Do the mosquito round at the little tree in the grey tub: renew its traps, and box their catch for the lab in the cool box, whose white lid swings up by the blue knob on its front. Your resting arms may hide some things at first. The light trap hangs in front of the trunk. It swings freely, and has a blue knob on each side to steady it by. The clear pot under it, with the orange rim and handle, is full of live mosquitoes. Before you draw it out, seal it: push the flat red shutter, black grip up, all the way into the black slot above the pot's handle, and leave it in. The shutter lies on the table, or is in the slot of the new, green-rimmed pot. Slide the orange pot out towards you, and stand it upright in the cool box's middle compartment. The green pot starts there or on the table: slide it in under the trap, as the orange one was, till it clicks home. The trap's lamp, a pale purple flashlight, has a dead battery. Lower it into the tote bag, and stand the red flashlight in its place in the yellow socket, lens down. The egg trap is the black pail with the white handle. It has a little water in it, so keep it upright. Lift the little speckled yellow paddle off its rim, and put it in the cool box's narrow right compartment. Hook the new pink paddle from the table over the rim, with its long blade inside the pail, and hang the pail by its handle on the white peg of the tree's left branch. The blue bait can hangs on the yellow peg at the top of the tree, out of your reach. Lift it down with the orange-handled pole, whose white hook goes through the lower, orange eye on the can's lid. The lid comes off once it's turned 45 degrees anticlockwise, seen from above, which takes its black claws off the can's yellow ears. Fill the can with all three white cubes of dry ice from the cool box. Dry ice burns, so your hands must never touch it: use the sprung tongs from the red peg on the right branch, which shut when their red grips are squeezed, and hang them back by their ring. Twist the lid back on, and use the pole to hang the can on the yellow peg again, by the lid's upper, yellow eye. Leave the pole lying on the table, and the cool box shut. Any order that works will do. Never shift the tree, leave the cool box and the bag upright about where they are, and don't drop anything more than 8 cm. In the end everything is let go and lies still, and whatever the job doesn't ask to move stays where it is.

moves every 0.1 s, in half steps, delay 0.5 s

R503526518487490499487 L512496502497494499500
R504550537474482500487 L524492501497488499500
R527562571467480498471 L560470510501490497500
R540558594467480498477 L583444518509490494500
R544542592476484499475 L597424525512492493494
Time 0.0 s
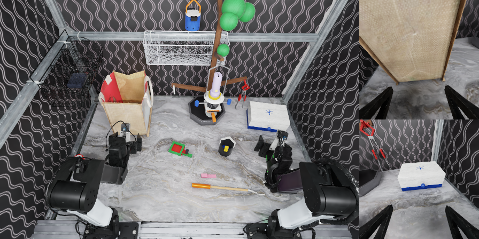C551 R606692378526524593596506471093 L442693386495531595599514500093

R539532579480486499486 L599420525514490492494
R516524545485488500493 L598426523512488493494
R504518520489490500500 L599432520510488494500
R495514504491494499500 L599442520507490495500
R496510502496496500500 L599450520505490496500
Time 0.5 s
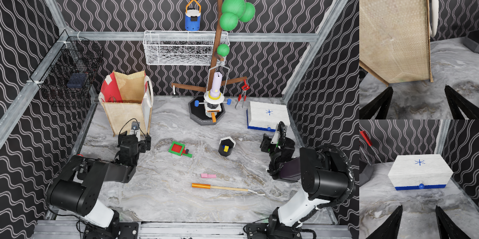C551 R614700392521537590597502477053 L458689388498531595599514498091

R499506503 L599450520503490497495
R500504504 L602448521506490498495
R502502504 L603448521506492498494
R502500504 L603450519506492498500
R502498504 L603450519504492498495
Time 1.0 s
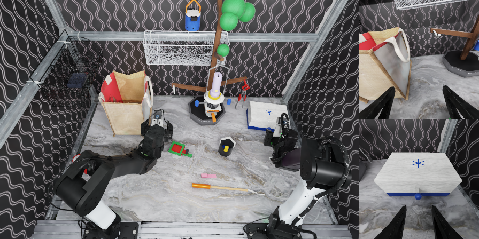C551 R616703397517542589598501481046 L483674392501522597600509497086

L604450518504492498500
L604450518504494498500
L604454518504494500500
L604454518504496498495
L604454518504496498495
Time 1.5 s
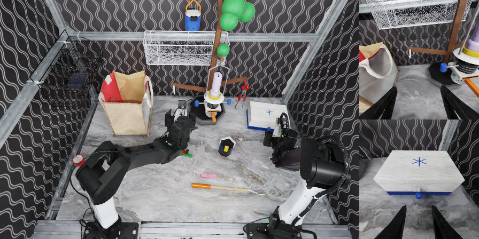C551 R616703397516543589598500482046 L508662397502517599600505497077

L590458513504496498500
L575466510503496497500
L541488505
L517504504
L500516500498496505500
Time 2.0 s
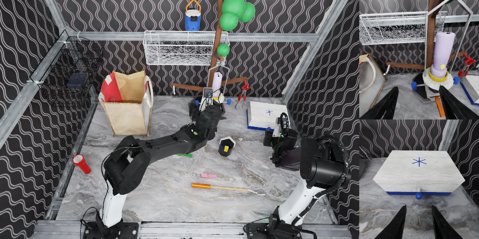C551 R616703397516543589598500482046 L532649401503511599600501497071

L498514501
L501512502
L501512502
L501512502
L503510501
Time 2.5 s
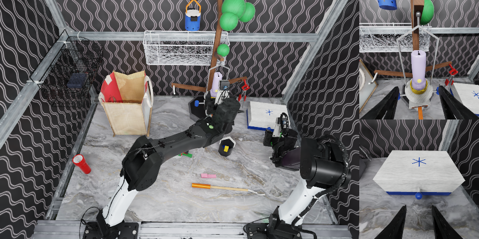C551 R616703397516543589598500482046 L542643402504508600600498497071

L502504499
hold
hold
L502496499
L502496499
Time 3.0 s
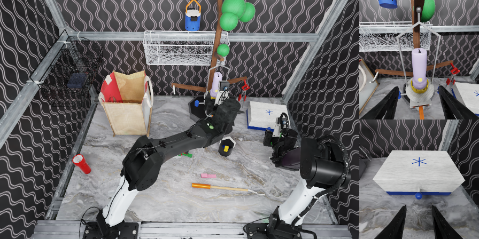C551 R616703397516543589598500482046 L541645403502509600600499498071

L502496499
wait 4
R503508514500500500495
R505516528500500500495
R508522542500500500493
R507526545
R505518539
R502512532
R500504515
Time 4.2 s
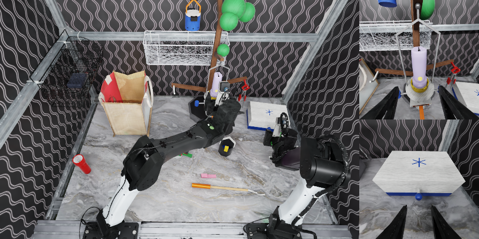C551 R617704399516543589598500482041 L542645403502509600600500498071

R499500507
hold
R496502500
hold
hold
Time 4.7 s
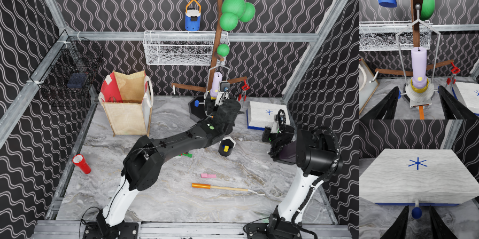C551 R619708407516543589598500482037 L542645403502509600600499498071

hold
R497502499498500501495
R497502499498500501495
R497502499498500501492
R499502498498500501492
R500502500498500501492
R499502498498500501492
R499502498498500501492
R502502499498502501492
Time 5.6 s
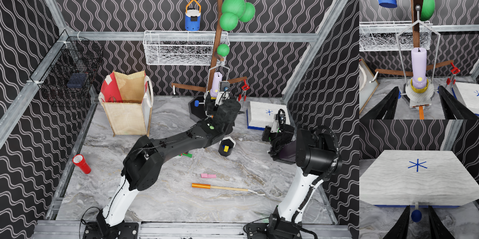C551 R619708407516542589598500482031 L542644403502508600600499498071

R504502498498502501492
R504502498498502501493
R506502498498502501495
R504502498498502501495
R502502499500502500506
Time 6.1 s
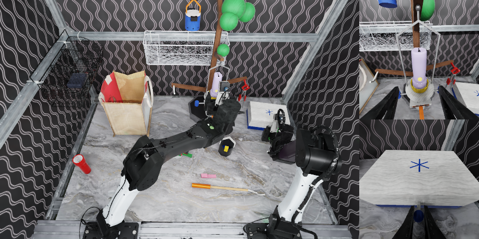C551 R618708407515542589599501483017 L542644403502508600600499498071

hold
hold
R503502497
hold
hold
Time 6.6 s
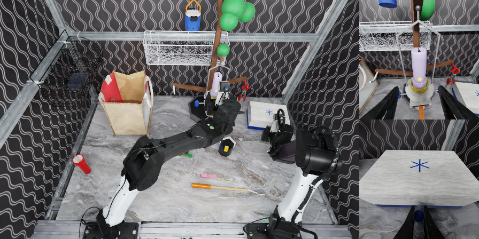C551 R618708407515543589598501483017 L542644403502508600600499498071

R501496497496502502500
R501490497494502500500
R500486496490502502500
R501482493490502502500
R503456501492502501500
R503430512
R506396536
R510374556506500498500
R512368577510500498500
R508376583509498496500
R507402586506498498500
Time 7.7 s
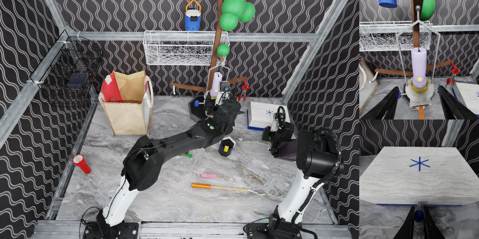C551 R618707406515550585598501482017 L542644403502508600600499498071

R507428590
R506456599
R505472604496496500500
R506486605497494499500
R507494607
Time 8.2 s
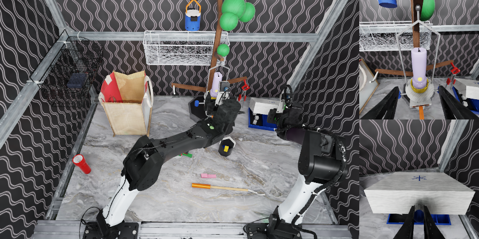C551 R622683421518545587598501480017 L542644403502508600600499498071

R504502595499494498500
R503508581
R500506563501494497500
R498500553503494497500
R494498533504494498500
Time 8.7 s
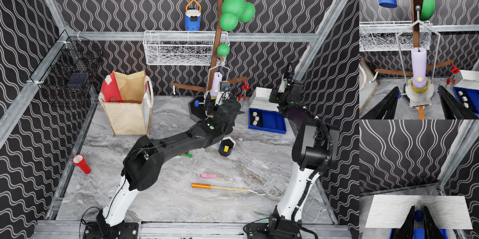C551 R626675443518544588598501479017 L542644403502508600600499498071

R490494519504494498500
R489492511503494497500
R489492509503494497500
R489492509504494498500
R489492511504494498500
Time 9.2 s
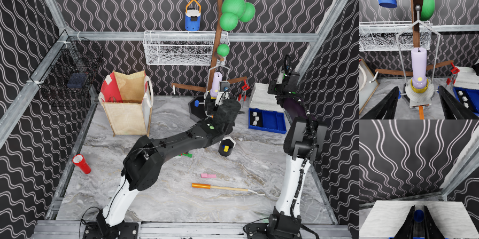C551 R629677456518544588598501479017 L542644403502508600600499498071

R489492511504494498500
R489492509504494498500
R490490506504496498500
R489490505
R491490504
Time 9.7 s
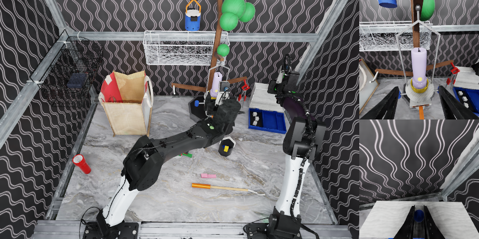C551 R629677456518544588598501479017 L542644403502508600600499498071

R491490504
R493490503
R493492503
R493492505
R497492503
R503492501
R504492500
R506492500
R504492500
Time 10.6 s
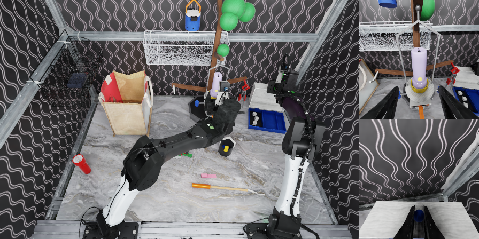C551 R628677457517544588598500480017 L542644403502508600600499498071

R504492500
R504494500
R504494500
R504494500
R504494500
R504494500502500499524
R504494500502500499524
R504500498500500500515
R503512492494500502500
R503516490493500503500
R503518490492500501500
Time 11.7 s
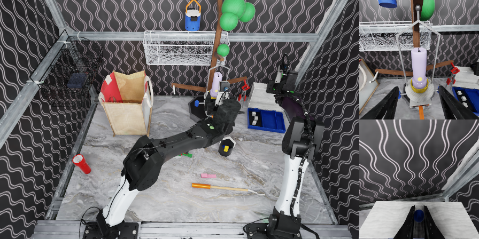C551 R627676458517543589598500481025 L542644403502508600600499498071

R501518491492500501500
R499516492492500501500
R500514494494502502500
R500510496
R501506497
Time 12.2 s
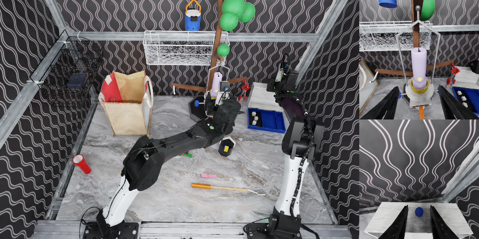C551 R627674459517539590598500482040 L542644403502508600600499498071

R501504497
R501504497
hold
hold
R500494500
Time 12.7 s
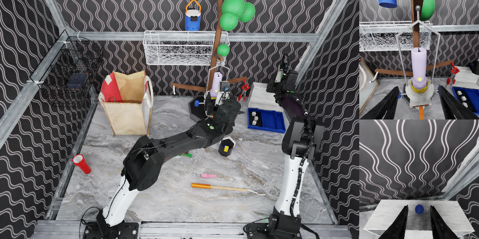C551 R627676458517542589598500482040 L542644403502508600600499498071

R500492500
R500492500
R500492500
R500492500
R500492500 L501504519502500499493
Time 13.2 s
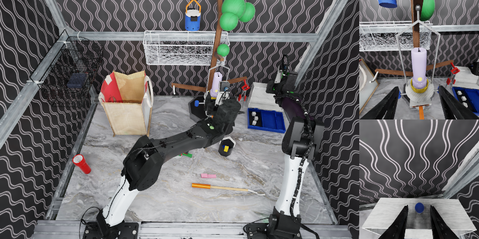C551 R627677458516543589598500482040 L542644403502508600600499498071

R500494500 L504506537503500497493
R500494500 L506512558504500498490
R500494500 L502522573502498499493
R501494502 L499520576501498502493
R501496502 L497512572
L498506555501500502500
L500504541
L501510523
R501496502 L503516514496502506500
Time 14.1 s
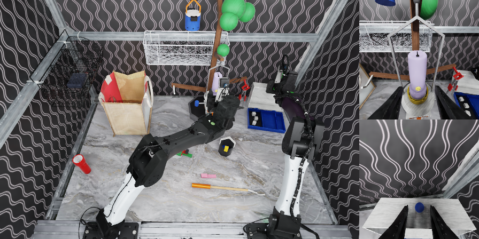C551 R627677457516543589598501481040 L542646413500506600600497500057

L503520507496502506500
L502518506496502506500
L502516506
R501496502 L502516504
L500514504
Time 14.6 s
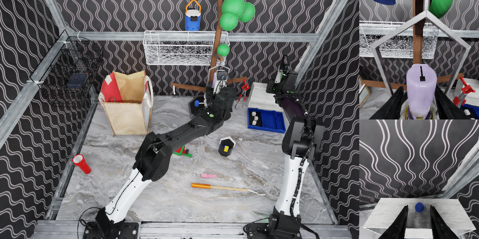C551 R627677457516543589598501481040 L542644420500504600600495501056

L500510504
L499506503
L498504501
hold
hold
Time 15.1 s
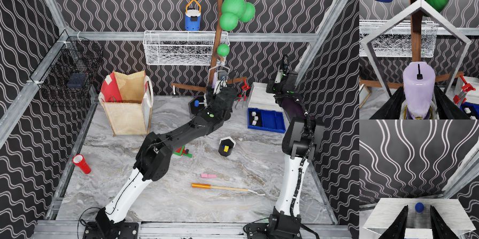C551 R627677457517543589598501481040 L543646420500505600600497500056

hold
L500498500501500497460
L500498500501500497460
L500498500501500497463
L500498500501500497467
L500498500501500497467
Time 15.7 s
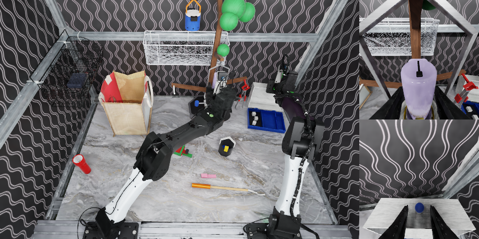C551 R627676457517543589598501481040 L542647421500506600600498500056

L500498500501500497467
hold
hold
hold
hold
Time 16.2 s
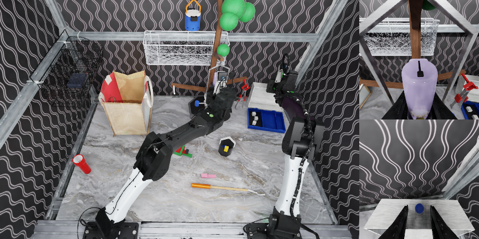C551 R627676458517542589598500481040 L542647421500506600600498500035

L499492498504500498490
L498484496506500500490
L498480496509500501490
L498476494510500503490
L499474492510498503490
L498470490510498503490
L496466491510498503490
L494464491509498501490
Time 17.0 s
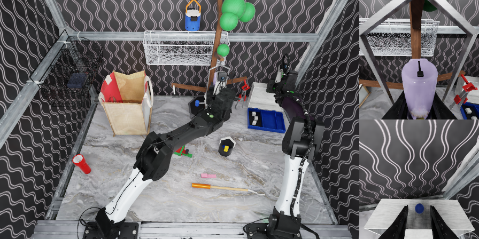C551 R627676458517542589598500481040 L543647421501504600600496500035

L494460490511498500490
L495458487511498500490
L495458487513498499490
L494452485513498499490
L495448483514498498490
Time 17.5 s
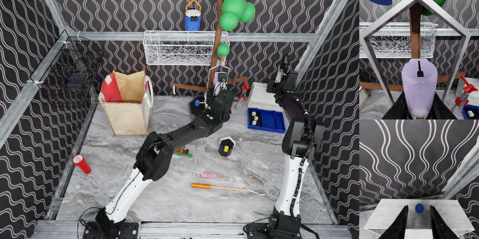C551 R627676458517542589598500481040 L543646421501500600600498499035

L494448481514498498490
L495444478514498497490
L495442478514498497490
L495438476514498497490
L494438474514498497490
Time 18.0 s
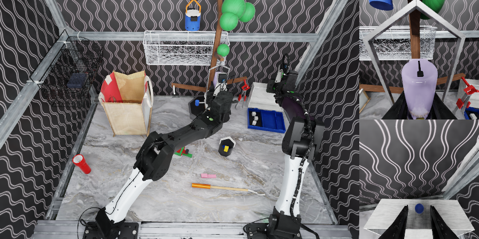C551 R627676458517542589598500481040 L542645421501496600600499499035

L492436471514498498490
L491430467514496498490
L489414453516496496490
L487396441517496493490
L486386419516496491490
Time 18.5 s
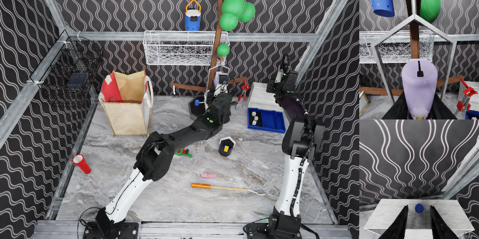C551 R627676458517542589598500481040 L543644420501491600600500499035

L488380406515496490490
L493394399511498491490
L497412402510500492490
L492434432506500493490
L485448463505498496490
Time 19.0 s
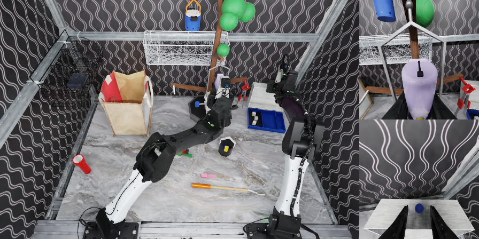C551 R627676458517542589598500481040 L543642415500487599600503500035

L481454484505496496490
L478456489503496497490
L478454489503496497490
L480454489503496497490
L483458490
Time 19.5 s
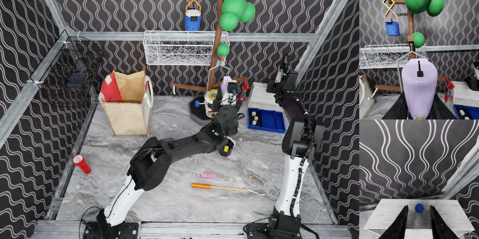C551 R627676458517542589598500481040 L547633400503484599600501497035

L489470494
L497488497
L503502501
L505506502
L505506502
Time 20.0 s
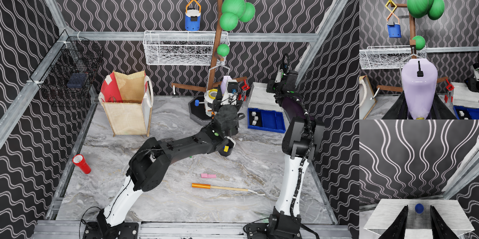C551 R627676458517542589598500481040 L544629399501482598600499499035

L504504500
L504502500
L503502501
hold
hold
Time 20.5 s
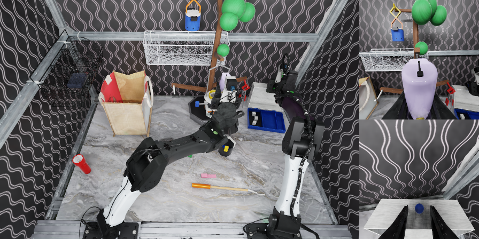C551 R627676458517542589598500481040 L543627399500482598600499500035

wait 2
L503504501
L503504501
L503504501
R497486482 L485518510491504504490
R494470464 L464532519481508506490
R491456445 L425534528471510509490
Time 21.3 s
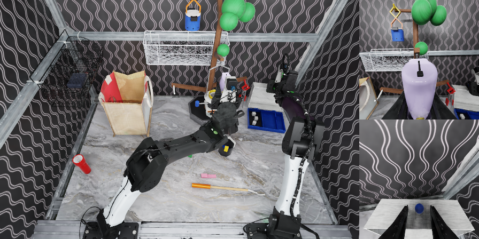C551 R627676458517542589598500481040 L543627399500482598600499500035

R488432438 L387518531469508508490
R491428456 L363498530468508502490
R494446474506498498500 L360496527468508500490
R497478488 L367510524464510502490
R496504491 L376528525462512507490
R496506491 L380542523458512508490
R496506491 L377546522456512509490
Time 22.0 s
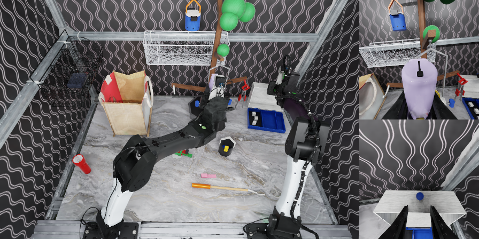C551 R625671450517544588598501481040 L528632405501497600600506499035

R496506491 L376540518457512507490
R496504491 L375532516459512506490
R495496493 L377516516462510502490
R496490495 L379498517468510500490
R497486499 L384496522472508496490
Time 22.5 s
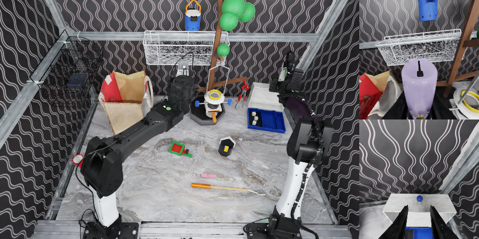C551 R625668450517542589598500481040 L498631413501517599600508498035

R497492499 L385506532474508495490
L401546549471506492490
L413586563467504492490
R500504500 L432626567461502490490
R500504500 L441640563461502488490
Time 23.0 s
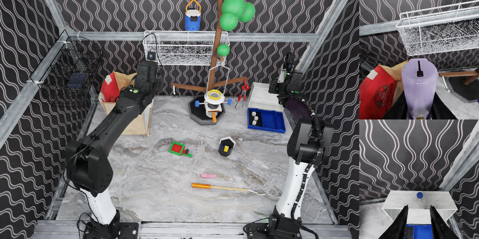C551 R625668449517543589598500482040 L468632420499538593600509497035

R500504500 L460634544461500490490
R500504500 L473622528462500492490
L492612507463502494490
R500504500 L502610495462502496490
L505616485460502497490
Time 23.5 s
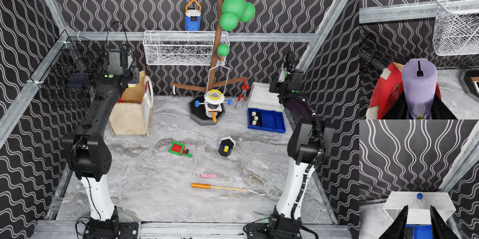C551 R625667449517542589598500482040 L446644433499554584600504499035

L504620483458500498490
L503622486458500498490
L505620487458500498490
L504618490462500498490
L503616492467500498490
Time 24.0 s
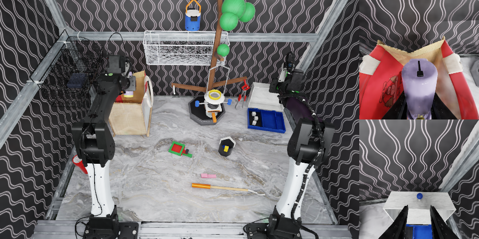C551 R625668449517543589598500482040 L441665436499571570600501499035

L503618490469500498490
L503618490473498498490
L504614488475498497490
L503610486478498498490
L503584486482498499490
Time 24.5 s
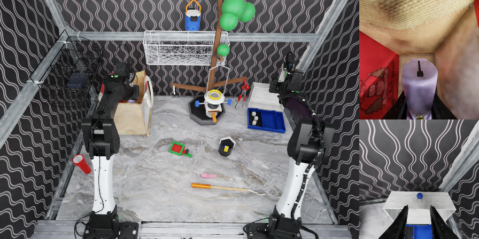C551 R625668449517543589598500482040 L442685436500585553600501499035

L504560488487498499490
L502540488490498497490
L503532490493498499490
L503532490493498499490
L503532490493498499490
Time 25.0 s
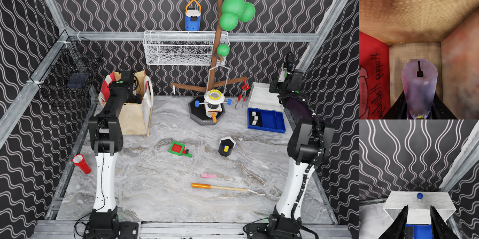C551 R625668449517543589598500482040 L442701435500591542600501498035

L503530490493498499490
L502522495
L503516497
L501508497
hold
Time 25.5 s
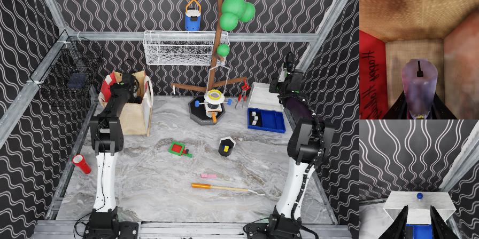C551 R625668449517543589598500482040 L442703434500591541600501499035

hold
hold
hold
hold
hold
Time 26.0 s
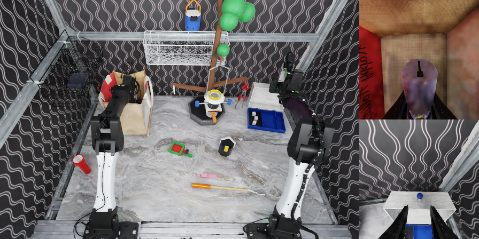C551 R625668449517543589598500482040 L442707433500592538600501500035

hold
L500498500500500500526
L500496500500502500526
L500498500500500500523
hold
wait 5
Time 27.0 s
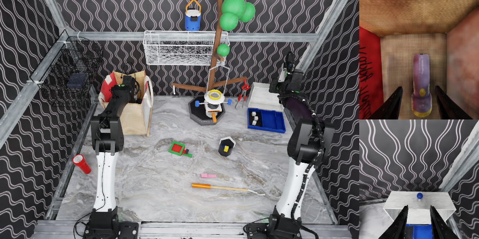C551 R625668449517543589598500482040 L442707433500592538600500499059

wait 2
L499470498504500500500
L500444496509500501500
L500398500522500500500
L500354504535500501500
L499318513548500500500
L499302524558500500500
L500310526560500499500
L499324524558500500500
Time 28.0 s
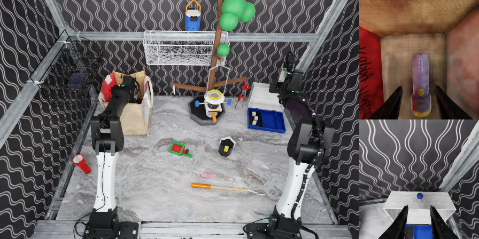C551 R625668449517543589598500482040 L442705433500592539600500499059

L499328524558502500500
L501326523561502501500
L487354484550502501500
L475382443539504501500
L460422402524504501506
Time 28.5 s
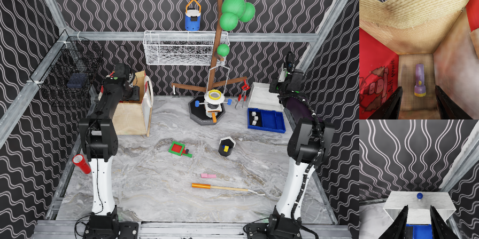C551 R625668449517543589598500482040 L442674435501577564600500499059

L447442386518504501506
L442458379514504503506
L447470375512504502500
L454482372508506503500
L455490369503508503500
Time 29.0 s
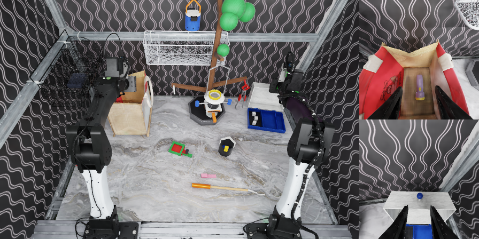C551 R625668449517543589598500482040 L441656429502562578600499498062

L452502371495508504506
L448516368486508503506
L446538368476506503506
L448556366467506503500
L448570372458504502505
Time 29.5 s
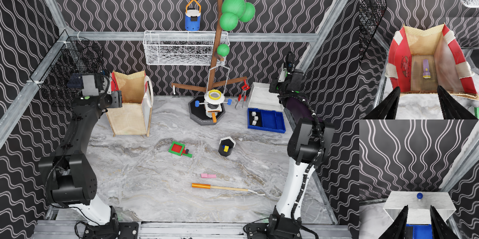C551 R625668449517543589598500482040 L428654402501562578600499499067

L446578377451504501500
L446584384446504500505
L445588386444504499500
L444590395443502497500
L441586399444500499500
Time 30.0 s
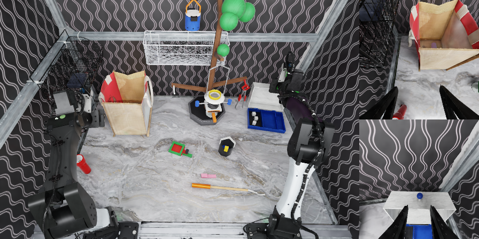C551 R625668449517543589598500482040 L413659377498572569600501502076

L448570415454500499500
L456554429463500500500
L475530454477502501500
L491514471486502502500
L498504484492504501500
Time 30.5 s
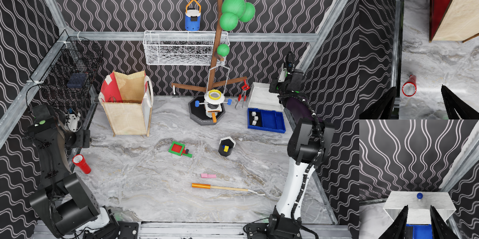C551 R625668449517543589598500482040 L400674358498591541600500506081

L499502487494502500500
L500500489
L499500492
L500500494
L498500496
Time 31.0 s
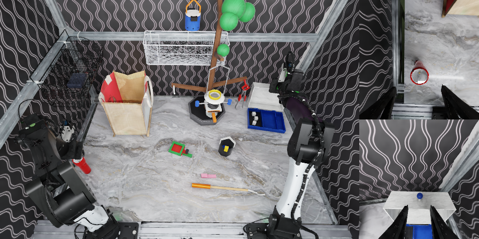C551 R625668449517543589598500482040 L395681350498596528600500507081

hold
hold
hold
hold
L496514506503502503500
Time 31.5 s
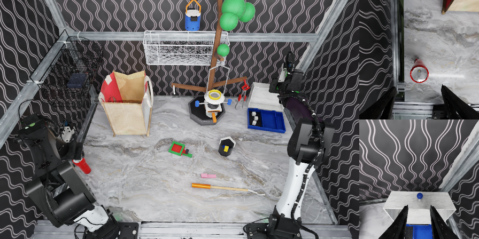C551 R625668449517543589598500482040 L395681349498597526600500506081

L493528514506506504500
L493542516506506504495
L496552512503506503495
L497554514503504501493
L498550516
L500550517
L502550516
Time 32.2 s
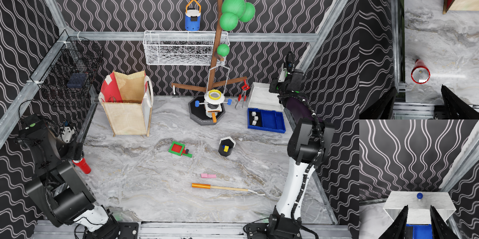C551 R625668449517543589598500482040 L394683350497596527600502504080

L505548513502502499500
L508546510499502498500
L507532508
L509520505
L508512503
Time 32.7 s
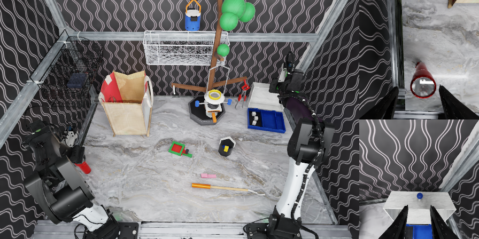C551 R625668449517543589598500482040 L393692351497596526600502503073

L507512501
L509512501
L509512501
L508510499
L504506500
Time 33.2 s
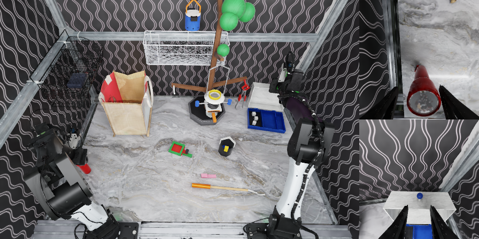C551 R625668449517543589598500482040 L393696352498596526600502502073

hold
hold
hold
hold
L502500499500500500460
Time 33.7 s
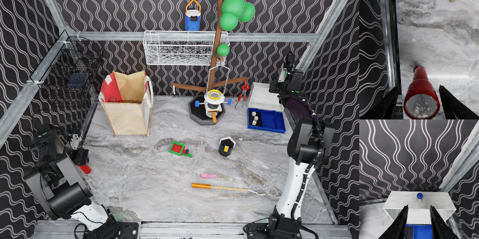C551 R625668449517543589598500482040 L394697352498597526600501502073

L502500499500500500460
L500498500500500500460
L500498500500500500460
L500498500500500500460
L500498500500500500460
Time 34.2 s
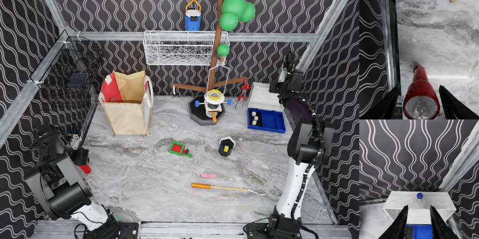C551 R625668449517543589598500482040 L394698352498597526600501502055

hold
hold
hold
hold
R482492483501500508500 L512474487495500493490
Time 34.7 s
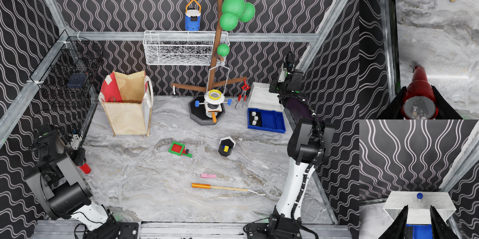C551 R625668449517543589598500482040 L394698352498597526600501502044

R463484468502502514500 L526452474490498487490
R436466439500500522505 L536406492501494480490
R415424424506500526505 L538366519515490479490
R394396416509498529505 L573370535529486465490
R388394410511498532500 L612392536534484452490
R389418407504500535505 L646422529534484434490
R390446405495500541500 L654434532533482428490
R389462407488502544505 L652436535534480426490
R386468406485502547500 L648434541537480427490
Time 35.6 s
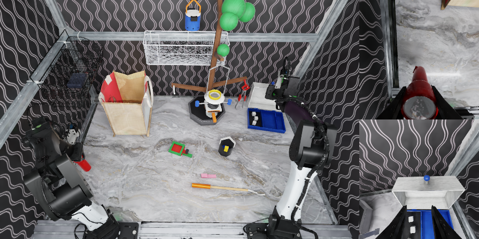C551 R615669437511549586598510481045 L398683354504596529600493506044

R384470407483502548505 L643428543540480430490
R384472405482502551500 L639424545541482431490
R384474407480502551505 L625424542539484437490
R384476407478504552500 L612424541539486441490
R384476407478504552505 L595424541536486446490
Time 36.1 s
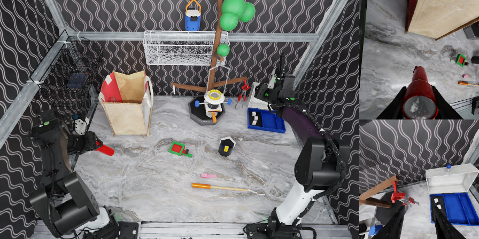C551 R591657421498551586594531484052 L425672358534582546589457512044

R386476406478504552500 L586424541535486449490
R389474407478504552505 L579420541537486453490
R389472409478504552500 L574418539538486454490
R390470411478504552505 L568414539540484456490
R390470411478504552500 L563410539541482457490
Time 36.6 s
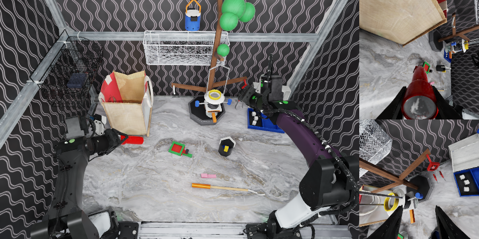C551 R566652405480556580581556482060 L451666362553558562568427510044

R391470413478504552505 L563408537543480457490
R392468415478504552500 L562402535544480454490
R396468415478504548505 L560400532545478451490
R400466418481502544500 L558398530544478450490
R418468432486502536500 L557404529542478448490
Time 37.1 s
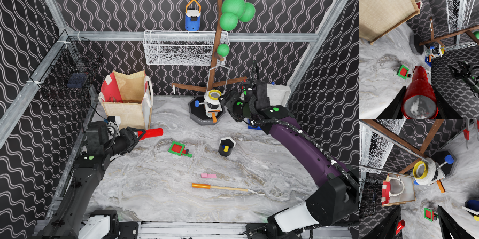C551 R541647388460556572561575475067 L469662364563536569546411504044

R434470445492504529500 L554406528540478449490
R469474472498508520500 L558424522534484456490
R492476490501508513500 L561442516527488461490
R508476503504510509500 L533446512523490471490
R510474504507508506500 L506444509521490476490
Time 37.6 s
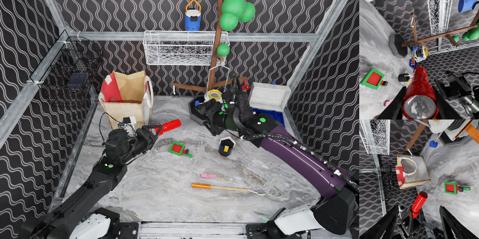C551 R517644370441554561542584466073 L487656366565513575525403495044

R510474504507508506500 L486436508522490480490
R512476504506506504500 L485440506522490485490
R510478503506506504500 L487450505519492488490
R507486501 L489458505515494490490
R503496501 L490464502514496492490
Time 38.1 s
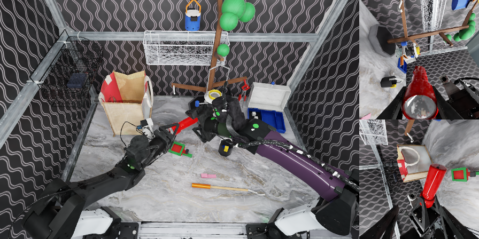C551 R511644366438552559536585463073 L500656368565501576511401491044

L496472500510498494490
R500506500 L496480500507498497490
L498490501
L498496501
hold
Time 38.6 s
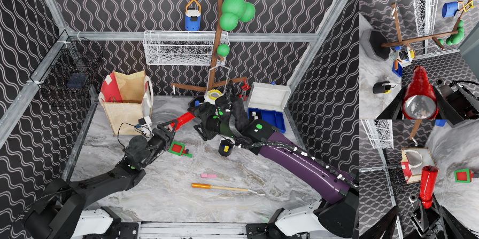C551 R513640367439548562533587464073 L499651369562493578507401486044

hold
hold
hold
R484510513501498502496
R466518527502496504500
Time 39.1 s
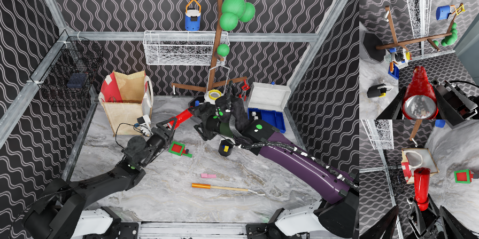C551 R513641367439549563533587464073 L498649369561489579505402483044

R451536539501496502491
R442554548497496499494
R448550541
R456532535498496501500
R470504521
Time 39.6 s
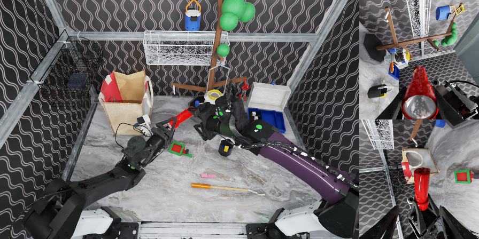C551 R512640368439547563532588465070 L498649369561489579505402482044

R477488514502496506500
R481480508504496505500
R483480507502496506500
R485484506502496506500
R485486506
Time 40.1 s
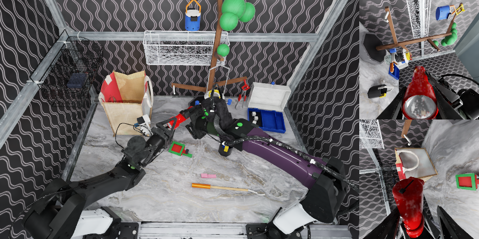C551 R505653375440552561535585462064 L498649369561489579505402482044

R487488505
R490496502
R496500500
hold
hold
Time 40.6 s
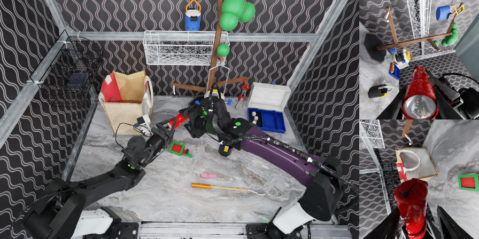C551 R504651375439550562534587463064 L498649369561489579506402483044

R500502500499502498460
R500502500499502498460
R500502500500502500460
R502500499500502500466
R502500499500502500466
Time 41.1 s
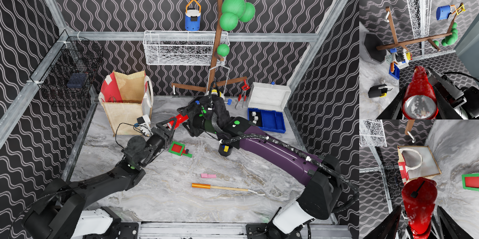C551 R503650376438549561533587464064 L498649369561490579506402483044

R502500499500502500466
hold
hold
hold
hold
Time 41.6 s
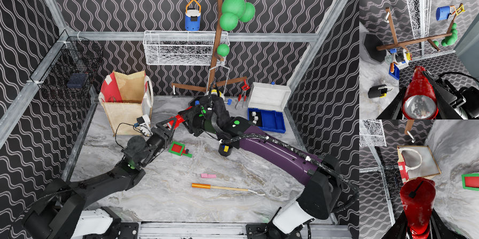C551 R503650376438549561533587464035 L498649369560489579506402483044

L502500499500500500525
L502500499500502500525
L502500499500502500523
hold
hold
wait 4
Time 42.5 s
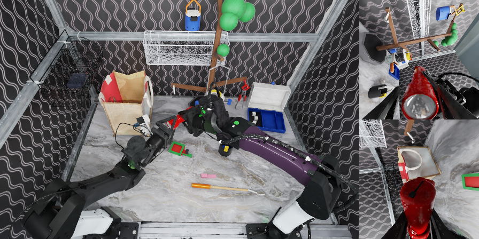C551 R503650376439549562533587463035 L498649369560489579505402482068

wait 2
R531500507517498474490 L487490473509502501500
R562498514535500447490 L474478448519504503500
R589486518547502431490 L473484449537504517500
R614478525556508421490 L478492466553504530500
R626484533560512413490 L506512515566504546500
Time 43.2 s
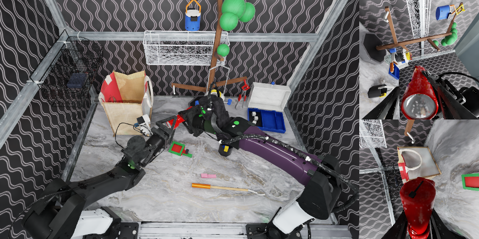C551 R503650376439549562533587463035 L498649369561489579505402482068

R620482535560512413490 L535538548570504560500
R603470540560510415490 L557554572572506570500
R593456548562508419490 L564542578577508572500
R584446563565508422490 L559510575590512567500
R578440570568508423490 L559514575591512569500
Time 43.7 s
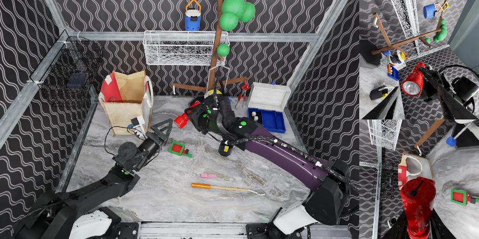C551 R514646378453548574560579486035 L493644365563478574513409461068

R571444573565508426490 L558528580586510569500
R564448573562508429490 L558536580579510567500
R554462573549508441490 L550530575568508556500
R543482573538508450490 L542530571556504546500
R524494570523508467490 L526536543533502532500
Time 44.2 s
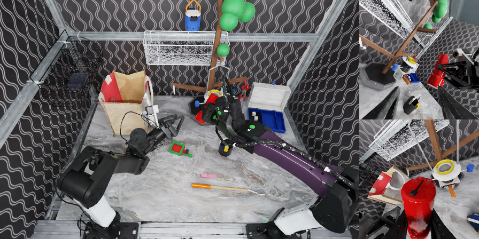C551 R531644387477538590591541506035 L504655384575479563544445429068

R513496564516506481490 L517544521512502523500
R503490544510504492490 L509550505498500516500
R498472527511502500490 L505546507494500511500
R497458514512500504490 L503542507492498507500
R496460510513500505490 L503540507490498506500
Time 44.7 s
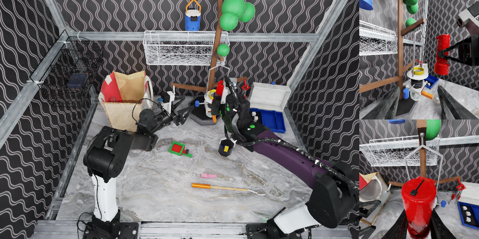C551 R542641400490519598599504509035 L513653400584476549550497414068

R497464510511500506490 L503538507489498505500
R497468510509500505490 L502528506491498504500
R497472508509500505490 L501518502
R499484507 L500510500
R497500503 L499504498
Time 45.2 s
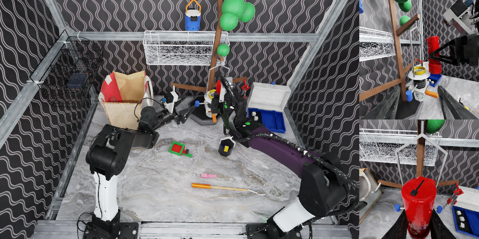C551 R543644404493520598600498508035 L514655400585479548550502413068

R499508503 L499504498
R498508501 L499504498
R500506500
R500504500
R500504500
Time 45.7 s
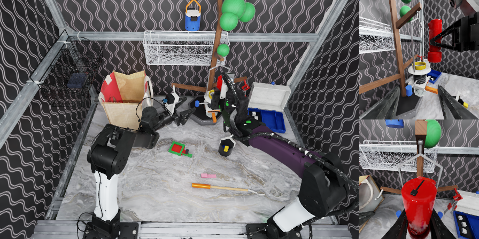C551 R543639405492514599600501508035 L514658401585482549550500413068

hold
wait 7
R499506518496500500490
R495510536494500500490
R496508554494500502490
R497504557494500502490
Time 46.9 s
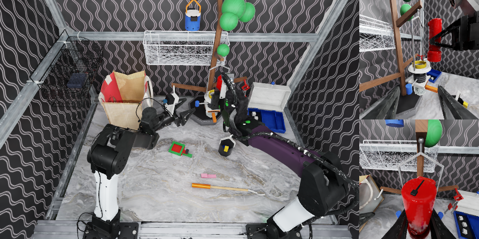C551 R542639406492514599600501508035 L514659401585483549550500413068

R498498553
R498494548498500505490
R497500534
R497510519
R497510508
R497504503
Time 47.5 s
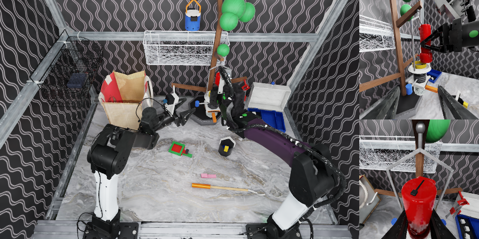C551 R542641416493517598600500507035 L514659401585483549550500413068

hold
hold
hold
R498500501
hold
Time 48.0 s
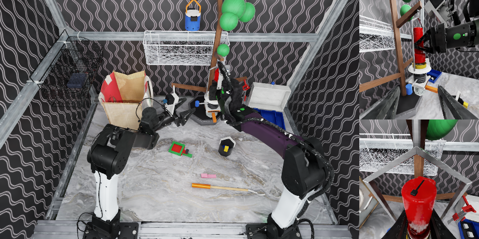C551 R542642420493518598600500507035 L514659401585483549550500413068

R498502501500500500490
R498504501
R498508501
R498510501
R497514499
R497518499
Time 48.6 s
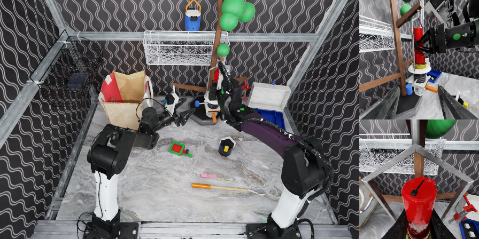C551 R542643420493518598600502507035 L514659401585483549550500413068

R499524498
R499530498
R499530498
R498524496
R498522496
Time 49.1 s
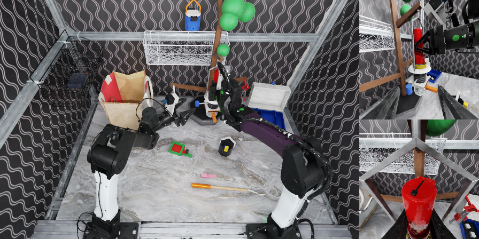C551 R542643421493518598600502507035 L514659401585483549550500413068

R500520496
R500518496
R500520496
R500516496
R501506497
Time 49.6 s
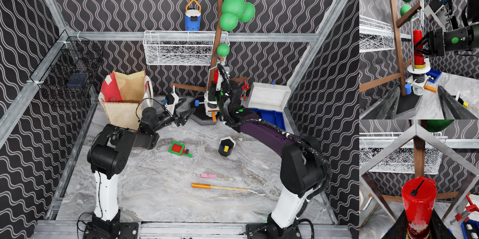C551 R542644421492517598600502507035 L514659401585483549550500413068

hold
hold
hold
R502500499499500498520
R500500500499500498520
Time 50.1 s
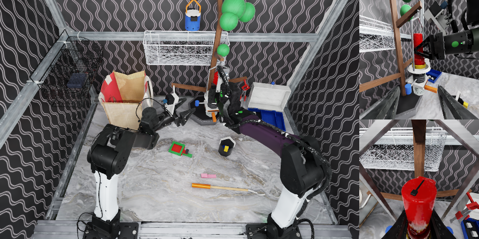C551 R542647420493518598600502507035 L514659401585483549550500413068

R500500500499500498518
hold
hold
hold
hold
hold
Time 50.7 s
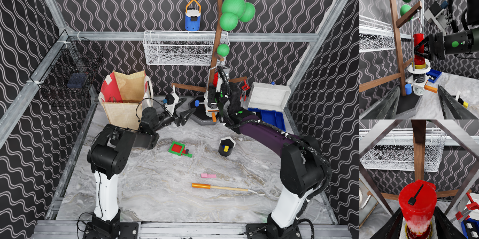C551 R542646420493518598600502507053 L514659401585483549550500413068

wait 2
R504500479
R509496458497504499500
R517508430491506499500
R519506414487508501500
R519514404478512505500
R519528404469516508500
R521550414458520508500
R522570422449524508500
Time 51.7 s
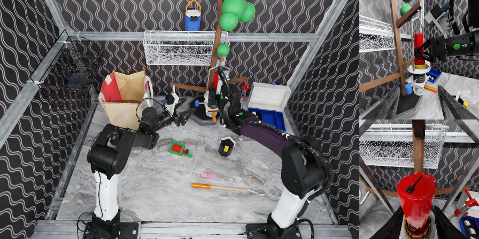C551 R543649417494521598600500506053 L514659401585483549550500413068

R526580427444526506500
R524572427445528507500
R524562426445528509496
R525566423443530508500
R520576423441530509495
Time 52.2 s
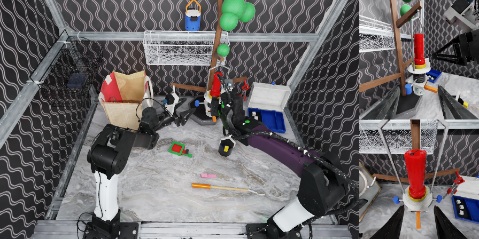C551 R545653400499538593600503500053 L514659401585483549550500413068

R514582423439530510500
R510592425444526510500
R508592430451524511500
R518600422463518509500
R527610411471512503500
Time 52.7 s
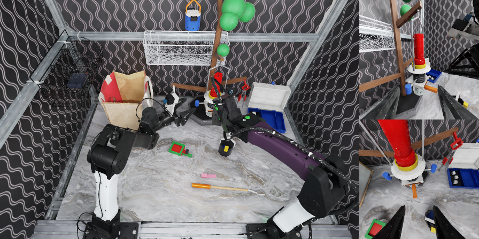C551 R548664389508565575599505484049 L514659401585483549550500413068

R535610406476508499494
R530578419487504501494
R511530459499504507500
R500504483505504507500
R492492497505502507500
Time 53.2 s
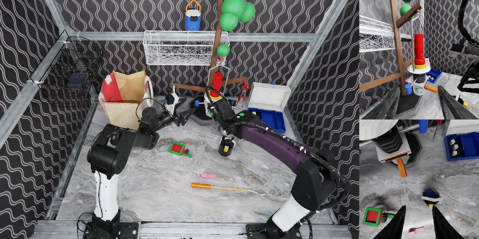C551 R551682376514584552596502471048 L514659401585483549550500413068

R494494496
R499496492
R501496491
R501498491
R501500493
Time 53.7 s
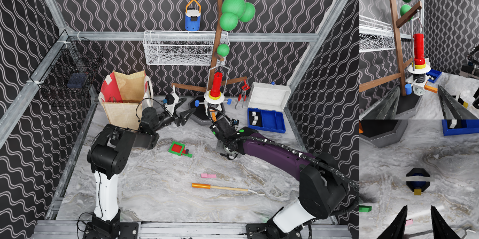C551 R555692367516587547595499470042 L514659401585483549550500413068

R500504496
R500504496
R501502497
hold
hold
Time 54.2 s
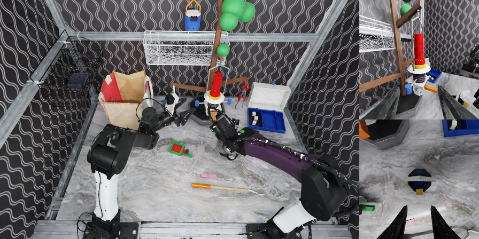C551 R555691366515586548595501469042 L514659401585483549550500413068

hold
R502516514500500500491
R499530529503500501491
R502544536501500502490
R504554537499500498495
R508554531497500497500
R511548526
R506532519
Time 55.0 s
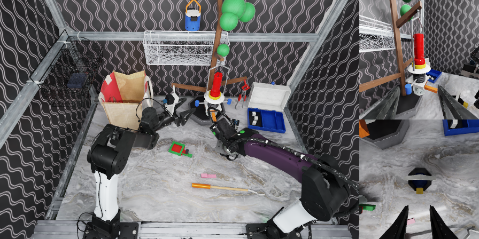C551 R554692366514586548595502469034 L514659401585483549550500413068

R504520516
R499512513
R498512512
R499512509
R501512508
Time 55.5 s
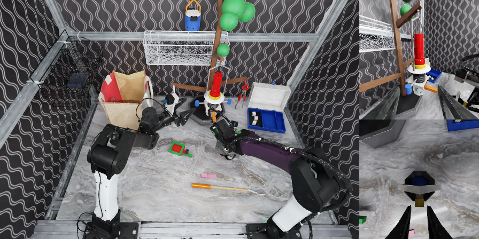C551 R556701370515587546595501467029 L514659401585483549550500413068

R502512506
R502506504
hold
hold
hold
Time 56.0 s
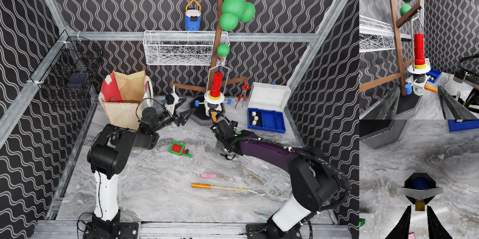C551 R556701371515587547595501468029 L514659401585483549550500413068

R500502500499502498495
R502502499499502498495
R500500500499502498490
R500496500500502500490
R500494500500502500490
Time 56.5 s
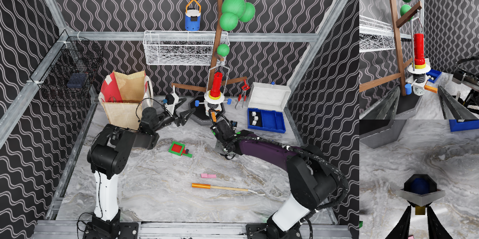C551 R556702372515587547595501469029 L514659401585483549550500413068

R503496501500502500492
R503496501500502500492
R501496502500500500495
R500496500500500500505
R500496500
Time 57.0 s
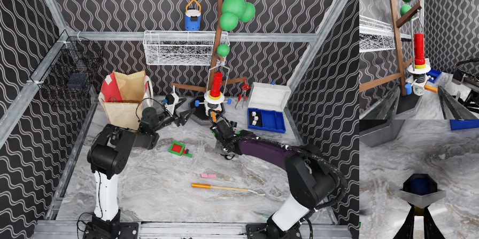C551 R556703372515587546595500469016 L514659401585483549550500413068

R500496500
R501496502
R499496503
R499496503
R499496503
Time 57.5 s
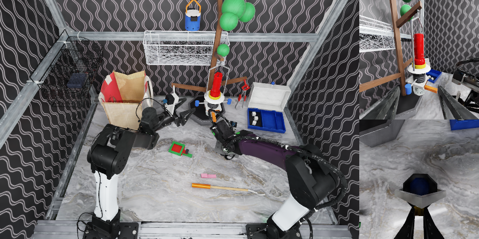C551 R556703372515587546595500469015 L514659401585483549550500413068

R499496503
R499496503
R499498503
R499498503
hold
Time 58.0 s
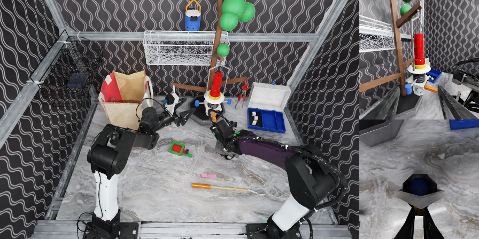C551 R556703371516588546595499469016 L514659401585483549550500413068

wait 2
R500492500
R502484499500500500500
R503480497
R503474497497500499500
R506468498
R509460501
R509452501
R507448495
R503444492
R504444490
R505444487495498498500
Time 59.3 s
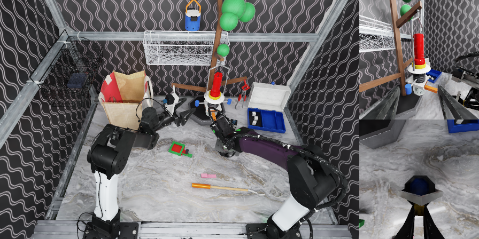C551 R556699372516588545595499468016 L514659401585483549550500413068

R505446487494498496500
R503446486495494498500
R500448485495492498500
R508428503503488503500
R514404524513484510500
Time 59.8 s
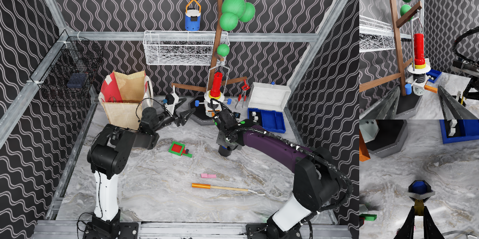C551 R557688374516587546594500467016 L514659401585483549550500413068

R553404550526486511500
R585416565534486510500
R603462568537486500500
R604504570536484492500
R595534569533480486500
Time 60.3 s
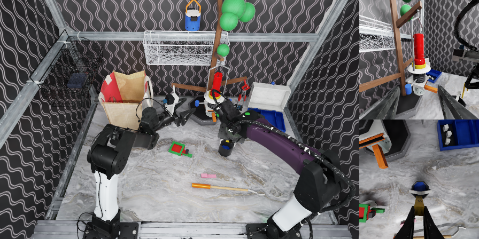C551 R557676376514586548595502469016 L514659401585483549550500413068

R592532577538478487500
R590516582544478486500
R592502588549480487500
R591498590550478484500
R591508590547478483500
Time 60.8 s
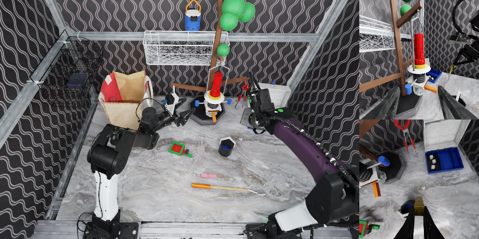C551 R582670387514576563595508469016 L514659401585483549550500413068

R593522585544480482500
R593524581543480483500
R595522580544480482500
R597518579544480480500
R596524571540484482500
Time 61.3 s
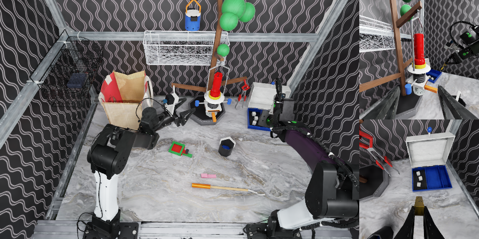C551 R606676399518561577596506473016 L514659401585483549550500413068

R595524569536486483500
R563512559533486485500
R531506545529486486500
R498516527520488490500
R484530519512488493500
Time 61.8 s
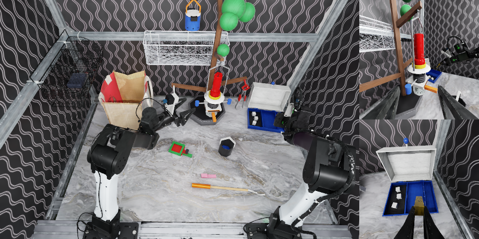C551 R631689411521547586597503475016 L514659401585483549550500413068

R482526514509490496500
R482516509507490497500
R481504508507490497500
R481500506507490497500
R481504506506490498500
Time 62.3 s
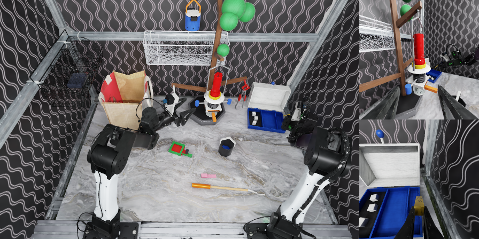C551 R642697416522538590597501476015 L514659401585483549550500413068

R482506503504492498500
R484510502501492497500
R487514499
R490512497
R495508498
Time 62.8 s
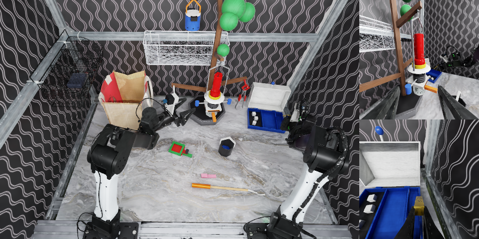C551 R642698417521536591597501477015 L514659401585483549550500413068

hold
hold
hold
hold
R500512500
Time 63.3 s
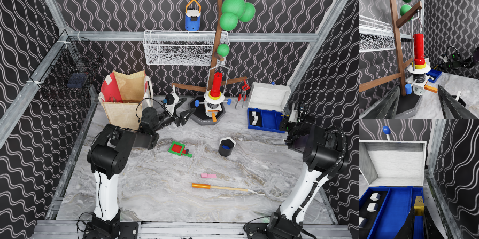C551 R640699417518535592598500481015 L514659401585483549550500413068

R500524500503500501500
R498534501
R497534499
R498524501504500498500
R499504503506500498500
R500502504506500498500
R499504503
R499512503
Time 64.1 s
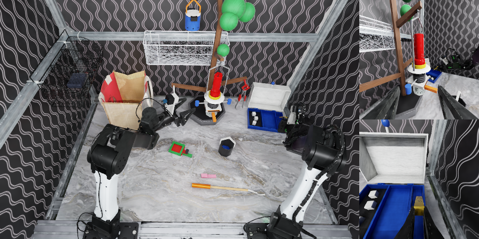C551 R640705417518536592598500481015 L514659401585483549550500413068

R498518501503500501500
R500514500
R502508499
hold
hold
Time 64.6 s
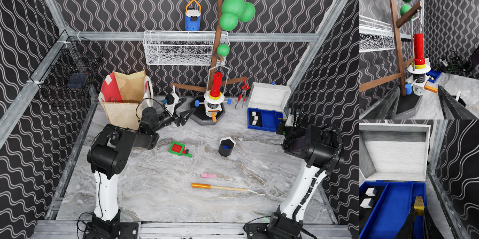C551 R639707418518533593598499482015 L514659401585483549550500413068

hold
hold
hold
hold
hold
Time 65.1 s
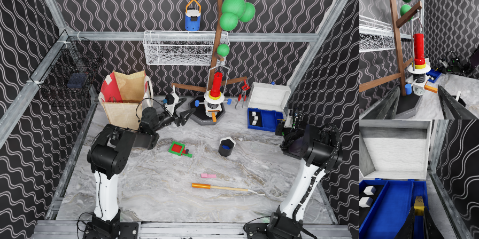C551 R639708418517532593598499482015 L514659401585483549550500413068

R502500499500500500514
R502500499500500500510
R502500499500500500506
hold
hold
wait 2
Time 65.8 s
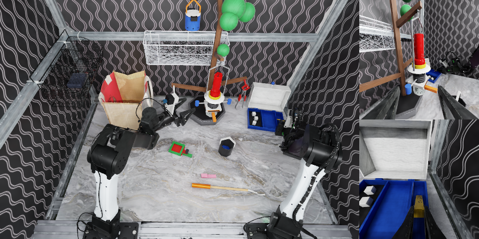C551 R639709418517532593598499482027 L514659401585483549550500413068

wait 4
R494486496495496498500
R490470491490494496500
R463460463479484487500
R439442436476474477500
R416448411471466471500
R401472400466460469500
R391502391459458469505
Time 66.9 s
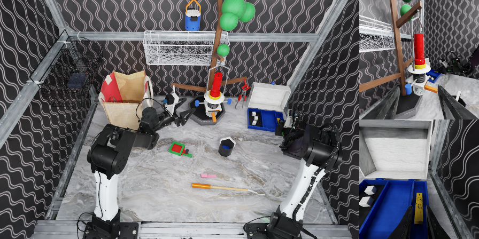C551 R638710417516535592599500483026 L514659401585483549550500413068

R390518383455456469505
R393516381455458469505
R395512381455458469500
R398512377454460467500
R405516372452462466500
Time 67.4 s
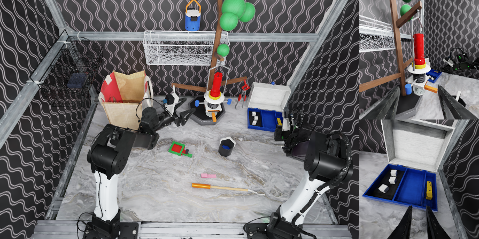C551 R624703401506549587599485502027 L514659401585483549550500413068

R405520372451462464500
R407522374449464465500
R402522380448462463505
R401520385447460461505
R398516397446456457505
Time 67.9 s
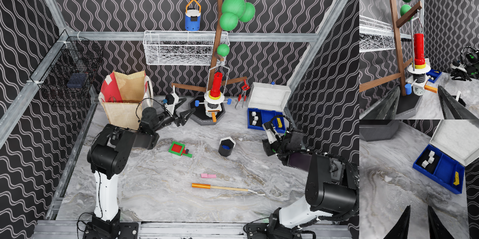C551 R602703381494568573590472533032 L514659401585483549550500413068

R398500414450456456500
R396492430451454455500
R397496432451454453500
R401498432448456452500
R404494433448456452500
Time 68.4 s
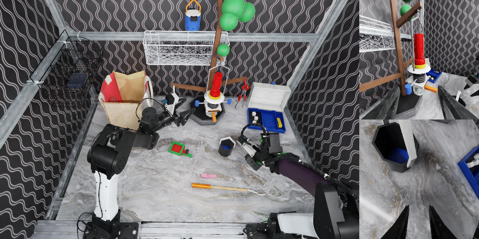C551 R576706361489587549568471568037 L514659401585483549550500413068

R404490440453456452506
R405486446456456455506
R417486456465464462500
R431486468472470468500
R475484471481482475500
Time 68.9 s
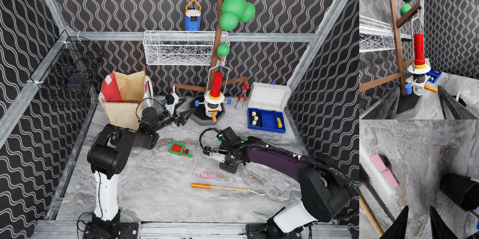C551 R547707353498598520530481594038 L514659401585483549550500413068

R507482474485488480500
R530480473489494483500
R528480480490494487500
R522480485494496490500
R520480485494496490500
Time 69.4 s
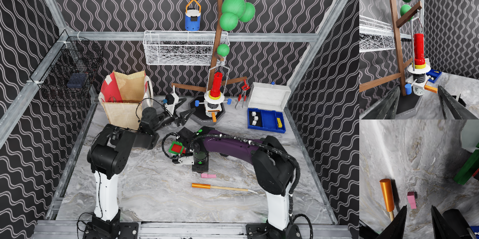C551 R522708350510599505505494600044 L514659401585483549550500413068

R517482489494496491500
R516486491497496493500
R512492493498498494500
R509494494
R504496498
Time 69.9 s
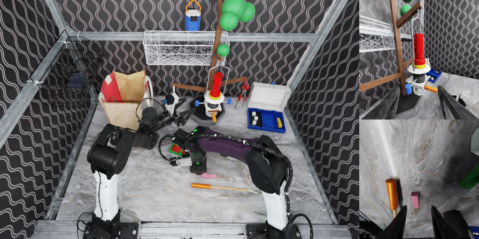C551 R524707348514599502504498600044 L514659401585483549550500413068

hold
R498496501
R498496501
R498496501
R498496501
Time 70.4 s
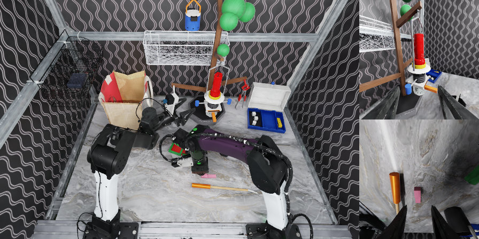C551 R526706346518598500502500600044 L514659401585483549550500413068

R498498501
hold
R498498501
hold
hold
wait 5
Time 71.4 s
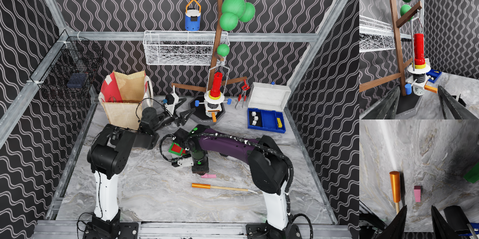C551 R526705347517598500502499600044 L514659401585483549550500413068

hold
R499516498501498502495
R498530501503498503495
R501540497503496503492
R500542500503496503495
R501542502503498503494
R500542506
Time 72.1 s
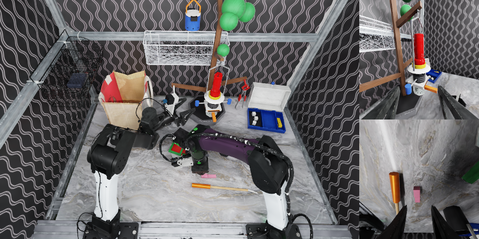C551 R526706347517599501502499600042 L514659401585483549550500413068

R504540505501498502500
R508538503499498498500
R506528504
R506522504
R506518504
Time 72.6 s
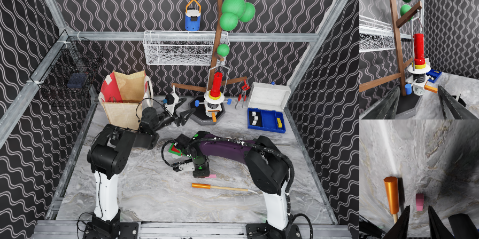C551 R527714345517599501502498600032 L514659401585483549550500413068

R507518501
R509518501
R509518501
R508518499
R506514498
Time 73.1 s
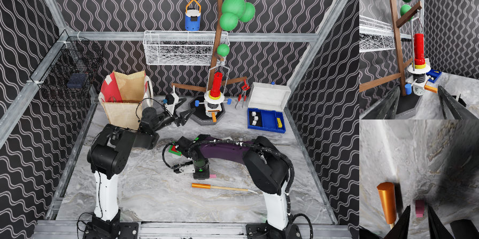C551 R527717345515599503501497600032 L514659401585483549550500413068

R504510498
hold
hold
hold
R501498502500500500494
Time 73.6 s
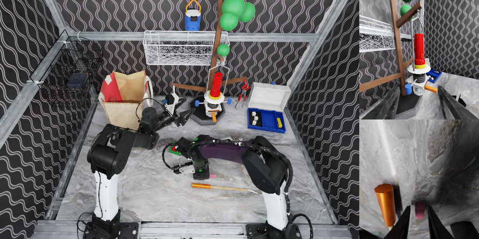C551 R528718345517599502500498600032 L514659401585483549550500413068

R500498500500500500494
R500498500500500500488
R500498500500500500488
R500498500500500500488
R500500500500500500491
R500500500500500500491
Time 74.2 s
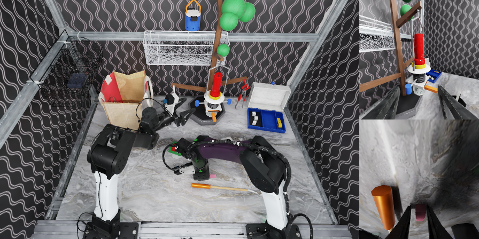C551 R528719345517598501500499600026 L514659401585483549550500413068

R500500500500500500492
R500498500500500500495
R500500500500500500504
hold
hold
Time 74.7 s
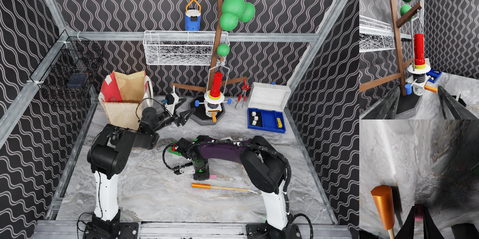C551 R528719345517598501500499600015 L514659401585483549550500413068

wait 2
R493474509506506504500
R486450519512512508500
R489424532529530523500
R494400543547546537500
R510400546561558549500
R519414546567566553500
R521434547568570555500
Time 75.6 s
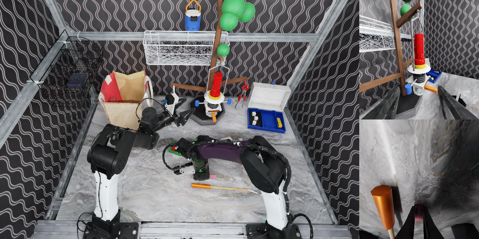C551 R528719345518598502501498600015 L514659401585483549550500413068

R517442553570572556500
R515436559574572560500
R512426562578572563500
R514418561581574566500
R514412561582574568500
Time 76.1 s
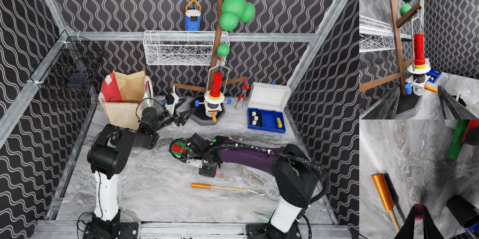C551 R534705348502596527532473591015 L514659401585483549550500413068

R516410554582572568500
R519408553583572570500
R522406549583572572500
R526404543584572574500
R529402540587572575500
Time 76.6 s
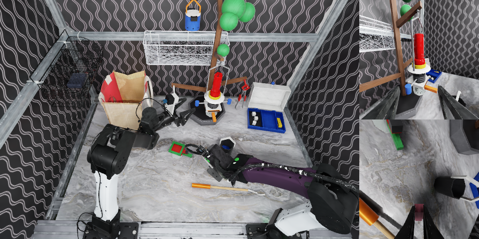C551 R543700353498578563571458556015 L514659401585483549550500413069

R533404534587572575500
R531430528573564563500
R531450522562558552500
R521458513547540541500
R513460505535526533500
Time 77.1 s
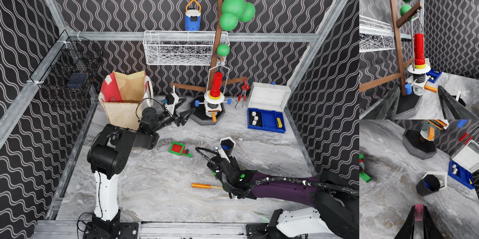C551 R549693358509546588595469507015 L514659401585483549550500413069

R507460501526516526500
R503466501520510522500
R500472500516506517500
R499474498513506516500
R499480498512504513500
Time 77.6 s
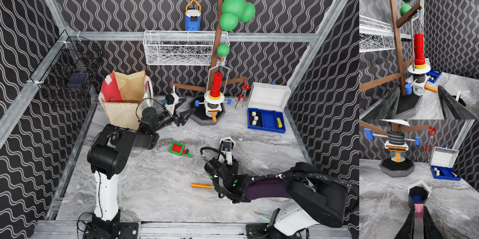C551 R553689362528524593596489474015 L514659401585483549550500413069

R499484498508502510500
R500488500505500507500
R500494500
hold
hold
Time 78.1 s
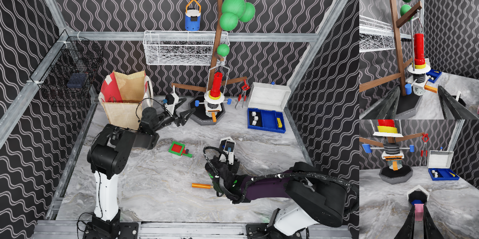C551 R554686362530519593595497470015 L514659401585483549550500413069

hold
hold
hold
R499500507
R496498512500496500500
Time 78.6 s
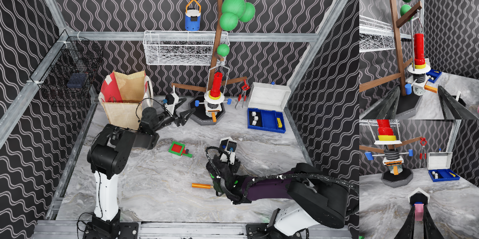C551 R554684362530518594595502469015 L514659401585483549550500413069

R499498518
R498498520
R499502524
R500504526498494496500
R498506527498494494500
R497508529498492494500
R498506531498492496500
R497506534498492496500
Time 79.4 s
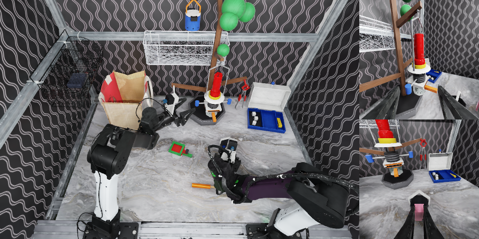C551 R554683364530517594595504469015 L514659401585483549550500413069

R501506534498494496500
R504508535498496496500
R499502529
R491496521503494501500
R484502515503494503500
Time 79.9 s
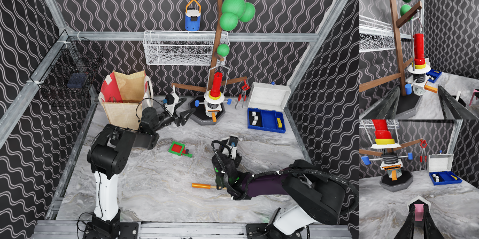C551 R556683369530516594595503470015 L514659401585483549550500413069

R486512514503494503500
R487524512
R490528508
R494528507
R494530507
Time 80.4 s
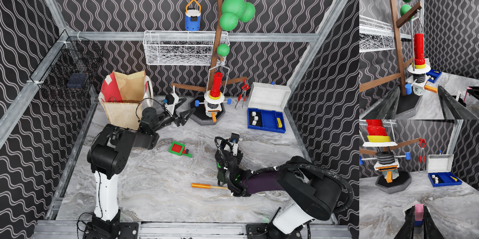C551 R558684372530515594595502469015 L514659401585483549550500413069

R493530505
R495530504
R494528502
R494526500
R493528499497496499500
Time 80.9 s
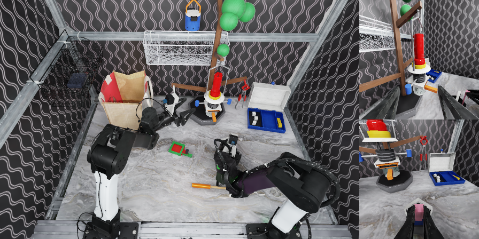C551 R557688373530515594595503470015 L514659401585483549550500413069

R495530498497496497500
R493524499497496497500
R493518499
R492510501
R494508500
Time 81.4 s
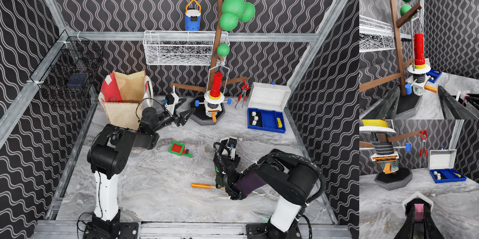C551 R558693372530515594595502470015 L514659401585483549550500413069

R494508502
R494508502
R494508502
R494506502
R496504502
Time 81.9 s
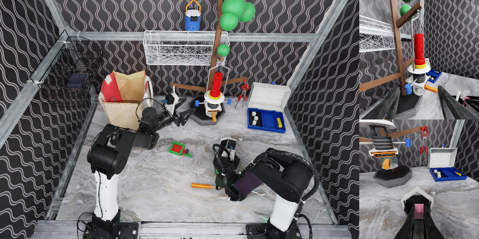C551 R557695372529516594595501470015 L514659401585483549550500413069

R496500502
hold
hold
hold
hold
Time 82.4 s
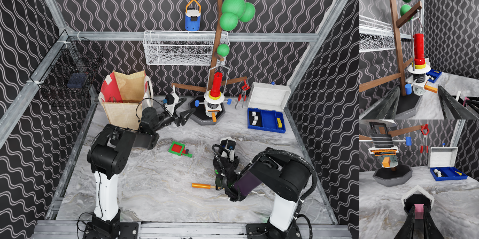C551 R557696372529516594596501471015 L514659401585483549550500413069

R500502500
R499502498
R499506498
R499508498
R501508497501502502500
R501506497
R501508497
R502512499
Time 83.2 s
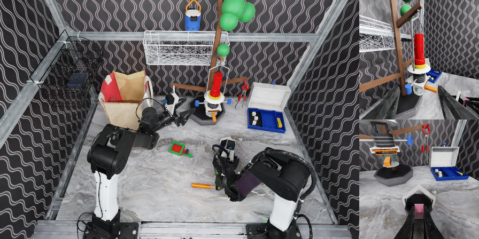C551 R557697372528516595596501472015 L514659401585483549550500413069

R504518498
R504520498501502502500
R504512498
R504504498
R504498498
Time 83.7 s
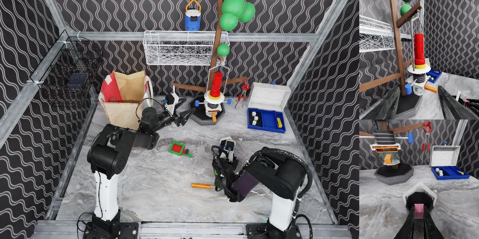C551 R556699372528517595596500472015 L514659401585483549550500413069

R506500498
R506502498
R506502498
R506502498
R504502498
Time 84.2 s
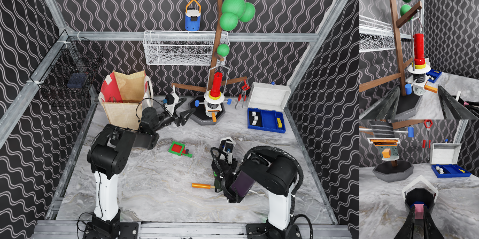C551 R556701372528517595596500472015 L514659401585483549550500413069

hold
hold
hold
hold
hold
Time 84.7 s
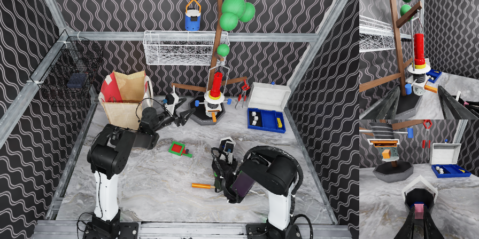C551 R556701372528517595596500472015 L514659401585483549550500413069

R502500499499502498515
R502500499499502498515
R502500499499502498511
hold
hold
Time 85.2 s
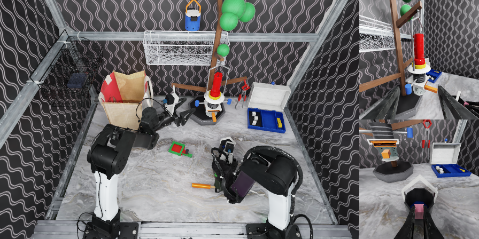C551 R556701372528517595596501472015 L514659401585483549550500413069

hold
hold
hold
hold
R498498501
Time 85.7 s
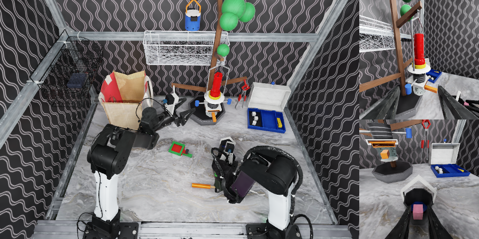C551 R557701371529517594596501471030 L514659401585483549550500413069

R496496502
R499496503
R499496503
R499496503
R499496503
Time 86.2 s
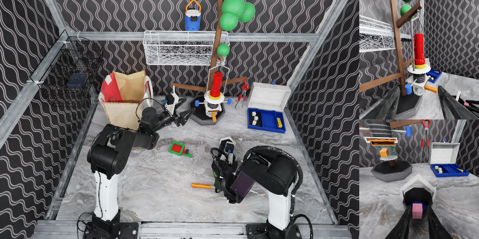C551 R557702371529517594596500471030 L514659401585483549550500413069

R499496503
R499496503
hold
R500502478500502500500 L492492486498502501500
R501508454496506500500 L482484473
R491514441493502503526 L471466449494502502500
R488520440491500504526 L458444435
R500536463488504503540 L449426423
R511552485484506498538 L448428420498504501500
R516544496488508496526 L450438421496504502500
R510530498492506497507 L454444424494504500500
R511522495494504496500 L461454436494502500500
R511516495496502495500 L468462448496502502500
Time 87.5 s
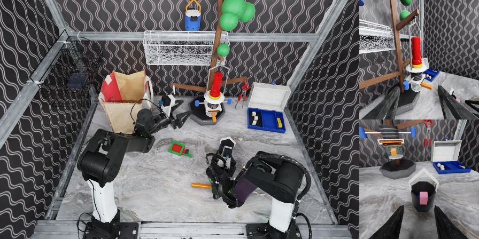C551 R551702364525520595596504473067 L508652392585483550551499414069

R510514498496502495500 L482488471494502502500
R510514498496502495500 L493510488493502503500
R509512496496502495500 L499522498490502502500
R507510497 L499522498490502502500
R504506498 L499516498492502501500
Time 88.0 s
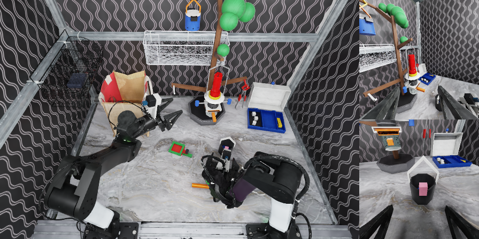C551 R552706363527524593596503471093 L498635378585480549551503414069

L499514498492502501500
L499510498
L499504498
hold
hold
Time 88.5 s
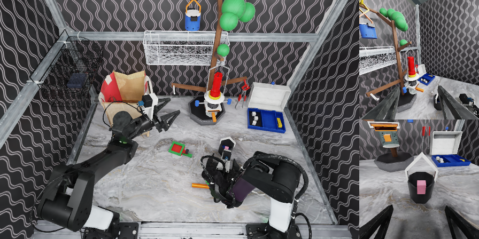C551 R553707363528525593596501471093 L497635376585481549551501414069

hold
L499496498
L499496498
hold
hold
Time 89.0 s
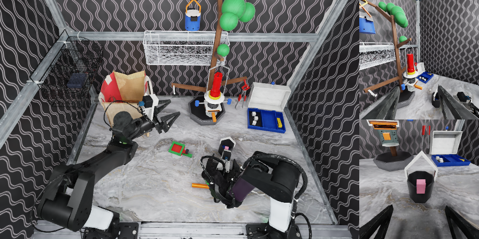C551 R553708363528525593596501470093 L497637376585483549550499413069

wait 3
R499498509503498501500
R500498517
R502500525
R499502529
R495502535501492502500
R492502538502490504500
R490500543502490506500
R487500547502488506500
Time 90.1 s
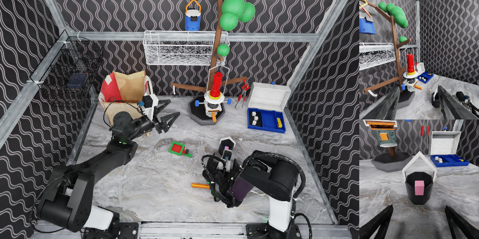C551 R555708365531524592595500468093 L497637376585483549550499413069

R487502553502490506494
R493504557502490504494
R494504554502492504500
R495504547503492503500
R487498531503490503500
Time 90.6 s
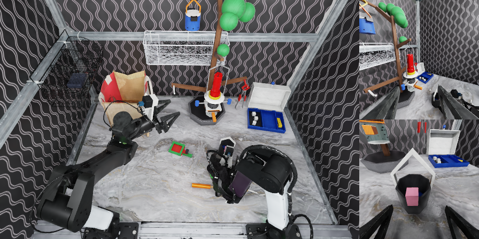C551 R559710371532525591594499467093 L497637376585483549550499413069

R482496520503490503500
R479490513504490505500
R479490511504492505500
R480492510504492505500
R480492510503492503500
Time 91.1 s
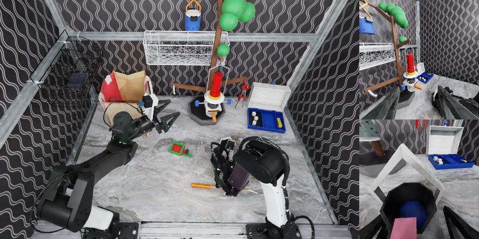C551 R562713379534525591594499465087 L497636376585483549550499413069

R484494509502492504500
R489498505
R494498502
hold
hold
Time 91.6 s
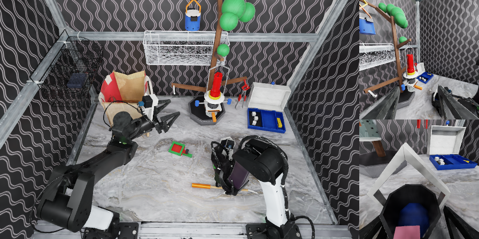C551 R561712380532525592594500467087 L497636376585482549550499413069

hold
R500498500502502499494
R500498500502502499494
R502498499502502499488
R504500500500502500488
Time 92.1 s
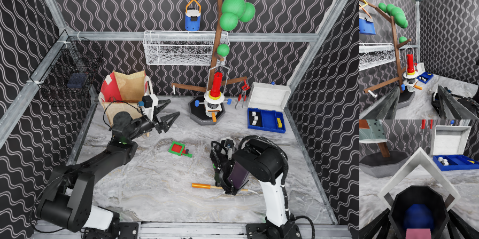C551 R559712380529525592595501470087 L497636376585482549550499413069

R504500498500502500488
R504500498500502500488
R502500499500502500488
R504500498500502500488
R504502498500502500488
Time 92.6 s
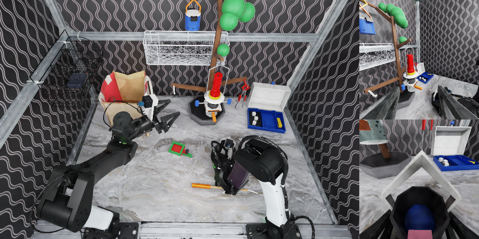C551 R559712381529525593595501470072 L497636376585482549550499413069

R504502498499502498494
R504502498499502498494
R502502499499502498494
R502500499499502498504
hold
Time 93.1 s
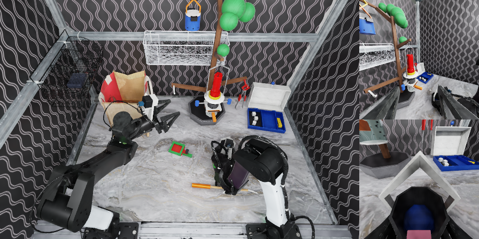C551 R559712381529525593595501470062 L497636376585482549550499413069

hold
hold
hold
R503492497497500499500 L494496491496502502500
R503484497494500496500 L489494483493502503500
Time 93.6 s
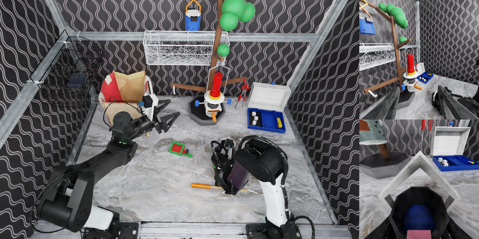C551 R559712381529524592595501469062 L497636376585482549550499413069

R504476494493498494500 L481474469494502502500
R502468495493498494500 L475460460
R474448500497492499500 L476458462498500501500
R448430506501486502500 L478464468498500501500
R410428513503476503500 L489484483
R381432520504470505500 L496500495492502501500
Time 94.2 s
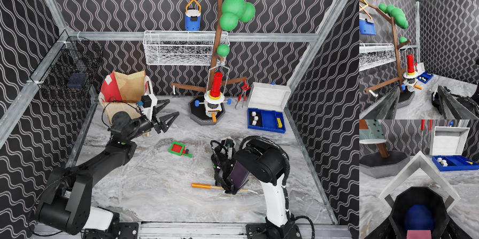C551 R560711380531526591595497469062 L496634374585482549550500413069

R369444529502468504500 L502508504490502502500
R369450534499468503500 L502508506492502501500
R374452547499470503500 L502504504494500500500
R377460554498472501500 L502502504
R380472562495474498500 L500500504
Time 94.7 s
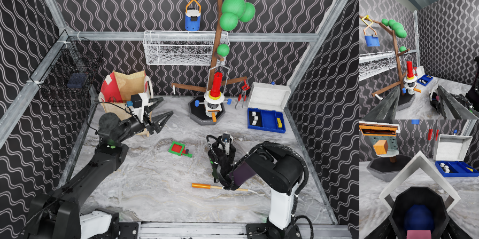C551 R550701382524526593597497476062 L491625367585480549550503414069

R381476564494474496500 L502498504
R381474564495474498500 L501496502
R381470564497474497500 L501494502
R379466562497474499500 L501494502
R377462563500474500500 L500496500
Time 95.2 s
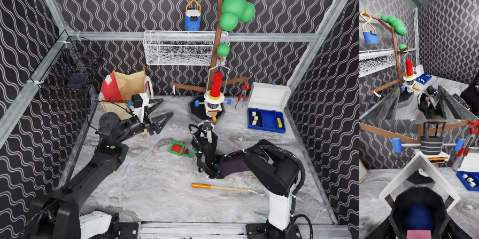C551 R528691392511525596599499489062 L492627367585482549550500413069

R394466563501478502500
R411470562502480504500
R442482558502484504500
R465486557502488504500
R479490539502492504500
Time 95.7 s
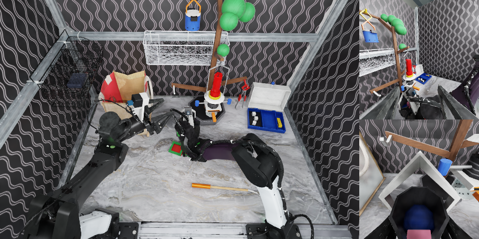C551 R508685407502526597600498498062 L492626367585482549550500413069

R486490525502492504500
R485486510504492505500
R481482508504492505500
R478482505505490507500
R478480505505490507500
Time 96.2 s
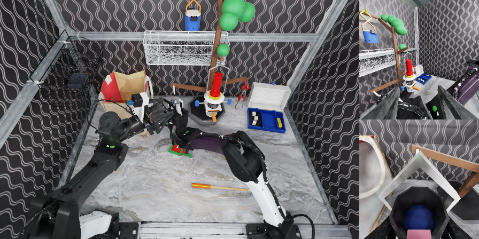C551 R498683418498526597600499503062 L492626367585482549550500413069

R480482504505492507500
R484482504505494507500
R490486502506498504500
R494492500
hold
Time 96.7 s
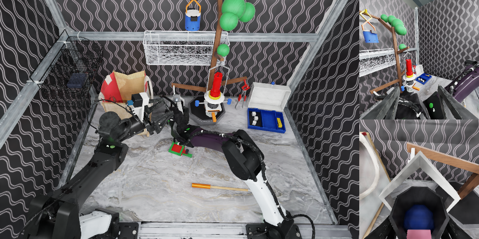C551 R498683419497527596600498504062 L492626367585482549550500413069

hold
hold
hold
hold
hold
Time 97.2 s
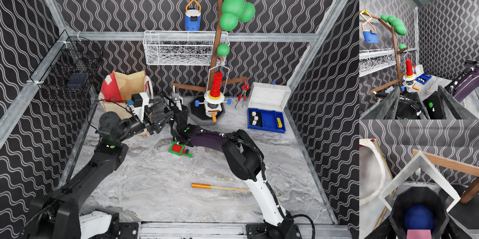C551 R497681420494525597600500506062 L492626367585482549550500413069

hold
R504500500
R504500500
R502502514498500501500
R498504527498498501500
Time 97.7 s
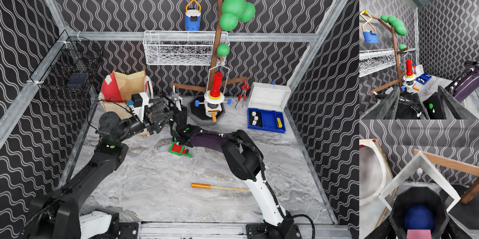C551 R496681420494524597600501506062 L492626367585482549550500413069

R498506538
R499512539497494499500
R503516544497496497500
R505516545497496499500
R504514531495496498500
R502514514495494498500
R500510506495494498500
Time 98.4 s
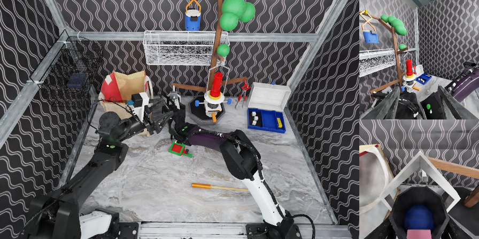C551 R494679423493522597600503507062 L492626367585482549550500413069

R500506504497496499500
R500514504
R500524504
R500530504
R500536504
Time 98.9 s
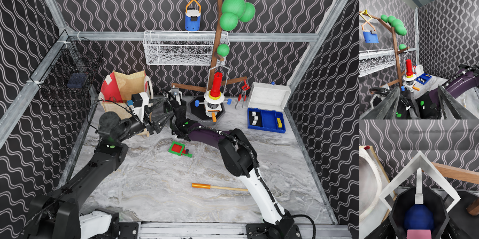C551 R495680429494521598600503506062 L492626367585482549550500413069

R501538502496496500500
R501542502495496498500
R503534501495496498500
R503530501
R503524501
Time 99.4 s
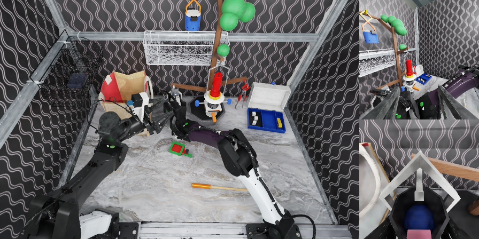C551 R495683430493522597600503506062 L492626367585482549550500413069

R502522499
R504522500
R503522501
R504522498
R501518497
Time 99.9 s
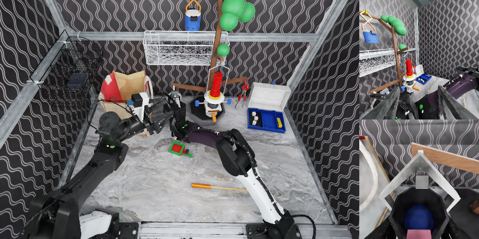C551 R495685430493522597600503506062 L492626367585482549550500413069

R501516497
R501512497
R504510498
R501510497
R504510498
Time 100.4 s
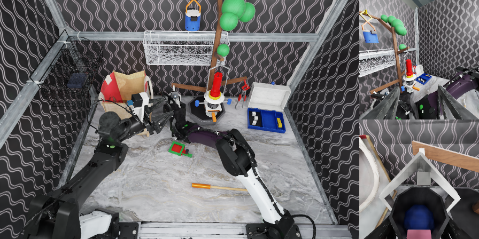C551 R495687430492522597600503507062 L492626367585482549550500413069

R504510498
R504510498
R503510497
R504510498
R504510498
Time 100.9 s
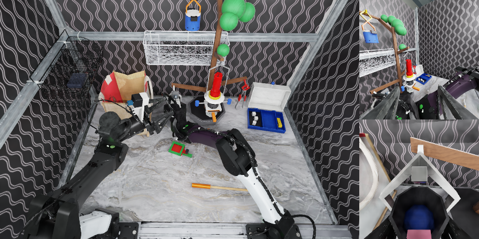C551 R495687430491522597600503508062 L492626367585482549550500413069

R504510498
R503510497
R501508497497500499529
R504508498497502499529
R500498500500502500518
R498480505506502504500
R496478506507502506500
R496478506507500506500
R496478506507500506500
R496478506507500506500
R495480504506500504500
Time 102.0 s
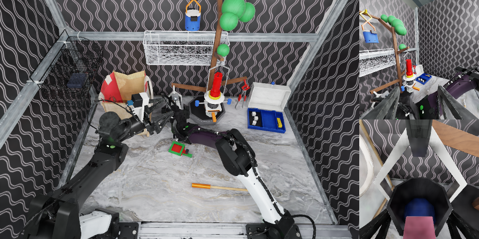C551 R496691429492527596600500508090 L492626367585482549550500413069

R497484503
R499492503
hold
hold
hold
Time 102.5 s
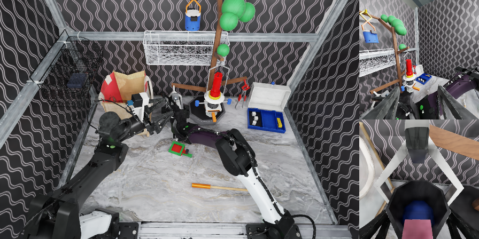C551 R495689429492524597600502508090 L492626367585482549550500413069

hold
R504492477501502502500 L492540518464480497500
R507482454503502503500 L484580535431460496500
R500476420503494503500 L481600534411448493500
R486454396503482503500 L480602525406444493500
R490436390504466505495 L480602519406444493506
R501432392504454505495 L476600516409444494506
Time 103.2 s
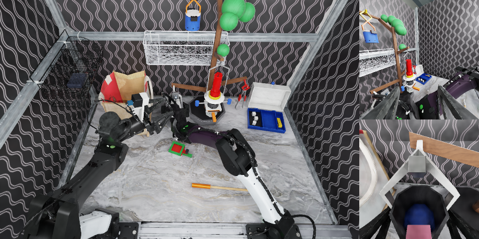C551 R495688430492523597600503508090 L491627368585483550551498414069

R524456395497440499489 L477588514411444493506
R535482395493432494492 L479574511415444493500
R541500395490426491488 L482574509415444493505
R542506390490424491492 L483582505413444494500
R534506382490420491489 L483584500412446497500
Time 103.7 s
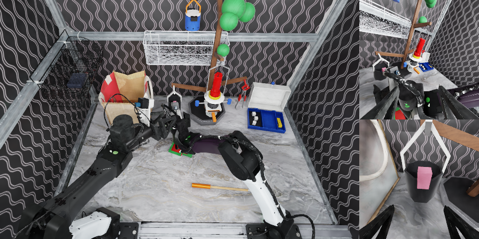C551 R496690411482527594598499519086 L492647370568516571569455444074

R532506377490418491493 L484582498412446497500
R531500375493418492489 L487578495414448496505
R533502374493418492492 L487578490414448496505
R529510380496422495488 L488576486412448497505
R526516390497426499492 L490574485412450497500
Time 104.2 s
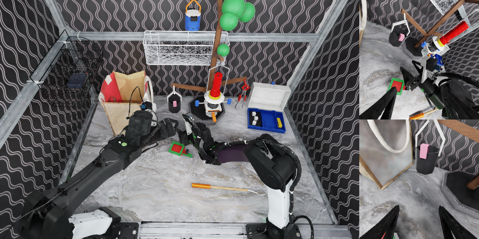C551 R509693392452539579585496553067 L492661372548553569577436495079

R514550406492436501491 L492572481410450496500
R502576419486446502495 L492572480410450496500
R493562434487460501500 L491572478408450496505
R493544447489474500500 L492568475408452496505
R494514459494482502500 L493566488419456496505
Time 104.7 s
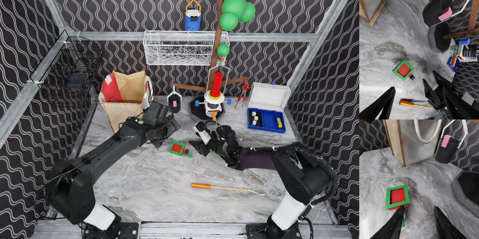C551 R519693377427542554558495581049 L493676374532583545569447549086

R496504469497486503500 L496562500428462497500
R499504470497488503500 L496538491450474499500
R499506470496490502500 L496514480468484500500
R501506476496492502500 L493492468479492502500
R500502485 L493486473486496502500
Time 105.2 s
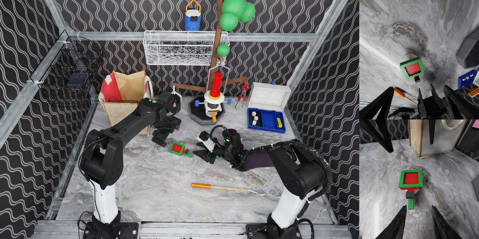C551 R520701371419545539543499590045 L494691378527596507548480586091

R499496492 L495486478487496501500
R500496496 L497488482490498502500
R502496499 L496490484492498501500
R501496502 L495494489
R501496502 L496500491
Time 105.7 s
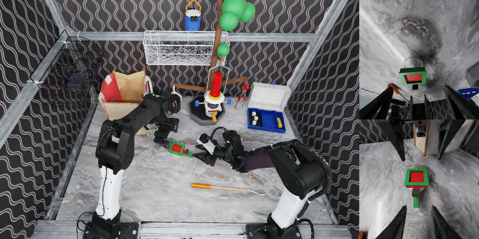C551 R519702368417545534538500592045 L493697380528596493538495592092

L498500496
hold
hold
hold
hold
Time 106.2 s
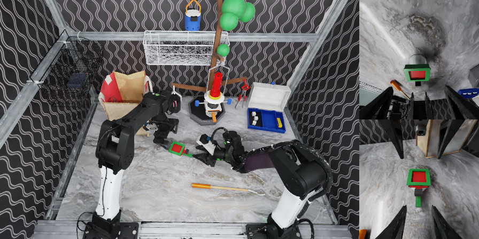C551 R519702367417544533537500593045 L493696377528595489537500593092

R484506509500502500500 L509514505504500498500
R468512517501504502500 L517528506506498498500
R451522522500504500491 L520542502506498498495
R440530527498502501491 L522554495502500499495
R449526527500504500494 L521556494502500499494
R459520527 L520556496
R477512522 L513558490498500501500
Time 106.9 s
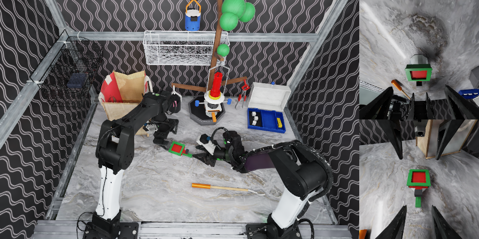C551 R518702367417544533537500593045 L493696378528595490536498593092

R485506521 L513556488496500502500
R490504519 L507544491
R492504516 L505534491
R491504515 L501526493
R491506515 L501522493
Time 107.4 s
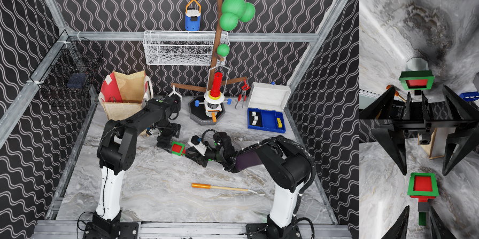C551 R510707368416545532536500593035 L496704376529595491536498593085

R492506512 L501524491
R496504506 L501524491
L501520491
L500514494
L501504497
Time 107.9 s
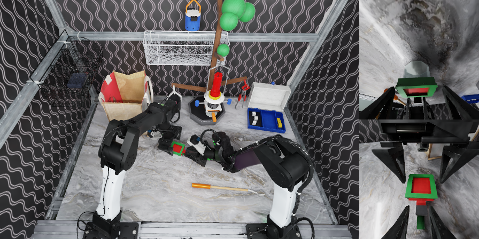C551 R509707370417544533537500593035 L497707376529595492536497593085

hold
hold
hold
R500500500498498501491 L500498500500502500491
R499500498498498501491 L500498500500502500491
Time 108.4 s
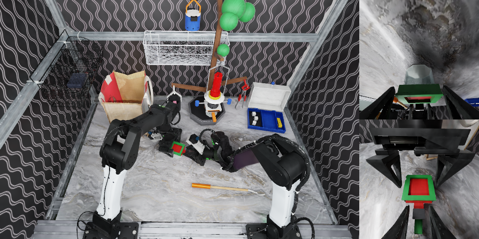C551 R509707371417544534538500592035 L497710375528595490536500593085

R499500498498498501482 L500498500500500500482
R501502497497498499483 L500498500500502500482
R501502497497498499486 L500498500500502500482
R501502497497498499488 L500498500500500500482
R501502497498498501492 L500498500500500500491
R501502497498498501492 L500498500500500500491
R501502497500498500492 L500498500500500500491
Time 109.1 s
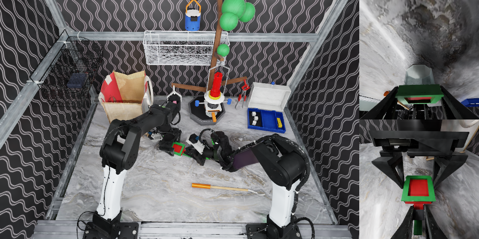C551 R509707371417544534538500592018 L497710375528595490536500593064

R500502496
hold
hold
R510502494
R519502492
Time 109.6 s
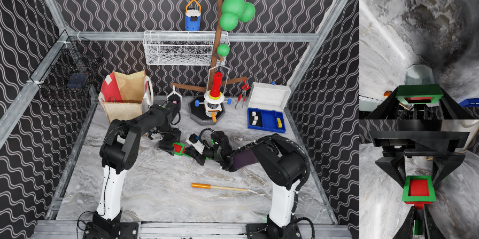C551 R509707371417544534538500593017 L497710375528595490536500593064

R534504484
R549504476
R559504470 L500498504
R560504471 L496500506
R557506477 L487500512
R547508483498504494490 L476500516504496505490
R547510483498502494490 L466502518503496507490
R546512481498502494490 L461504520504496509490
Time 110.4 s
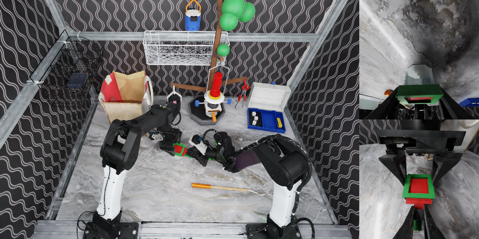C551 R513707369415542532536501593017 L500710373530595487537501593064

R547514479496502495490 L456506520505496511490
R549516476495504493490 L452510520505496513490
R547518477495504493490 L446512522505494517490
R549520476495502493490 L440512522506494519490
R547522479495502493490 L437514526506494521490
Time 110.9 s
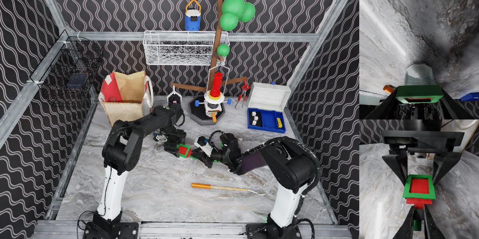C551 R517705367415541533536500593018 L504708372534593486539499592064

R543522478493502492490 L433516525506494521490
R539522480493502492490 L429516527507494523490
R535524479493504492490 L426518526505494524490
R535524479493504492490 L424518526506494526490
R535524479493504492490 L424518526506494526490
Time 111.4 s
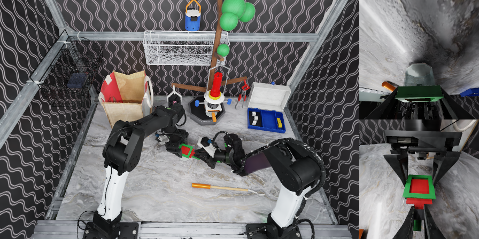C551 R520704366415540533536499593017 L508707371538591485539499592064

R535526479491504493490 L424518526506494526490
R535526479491504493490 L424518526506494526490
R535526479491502493490 L424518526506494526490
R535526479491504493490 L424518526506494526490
R535526479491504493490 L424520525506494526490
R533526480491504493490 L422520525506494526490
R535526479491504493490 L422520525506494526490
R533526480491504493490 L422520525506494526490
R500500500500500500490 L422520525506494526490
L422520525506494526490
L422520525506494526490
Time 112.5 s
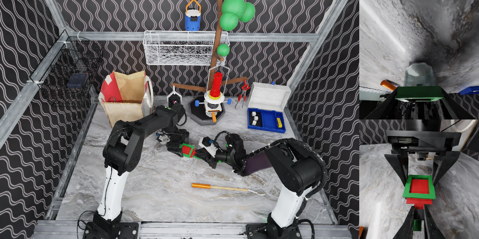C551 R521704366415540534536498593017 L508707371539591485539498592064

R506500498 L426520524506494526490
R506500500 L439518520507496523490
R502494499 L474512506505500513490
R499490498505498502490 L500508496503502507490
R500492500 L513504490
R500496500 L513504490
L511504491
L510506492
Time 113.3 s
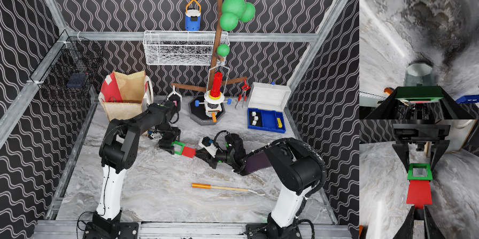C551 R521705366415541533536500593017 L496709376529595489535500594064

L510506492
L510506492
R516480508497512497490 L508506493497500497524
R533464517494524496490 L508506493497500497524
R551448520494544496490 L509502494497500497516
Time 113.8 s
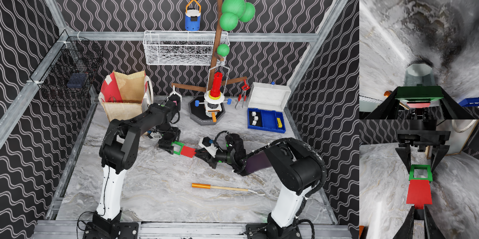C551 R521705366414540533535499594017 L496709376528596490536499593064

R564448519490562497490 L508496503
R569468515486574497490 L502496499496498495500
R570482519484580498490 L496496491493498499500
R564492519484580498490 L488472496496502500500
R567494520484580498490 L480448499498506501500
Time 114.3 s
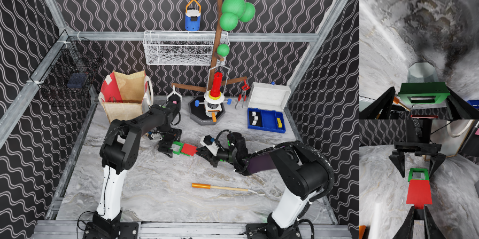C551 R524697368417538540542495591017 L497710374526596489538500593086

R569492521487582499490 L479412522518520497500
R573488520487582499490 L476384542536530494500
R577488518488582498490 L475386529554548495495
R577482518490584497490 L479390511566562497495
R558458526497576503490 L482408492571572499492
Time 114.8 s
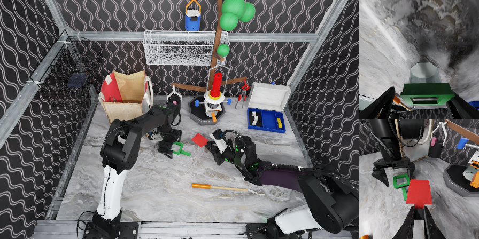C551 R533687369439539569574497567017 L496709373525596487538503592086

R538436530505566507490 L485428491572576501495
R528446543507552506490 L495438498574580502494
R522466554503538503490 L500436506577580503500
R520494559500528500490 L509430516581580502494
R513510559497518497490 L514424524584582500495
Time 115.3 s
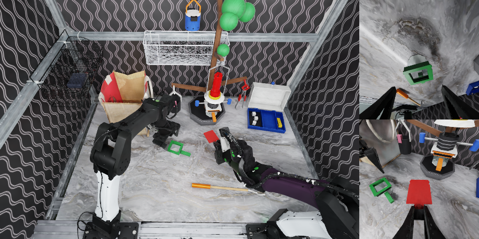C551 R542684370472543586595499532017 L491694374526596504560481578079

R512508556499514498490 L525422540585582498493
R503496555503510501490 L531420550585582498495
R496488554503508503490 L546420570585582498492
R494486554503506503490 L557418582585582498494
R493486542503504503490 L569416601585582496493
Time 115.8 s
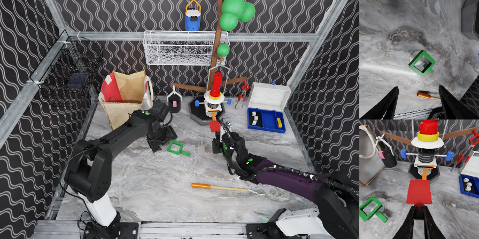C551 R544678378488541590599500513018 L489689369532592525587462531070

R494490528 L579422615583582497495
R494492517 L587422624583584497493
R493490516 L589416623584584494495
R495492515 L584410621581580493493
R495492515 L581410618579576492495
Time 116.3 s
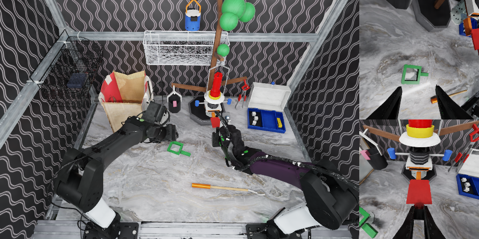C551 R546680386493542590600500508018 L495682378546579541588463472059

R497492514 L567414607570562491495
R497492510 L557422591561552490500
R500494504 L537434554544536491500
L522442528531524492500
L510450509523516493500
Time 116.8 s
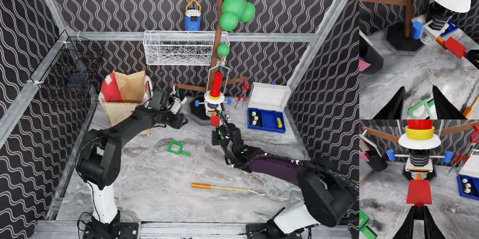C551 R545679387492542590600500509018 L509678401565564541565482426048

L507452508519510492500
L506454510516508491500
L506454510516508491500
L506456510514506492500
L504466509512504493500
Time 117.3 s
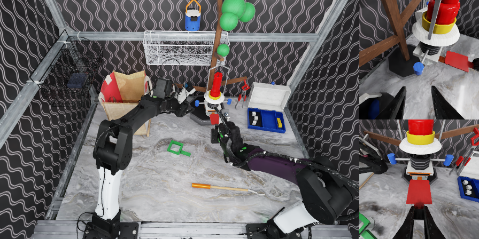C551 R545678388492541591600501509018 L515674411573556539549496413046

L502480506507502497500
L501488502
L500492500
L500496500
hold
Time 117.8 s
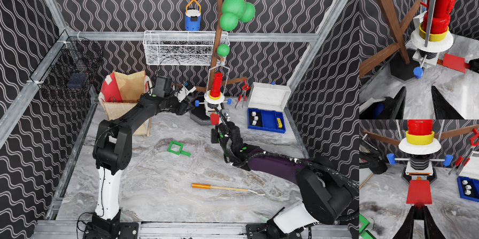C551 R545678388493541591600500508017 L516670413576551539546500411046

hold
hold
hold
L512506508500498500494
L526514517500498500494
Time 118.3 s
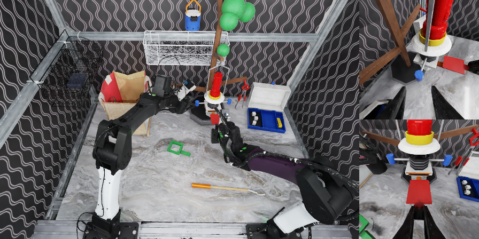C551 R545678388493541591600500508017 L516669413577550540545501411046

L541526526500498500492
L551546531496498502495
L548562523493498503500
L537562517491496504500
L518546512493496503500
L507528512494494502500
L505522511496494502500
L504524509496496502500
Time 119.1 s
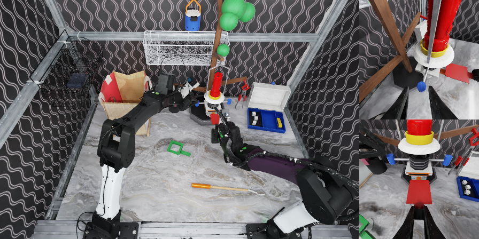C551 R545678388493541591600500508017 L523669417578548540544503410036

L503530507494496502500
L502530506494496502500
L502528506494496502500
L503520503
L502510499
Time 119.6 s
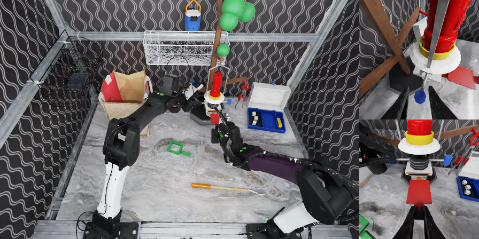C551 R545678388493541591600500508017 L525671418578548540544503410036

hold
hold
hold
hold
L499502498500500500464
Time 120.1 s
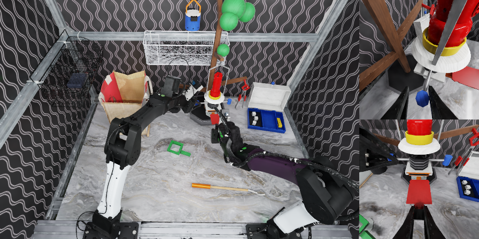C551 R545678388493541591600500508017 L525675418577550540546501411036

L499502498498500501464
L499502498499500503482
L499502498498500501482
L499502498498500501482
hold
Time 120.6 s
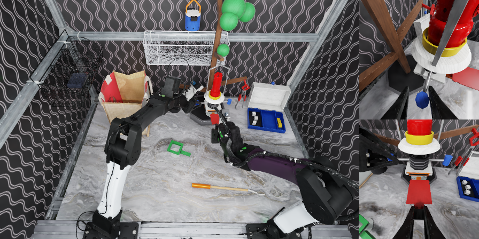C551 R545678388493541591600500508017 L525674418577549540546501411019

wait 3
R502502504
R500502506
R497502510503500501490
R498498512
R497494514
R496486517506500504490
R494484517508498503490
R494484517508498503490
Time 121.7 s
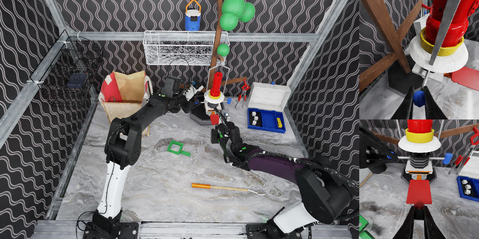C551 R545680388493542591600500508017 L525674419577549540546501411019

R494486517508498503490
R492486518508498503490
R490484517509498505490
R492484516509498505490
R493484514506498504490
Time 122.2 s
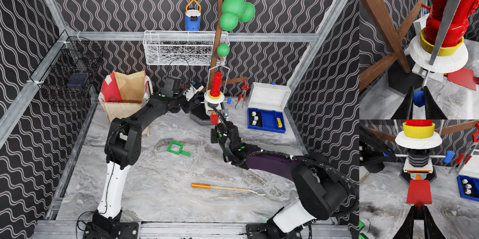C551 R545681390494542591600499507017 L525674418577550540546501411019

R494484511506498504490
R493484509506496504490
R494488507505496502490
R494488507505496502490
R493488505503496503490
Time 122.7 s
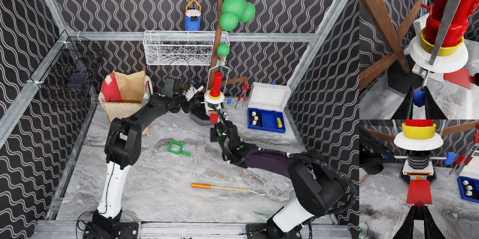C551 R545681392495541591600499506017 L525674418577550540546501411019

R495490504
R495492504
R496494502
R498494501
hold
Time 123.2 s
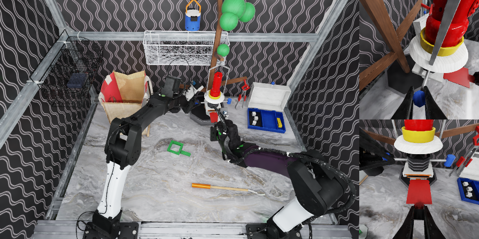C551 R545680392494540591600499507017 L525674418577550540546501411019

hold
hold
R501498502
R502498504
R502498506
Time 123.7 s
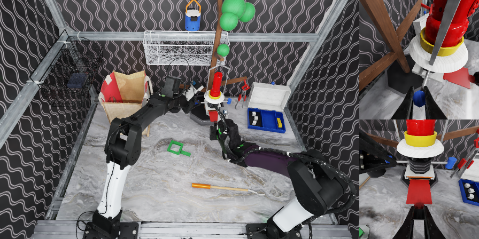C551 R544679393492539592600500508017 L525674418577550540546501411019

R503502507
R501504508
R499504509
R500504506
R500502504
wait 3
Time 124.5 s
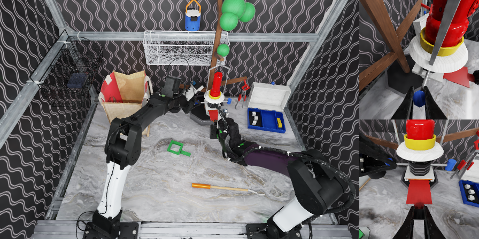C551 R544679394492539592600501508017 L525674418577550540546501411019

hold
hold
hold
hold
R499500509500502500490
R498500516501504502490 L499500498
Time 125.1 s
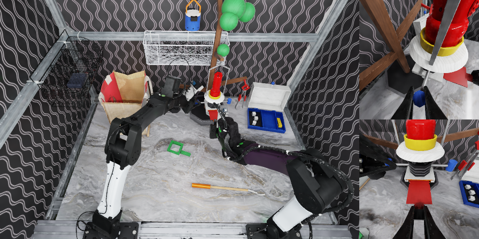C551 R544679395492539592600501508017 L525674418577550540546501411019

R497500525
R499500529 L498502496
R498500533 L498500496
R498500533 L498502496
R498500531 L500502496
R497500529 L498500496
R497502525
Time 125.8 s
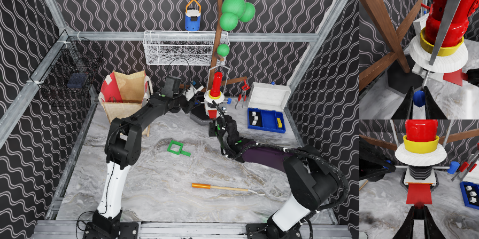C551 R543679398493539592600501507017 L525674418577550540546501411019

R496502521 L498500496
R497502519 L498500496
R498500520500500500490 L496502495
R499500513 L498502494
R499500509 L499502492
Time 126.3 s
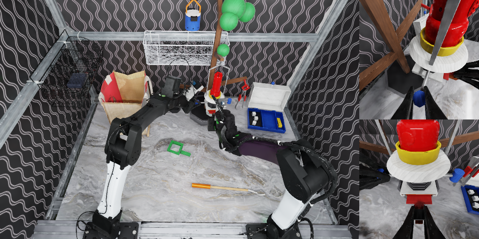C551 R543679405494538592600501506017 L526674418577549540546501411019

R502500506 L502502488496504500490
R502502506 L502502488496504500490
R503500503 L501502491
L500502496
R503502503 L500502496
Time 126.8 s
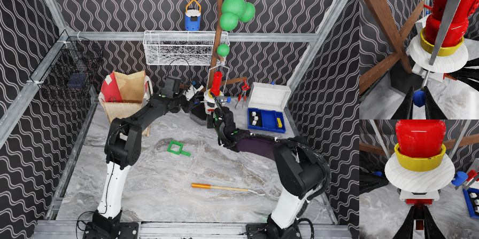C551 R543679408494539592600501506018 L525674419576549543547503412019

L500502496
L500502496
L500502496
L501502497
L501502497
L500502496
L502502495
L502502495
L502502495
L502502495
R503500497 L502502495
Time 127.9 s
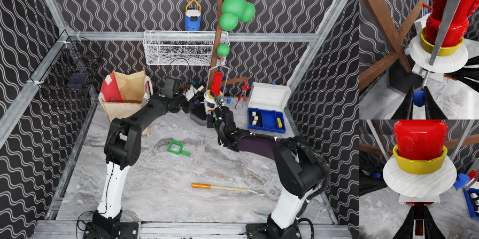C551 R543679408494539592600501507017 L525674419576550542547502412019

R503500492 L502502495
R504500494500502500520 L502502495
R503500492500502500520 L502502495
R501502493500502500515
R496502491 L500502504
R496504491 L500502504
R496502491 L500502504
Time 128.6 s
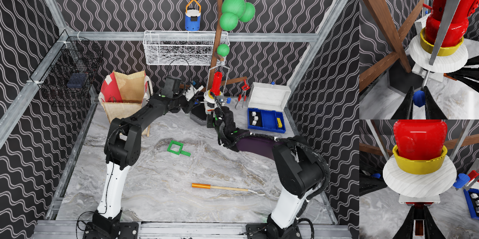C551 R543679409494538592600501506021 L525674418576550541547501412019

R496502491 L500502504
R498502490
R501504493
R501504493
R501504493
R500502494
R500502494
R498500496 L500500504
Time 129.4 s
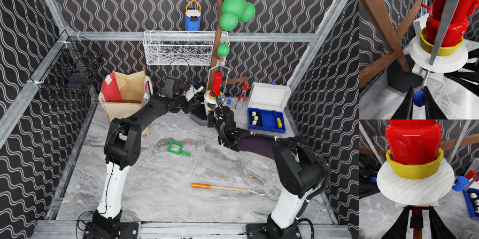C551 R544679409495538592600502505036 L525674417577550540546500411019

R498500496 L500500504
R497496497 L500500504
R497496497 L500500504
R497494499 L500500504
R497494499 L500500504
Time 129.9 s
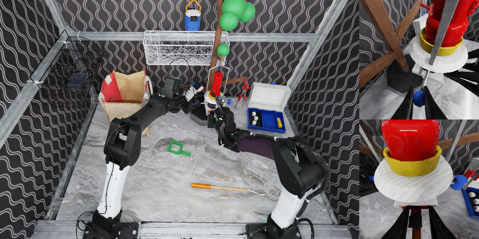C551 R544679408496538592600501504036 L525674417577550540546500411019

R496496500 L500500504
R496498500 L500500504
L500500504
L500500504
L500500504
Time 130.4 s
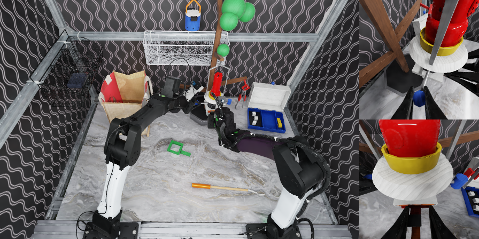C551 R544679408496538592600501504036 L525674417577550539546500411019

R497506497496498500500 L500500504
R498514494491496499500
R497518493487496499500
R497516493487498499500
R498512494487498501500
R497504497490500502500
R496498500491500504500
R494494502493500503500
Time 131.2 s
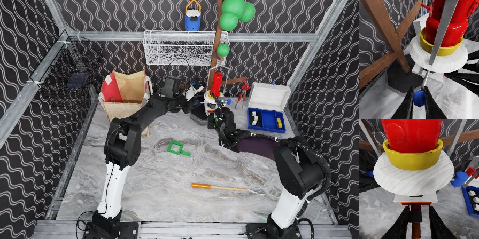C551 R544681407495542591600500505036 L525674418577550540546501411019

R494494500493498503500
R494496500491498504500
R494498500491500504500
R494496502491500504500
R495494504493500503500
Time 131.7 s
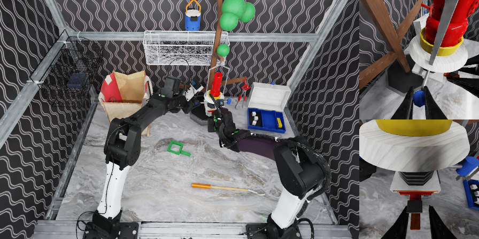C551 R544686405495550587600499506036 L525674418577550540546501411019

R496494506493500503500
R495494504
R497492503
R498494501
R499494498
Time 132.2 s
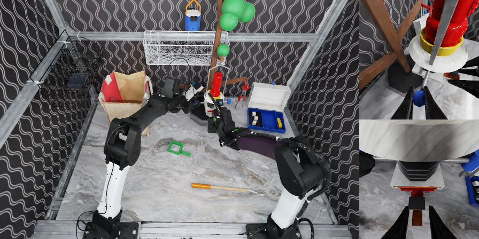C551 R544687404494555583600499507036 L525674418577550541546501411019

R497494499
R497494499
hold
hold
hold
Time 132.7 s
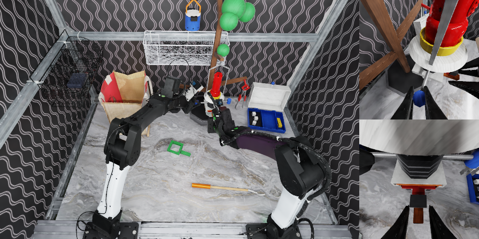C551 R544688403494557582600499508036 L525674418577550541546501411019

hold
R500498500501500502464
R500498500500500500464
R500500500500500500485
R503500501500500500488
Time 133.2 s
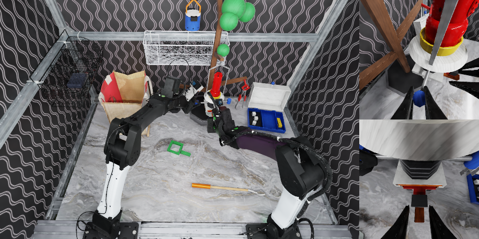C551 R543687403494557582600500508036 L525674418577550541546501411019

R503500501500500500488
R502500499500500500488
hold
hold
hold
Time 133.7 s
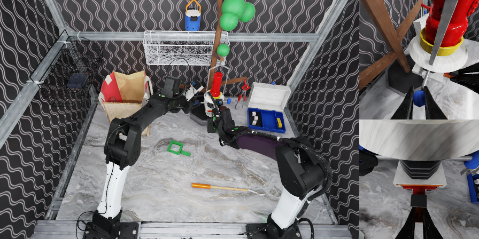C551 R543687403493557582600501508014 L525674418577550540546501411019

hold
L494496511503496501490
R502502499497502499490 L486492523507490501490
R501502497 L482490529510488503490
L475488534510486503490
R501500497 L477486533510486503490
R503500497496500500490 L481488532509488501490
R503500497 L482486529509488501490
R501498497 L482488529510488503490
R502498488496502500490 L480486530510486503490
R503498481 L481486532510486503490
R503500471 L482486529510486503490
R505502464 L482488529510488503490
R507502449 L482488529510488503490
R509502442 L485488526509488501490
R511502437 L487488521506490500490
R512504435503506501490 L489490515504492498490
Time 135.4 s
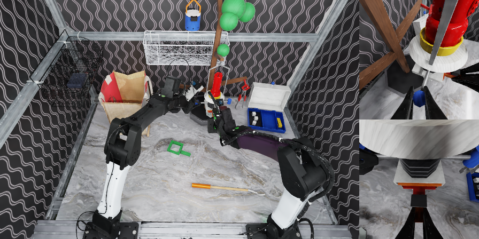C551 R544686401494559581600501507014 L525674418577550540546501411019

R513502443504508500490 L501496493491500495490
R509496449506506500490 L511500478484504492490
R503490471507504501490 L515502472481506490490
R503490492509504501490 L516504470481508490490
R505492507509506501490 L519506466478508489490
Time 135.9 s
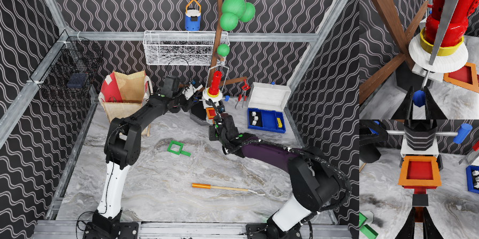C551 R544687388492561579600501509014 L522673423572548550550513415019

R506496509508504499490 L520506464478510489490
R504496509508504499490 L522506459478512489490
R502496510508504499490 L523508456477512490490
R500492511508502499490 L526510453476514488490
R497492510507502501490 L527510450474514489490
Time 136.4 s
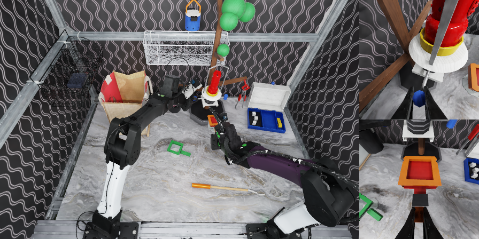C551 R545687381492561579600502509014 L522673424572548550551513415019

R496496506 L529510449474516489490
R497502503 L530512447474516489490
R498504501 L529510449477516490490
R500506500 L527510450477514490490
R499508498 L528510452477514490490
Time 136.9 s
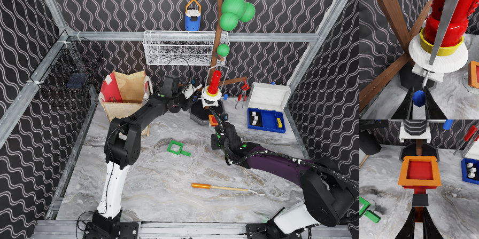C551 R545686381494559580600501507014 L522673424572548550550513415019

R499508498 L528510452477514490490
R499506498 L528510452477514490490
R499506498 L528510452477514490490
L523508456479512491490
L516506465484510493490
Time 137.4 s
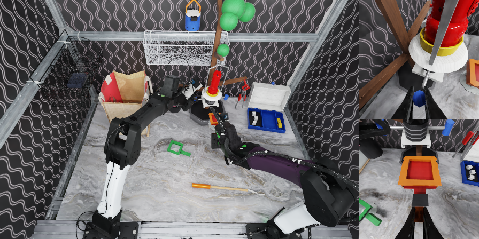C551 R545686382494558581600502506014 L523673423573548549550512414019

L510504477490506496490
L502502484494504500490
L498500490
L497500493
L497500497
hold
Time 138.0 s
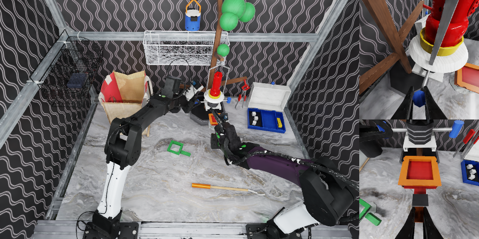C551 R545686382494558581600502507014 L526674418577549541546501411019

hold
hold
hold
hold
R519502494500498500490
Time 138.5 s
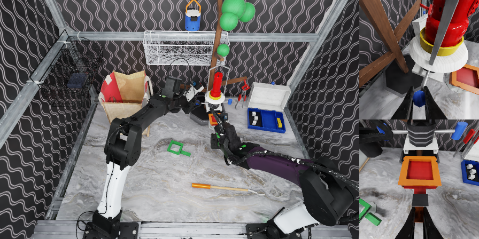C551 R545686382494558581600501507014 L526674417577550539546499411019

R537504489502496499490
R573504490
R596488498509498505490
R606478528514502507490
R603480551516502507490
R598488570513502505490
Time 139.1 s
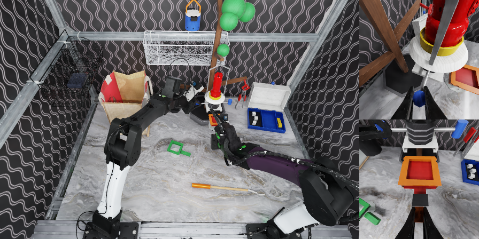C551 R547689380495560579600499507014 L526674417577550539546499411019

R596496577512500504490
R594504578510500503490
R593496585512500502490
R592480594516500502490
R595470602518500501490
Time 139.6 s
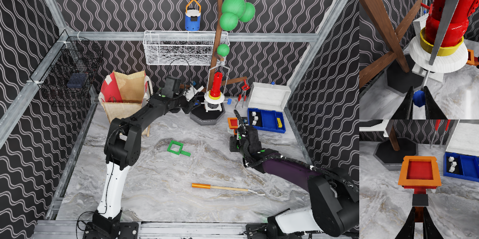C551 R572692383503560580600499497014 L525674418577550540546500411019

R597472601518500501490
R600480597515500500490
R600484593515502500490
R601486588515502500490
R586480579515500500490
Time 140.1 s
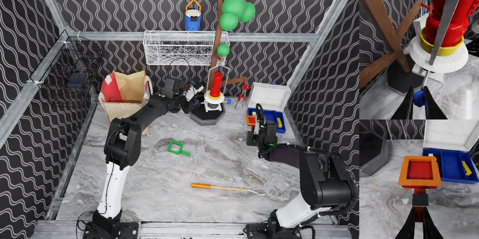C551 R596701395511563577599498488014 L525674418577550540546501411019

R573474572515500500490
R539468553514496498490
R515468537513494499490
R499470524511492500490
R496472523511492500490
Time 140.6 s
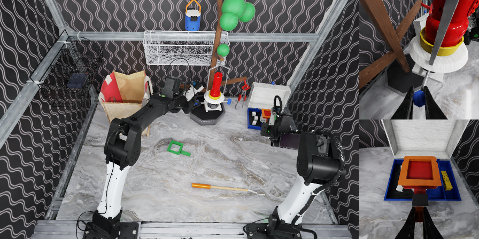C551 R619705409518563576598498479014 L525674418577550540546501411019

R498472522511492500490
R498472522511494500490
R500474522511494500490
R502478516509496501490
R502488510
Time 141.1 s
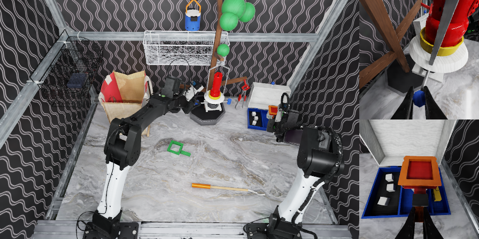C551 R625705412520561577597497477014 L525674418577550540546501411019

hold
hold
hold
hold
hold
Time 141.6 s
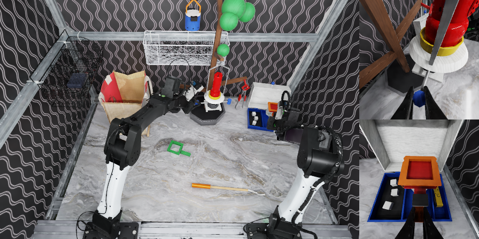C551 R624701416517557580598499480014 L525674418577550540546501411019

hold
R501518497
R501532497
R501536497
R500540494
R499536492
R500534489
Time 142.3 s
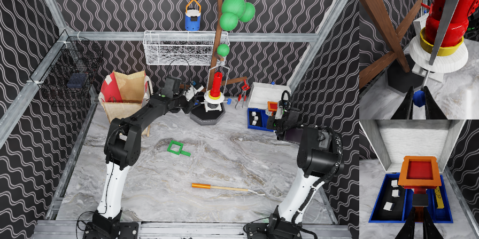C551 R624702416516557580598499481014 L525674418576550540546501411019

R499530487
R498532486
R498532486
R498536484
R498540484
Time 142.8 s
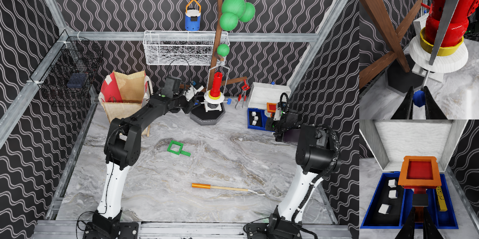C551 R624706417517556581598499481014 L525674418576550540546501411019

R498536484
R498528484
R498520484
R498518484
R498518484
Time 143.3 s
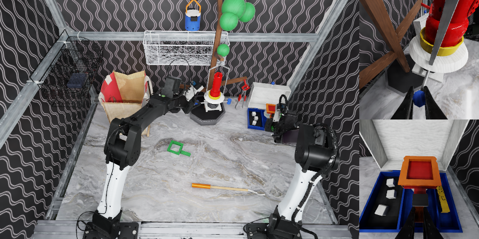C551 R624709418517556581598499481014 L525674418576550540546501411019

R497520482
R498518484
R499510492
hold
hold
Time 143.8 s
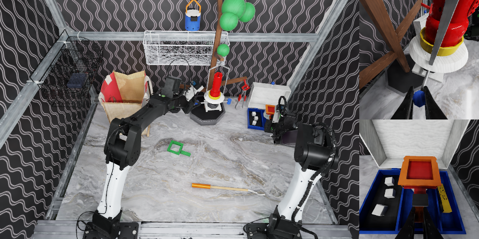C551 R624710417517556581598499481014 L525674418576550540546501411019

R501500497500500500521
R501500497500500500521
R499502498500500500517
R498504496
R498506496
R498506496
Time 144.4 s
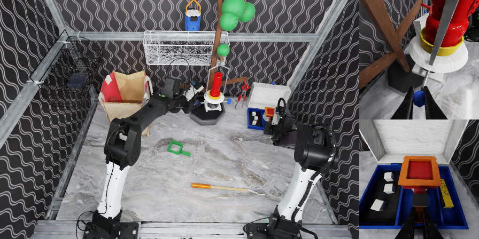C551 R624712416516557581598499481016 L525674418576550540546501411019

R498504496
R498504496
R498504496
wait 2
R492486480498498501500
R485468463496494502500
R458442444503484501500
R436418438508474499500
R403434442511460500500
R380460450511450500500
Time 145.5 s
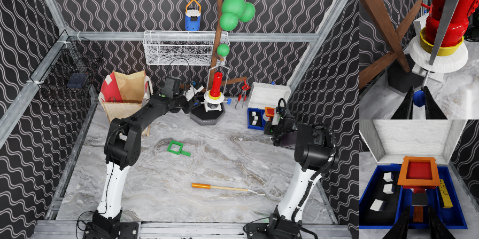C551 R624713415517557581598499481033 L525674418576550540546501411019

R354488454507442501505
R345496453507438501505
R349484458512438502505
R355472462518438501500
R355470462519438503500
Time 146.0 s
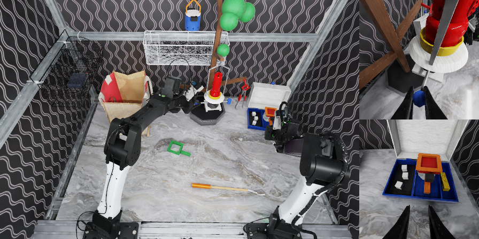C551 R613704402505556582600500494033 L525674418576550540546501411019

R353474458517438504500
R353476456517438504505
R354476454517438504505
R355478451516438507500
R355480451516440507500
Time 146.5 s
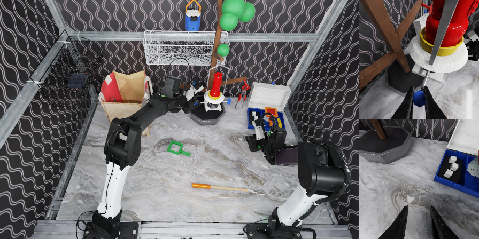C551 R584708390473557577595502532040 L525674418576550540546501411019

R356482449514440507500
R357490446511440506500
R361498446509440505506
R363498450507442506506
R381488467509452507500
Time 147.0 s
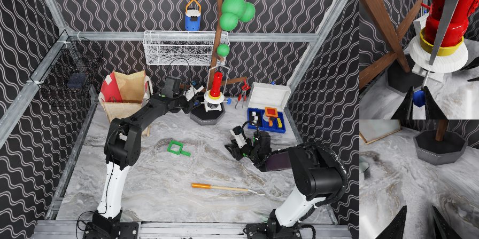C551 R556708380444553563576503565044 L525674418576550540546501411019

R398484477509460507500
R437486489507474506500
R464488497506486504500
R484490502503492503500
R486490503503494503500
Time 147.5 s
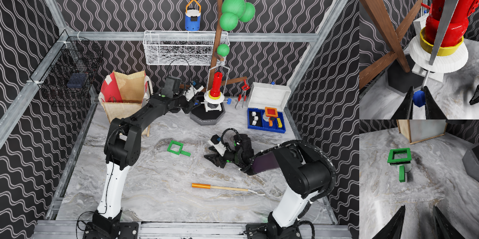C551 R529709369423550539547502588050 L525674418576550540546501411019

R486490503503494503500
R486490503502494504500
R488492503502496504500
R491496499
R495500498
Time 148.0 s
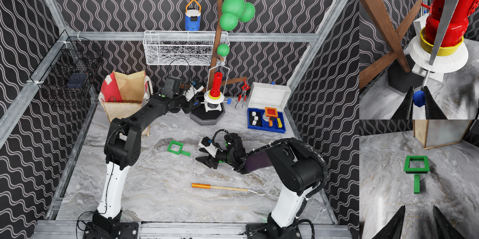C551 R523709367420549534539501592050 L525674418576550540546501411019

hold
hold
hold
hold
hold
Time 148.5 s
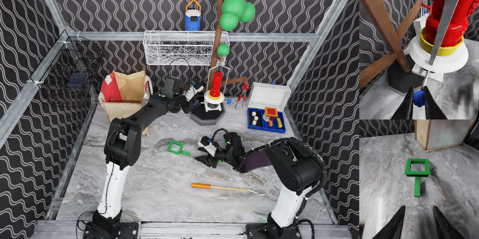C551 R522708367418548532537500593050 L525674418576550540546501411019

hold
hold
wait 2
R484506509500502500494
R466512518503506501494
R446526522501504502489
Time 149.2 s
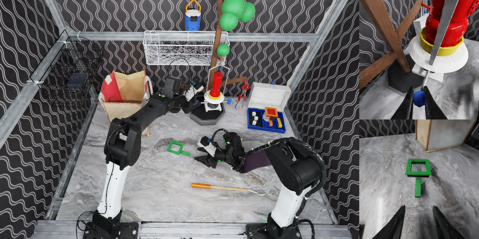C551 R521707367418547532537500593050 L525674418576550540546501411019

R440534522500506500493
R451530522500506500495
R463522521502506499500
R482508520502506499500
R496502517502506499500
R502500510501506497500
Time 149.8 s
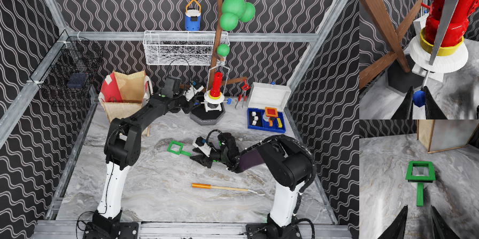C551 R513712369417547530535501594038 L525674418576550540546501411019

R505504507501506497500
R505504507501506497500
R504504505
R503504503
R503504501
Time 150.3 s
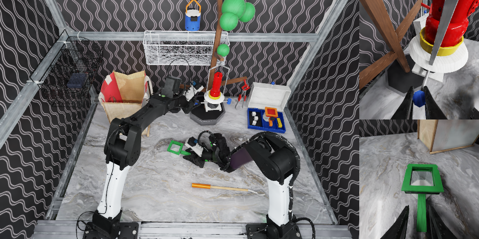C551 R508714371417546530535501594037 L525674418576550540546501411019

hold
R502502499
R501502497
R501502497
R501502497
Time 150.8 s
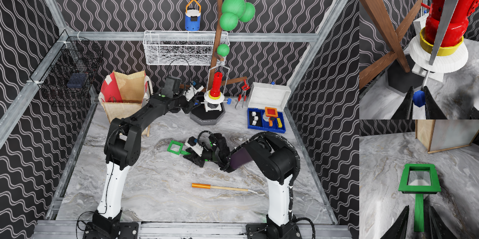C551 R509714372418547533537500593037 L525674418576550540546501411019

R501502497
R501502497
R501502497
R501502497500500500464
R501502497500500500464
R501502497500500500485
R501502497500500500487
R501502497500500500487
R501502497497500499487
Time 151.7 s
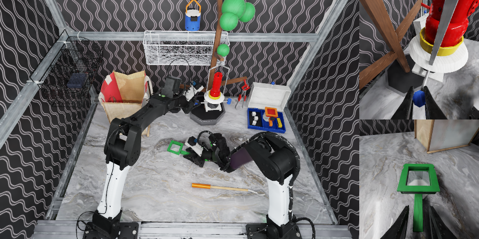C551 R509714372418547533537500593016 L525674418576550540546501411019

hold
hold
hold
hold
R507482506497508497490
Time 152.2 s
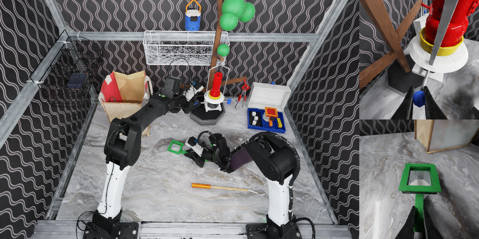C551 R509714372418547533538500593014 L525674418576550540546501411019

R514464514494516496490
R538434524497538497490
R559408532500556500490
R578408533505572502490
R589420533506582504490
R595440531505586502490
R601450530503588501490
R602444534507590501490
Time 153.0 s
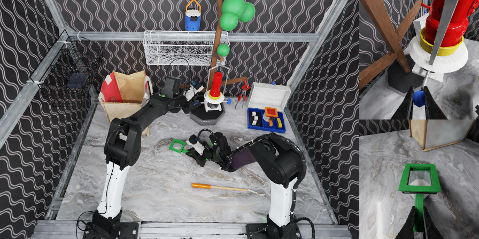C551 R513710372425551541549502587014 L525674418576550540546501411019

R607438534510592503490
R599432531512588504490
R594430529512584504490
R573428537513568505490
R553420550516556508490
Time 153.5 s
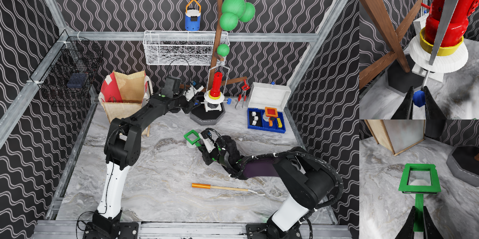C551 R529700374452553571583501556014 L525674418576550540546501411019

R533424560519540510490
R522438560516528508490
R518458544513518505490
R515470533510514503490
R511470521510510503490
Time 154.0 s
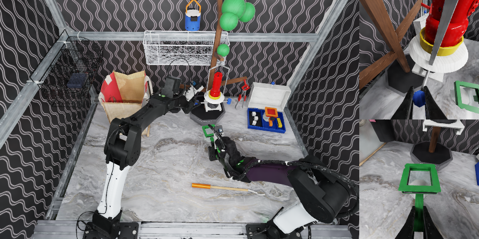C551 R542694378487552584599498517014 L525674418576550540546501411019

R506466521510510504490
R506464521510508504490
R506464521512508504490
R504466520510508504490
R503474514508506503490
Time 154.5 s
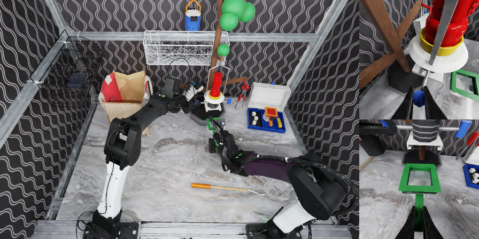C551 R543691382493550586600499509014 L525674418576550540546501411019

R502482510506502504490
R502492504
R501496502
R497498499
hold
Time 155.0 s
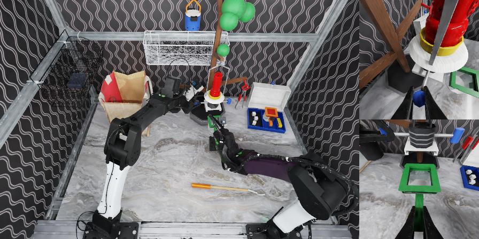C551 R544688384495547588600500506014 L525674418576550540546501411019

R497502497
R498502496
R498502496
R498504496
R498504496
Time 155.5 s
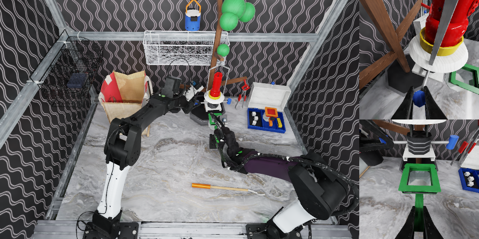C551 R544686385495546589600501505014 L525674418576550540546501411019

R498504496
R498504496
R500502500
R501502502
R500500506
R501500508499498498490
R502498510
R500498511
R498498512499496498490
R497496514
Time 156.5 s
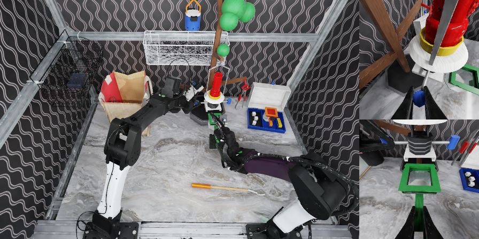C551 R544686385495546589600501505014 L525674418576550540546501411019

R496496517
R496494517
R493494516
R493494516
R493496514
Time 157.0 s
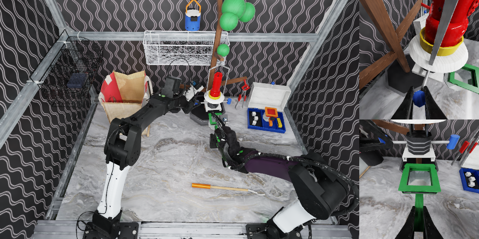C551 R545687386494546588600501506014 L525674418576550540546501411019

R493496514
R493496514
R494496511
R498498505
hold
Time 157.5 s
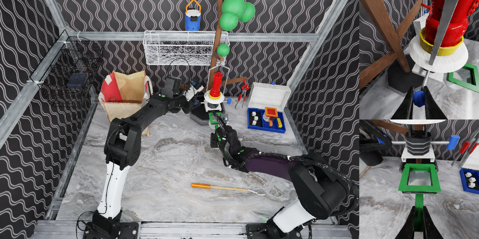C551 R545687386493546588600501507014 L525674418576550540546501411019

hold
hold
R498502501
R499502503
R498500505
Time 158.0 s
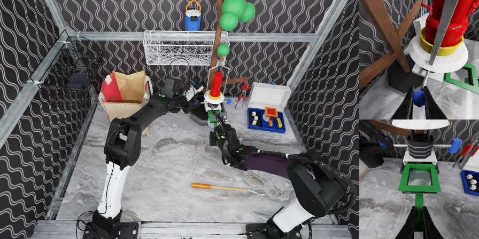C551 R544686388493546589600501507014 L525674418576550540546501411019

R500500506
R500500506
R500502506
R500502504
R498502505
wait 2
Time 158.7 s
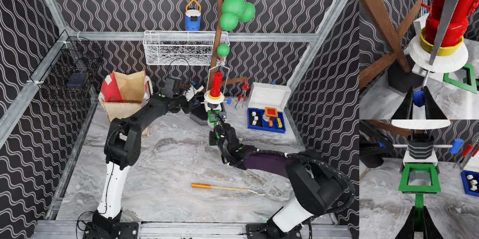C551 R544686389493546589600501507014 L525674418576550540546501411019

hold
hold
hold
R499498509 L499500498
R497498519497500499490 L501498497
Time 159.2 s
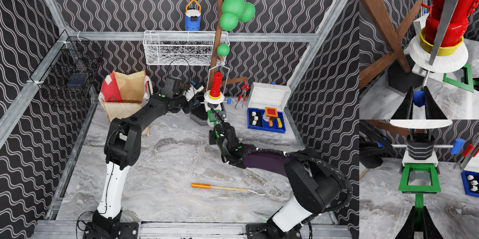C551 R544686390493546588600501507014 L525674418576550540546501411019

R497498529 L500500496
R497500534 L500500496
R497500534 L500500496
R497502534 L500500496
R497502534 L500500496
R497502534 L500500496
R498502531 L498500496
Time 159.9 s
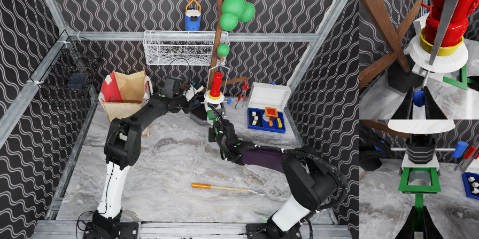C551 R544686395494547588600501507014 L525674418576550540546501411019

R496502528 L498500494
R496502521 L498500494
R496502521500500500490 L498500494
R497502514 L498500490
R497502510 L500498489
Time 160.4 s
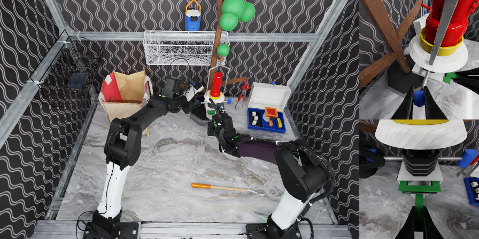C551 R543686402494547588600501506014 L526674418577550541546501411019

R499502507 L501500487495504498490
R499502507 L501500487495504498490
R499502507 L501500487495504498490
R500502506 L503500486495506498490
R502502504 L503500486493506499490
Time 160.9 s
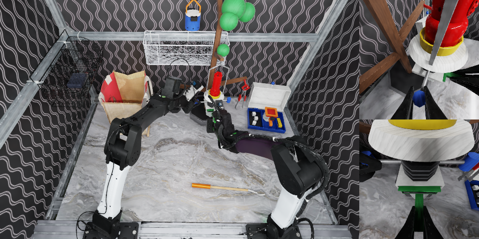C551 R543686405495547588600499506014 L525674419576549543548504412019

L504500483493506499490
L504500483493506499490
L504500483493506499490
L506500483492506497490
L506500483492506497490
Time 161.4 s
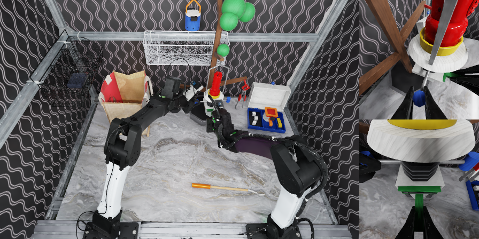C551 R543686406494547588600500507014 L525674420575549544549505413019

L506500483492506497490
R503500492 L504500483492506497490
R505500485 L505502485490508497490
R504500479 L505502485490508497490
R505502470 L505502485492506497490
R506502472 L505502485492506497490
R506500472 L504500488493506499490
R505500474 L501500493
R502502473
R504502472
R504502472
R506502478
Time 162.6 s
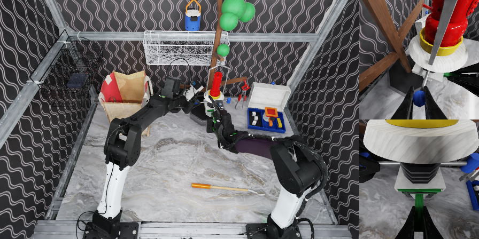C551 R543686406494546589600500507014 L525674418576549541547501412019

R505502487 L500500506
R503504492 L499498509507498501490
R504504494 L498498512507498501490
R505504496 L498500512507498501490
R503504497 L498500512507498501490
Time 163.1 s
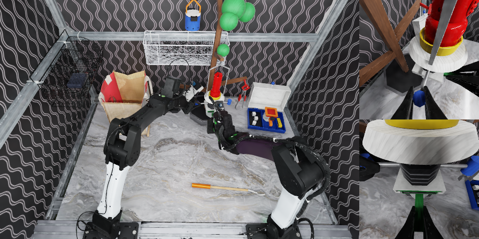C551 R543686404494546589600500507014 L525674416577550538545499411019

R503504497 L498500512507496501490
R503504497 L498500512507496501490
R503504497 L498500512507496501490
R504504498 L499498509507498501490
R502504499 L499500509507498501490
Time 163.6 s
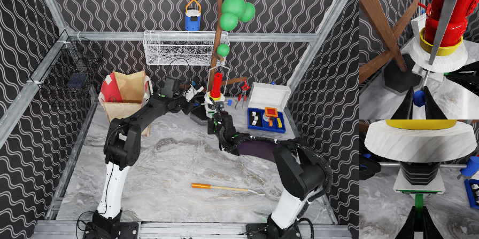C551 R543686403494546589600500507014 L526674416578550537545498411019

R502504499 L499498509507498501490
R502504499 L499498509505498502490
R502504499 L499498509
R502504499 L499498509
R500504504 L499498507505498502490
R499504509 L499498507507496501490
R499504509 L499498507507496501490
R499504509 L499498507507496501490
R495504509 L496498506505496502490
R495504509 L497498503
R494504507 L495498504
R494504507 L495498504
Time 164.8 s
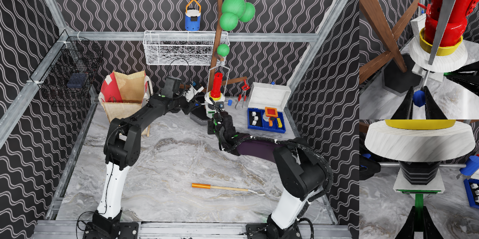C551 R544686403495546589600500506014 L526674416578550538544499410019

R495504509 L496498500
R494504507 L497498497
R494504507 L497498497
R493504505 L498500494
R495504504 L500500494
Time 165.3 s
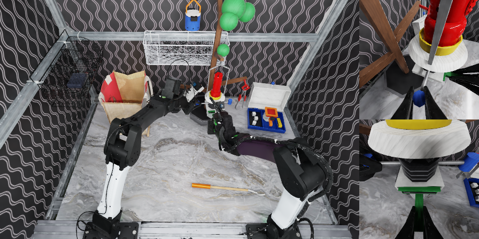C551 R544686403495546589600501505014 L526674417577549541546501411019

R496504502 L500500494
R498502501 L501500491496502500490
L503500490495504498490
L503500490495504498490
L503500492495504498490
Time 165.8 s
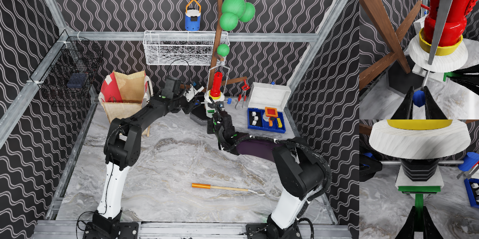C551 R543686404495546589600501505014 L525674418576549542547503412019

L503500492495504498490
L503500492495504498490
L503502492495504498490
R501502493 L502500495495502498490
R503502486499500498490 L501500497495502498490
R504504479 L501500497495502498490
R506504472
R507504474
R508504477
R510504483
R511504485 L503500503
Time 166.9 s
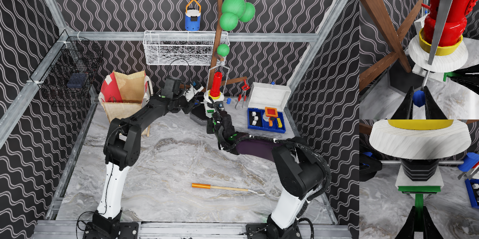C551 R543686404494546588600501506014 L525674418576550542547504412019

R511504485 L502500504
R508504484 L502500504
R510504487 L502500506
R508504493 L500500506
R507504497 L500500506
R506504498 L500500506
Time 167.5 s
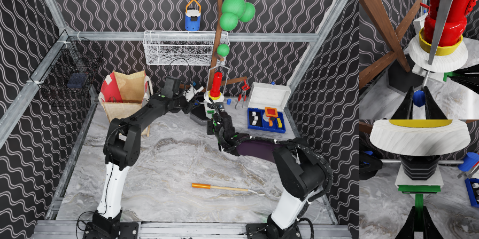C551 R543686402494546588600501506014 L525674417576550540546502411019

R506504498 L500500506
R506504498 L500498506
R504504498 L500498506
R504504498 L500498504
L500498504
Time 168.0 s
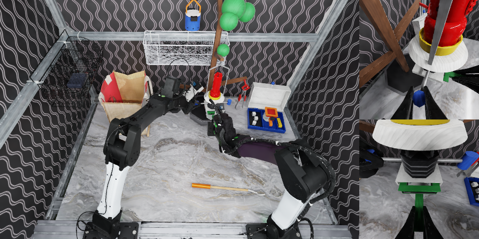C551 R543686401494546588600500506014 L525674417577550540545501411019

L500498504
L500498504
R498502505 L497498503
R496500512500498500490 L498498501
R497502519
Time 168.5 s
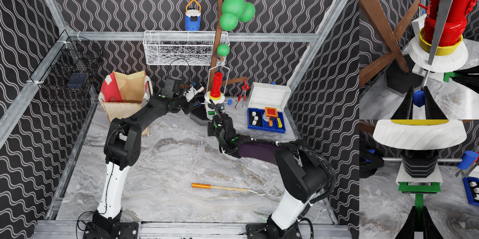C551 R544686401495546589600500505014 L526674417577550539545501411019

R495500524503498501490 L499496498
R495502530 L499496498
R495502535 L498496496
R496502532 L500498494
R497502525 L502498488
R498502522 L501498487
R500502522 L501498487
R498502520 L501498487
R498502520 L501498487
R499502518 L502498484495502498490
R500502511 L501500482493504499490
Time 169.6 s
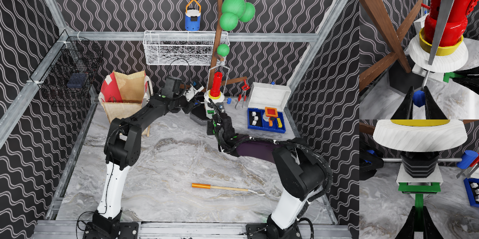C551 R543686402495545589600500505014 L525674418576549542546503412019

R500502504 L501500480491504499490
L500500478491506499490
L501500480491504499490
L500500485494504500490
L502498488496504500490
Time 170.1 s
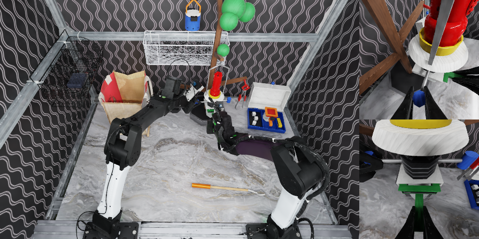C551 R543686405495545589600500506014 L525674419575548544548505413019

L503498492
hold
hold
R501502497
R502500495 L503498501
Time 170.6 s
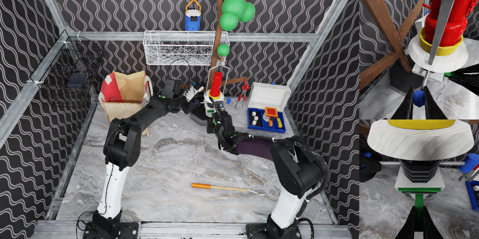C551 R543686405493545589600501507014 L525674417576550542547502412019

R502500495500502500527 L501498502502502499524
R502502495500502500527 L503498501502502499524
R500498496500502500521 L502498504504502498520
R488480498508498503500 L504482520514498497500
R482468499512496504500 L503480524516496496500
R486466502513496505500 L503480524516496496500
R486466503513496505500 L503482523514496497500
R486466503510496504500 L501486519510496498500
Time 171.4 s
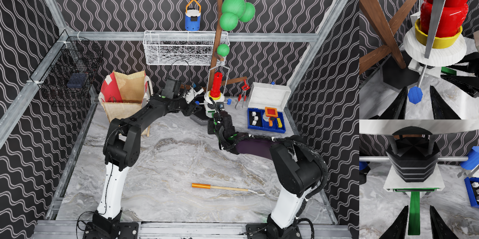C551 R546690404497550587600499504039 L525677414576554536545496411042

R488468503510496503500 L499492513506496500500
R492476501507498501500 L499496509
R496484502 L500500506
R500494500
hold
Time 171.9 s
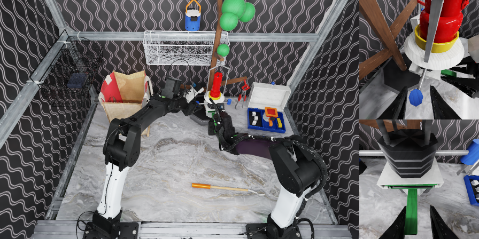C551 R545690404496548588600500504039 L526675415577551539545500411042

hold
hold
R502496473497498497500 L482486492502502499500
R502488445494496496500 L463468483
R515472414494488496506 L446456453506500498500
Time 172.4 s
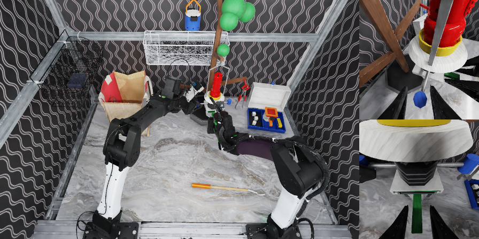C551 R544686405495545589600501505039 L525674417576550541547502412042

R526460399495480498506 L431440427507500495500
R559460400493474499512 L447436390510502494500
R576468406493470499509 L472438373514504492500
R590476414491468499513 L486462359512506493500
R587484413488464498509 L496482353509506494500
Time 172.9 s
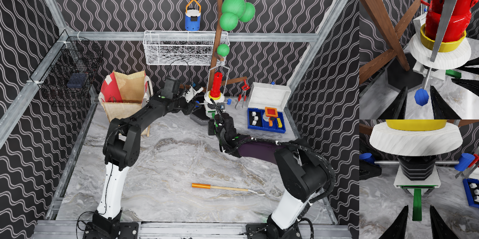C551 R544683398493545589600500508042 L522677416575552541548501412042

R575482413491460499513 L499496356509510494505
R569480414491458499508 L499502360509512494505
R557486416491458499511 L504514367509520494505
R547490420490458502507 L507526368509528496500
R534494426488458503510 L513544374509536496500
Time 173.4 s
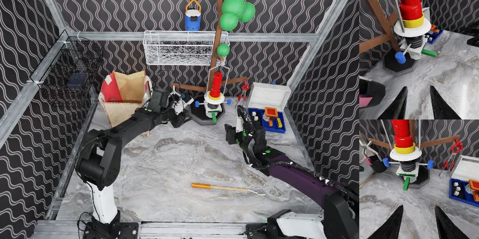C551 R563669380483540590598501518061 L513674391575552541547502412042

R531488427491456504507 L520558373509546496500
R529472432494460507510 L525568382507552497500
R534460434499462507507 L529574387508556499500
R539454447501472508508 L530582393504556500500
R548452459503480507505 L526598390499556503500
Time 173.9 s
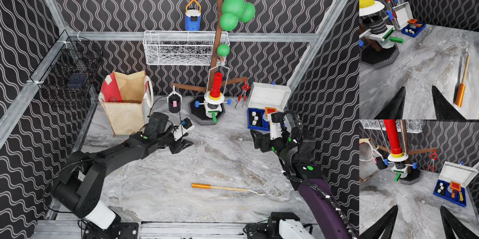C551 R585660366475537590596498527078 L513682364579553531535503406048

R520472475500482511500 L518590400494548502505
R493488483499480513500 L512572413494540502505
R472500490497480514500 L506536441497528497500
R475494493498484512500 L504510462498518496500
R483494494498490512500 L498498475498512494500
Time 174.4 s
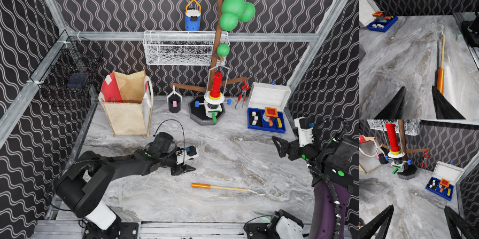C551 R601651357472536589595494532092 L518701344583556507506503400048

R486492497500492511500 L497498476496510495500
R488492498499494509500 L497498476497508497500
R493494499500496506500 L497500476495508498500
R497496499 L495502478495506498500
L498500484497504499500
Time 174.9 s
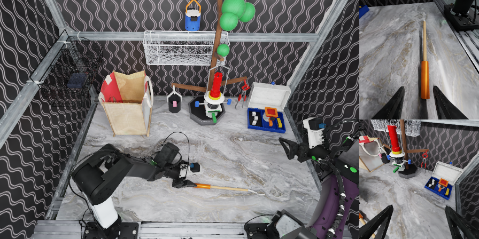C551 R602651355467536587593496537093 L520710336581558494491502400052

L498498490
L500496496
L500494500
L501494502
L501494502
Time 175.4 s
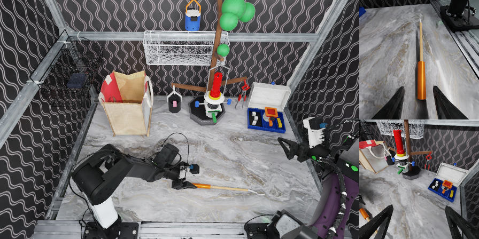C551 R600650355462535586592500540093 L519710334582557491488500401052

L501496502
hold
hold
hold
hold
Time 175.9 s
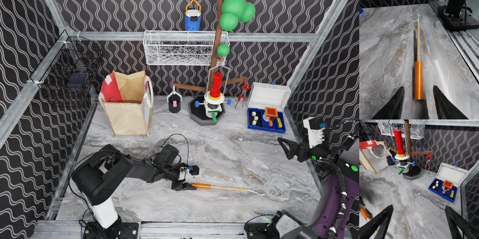C551 R600650355462535586592500540093 L519710333582557490488501401052

L515506505500500500494
L532512509501500497494
L545520510501500497492
L551528514501498497495
L552530516502496499494
L549530515502494499500
L545530514503494501500
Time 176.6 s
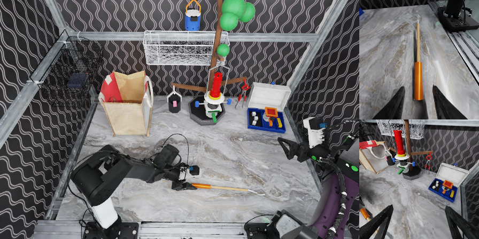C551 R600650355462535586592500540093 L520710332582556489486501401047

L538530513501494502500
L526520515501494502500
L518514517501494502500
L509510518503494501500
L509510516503494501500
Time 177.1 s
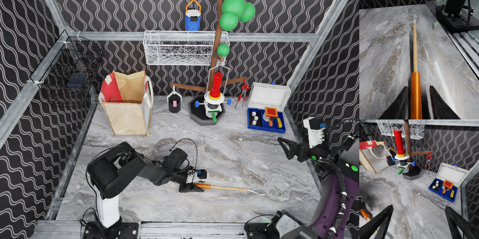C551 R600650355462535586592500540093 L529715330582556486483500401040

L506512515501494502500
L506512515
L505510513
L504506509
L502502506
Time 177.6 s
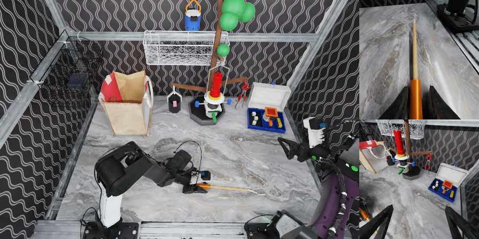C551 R600650355463535586592500540093 L531716330582556487484501401040

hold
hold
hold
hold
L500500500500500500460
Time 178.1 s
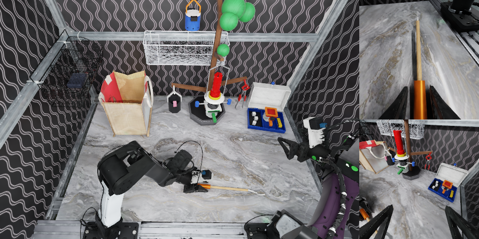C551 R601650355463535586592500540093 L532718332582556489486501401040

L500500500500500500460
L500500500500500500483
L500500500500500500484
L500500500500500500484
hold
hold
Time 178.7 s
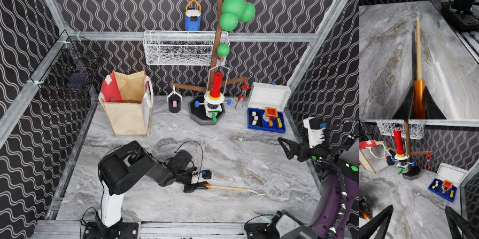C551 R601650355463535586592500540093 L532718332582556489486501401018

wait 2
L497478503497496503490
L494458507494490507490
L490408519501476497490
L485366532511462489490
L473358535516450481490
L459382526514442481490
L450416520508440484490
L451424524510440483490
L457418533514442481490
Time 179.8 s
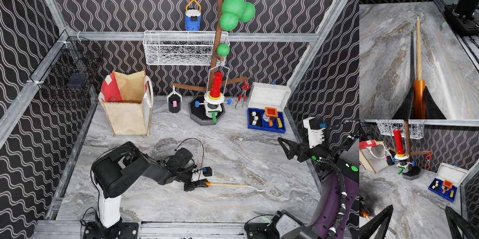C551 R601650355463535586592500540093 L532708335583556497495502400018

L460410536517442478490
L462412533517444478490
L459418532517446478490
L456422531515446479490
L455422531516446481490
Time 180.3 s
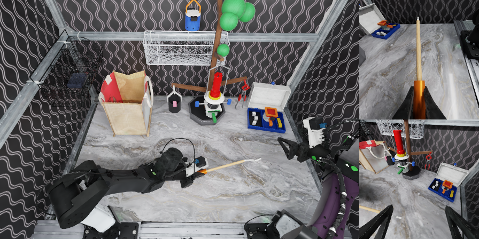C551 R601650355463535586592500540093 L524690338584547529528509404018

L452422530516446481490
L451424529514448481490
L449422529513448479490
L451414529515448479490
L453404528516446476490
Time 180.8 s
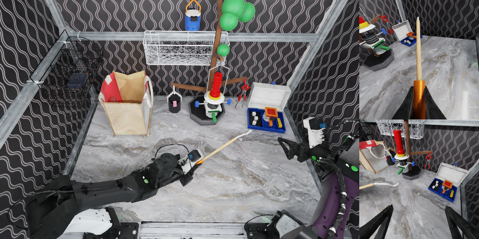C551 R601650355463535586592500540093 L520675341576533556555513417018

L453398528518446475490
L447394530518444475490
L444394532518444475490
L448384543517444474490
L454380551517446474490
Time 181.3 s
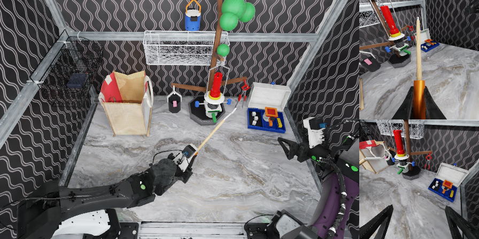C551 R601650355463535586592500540093 L514665344560523577576514436018

L467382572514452477490
L473390587513460479490
L475402607509470485490
L481412613507480491490
L490422619505490496490
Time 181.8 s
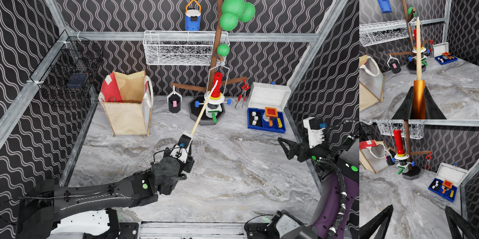C551 R601650355463535586592500540093 L510647350537508593592509462018

L501434618
L505440613503502501490
L505442608503504501490
L509454585
L510468567503506501490
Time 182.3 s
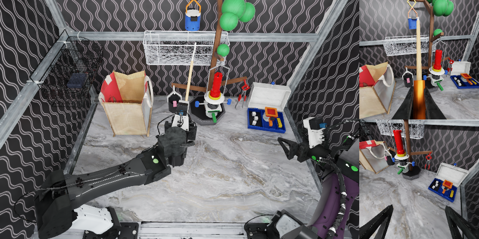C551 R601650355463535586592500540093 L506628373515500599599500485018

L508482546
L508488540501504502490
L505488524
L500484511
L497482499
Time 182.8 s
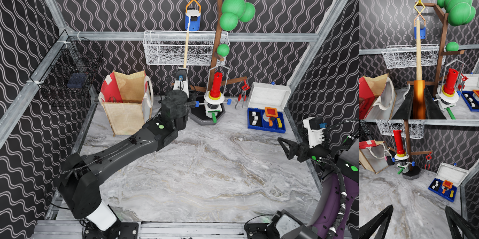C551 R601650355463535586592500540093 L505619396512498599599499488018

L497482497
L495482498
L495482498
L495482498
L495482498
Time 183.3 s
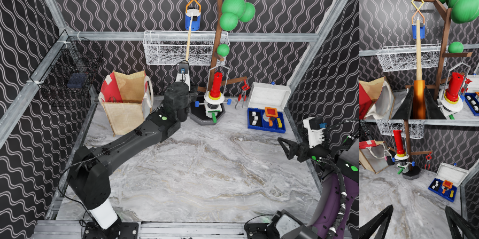C551 R601650355463535586592500540093 L507620401513500599599501487018

L497484497
L497488497
L497492497
L497494497
L497494497
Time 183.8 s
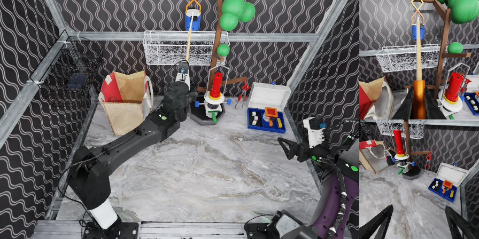C551 R601650355463535586592500540093 L507619401514499599599500486018

L497494497
L497494497
L497494497
L497496497
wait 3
L500504500
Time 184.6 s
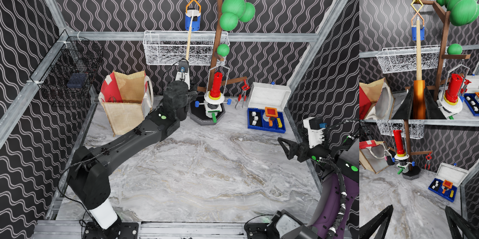C551 R601650355463535586592500540093 L507618401514498599599501486018

L500504500
L500504500
L500504500
L500504500
L500504500
hold
L502504506502500499490
L504502509
L503506514
L507510517
L508510520
L512510525
L517512530
L518512534
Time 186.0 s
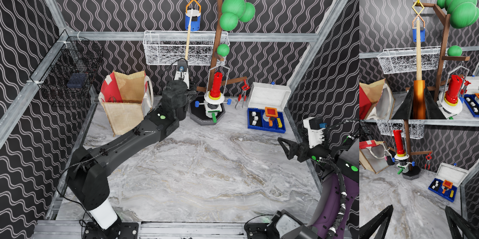C551 R601650355463535586592500540093 L506617401513498599599500487018

L519510531
L517508530
L517506530
L517506532
L517510532
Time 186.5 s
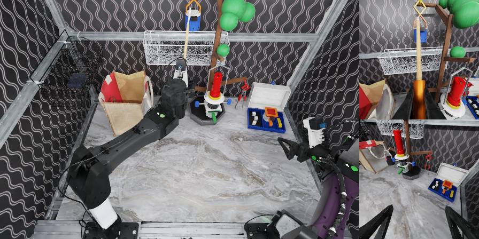C551 R601650355463535586592500540093 L506617403513497599599500487018

L517512532
L518516534
L519516536
L518516538
L518516540
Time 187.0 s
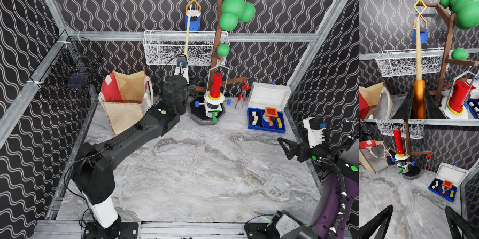C551 R601650355463535586592500540093 L506616407513496599599499487018

L515516533
L514520524
L515522516
L515522516
L515522516
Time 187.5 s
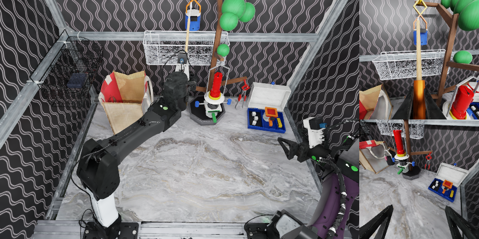C551 R601650355463535586592500540093 L507616411513495599599499487018

L515522516
L512522513
L507518508
L503506503
L500496500
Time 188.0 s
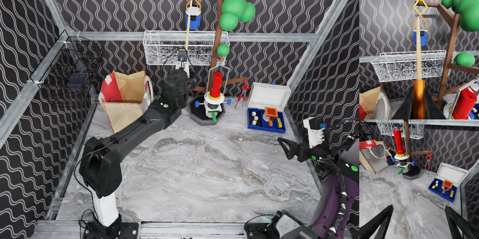C551 R601650355463535586592500540093 L507615413513495599599499487018

L500496500
hold
hold
hold
hold
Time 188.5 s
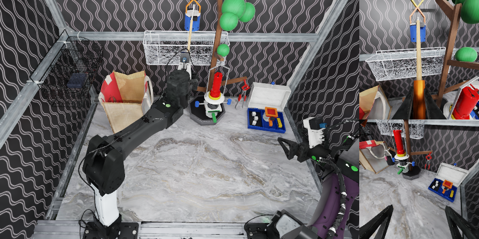C551 R601650355463535586592500540093 L509619414514497599599500486018

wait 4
L498490501
L499482503
L499474503
L497472503501500502490
L496478502
L496484502
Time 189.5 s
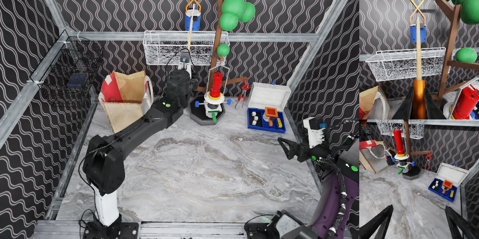C551 R601650355463535586592500540093 L509618414514497599599500486018

L499488503
L501488502
L500482500
L497474499501500502490
L496478495
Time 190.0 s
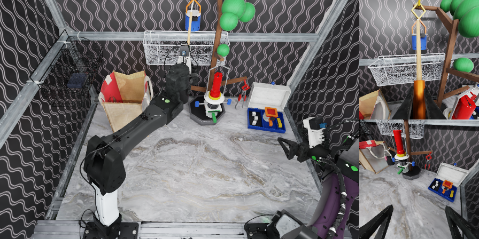C551 R601650355463535586592500540093 L509611415514495599599499486018

L497482493
L496486491
L495484489
L495482489
L495482489
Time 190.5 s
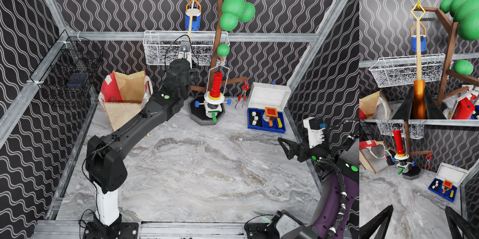C551 R601650355463535586592500540093 L509608415514497599599500486018

L494482490
L494482490
L492482490
L494482490
L492482490
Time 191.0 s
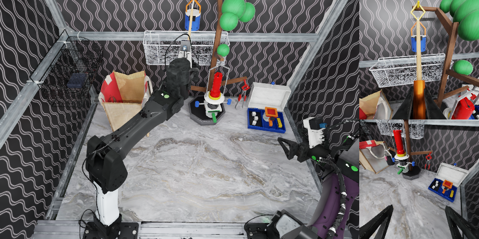C551 R601650355463535586592500540093 L509609415514497599599500486018

L492484490
L492484490
L493484492
L493486492
L496490495
L499496498
hold
L503502501
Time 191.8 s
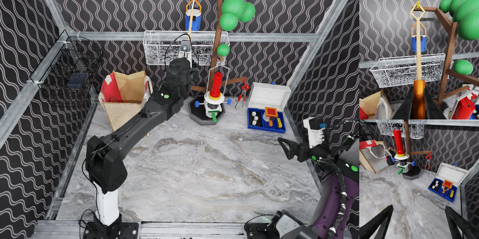C551 R601650355463535586592500540093 L509608415514497599599501486018

L503504501
L503504501
L503504501
hold
hold
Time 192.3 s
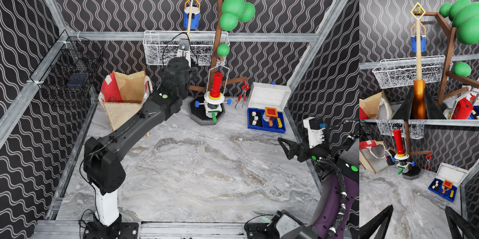C551 R601650355463535586592500540093 L508606414514496599599500486018

hold
L504500500
L506500500
L509500496
L509498494
L506496493
L501494493
L499492492
L498488490
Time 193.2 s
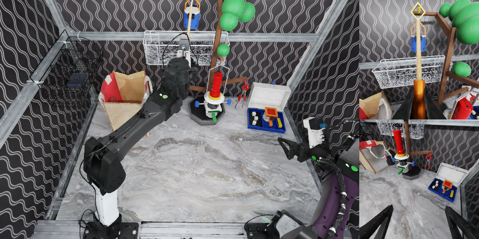C551 R601650355463535586592500540093 L508606414514496599599500486018

L497484488
L497486482
L495486476
L494486470
L493490468
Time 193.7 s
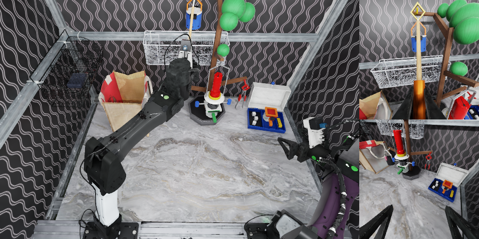C551 R601650355463535586592500540093 L510606413514496599599500486018

L494494470
L495500472
L498502473
L498500473
L496494480
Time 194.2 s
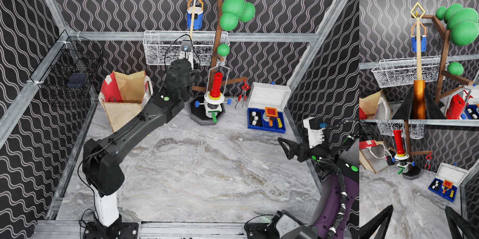C551 R601650355463535586592500540093 L510605409515495599599500485018

L495492487
L493490494
L494492496
L494494496
L494494496
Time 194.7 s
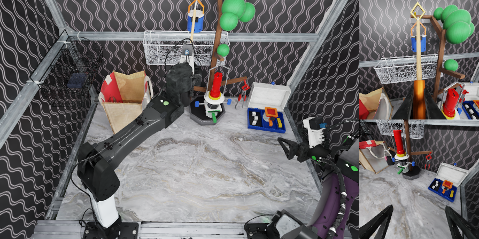C551 R601650355463535586592500540093 L511606404515496599599500485018

L496494495
L496494495
hold
hold
L503504501
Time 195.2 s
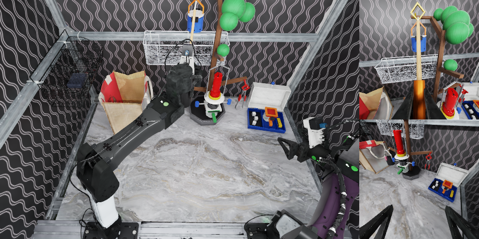C551 R601650355463535586592500540093 L510605404514496599599500486018

L503506501
L503506501
L501506502
L501504502
L501504502
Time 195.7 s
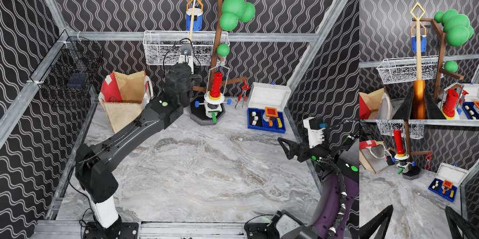C551 R601650355463535586592500540093 L510604404514495599599500486018

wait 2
L485504480
L471504460498502501490
L451498433498502501490
L438480417500502500490
L432476407
L431484409500502500490
L437500413497504503490
L443512419493504505490
L453526417490510508490
L463536414489514509490
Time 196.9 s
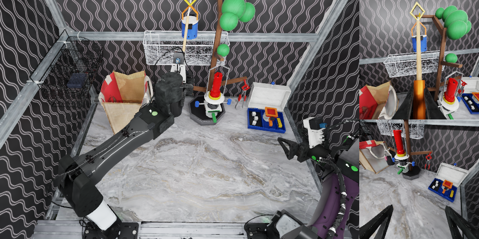C551 R601650355463535586592500540093 L500605391515497599599501485018

L479554416489522509490
L497568419487528510490
L523588434485534510490
L543598446482538514490
L559606459482540514490
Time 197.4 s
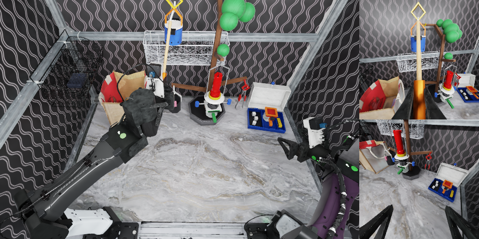C551 R601650355463535586592500540093 L486603371518497598598501482018

L566606465482542514490
L566604467483542511490
L566596465484542509490
L567590462485542506490
L567582462486542503490
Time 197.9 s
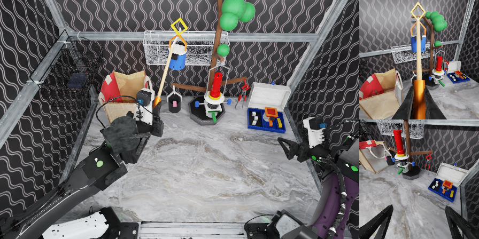C551 R601650355463535586592500540093 L486616357536504593593505464018

L567574462489542500490
L567568462491542499490
L571566467493542499490
L574566474493542499490
L575572489494542500490
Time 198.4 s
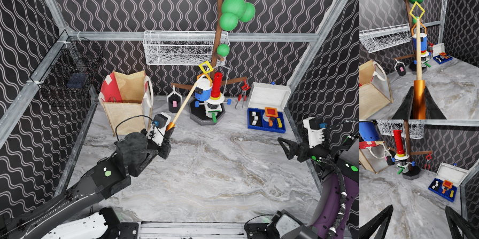C551 R601650355463535586592500540093 L496639350556520581581509442018

L574576500496540500490
L571574516496536500490
L567570531497532499490
L564562545499528498490
L561558555500524496490
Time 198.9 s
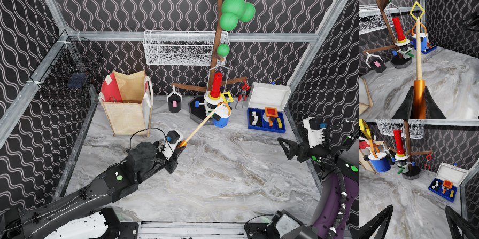C551 R601650355463535586592500540093 L507657344572530563564506424018

L561554564500522496490
L562542572502522495490
L566526581507520491490
L566522588508518488490
L555524571508514488490
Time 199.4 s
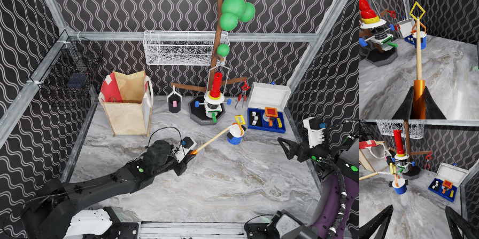C551 R601650355463535586592500540093 L517679350577541548551503414018

L542528554505512491490
L527526528503510492490
L519524516502508495490
L515510509502506495490
L513502510502506495490
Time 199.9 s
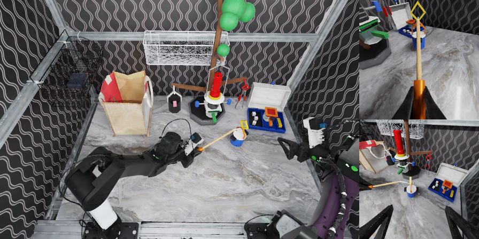C551 R601650355463535586592500540093 L525693365579545541545501411018

L512498508502504495490
L512500508502504495490
L510500509502504495490
L509502507500504496490
L509502505
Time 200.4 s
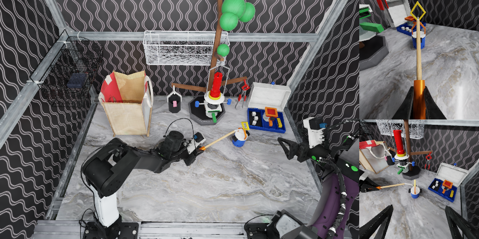C551 R601650355463535586592500540093 L527698367580545539543501410018

L507496506
L504494505
L502494504
hold
hold
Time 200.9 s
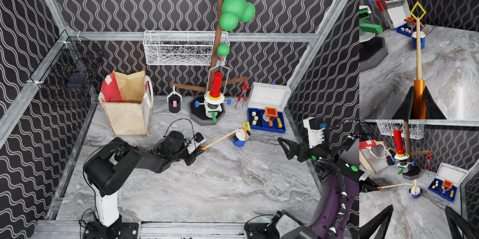C551 R601650355463535586592500540093 L528699367581544538542501409018

hold
hold
hold
hold
hold
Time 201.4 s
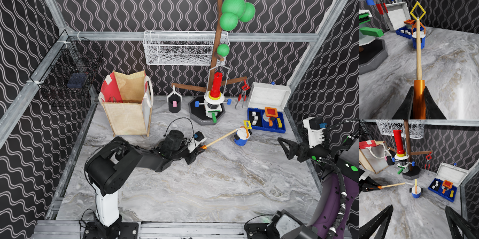C551 R601650355463535586592500540093 L529698368582542538541501409018

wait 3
L500510500
L501516502502500499490
L501522502
L501520502
L500516500
L500516500
L498524496
L496528495
L494534491
L492540490496500502490
L488536487
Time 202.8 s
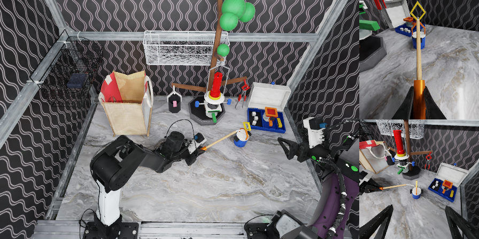C551 R601650355463535586592500540093 L529702369582542538541501409018

L485532484
L482526483
L482526483495500504490
L482526483495500504490
L480526482493500505490
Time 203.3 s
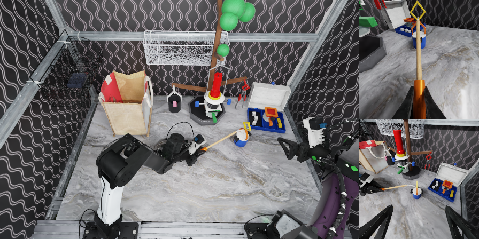C551 R601650355463535586592500540093 L530705370583540538541502409018

L482526483493500505490
L485526484494500507490
L488522486496500506490
L488522486496500506490
L488522486495500504490
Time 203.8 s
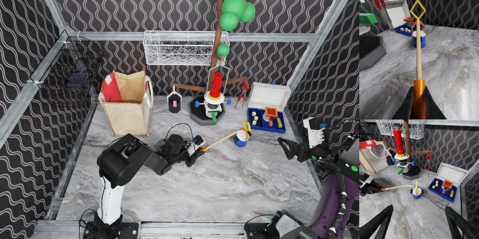C551 R601650355463535586592500540093 L529705369583540539541502409018

L487522484495500504490
L490518487495500504490
L494510491
L499504498
hold
hold
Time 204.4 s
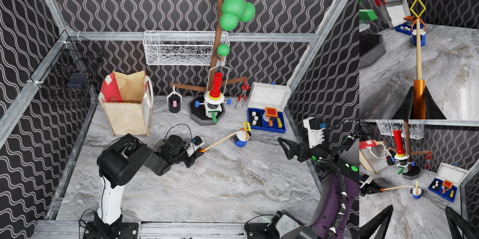C551 R601650355463535586592500540093 L528707368583541538541501409018

hold
L497504499
L497504499
L494508500
L494510502
L494508502
L496508502
L498504501
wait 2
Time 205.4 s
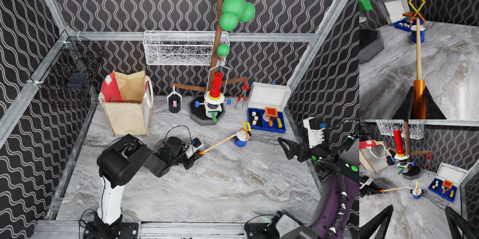C551 R601650355463535586592500540093 L527709367582542538542500409018

L501500502503502497490
L496500500
L490500496
L486498493
L486494493
L487490495
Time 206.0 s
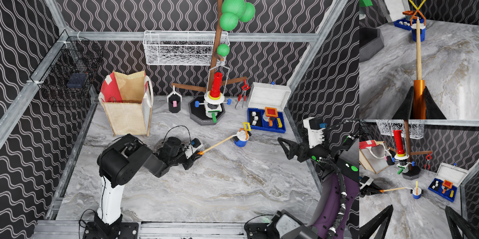C551 R601650355463535586592500540093 L526709368582543538541500409018

L488484496
L488482496504500498490
L485482495
L490480496
L495480498
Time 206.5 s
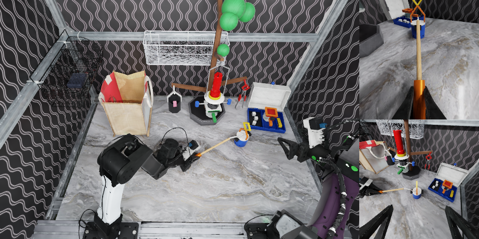C551 R601650355463535586592500540093 L523712366582543537541500409018

L500480500
L501480502
L501480502
L501482502
L500490500
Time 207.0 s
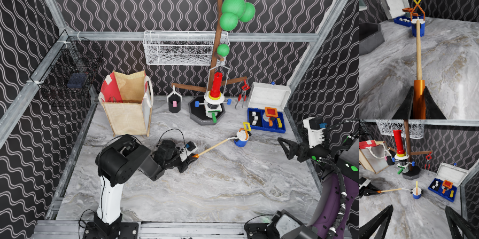C551 R601650355463535586592500540093 L521712365582543537541500409018

hold
hold
hold
hold
hold
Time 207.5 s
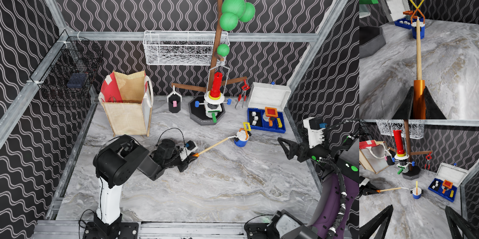C551 R601650355463535586592500540093 L521709365583542538541501409018

hold
L489498494
L478494488502502499490
L465500478499504503490
L460504471497508503490
L451508490494508507490
L441512509491508510490
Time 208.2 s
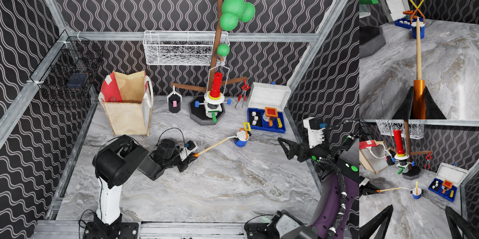C551 R601650355463535586592500540093 L521710365582542537541500409018

L437510536493506514490
L440508548493506514490
L447500556495508513490
L447500556493508514490
L451498559496506510490
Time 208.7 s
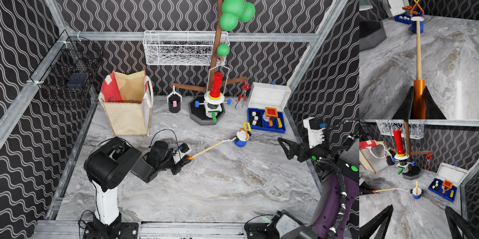C551 R601650355463535586592500540093 L510711363581546536541500409018

L453498565497504508490
L472518537493506505490
L487542510489506505490
L501550487486508503490
L506538483487508501490
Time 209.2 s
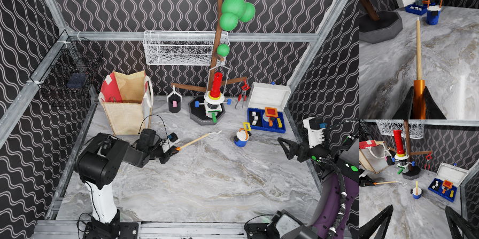C551 R601650355463535586592500540093 L497710377576553538543503410018

L508524488491506499490
L509518490493506499490
L507518491493504499490
L507518491493504499490
L508516493493504499490
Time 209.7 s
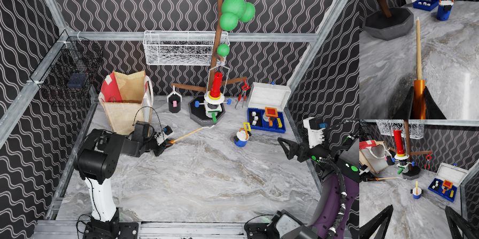C551 R601650355463535586592500540093 L492711383574556538544504410018

L507510495495504498490
L506502498
L503496503
L502494506
L502496504
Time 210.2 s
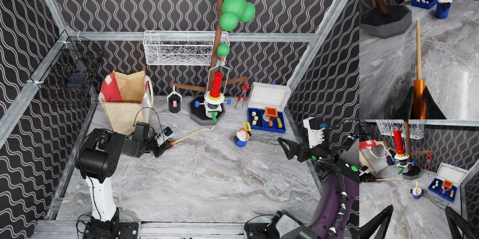C551 R601650355463535586592500540093 L492713382574556536543502410018

hold
hold
hold
L499508503
L500516504504500500490
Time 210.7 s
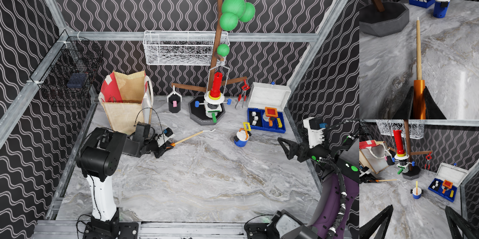C551 R601650355463535586592500540093 L493713382575556534542500409018

L500524504503500501490
L499526503
L499516503
L501506502
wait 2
L497504497
L495504498
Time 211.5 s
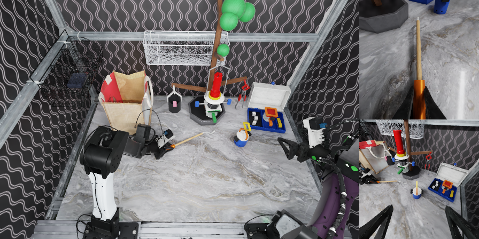C551 R601650355463535586592500540093 L493717382575556534541500409018

L495506498
L497506497
L496504500
L496504500
L498504501
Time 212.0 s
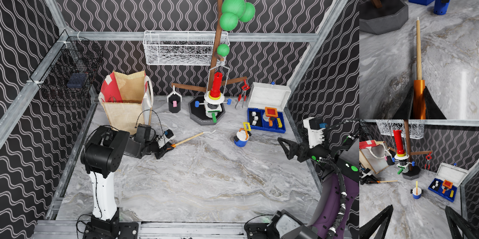C551 R601650355463535586592500540093 L493717383576556535541501409018

L496502502
hold
hold
hold
L498502501498498501529
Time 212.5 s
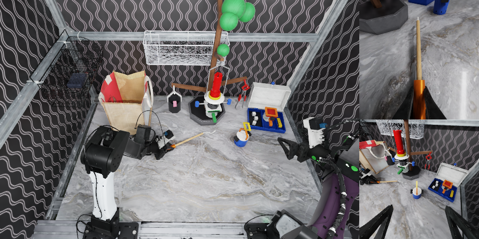C551 R601650355463535586592500540093 L493718382575556535541501409018

L500502500498498501529
L500500500498498501523
hold
hold
hold
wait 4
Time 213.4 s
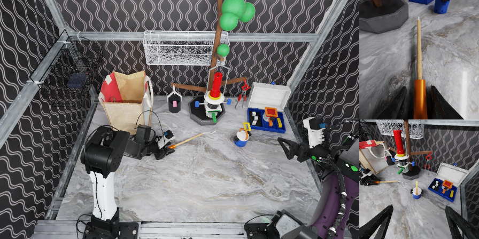C551 R601650355463535586592500540093 L493718382575556535541502409045

R505516524491508495492 L483480494496496500500
R511532547485518489492 L468460489493492499500
R493554574475516486482 L485414500504486494500
R482568587470514484486 L509374516518478486500
R473582597465514484478 L563386517522478480511
R474582601465514482485 L606414511523478478511
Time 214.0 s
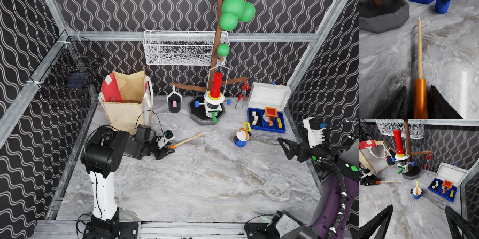C551 R601650355463535586592500539090 L493718382575557535542500409045

R474568601470514480478 L630462507518476475513
R474550606476510479485 L627488511515472474508
R476534596484508483484 L622506519515468474511
R478526584488506487492 L622508524515466474507
R494508554496508491500 L629492531521466472511
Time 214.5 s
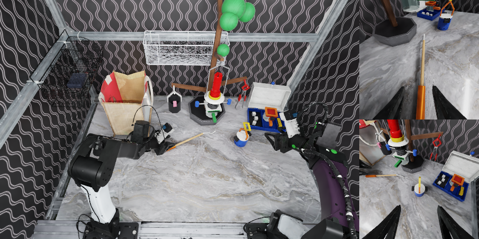C551 R590666369463558573590504542058 L499701382575549545550504413055

R503494533501508493500 L635476536525466471508
R508486519505506496500 L633476534525466471511
R507484517506504498500 L629486530523466471507
R504484516506504498500 L628494523519468473510
R504486516506504498500 L627498520517470474507
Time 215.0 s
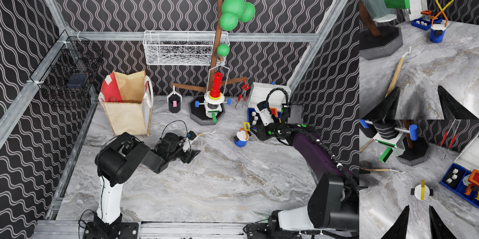C551 R582678385468572562590503543036 L527709377574541553558502418072

R503488514506502498500 L609494514516476476508
R502494510 L591490512515482479505
R500498504 L547488513511486485500
L515490516506488489500
L497490514506490493500
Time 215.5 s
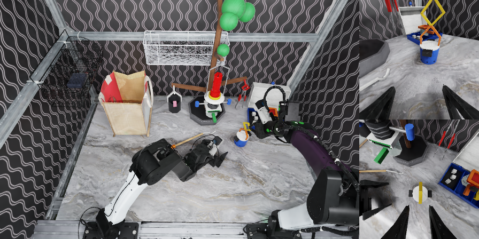C551 R584677386471572563591501541036 L558712378571525566568502426088

L496490512504494494500
L498492512504494494500
L500492511504496494500
L501494508504496494500
L500496504
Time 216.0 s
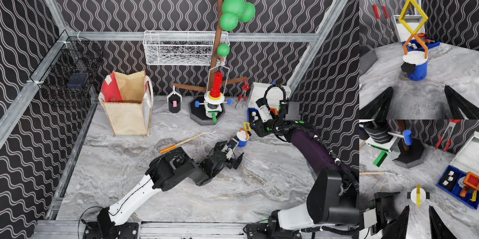C551 R584676387472571564592500540036 L569712378569517571572501430093

hold
hold
hold
hold
hold
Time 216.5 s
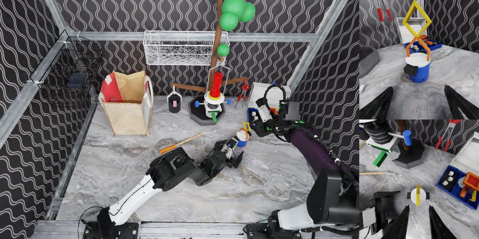C551 R584676387472571564592500540036 L569711379567514573573500432093

hold
R493508514500502500500 L512510513497500503500
R488516529503502501500 L521516526496500506500
R485528538503502501493 L531520535496500506494
R489530541504504500493 L530526535495500509494
R490530539504504500494 L528530536493500509494
R487532538 L527532534493502509500
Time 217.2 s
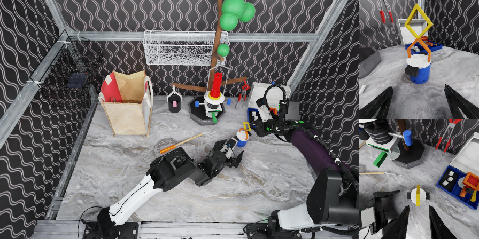C551 R583676387472571564591500540036 L570710380567513573574500432093

R491534530500502500500 L529528534495502509500
R492536523 L528526532495502509500
R497522514 L526524526496504506500
R499508509 L522520521496504506500
R502502504 L513520512496504506500
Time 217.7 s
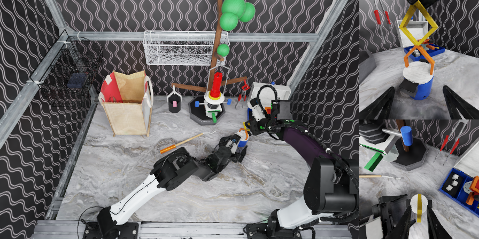C551 R580682394471571565591500541028 L577710387566512574575499434086

R503504503 L506518504496504506500
R504504500 L504518498496506506500
R504506498 L503516497496506506500
R503506497 L503516497496506506500
R501506497 L501516497496504506500
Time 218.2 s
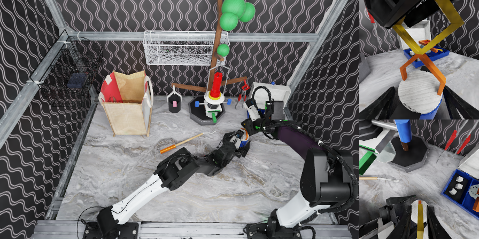C551 R578686397471571564591500541028 L582711394565511575576499435086

R501506497 L501512497498504505500
R501506497 L502508499
R501506497 L502504499
R501506497
R501506497
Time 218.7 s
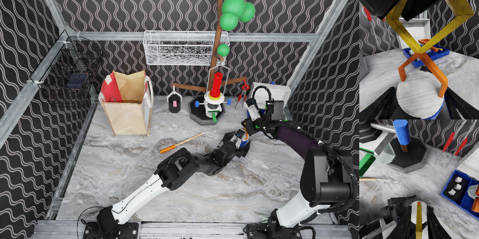C551 R578686397471570565591500540028 L582712394566512574575499434086

R501504497
hold
hold
hold
R500500500498500501473 L500500500500498500460
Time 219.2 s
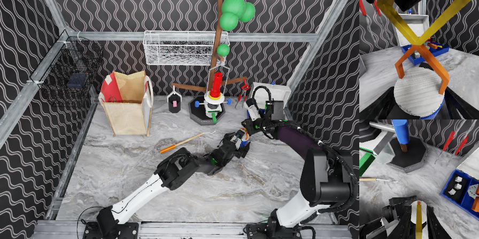C551 R579686397472571565592500540028 L582714393567514573574500433086

R500500500498500501473 L500500500500498500460
R500500500498500501490 L500500500500500500460
R500500500498500501494 L500500500500500500460
R500500500498500501494 L499500498500500500460
R498500501498500501494 L500500500500500500460
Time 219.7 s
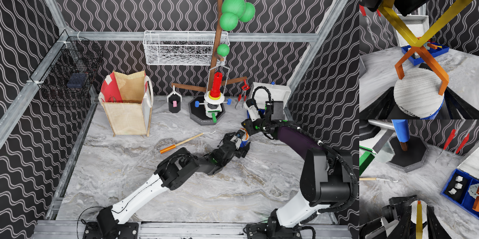C551 R579687397472571565592500540011 L582713393567514573574500433067

R497500499
R500500500
hold
hold
hold
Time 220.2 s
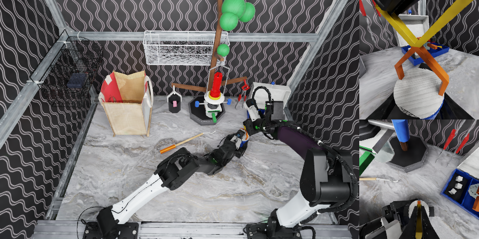C551 R579687397472571565592500540007 L582713393567514573574500433061

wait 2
R494500496500490500494
R491502493500482500494
R488502492500476500494
R486504493500472500494
R485504491500472500494
R485504491500470500494
R485506491500470500494
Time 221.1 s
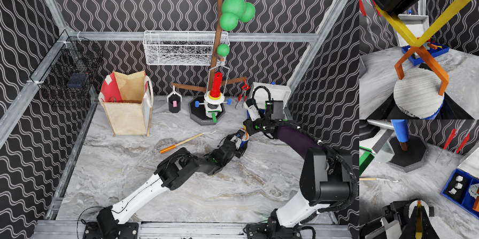C551 R578687397471571564591500541007 L582713393567514573574500433061

R487506490500470500494
R487506488500470500494
R487506490500472500494
R487506490500472500494
R487506488500472500494
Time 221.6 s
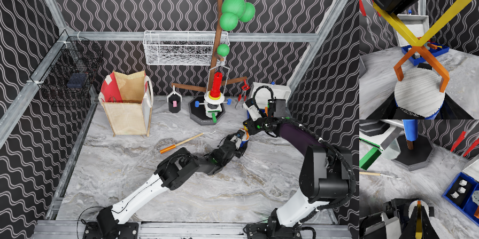C551 R578687397463572559585501552008 L582713393567514573574500433061

R487506488500470500494
R487506488500470500494
R488506487500470500494
R488506487502472499494
R488506487502472499494
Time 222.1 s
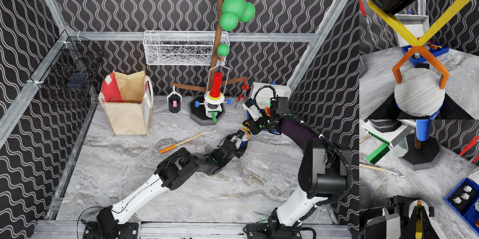C551 R578687397456572554578501563008 L582713393567514573574500433061

R488506487500472500494
R488506487500472500494
R490506487501472502494
R490506485501472502494
R490506485501472502494
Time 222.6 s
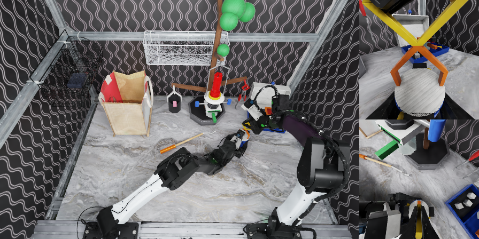C551 R577687396449572547569501573008 L582713393567514573574500433061

R490506485500472500494
R490506485500472500494
R491506484500472500494
R491506484501472502494
R491506484501472502494
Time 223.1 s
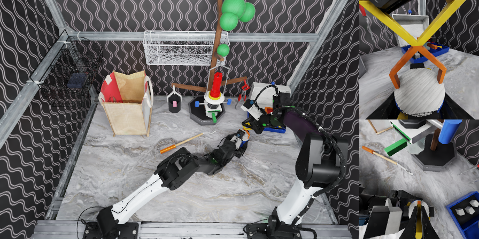C551 R577687396443572540559501581008 L582713393567514573574500433061

R491506484501472502494
R494504490501474502494
R494504496503478501494
R497504497503484501494
R496504495503488501494
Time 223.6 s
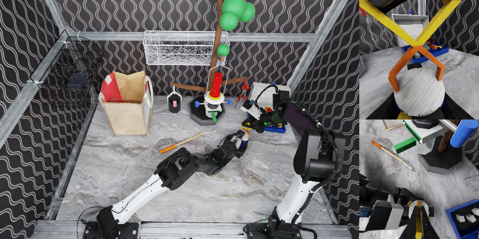C551 R576687395439572532547501588008 L582713393567514573574500433061

R497504497503490501494
R497504499504492500494
R497504499504494500494
R497504499504494500494
R497504499503496501494
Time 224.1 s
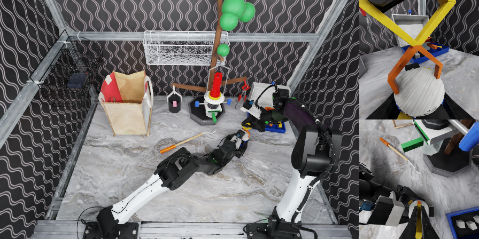C551 R576687395436572526539502592008 L582713393567514573574500433061

R497504499
R497504499
R497504499
hold
hold
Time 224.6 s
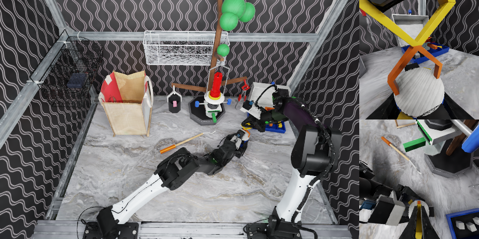C551 R576687395435572525536501593008 L582713393567514573574500433061

hold
R499498498 L500500500500500500528
R500492496 L499500498500500500528
R501486497 L499500498500500500525
R500480496
R500474496497500499493 L498492501503498497500
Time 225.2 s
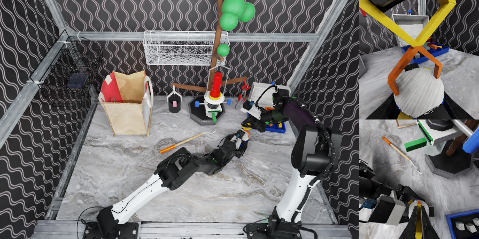C551 R576687395435572525536501593008 L582713393567514573574500433061

R501468497 L499482503503498492500
R500458496497500499493 L483476485505498491500
R501452493 L467474466505498491500
R501444493 L444476441502498495500
R501440491 L432464428498498496500
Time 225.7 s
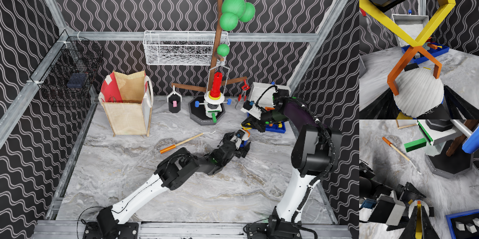C551 R576687395435571525536501593008 L582713393567514573574500433088

R501432491500500500493 L439468425497500499500
R501426491504500498493 L451468432497500499500
R506434450 L474466457
R510444407 L487464479
R512452361500498500493 L499462492504498494500
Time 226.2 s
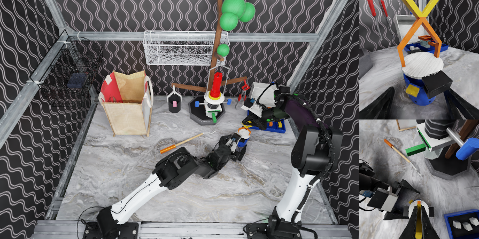C551 R576682395434572524535500594008 L573715387566514573574500433088

R516450342 L498462496504498494500
R513456346504500500493 L498462496504498494500
R506466351 L498462496504498494500
R495482360501504502493 L501464497504498494500
R484492364501506502493 L504466498504500494500
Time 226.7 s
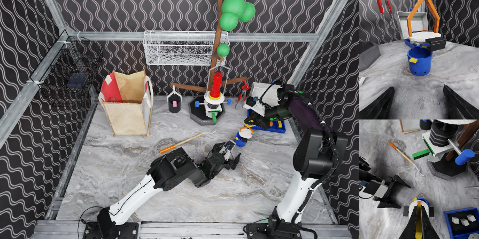C551 R577677386435572523534501594008 L567715379567517572573500432088

R464508374501510502493 L504476498
R450516387501512502493 L500490500
R434530406499514503493
R421538422499516503493 L499508498
R413544425501510502493 L500506500
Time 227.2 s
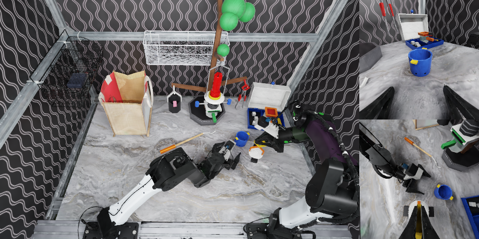C551 R579675358436572526537499593008 L567712378567515573574500433088

R412544428503506501493 L500506500
R437538450505506502493 L500506500
R456534472505508502493 L500506500
R485528500504514500493 L500504500
R499526513504514498493 L500504500
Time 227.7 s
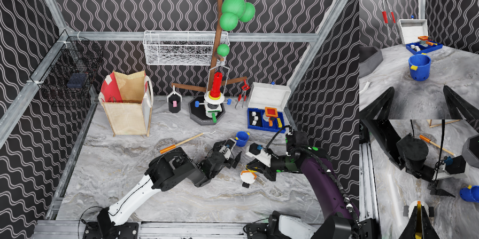C551 R564685334434571525536501593008 L567710378567514573574500433088

R504520516504512498493 L500504500
R505518513504510498493 L500504500
R505510511504508498493 L500504500
R505500511506508498493 L500504500
R506494510506508498493 L500504500
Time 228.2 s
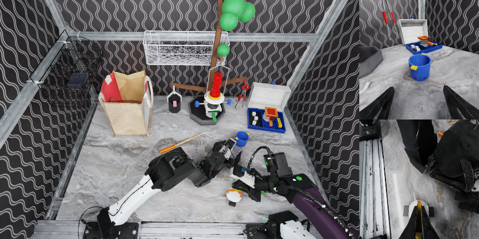C551 R554695324433571522532502595008 L567710378567514573574500433088

R506494509504508498493 L500504500
R505494507504508498493 L500504500
R505494507504508498493 L500504500
R506496504503506497493 L500504500
R503498503 L500504500
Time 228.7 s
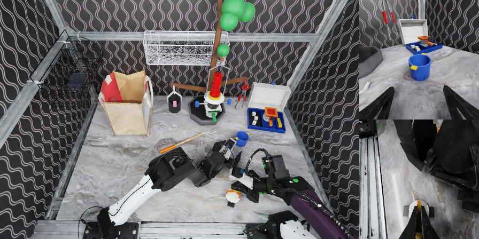C551 R554698325433571523533502594008 L567710378567514573574500433088

hold
L500504500
hold
hold
hold
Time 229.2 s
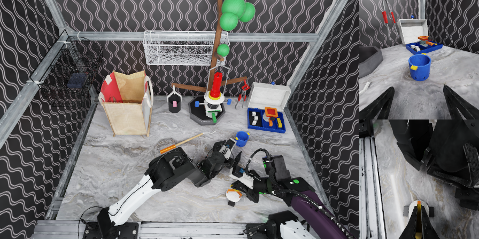C551 R555697325434571526537500593008 L567710378567514573574500433088

R500498500501498502527
R500498500501498502527
R500498500501498502520
hold
hold
hold
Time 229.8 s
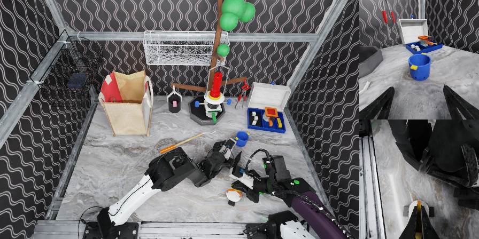C551 R555697325435571526537500593013 L567710378567514573574500433088

hold
hold
hold
hold
R503494492497500499500 L482486488501500497500
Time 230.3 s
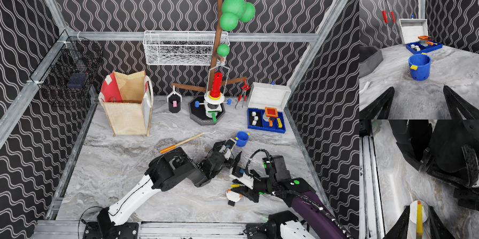C551 R555697325435571526536499593033 L567710378567514573574500433088

R509488485495498498500 L464468476502498495500
R513478484 L437454457503500497500
R513468488 L426420446503500492500
R513468479498494501500 L434398449507500486500
R514474466492492501500 L446400457509500485500
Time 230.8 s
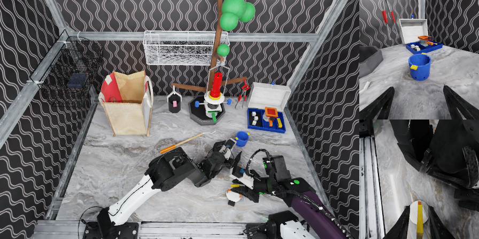C551 R555697325434571525536500593033 L567710378567514573574500433088

R517440484498498501500 L469428476507498486500
R519402505508502503500 L483456490504498490500
R522382554520514507500 L495470498503498492500
R527388586523526510500 L495474498503498492500
R527436603517534510505 L495474498503498492500
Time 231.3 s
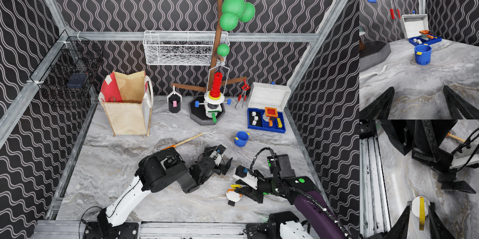C551 R558694323435572523536503593033 L553706368567519572573501432088

R529468618518540512505 L495474498503498492500
R528482627519542514505 L497474499503498492500
R532486632523546514500 L500476500504498494500
R535490633523548514500 L500484500
R537488634525550514500
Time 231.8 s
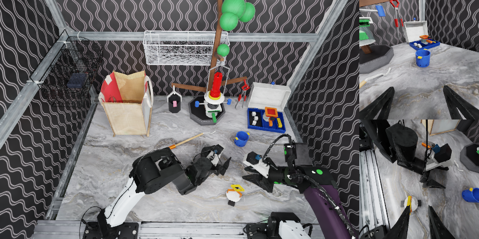C551 R563675333436567538546494589035 L551704367567517572573501432088

R541482637527552513505
R541476639529552512505 L500506500
R545474642529554514505 L500504500
R543472642532556515500 L500504500
R544472646532560515500 L500504500
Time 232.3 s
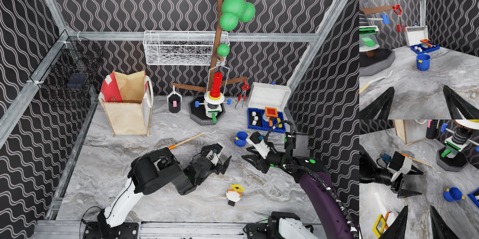C551 R567676354441558556566494575040 L551700367567513573574500433088

R548470649533562517500 L500504500
R552470654534564519506 L500504500
R554460659537566517506 L500504500
R549446663541564516506 L500504500
R544442661541560516500 L500504500
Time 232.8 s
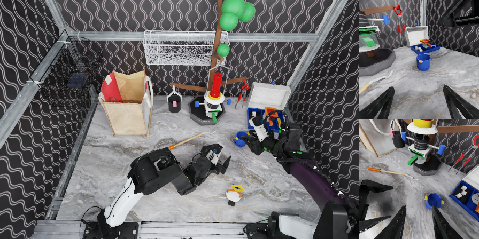C551 R573677378456548576585494553046 L551700367567513573574500433088

R536444636538550515500 L502504499
R529452613533542512500
R522454571527532508500
R517454541522522506500
R513456521519516505500
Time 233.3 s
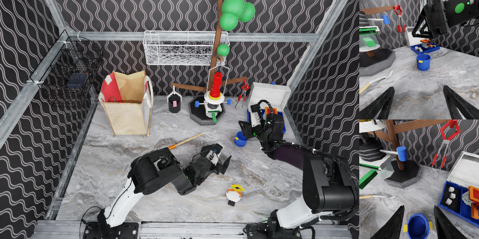C551 R579684405478541589597498524054 L551700367567513573574500433088

R511458517517514504500
R509462516514512503500
R508464514514510503500
R505466513514508503500
R504476509510506503500
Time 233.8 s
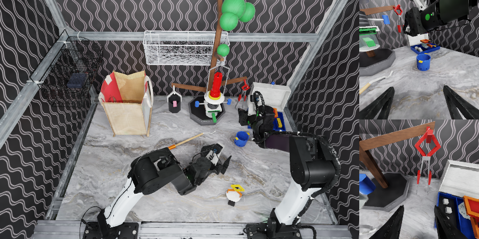C551 R582683417489533594599500511054 L551700367567513573574500433088

R502488506504504500500
R501496502
hold
R499506498
R499506498
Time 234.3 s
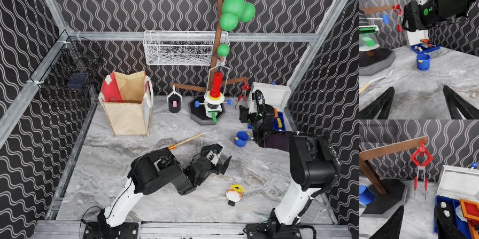C551 R583679419493527596600501507054 L551700367567514573574500433088

R499506498
R499506498
R499506498
R499506498
R499506498
R499506498
R499506498
R498514522
R497522545
R496524569497498499493
R495522578499498498493
R495512567501498497494
R497508555
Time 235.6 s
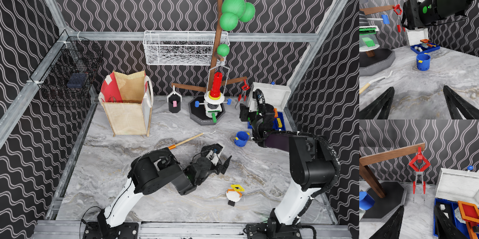C551 R583678420495526596600501505054 L551700367567514573574500433088

R499506529
R499502513
hold
hold
hold
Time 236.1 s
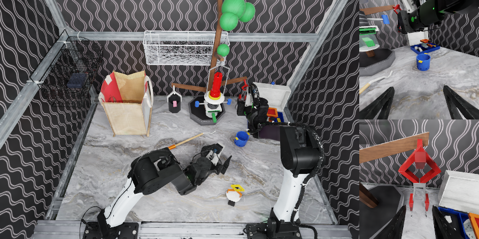C551 R582682433495527596600501505047 L551700367567514573574500433088

R499500503500498500463
R499498503500500500463
R501500502500500500481
R501500502500500500490
R501500502500500500490
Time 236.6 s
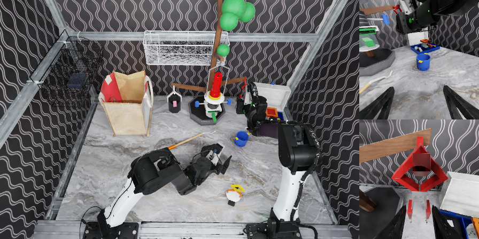C551 R582683435495527596600501505047 L551700367567514573574500433088

R501498502502500499490
hold
hold
hold
hold
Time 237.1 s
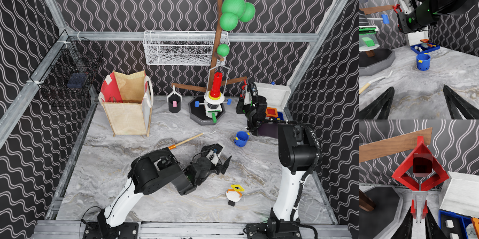C551 R582683435495528596600500506021 L551700367567514573574500433088

R502496499
R502494499500500500490
R503492497
R500490496
R500490496
R500490496
R500490496
R500490496
R500490496
R500490496
R498490496
R498490496
R501492497
R501492497
R499494498
R499496498
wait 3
R501500497
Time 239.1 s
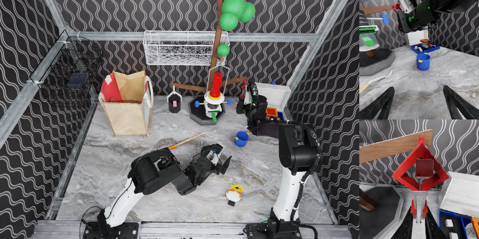C551 R582682435494528596600500506020 L551700367567514573574500433088

R500500494
R501498491
R501498491
R501494493
R501494493
R501496491
R501496491
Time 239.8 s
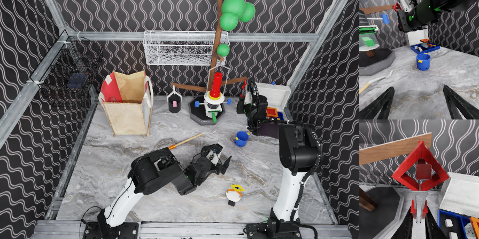C551 R582682434494528596600500506020 L551700367567514573574500433088

R501496491
R501496493
R501498493
R501496493
R501496491
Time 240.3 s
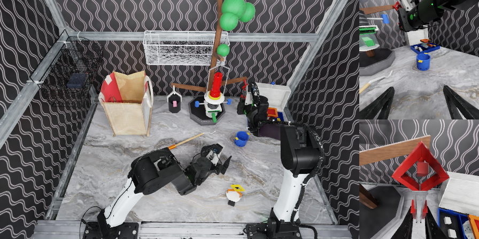C551 R582681432494528596600500506020 L551700367567514573574500433088

R501494491
R501494487
R501496482
R502498480
R502498480
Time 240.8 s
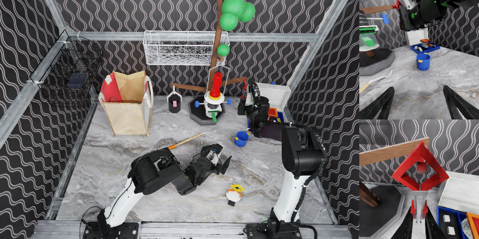C551 R582680431494528596600500506020 L551700367567514573574500433088

R502498480
R500498478
R499496487
R500496496
R501496502
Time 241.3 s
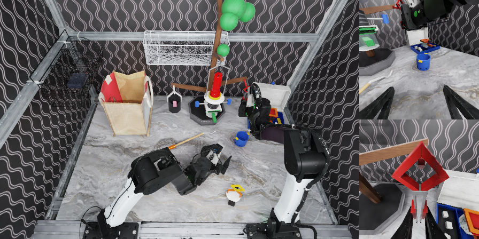C551 R582680427494529596600500506020 L551700367567514573574500433088

hold
hold
hold
hold
hold
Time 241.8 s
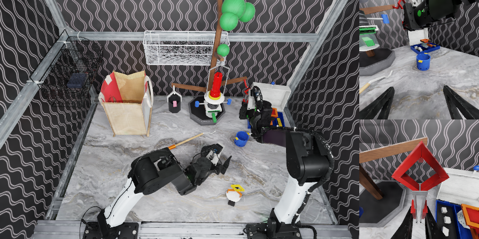C551 R582680424494528596600500506020 L551700367567514573574500433088

hold
hold
R500504500
R500506500
R540512497500524500490
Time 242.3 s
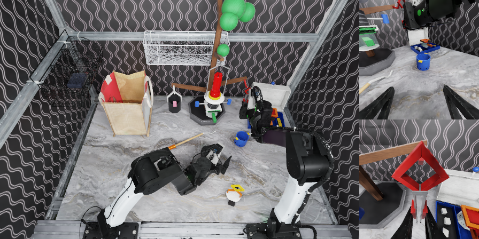C551 R582679424494527596600500506020 L551700367567514573574500433088

R578516494501550502490
R608532490501568502490
R627542487501578502490
R617562489501568502490
R600580492496558502490
R568588492494540500490
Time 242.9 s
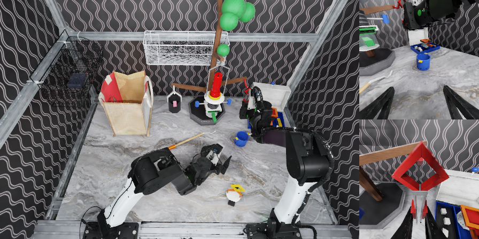C551 R585680424500527596600500501020 L551700367567514573574500433088

R540584492492526501490
R523556493496516502514
R515532494498512501509
R514518497500510500505
R512514497500508500500
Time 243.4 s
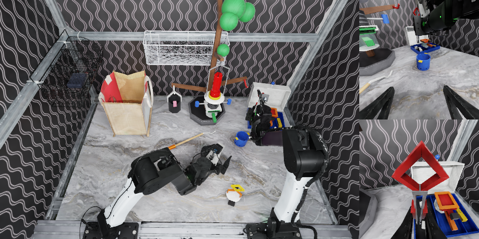C551 R602689422533527591594499466020 L551700367567514573574500433088

R512518497498508501500
R509520496496508502500
R507520497496506502500
R506516498
R504508498
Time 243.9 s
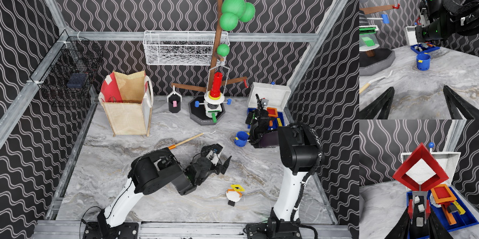C551 R604693422536527589593498463030 L551700367567514573574500433088

hold
hold
hold
R501500502
R503498501502500499500
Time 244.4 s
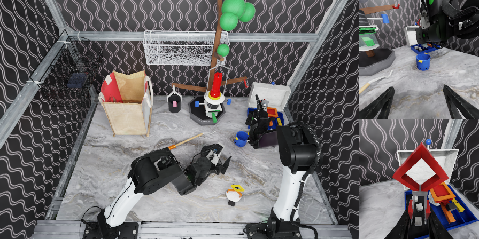C551 R605696421539529588592498460030 L551700367567514573574500433088

R503510501
R503520501
R503532501
R502538499497500499500
R501524497
R501508497
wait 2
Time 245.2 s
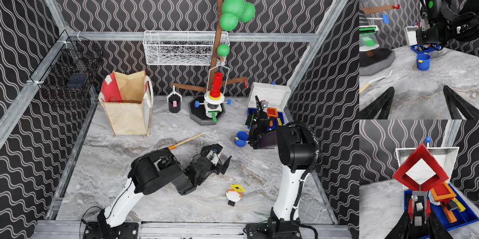C551 R605699422539529587591498460030 L551700367567514573574500433088

R501502497502500499490
R501502497502500499490
R502502499502500499494
R502502499499500498495
R500502500499500498495
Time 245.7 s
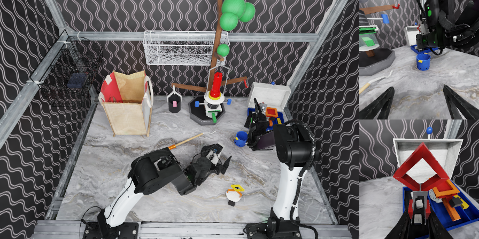C551 R605701422539530587591498460030 L551700367567514573574500433088

R500502500499500498495
R500502500499500498505
hold
hold
hold
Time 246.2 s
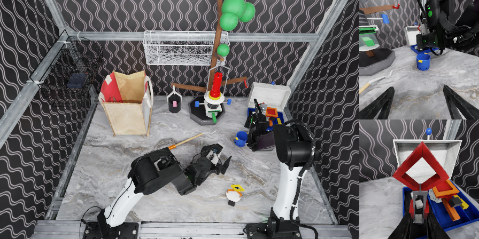C551 R605701421539528587591498459025 L551700367567514573574500433088

R500498500497500499500
R500492500496500500500
R500486500
R501480502
R503476501
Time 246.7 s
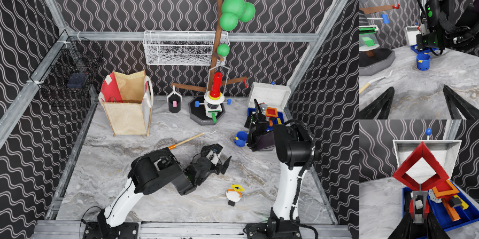C551 R605701421539528587591498459025 L551700367567514573574500433088

R503474501494500500500
R502458499494500500500
R501442497
R501420493498504501500
R503398490504508500500
R473386472507510501500
R445384451509508501500
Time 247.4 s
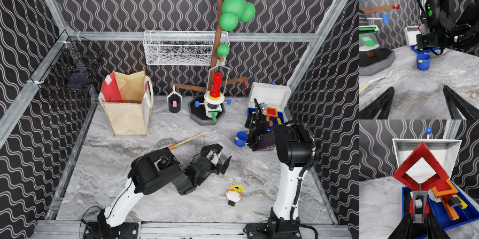C551 R605701421540531587591497459025 L551700367567514573574500433088

R415398429510506504500
R405422411510506504500
R413460404507506506500
R422488400505506507500
R443510419504504505500
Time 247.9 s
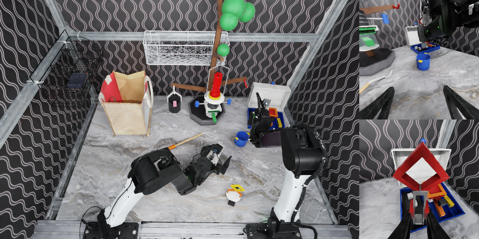C551 R604688417544531585590495456025 L551700367567514573574500433088

R461516440504504505500
R485518467504506505500
R498514484507506506500
R500504496509504505500
R497500499506502504500
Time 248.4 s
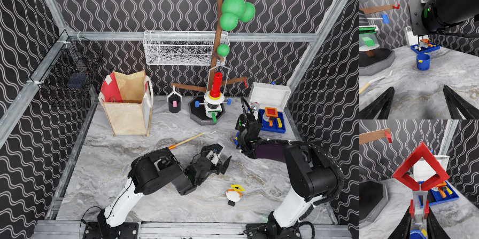C551 R583683399540530587591496459025 L551700367567514573574500433088

R496490500506502504500
R496484502507502506500
R496486502507502506500
R494486502507502506500
R494486502506500504500
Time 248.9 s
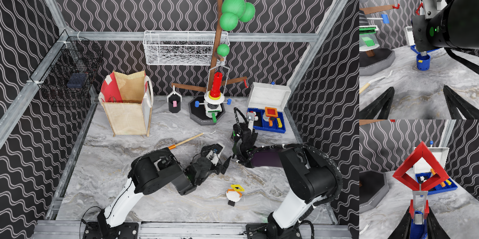C551 R582689395542531585590494457025 L551700367567514573574500433088

R496488502
R496488502
R498490501
R498492501
R500492500
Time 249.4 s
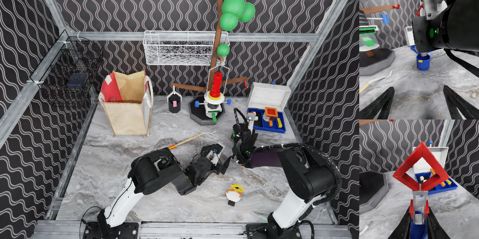C551 R582689395543530585590496457025 L551700367567514573574500433088

R500492500
R500492500
R500496500
hold
hold
hold
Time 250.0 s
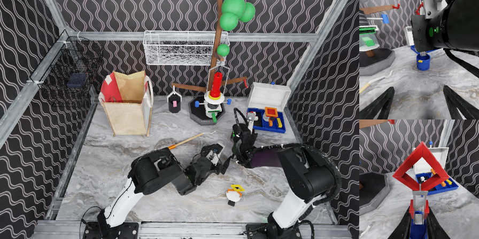C551 R582688395542529586590497457025 L551700367567514573574500433088

R499504503
R497508503502496499500
R497518503
R497530503
R499548503495496498500
R499558503492496497500
R499560503492496497500
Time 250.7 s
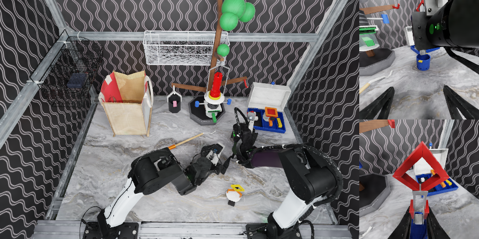C551 R582687395542528586590498457025 L551700367567514573574500433088

R499558503492496497500
R501552502492496497500
R500548500492496497500
R500546500494496496500
R500548500494496496500
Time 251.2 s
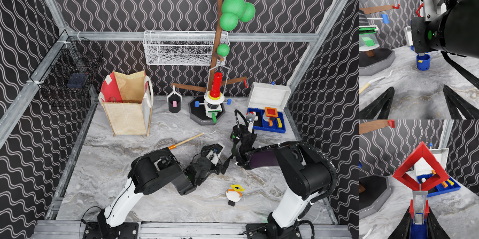C551 R581690396542526587590501457025 L551700367567514573574500433088

R501554497492496497500
R503544497490496497500
R500534496492496497500
R501528497492496497500
R501528497492498497500
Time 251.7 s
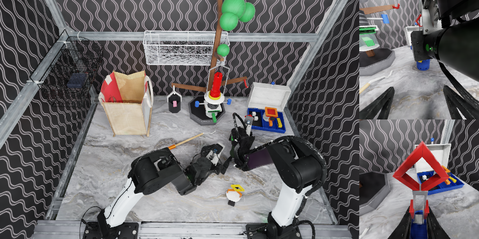C551 R581695397542526587590500457025 L551700367567514573574500433088

R503530497490498497500
R502530495490498497500
R500526496492498497500
R500520496492498497500
R501512497
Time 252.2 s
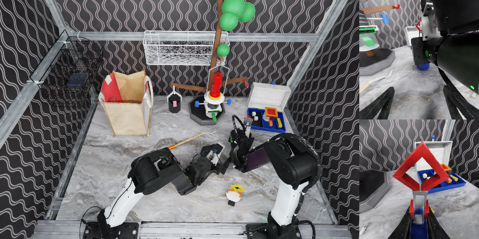C551 R581697397541526587590501457025 L551700367567514573574500433088

R500504500
hold
hold
hold
hold
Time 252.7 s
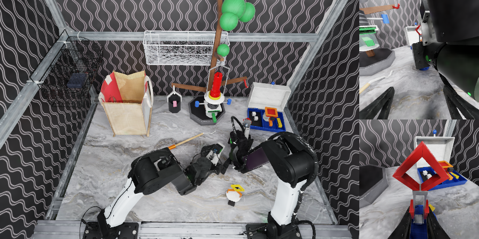C551 R581701396541529587591498458025 L551700367567514573574500433088

hold
hold
hold
hold
L483494485499500498500
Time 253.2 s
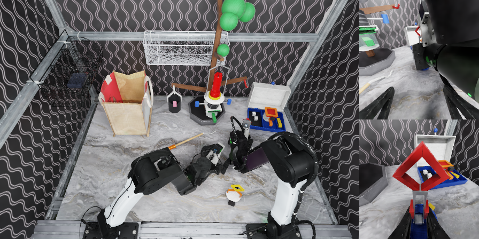C551 R581701396541530587591497458025 L551700367567514573574500433088

L468486470500498496500
R501496502 L455488453499500498500
R501496502 L453472448
R501498502 L472452468504500490500
R501500502 L487450488506498489500
R500504500 L494456502504496490500
R502508499 L494466502503496492500
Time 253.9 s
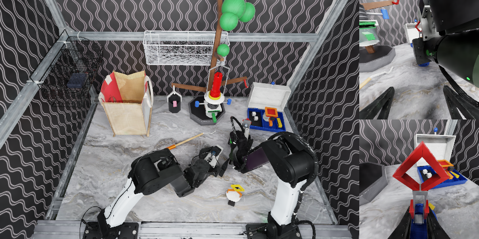C551 R581701396541530586591497458025 L547705362566519572574502432088

R500508500 L496466502503498492500
R500506500 L496468502503498492500
R500504500 L496472502501498493500
R500504500 L496484500
R500504500 L497498499
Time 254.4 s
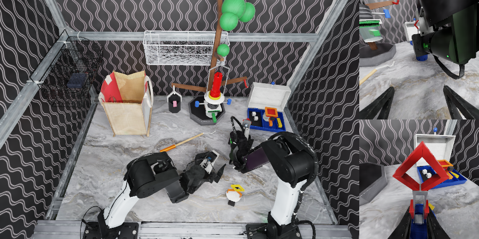C551 R581701396541530586591497458025 L544703358567517572573502432088

R500504500 L497504499
R500504500 L500504500
R499504498
R499504498
R501504497
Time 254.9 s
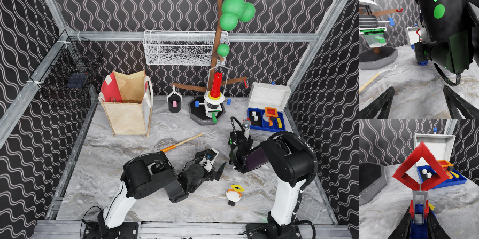C551 R581702396541529586591497458025 L543698359567514573574500433088

R501504497
R501504497
R501504497
R501504497
R501504497497498499514
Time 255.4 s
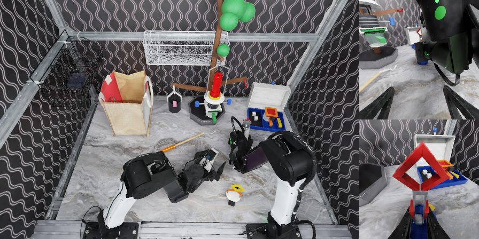C551 R581702396541529587591498458025 L543698359567514573574499433088

R501504497
R499504498497500499496
R497500499499500498490
R498500501499500498495
hold
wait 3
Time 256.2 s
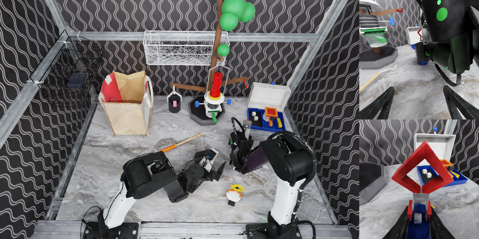C551 R581702396540529587591497459029 L543698359567514573574499433088

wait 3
R502496499
R503492497496500500500
R502488495
R502482495
R500478494495500498500
R500474496
R500464496
R502452499
R500440500
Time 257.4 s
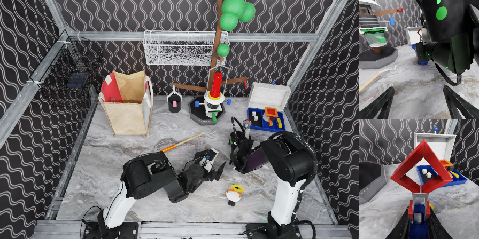C551 R582702396541531586591495459029 L543698359567514573574499433088

R501432502508502503500
R500428504509502505500
R500430504508502503500
R499432503508500503500
R498432501508500503500
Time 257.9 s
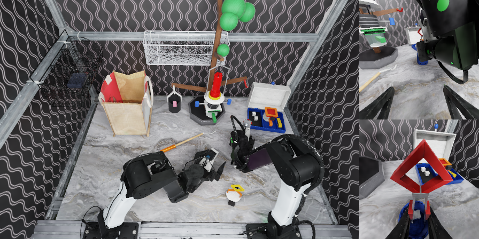C551 R582700394541534584591491459029 L543699359566514573574499433088

R484428509509492505500
R471422518509482507500
R491422541512472508500
R515426559513464510500
R546438576512464508500
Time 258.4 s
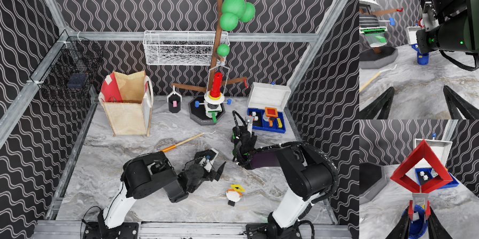C551 R583693393541534584591490460029 L543699359566514573574499433088

R554440590515462509500
R544460603514460507500
R539490612511460506500
R542508614510462504500
R547506615512466504500
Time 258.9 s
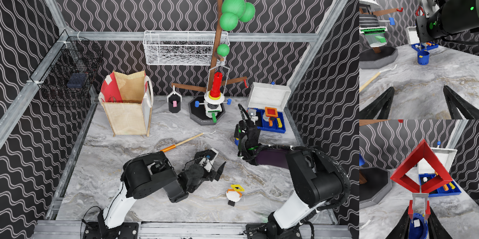C551 R587686399532536588595492469029 L543699359566514573574499433088

R544496603519472503500
R538488593522478502500
R513500559520482502500
R497512534514486503500
R483498518513488501500
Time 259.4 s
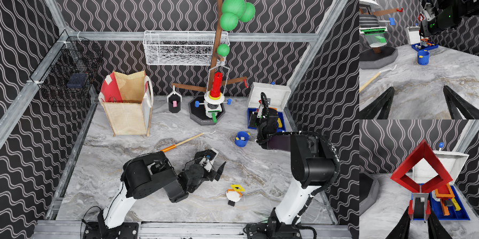C551 R604692419518539590598495482029 L543699359566514573574499433088

R483490511510492503500
R486490508508492503500
R488490507506494504500
R487490505505494502500
R487490505505494502500
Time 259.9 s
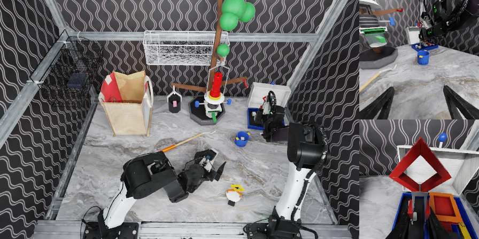C551 R611697429513535593599496487029 L543699359566514573574499433088

R490490506505496502500
R491490506505496502500
R493490505
R495490504
R499490503
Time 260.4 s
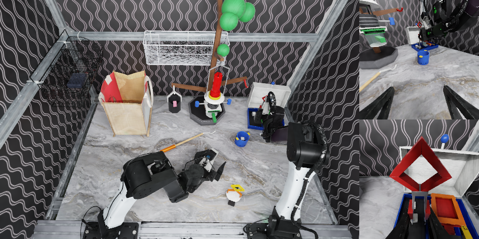C551 R611698429512534593599497489029 L543699359566514573574499433088

R499490503
R501492502
R503494501
R503494501
R503496501
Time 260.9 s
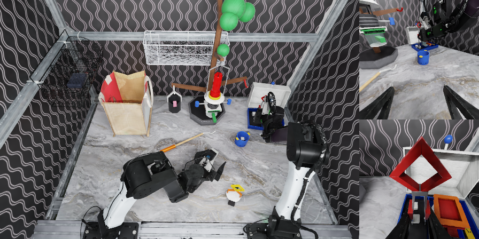C551 R610697430509533594600497491029 L543699359566514573574499433088

R503496501
R503496501
R503496501
R503496501
R500496500
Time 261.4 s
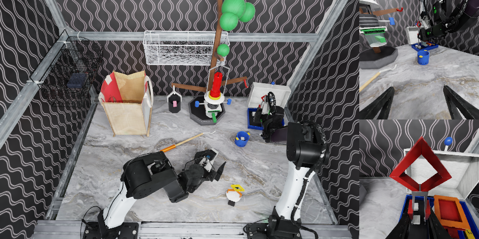C551 R610697430509532594600498491029 L543699359566514573574499433088

R500496500
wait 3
R499496503504500498500
R497494503508500499500
R497504503508500499500
R498522501
R497544497
R497562493494500500500
R496552491492500501500
R496538491494500500500
R496526491
R496526491
R498528490494500500500
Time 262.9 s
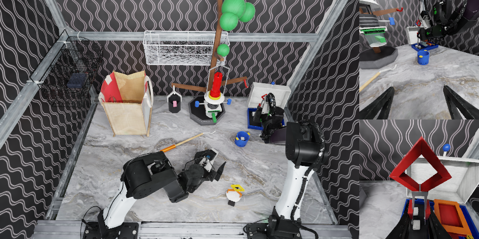C551 R610697431510527596600497491029 L543699359566514573574499433088

R498530490494500500500
R496530491492500501500
R496526491494500500500
R498516494
R500506496
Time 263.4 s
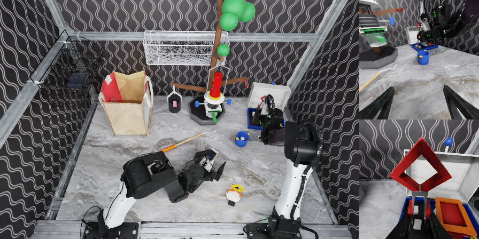C551 R610698431510527596600497491029 L543699359566514573574499433088

hold
hold
R502500499500500500492
R502500499500500500492
R502500499500500500494
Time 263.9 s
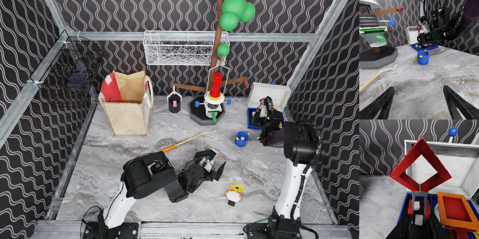C551 R609702430509530595600498491029 L543699359566514573574499433088

R502500499500500500495
R502500499500500500495
hold
R502500499500500500506
hold
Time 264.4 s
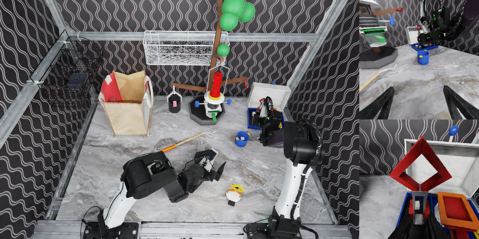C551 R609702430509530595600498491025 L543699359566514573574499433088

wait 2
R500494500
R500490500497500499500
R499484503
R499478503
R501476502496500500500
R503472501494500500500
R504454500494502500500
R504434500
R506406493504510498500
R508378488512516497500
R487384453512524497500
R458410418506526500500
R440440390501530502500
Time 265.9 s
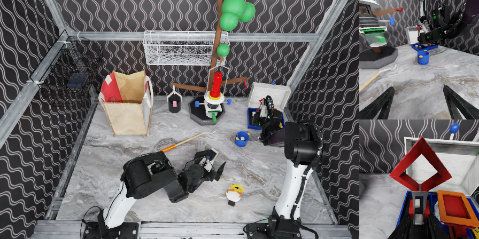C551 R609702429509535593600498491025 L543699359566514573574499433088

R441448388501534502500
R452452388503540501500
R458452387507546501500
R454468398507542501500
R449484406508540503500
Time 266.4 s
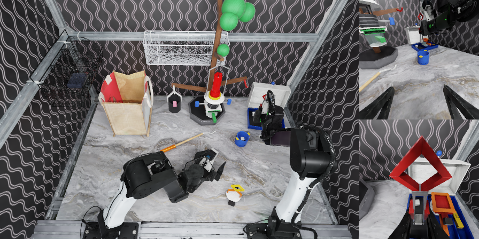C551 R602687418517532593598497483025 L543699359566514573574499433088

R461506430505532502500
R474518446504526500500
R501524465502522499500
R513530479501518497500
R516518491502514499500
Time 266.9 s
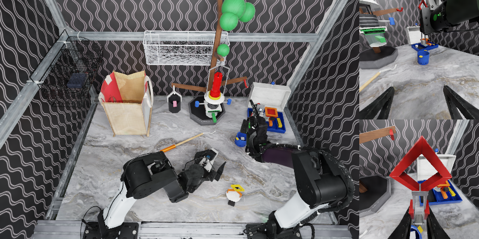C551 R585682398531531590595498468025 L543699359566514573574499433088

R509504496504510500500
R506488500507508501500
R504484500507506501500
R504488498504506500500
R504488498504504500500
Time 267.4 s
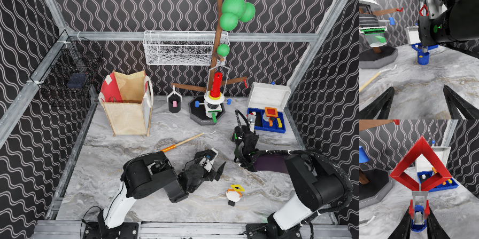C551 R581690391539533586592495460025 L543699359566514573574499433088

R502490499
R500490500
R500492500
R500494500
R500494500
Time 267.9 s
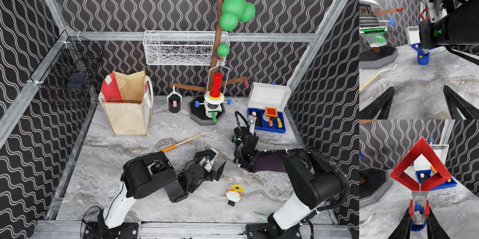C551 R582689391540532586591496458025 L543699359566514573574499433088

R500494500
R498494501
R498496501
R500496500
R501496502
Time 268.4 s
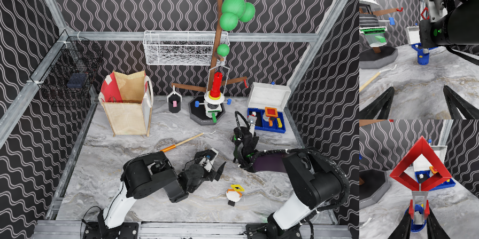C551 R582689390541531586591497458025 L543699359566514573574499433088

R501496502
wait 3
R497500503503500501500
R496500506506498504500
R497504508508498503500
R499512507506498504500
R499528503
R500544500
R498554496495496498500
R498554496495496498500
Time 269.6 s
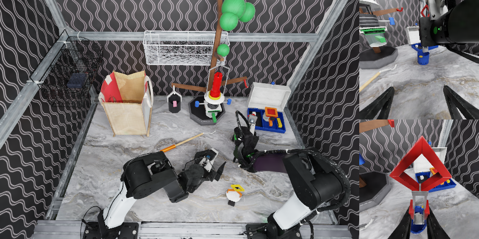C551 R582686391541528587591500458025 L543699359566514573574499433088

R497552497495496498500
R496548500495496498500
R496544502496496500500
R498544501495498498500
R499544498495498498500
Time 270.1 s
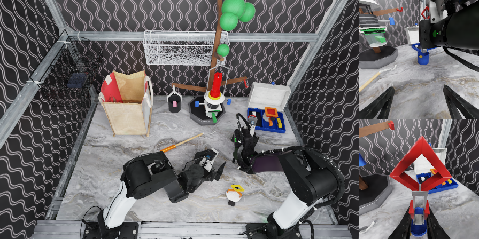C551 R582690391540526588591502458025 L543699359566514573574499433088

R499546498493498499500
R500548496492498497500
R500550496490498497500
R500544496490498497500
R502536495492498497500
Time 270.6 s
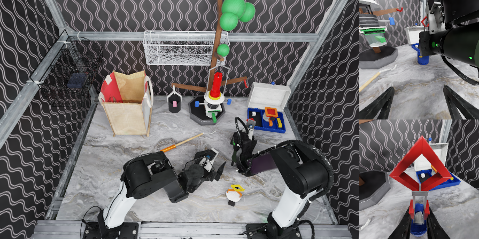C551 R581695391540526588591502458025 L543699359566514573574499433088

R502530495493498499500
R502530495492498497500
R502530495490498497500
R500532494490498497500
R500530494490498497500
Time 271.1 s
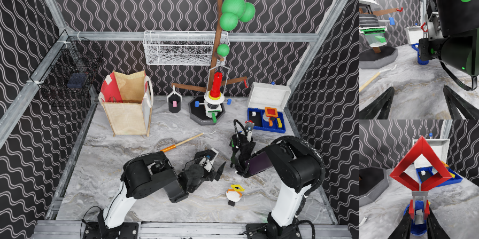C551 R581698391540527587591502458025 L543699359566514573574499433088

R500526494492498497500
R500516496493498499500
hold
hold
hold
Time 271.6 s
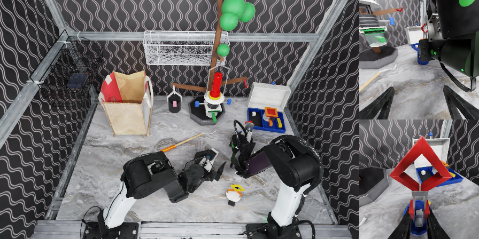C551 R581700391540527587591501458025 L543699359566514573574499433088

R498500501498498501514
hold
R498496501500500500496
R501490502504500500490
R502488504507502501495
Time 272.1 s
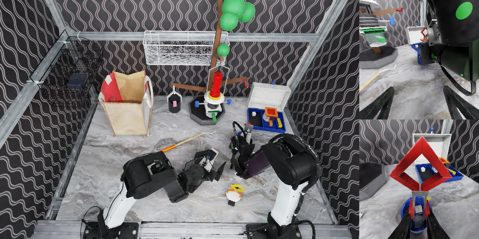C551 R582702391540529587591500458025 L543699359566514573574499433088

R503488503507502501500
R501488502505502502500
R501488502
R501490502
R503490501
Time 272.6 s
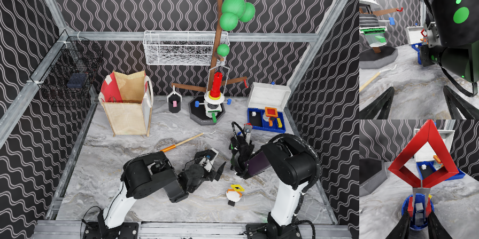C551 R581704390539532587591498460029 L543699359566514573574499433088

R503492501
R503494501
R503496501
hold
hold
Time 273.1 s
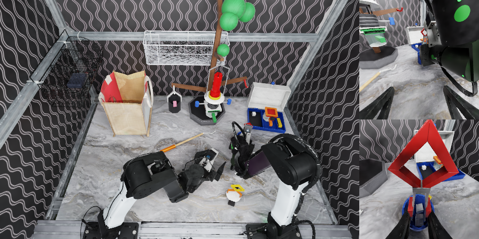C551 R581703390539531587591499460029 L543699359566514573574499433088

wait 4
R501498502
R502494504497500497500
R500488506
R501486508
R500488511
R501494508494498496500
R499488507494498496500
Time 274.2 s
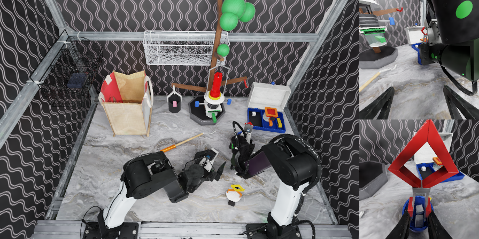C551 R581702391539530587591500459029 L543699359566514573574499433088

R497478508494498496500
R496468510495496498500
R496466510494496496500
R497470508492496497500
R494476507491496495500
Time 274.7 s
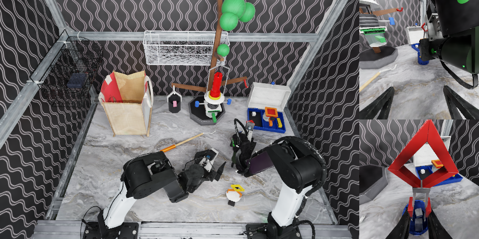C551 R582699391540530587591500458029 L543699359566514573574499433088

R492478507490494496500
R492476507490494496500
R479464517494484496500
R465454530497472499500
R486468555497462497500
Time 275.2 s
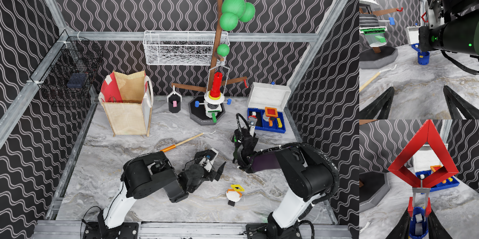C551 R583690393541529587590501457029 L543699359566514573574499433088

R511484580494456496500
R534502599491454495500
R531512608491448495500
R528518616491444495500
R531514619496444495500
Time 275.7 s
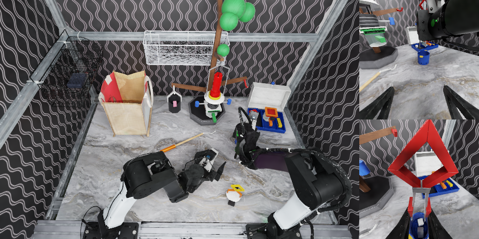C551 R581682396535528589593502463029 L543699359566514573574499433088

R535522624498450496500
R534536626498454496500
R525560615496462495500
R518576603496470495500
R497590562492476497500
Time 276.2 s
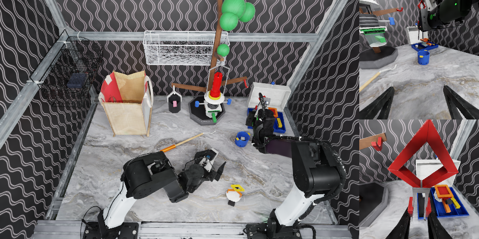C551 R598680416520529594598501479029 L543699359566514573574499433088

R484596530491480499500
R476568510493484499500
R477538507499486498500
R479520506501488497500
R481518506502488499500
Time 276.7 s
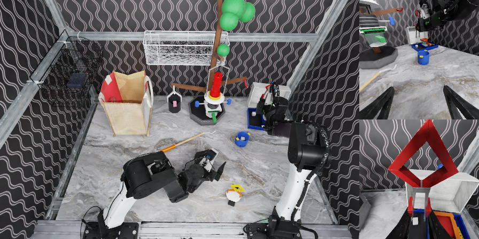C551 R612687437509528596600500490029 L543699359566514573574499433088

R481522506499490498500
R483524505499490498500
R484526504497492499500
R486520503497492499500
R490508502
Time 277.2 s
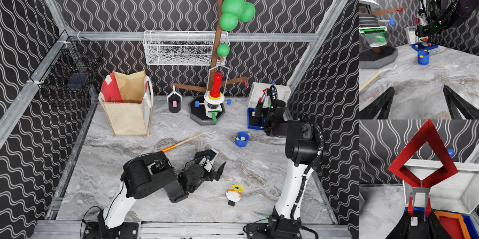C551 R611693438507530595600500493029 L543699359566514573574499433088

R493496503
R496494502
R499494503
R501494502
R501494502
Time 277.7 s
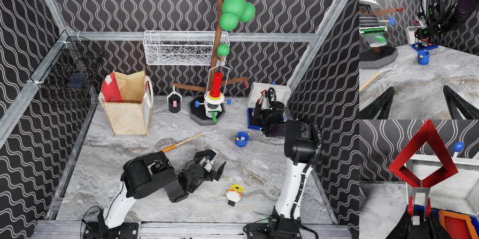C551 R609697438502531595600499498029 L543699359566514573574499433088

R503494501
R501494502
R501494502
R501494502
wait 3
R501504497498498496500
R501508497497496493500
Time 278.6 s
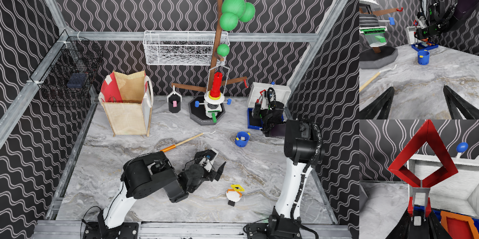C551 R608696438502530595600499499029 L543699359566514573574499433088

R501518497497496493500
R501528497496498495500
R503542497
R502554495494500500500
R502548495
R502532495
R502518495
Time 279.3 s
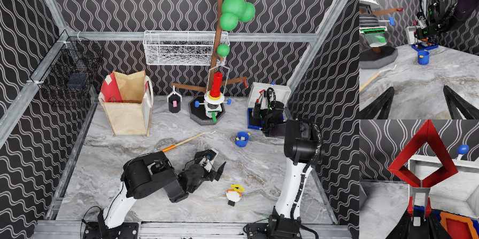C551 R608696438502530595600496500029 L543699359566514573574499433088

R502514495
R502514495
R502516495
R502516495
R502518495
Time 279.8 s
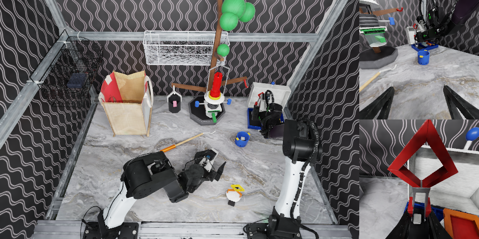C551 R608701438501532595600496500029 L543699359566514573574499433088

R502516495
R502514495
R502508495
R500506496
R499504498
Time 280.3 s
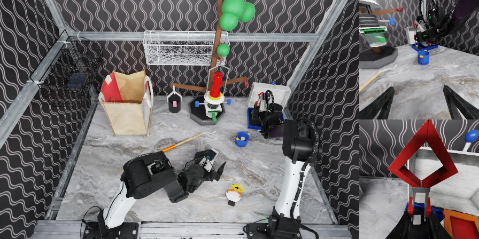C551 R608701438501532595600496500029 L543699359566514573574499433088

hold
hold
hold
R500500500500500500492
R500500500500500500492
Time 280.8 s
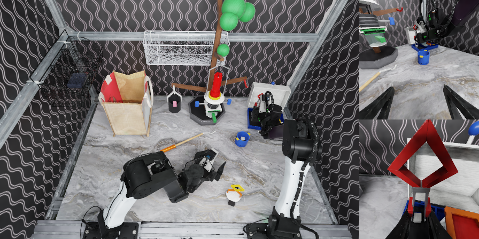C551 R608703438501533594600497500029 L543699359566514573574499433088

R500500500500500500494
hold
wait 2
R500500500500500500506
hold
hold
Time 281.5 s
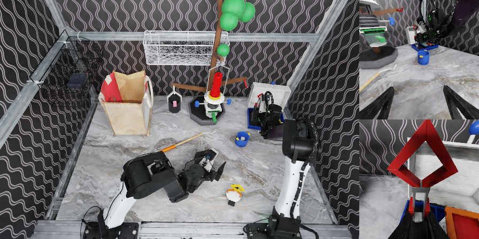C551 R608703438501533594600496500025 L543699359566514573574499433088

hold
R500494500
R500490500497500499500
R498484501
R499478503
R501474502
R503472501494500500500
R504450500496502500500
R506428498
R504398483502508499500
R501366471508514499500
R487364436512524497500
R472384404511532500500
R452428381505540502500
R448456377503546503500
R453472379503552503500
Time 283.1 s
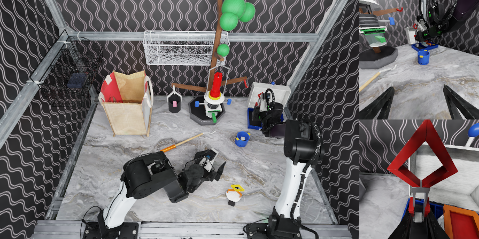C551 R608697436502536593600496499025 L543699359566514573574499433088

R460476380506556504500
R459470389512554504500
R456468393514550503500
R462478412512540504500
R469488430512532504500
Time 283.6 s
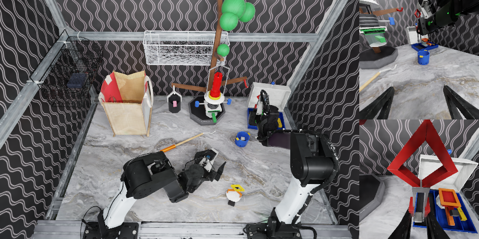C551 R594687414517537591599494484025 L543699359566514573574499433088

R499504455507528501500
R516518470503522501500
R522508485504518500500
R517504489504514500500
R514494492504512500500
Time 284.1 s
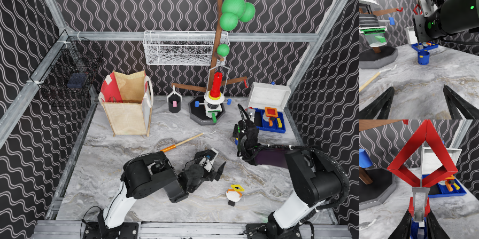C551 R578687396531534589595495468025 L543699359566514573574499433088

R511488495505510502500
R509488496504508500500
R509488496504508500500
R507488497504508500500
R505490496503506501500
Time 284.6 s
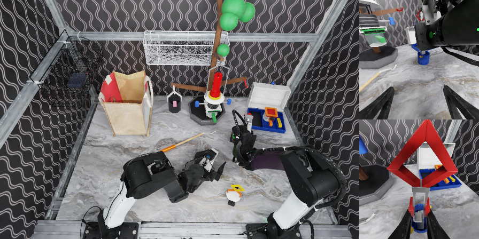C551 R579691393537535586592495462025 L543699359566514573574499433088

R501492497
R500492500
R500494500
R498494501
R498494501
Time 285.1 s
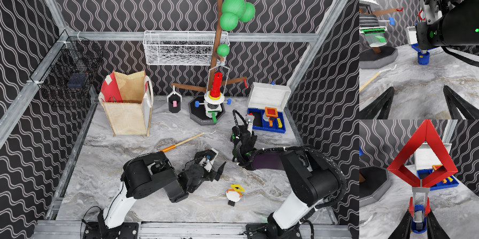C551 R581690392540533585591495459025 L543699359566514573574499433088

R499494503
R499494503
R497496503
R497496503
R497496503
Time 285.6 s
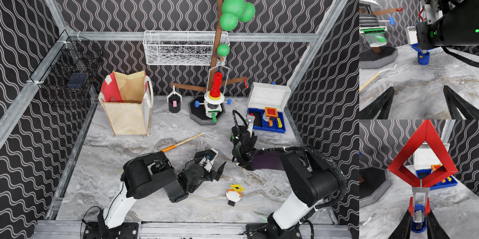C551 R581690392541533585591495458025 L543699359566514573574499433088

R499496503
hold
hold
hold
R500500504503498501500
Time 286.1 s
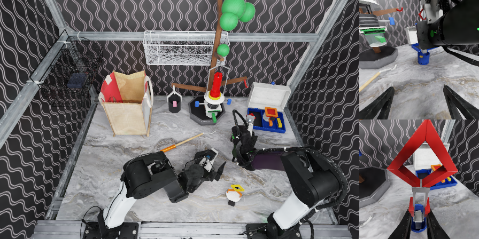C551 R581690392541533585591495458025 L543699359566514573574499433088

R500502506505496502500
R498512505505496502500
R498524505
R498542501
R498560496494498496500
R501562493492498497500
R503554492492498497500
R503548490494498496500
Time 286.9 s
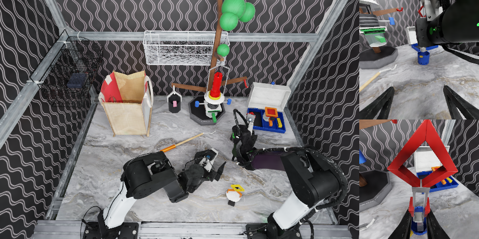C551 R580687393540530586591499458025 L543699359566514573574499433088

R504550490492498497500
R504548488492498497500
R504542488491498495500
R504534490494498496500
R504532490494498496500
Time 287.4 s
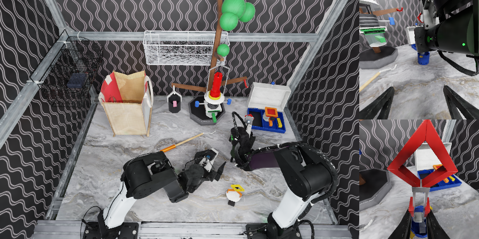C551 R580692394540530586591499458025 L543699359566514573574499433088

R504534490492498497500
R504534488491498495500
R504530490491498495500
R502518495495498498500
R500504500
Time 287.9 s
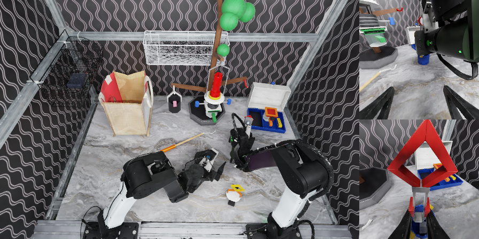C551 R580694394540530587591499458025 L543699359566514573574499433088

hold
hold
R500500500500500500514
hold
R500500500500500500496
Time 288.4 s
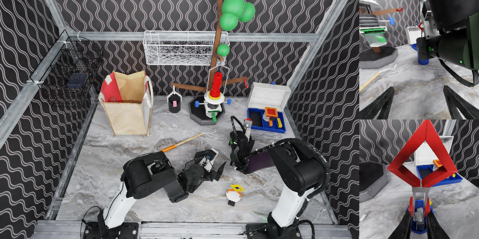C551 R580698392540533586591496459025 L543699359566514573574499433088

R502502499500500500491
hold
R501504497
R499506498
R501506497
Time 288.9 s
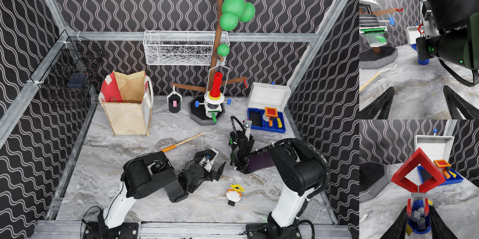C551 R580698392540532586591496459033 L543699359566514573574499433088

R501504497
R501504497
R499504498
R499504498
R501504497
R501504497
R501504497
R499504498
R501504497
R502504499
R501504497
R499504498
R499504498
R502504499
R503500497495500498500
R503494497495500498500
R501486497
R499476498
R499464503
R497448510508500503500
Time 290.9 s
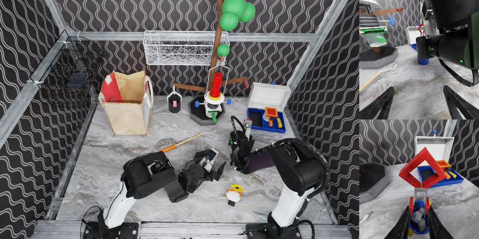C551 R580698392539532586591497459031 L543699359566514573574499433088

R496438512510500504500
R495434515512500504500
R494428517515502505495
R496420521517502506495
R496414523517502506493
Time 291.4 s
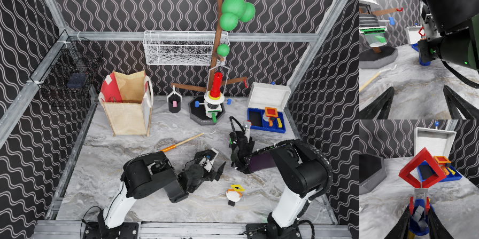C551 R581700390540538583591490461031 L543699359566514573574499433088

R496408523518502508494
R486402529520494507491
R477400533521488509492
R475404551521476509489
R475404566522466511489
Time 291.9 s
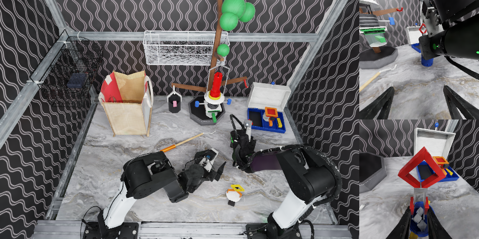C551 R581697389540540583592488461028 L543699359566514573574499433088

R483412587522456511487
R484416597522448511490
R485420606523444510490
R483426611523444508490
R489430610525452507490
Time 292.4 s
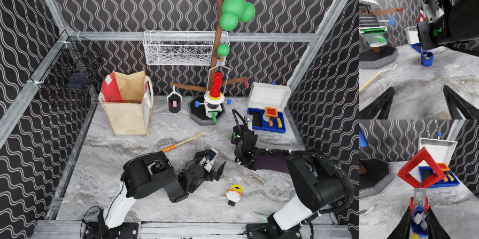C551 R580690392532540586595490469026 L543699359566514573574499433088

R494426608526460507490
R490426593526472505490
R485426580525480503490
R481428566525488503490
R482432561522492502490
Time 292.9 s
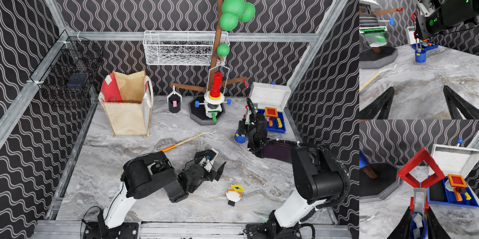C551 R583688408507543590600495494026 L543699359566514573574499433088

R489440548520496501490
R491442536520496501490
R493444526518498501490
R495444524518498501490
R495444524518498501490
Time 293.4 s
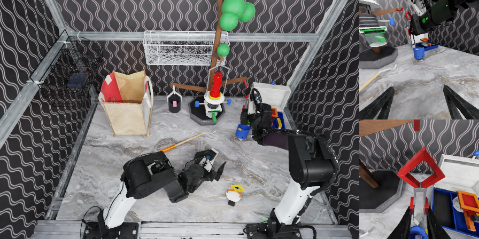C551 R584686419498540592600497504026 L543699359566514573574499433088

R495444524520498501490
R496448521518498501490
R496460517513498501490
R497476510509500501490
R500486504506500500490
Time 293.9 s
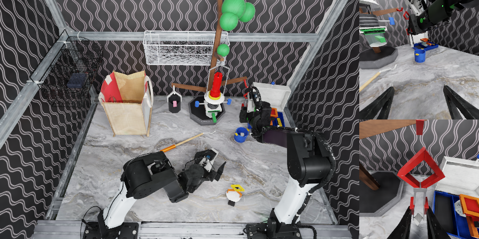C551 R584685421497539592600497505026 L543699359566514573574499433088

R500496500
hold
R499504498
R499506498
R499506498
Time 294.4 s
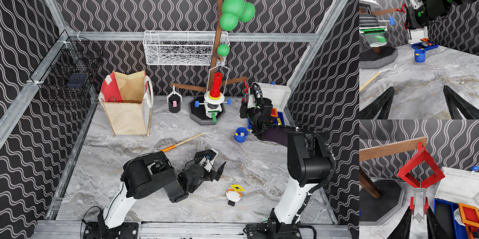C551 R583678424496532595600497505026 L543699359566514573574499433088

R498506496
R498506496
R498506496
R498506496
R499506498
R500508500
R499508503
R500508504
R501510508
R500506511
R501502513
R501494513
R500488511
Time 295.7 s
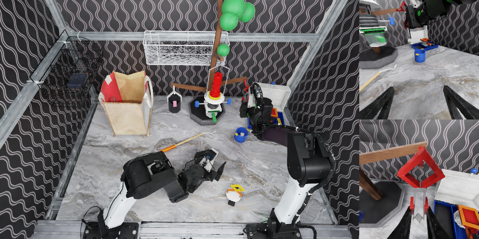C551 R583678425496531595600497505026 L543699359566514573574499433088

R500484511
R500484511
R500484511
R501486508
R502494504
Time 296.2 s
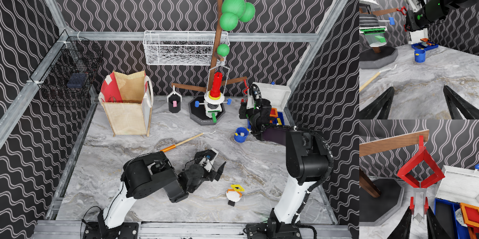C551 R583681425496534594600497505026 L543699359566514573574499433088

hold
hold
hold
hold
hold
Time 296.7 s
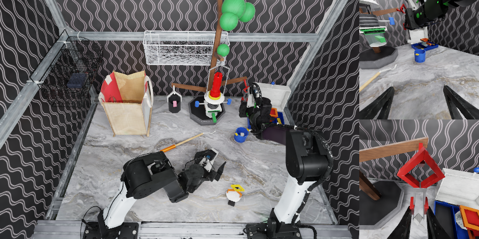C551 R583679426496532595600497505026 L543699359566514573574499433088

R502498504
R500498506
R500498506
R500500506
R500500506
R500502506
R500504506
R500506504
R500510504
R500510504
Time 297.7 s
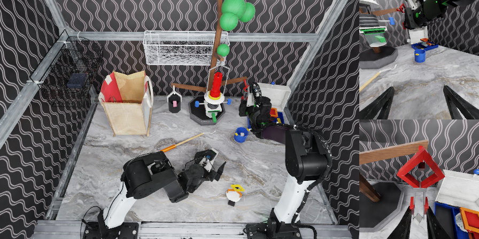C551 R583679427496531595600497505026 L543699359566514573574499433088

R500510504
R500508504
R500508504
R500508504
R499506503
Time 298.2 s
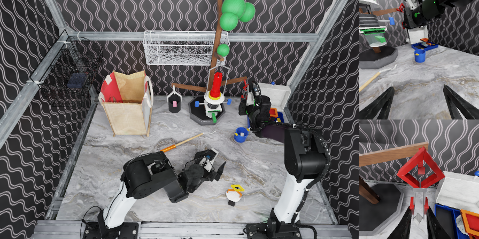C551 R583679429496531595600497505026 L543699359566514573574499433088

R500506500
R500504500
R500504500
R500504500
R499506498
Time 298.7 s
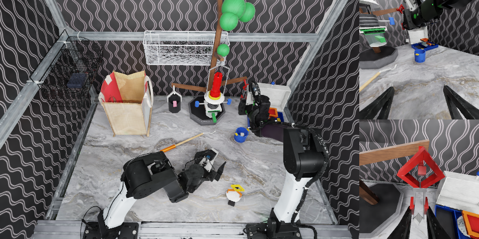C551 R583680430496531595600497505026 L543699359566514573574499433088

R501506497
R501506497
R499504498
hold
hold
hold
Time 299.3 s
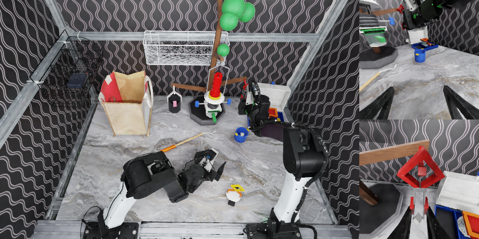C551 R583680430496531595600497505026 L543699359566514573574499433088

hold
R499502503
R500504504
R499506509
R500506511
R500506511
R499506509
R499506509
R499508509
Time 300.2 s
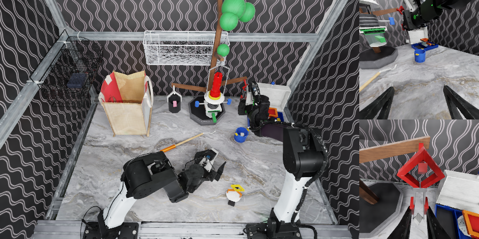C551 R583681430496532595600497505026 L543699359566514573574499433088

R499506509
R500504504
R499504503
R501504502
R501504502
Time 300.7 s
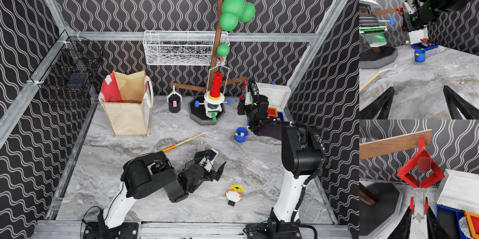C551 R582682432496532595600497505026 L543699359566514573574499433088

R501504502
R500504500
hold
R500504500
R500504500
hold
R500504500
hold
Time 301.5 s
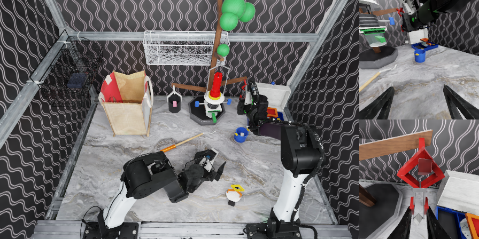C551 R582682433496531595600497505026 L543699359566514573574499433088

R499504498500500500525
R499504498500500500525
R499504498497500499517
hold
R499496498
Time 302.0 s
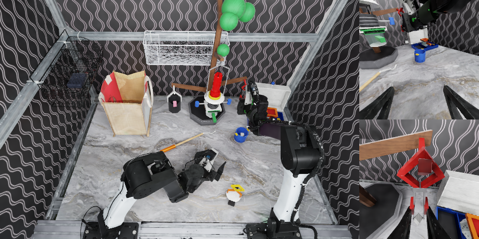C551 R582682433496531595600497505026 L543699359566514573574499433088

R499494498
R500492500
R500492500
R500492500
R500492500
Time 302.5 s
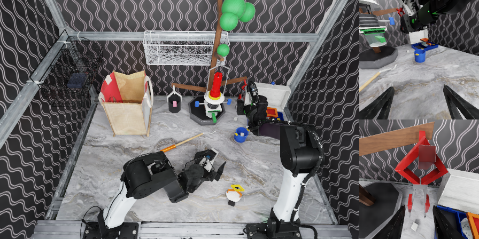C551 R582684433496533594600497505050 L543699359566514573574499433088

R500492500
R500490500
R500492500
R500492500
R500492500
R500492500
R500492500
R500492500
R500492500
R498490505506500504500
R496488512509500505500
R496488517511498506500
R498490520512498508500
R498498522510500509500
R500512522506500509500
R501524519503500507500
R503532512499500507500
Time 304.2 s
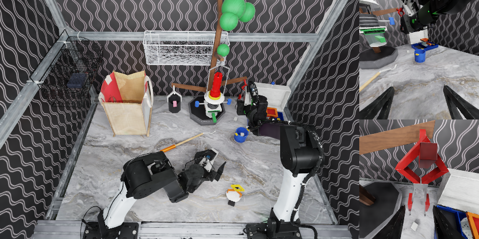C551 R582683433496532595600497506050 L543699359566514573574499433088

R504530509
R506526509
R503526507
R503526507
R502524506
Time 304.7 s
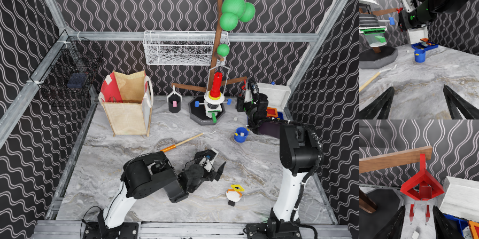C551 R581679435494526596600499507050 L543699359566514573574499433088

R503516503
R503504503
R501496502
R501496502
hold
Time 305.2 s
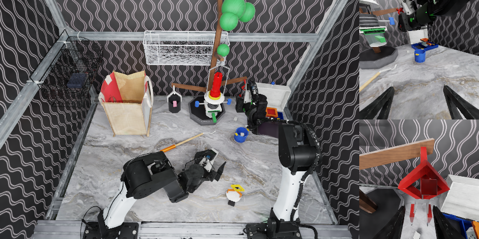C551 R581682436493527596600500507050 L543699359566514573574499433088

hold
hold
hold
hold
R502502499499502498460
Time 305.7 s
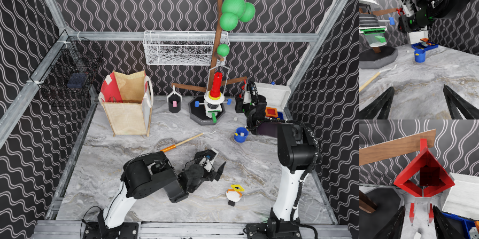C551 R581682436493527596600501507050 L543699359566514573574499433088

R502502499499502498460
R502502499499500498478
R500502500499500498490
R500502500499500498490
R500502500499500498490
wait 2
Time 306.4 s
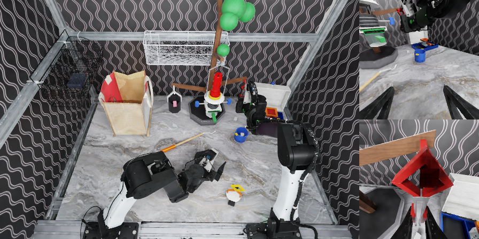C551 R581682436493527596600501507021 L543699359566514573574499433088

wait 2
R499500498
R499498498
R500494500
R502490499
R501490497
R501488493
R501488491
R502486488
R500488489
R502488488
R500488489
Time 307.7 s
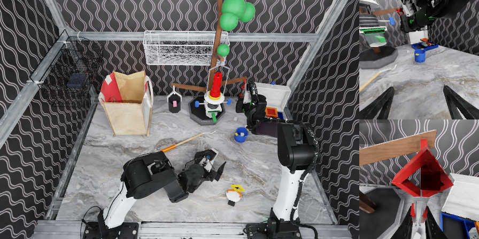C551 R581682437493527596600501507021 L543699359566514573574499433088

R502488488
R500488489
R502488488
R501488491
R501488493
R501492497
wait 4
R499498498
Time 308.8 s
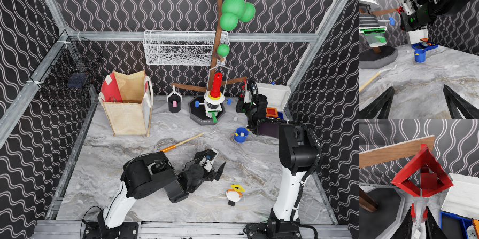C551 R581681435493527596600501507021 L543699359566514573574499433088

R500496496
R500496494
R501490493
R501490493
R501492493
R501492491
R499494492
R499494492
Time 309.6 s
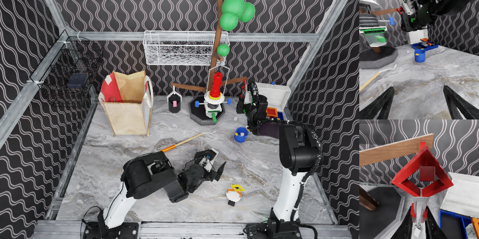C551 R581681434494528596600501507021 L543699359566514573574499433088

R500494494
R500490494
R500488494
R499488487
R500490483
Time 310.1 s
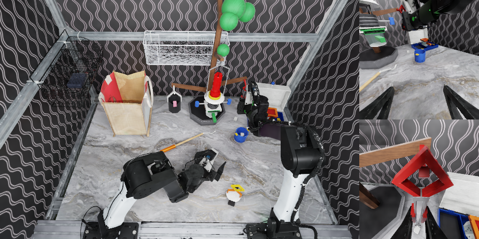C551 R582681432494528596600501506021 L543699359566514573574499433088

R500492478
R501490480
R501490480
R501488480
R499486487
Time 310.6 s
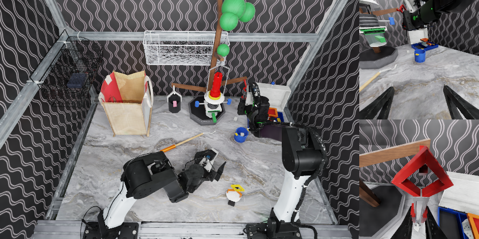C551 R582680430494528596600501506021 L543699359566514573574499433088

R498486496
R499484503
R500488504
R499488503
R499488503
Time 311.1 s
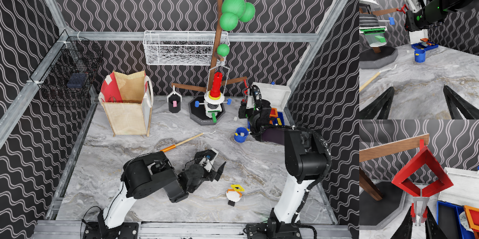C551 R582681425494530595600501506021 L543699359566514573574499433088

R499490503
R499492503
R499494503
hold
hold
hold
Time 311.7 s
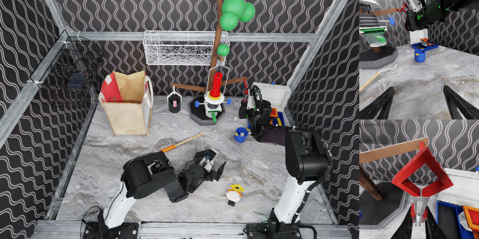C551 R582680425494528596600501506021 L543699359566514573574499433088

R503508503503504501490
R506518504504508500490
R505538502502510499490
R507562501497514499490
R509586501491516499490
R504602500487516499490
R500590500487516501490
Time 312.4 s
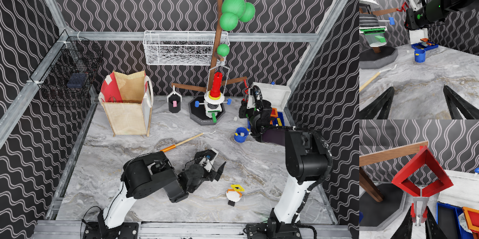C551 R582678426494525597600500506021 L543699359566514573574499433088

R501572502489518500490
R502556504492518501490
R502550506494518500490
R501548508494518500490
R502544510493518499490
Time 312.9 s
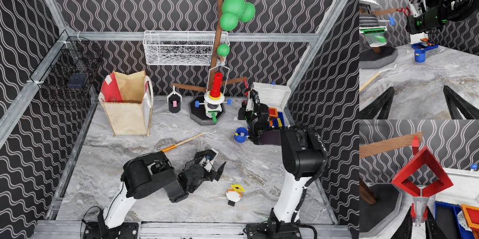C551 R584685426501525597600499499021 L543699359566514573574499433088

R501538513494518500490
R502530514496518500490
R501532513494518500490
R500538511491518499490
R500542511491518499490
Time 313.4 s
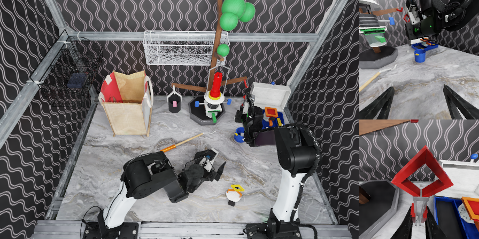C551 R583690426509527596600498492021 L543699359566514573574499433088

R500546511489520500490
R501550508488520498490
R501550508488520498490
R501550508488518498490
R501550508488518498490
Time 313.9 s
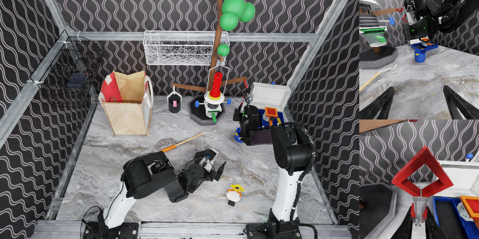C551 R583689428516524596599499484021 L543699359566514573574499433088

R499548509488516498490
R495548509488516498490
R494546507488512498514
R497544503489510500509
R500544500488508498500
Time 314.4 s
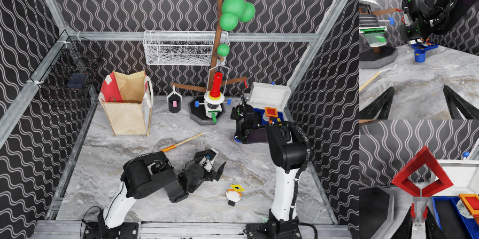C551 R583691430524525594597498476021 L543699359566514573574499433088

R502544499488506498500
R500542500488504498500
R498542501489504500500
R497538499491504499500
R497526499493502499500
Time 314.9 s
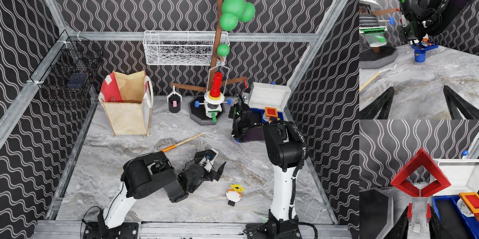C551 R582691431528525593596498471031 L543699359566514573574499433088

R499510498
hold
R501492502
R501494502
R501494502
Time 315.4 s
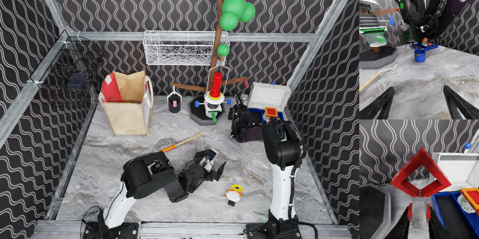C551 R582697431530529591595496470030 L543699359566514573574499433088

R501496502
hold
hold
hold
R498500501
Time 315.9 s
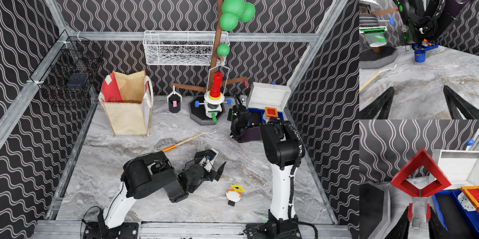C551 R582697431530530591595496469030 L543699359566514573574499433088

R496500502
R494500502
R491500504
R490508502
R492518501
R496528500
R497530499
R497528499
R497524499
R497518499
R497514497
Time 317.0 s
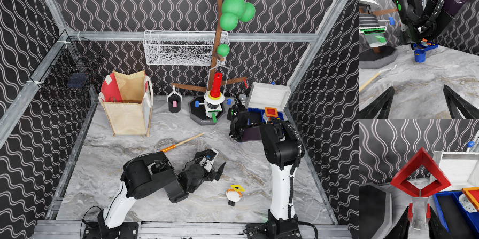C551 R581698432530530591595496470030 L543699359566514573574499433088

R498508496
R498506496
R498508496
R498508496
R498510496
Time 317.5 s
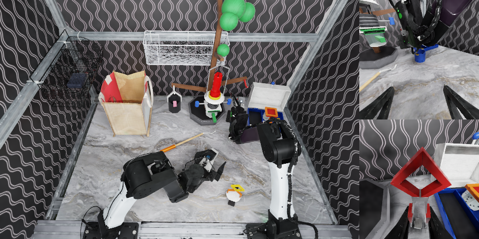C551 R581701432530530590595495470030 L543699359566514573574499433088

R498512494
R498512494
R500510494
R500508496
R501504497
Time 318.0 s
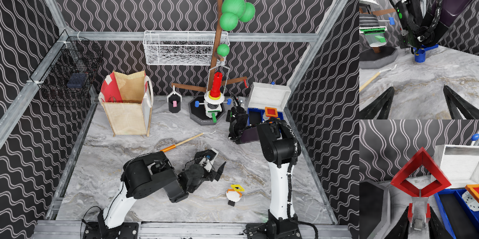C551 R581700432530528591595496469030 L543699359566514573574499433088

hold
hold
R502500499500500500490
R502500499500500500490
R500500500500500500494
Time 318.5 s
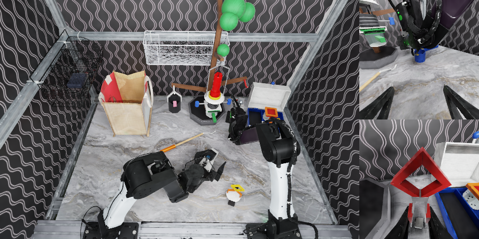C551 R581702432530529591595496470030 L543699359566514573574499433088

R500500500500500500495
R500500500500500500495
R500500500500500500495
R500500500500500500505
hold
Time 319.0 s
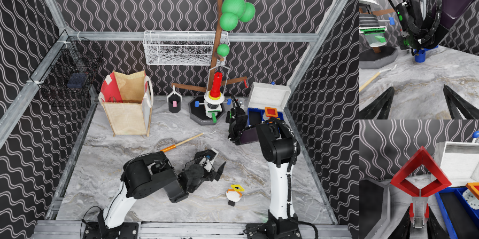C551 R581702431530529591595496470025 L543699359566514573574499433088

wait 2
R502490499497500499500
R503480497
R511462491
R519444488
R543430472498502501500
R558416461501506502500
R558410451503510501500
R543410446505512502500
R504424451505510502500
R477442455503508501500
R457454464503508501500
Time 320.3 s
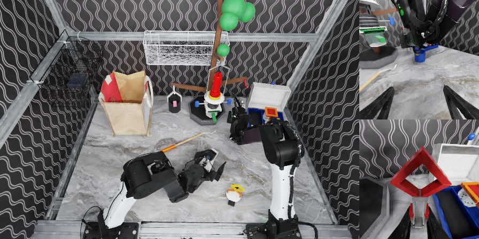C551 R584697427532531589595495468025 L543699359566514573574499433088

R453464463501508502500
R457460459503510503500
R463454452505508502500
R486454434508508503500
R509458421508508503500
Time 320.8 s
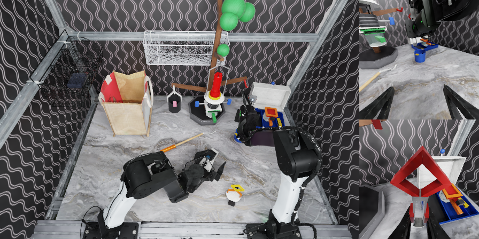C551 R586687419537530588593496463025 L543699359566514573574499433088

R524474427508508503500
R525484445510506503500
R514498471507504501500
R507508486504502500500
R501492497507502501500
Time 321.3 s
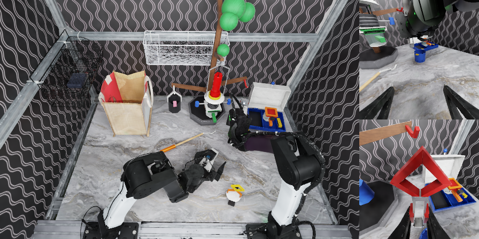C551 R578684409538530587592496461025 L543699359566514573574499433088

R500488500507502501500
R500490500
R500492500
R500494500
R500494500
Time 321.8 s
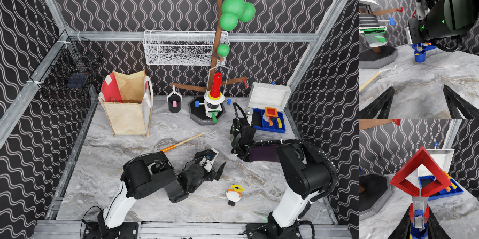C551 R581687401540530587591496459025 L543699359566514573574499433088

R500496500
hold
hold
hold
hold
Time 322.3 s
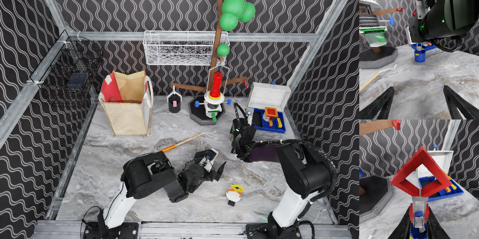C551 R581686401540529587591497459025 L543699359566514573574499433088

R494498502500490500500
R489496505502480499500
R489496505500476500500
R491490506502474499500
R494482507504474500500
R494478507504474500500
R491474506507472501500
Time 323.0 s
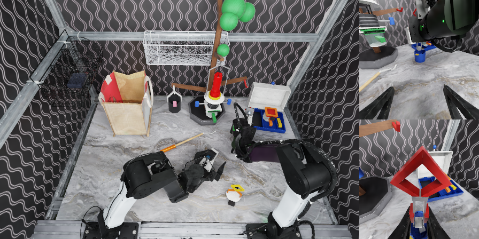C551 R580687401539529588592498460025 L543699359566514573574499433088

R490472506507472501500
R491474506506472500500
R490474506506474500500
R489472505506474500500
R489474505506474500500
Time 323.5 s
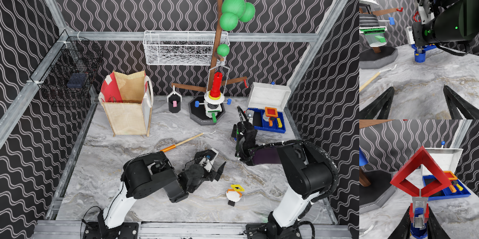C551 R580689401528531591596497471025 L543699359566514573574499433088

R491472504506472500500
R491474504506472500500
R490474502506472500500
R487474501508472499500
R487474501508474499500
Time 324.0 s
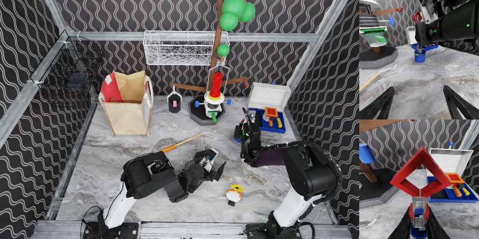C551 R580690401517531593598498483025 L543699359566514573574499433088

R488472503508474499500
R488470503508474499500
R490470502508474499500
R489472500508474499500
R488474498508472499500
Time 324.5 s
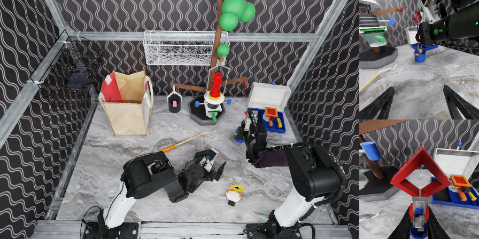C551 R581690400506532595600498494025 L543699359566514573574499433088

R488474498508472499500
R488472498508472499500
R488472498508472499500
R488472498508472499500
R488472496508472499500
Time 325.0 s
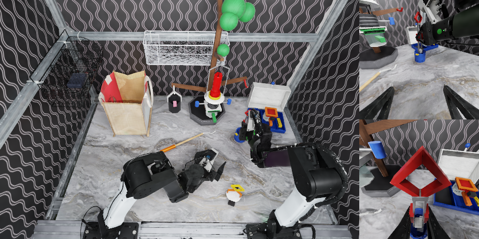C551 R581690401497532595600498504025 L543699359566514573574499433088

R486474497508472499500
R486474497507472497500
R486474497507472497500
R488476498507472497500
R488476498506472498500
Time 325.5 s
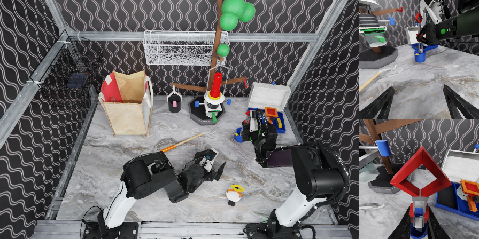C551 R581690400486532594599499515025 L543699359566514573574499433088

R494476500506476498500
R498476505506478500500
R497472508508482499500
R496468510510486498500
R490480508508488499500
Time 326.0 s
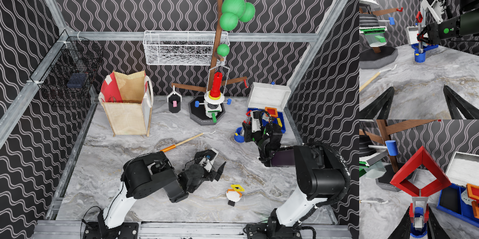C551 R581690400476531592597499526025 L543699359566514573574499433088

R490488508507490497500
R493494509507492497500
R495502509507492497500
R497504508508492499500
R496504506506492500500
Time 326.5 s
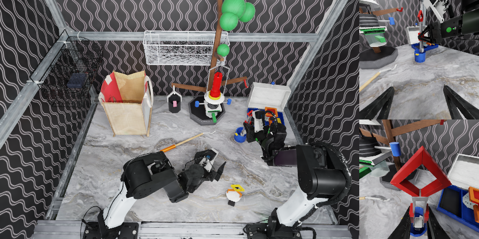C551 R582689399471530591595499531025 L543699359566514573574499433088

R494508502506492498500
R493512499504492498500
R495508498502492499500
R494506496502492499500
R495498498504492498500
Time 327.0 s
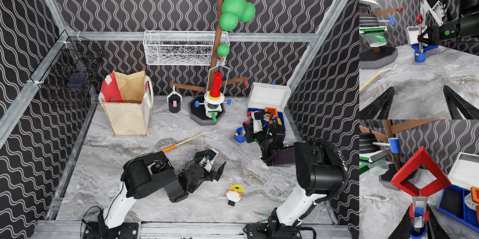C551 R582692400470529591595499531025 L543699359566514573574499433088

R495498498504492498500
R495498498502492499500
R494500496502492499500
R495500498502494499500
hold
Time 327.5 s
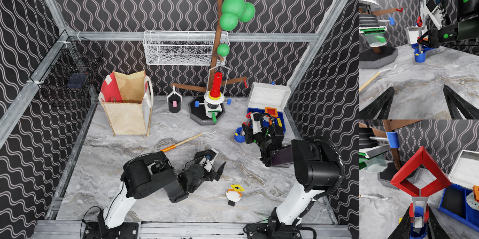C551 R582693401470529591595498532025 L543699359566514573574499433088

hold
hold
hold
hold
hold
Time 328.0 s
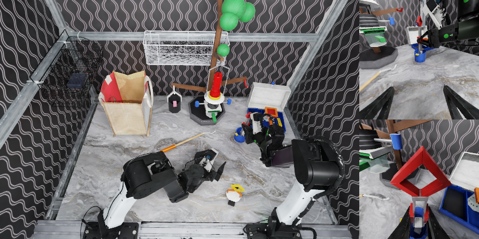C551 R581693400467528590594498534025 L543699359566514573574499433088

R503504501
R503506501
R503508501
R503510501
R503512501
R504516500
R503510501
hold
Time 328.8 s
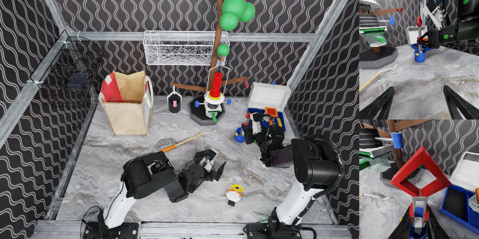C551 R581694400467528590594498535025 L543699359566514573574499433088

hold
hold
hold
R500500500500500500514
hold
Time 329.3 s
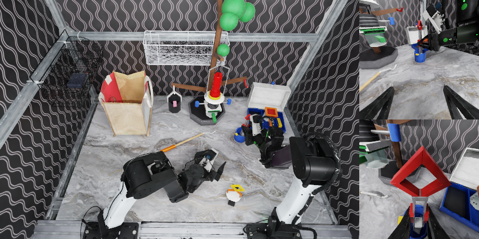C551 R582696401467528590594498535025 L543699359566514573574499433088

R500500500500500500496
R500502500498500501490
R500502500498500501495
hold
hold
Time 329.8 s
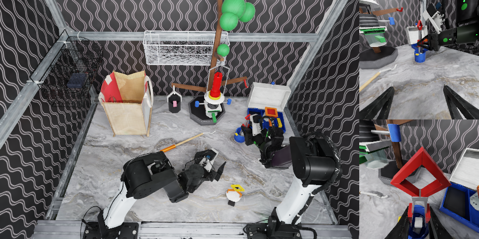C551 R582696401467528590594498535038 L543699359566514573574499433088

hold
hold
hold
hold
hold
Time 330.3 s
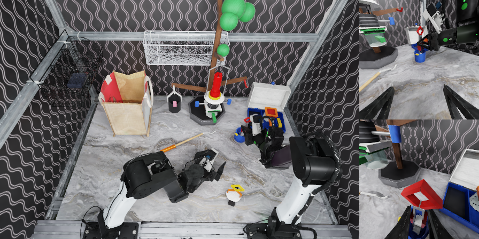C551 R582696401467528590594498535030 L543699359566514573574499433088

R500502500498500501520
R500502500500500500520
R497502499499500498511
hold
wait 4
R503496501
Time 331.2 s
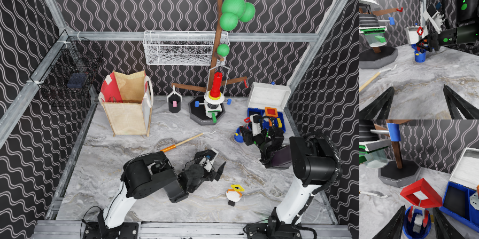C551 R582697400467528590594498535049 L543699359566514573574499433088

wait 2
R503498503503506501500
R506498504503510501500
R508498503503512503500
R503502501502514504500
R500506500502514504500
R500508500500514504500
R503508501500514504500
R504508500500514504500
R504510500500514506500
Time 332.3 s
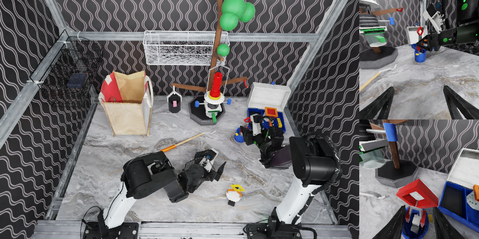C551 R583696401471528592595497531049 L543699359566514573574499433088

R502510499500514506500
R502510499500514506500
R502508499502514506500
R503506501502514506500
R504508500502514504500
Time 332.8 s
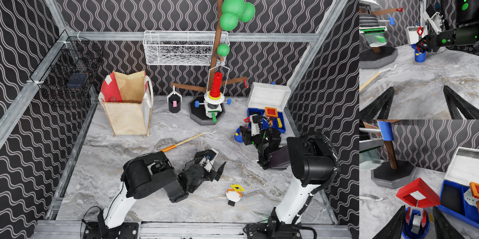C551 R583697401477528593597497525049 L543699359566514573574499433088

R504506500502514504505
R504506498502514504505
R504508498502514506500
R504510498502514506500
R504510498502514506500
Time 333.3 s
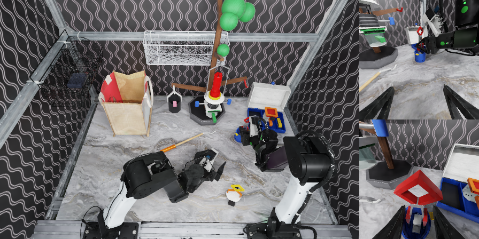C551 R583699401483528595598498519049 L543699359566514573574499433088

R504508498502514506500
R502504499502514506500
R503504501502514506500
R502508499500514506500
R499510498500512504500
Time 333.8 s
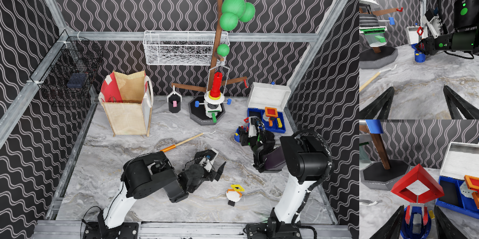C551 R583700401489527595599498512054 L543699359566514573574499433088

R499508498502508504500
R500504500502506504500
R502502499502506504500
R502500499502504504500
hold
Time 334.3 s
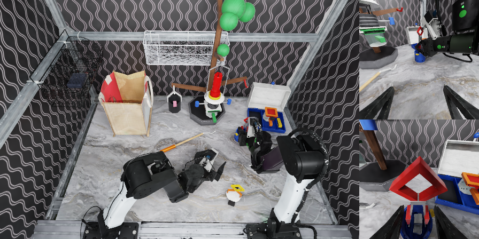C551 R582701401494527596600499507054 L543699359566514573574499433088

hold
R499500498502502504475
R499502498501502502475
R499504498501502502486
hold
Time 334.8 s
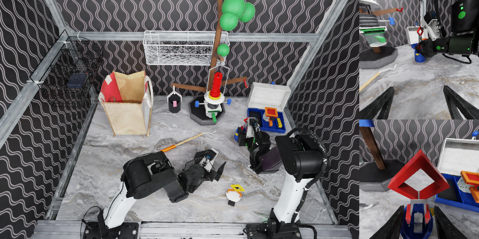C551 R583701401495527596600499505054 L543699359566514573574499433088

hold
hold
hold
R499504498
hold
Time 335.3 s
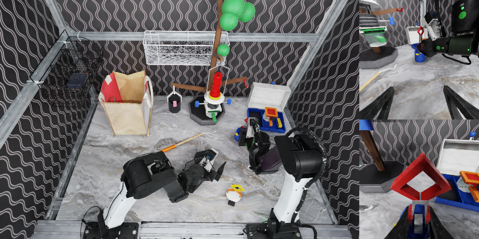C551 R583701401497526597600500503030 L543699359566514573574499433088

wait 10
R499500498496498500500
R499496498
R499490498
R499484498
R499476498
R500470500
R501464502
R500456504
R498450505506500500500
R499444507509500501500
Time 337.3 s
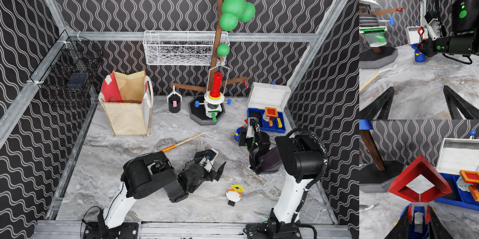C551 R583701400497528596600500503030 L543699359566514573574499433088

R497440510509500501500
R498438512511500500500
R499436513511500500500
R500430515513500501500
R500426517513500501500
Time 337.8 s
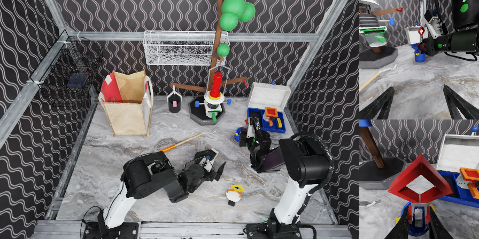C551 R582700399496533594600500504030 L543699359566514573574499433088

R499420520515500500500
R499418520515500500500
R499418520515500500500
R499414520518500501500
R500410522520500501500
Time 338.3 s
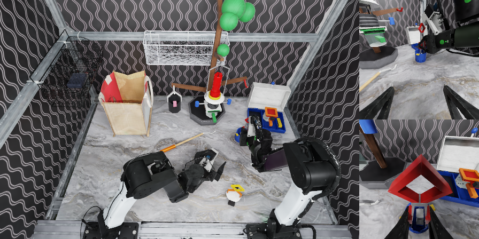C551 R582698398496535594600500504030 L543699359566514573574499433088

R499418520520500501500
R499426520518500501500
R499436518516500502500
R499438518516500502500
R499436520518500501500
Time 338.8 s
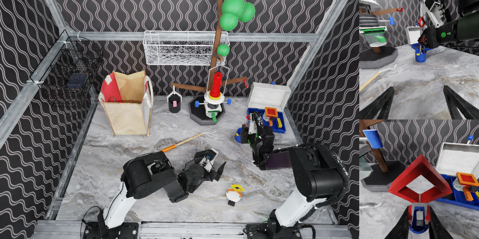C551 R582692398496534594600500504030 L543699359566514573574499433088

R499434520520500501500
R500440517518500501500
R500460511513500499500
R500482506506500500500
R501494502
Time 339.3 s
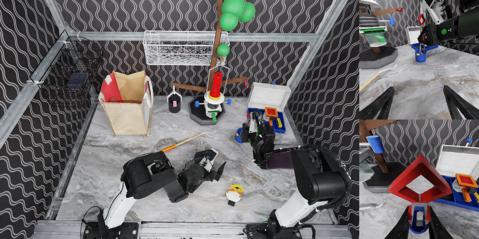C551 R582690398496534594600500504030 L543699359566514573574499433088

hold
hold
hold
hold
hold
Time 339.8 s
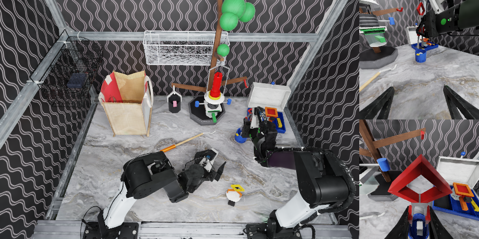C551 R582683401496528596600501504030 L543699359566514573574499433088

hold
R497506519493498499489
R495510536488496498489
R500500574487496499486
R504508595482496499490
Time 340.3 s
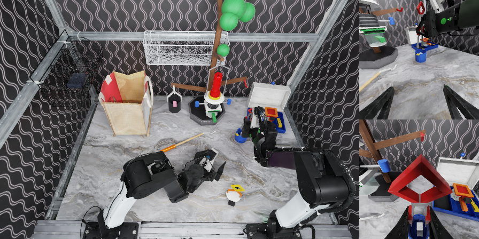C551 R582683401496527596600501504030 L543699359566514573574499433088

R506518595481498497489
R510524582481498497490
R506540556481498497490
R503548540482498499490
R503550529482500499490
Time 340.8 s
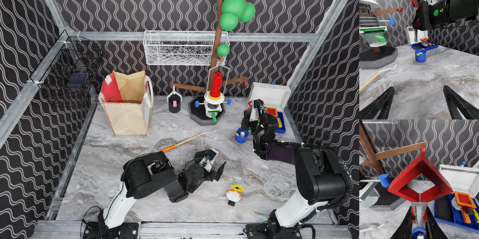C551 R581676412494524597600501505021 L543699359566514573574499433088

R501546530484500498490
R504540520487500499490
R504540509488500498490
R504542500487500499490
R504542500487500499490
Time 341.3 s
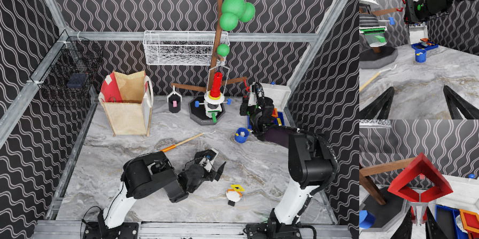C551 R582673425494526596600501506021 L543699359566514573574499433088

R504542500487500499490
R504540500488500498490
R504536500491500499490
R502524499493500499490
R502510499
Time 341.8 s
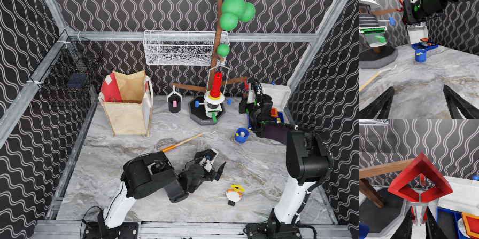C551 R581673428494526596600501506021 L543699359566514573574499433089

hold
hold
R500496500
R500496500
R500496500
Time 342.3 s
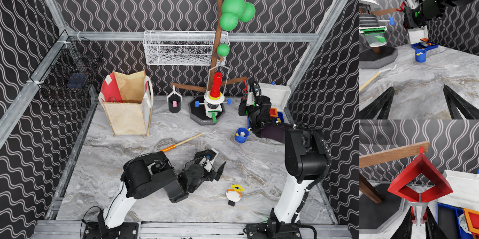C551 R582679428494532595600500506021 L543699359566514573574499433089

R500496500
R500496500
R500496500
R500496500
R500496500
R501498502
R502498504
R502500506
R502502506
R503502507
R502504510
R501506513
R499508513
R498510512
R497510510
R497508510
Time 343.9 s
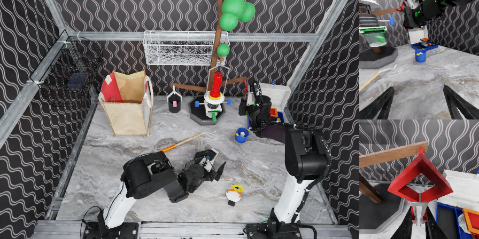C551 R582678428494531595600500506021 L543699359566514573574499433089

R498508512
R497512510
R499516507
R499520507
R499522507
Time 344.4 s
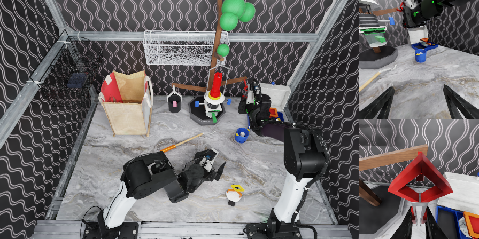C551 R582678430494530595600500506021 L543699359566514573574499433089

R499520507
R499518507
R499516507
R499516507
R498516505
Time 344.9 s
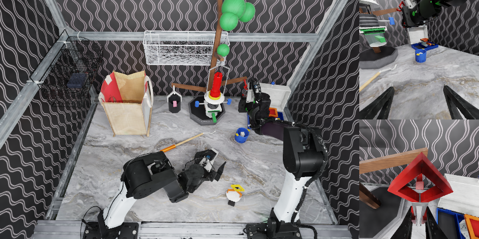C551 R582677432494530595600500506021 L543699359566514573574499433089

R499516503
R498516501
R498514501
R498514501
R498514501
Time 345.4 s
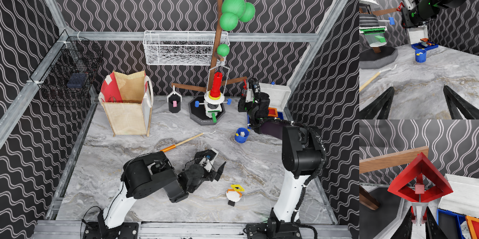C551 R582678433494530595600500506021 L543699359566514573574499433089

R498510501
R498504501
hold
hold
hold
hold
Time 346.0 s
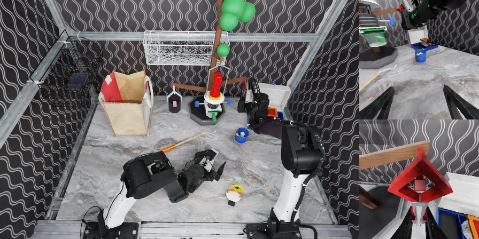C551 R582680433494531595600500506021 L543699359566514573574499433089

R501500502
R500502504
R500504506
R499504507
R499506507
R499506509
R501508508
R501508508
R500504504
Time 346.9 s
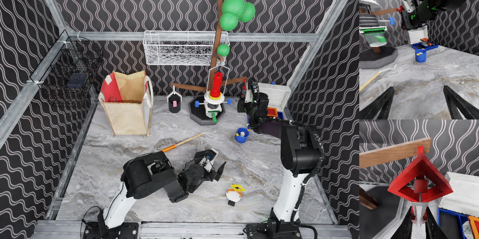C551 R582681434494532595600500506021 L543699359566514573574499433089

hold
hold
hold
R500500500502500499530
R501500502503500501530
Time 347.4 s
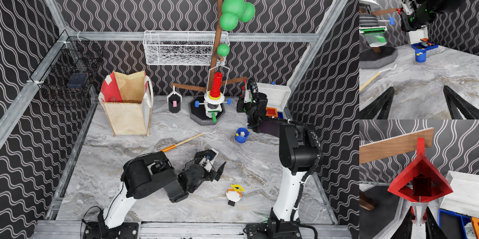C551 R582682436494532594600500506021 L543699359566514573574499433089

R500500500500500500519
hold
hold
hold
hold
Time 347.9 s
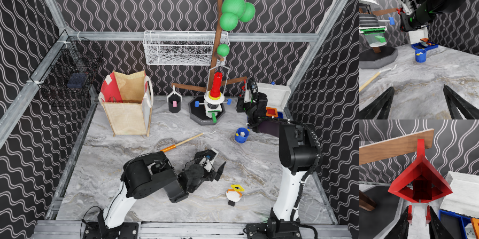C551 R582682436494532595600500506049 L543699359566514573574499433089

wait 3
R501492476
R502486452
R514486417494500500500
R522474396494502500500
R559462428492508501500
R594462466490516502500
R614476520486520502500
R613484554483520500500
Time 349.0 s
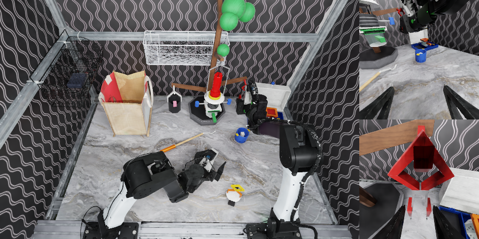C551 R582685430494535593600500506050 L543699359566514573574499433089

R603482579483518500500
R598502581479516502500
R594516576476514503496
R594516572477514503500
R581504562484512502500
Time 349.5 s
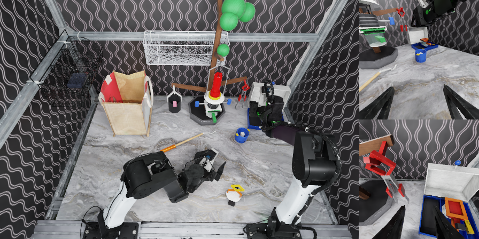C551 R601675427504537593600501495050 L543699359566514573574499433089

R568496555490510502500
R535506529490506502500
R515518509490502502500
R500530496488500503500
R500528496490500502500
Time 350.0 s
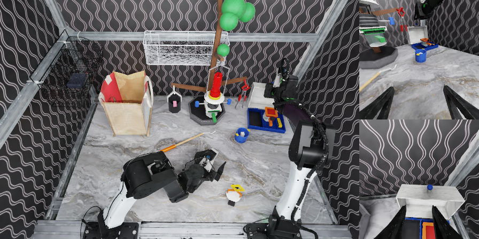C551 R621668447515540590599501483047 L543699359566514573574499433089

R499522498492500501500
R500520500
R500516500
R500508500
hold
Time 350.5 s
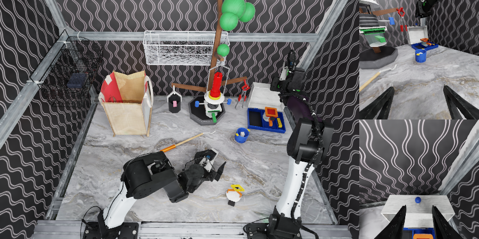C551 R627667450517542589598501481047 L543699359566514573574499433089

R501496502
R501494502
hold
hold
hold
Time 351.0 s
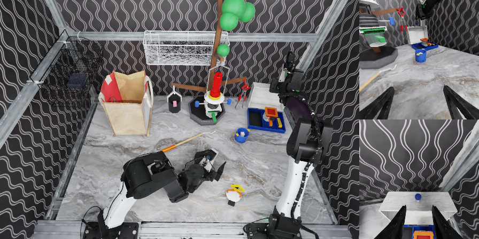C551 R626670450517545588598501481047 L543699359566514573574499433089

hold
R502514514498500501495
R503526529496500502495
R506532541498500501495
R505536543
R503534533498500501500
R500528526
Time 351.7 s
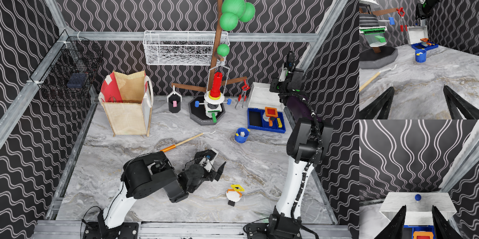C551 R627669451517544588598501481044 L543699359566514573574499433089

R496530512
R497530510
R496520506
R496510506
R495504504
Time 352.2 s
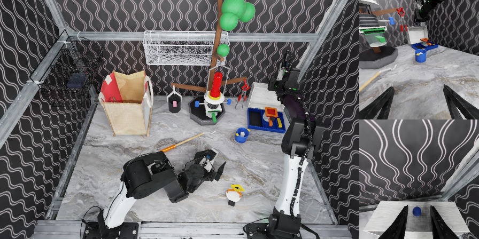C551 R629675459517544588598501481040 L543699359566514573574499433089

R495500504
R495500504
R495500504
R494502502
R494504502
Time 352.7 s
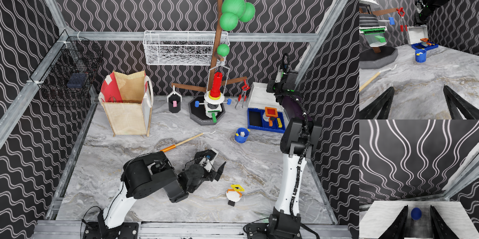C551 R629679460516546587598501481040 L543699359566514573574499433089

R496508500
R497510499
R499510498
R501508497
R501506497
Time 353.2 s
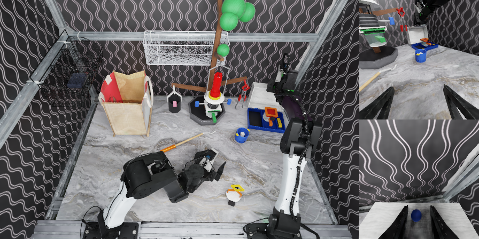C551 R629678460517544588598501481040 L543699359566514573574499433089

R501506497
R500500500498500501495
R500498500500500500495
R500498500500500500492
R500496500500500500492
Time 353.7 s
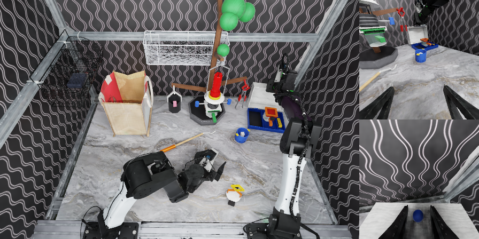C551 R628679460516544588598501481040 L543699359566514573574499433089

R500498500500500500492
R500498500500500500492
R500498500500500500492
R500496500500500500492
R500496500500500500492
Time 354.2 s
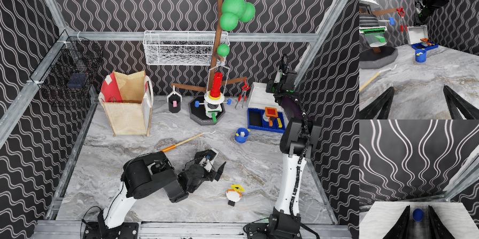C551 R628679460516545588598501481029 L543699359566514573574499433089

R502498499500500500492
R504498498500500500493
R502496499500500500495
R502498499500500500495
R502498499500500500506
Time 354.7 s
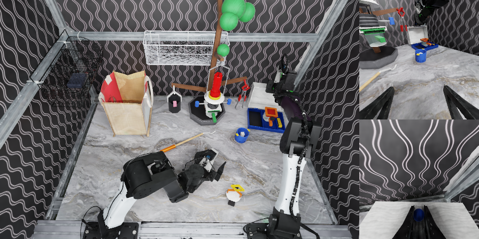C551 R628679460516545588598501482017 L543699359566514573574499433089

R504498498
hold
hold
hold
R497492493502500499500
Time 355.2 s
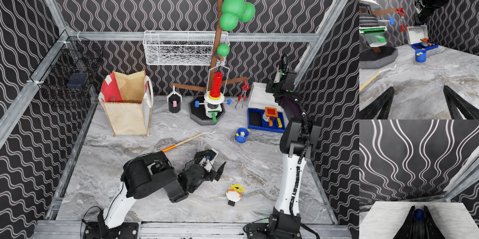C551 R628679460516545588598501482017 L543699359566514573574499433089

R497486486504500498500
R496484474
R493480462506500498500
R489476435
R485476415
R482484397
R480494392
R480506392
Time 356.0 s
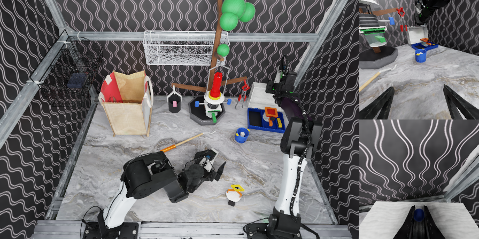C551 R627679458516543589598501482017 L543699359566514573574499433089

R480516394504500498500
R482528397
R483536399507500497500
R485548409507500497500
R485556415508500499500
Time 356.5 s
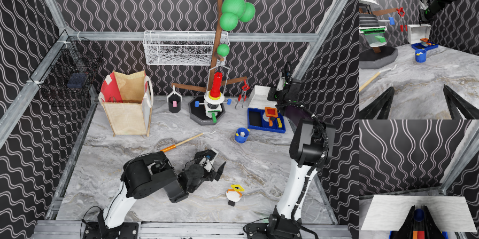C551 R624677439516543589598501482017 L543699359566514573574499433089

R488572427506500498500
R488590429502500499500
R491584445500500500500
R494566464502500499500
R498532484510500498500
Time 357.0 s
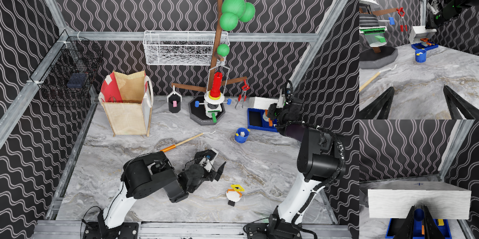C551 R620686420517541590598501481017 L543699359566514573574499433089

R500510494514500497500
R499512492512500497500
R498518490507500497500
R499510492507500497500
R500500494507500497500
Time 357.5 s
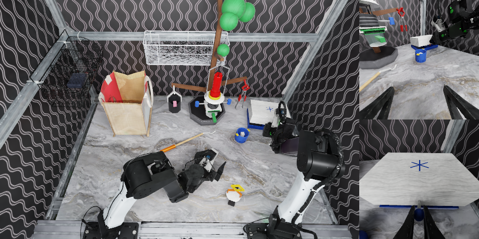C551 R618705408516548586598501481017 L543699359566514573574499433089

R500494494508500499500
R498494494506500500500
R498494494
R500494494
R500496494
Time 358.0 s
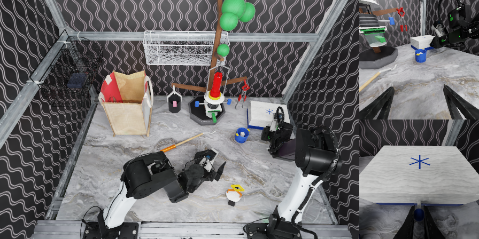C551 R618709408516547587598501481017 L543699359566514573574499433089

R500498496
hold
hold
R500498500500500500524
R500498500500500500524
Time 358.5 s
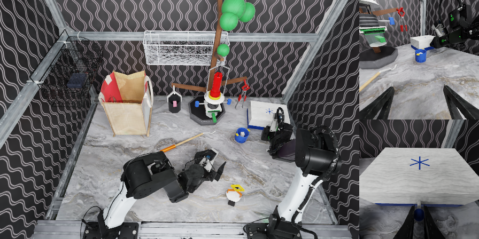C551 R618709407516545588598501481017 L543699359566514573574499433089

R500498500500500500514
hold
hold
hold
hold
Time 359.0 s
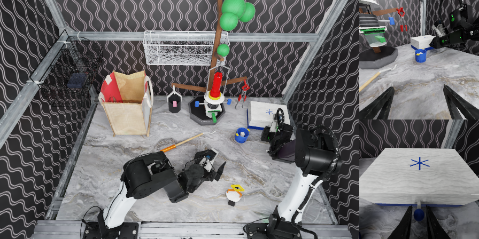C551 R618709407517544588598501481040 L543699359566514573574499433089

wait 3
R490490476496496500500
R479482453491490499500
R460466417487478499500
R445454397486468497500
R432464376483456496500
R422482366478448498500
R419496365475444497500
R417500365473444498500
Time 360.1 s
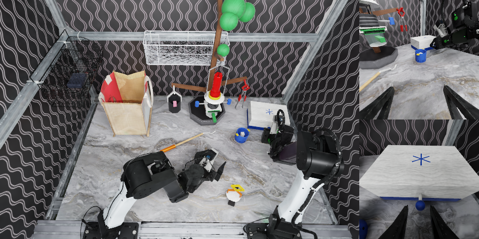C551 R615706400513547587599501484040 L543699359566514573574499433089

R418504374476444499500
R420508377476446499500
R420514384474448500500
R420518384474448500500
R419518386474446500500
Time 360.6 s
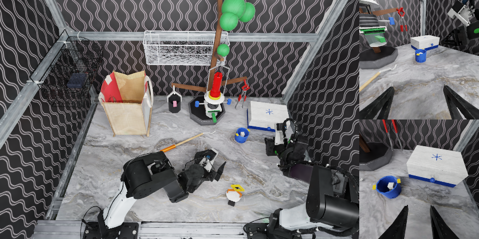C551 R605694377493550586599496510040 L543699359566514573574499433089

R421516385475446502500
R417512387474444500500
R416500389476442499500
R411494392478438498500
R406494387478434498500
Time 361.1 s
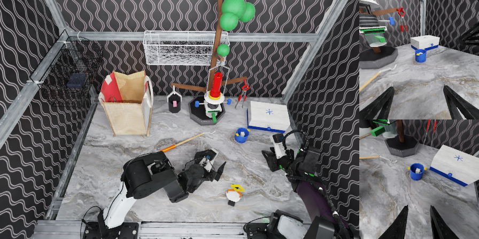C551 R594689358473556579592492538040 L543699359566514573574499433089

R399498384476430499500
R394496383478426498500
R403494395480432499500
R417492408485440500500
R451492438487464501500
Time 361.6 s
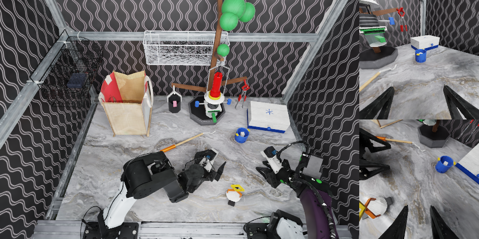C551 R581690340454565560575492566040 L543699359566514573574499433089

R477492464490482502500
R492490481492494501500
R497490486494498500500
R497490488494498500500
R497490488494498500500
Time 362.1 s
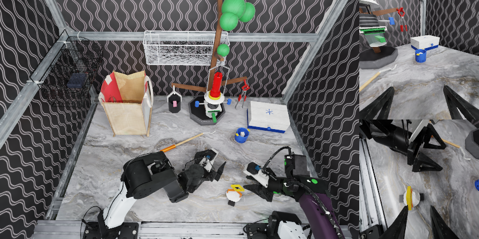C551 R564690324436570531540496591040 L543699359566514573574499433089

R498492490
R499498492
R498502494
hold
hold
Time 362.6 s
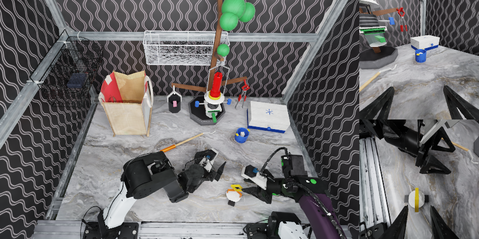C551 R563689323436571530539497592040 L543699359566514573574499433089

hold
hold
R497504508503502501500
R492510516
R489516515503504501494
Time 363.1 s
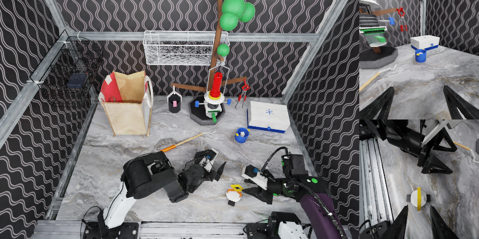C551 R563689322436571528539499592040 L543699359566514573574499433089

R487524516500504500494
R488530513497506499494
R489530515499506498500
R489530515500506500500
R490530517500508500500
R489528515500508500495
R489526515500506500495
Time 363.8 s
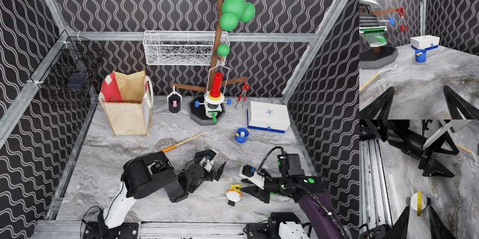C551 R560690323435571527537498593033 L543699359566514573574499433089

R488526513500506500500
R490528513
R490526508
R492526507500504500500
R497520508
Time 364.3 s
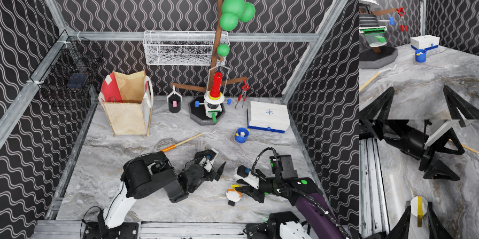C551 R557693324434571527536499593028 L543699359566514573574499433089

R501516508
R502512506
R502512504
R503512503
R503512503
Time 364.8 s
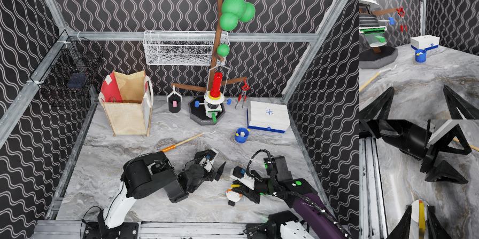C551 R555696324434571526536500593028 L543699359566514573574499433089

R503510503
R502504504
hold
hold
hold
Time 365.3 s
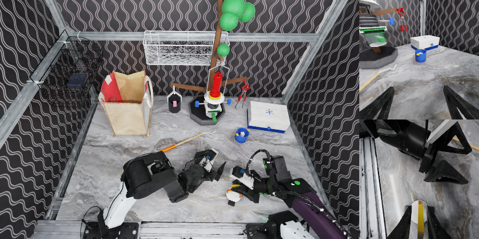C551 R555697325434571526537500593028 L543699359566514573574499433089

hold
hold
R499500498499500498473
R499500498499500498473
R499500498498500501490
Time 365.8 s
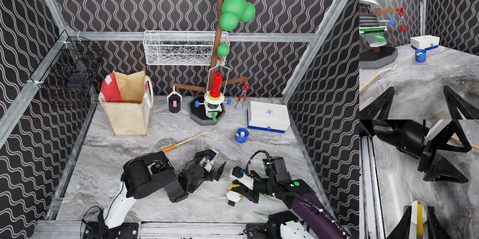C551 R555698325435571527538499593028 L543699359566514573574499433089

R500500500498500501494
R499500498498500501494
R499500498498498501494
hold
hold
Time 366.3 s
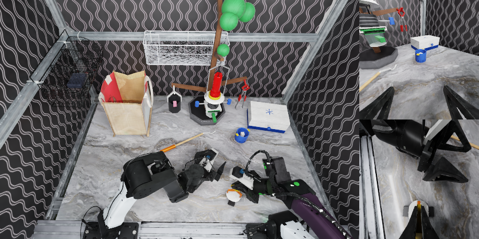C551 R555698325435571527538499592007 L543699359566514573574499433089

hold
hold
hold
hold
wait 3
R500476485497492499494 L516512513499502503500
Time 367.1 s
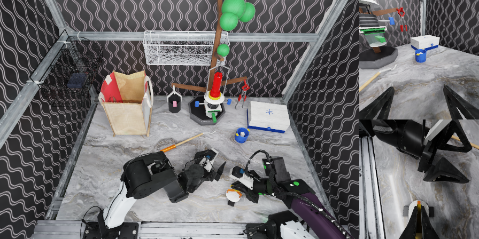C551 R555698325435571527538500593007 L543699359566514573574499433089

R499452472497486497494 L532522526500504504500
R516420502499488498494 L555536549498504505500
R531398539505492502493 L568552565497504508500
R552398574503498503493 L575558578496504510500
R557408582502498504494 L578560580496506510500
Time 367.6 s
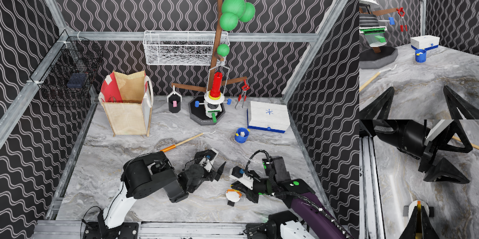C551 R555698324435571525536501593007 L544699359567514573574499433089

R560414588504496505494 L579556578497506510500
R558414595507496506494 L576556575499506509500
R552422606509496505493 L564550562499504507505
R546434617509496505493 L552542552499504507505
R534460626506498504493 L529534529499504507500
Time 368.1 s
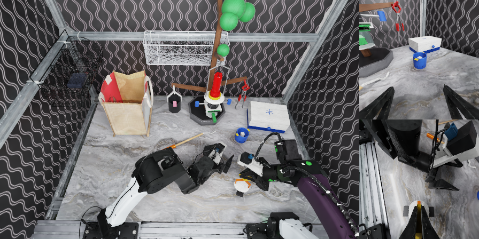C551 R564681335437574525539501592008 L558703372567513573574498433089

R525478635506500504493 L514528514499502507500
R509498634504500505493 L503528503499502507500
R499510636504500505493 L501526502499502507500
R492520639506500504493 L501524502498502505500
R487524643506500504493 L503522501
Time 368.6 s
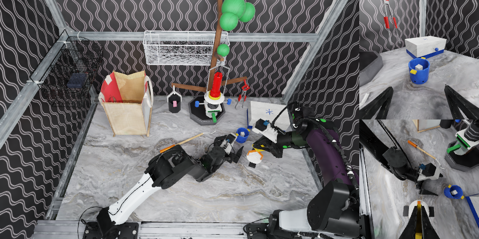C551 R577669361437573528540499592008 L571707385568511573573498432092

R489526626508500503493 L501520502
R490528608510502503493 L501512502
R490530560506502504493 L499504503
R490530528502502504493 L499496503
R490516513 L501496502
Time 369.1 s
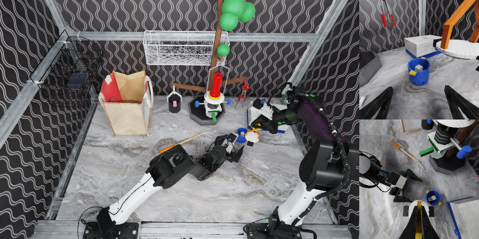C551 R579674388437573526539500592008 L571709385568513572573499431093

R490510506
R489508505
R488508503
R490508502
R490508502
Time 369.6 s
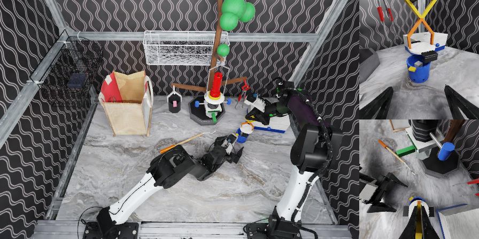C551 R579680400437572528539498592008 L571711385568514572573500431093

R490506502
R493504503
R494502502
hold
hold
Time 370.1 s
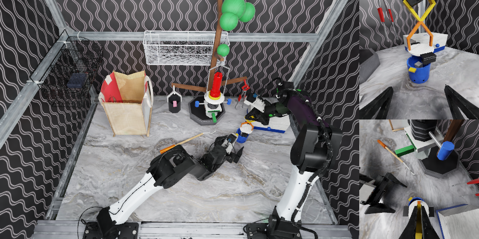C551 R579681400437572528539499592008 L571711385568514572573500431093

hold
hold
hold
R499504498 L512508513499506503500
R497508499501500502493 L523516525498510505500
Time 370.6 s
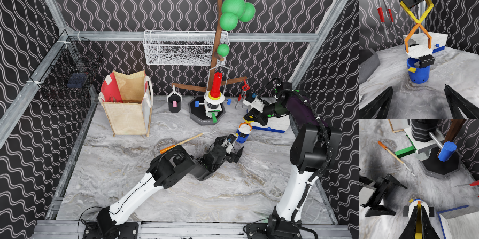C551 R578681400436571528539500592008 L571711385568514572573500431093

R497510499 L532518537498512505493
R498506501 L529522544496510506493
R501502502 L528524538497506508494
R500500500 L532526530497504508500
L531524524497504508500
R500496500 L531522524496504506500
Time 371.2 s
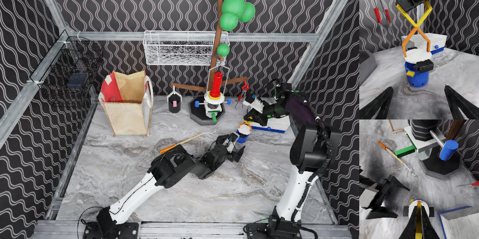C551 R578683400435571527539501592008 L574710389570513570570499429090

R501492502 L526516522498502505500
R501492502 L523510519499502503500
R500492500 L512510513
R501492502 L505512507
R500492500 L499512503498500505500
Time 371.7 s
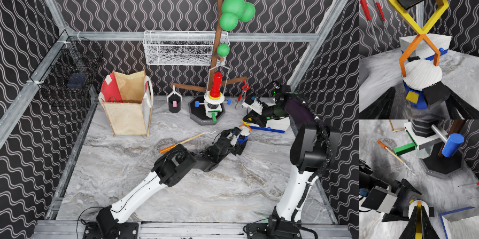C551 R578684400435571527539501592008 L581712397572512569569499428085

R500492500 L499510503
R500492500 L499510503
R500494500 L499508503
R500494500 L498506501
R500494500 L498504501
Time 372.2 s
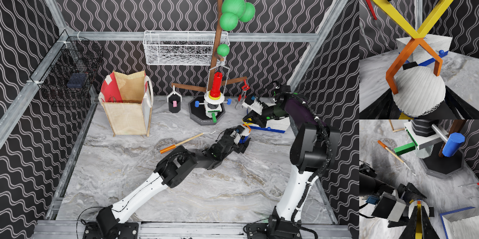C551 R578684400435571527539501592008 L584712399572512568569499427085

R500494500
R500494500
R500494500
R500494500
R500494500
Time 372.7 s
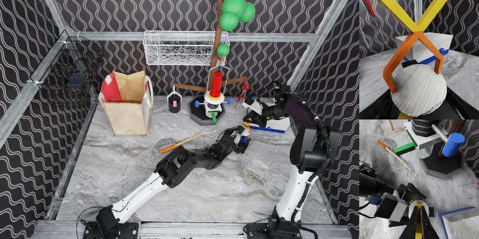C551 R578684400435571527539501592008 L584713399572514568569500427085

R500496500
hold
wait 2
L500500500500500500460
L500500500500500500460
L500500500500500500460
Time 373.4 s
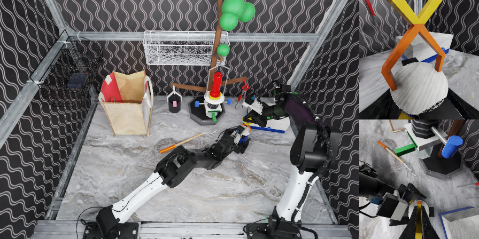C551 R578684400435571528539500592008 L584713399572514568569500427085

L500500500500500500460
L500500500500500500460
L500500500500500500460
hold
hold
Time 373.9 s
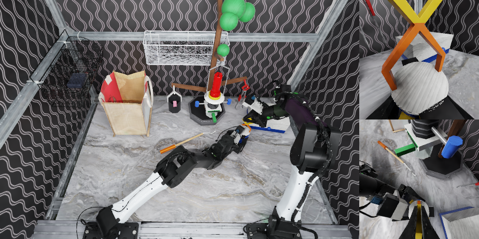C551 R578684400435571528539500592008 L584713399572514568569500427061

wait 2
R500502500
R500504500
R500506500
R500506500
R500510500
R499516498
R499520498
R498522496
R499520498
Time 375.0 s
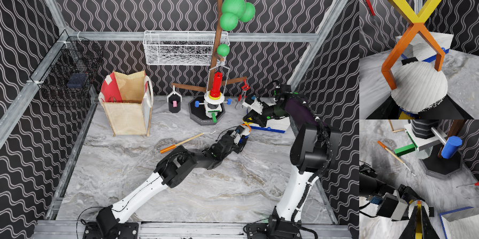C551 R578683400435571528539500592008 L584713399572514568569500427061

R499522498
R500518500
R499514498
R500512500
R499512498
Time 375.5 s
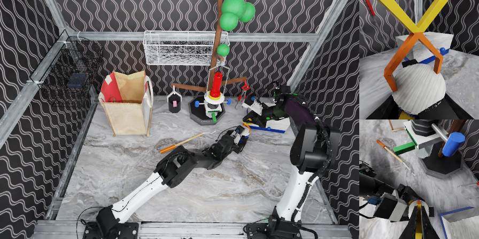C551 R578685400435571528539499592008 L584713399572514568569500427061

R499512498
R499512498
R499510498
R499510498
R499508498
R499508498
R500506500
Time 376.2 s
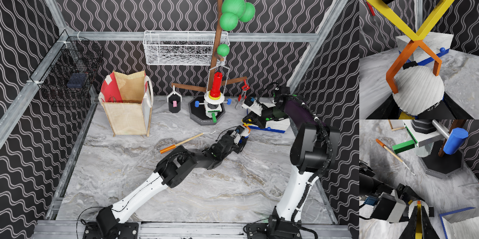C551 R578686400435570528539499592008 L584713399572514568569500427061

R500504500
R500504500
R500504500
R500504500
R501504502
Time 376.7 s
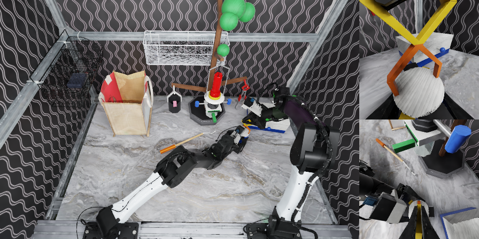C551 R577687400435571528539500592008 L584713399572514568569500427061

R501504502
R501504502
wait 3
R503500507502508499493
R506498515502518499493
R505500513502522499493
R505502511504524498493
R506502510503524497493
R507502512503526497493
R506502510502526495493
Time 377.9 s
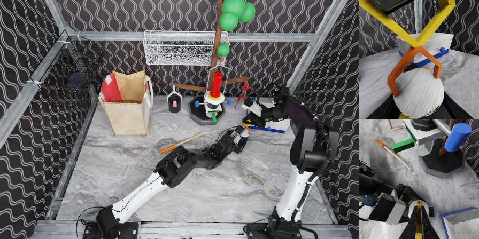C551 R578687400435570529542501591008 L584713399572514568569500427061

R505504511502526495493
R506502510501526493493
R507502512500526496493
R507502512500528496493
R508502510500528496494
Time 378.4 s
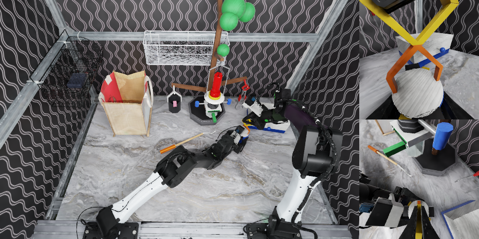C551 R578687401438569538554502584008 L584713399572514568569500427061

R508502510503528497494
R508502510503528497494
R508502510503528497494
R509502511500530496494
R510502509500530496494
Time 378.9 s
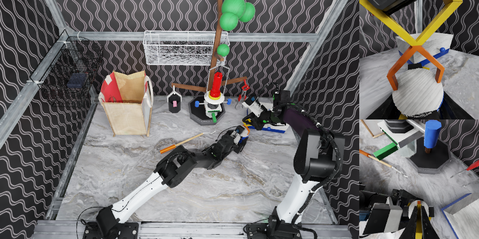C551 R578687401444570545564502577008 L584713399572514568569500427061

R510502509500530496494
R510502509503528497494
R512502508503528497494
R512502508503528497494
R512502508502530495494
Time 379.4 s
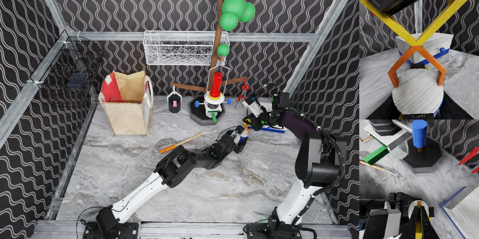C551 R579687402451570552574502568008 L584713399572514568569500427061

R512502508502530495494
R512502508503530497494
R514502507503530497494
R514502507503530497494
R510502504503528497494
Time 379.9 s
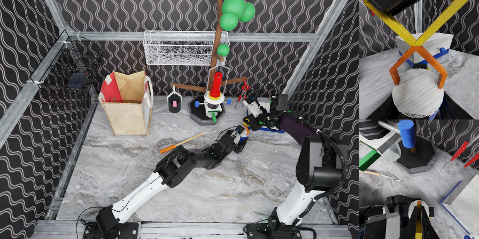C551 R579687402458570558582502557008 L584713399572514568569500427061

R507504501503524497494
R505504502503518497494
R505504502501512497494
R505502502501510497494
R504502500501508497494
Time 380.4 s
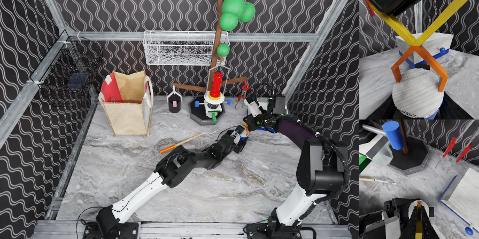C551 R580687403467571562589502546008 L584713399572514568569500427061

R504502500501508497494
R504502500503506497494
R504504500503504497494
R504502500
R504502500
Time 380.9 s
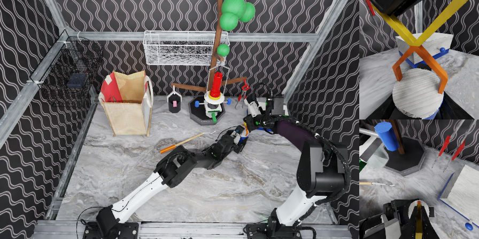C551 R580687403470571564591501541008 L584713399572514568569500427061

hold
hold
R503502501499500498528 L500500500500500500528
R501502502499500498528 L500500500500500500528
R503500501499500498520 L500500500500500500524
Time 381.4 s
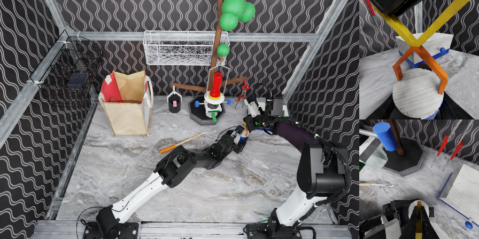C551 R580687403471570565592501539007 L584713399572514568569500427061

R505496502
R505494502
R505494502
R505494502
R503494503
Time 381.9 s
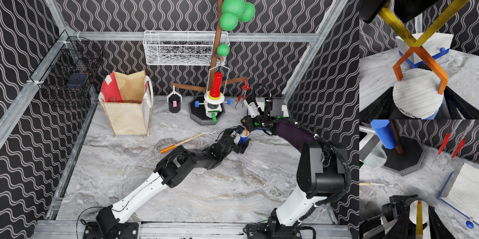C551 R580688403472571565592500539034 L584713399572514568569500427087

R502494504
R502494504
R502494504
R500492504
R500492504
R500494504
R501496502
hold
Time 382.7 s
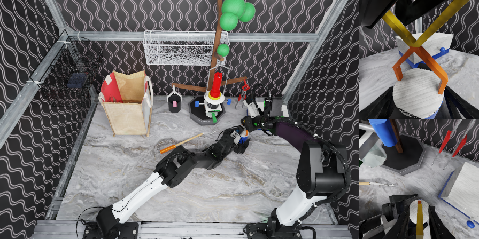C551 R580688402472571564592501539034 L584713399572514568569500427087

hold
R502488480496498502500 L489490489501500497500
R505476459492496501500 L476482479502500495500
R513436441502494504500 L466476471504500494500
R516394433514492507500 L463468468
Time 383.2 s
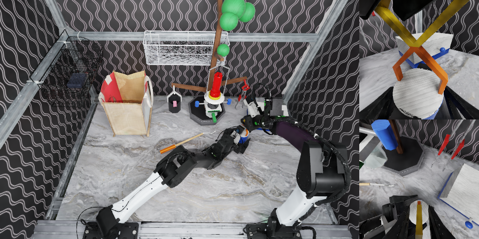C551 R580687403472571565592500539034 L584713399572514568569500427087

R520382412524492512515 L455462458499500498500
R522406390526490515515 L447458448497500503500
R519442371521488520521 L448420437499506503500
R518456370520486522514 L456378434503510501500
R511450374522484521520 L435374453506514504500
R508444376526482522513 L411386473506518510500
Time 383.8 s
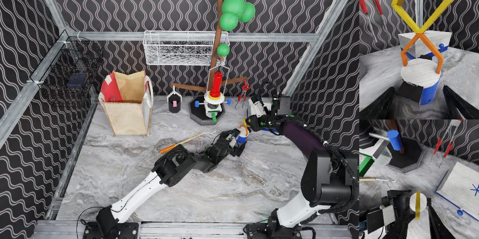C551 R584674395472567569592498539040 L577715394572514568569500427087

R511442383527484519519 L383432489502520521492
R512448387525486520513 L361478503497518529492
R513462410519490516514 L356500502495520535490
R511472426517492515507 L365502492494524533494
R495490455509490511500 L374492482494528528492
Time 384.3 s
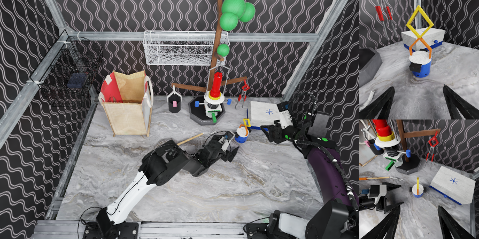C551 R594660372467551579592499539074 L563703383573522564565502424087

R481498473505488511500 L376488477495530524495
R472502485503488507500 L377494468493532520492
R476502488503490507500 L376502460490534517495
R479502491502492506500 L377514447486534512492
R481504490500492506500 L379520437483534507495
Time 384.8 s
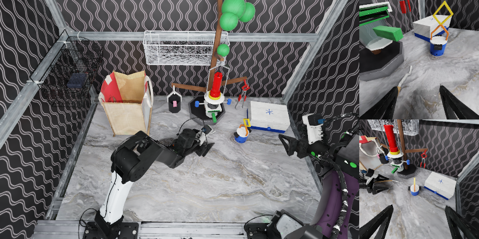C551 R604650356468537587594498535092 L531704387570541558560510421073

R484506493500494504500 L381522432482532503492
R489508494498496505500 L385522435482530499495
R494508496 L405510448488522496495
R497504499 L424502457491518495500
L464492465495516493500
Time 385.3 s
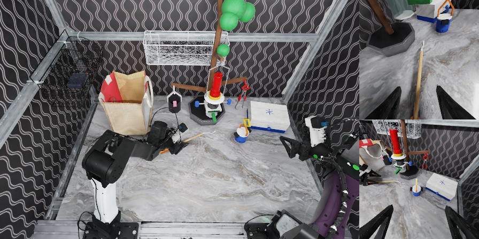C551 R602649355465535587592498538092 L502706385570553547550509414061

L494486470500516494500
L509482475501514493500
L511480480501510493500
L510480483502508495500
L508480484502508495500
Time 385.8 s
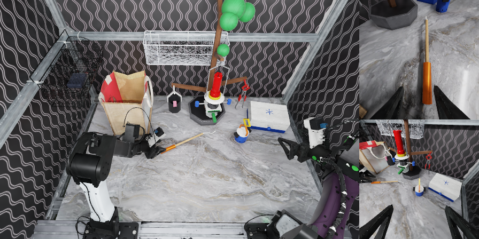C551 R601650355462535586592501540092 L479712380571559538547501411055

L507484486502506495500
L506490489
L503498492
hold
hold
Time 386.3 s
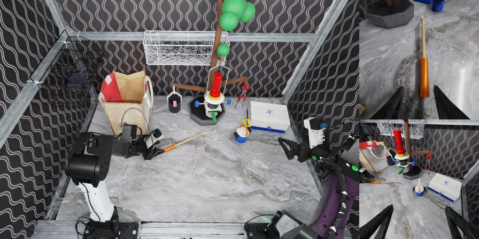C551 R601650355462535586592501540092 L480711379574558536543501410055

hold
hold
L511504511502498499493
L524510521502496499494
L534518525504496498492
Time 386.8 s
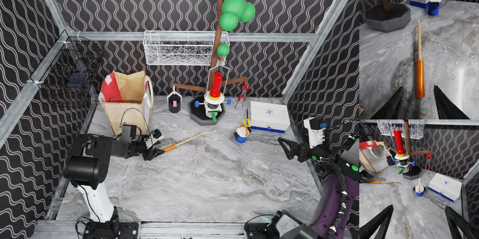C551 R601650355462535586592501540092 L481709377575556534541500409055

L535528529503494501495
L535540533499492503493
L536540540499492503495
L534536540502492504500
L529534540502492504500
L515526533502492504500
L505520528502492504500
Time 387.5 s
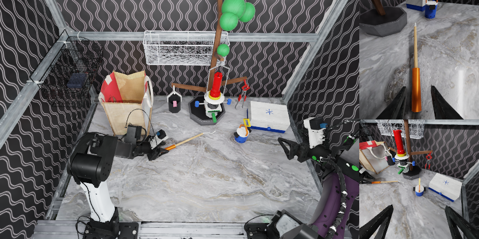C551 R601650355462535586592501540092 L488712377577555532538500408043

L497514525503492503500
L497512525503492503500
L496512523502492504500
L496514521502492504500
L496512517501494502500
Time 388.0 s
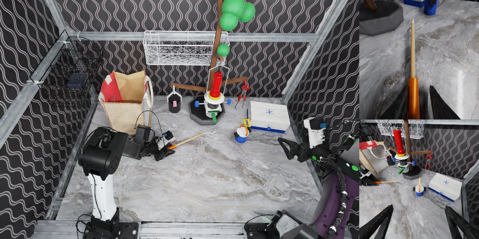C551 R601650355462535586592501540092 L494716379577555531538499407040

L498508512
L499502507
L500498504
hold
hold
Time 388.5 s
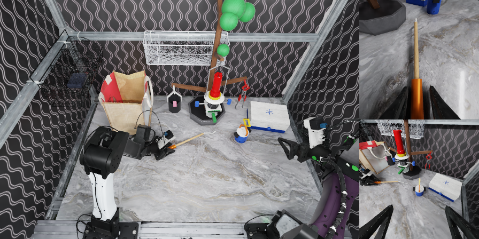C551 R601650355462535586592501540092 L493717381576556533540500408040

hold
hold
L500500500500500500460
L500500500500500500460
L500500500500500500483
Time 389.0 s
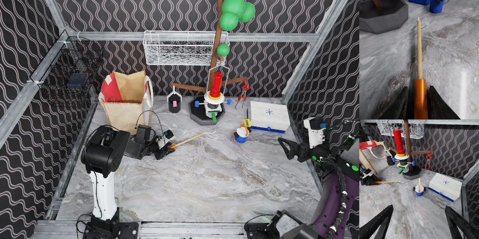C551 R601650355462535586592501540092 L493718382576556535541501409040

L500500500500500500484
L500500500500500500484
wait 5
L498478501498498501490
L498454501496496500490
L516422496502496495490
L534394493513496488490
L554412478516498485490
L560452462511500485490
L557488455507498486490
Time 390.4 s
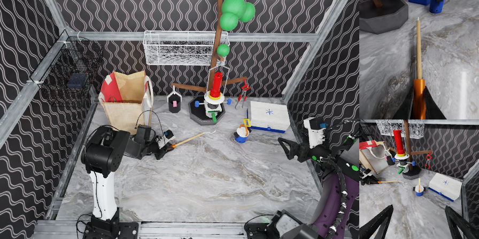C551 R601650355462535586592501540092 L493717382575556534542499409018

L554496458507496486490
L556498462507498486490
L557506460505498487490
L552510474503498492490
L547506489502498495490
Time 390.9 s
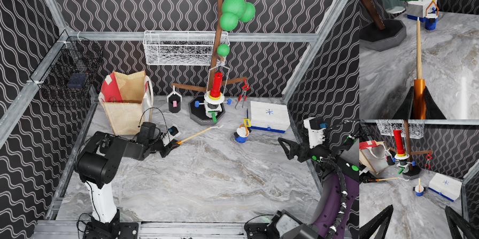C551 R601650355462535586592501540092 L503707377579550536541501409018

L541492511507496495490
L540482523509498494490
L529478523509498494490
L516480517507498495490
L506488509505498496490
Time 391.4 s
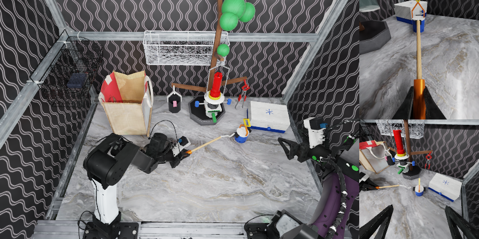C551 R601650355462535586592501540092 L514711368582547534539498408018

L505490507
L505490507506498498490
L504490505506498498490
L504490505
L503492503
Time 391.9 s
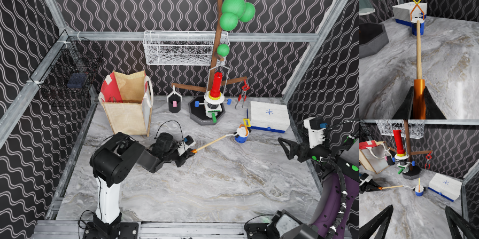C551 R601650355462535586592501540092 L518710370582546535540499408018

L503494501
hold
hold
hold
hold
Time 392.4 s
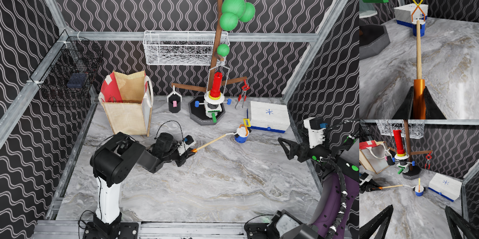C551 R601650355462535586592501540092 L519709371582544536540500409018

L503498503502502499490
L507498506504502498490
L508502510
L508506510
L512508508
L516506507
L520502507
L520502507
L516504508
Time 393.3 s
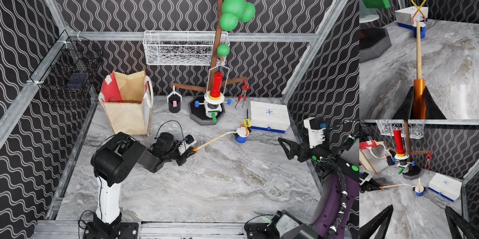C551 R601650355462535586592501540092 L520708372582543537540501409018

L516506508
L515508509
L516508508
L516510508
L516514508
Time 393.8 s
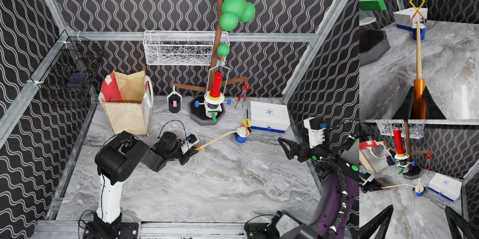C551 R601650355462535586592501540092 L523708373583542537539502408018

L521514509
L523514508495498504490
L515514505
L505516502495498504490
L496518500495498504490
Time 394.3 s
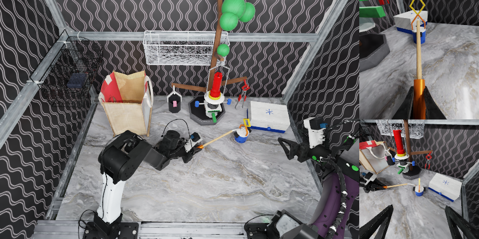C551 R601650355462535586592501540092 L527707375584540537539504408018

L496518500495498504490
L496516500495500504490
L496516500495500504490
L497514499
L497510499
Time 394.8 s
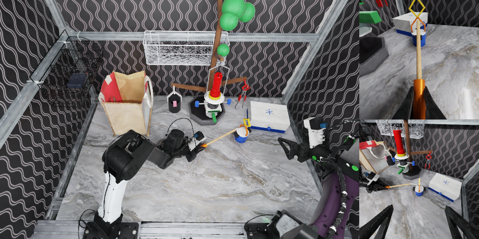C551 R601650355462535586592501540092 L531707376584540538539504408018

hold
hold
hold
hold
L500492500
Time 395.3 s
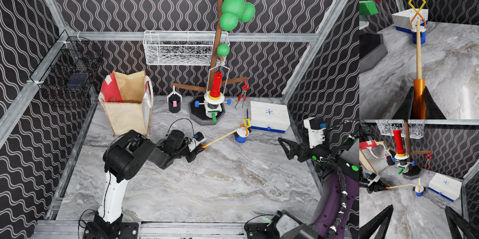C551 R601650355462535586592501540092 L530709376583542537540502408018

L497486499499500503490
L497476499
L499466498
L500448500
L500440500
L501434502505500496490
L502432504505500496490
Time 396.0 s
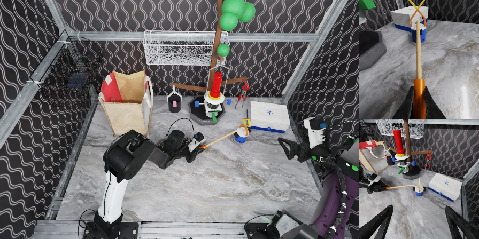C551 R601650355462535586592501540092 L530710376582545536540501408018

L501434502505500496490
L500436500
L500434500507500495490
L503430501509500494490
L503440503509500494490
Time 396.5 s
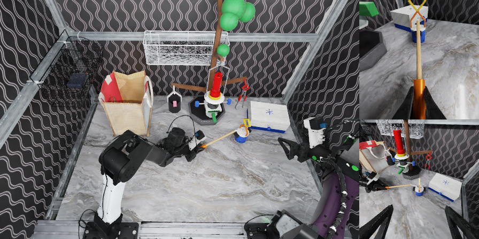C551 R601650355462535586592501540092 L530706375582546535540500408018

L503450503507500495490
L502458504507500495490
L502458504509500494490
L502456504509500494490
L503456503509500494490
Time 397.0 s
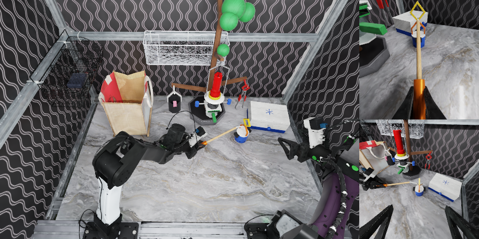C551 R601650355462535586592501540092 L530699376582545536540501408018

L502460504509500494490
L504468505509500494490
L504478505507500495490
L504486505505500496490
L504488505
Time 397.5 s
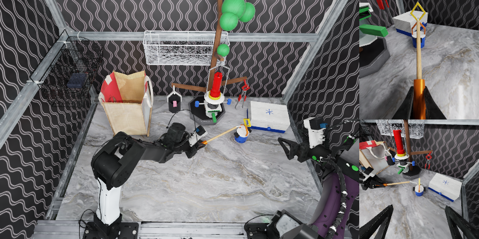C551 R601650355462535586592501540092 L530698375581546535540500408018

L504490505
L503490503
L502492504
L501494502
hold
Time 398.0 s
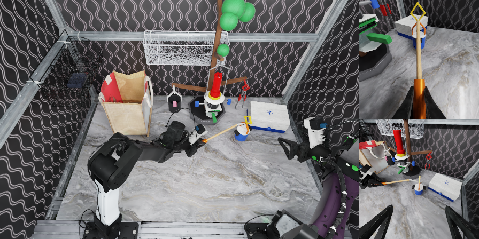C551 R601650355462535586592501540092 L530696375582545536540501408018

hold
hold
hold
L486490482497500503490
L470480465493498505490
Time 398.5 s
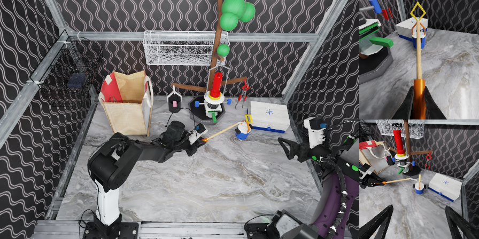C551 R601650355462535586592501540092 L530694376582543537540503408018

L453464443491498506490
L442464426490498508490
L437474420485496510490
L436484418484496513490
L436490418480496515490
L438494417478496515490
L438496417478496515490
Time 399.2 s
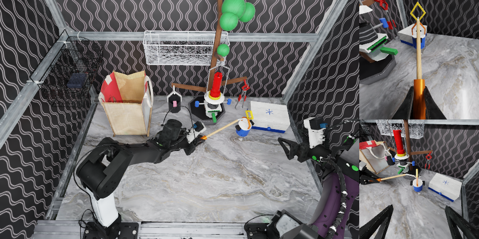C551 R601650355462535586592501540092 L526682371583539539540505409018

L440498416478496515490
L439500419478496515490
L440500423476494516490
L441494434478490515490
L442484442482486514490
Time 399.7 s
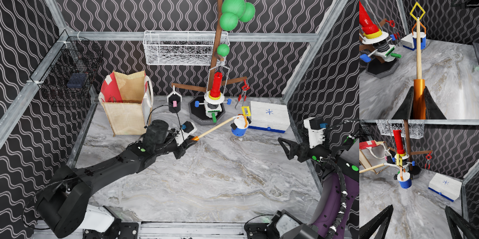C551 R601650355462535586592501540092 L515665358583537542543506410018

L444460458489480509490
L445442471493474505490
L447434487496468502490
L449434497498462501490
L454442510499460498490
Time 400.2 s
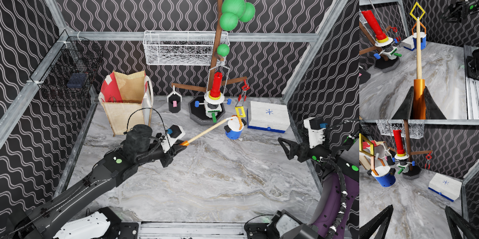C551 R601650355462535586592501540092 L504652344581538544546506411018

L458446519499458498490
L462452528501456497490
L464454534501454497490
L466456540503454497490
L468456543503454497490
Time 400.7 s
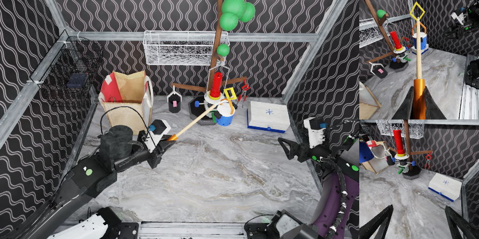C551 R601650355462535586592501540092 L495631338576528559559508420018

L471454544503454497490
L475454545503454497490
L477454544505454496490
L476452542507454495490
L480450547508456493490
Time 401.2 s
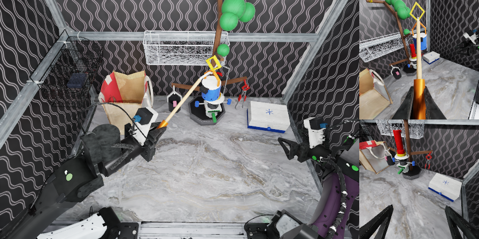C551 R601650355462535586592501540092 L488614340563516576576508436018

L485444549509456490490
L496444558510458487490
L509446563510462487490
L526466580509466490490
L543484595508468493490
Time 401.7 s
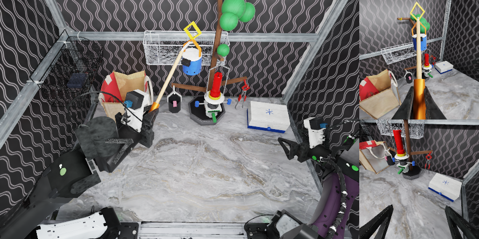C551 R601650355462535586592501540092 L483601345544507589589506455018

L558514606504476498490
L566532605502482504490
L567540600502488504490
L568542598502492504490
L570544597501494502490
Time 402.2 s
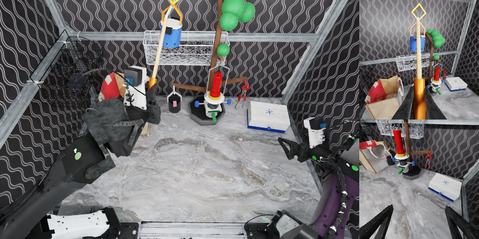C551 R601650355462535586592501540092 L485589356525496597597498475018

L572546596
L578552596498500505490
L582560596497502508490
L566554594495502509490
L550548592495504509490
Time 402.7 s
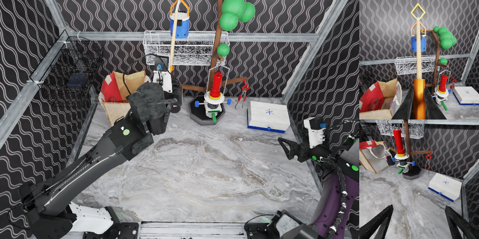C551 R601650355462535586592501540093 L496595375515495599599499485018

L525534587496502506490
L512522582498500505490
L513522557
L519528536496502506490
L524536521494504507490
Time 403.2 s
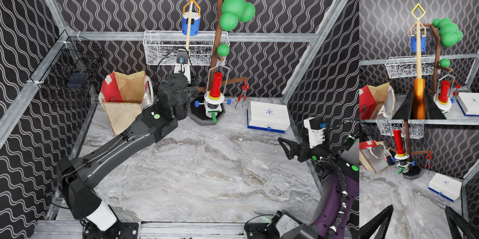C551 R601650355462535586592501540093 L508602392513496599599500487018

L525538518492504507490
L523538519492504507490
L523538519492502507490
L519538516492502507490
L513530512494502507490
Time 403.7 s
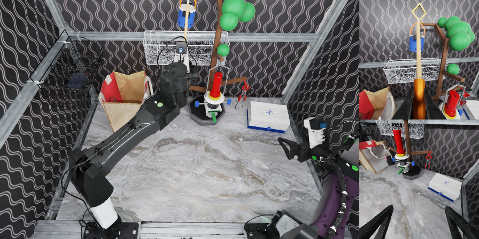C551 R601650355462535586592501540093 L506600401511493599599499489018

L506516504
L500506500
L497504499
L497504499
L497504499
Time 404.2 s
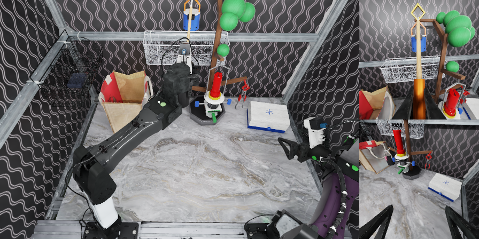C551 R601650355462535586592501540093 L508604403512496599599501488018

hold
hold
hold
hold
L499502503
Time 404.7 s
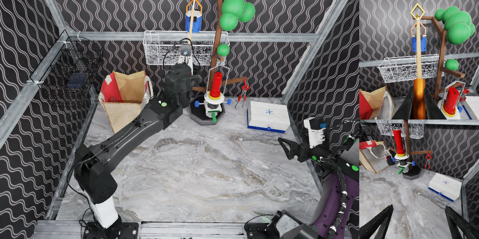C551 R601650355462535586592501540093 L509605403513497599599502487018

L502500504
L502498506
L506498509
L503496514
L505494517
L506492519
L502492521
L500492522
L502492521
L503492523
L505492522
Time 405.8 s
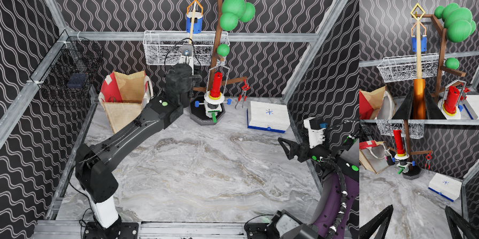C551 R601650355462535586592501540093 L509606404513498599599502487018

L502490521
L502490521
L502492521
L504494520
L504498520
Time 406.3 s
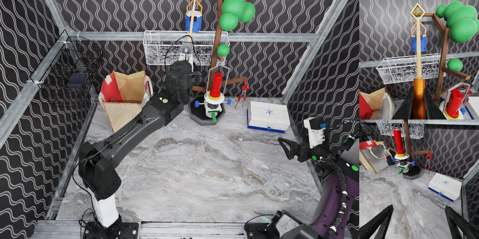C551 R601650355462535586592501540093 L509606407513498599599502487018

L504498520
L502498521
L502496521
L502496521
L502496521
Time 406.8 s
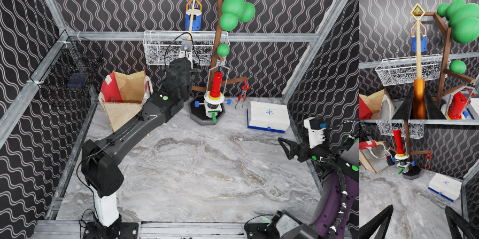C551 R601650355462535586592501540093 L509606410513498599599503487018

L502494516
L502490510
L505488507505500496490
L505488507505500496490
L505488507505500496490
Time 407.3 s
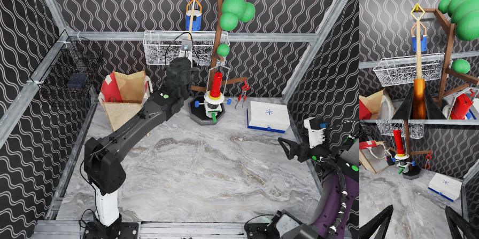C551 R601650355462535586592501540093 L509608413513499599599503487018

L505488507505500496490
L504488505505500496490
L501488502
L500490500
L500490500
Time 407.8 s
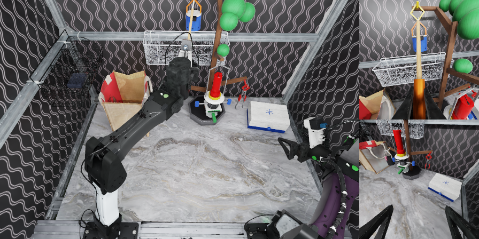C551 R601650355462535586592501540093 L509608414513499599599503487018

L500494500
hold
hold
L500504500
L500504500
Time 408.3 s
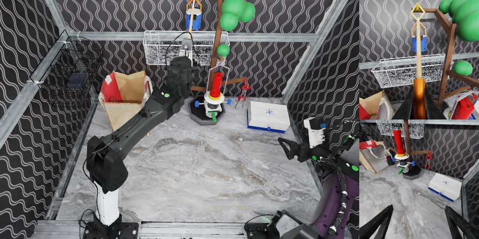C551 R601650355462535586592501540093 L509607415513497599599502487018

L500504500
L500504500
L500504500
L500504500
L500504500
L500504500
L498508501
L499510503502500499490
L499518503
L497524503
L497526503
L494518502
L496516500
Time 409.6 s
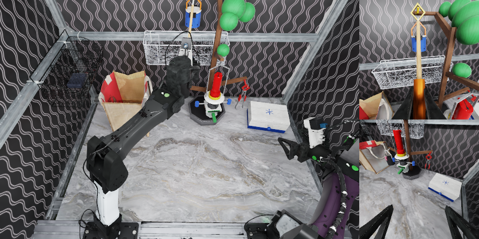C551 R601650355462535586592501540093 L509606415513496599599501487018

L495522498
L495526498
L494530496
L494530496
L493530494497500503490
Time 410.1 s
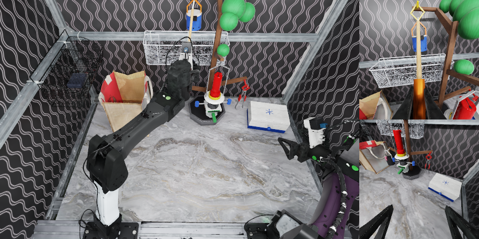C551 R601650355462535586592501540093 L509610416513495599599501487018

L492520490
L491510489
L490502485
L491498482
L490498480
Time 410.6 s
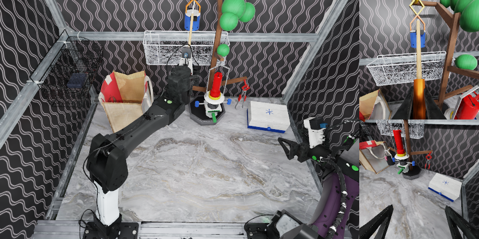C551 R601650355462535586592501540093 L510616416513495599599501487018

L489496479
L488494481
L487492484
L488492486
L488494486
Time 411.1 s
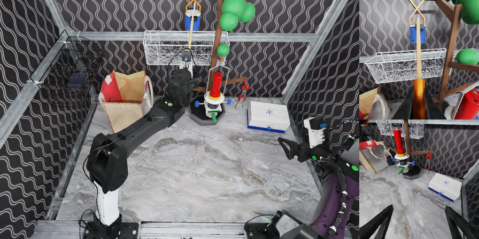C551 R601650355462535586592501540093 L510618416513496599599501487018

L488494486
L490494487
L493498492
L497508497
L501516502495500504490
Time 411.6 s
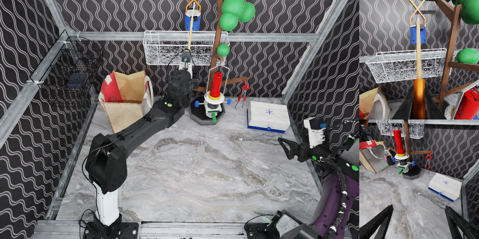C551 R601650355462535586592501540093 L509618416513495599599501487018

L502516504495500504490
L501510502
L501506502
hold
hold
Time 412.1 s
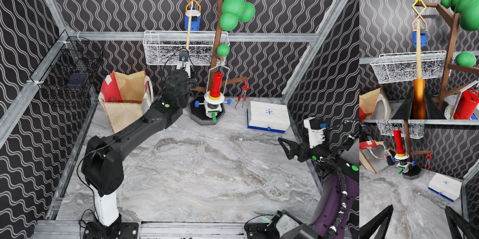C551 R601650355462535586592501540093 L508616414513495599599501487018

hold
L502500499
L501498497
L502498495
L502496495
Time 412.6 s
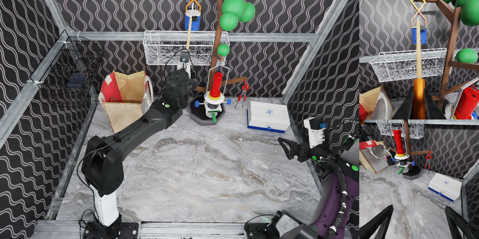C551 R601650355462535586592501540093 L508617414513496599599502487018

L502496488
L501496482
L501494476
L499488472
L498488473
L496488474
L497490476
L497490476
L498490475
L498490475
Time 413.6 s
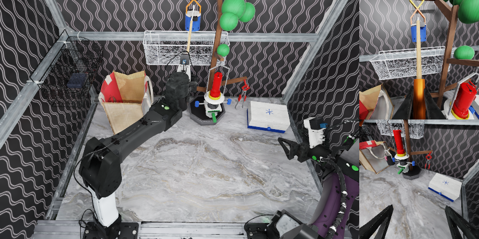C551 R601650355462535586592501540093 L508618411514497599599503486018

L499488481
L499488487
L500488494
L500488494
L500488494
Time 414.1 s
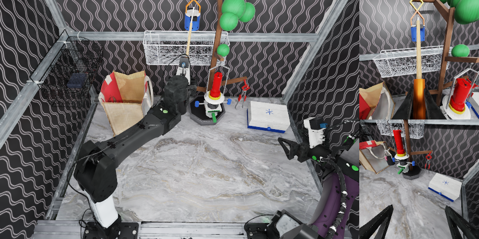C551 R601650355462535586592501540093 L507618407514498599599503486018

L500488494
L500488494
L498488496
L499490498
L500494500
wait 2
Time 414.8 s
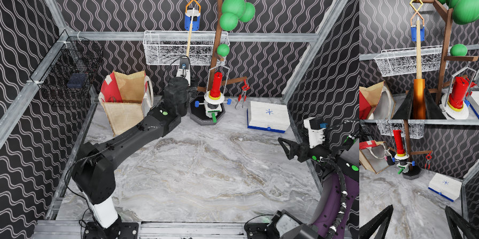C551 R601650355462535586592501540093 L507618405513497599599503487018

hold
hold
L497500486
L491498473500498500490
L489496461500496500490
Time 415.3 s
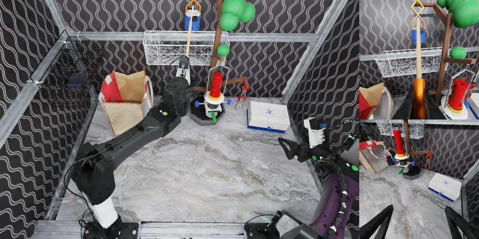C551 R601650355462535586592501540093 L507617405513496599599502487018

L484490457501494497490
L478496440499492498490
L472504425498492501490
L471516397496496502490
L471524380495498504490
L481544369488508507490
L492560369483516511490
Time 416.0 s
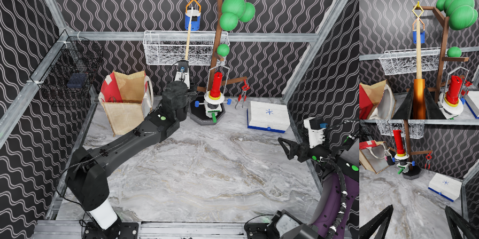C551 R601650355462535586592501540093 L506616397512495599599501488018

L508592382473530518490
L521618392466540522490
L532640409459548527490
L544650417456556529490
L552652427457558526490
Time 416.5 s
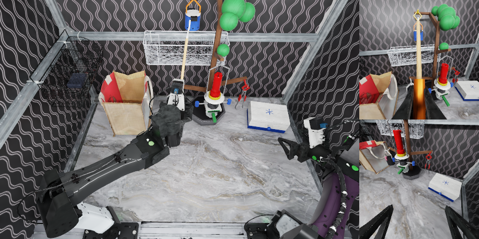C551 R601650355462535586592501540093 L502618371518497598598501482018

L557652429458560524490
L564652444463556520490
L565648458466552516490
L564648483471544514490
L566648503477536512490
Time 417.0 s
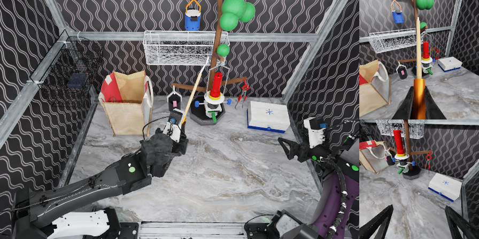C551 R601650355462535586592501540093 L505636352543517588589506455018

L565640521481530508490
L564626530486526503490
L561618538490524502490
L558620541492520501490
L547616537490518502490
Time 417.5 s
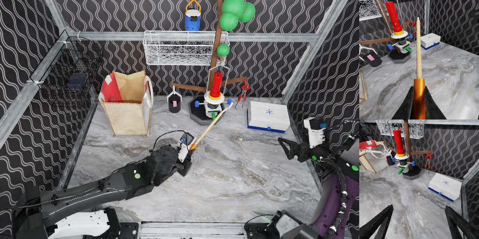C551 R601650355462535586592501540093 L515665346562541567572505431018

L539612532491514504490
L528576521496510500490
L523546514498508496490
L518522512501506493490
L513520510501504493490
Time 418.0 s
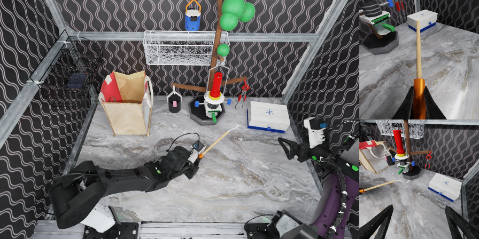C551 R601650355462535586592501540093 L523694353564553555564503423018

L507532506
L503540503
L500546500
L497548499495502504490
L495552498493502505490
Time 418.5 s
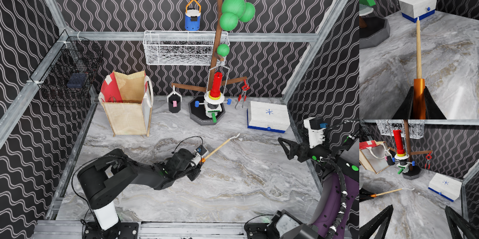C551 R601650355462535586592501540093 L527704355567553552561502421018

L491556495492502507490
L491550495491502506490
L491540495493502505490
L494532496495502504490
L495528498495502504490
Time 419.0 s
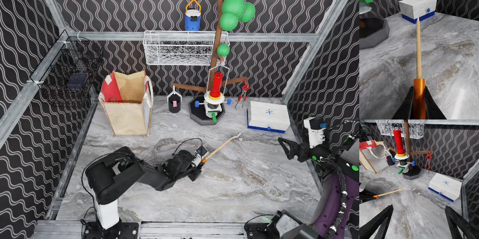C551 R601650355462535586592501540093 L528707356567552553561502421018

L494530496493502505490
L492532497493500505490
L492528497493500505490
L495516498
L497506499
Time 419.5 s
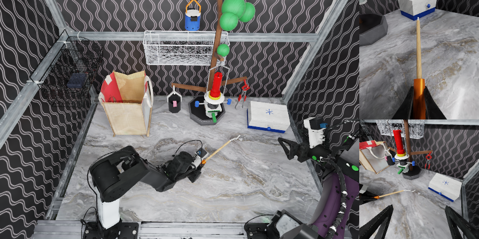C551 R601650355462535586592501540093 L528709355567553552561502420018

hold
hold
L500506500500500500490
L503512501501500497490
L503516501
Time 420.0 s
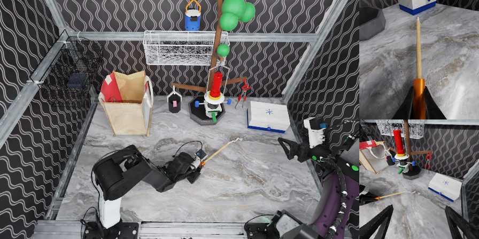C551 R601650355462535586592501540093 L527713355566555551560501420018

L501516502
L501512502502500499490
L503510503
L503504501
hold
hold
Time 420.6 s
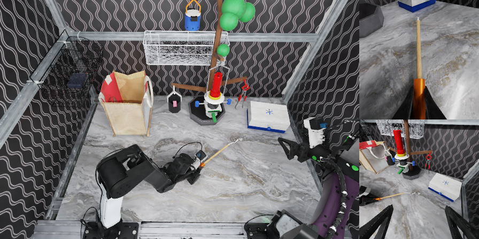C551 R601650355462535586592501540093 L526716355566556550560501420018

hold
L500500500500500500529
L501500502500500500529
L500500500500500500523
hold
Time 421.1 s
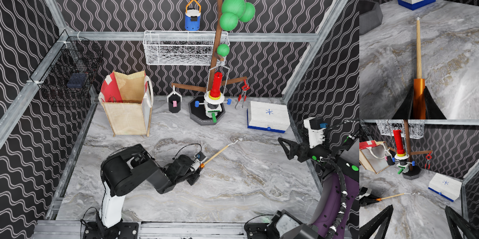C551 R601650355462535586592501540093 L526718355566556550560501420018

hold
hold
hold
hold
hold
hold
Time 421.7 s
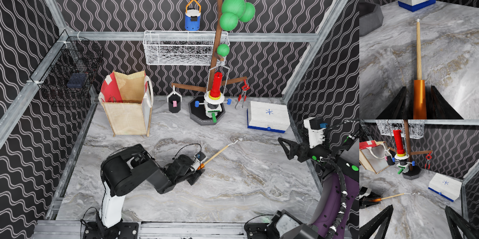C551 R601650355462535586592501540093 L527717355567555551560501420045

L481498484494500507500
L460494471490500513500
L445460460490500513500
L444418458493500509500
L453386465498500501500
L459382469502500499500
L463404474500500500500
L469422478500500500500
L481456486
L491474495
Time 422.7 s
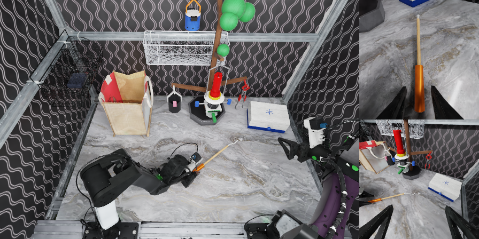C551 R601650355462535586592501540093 L519706349565558549560501420045

L498484501
L501482502
L504478505
L507474506504500494500
L507474506504500494500
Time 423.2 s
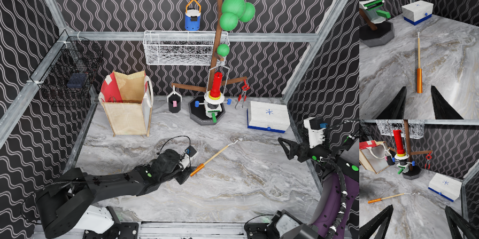C551 R601650355462535586592501540093 L514692346566556550560501420045

L504478505
L503486501
L500496500
hold
hold
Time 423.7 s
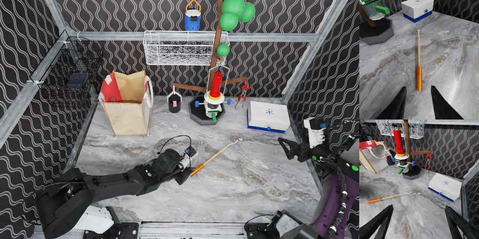C551 R601650355462535586592501540093 L514692346566557550560501420045

hold
hold
hold
hold
hold
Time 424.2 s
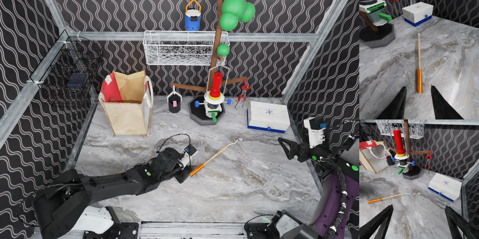C551 R601650355462535586592501540093 L515690346567555550560500420045

hold
hold
hold
hold
hold
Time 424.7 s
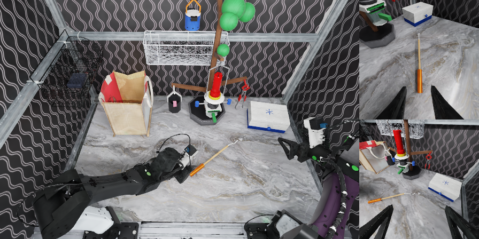C551 R601650355462535586592501540093 L515690346567555550560500420045

hold
hold
hold
hold
hold
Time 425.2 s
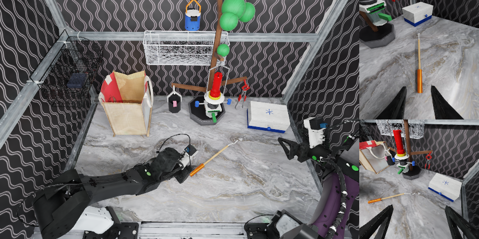C551 R601650355462535586592501540093 L515690346567555550560500420045

done
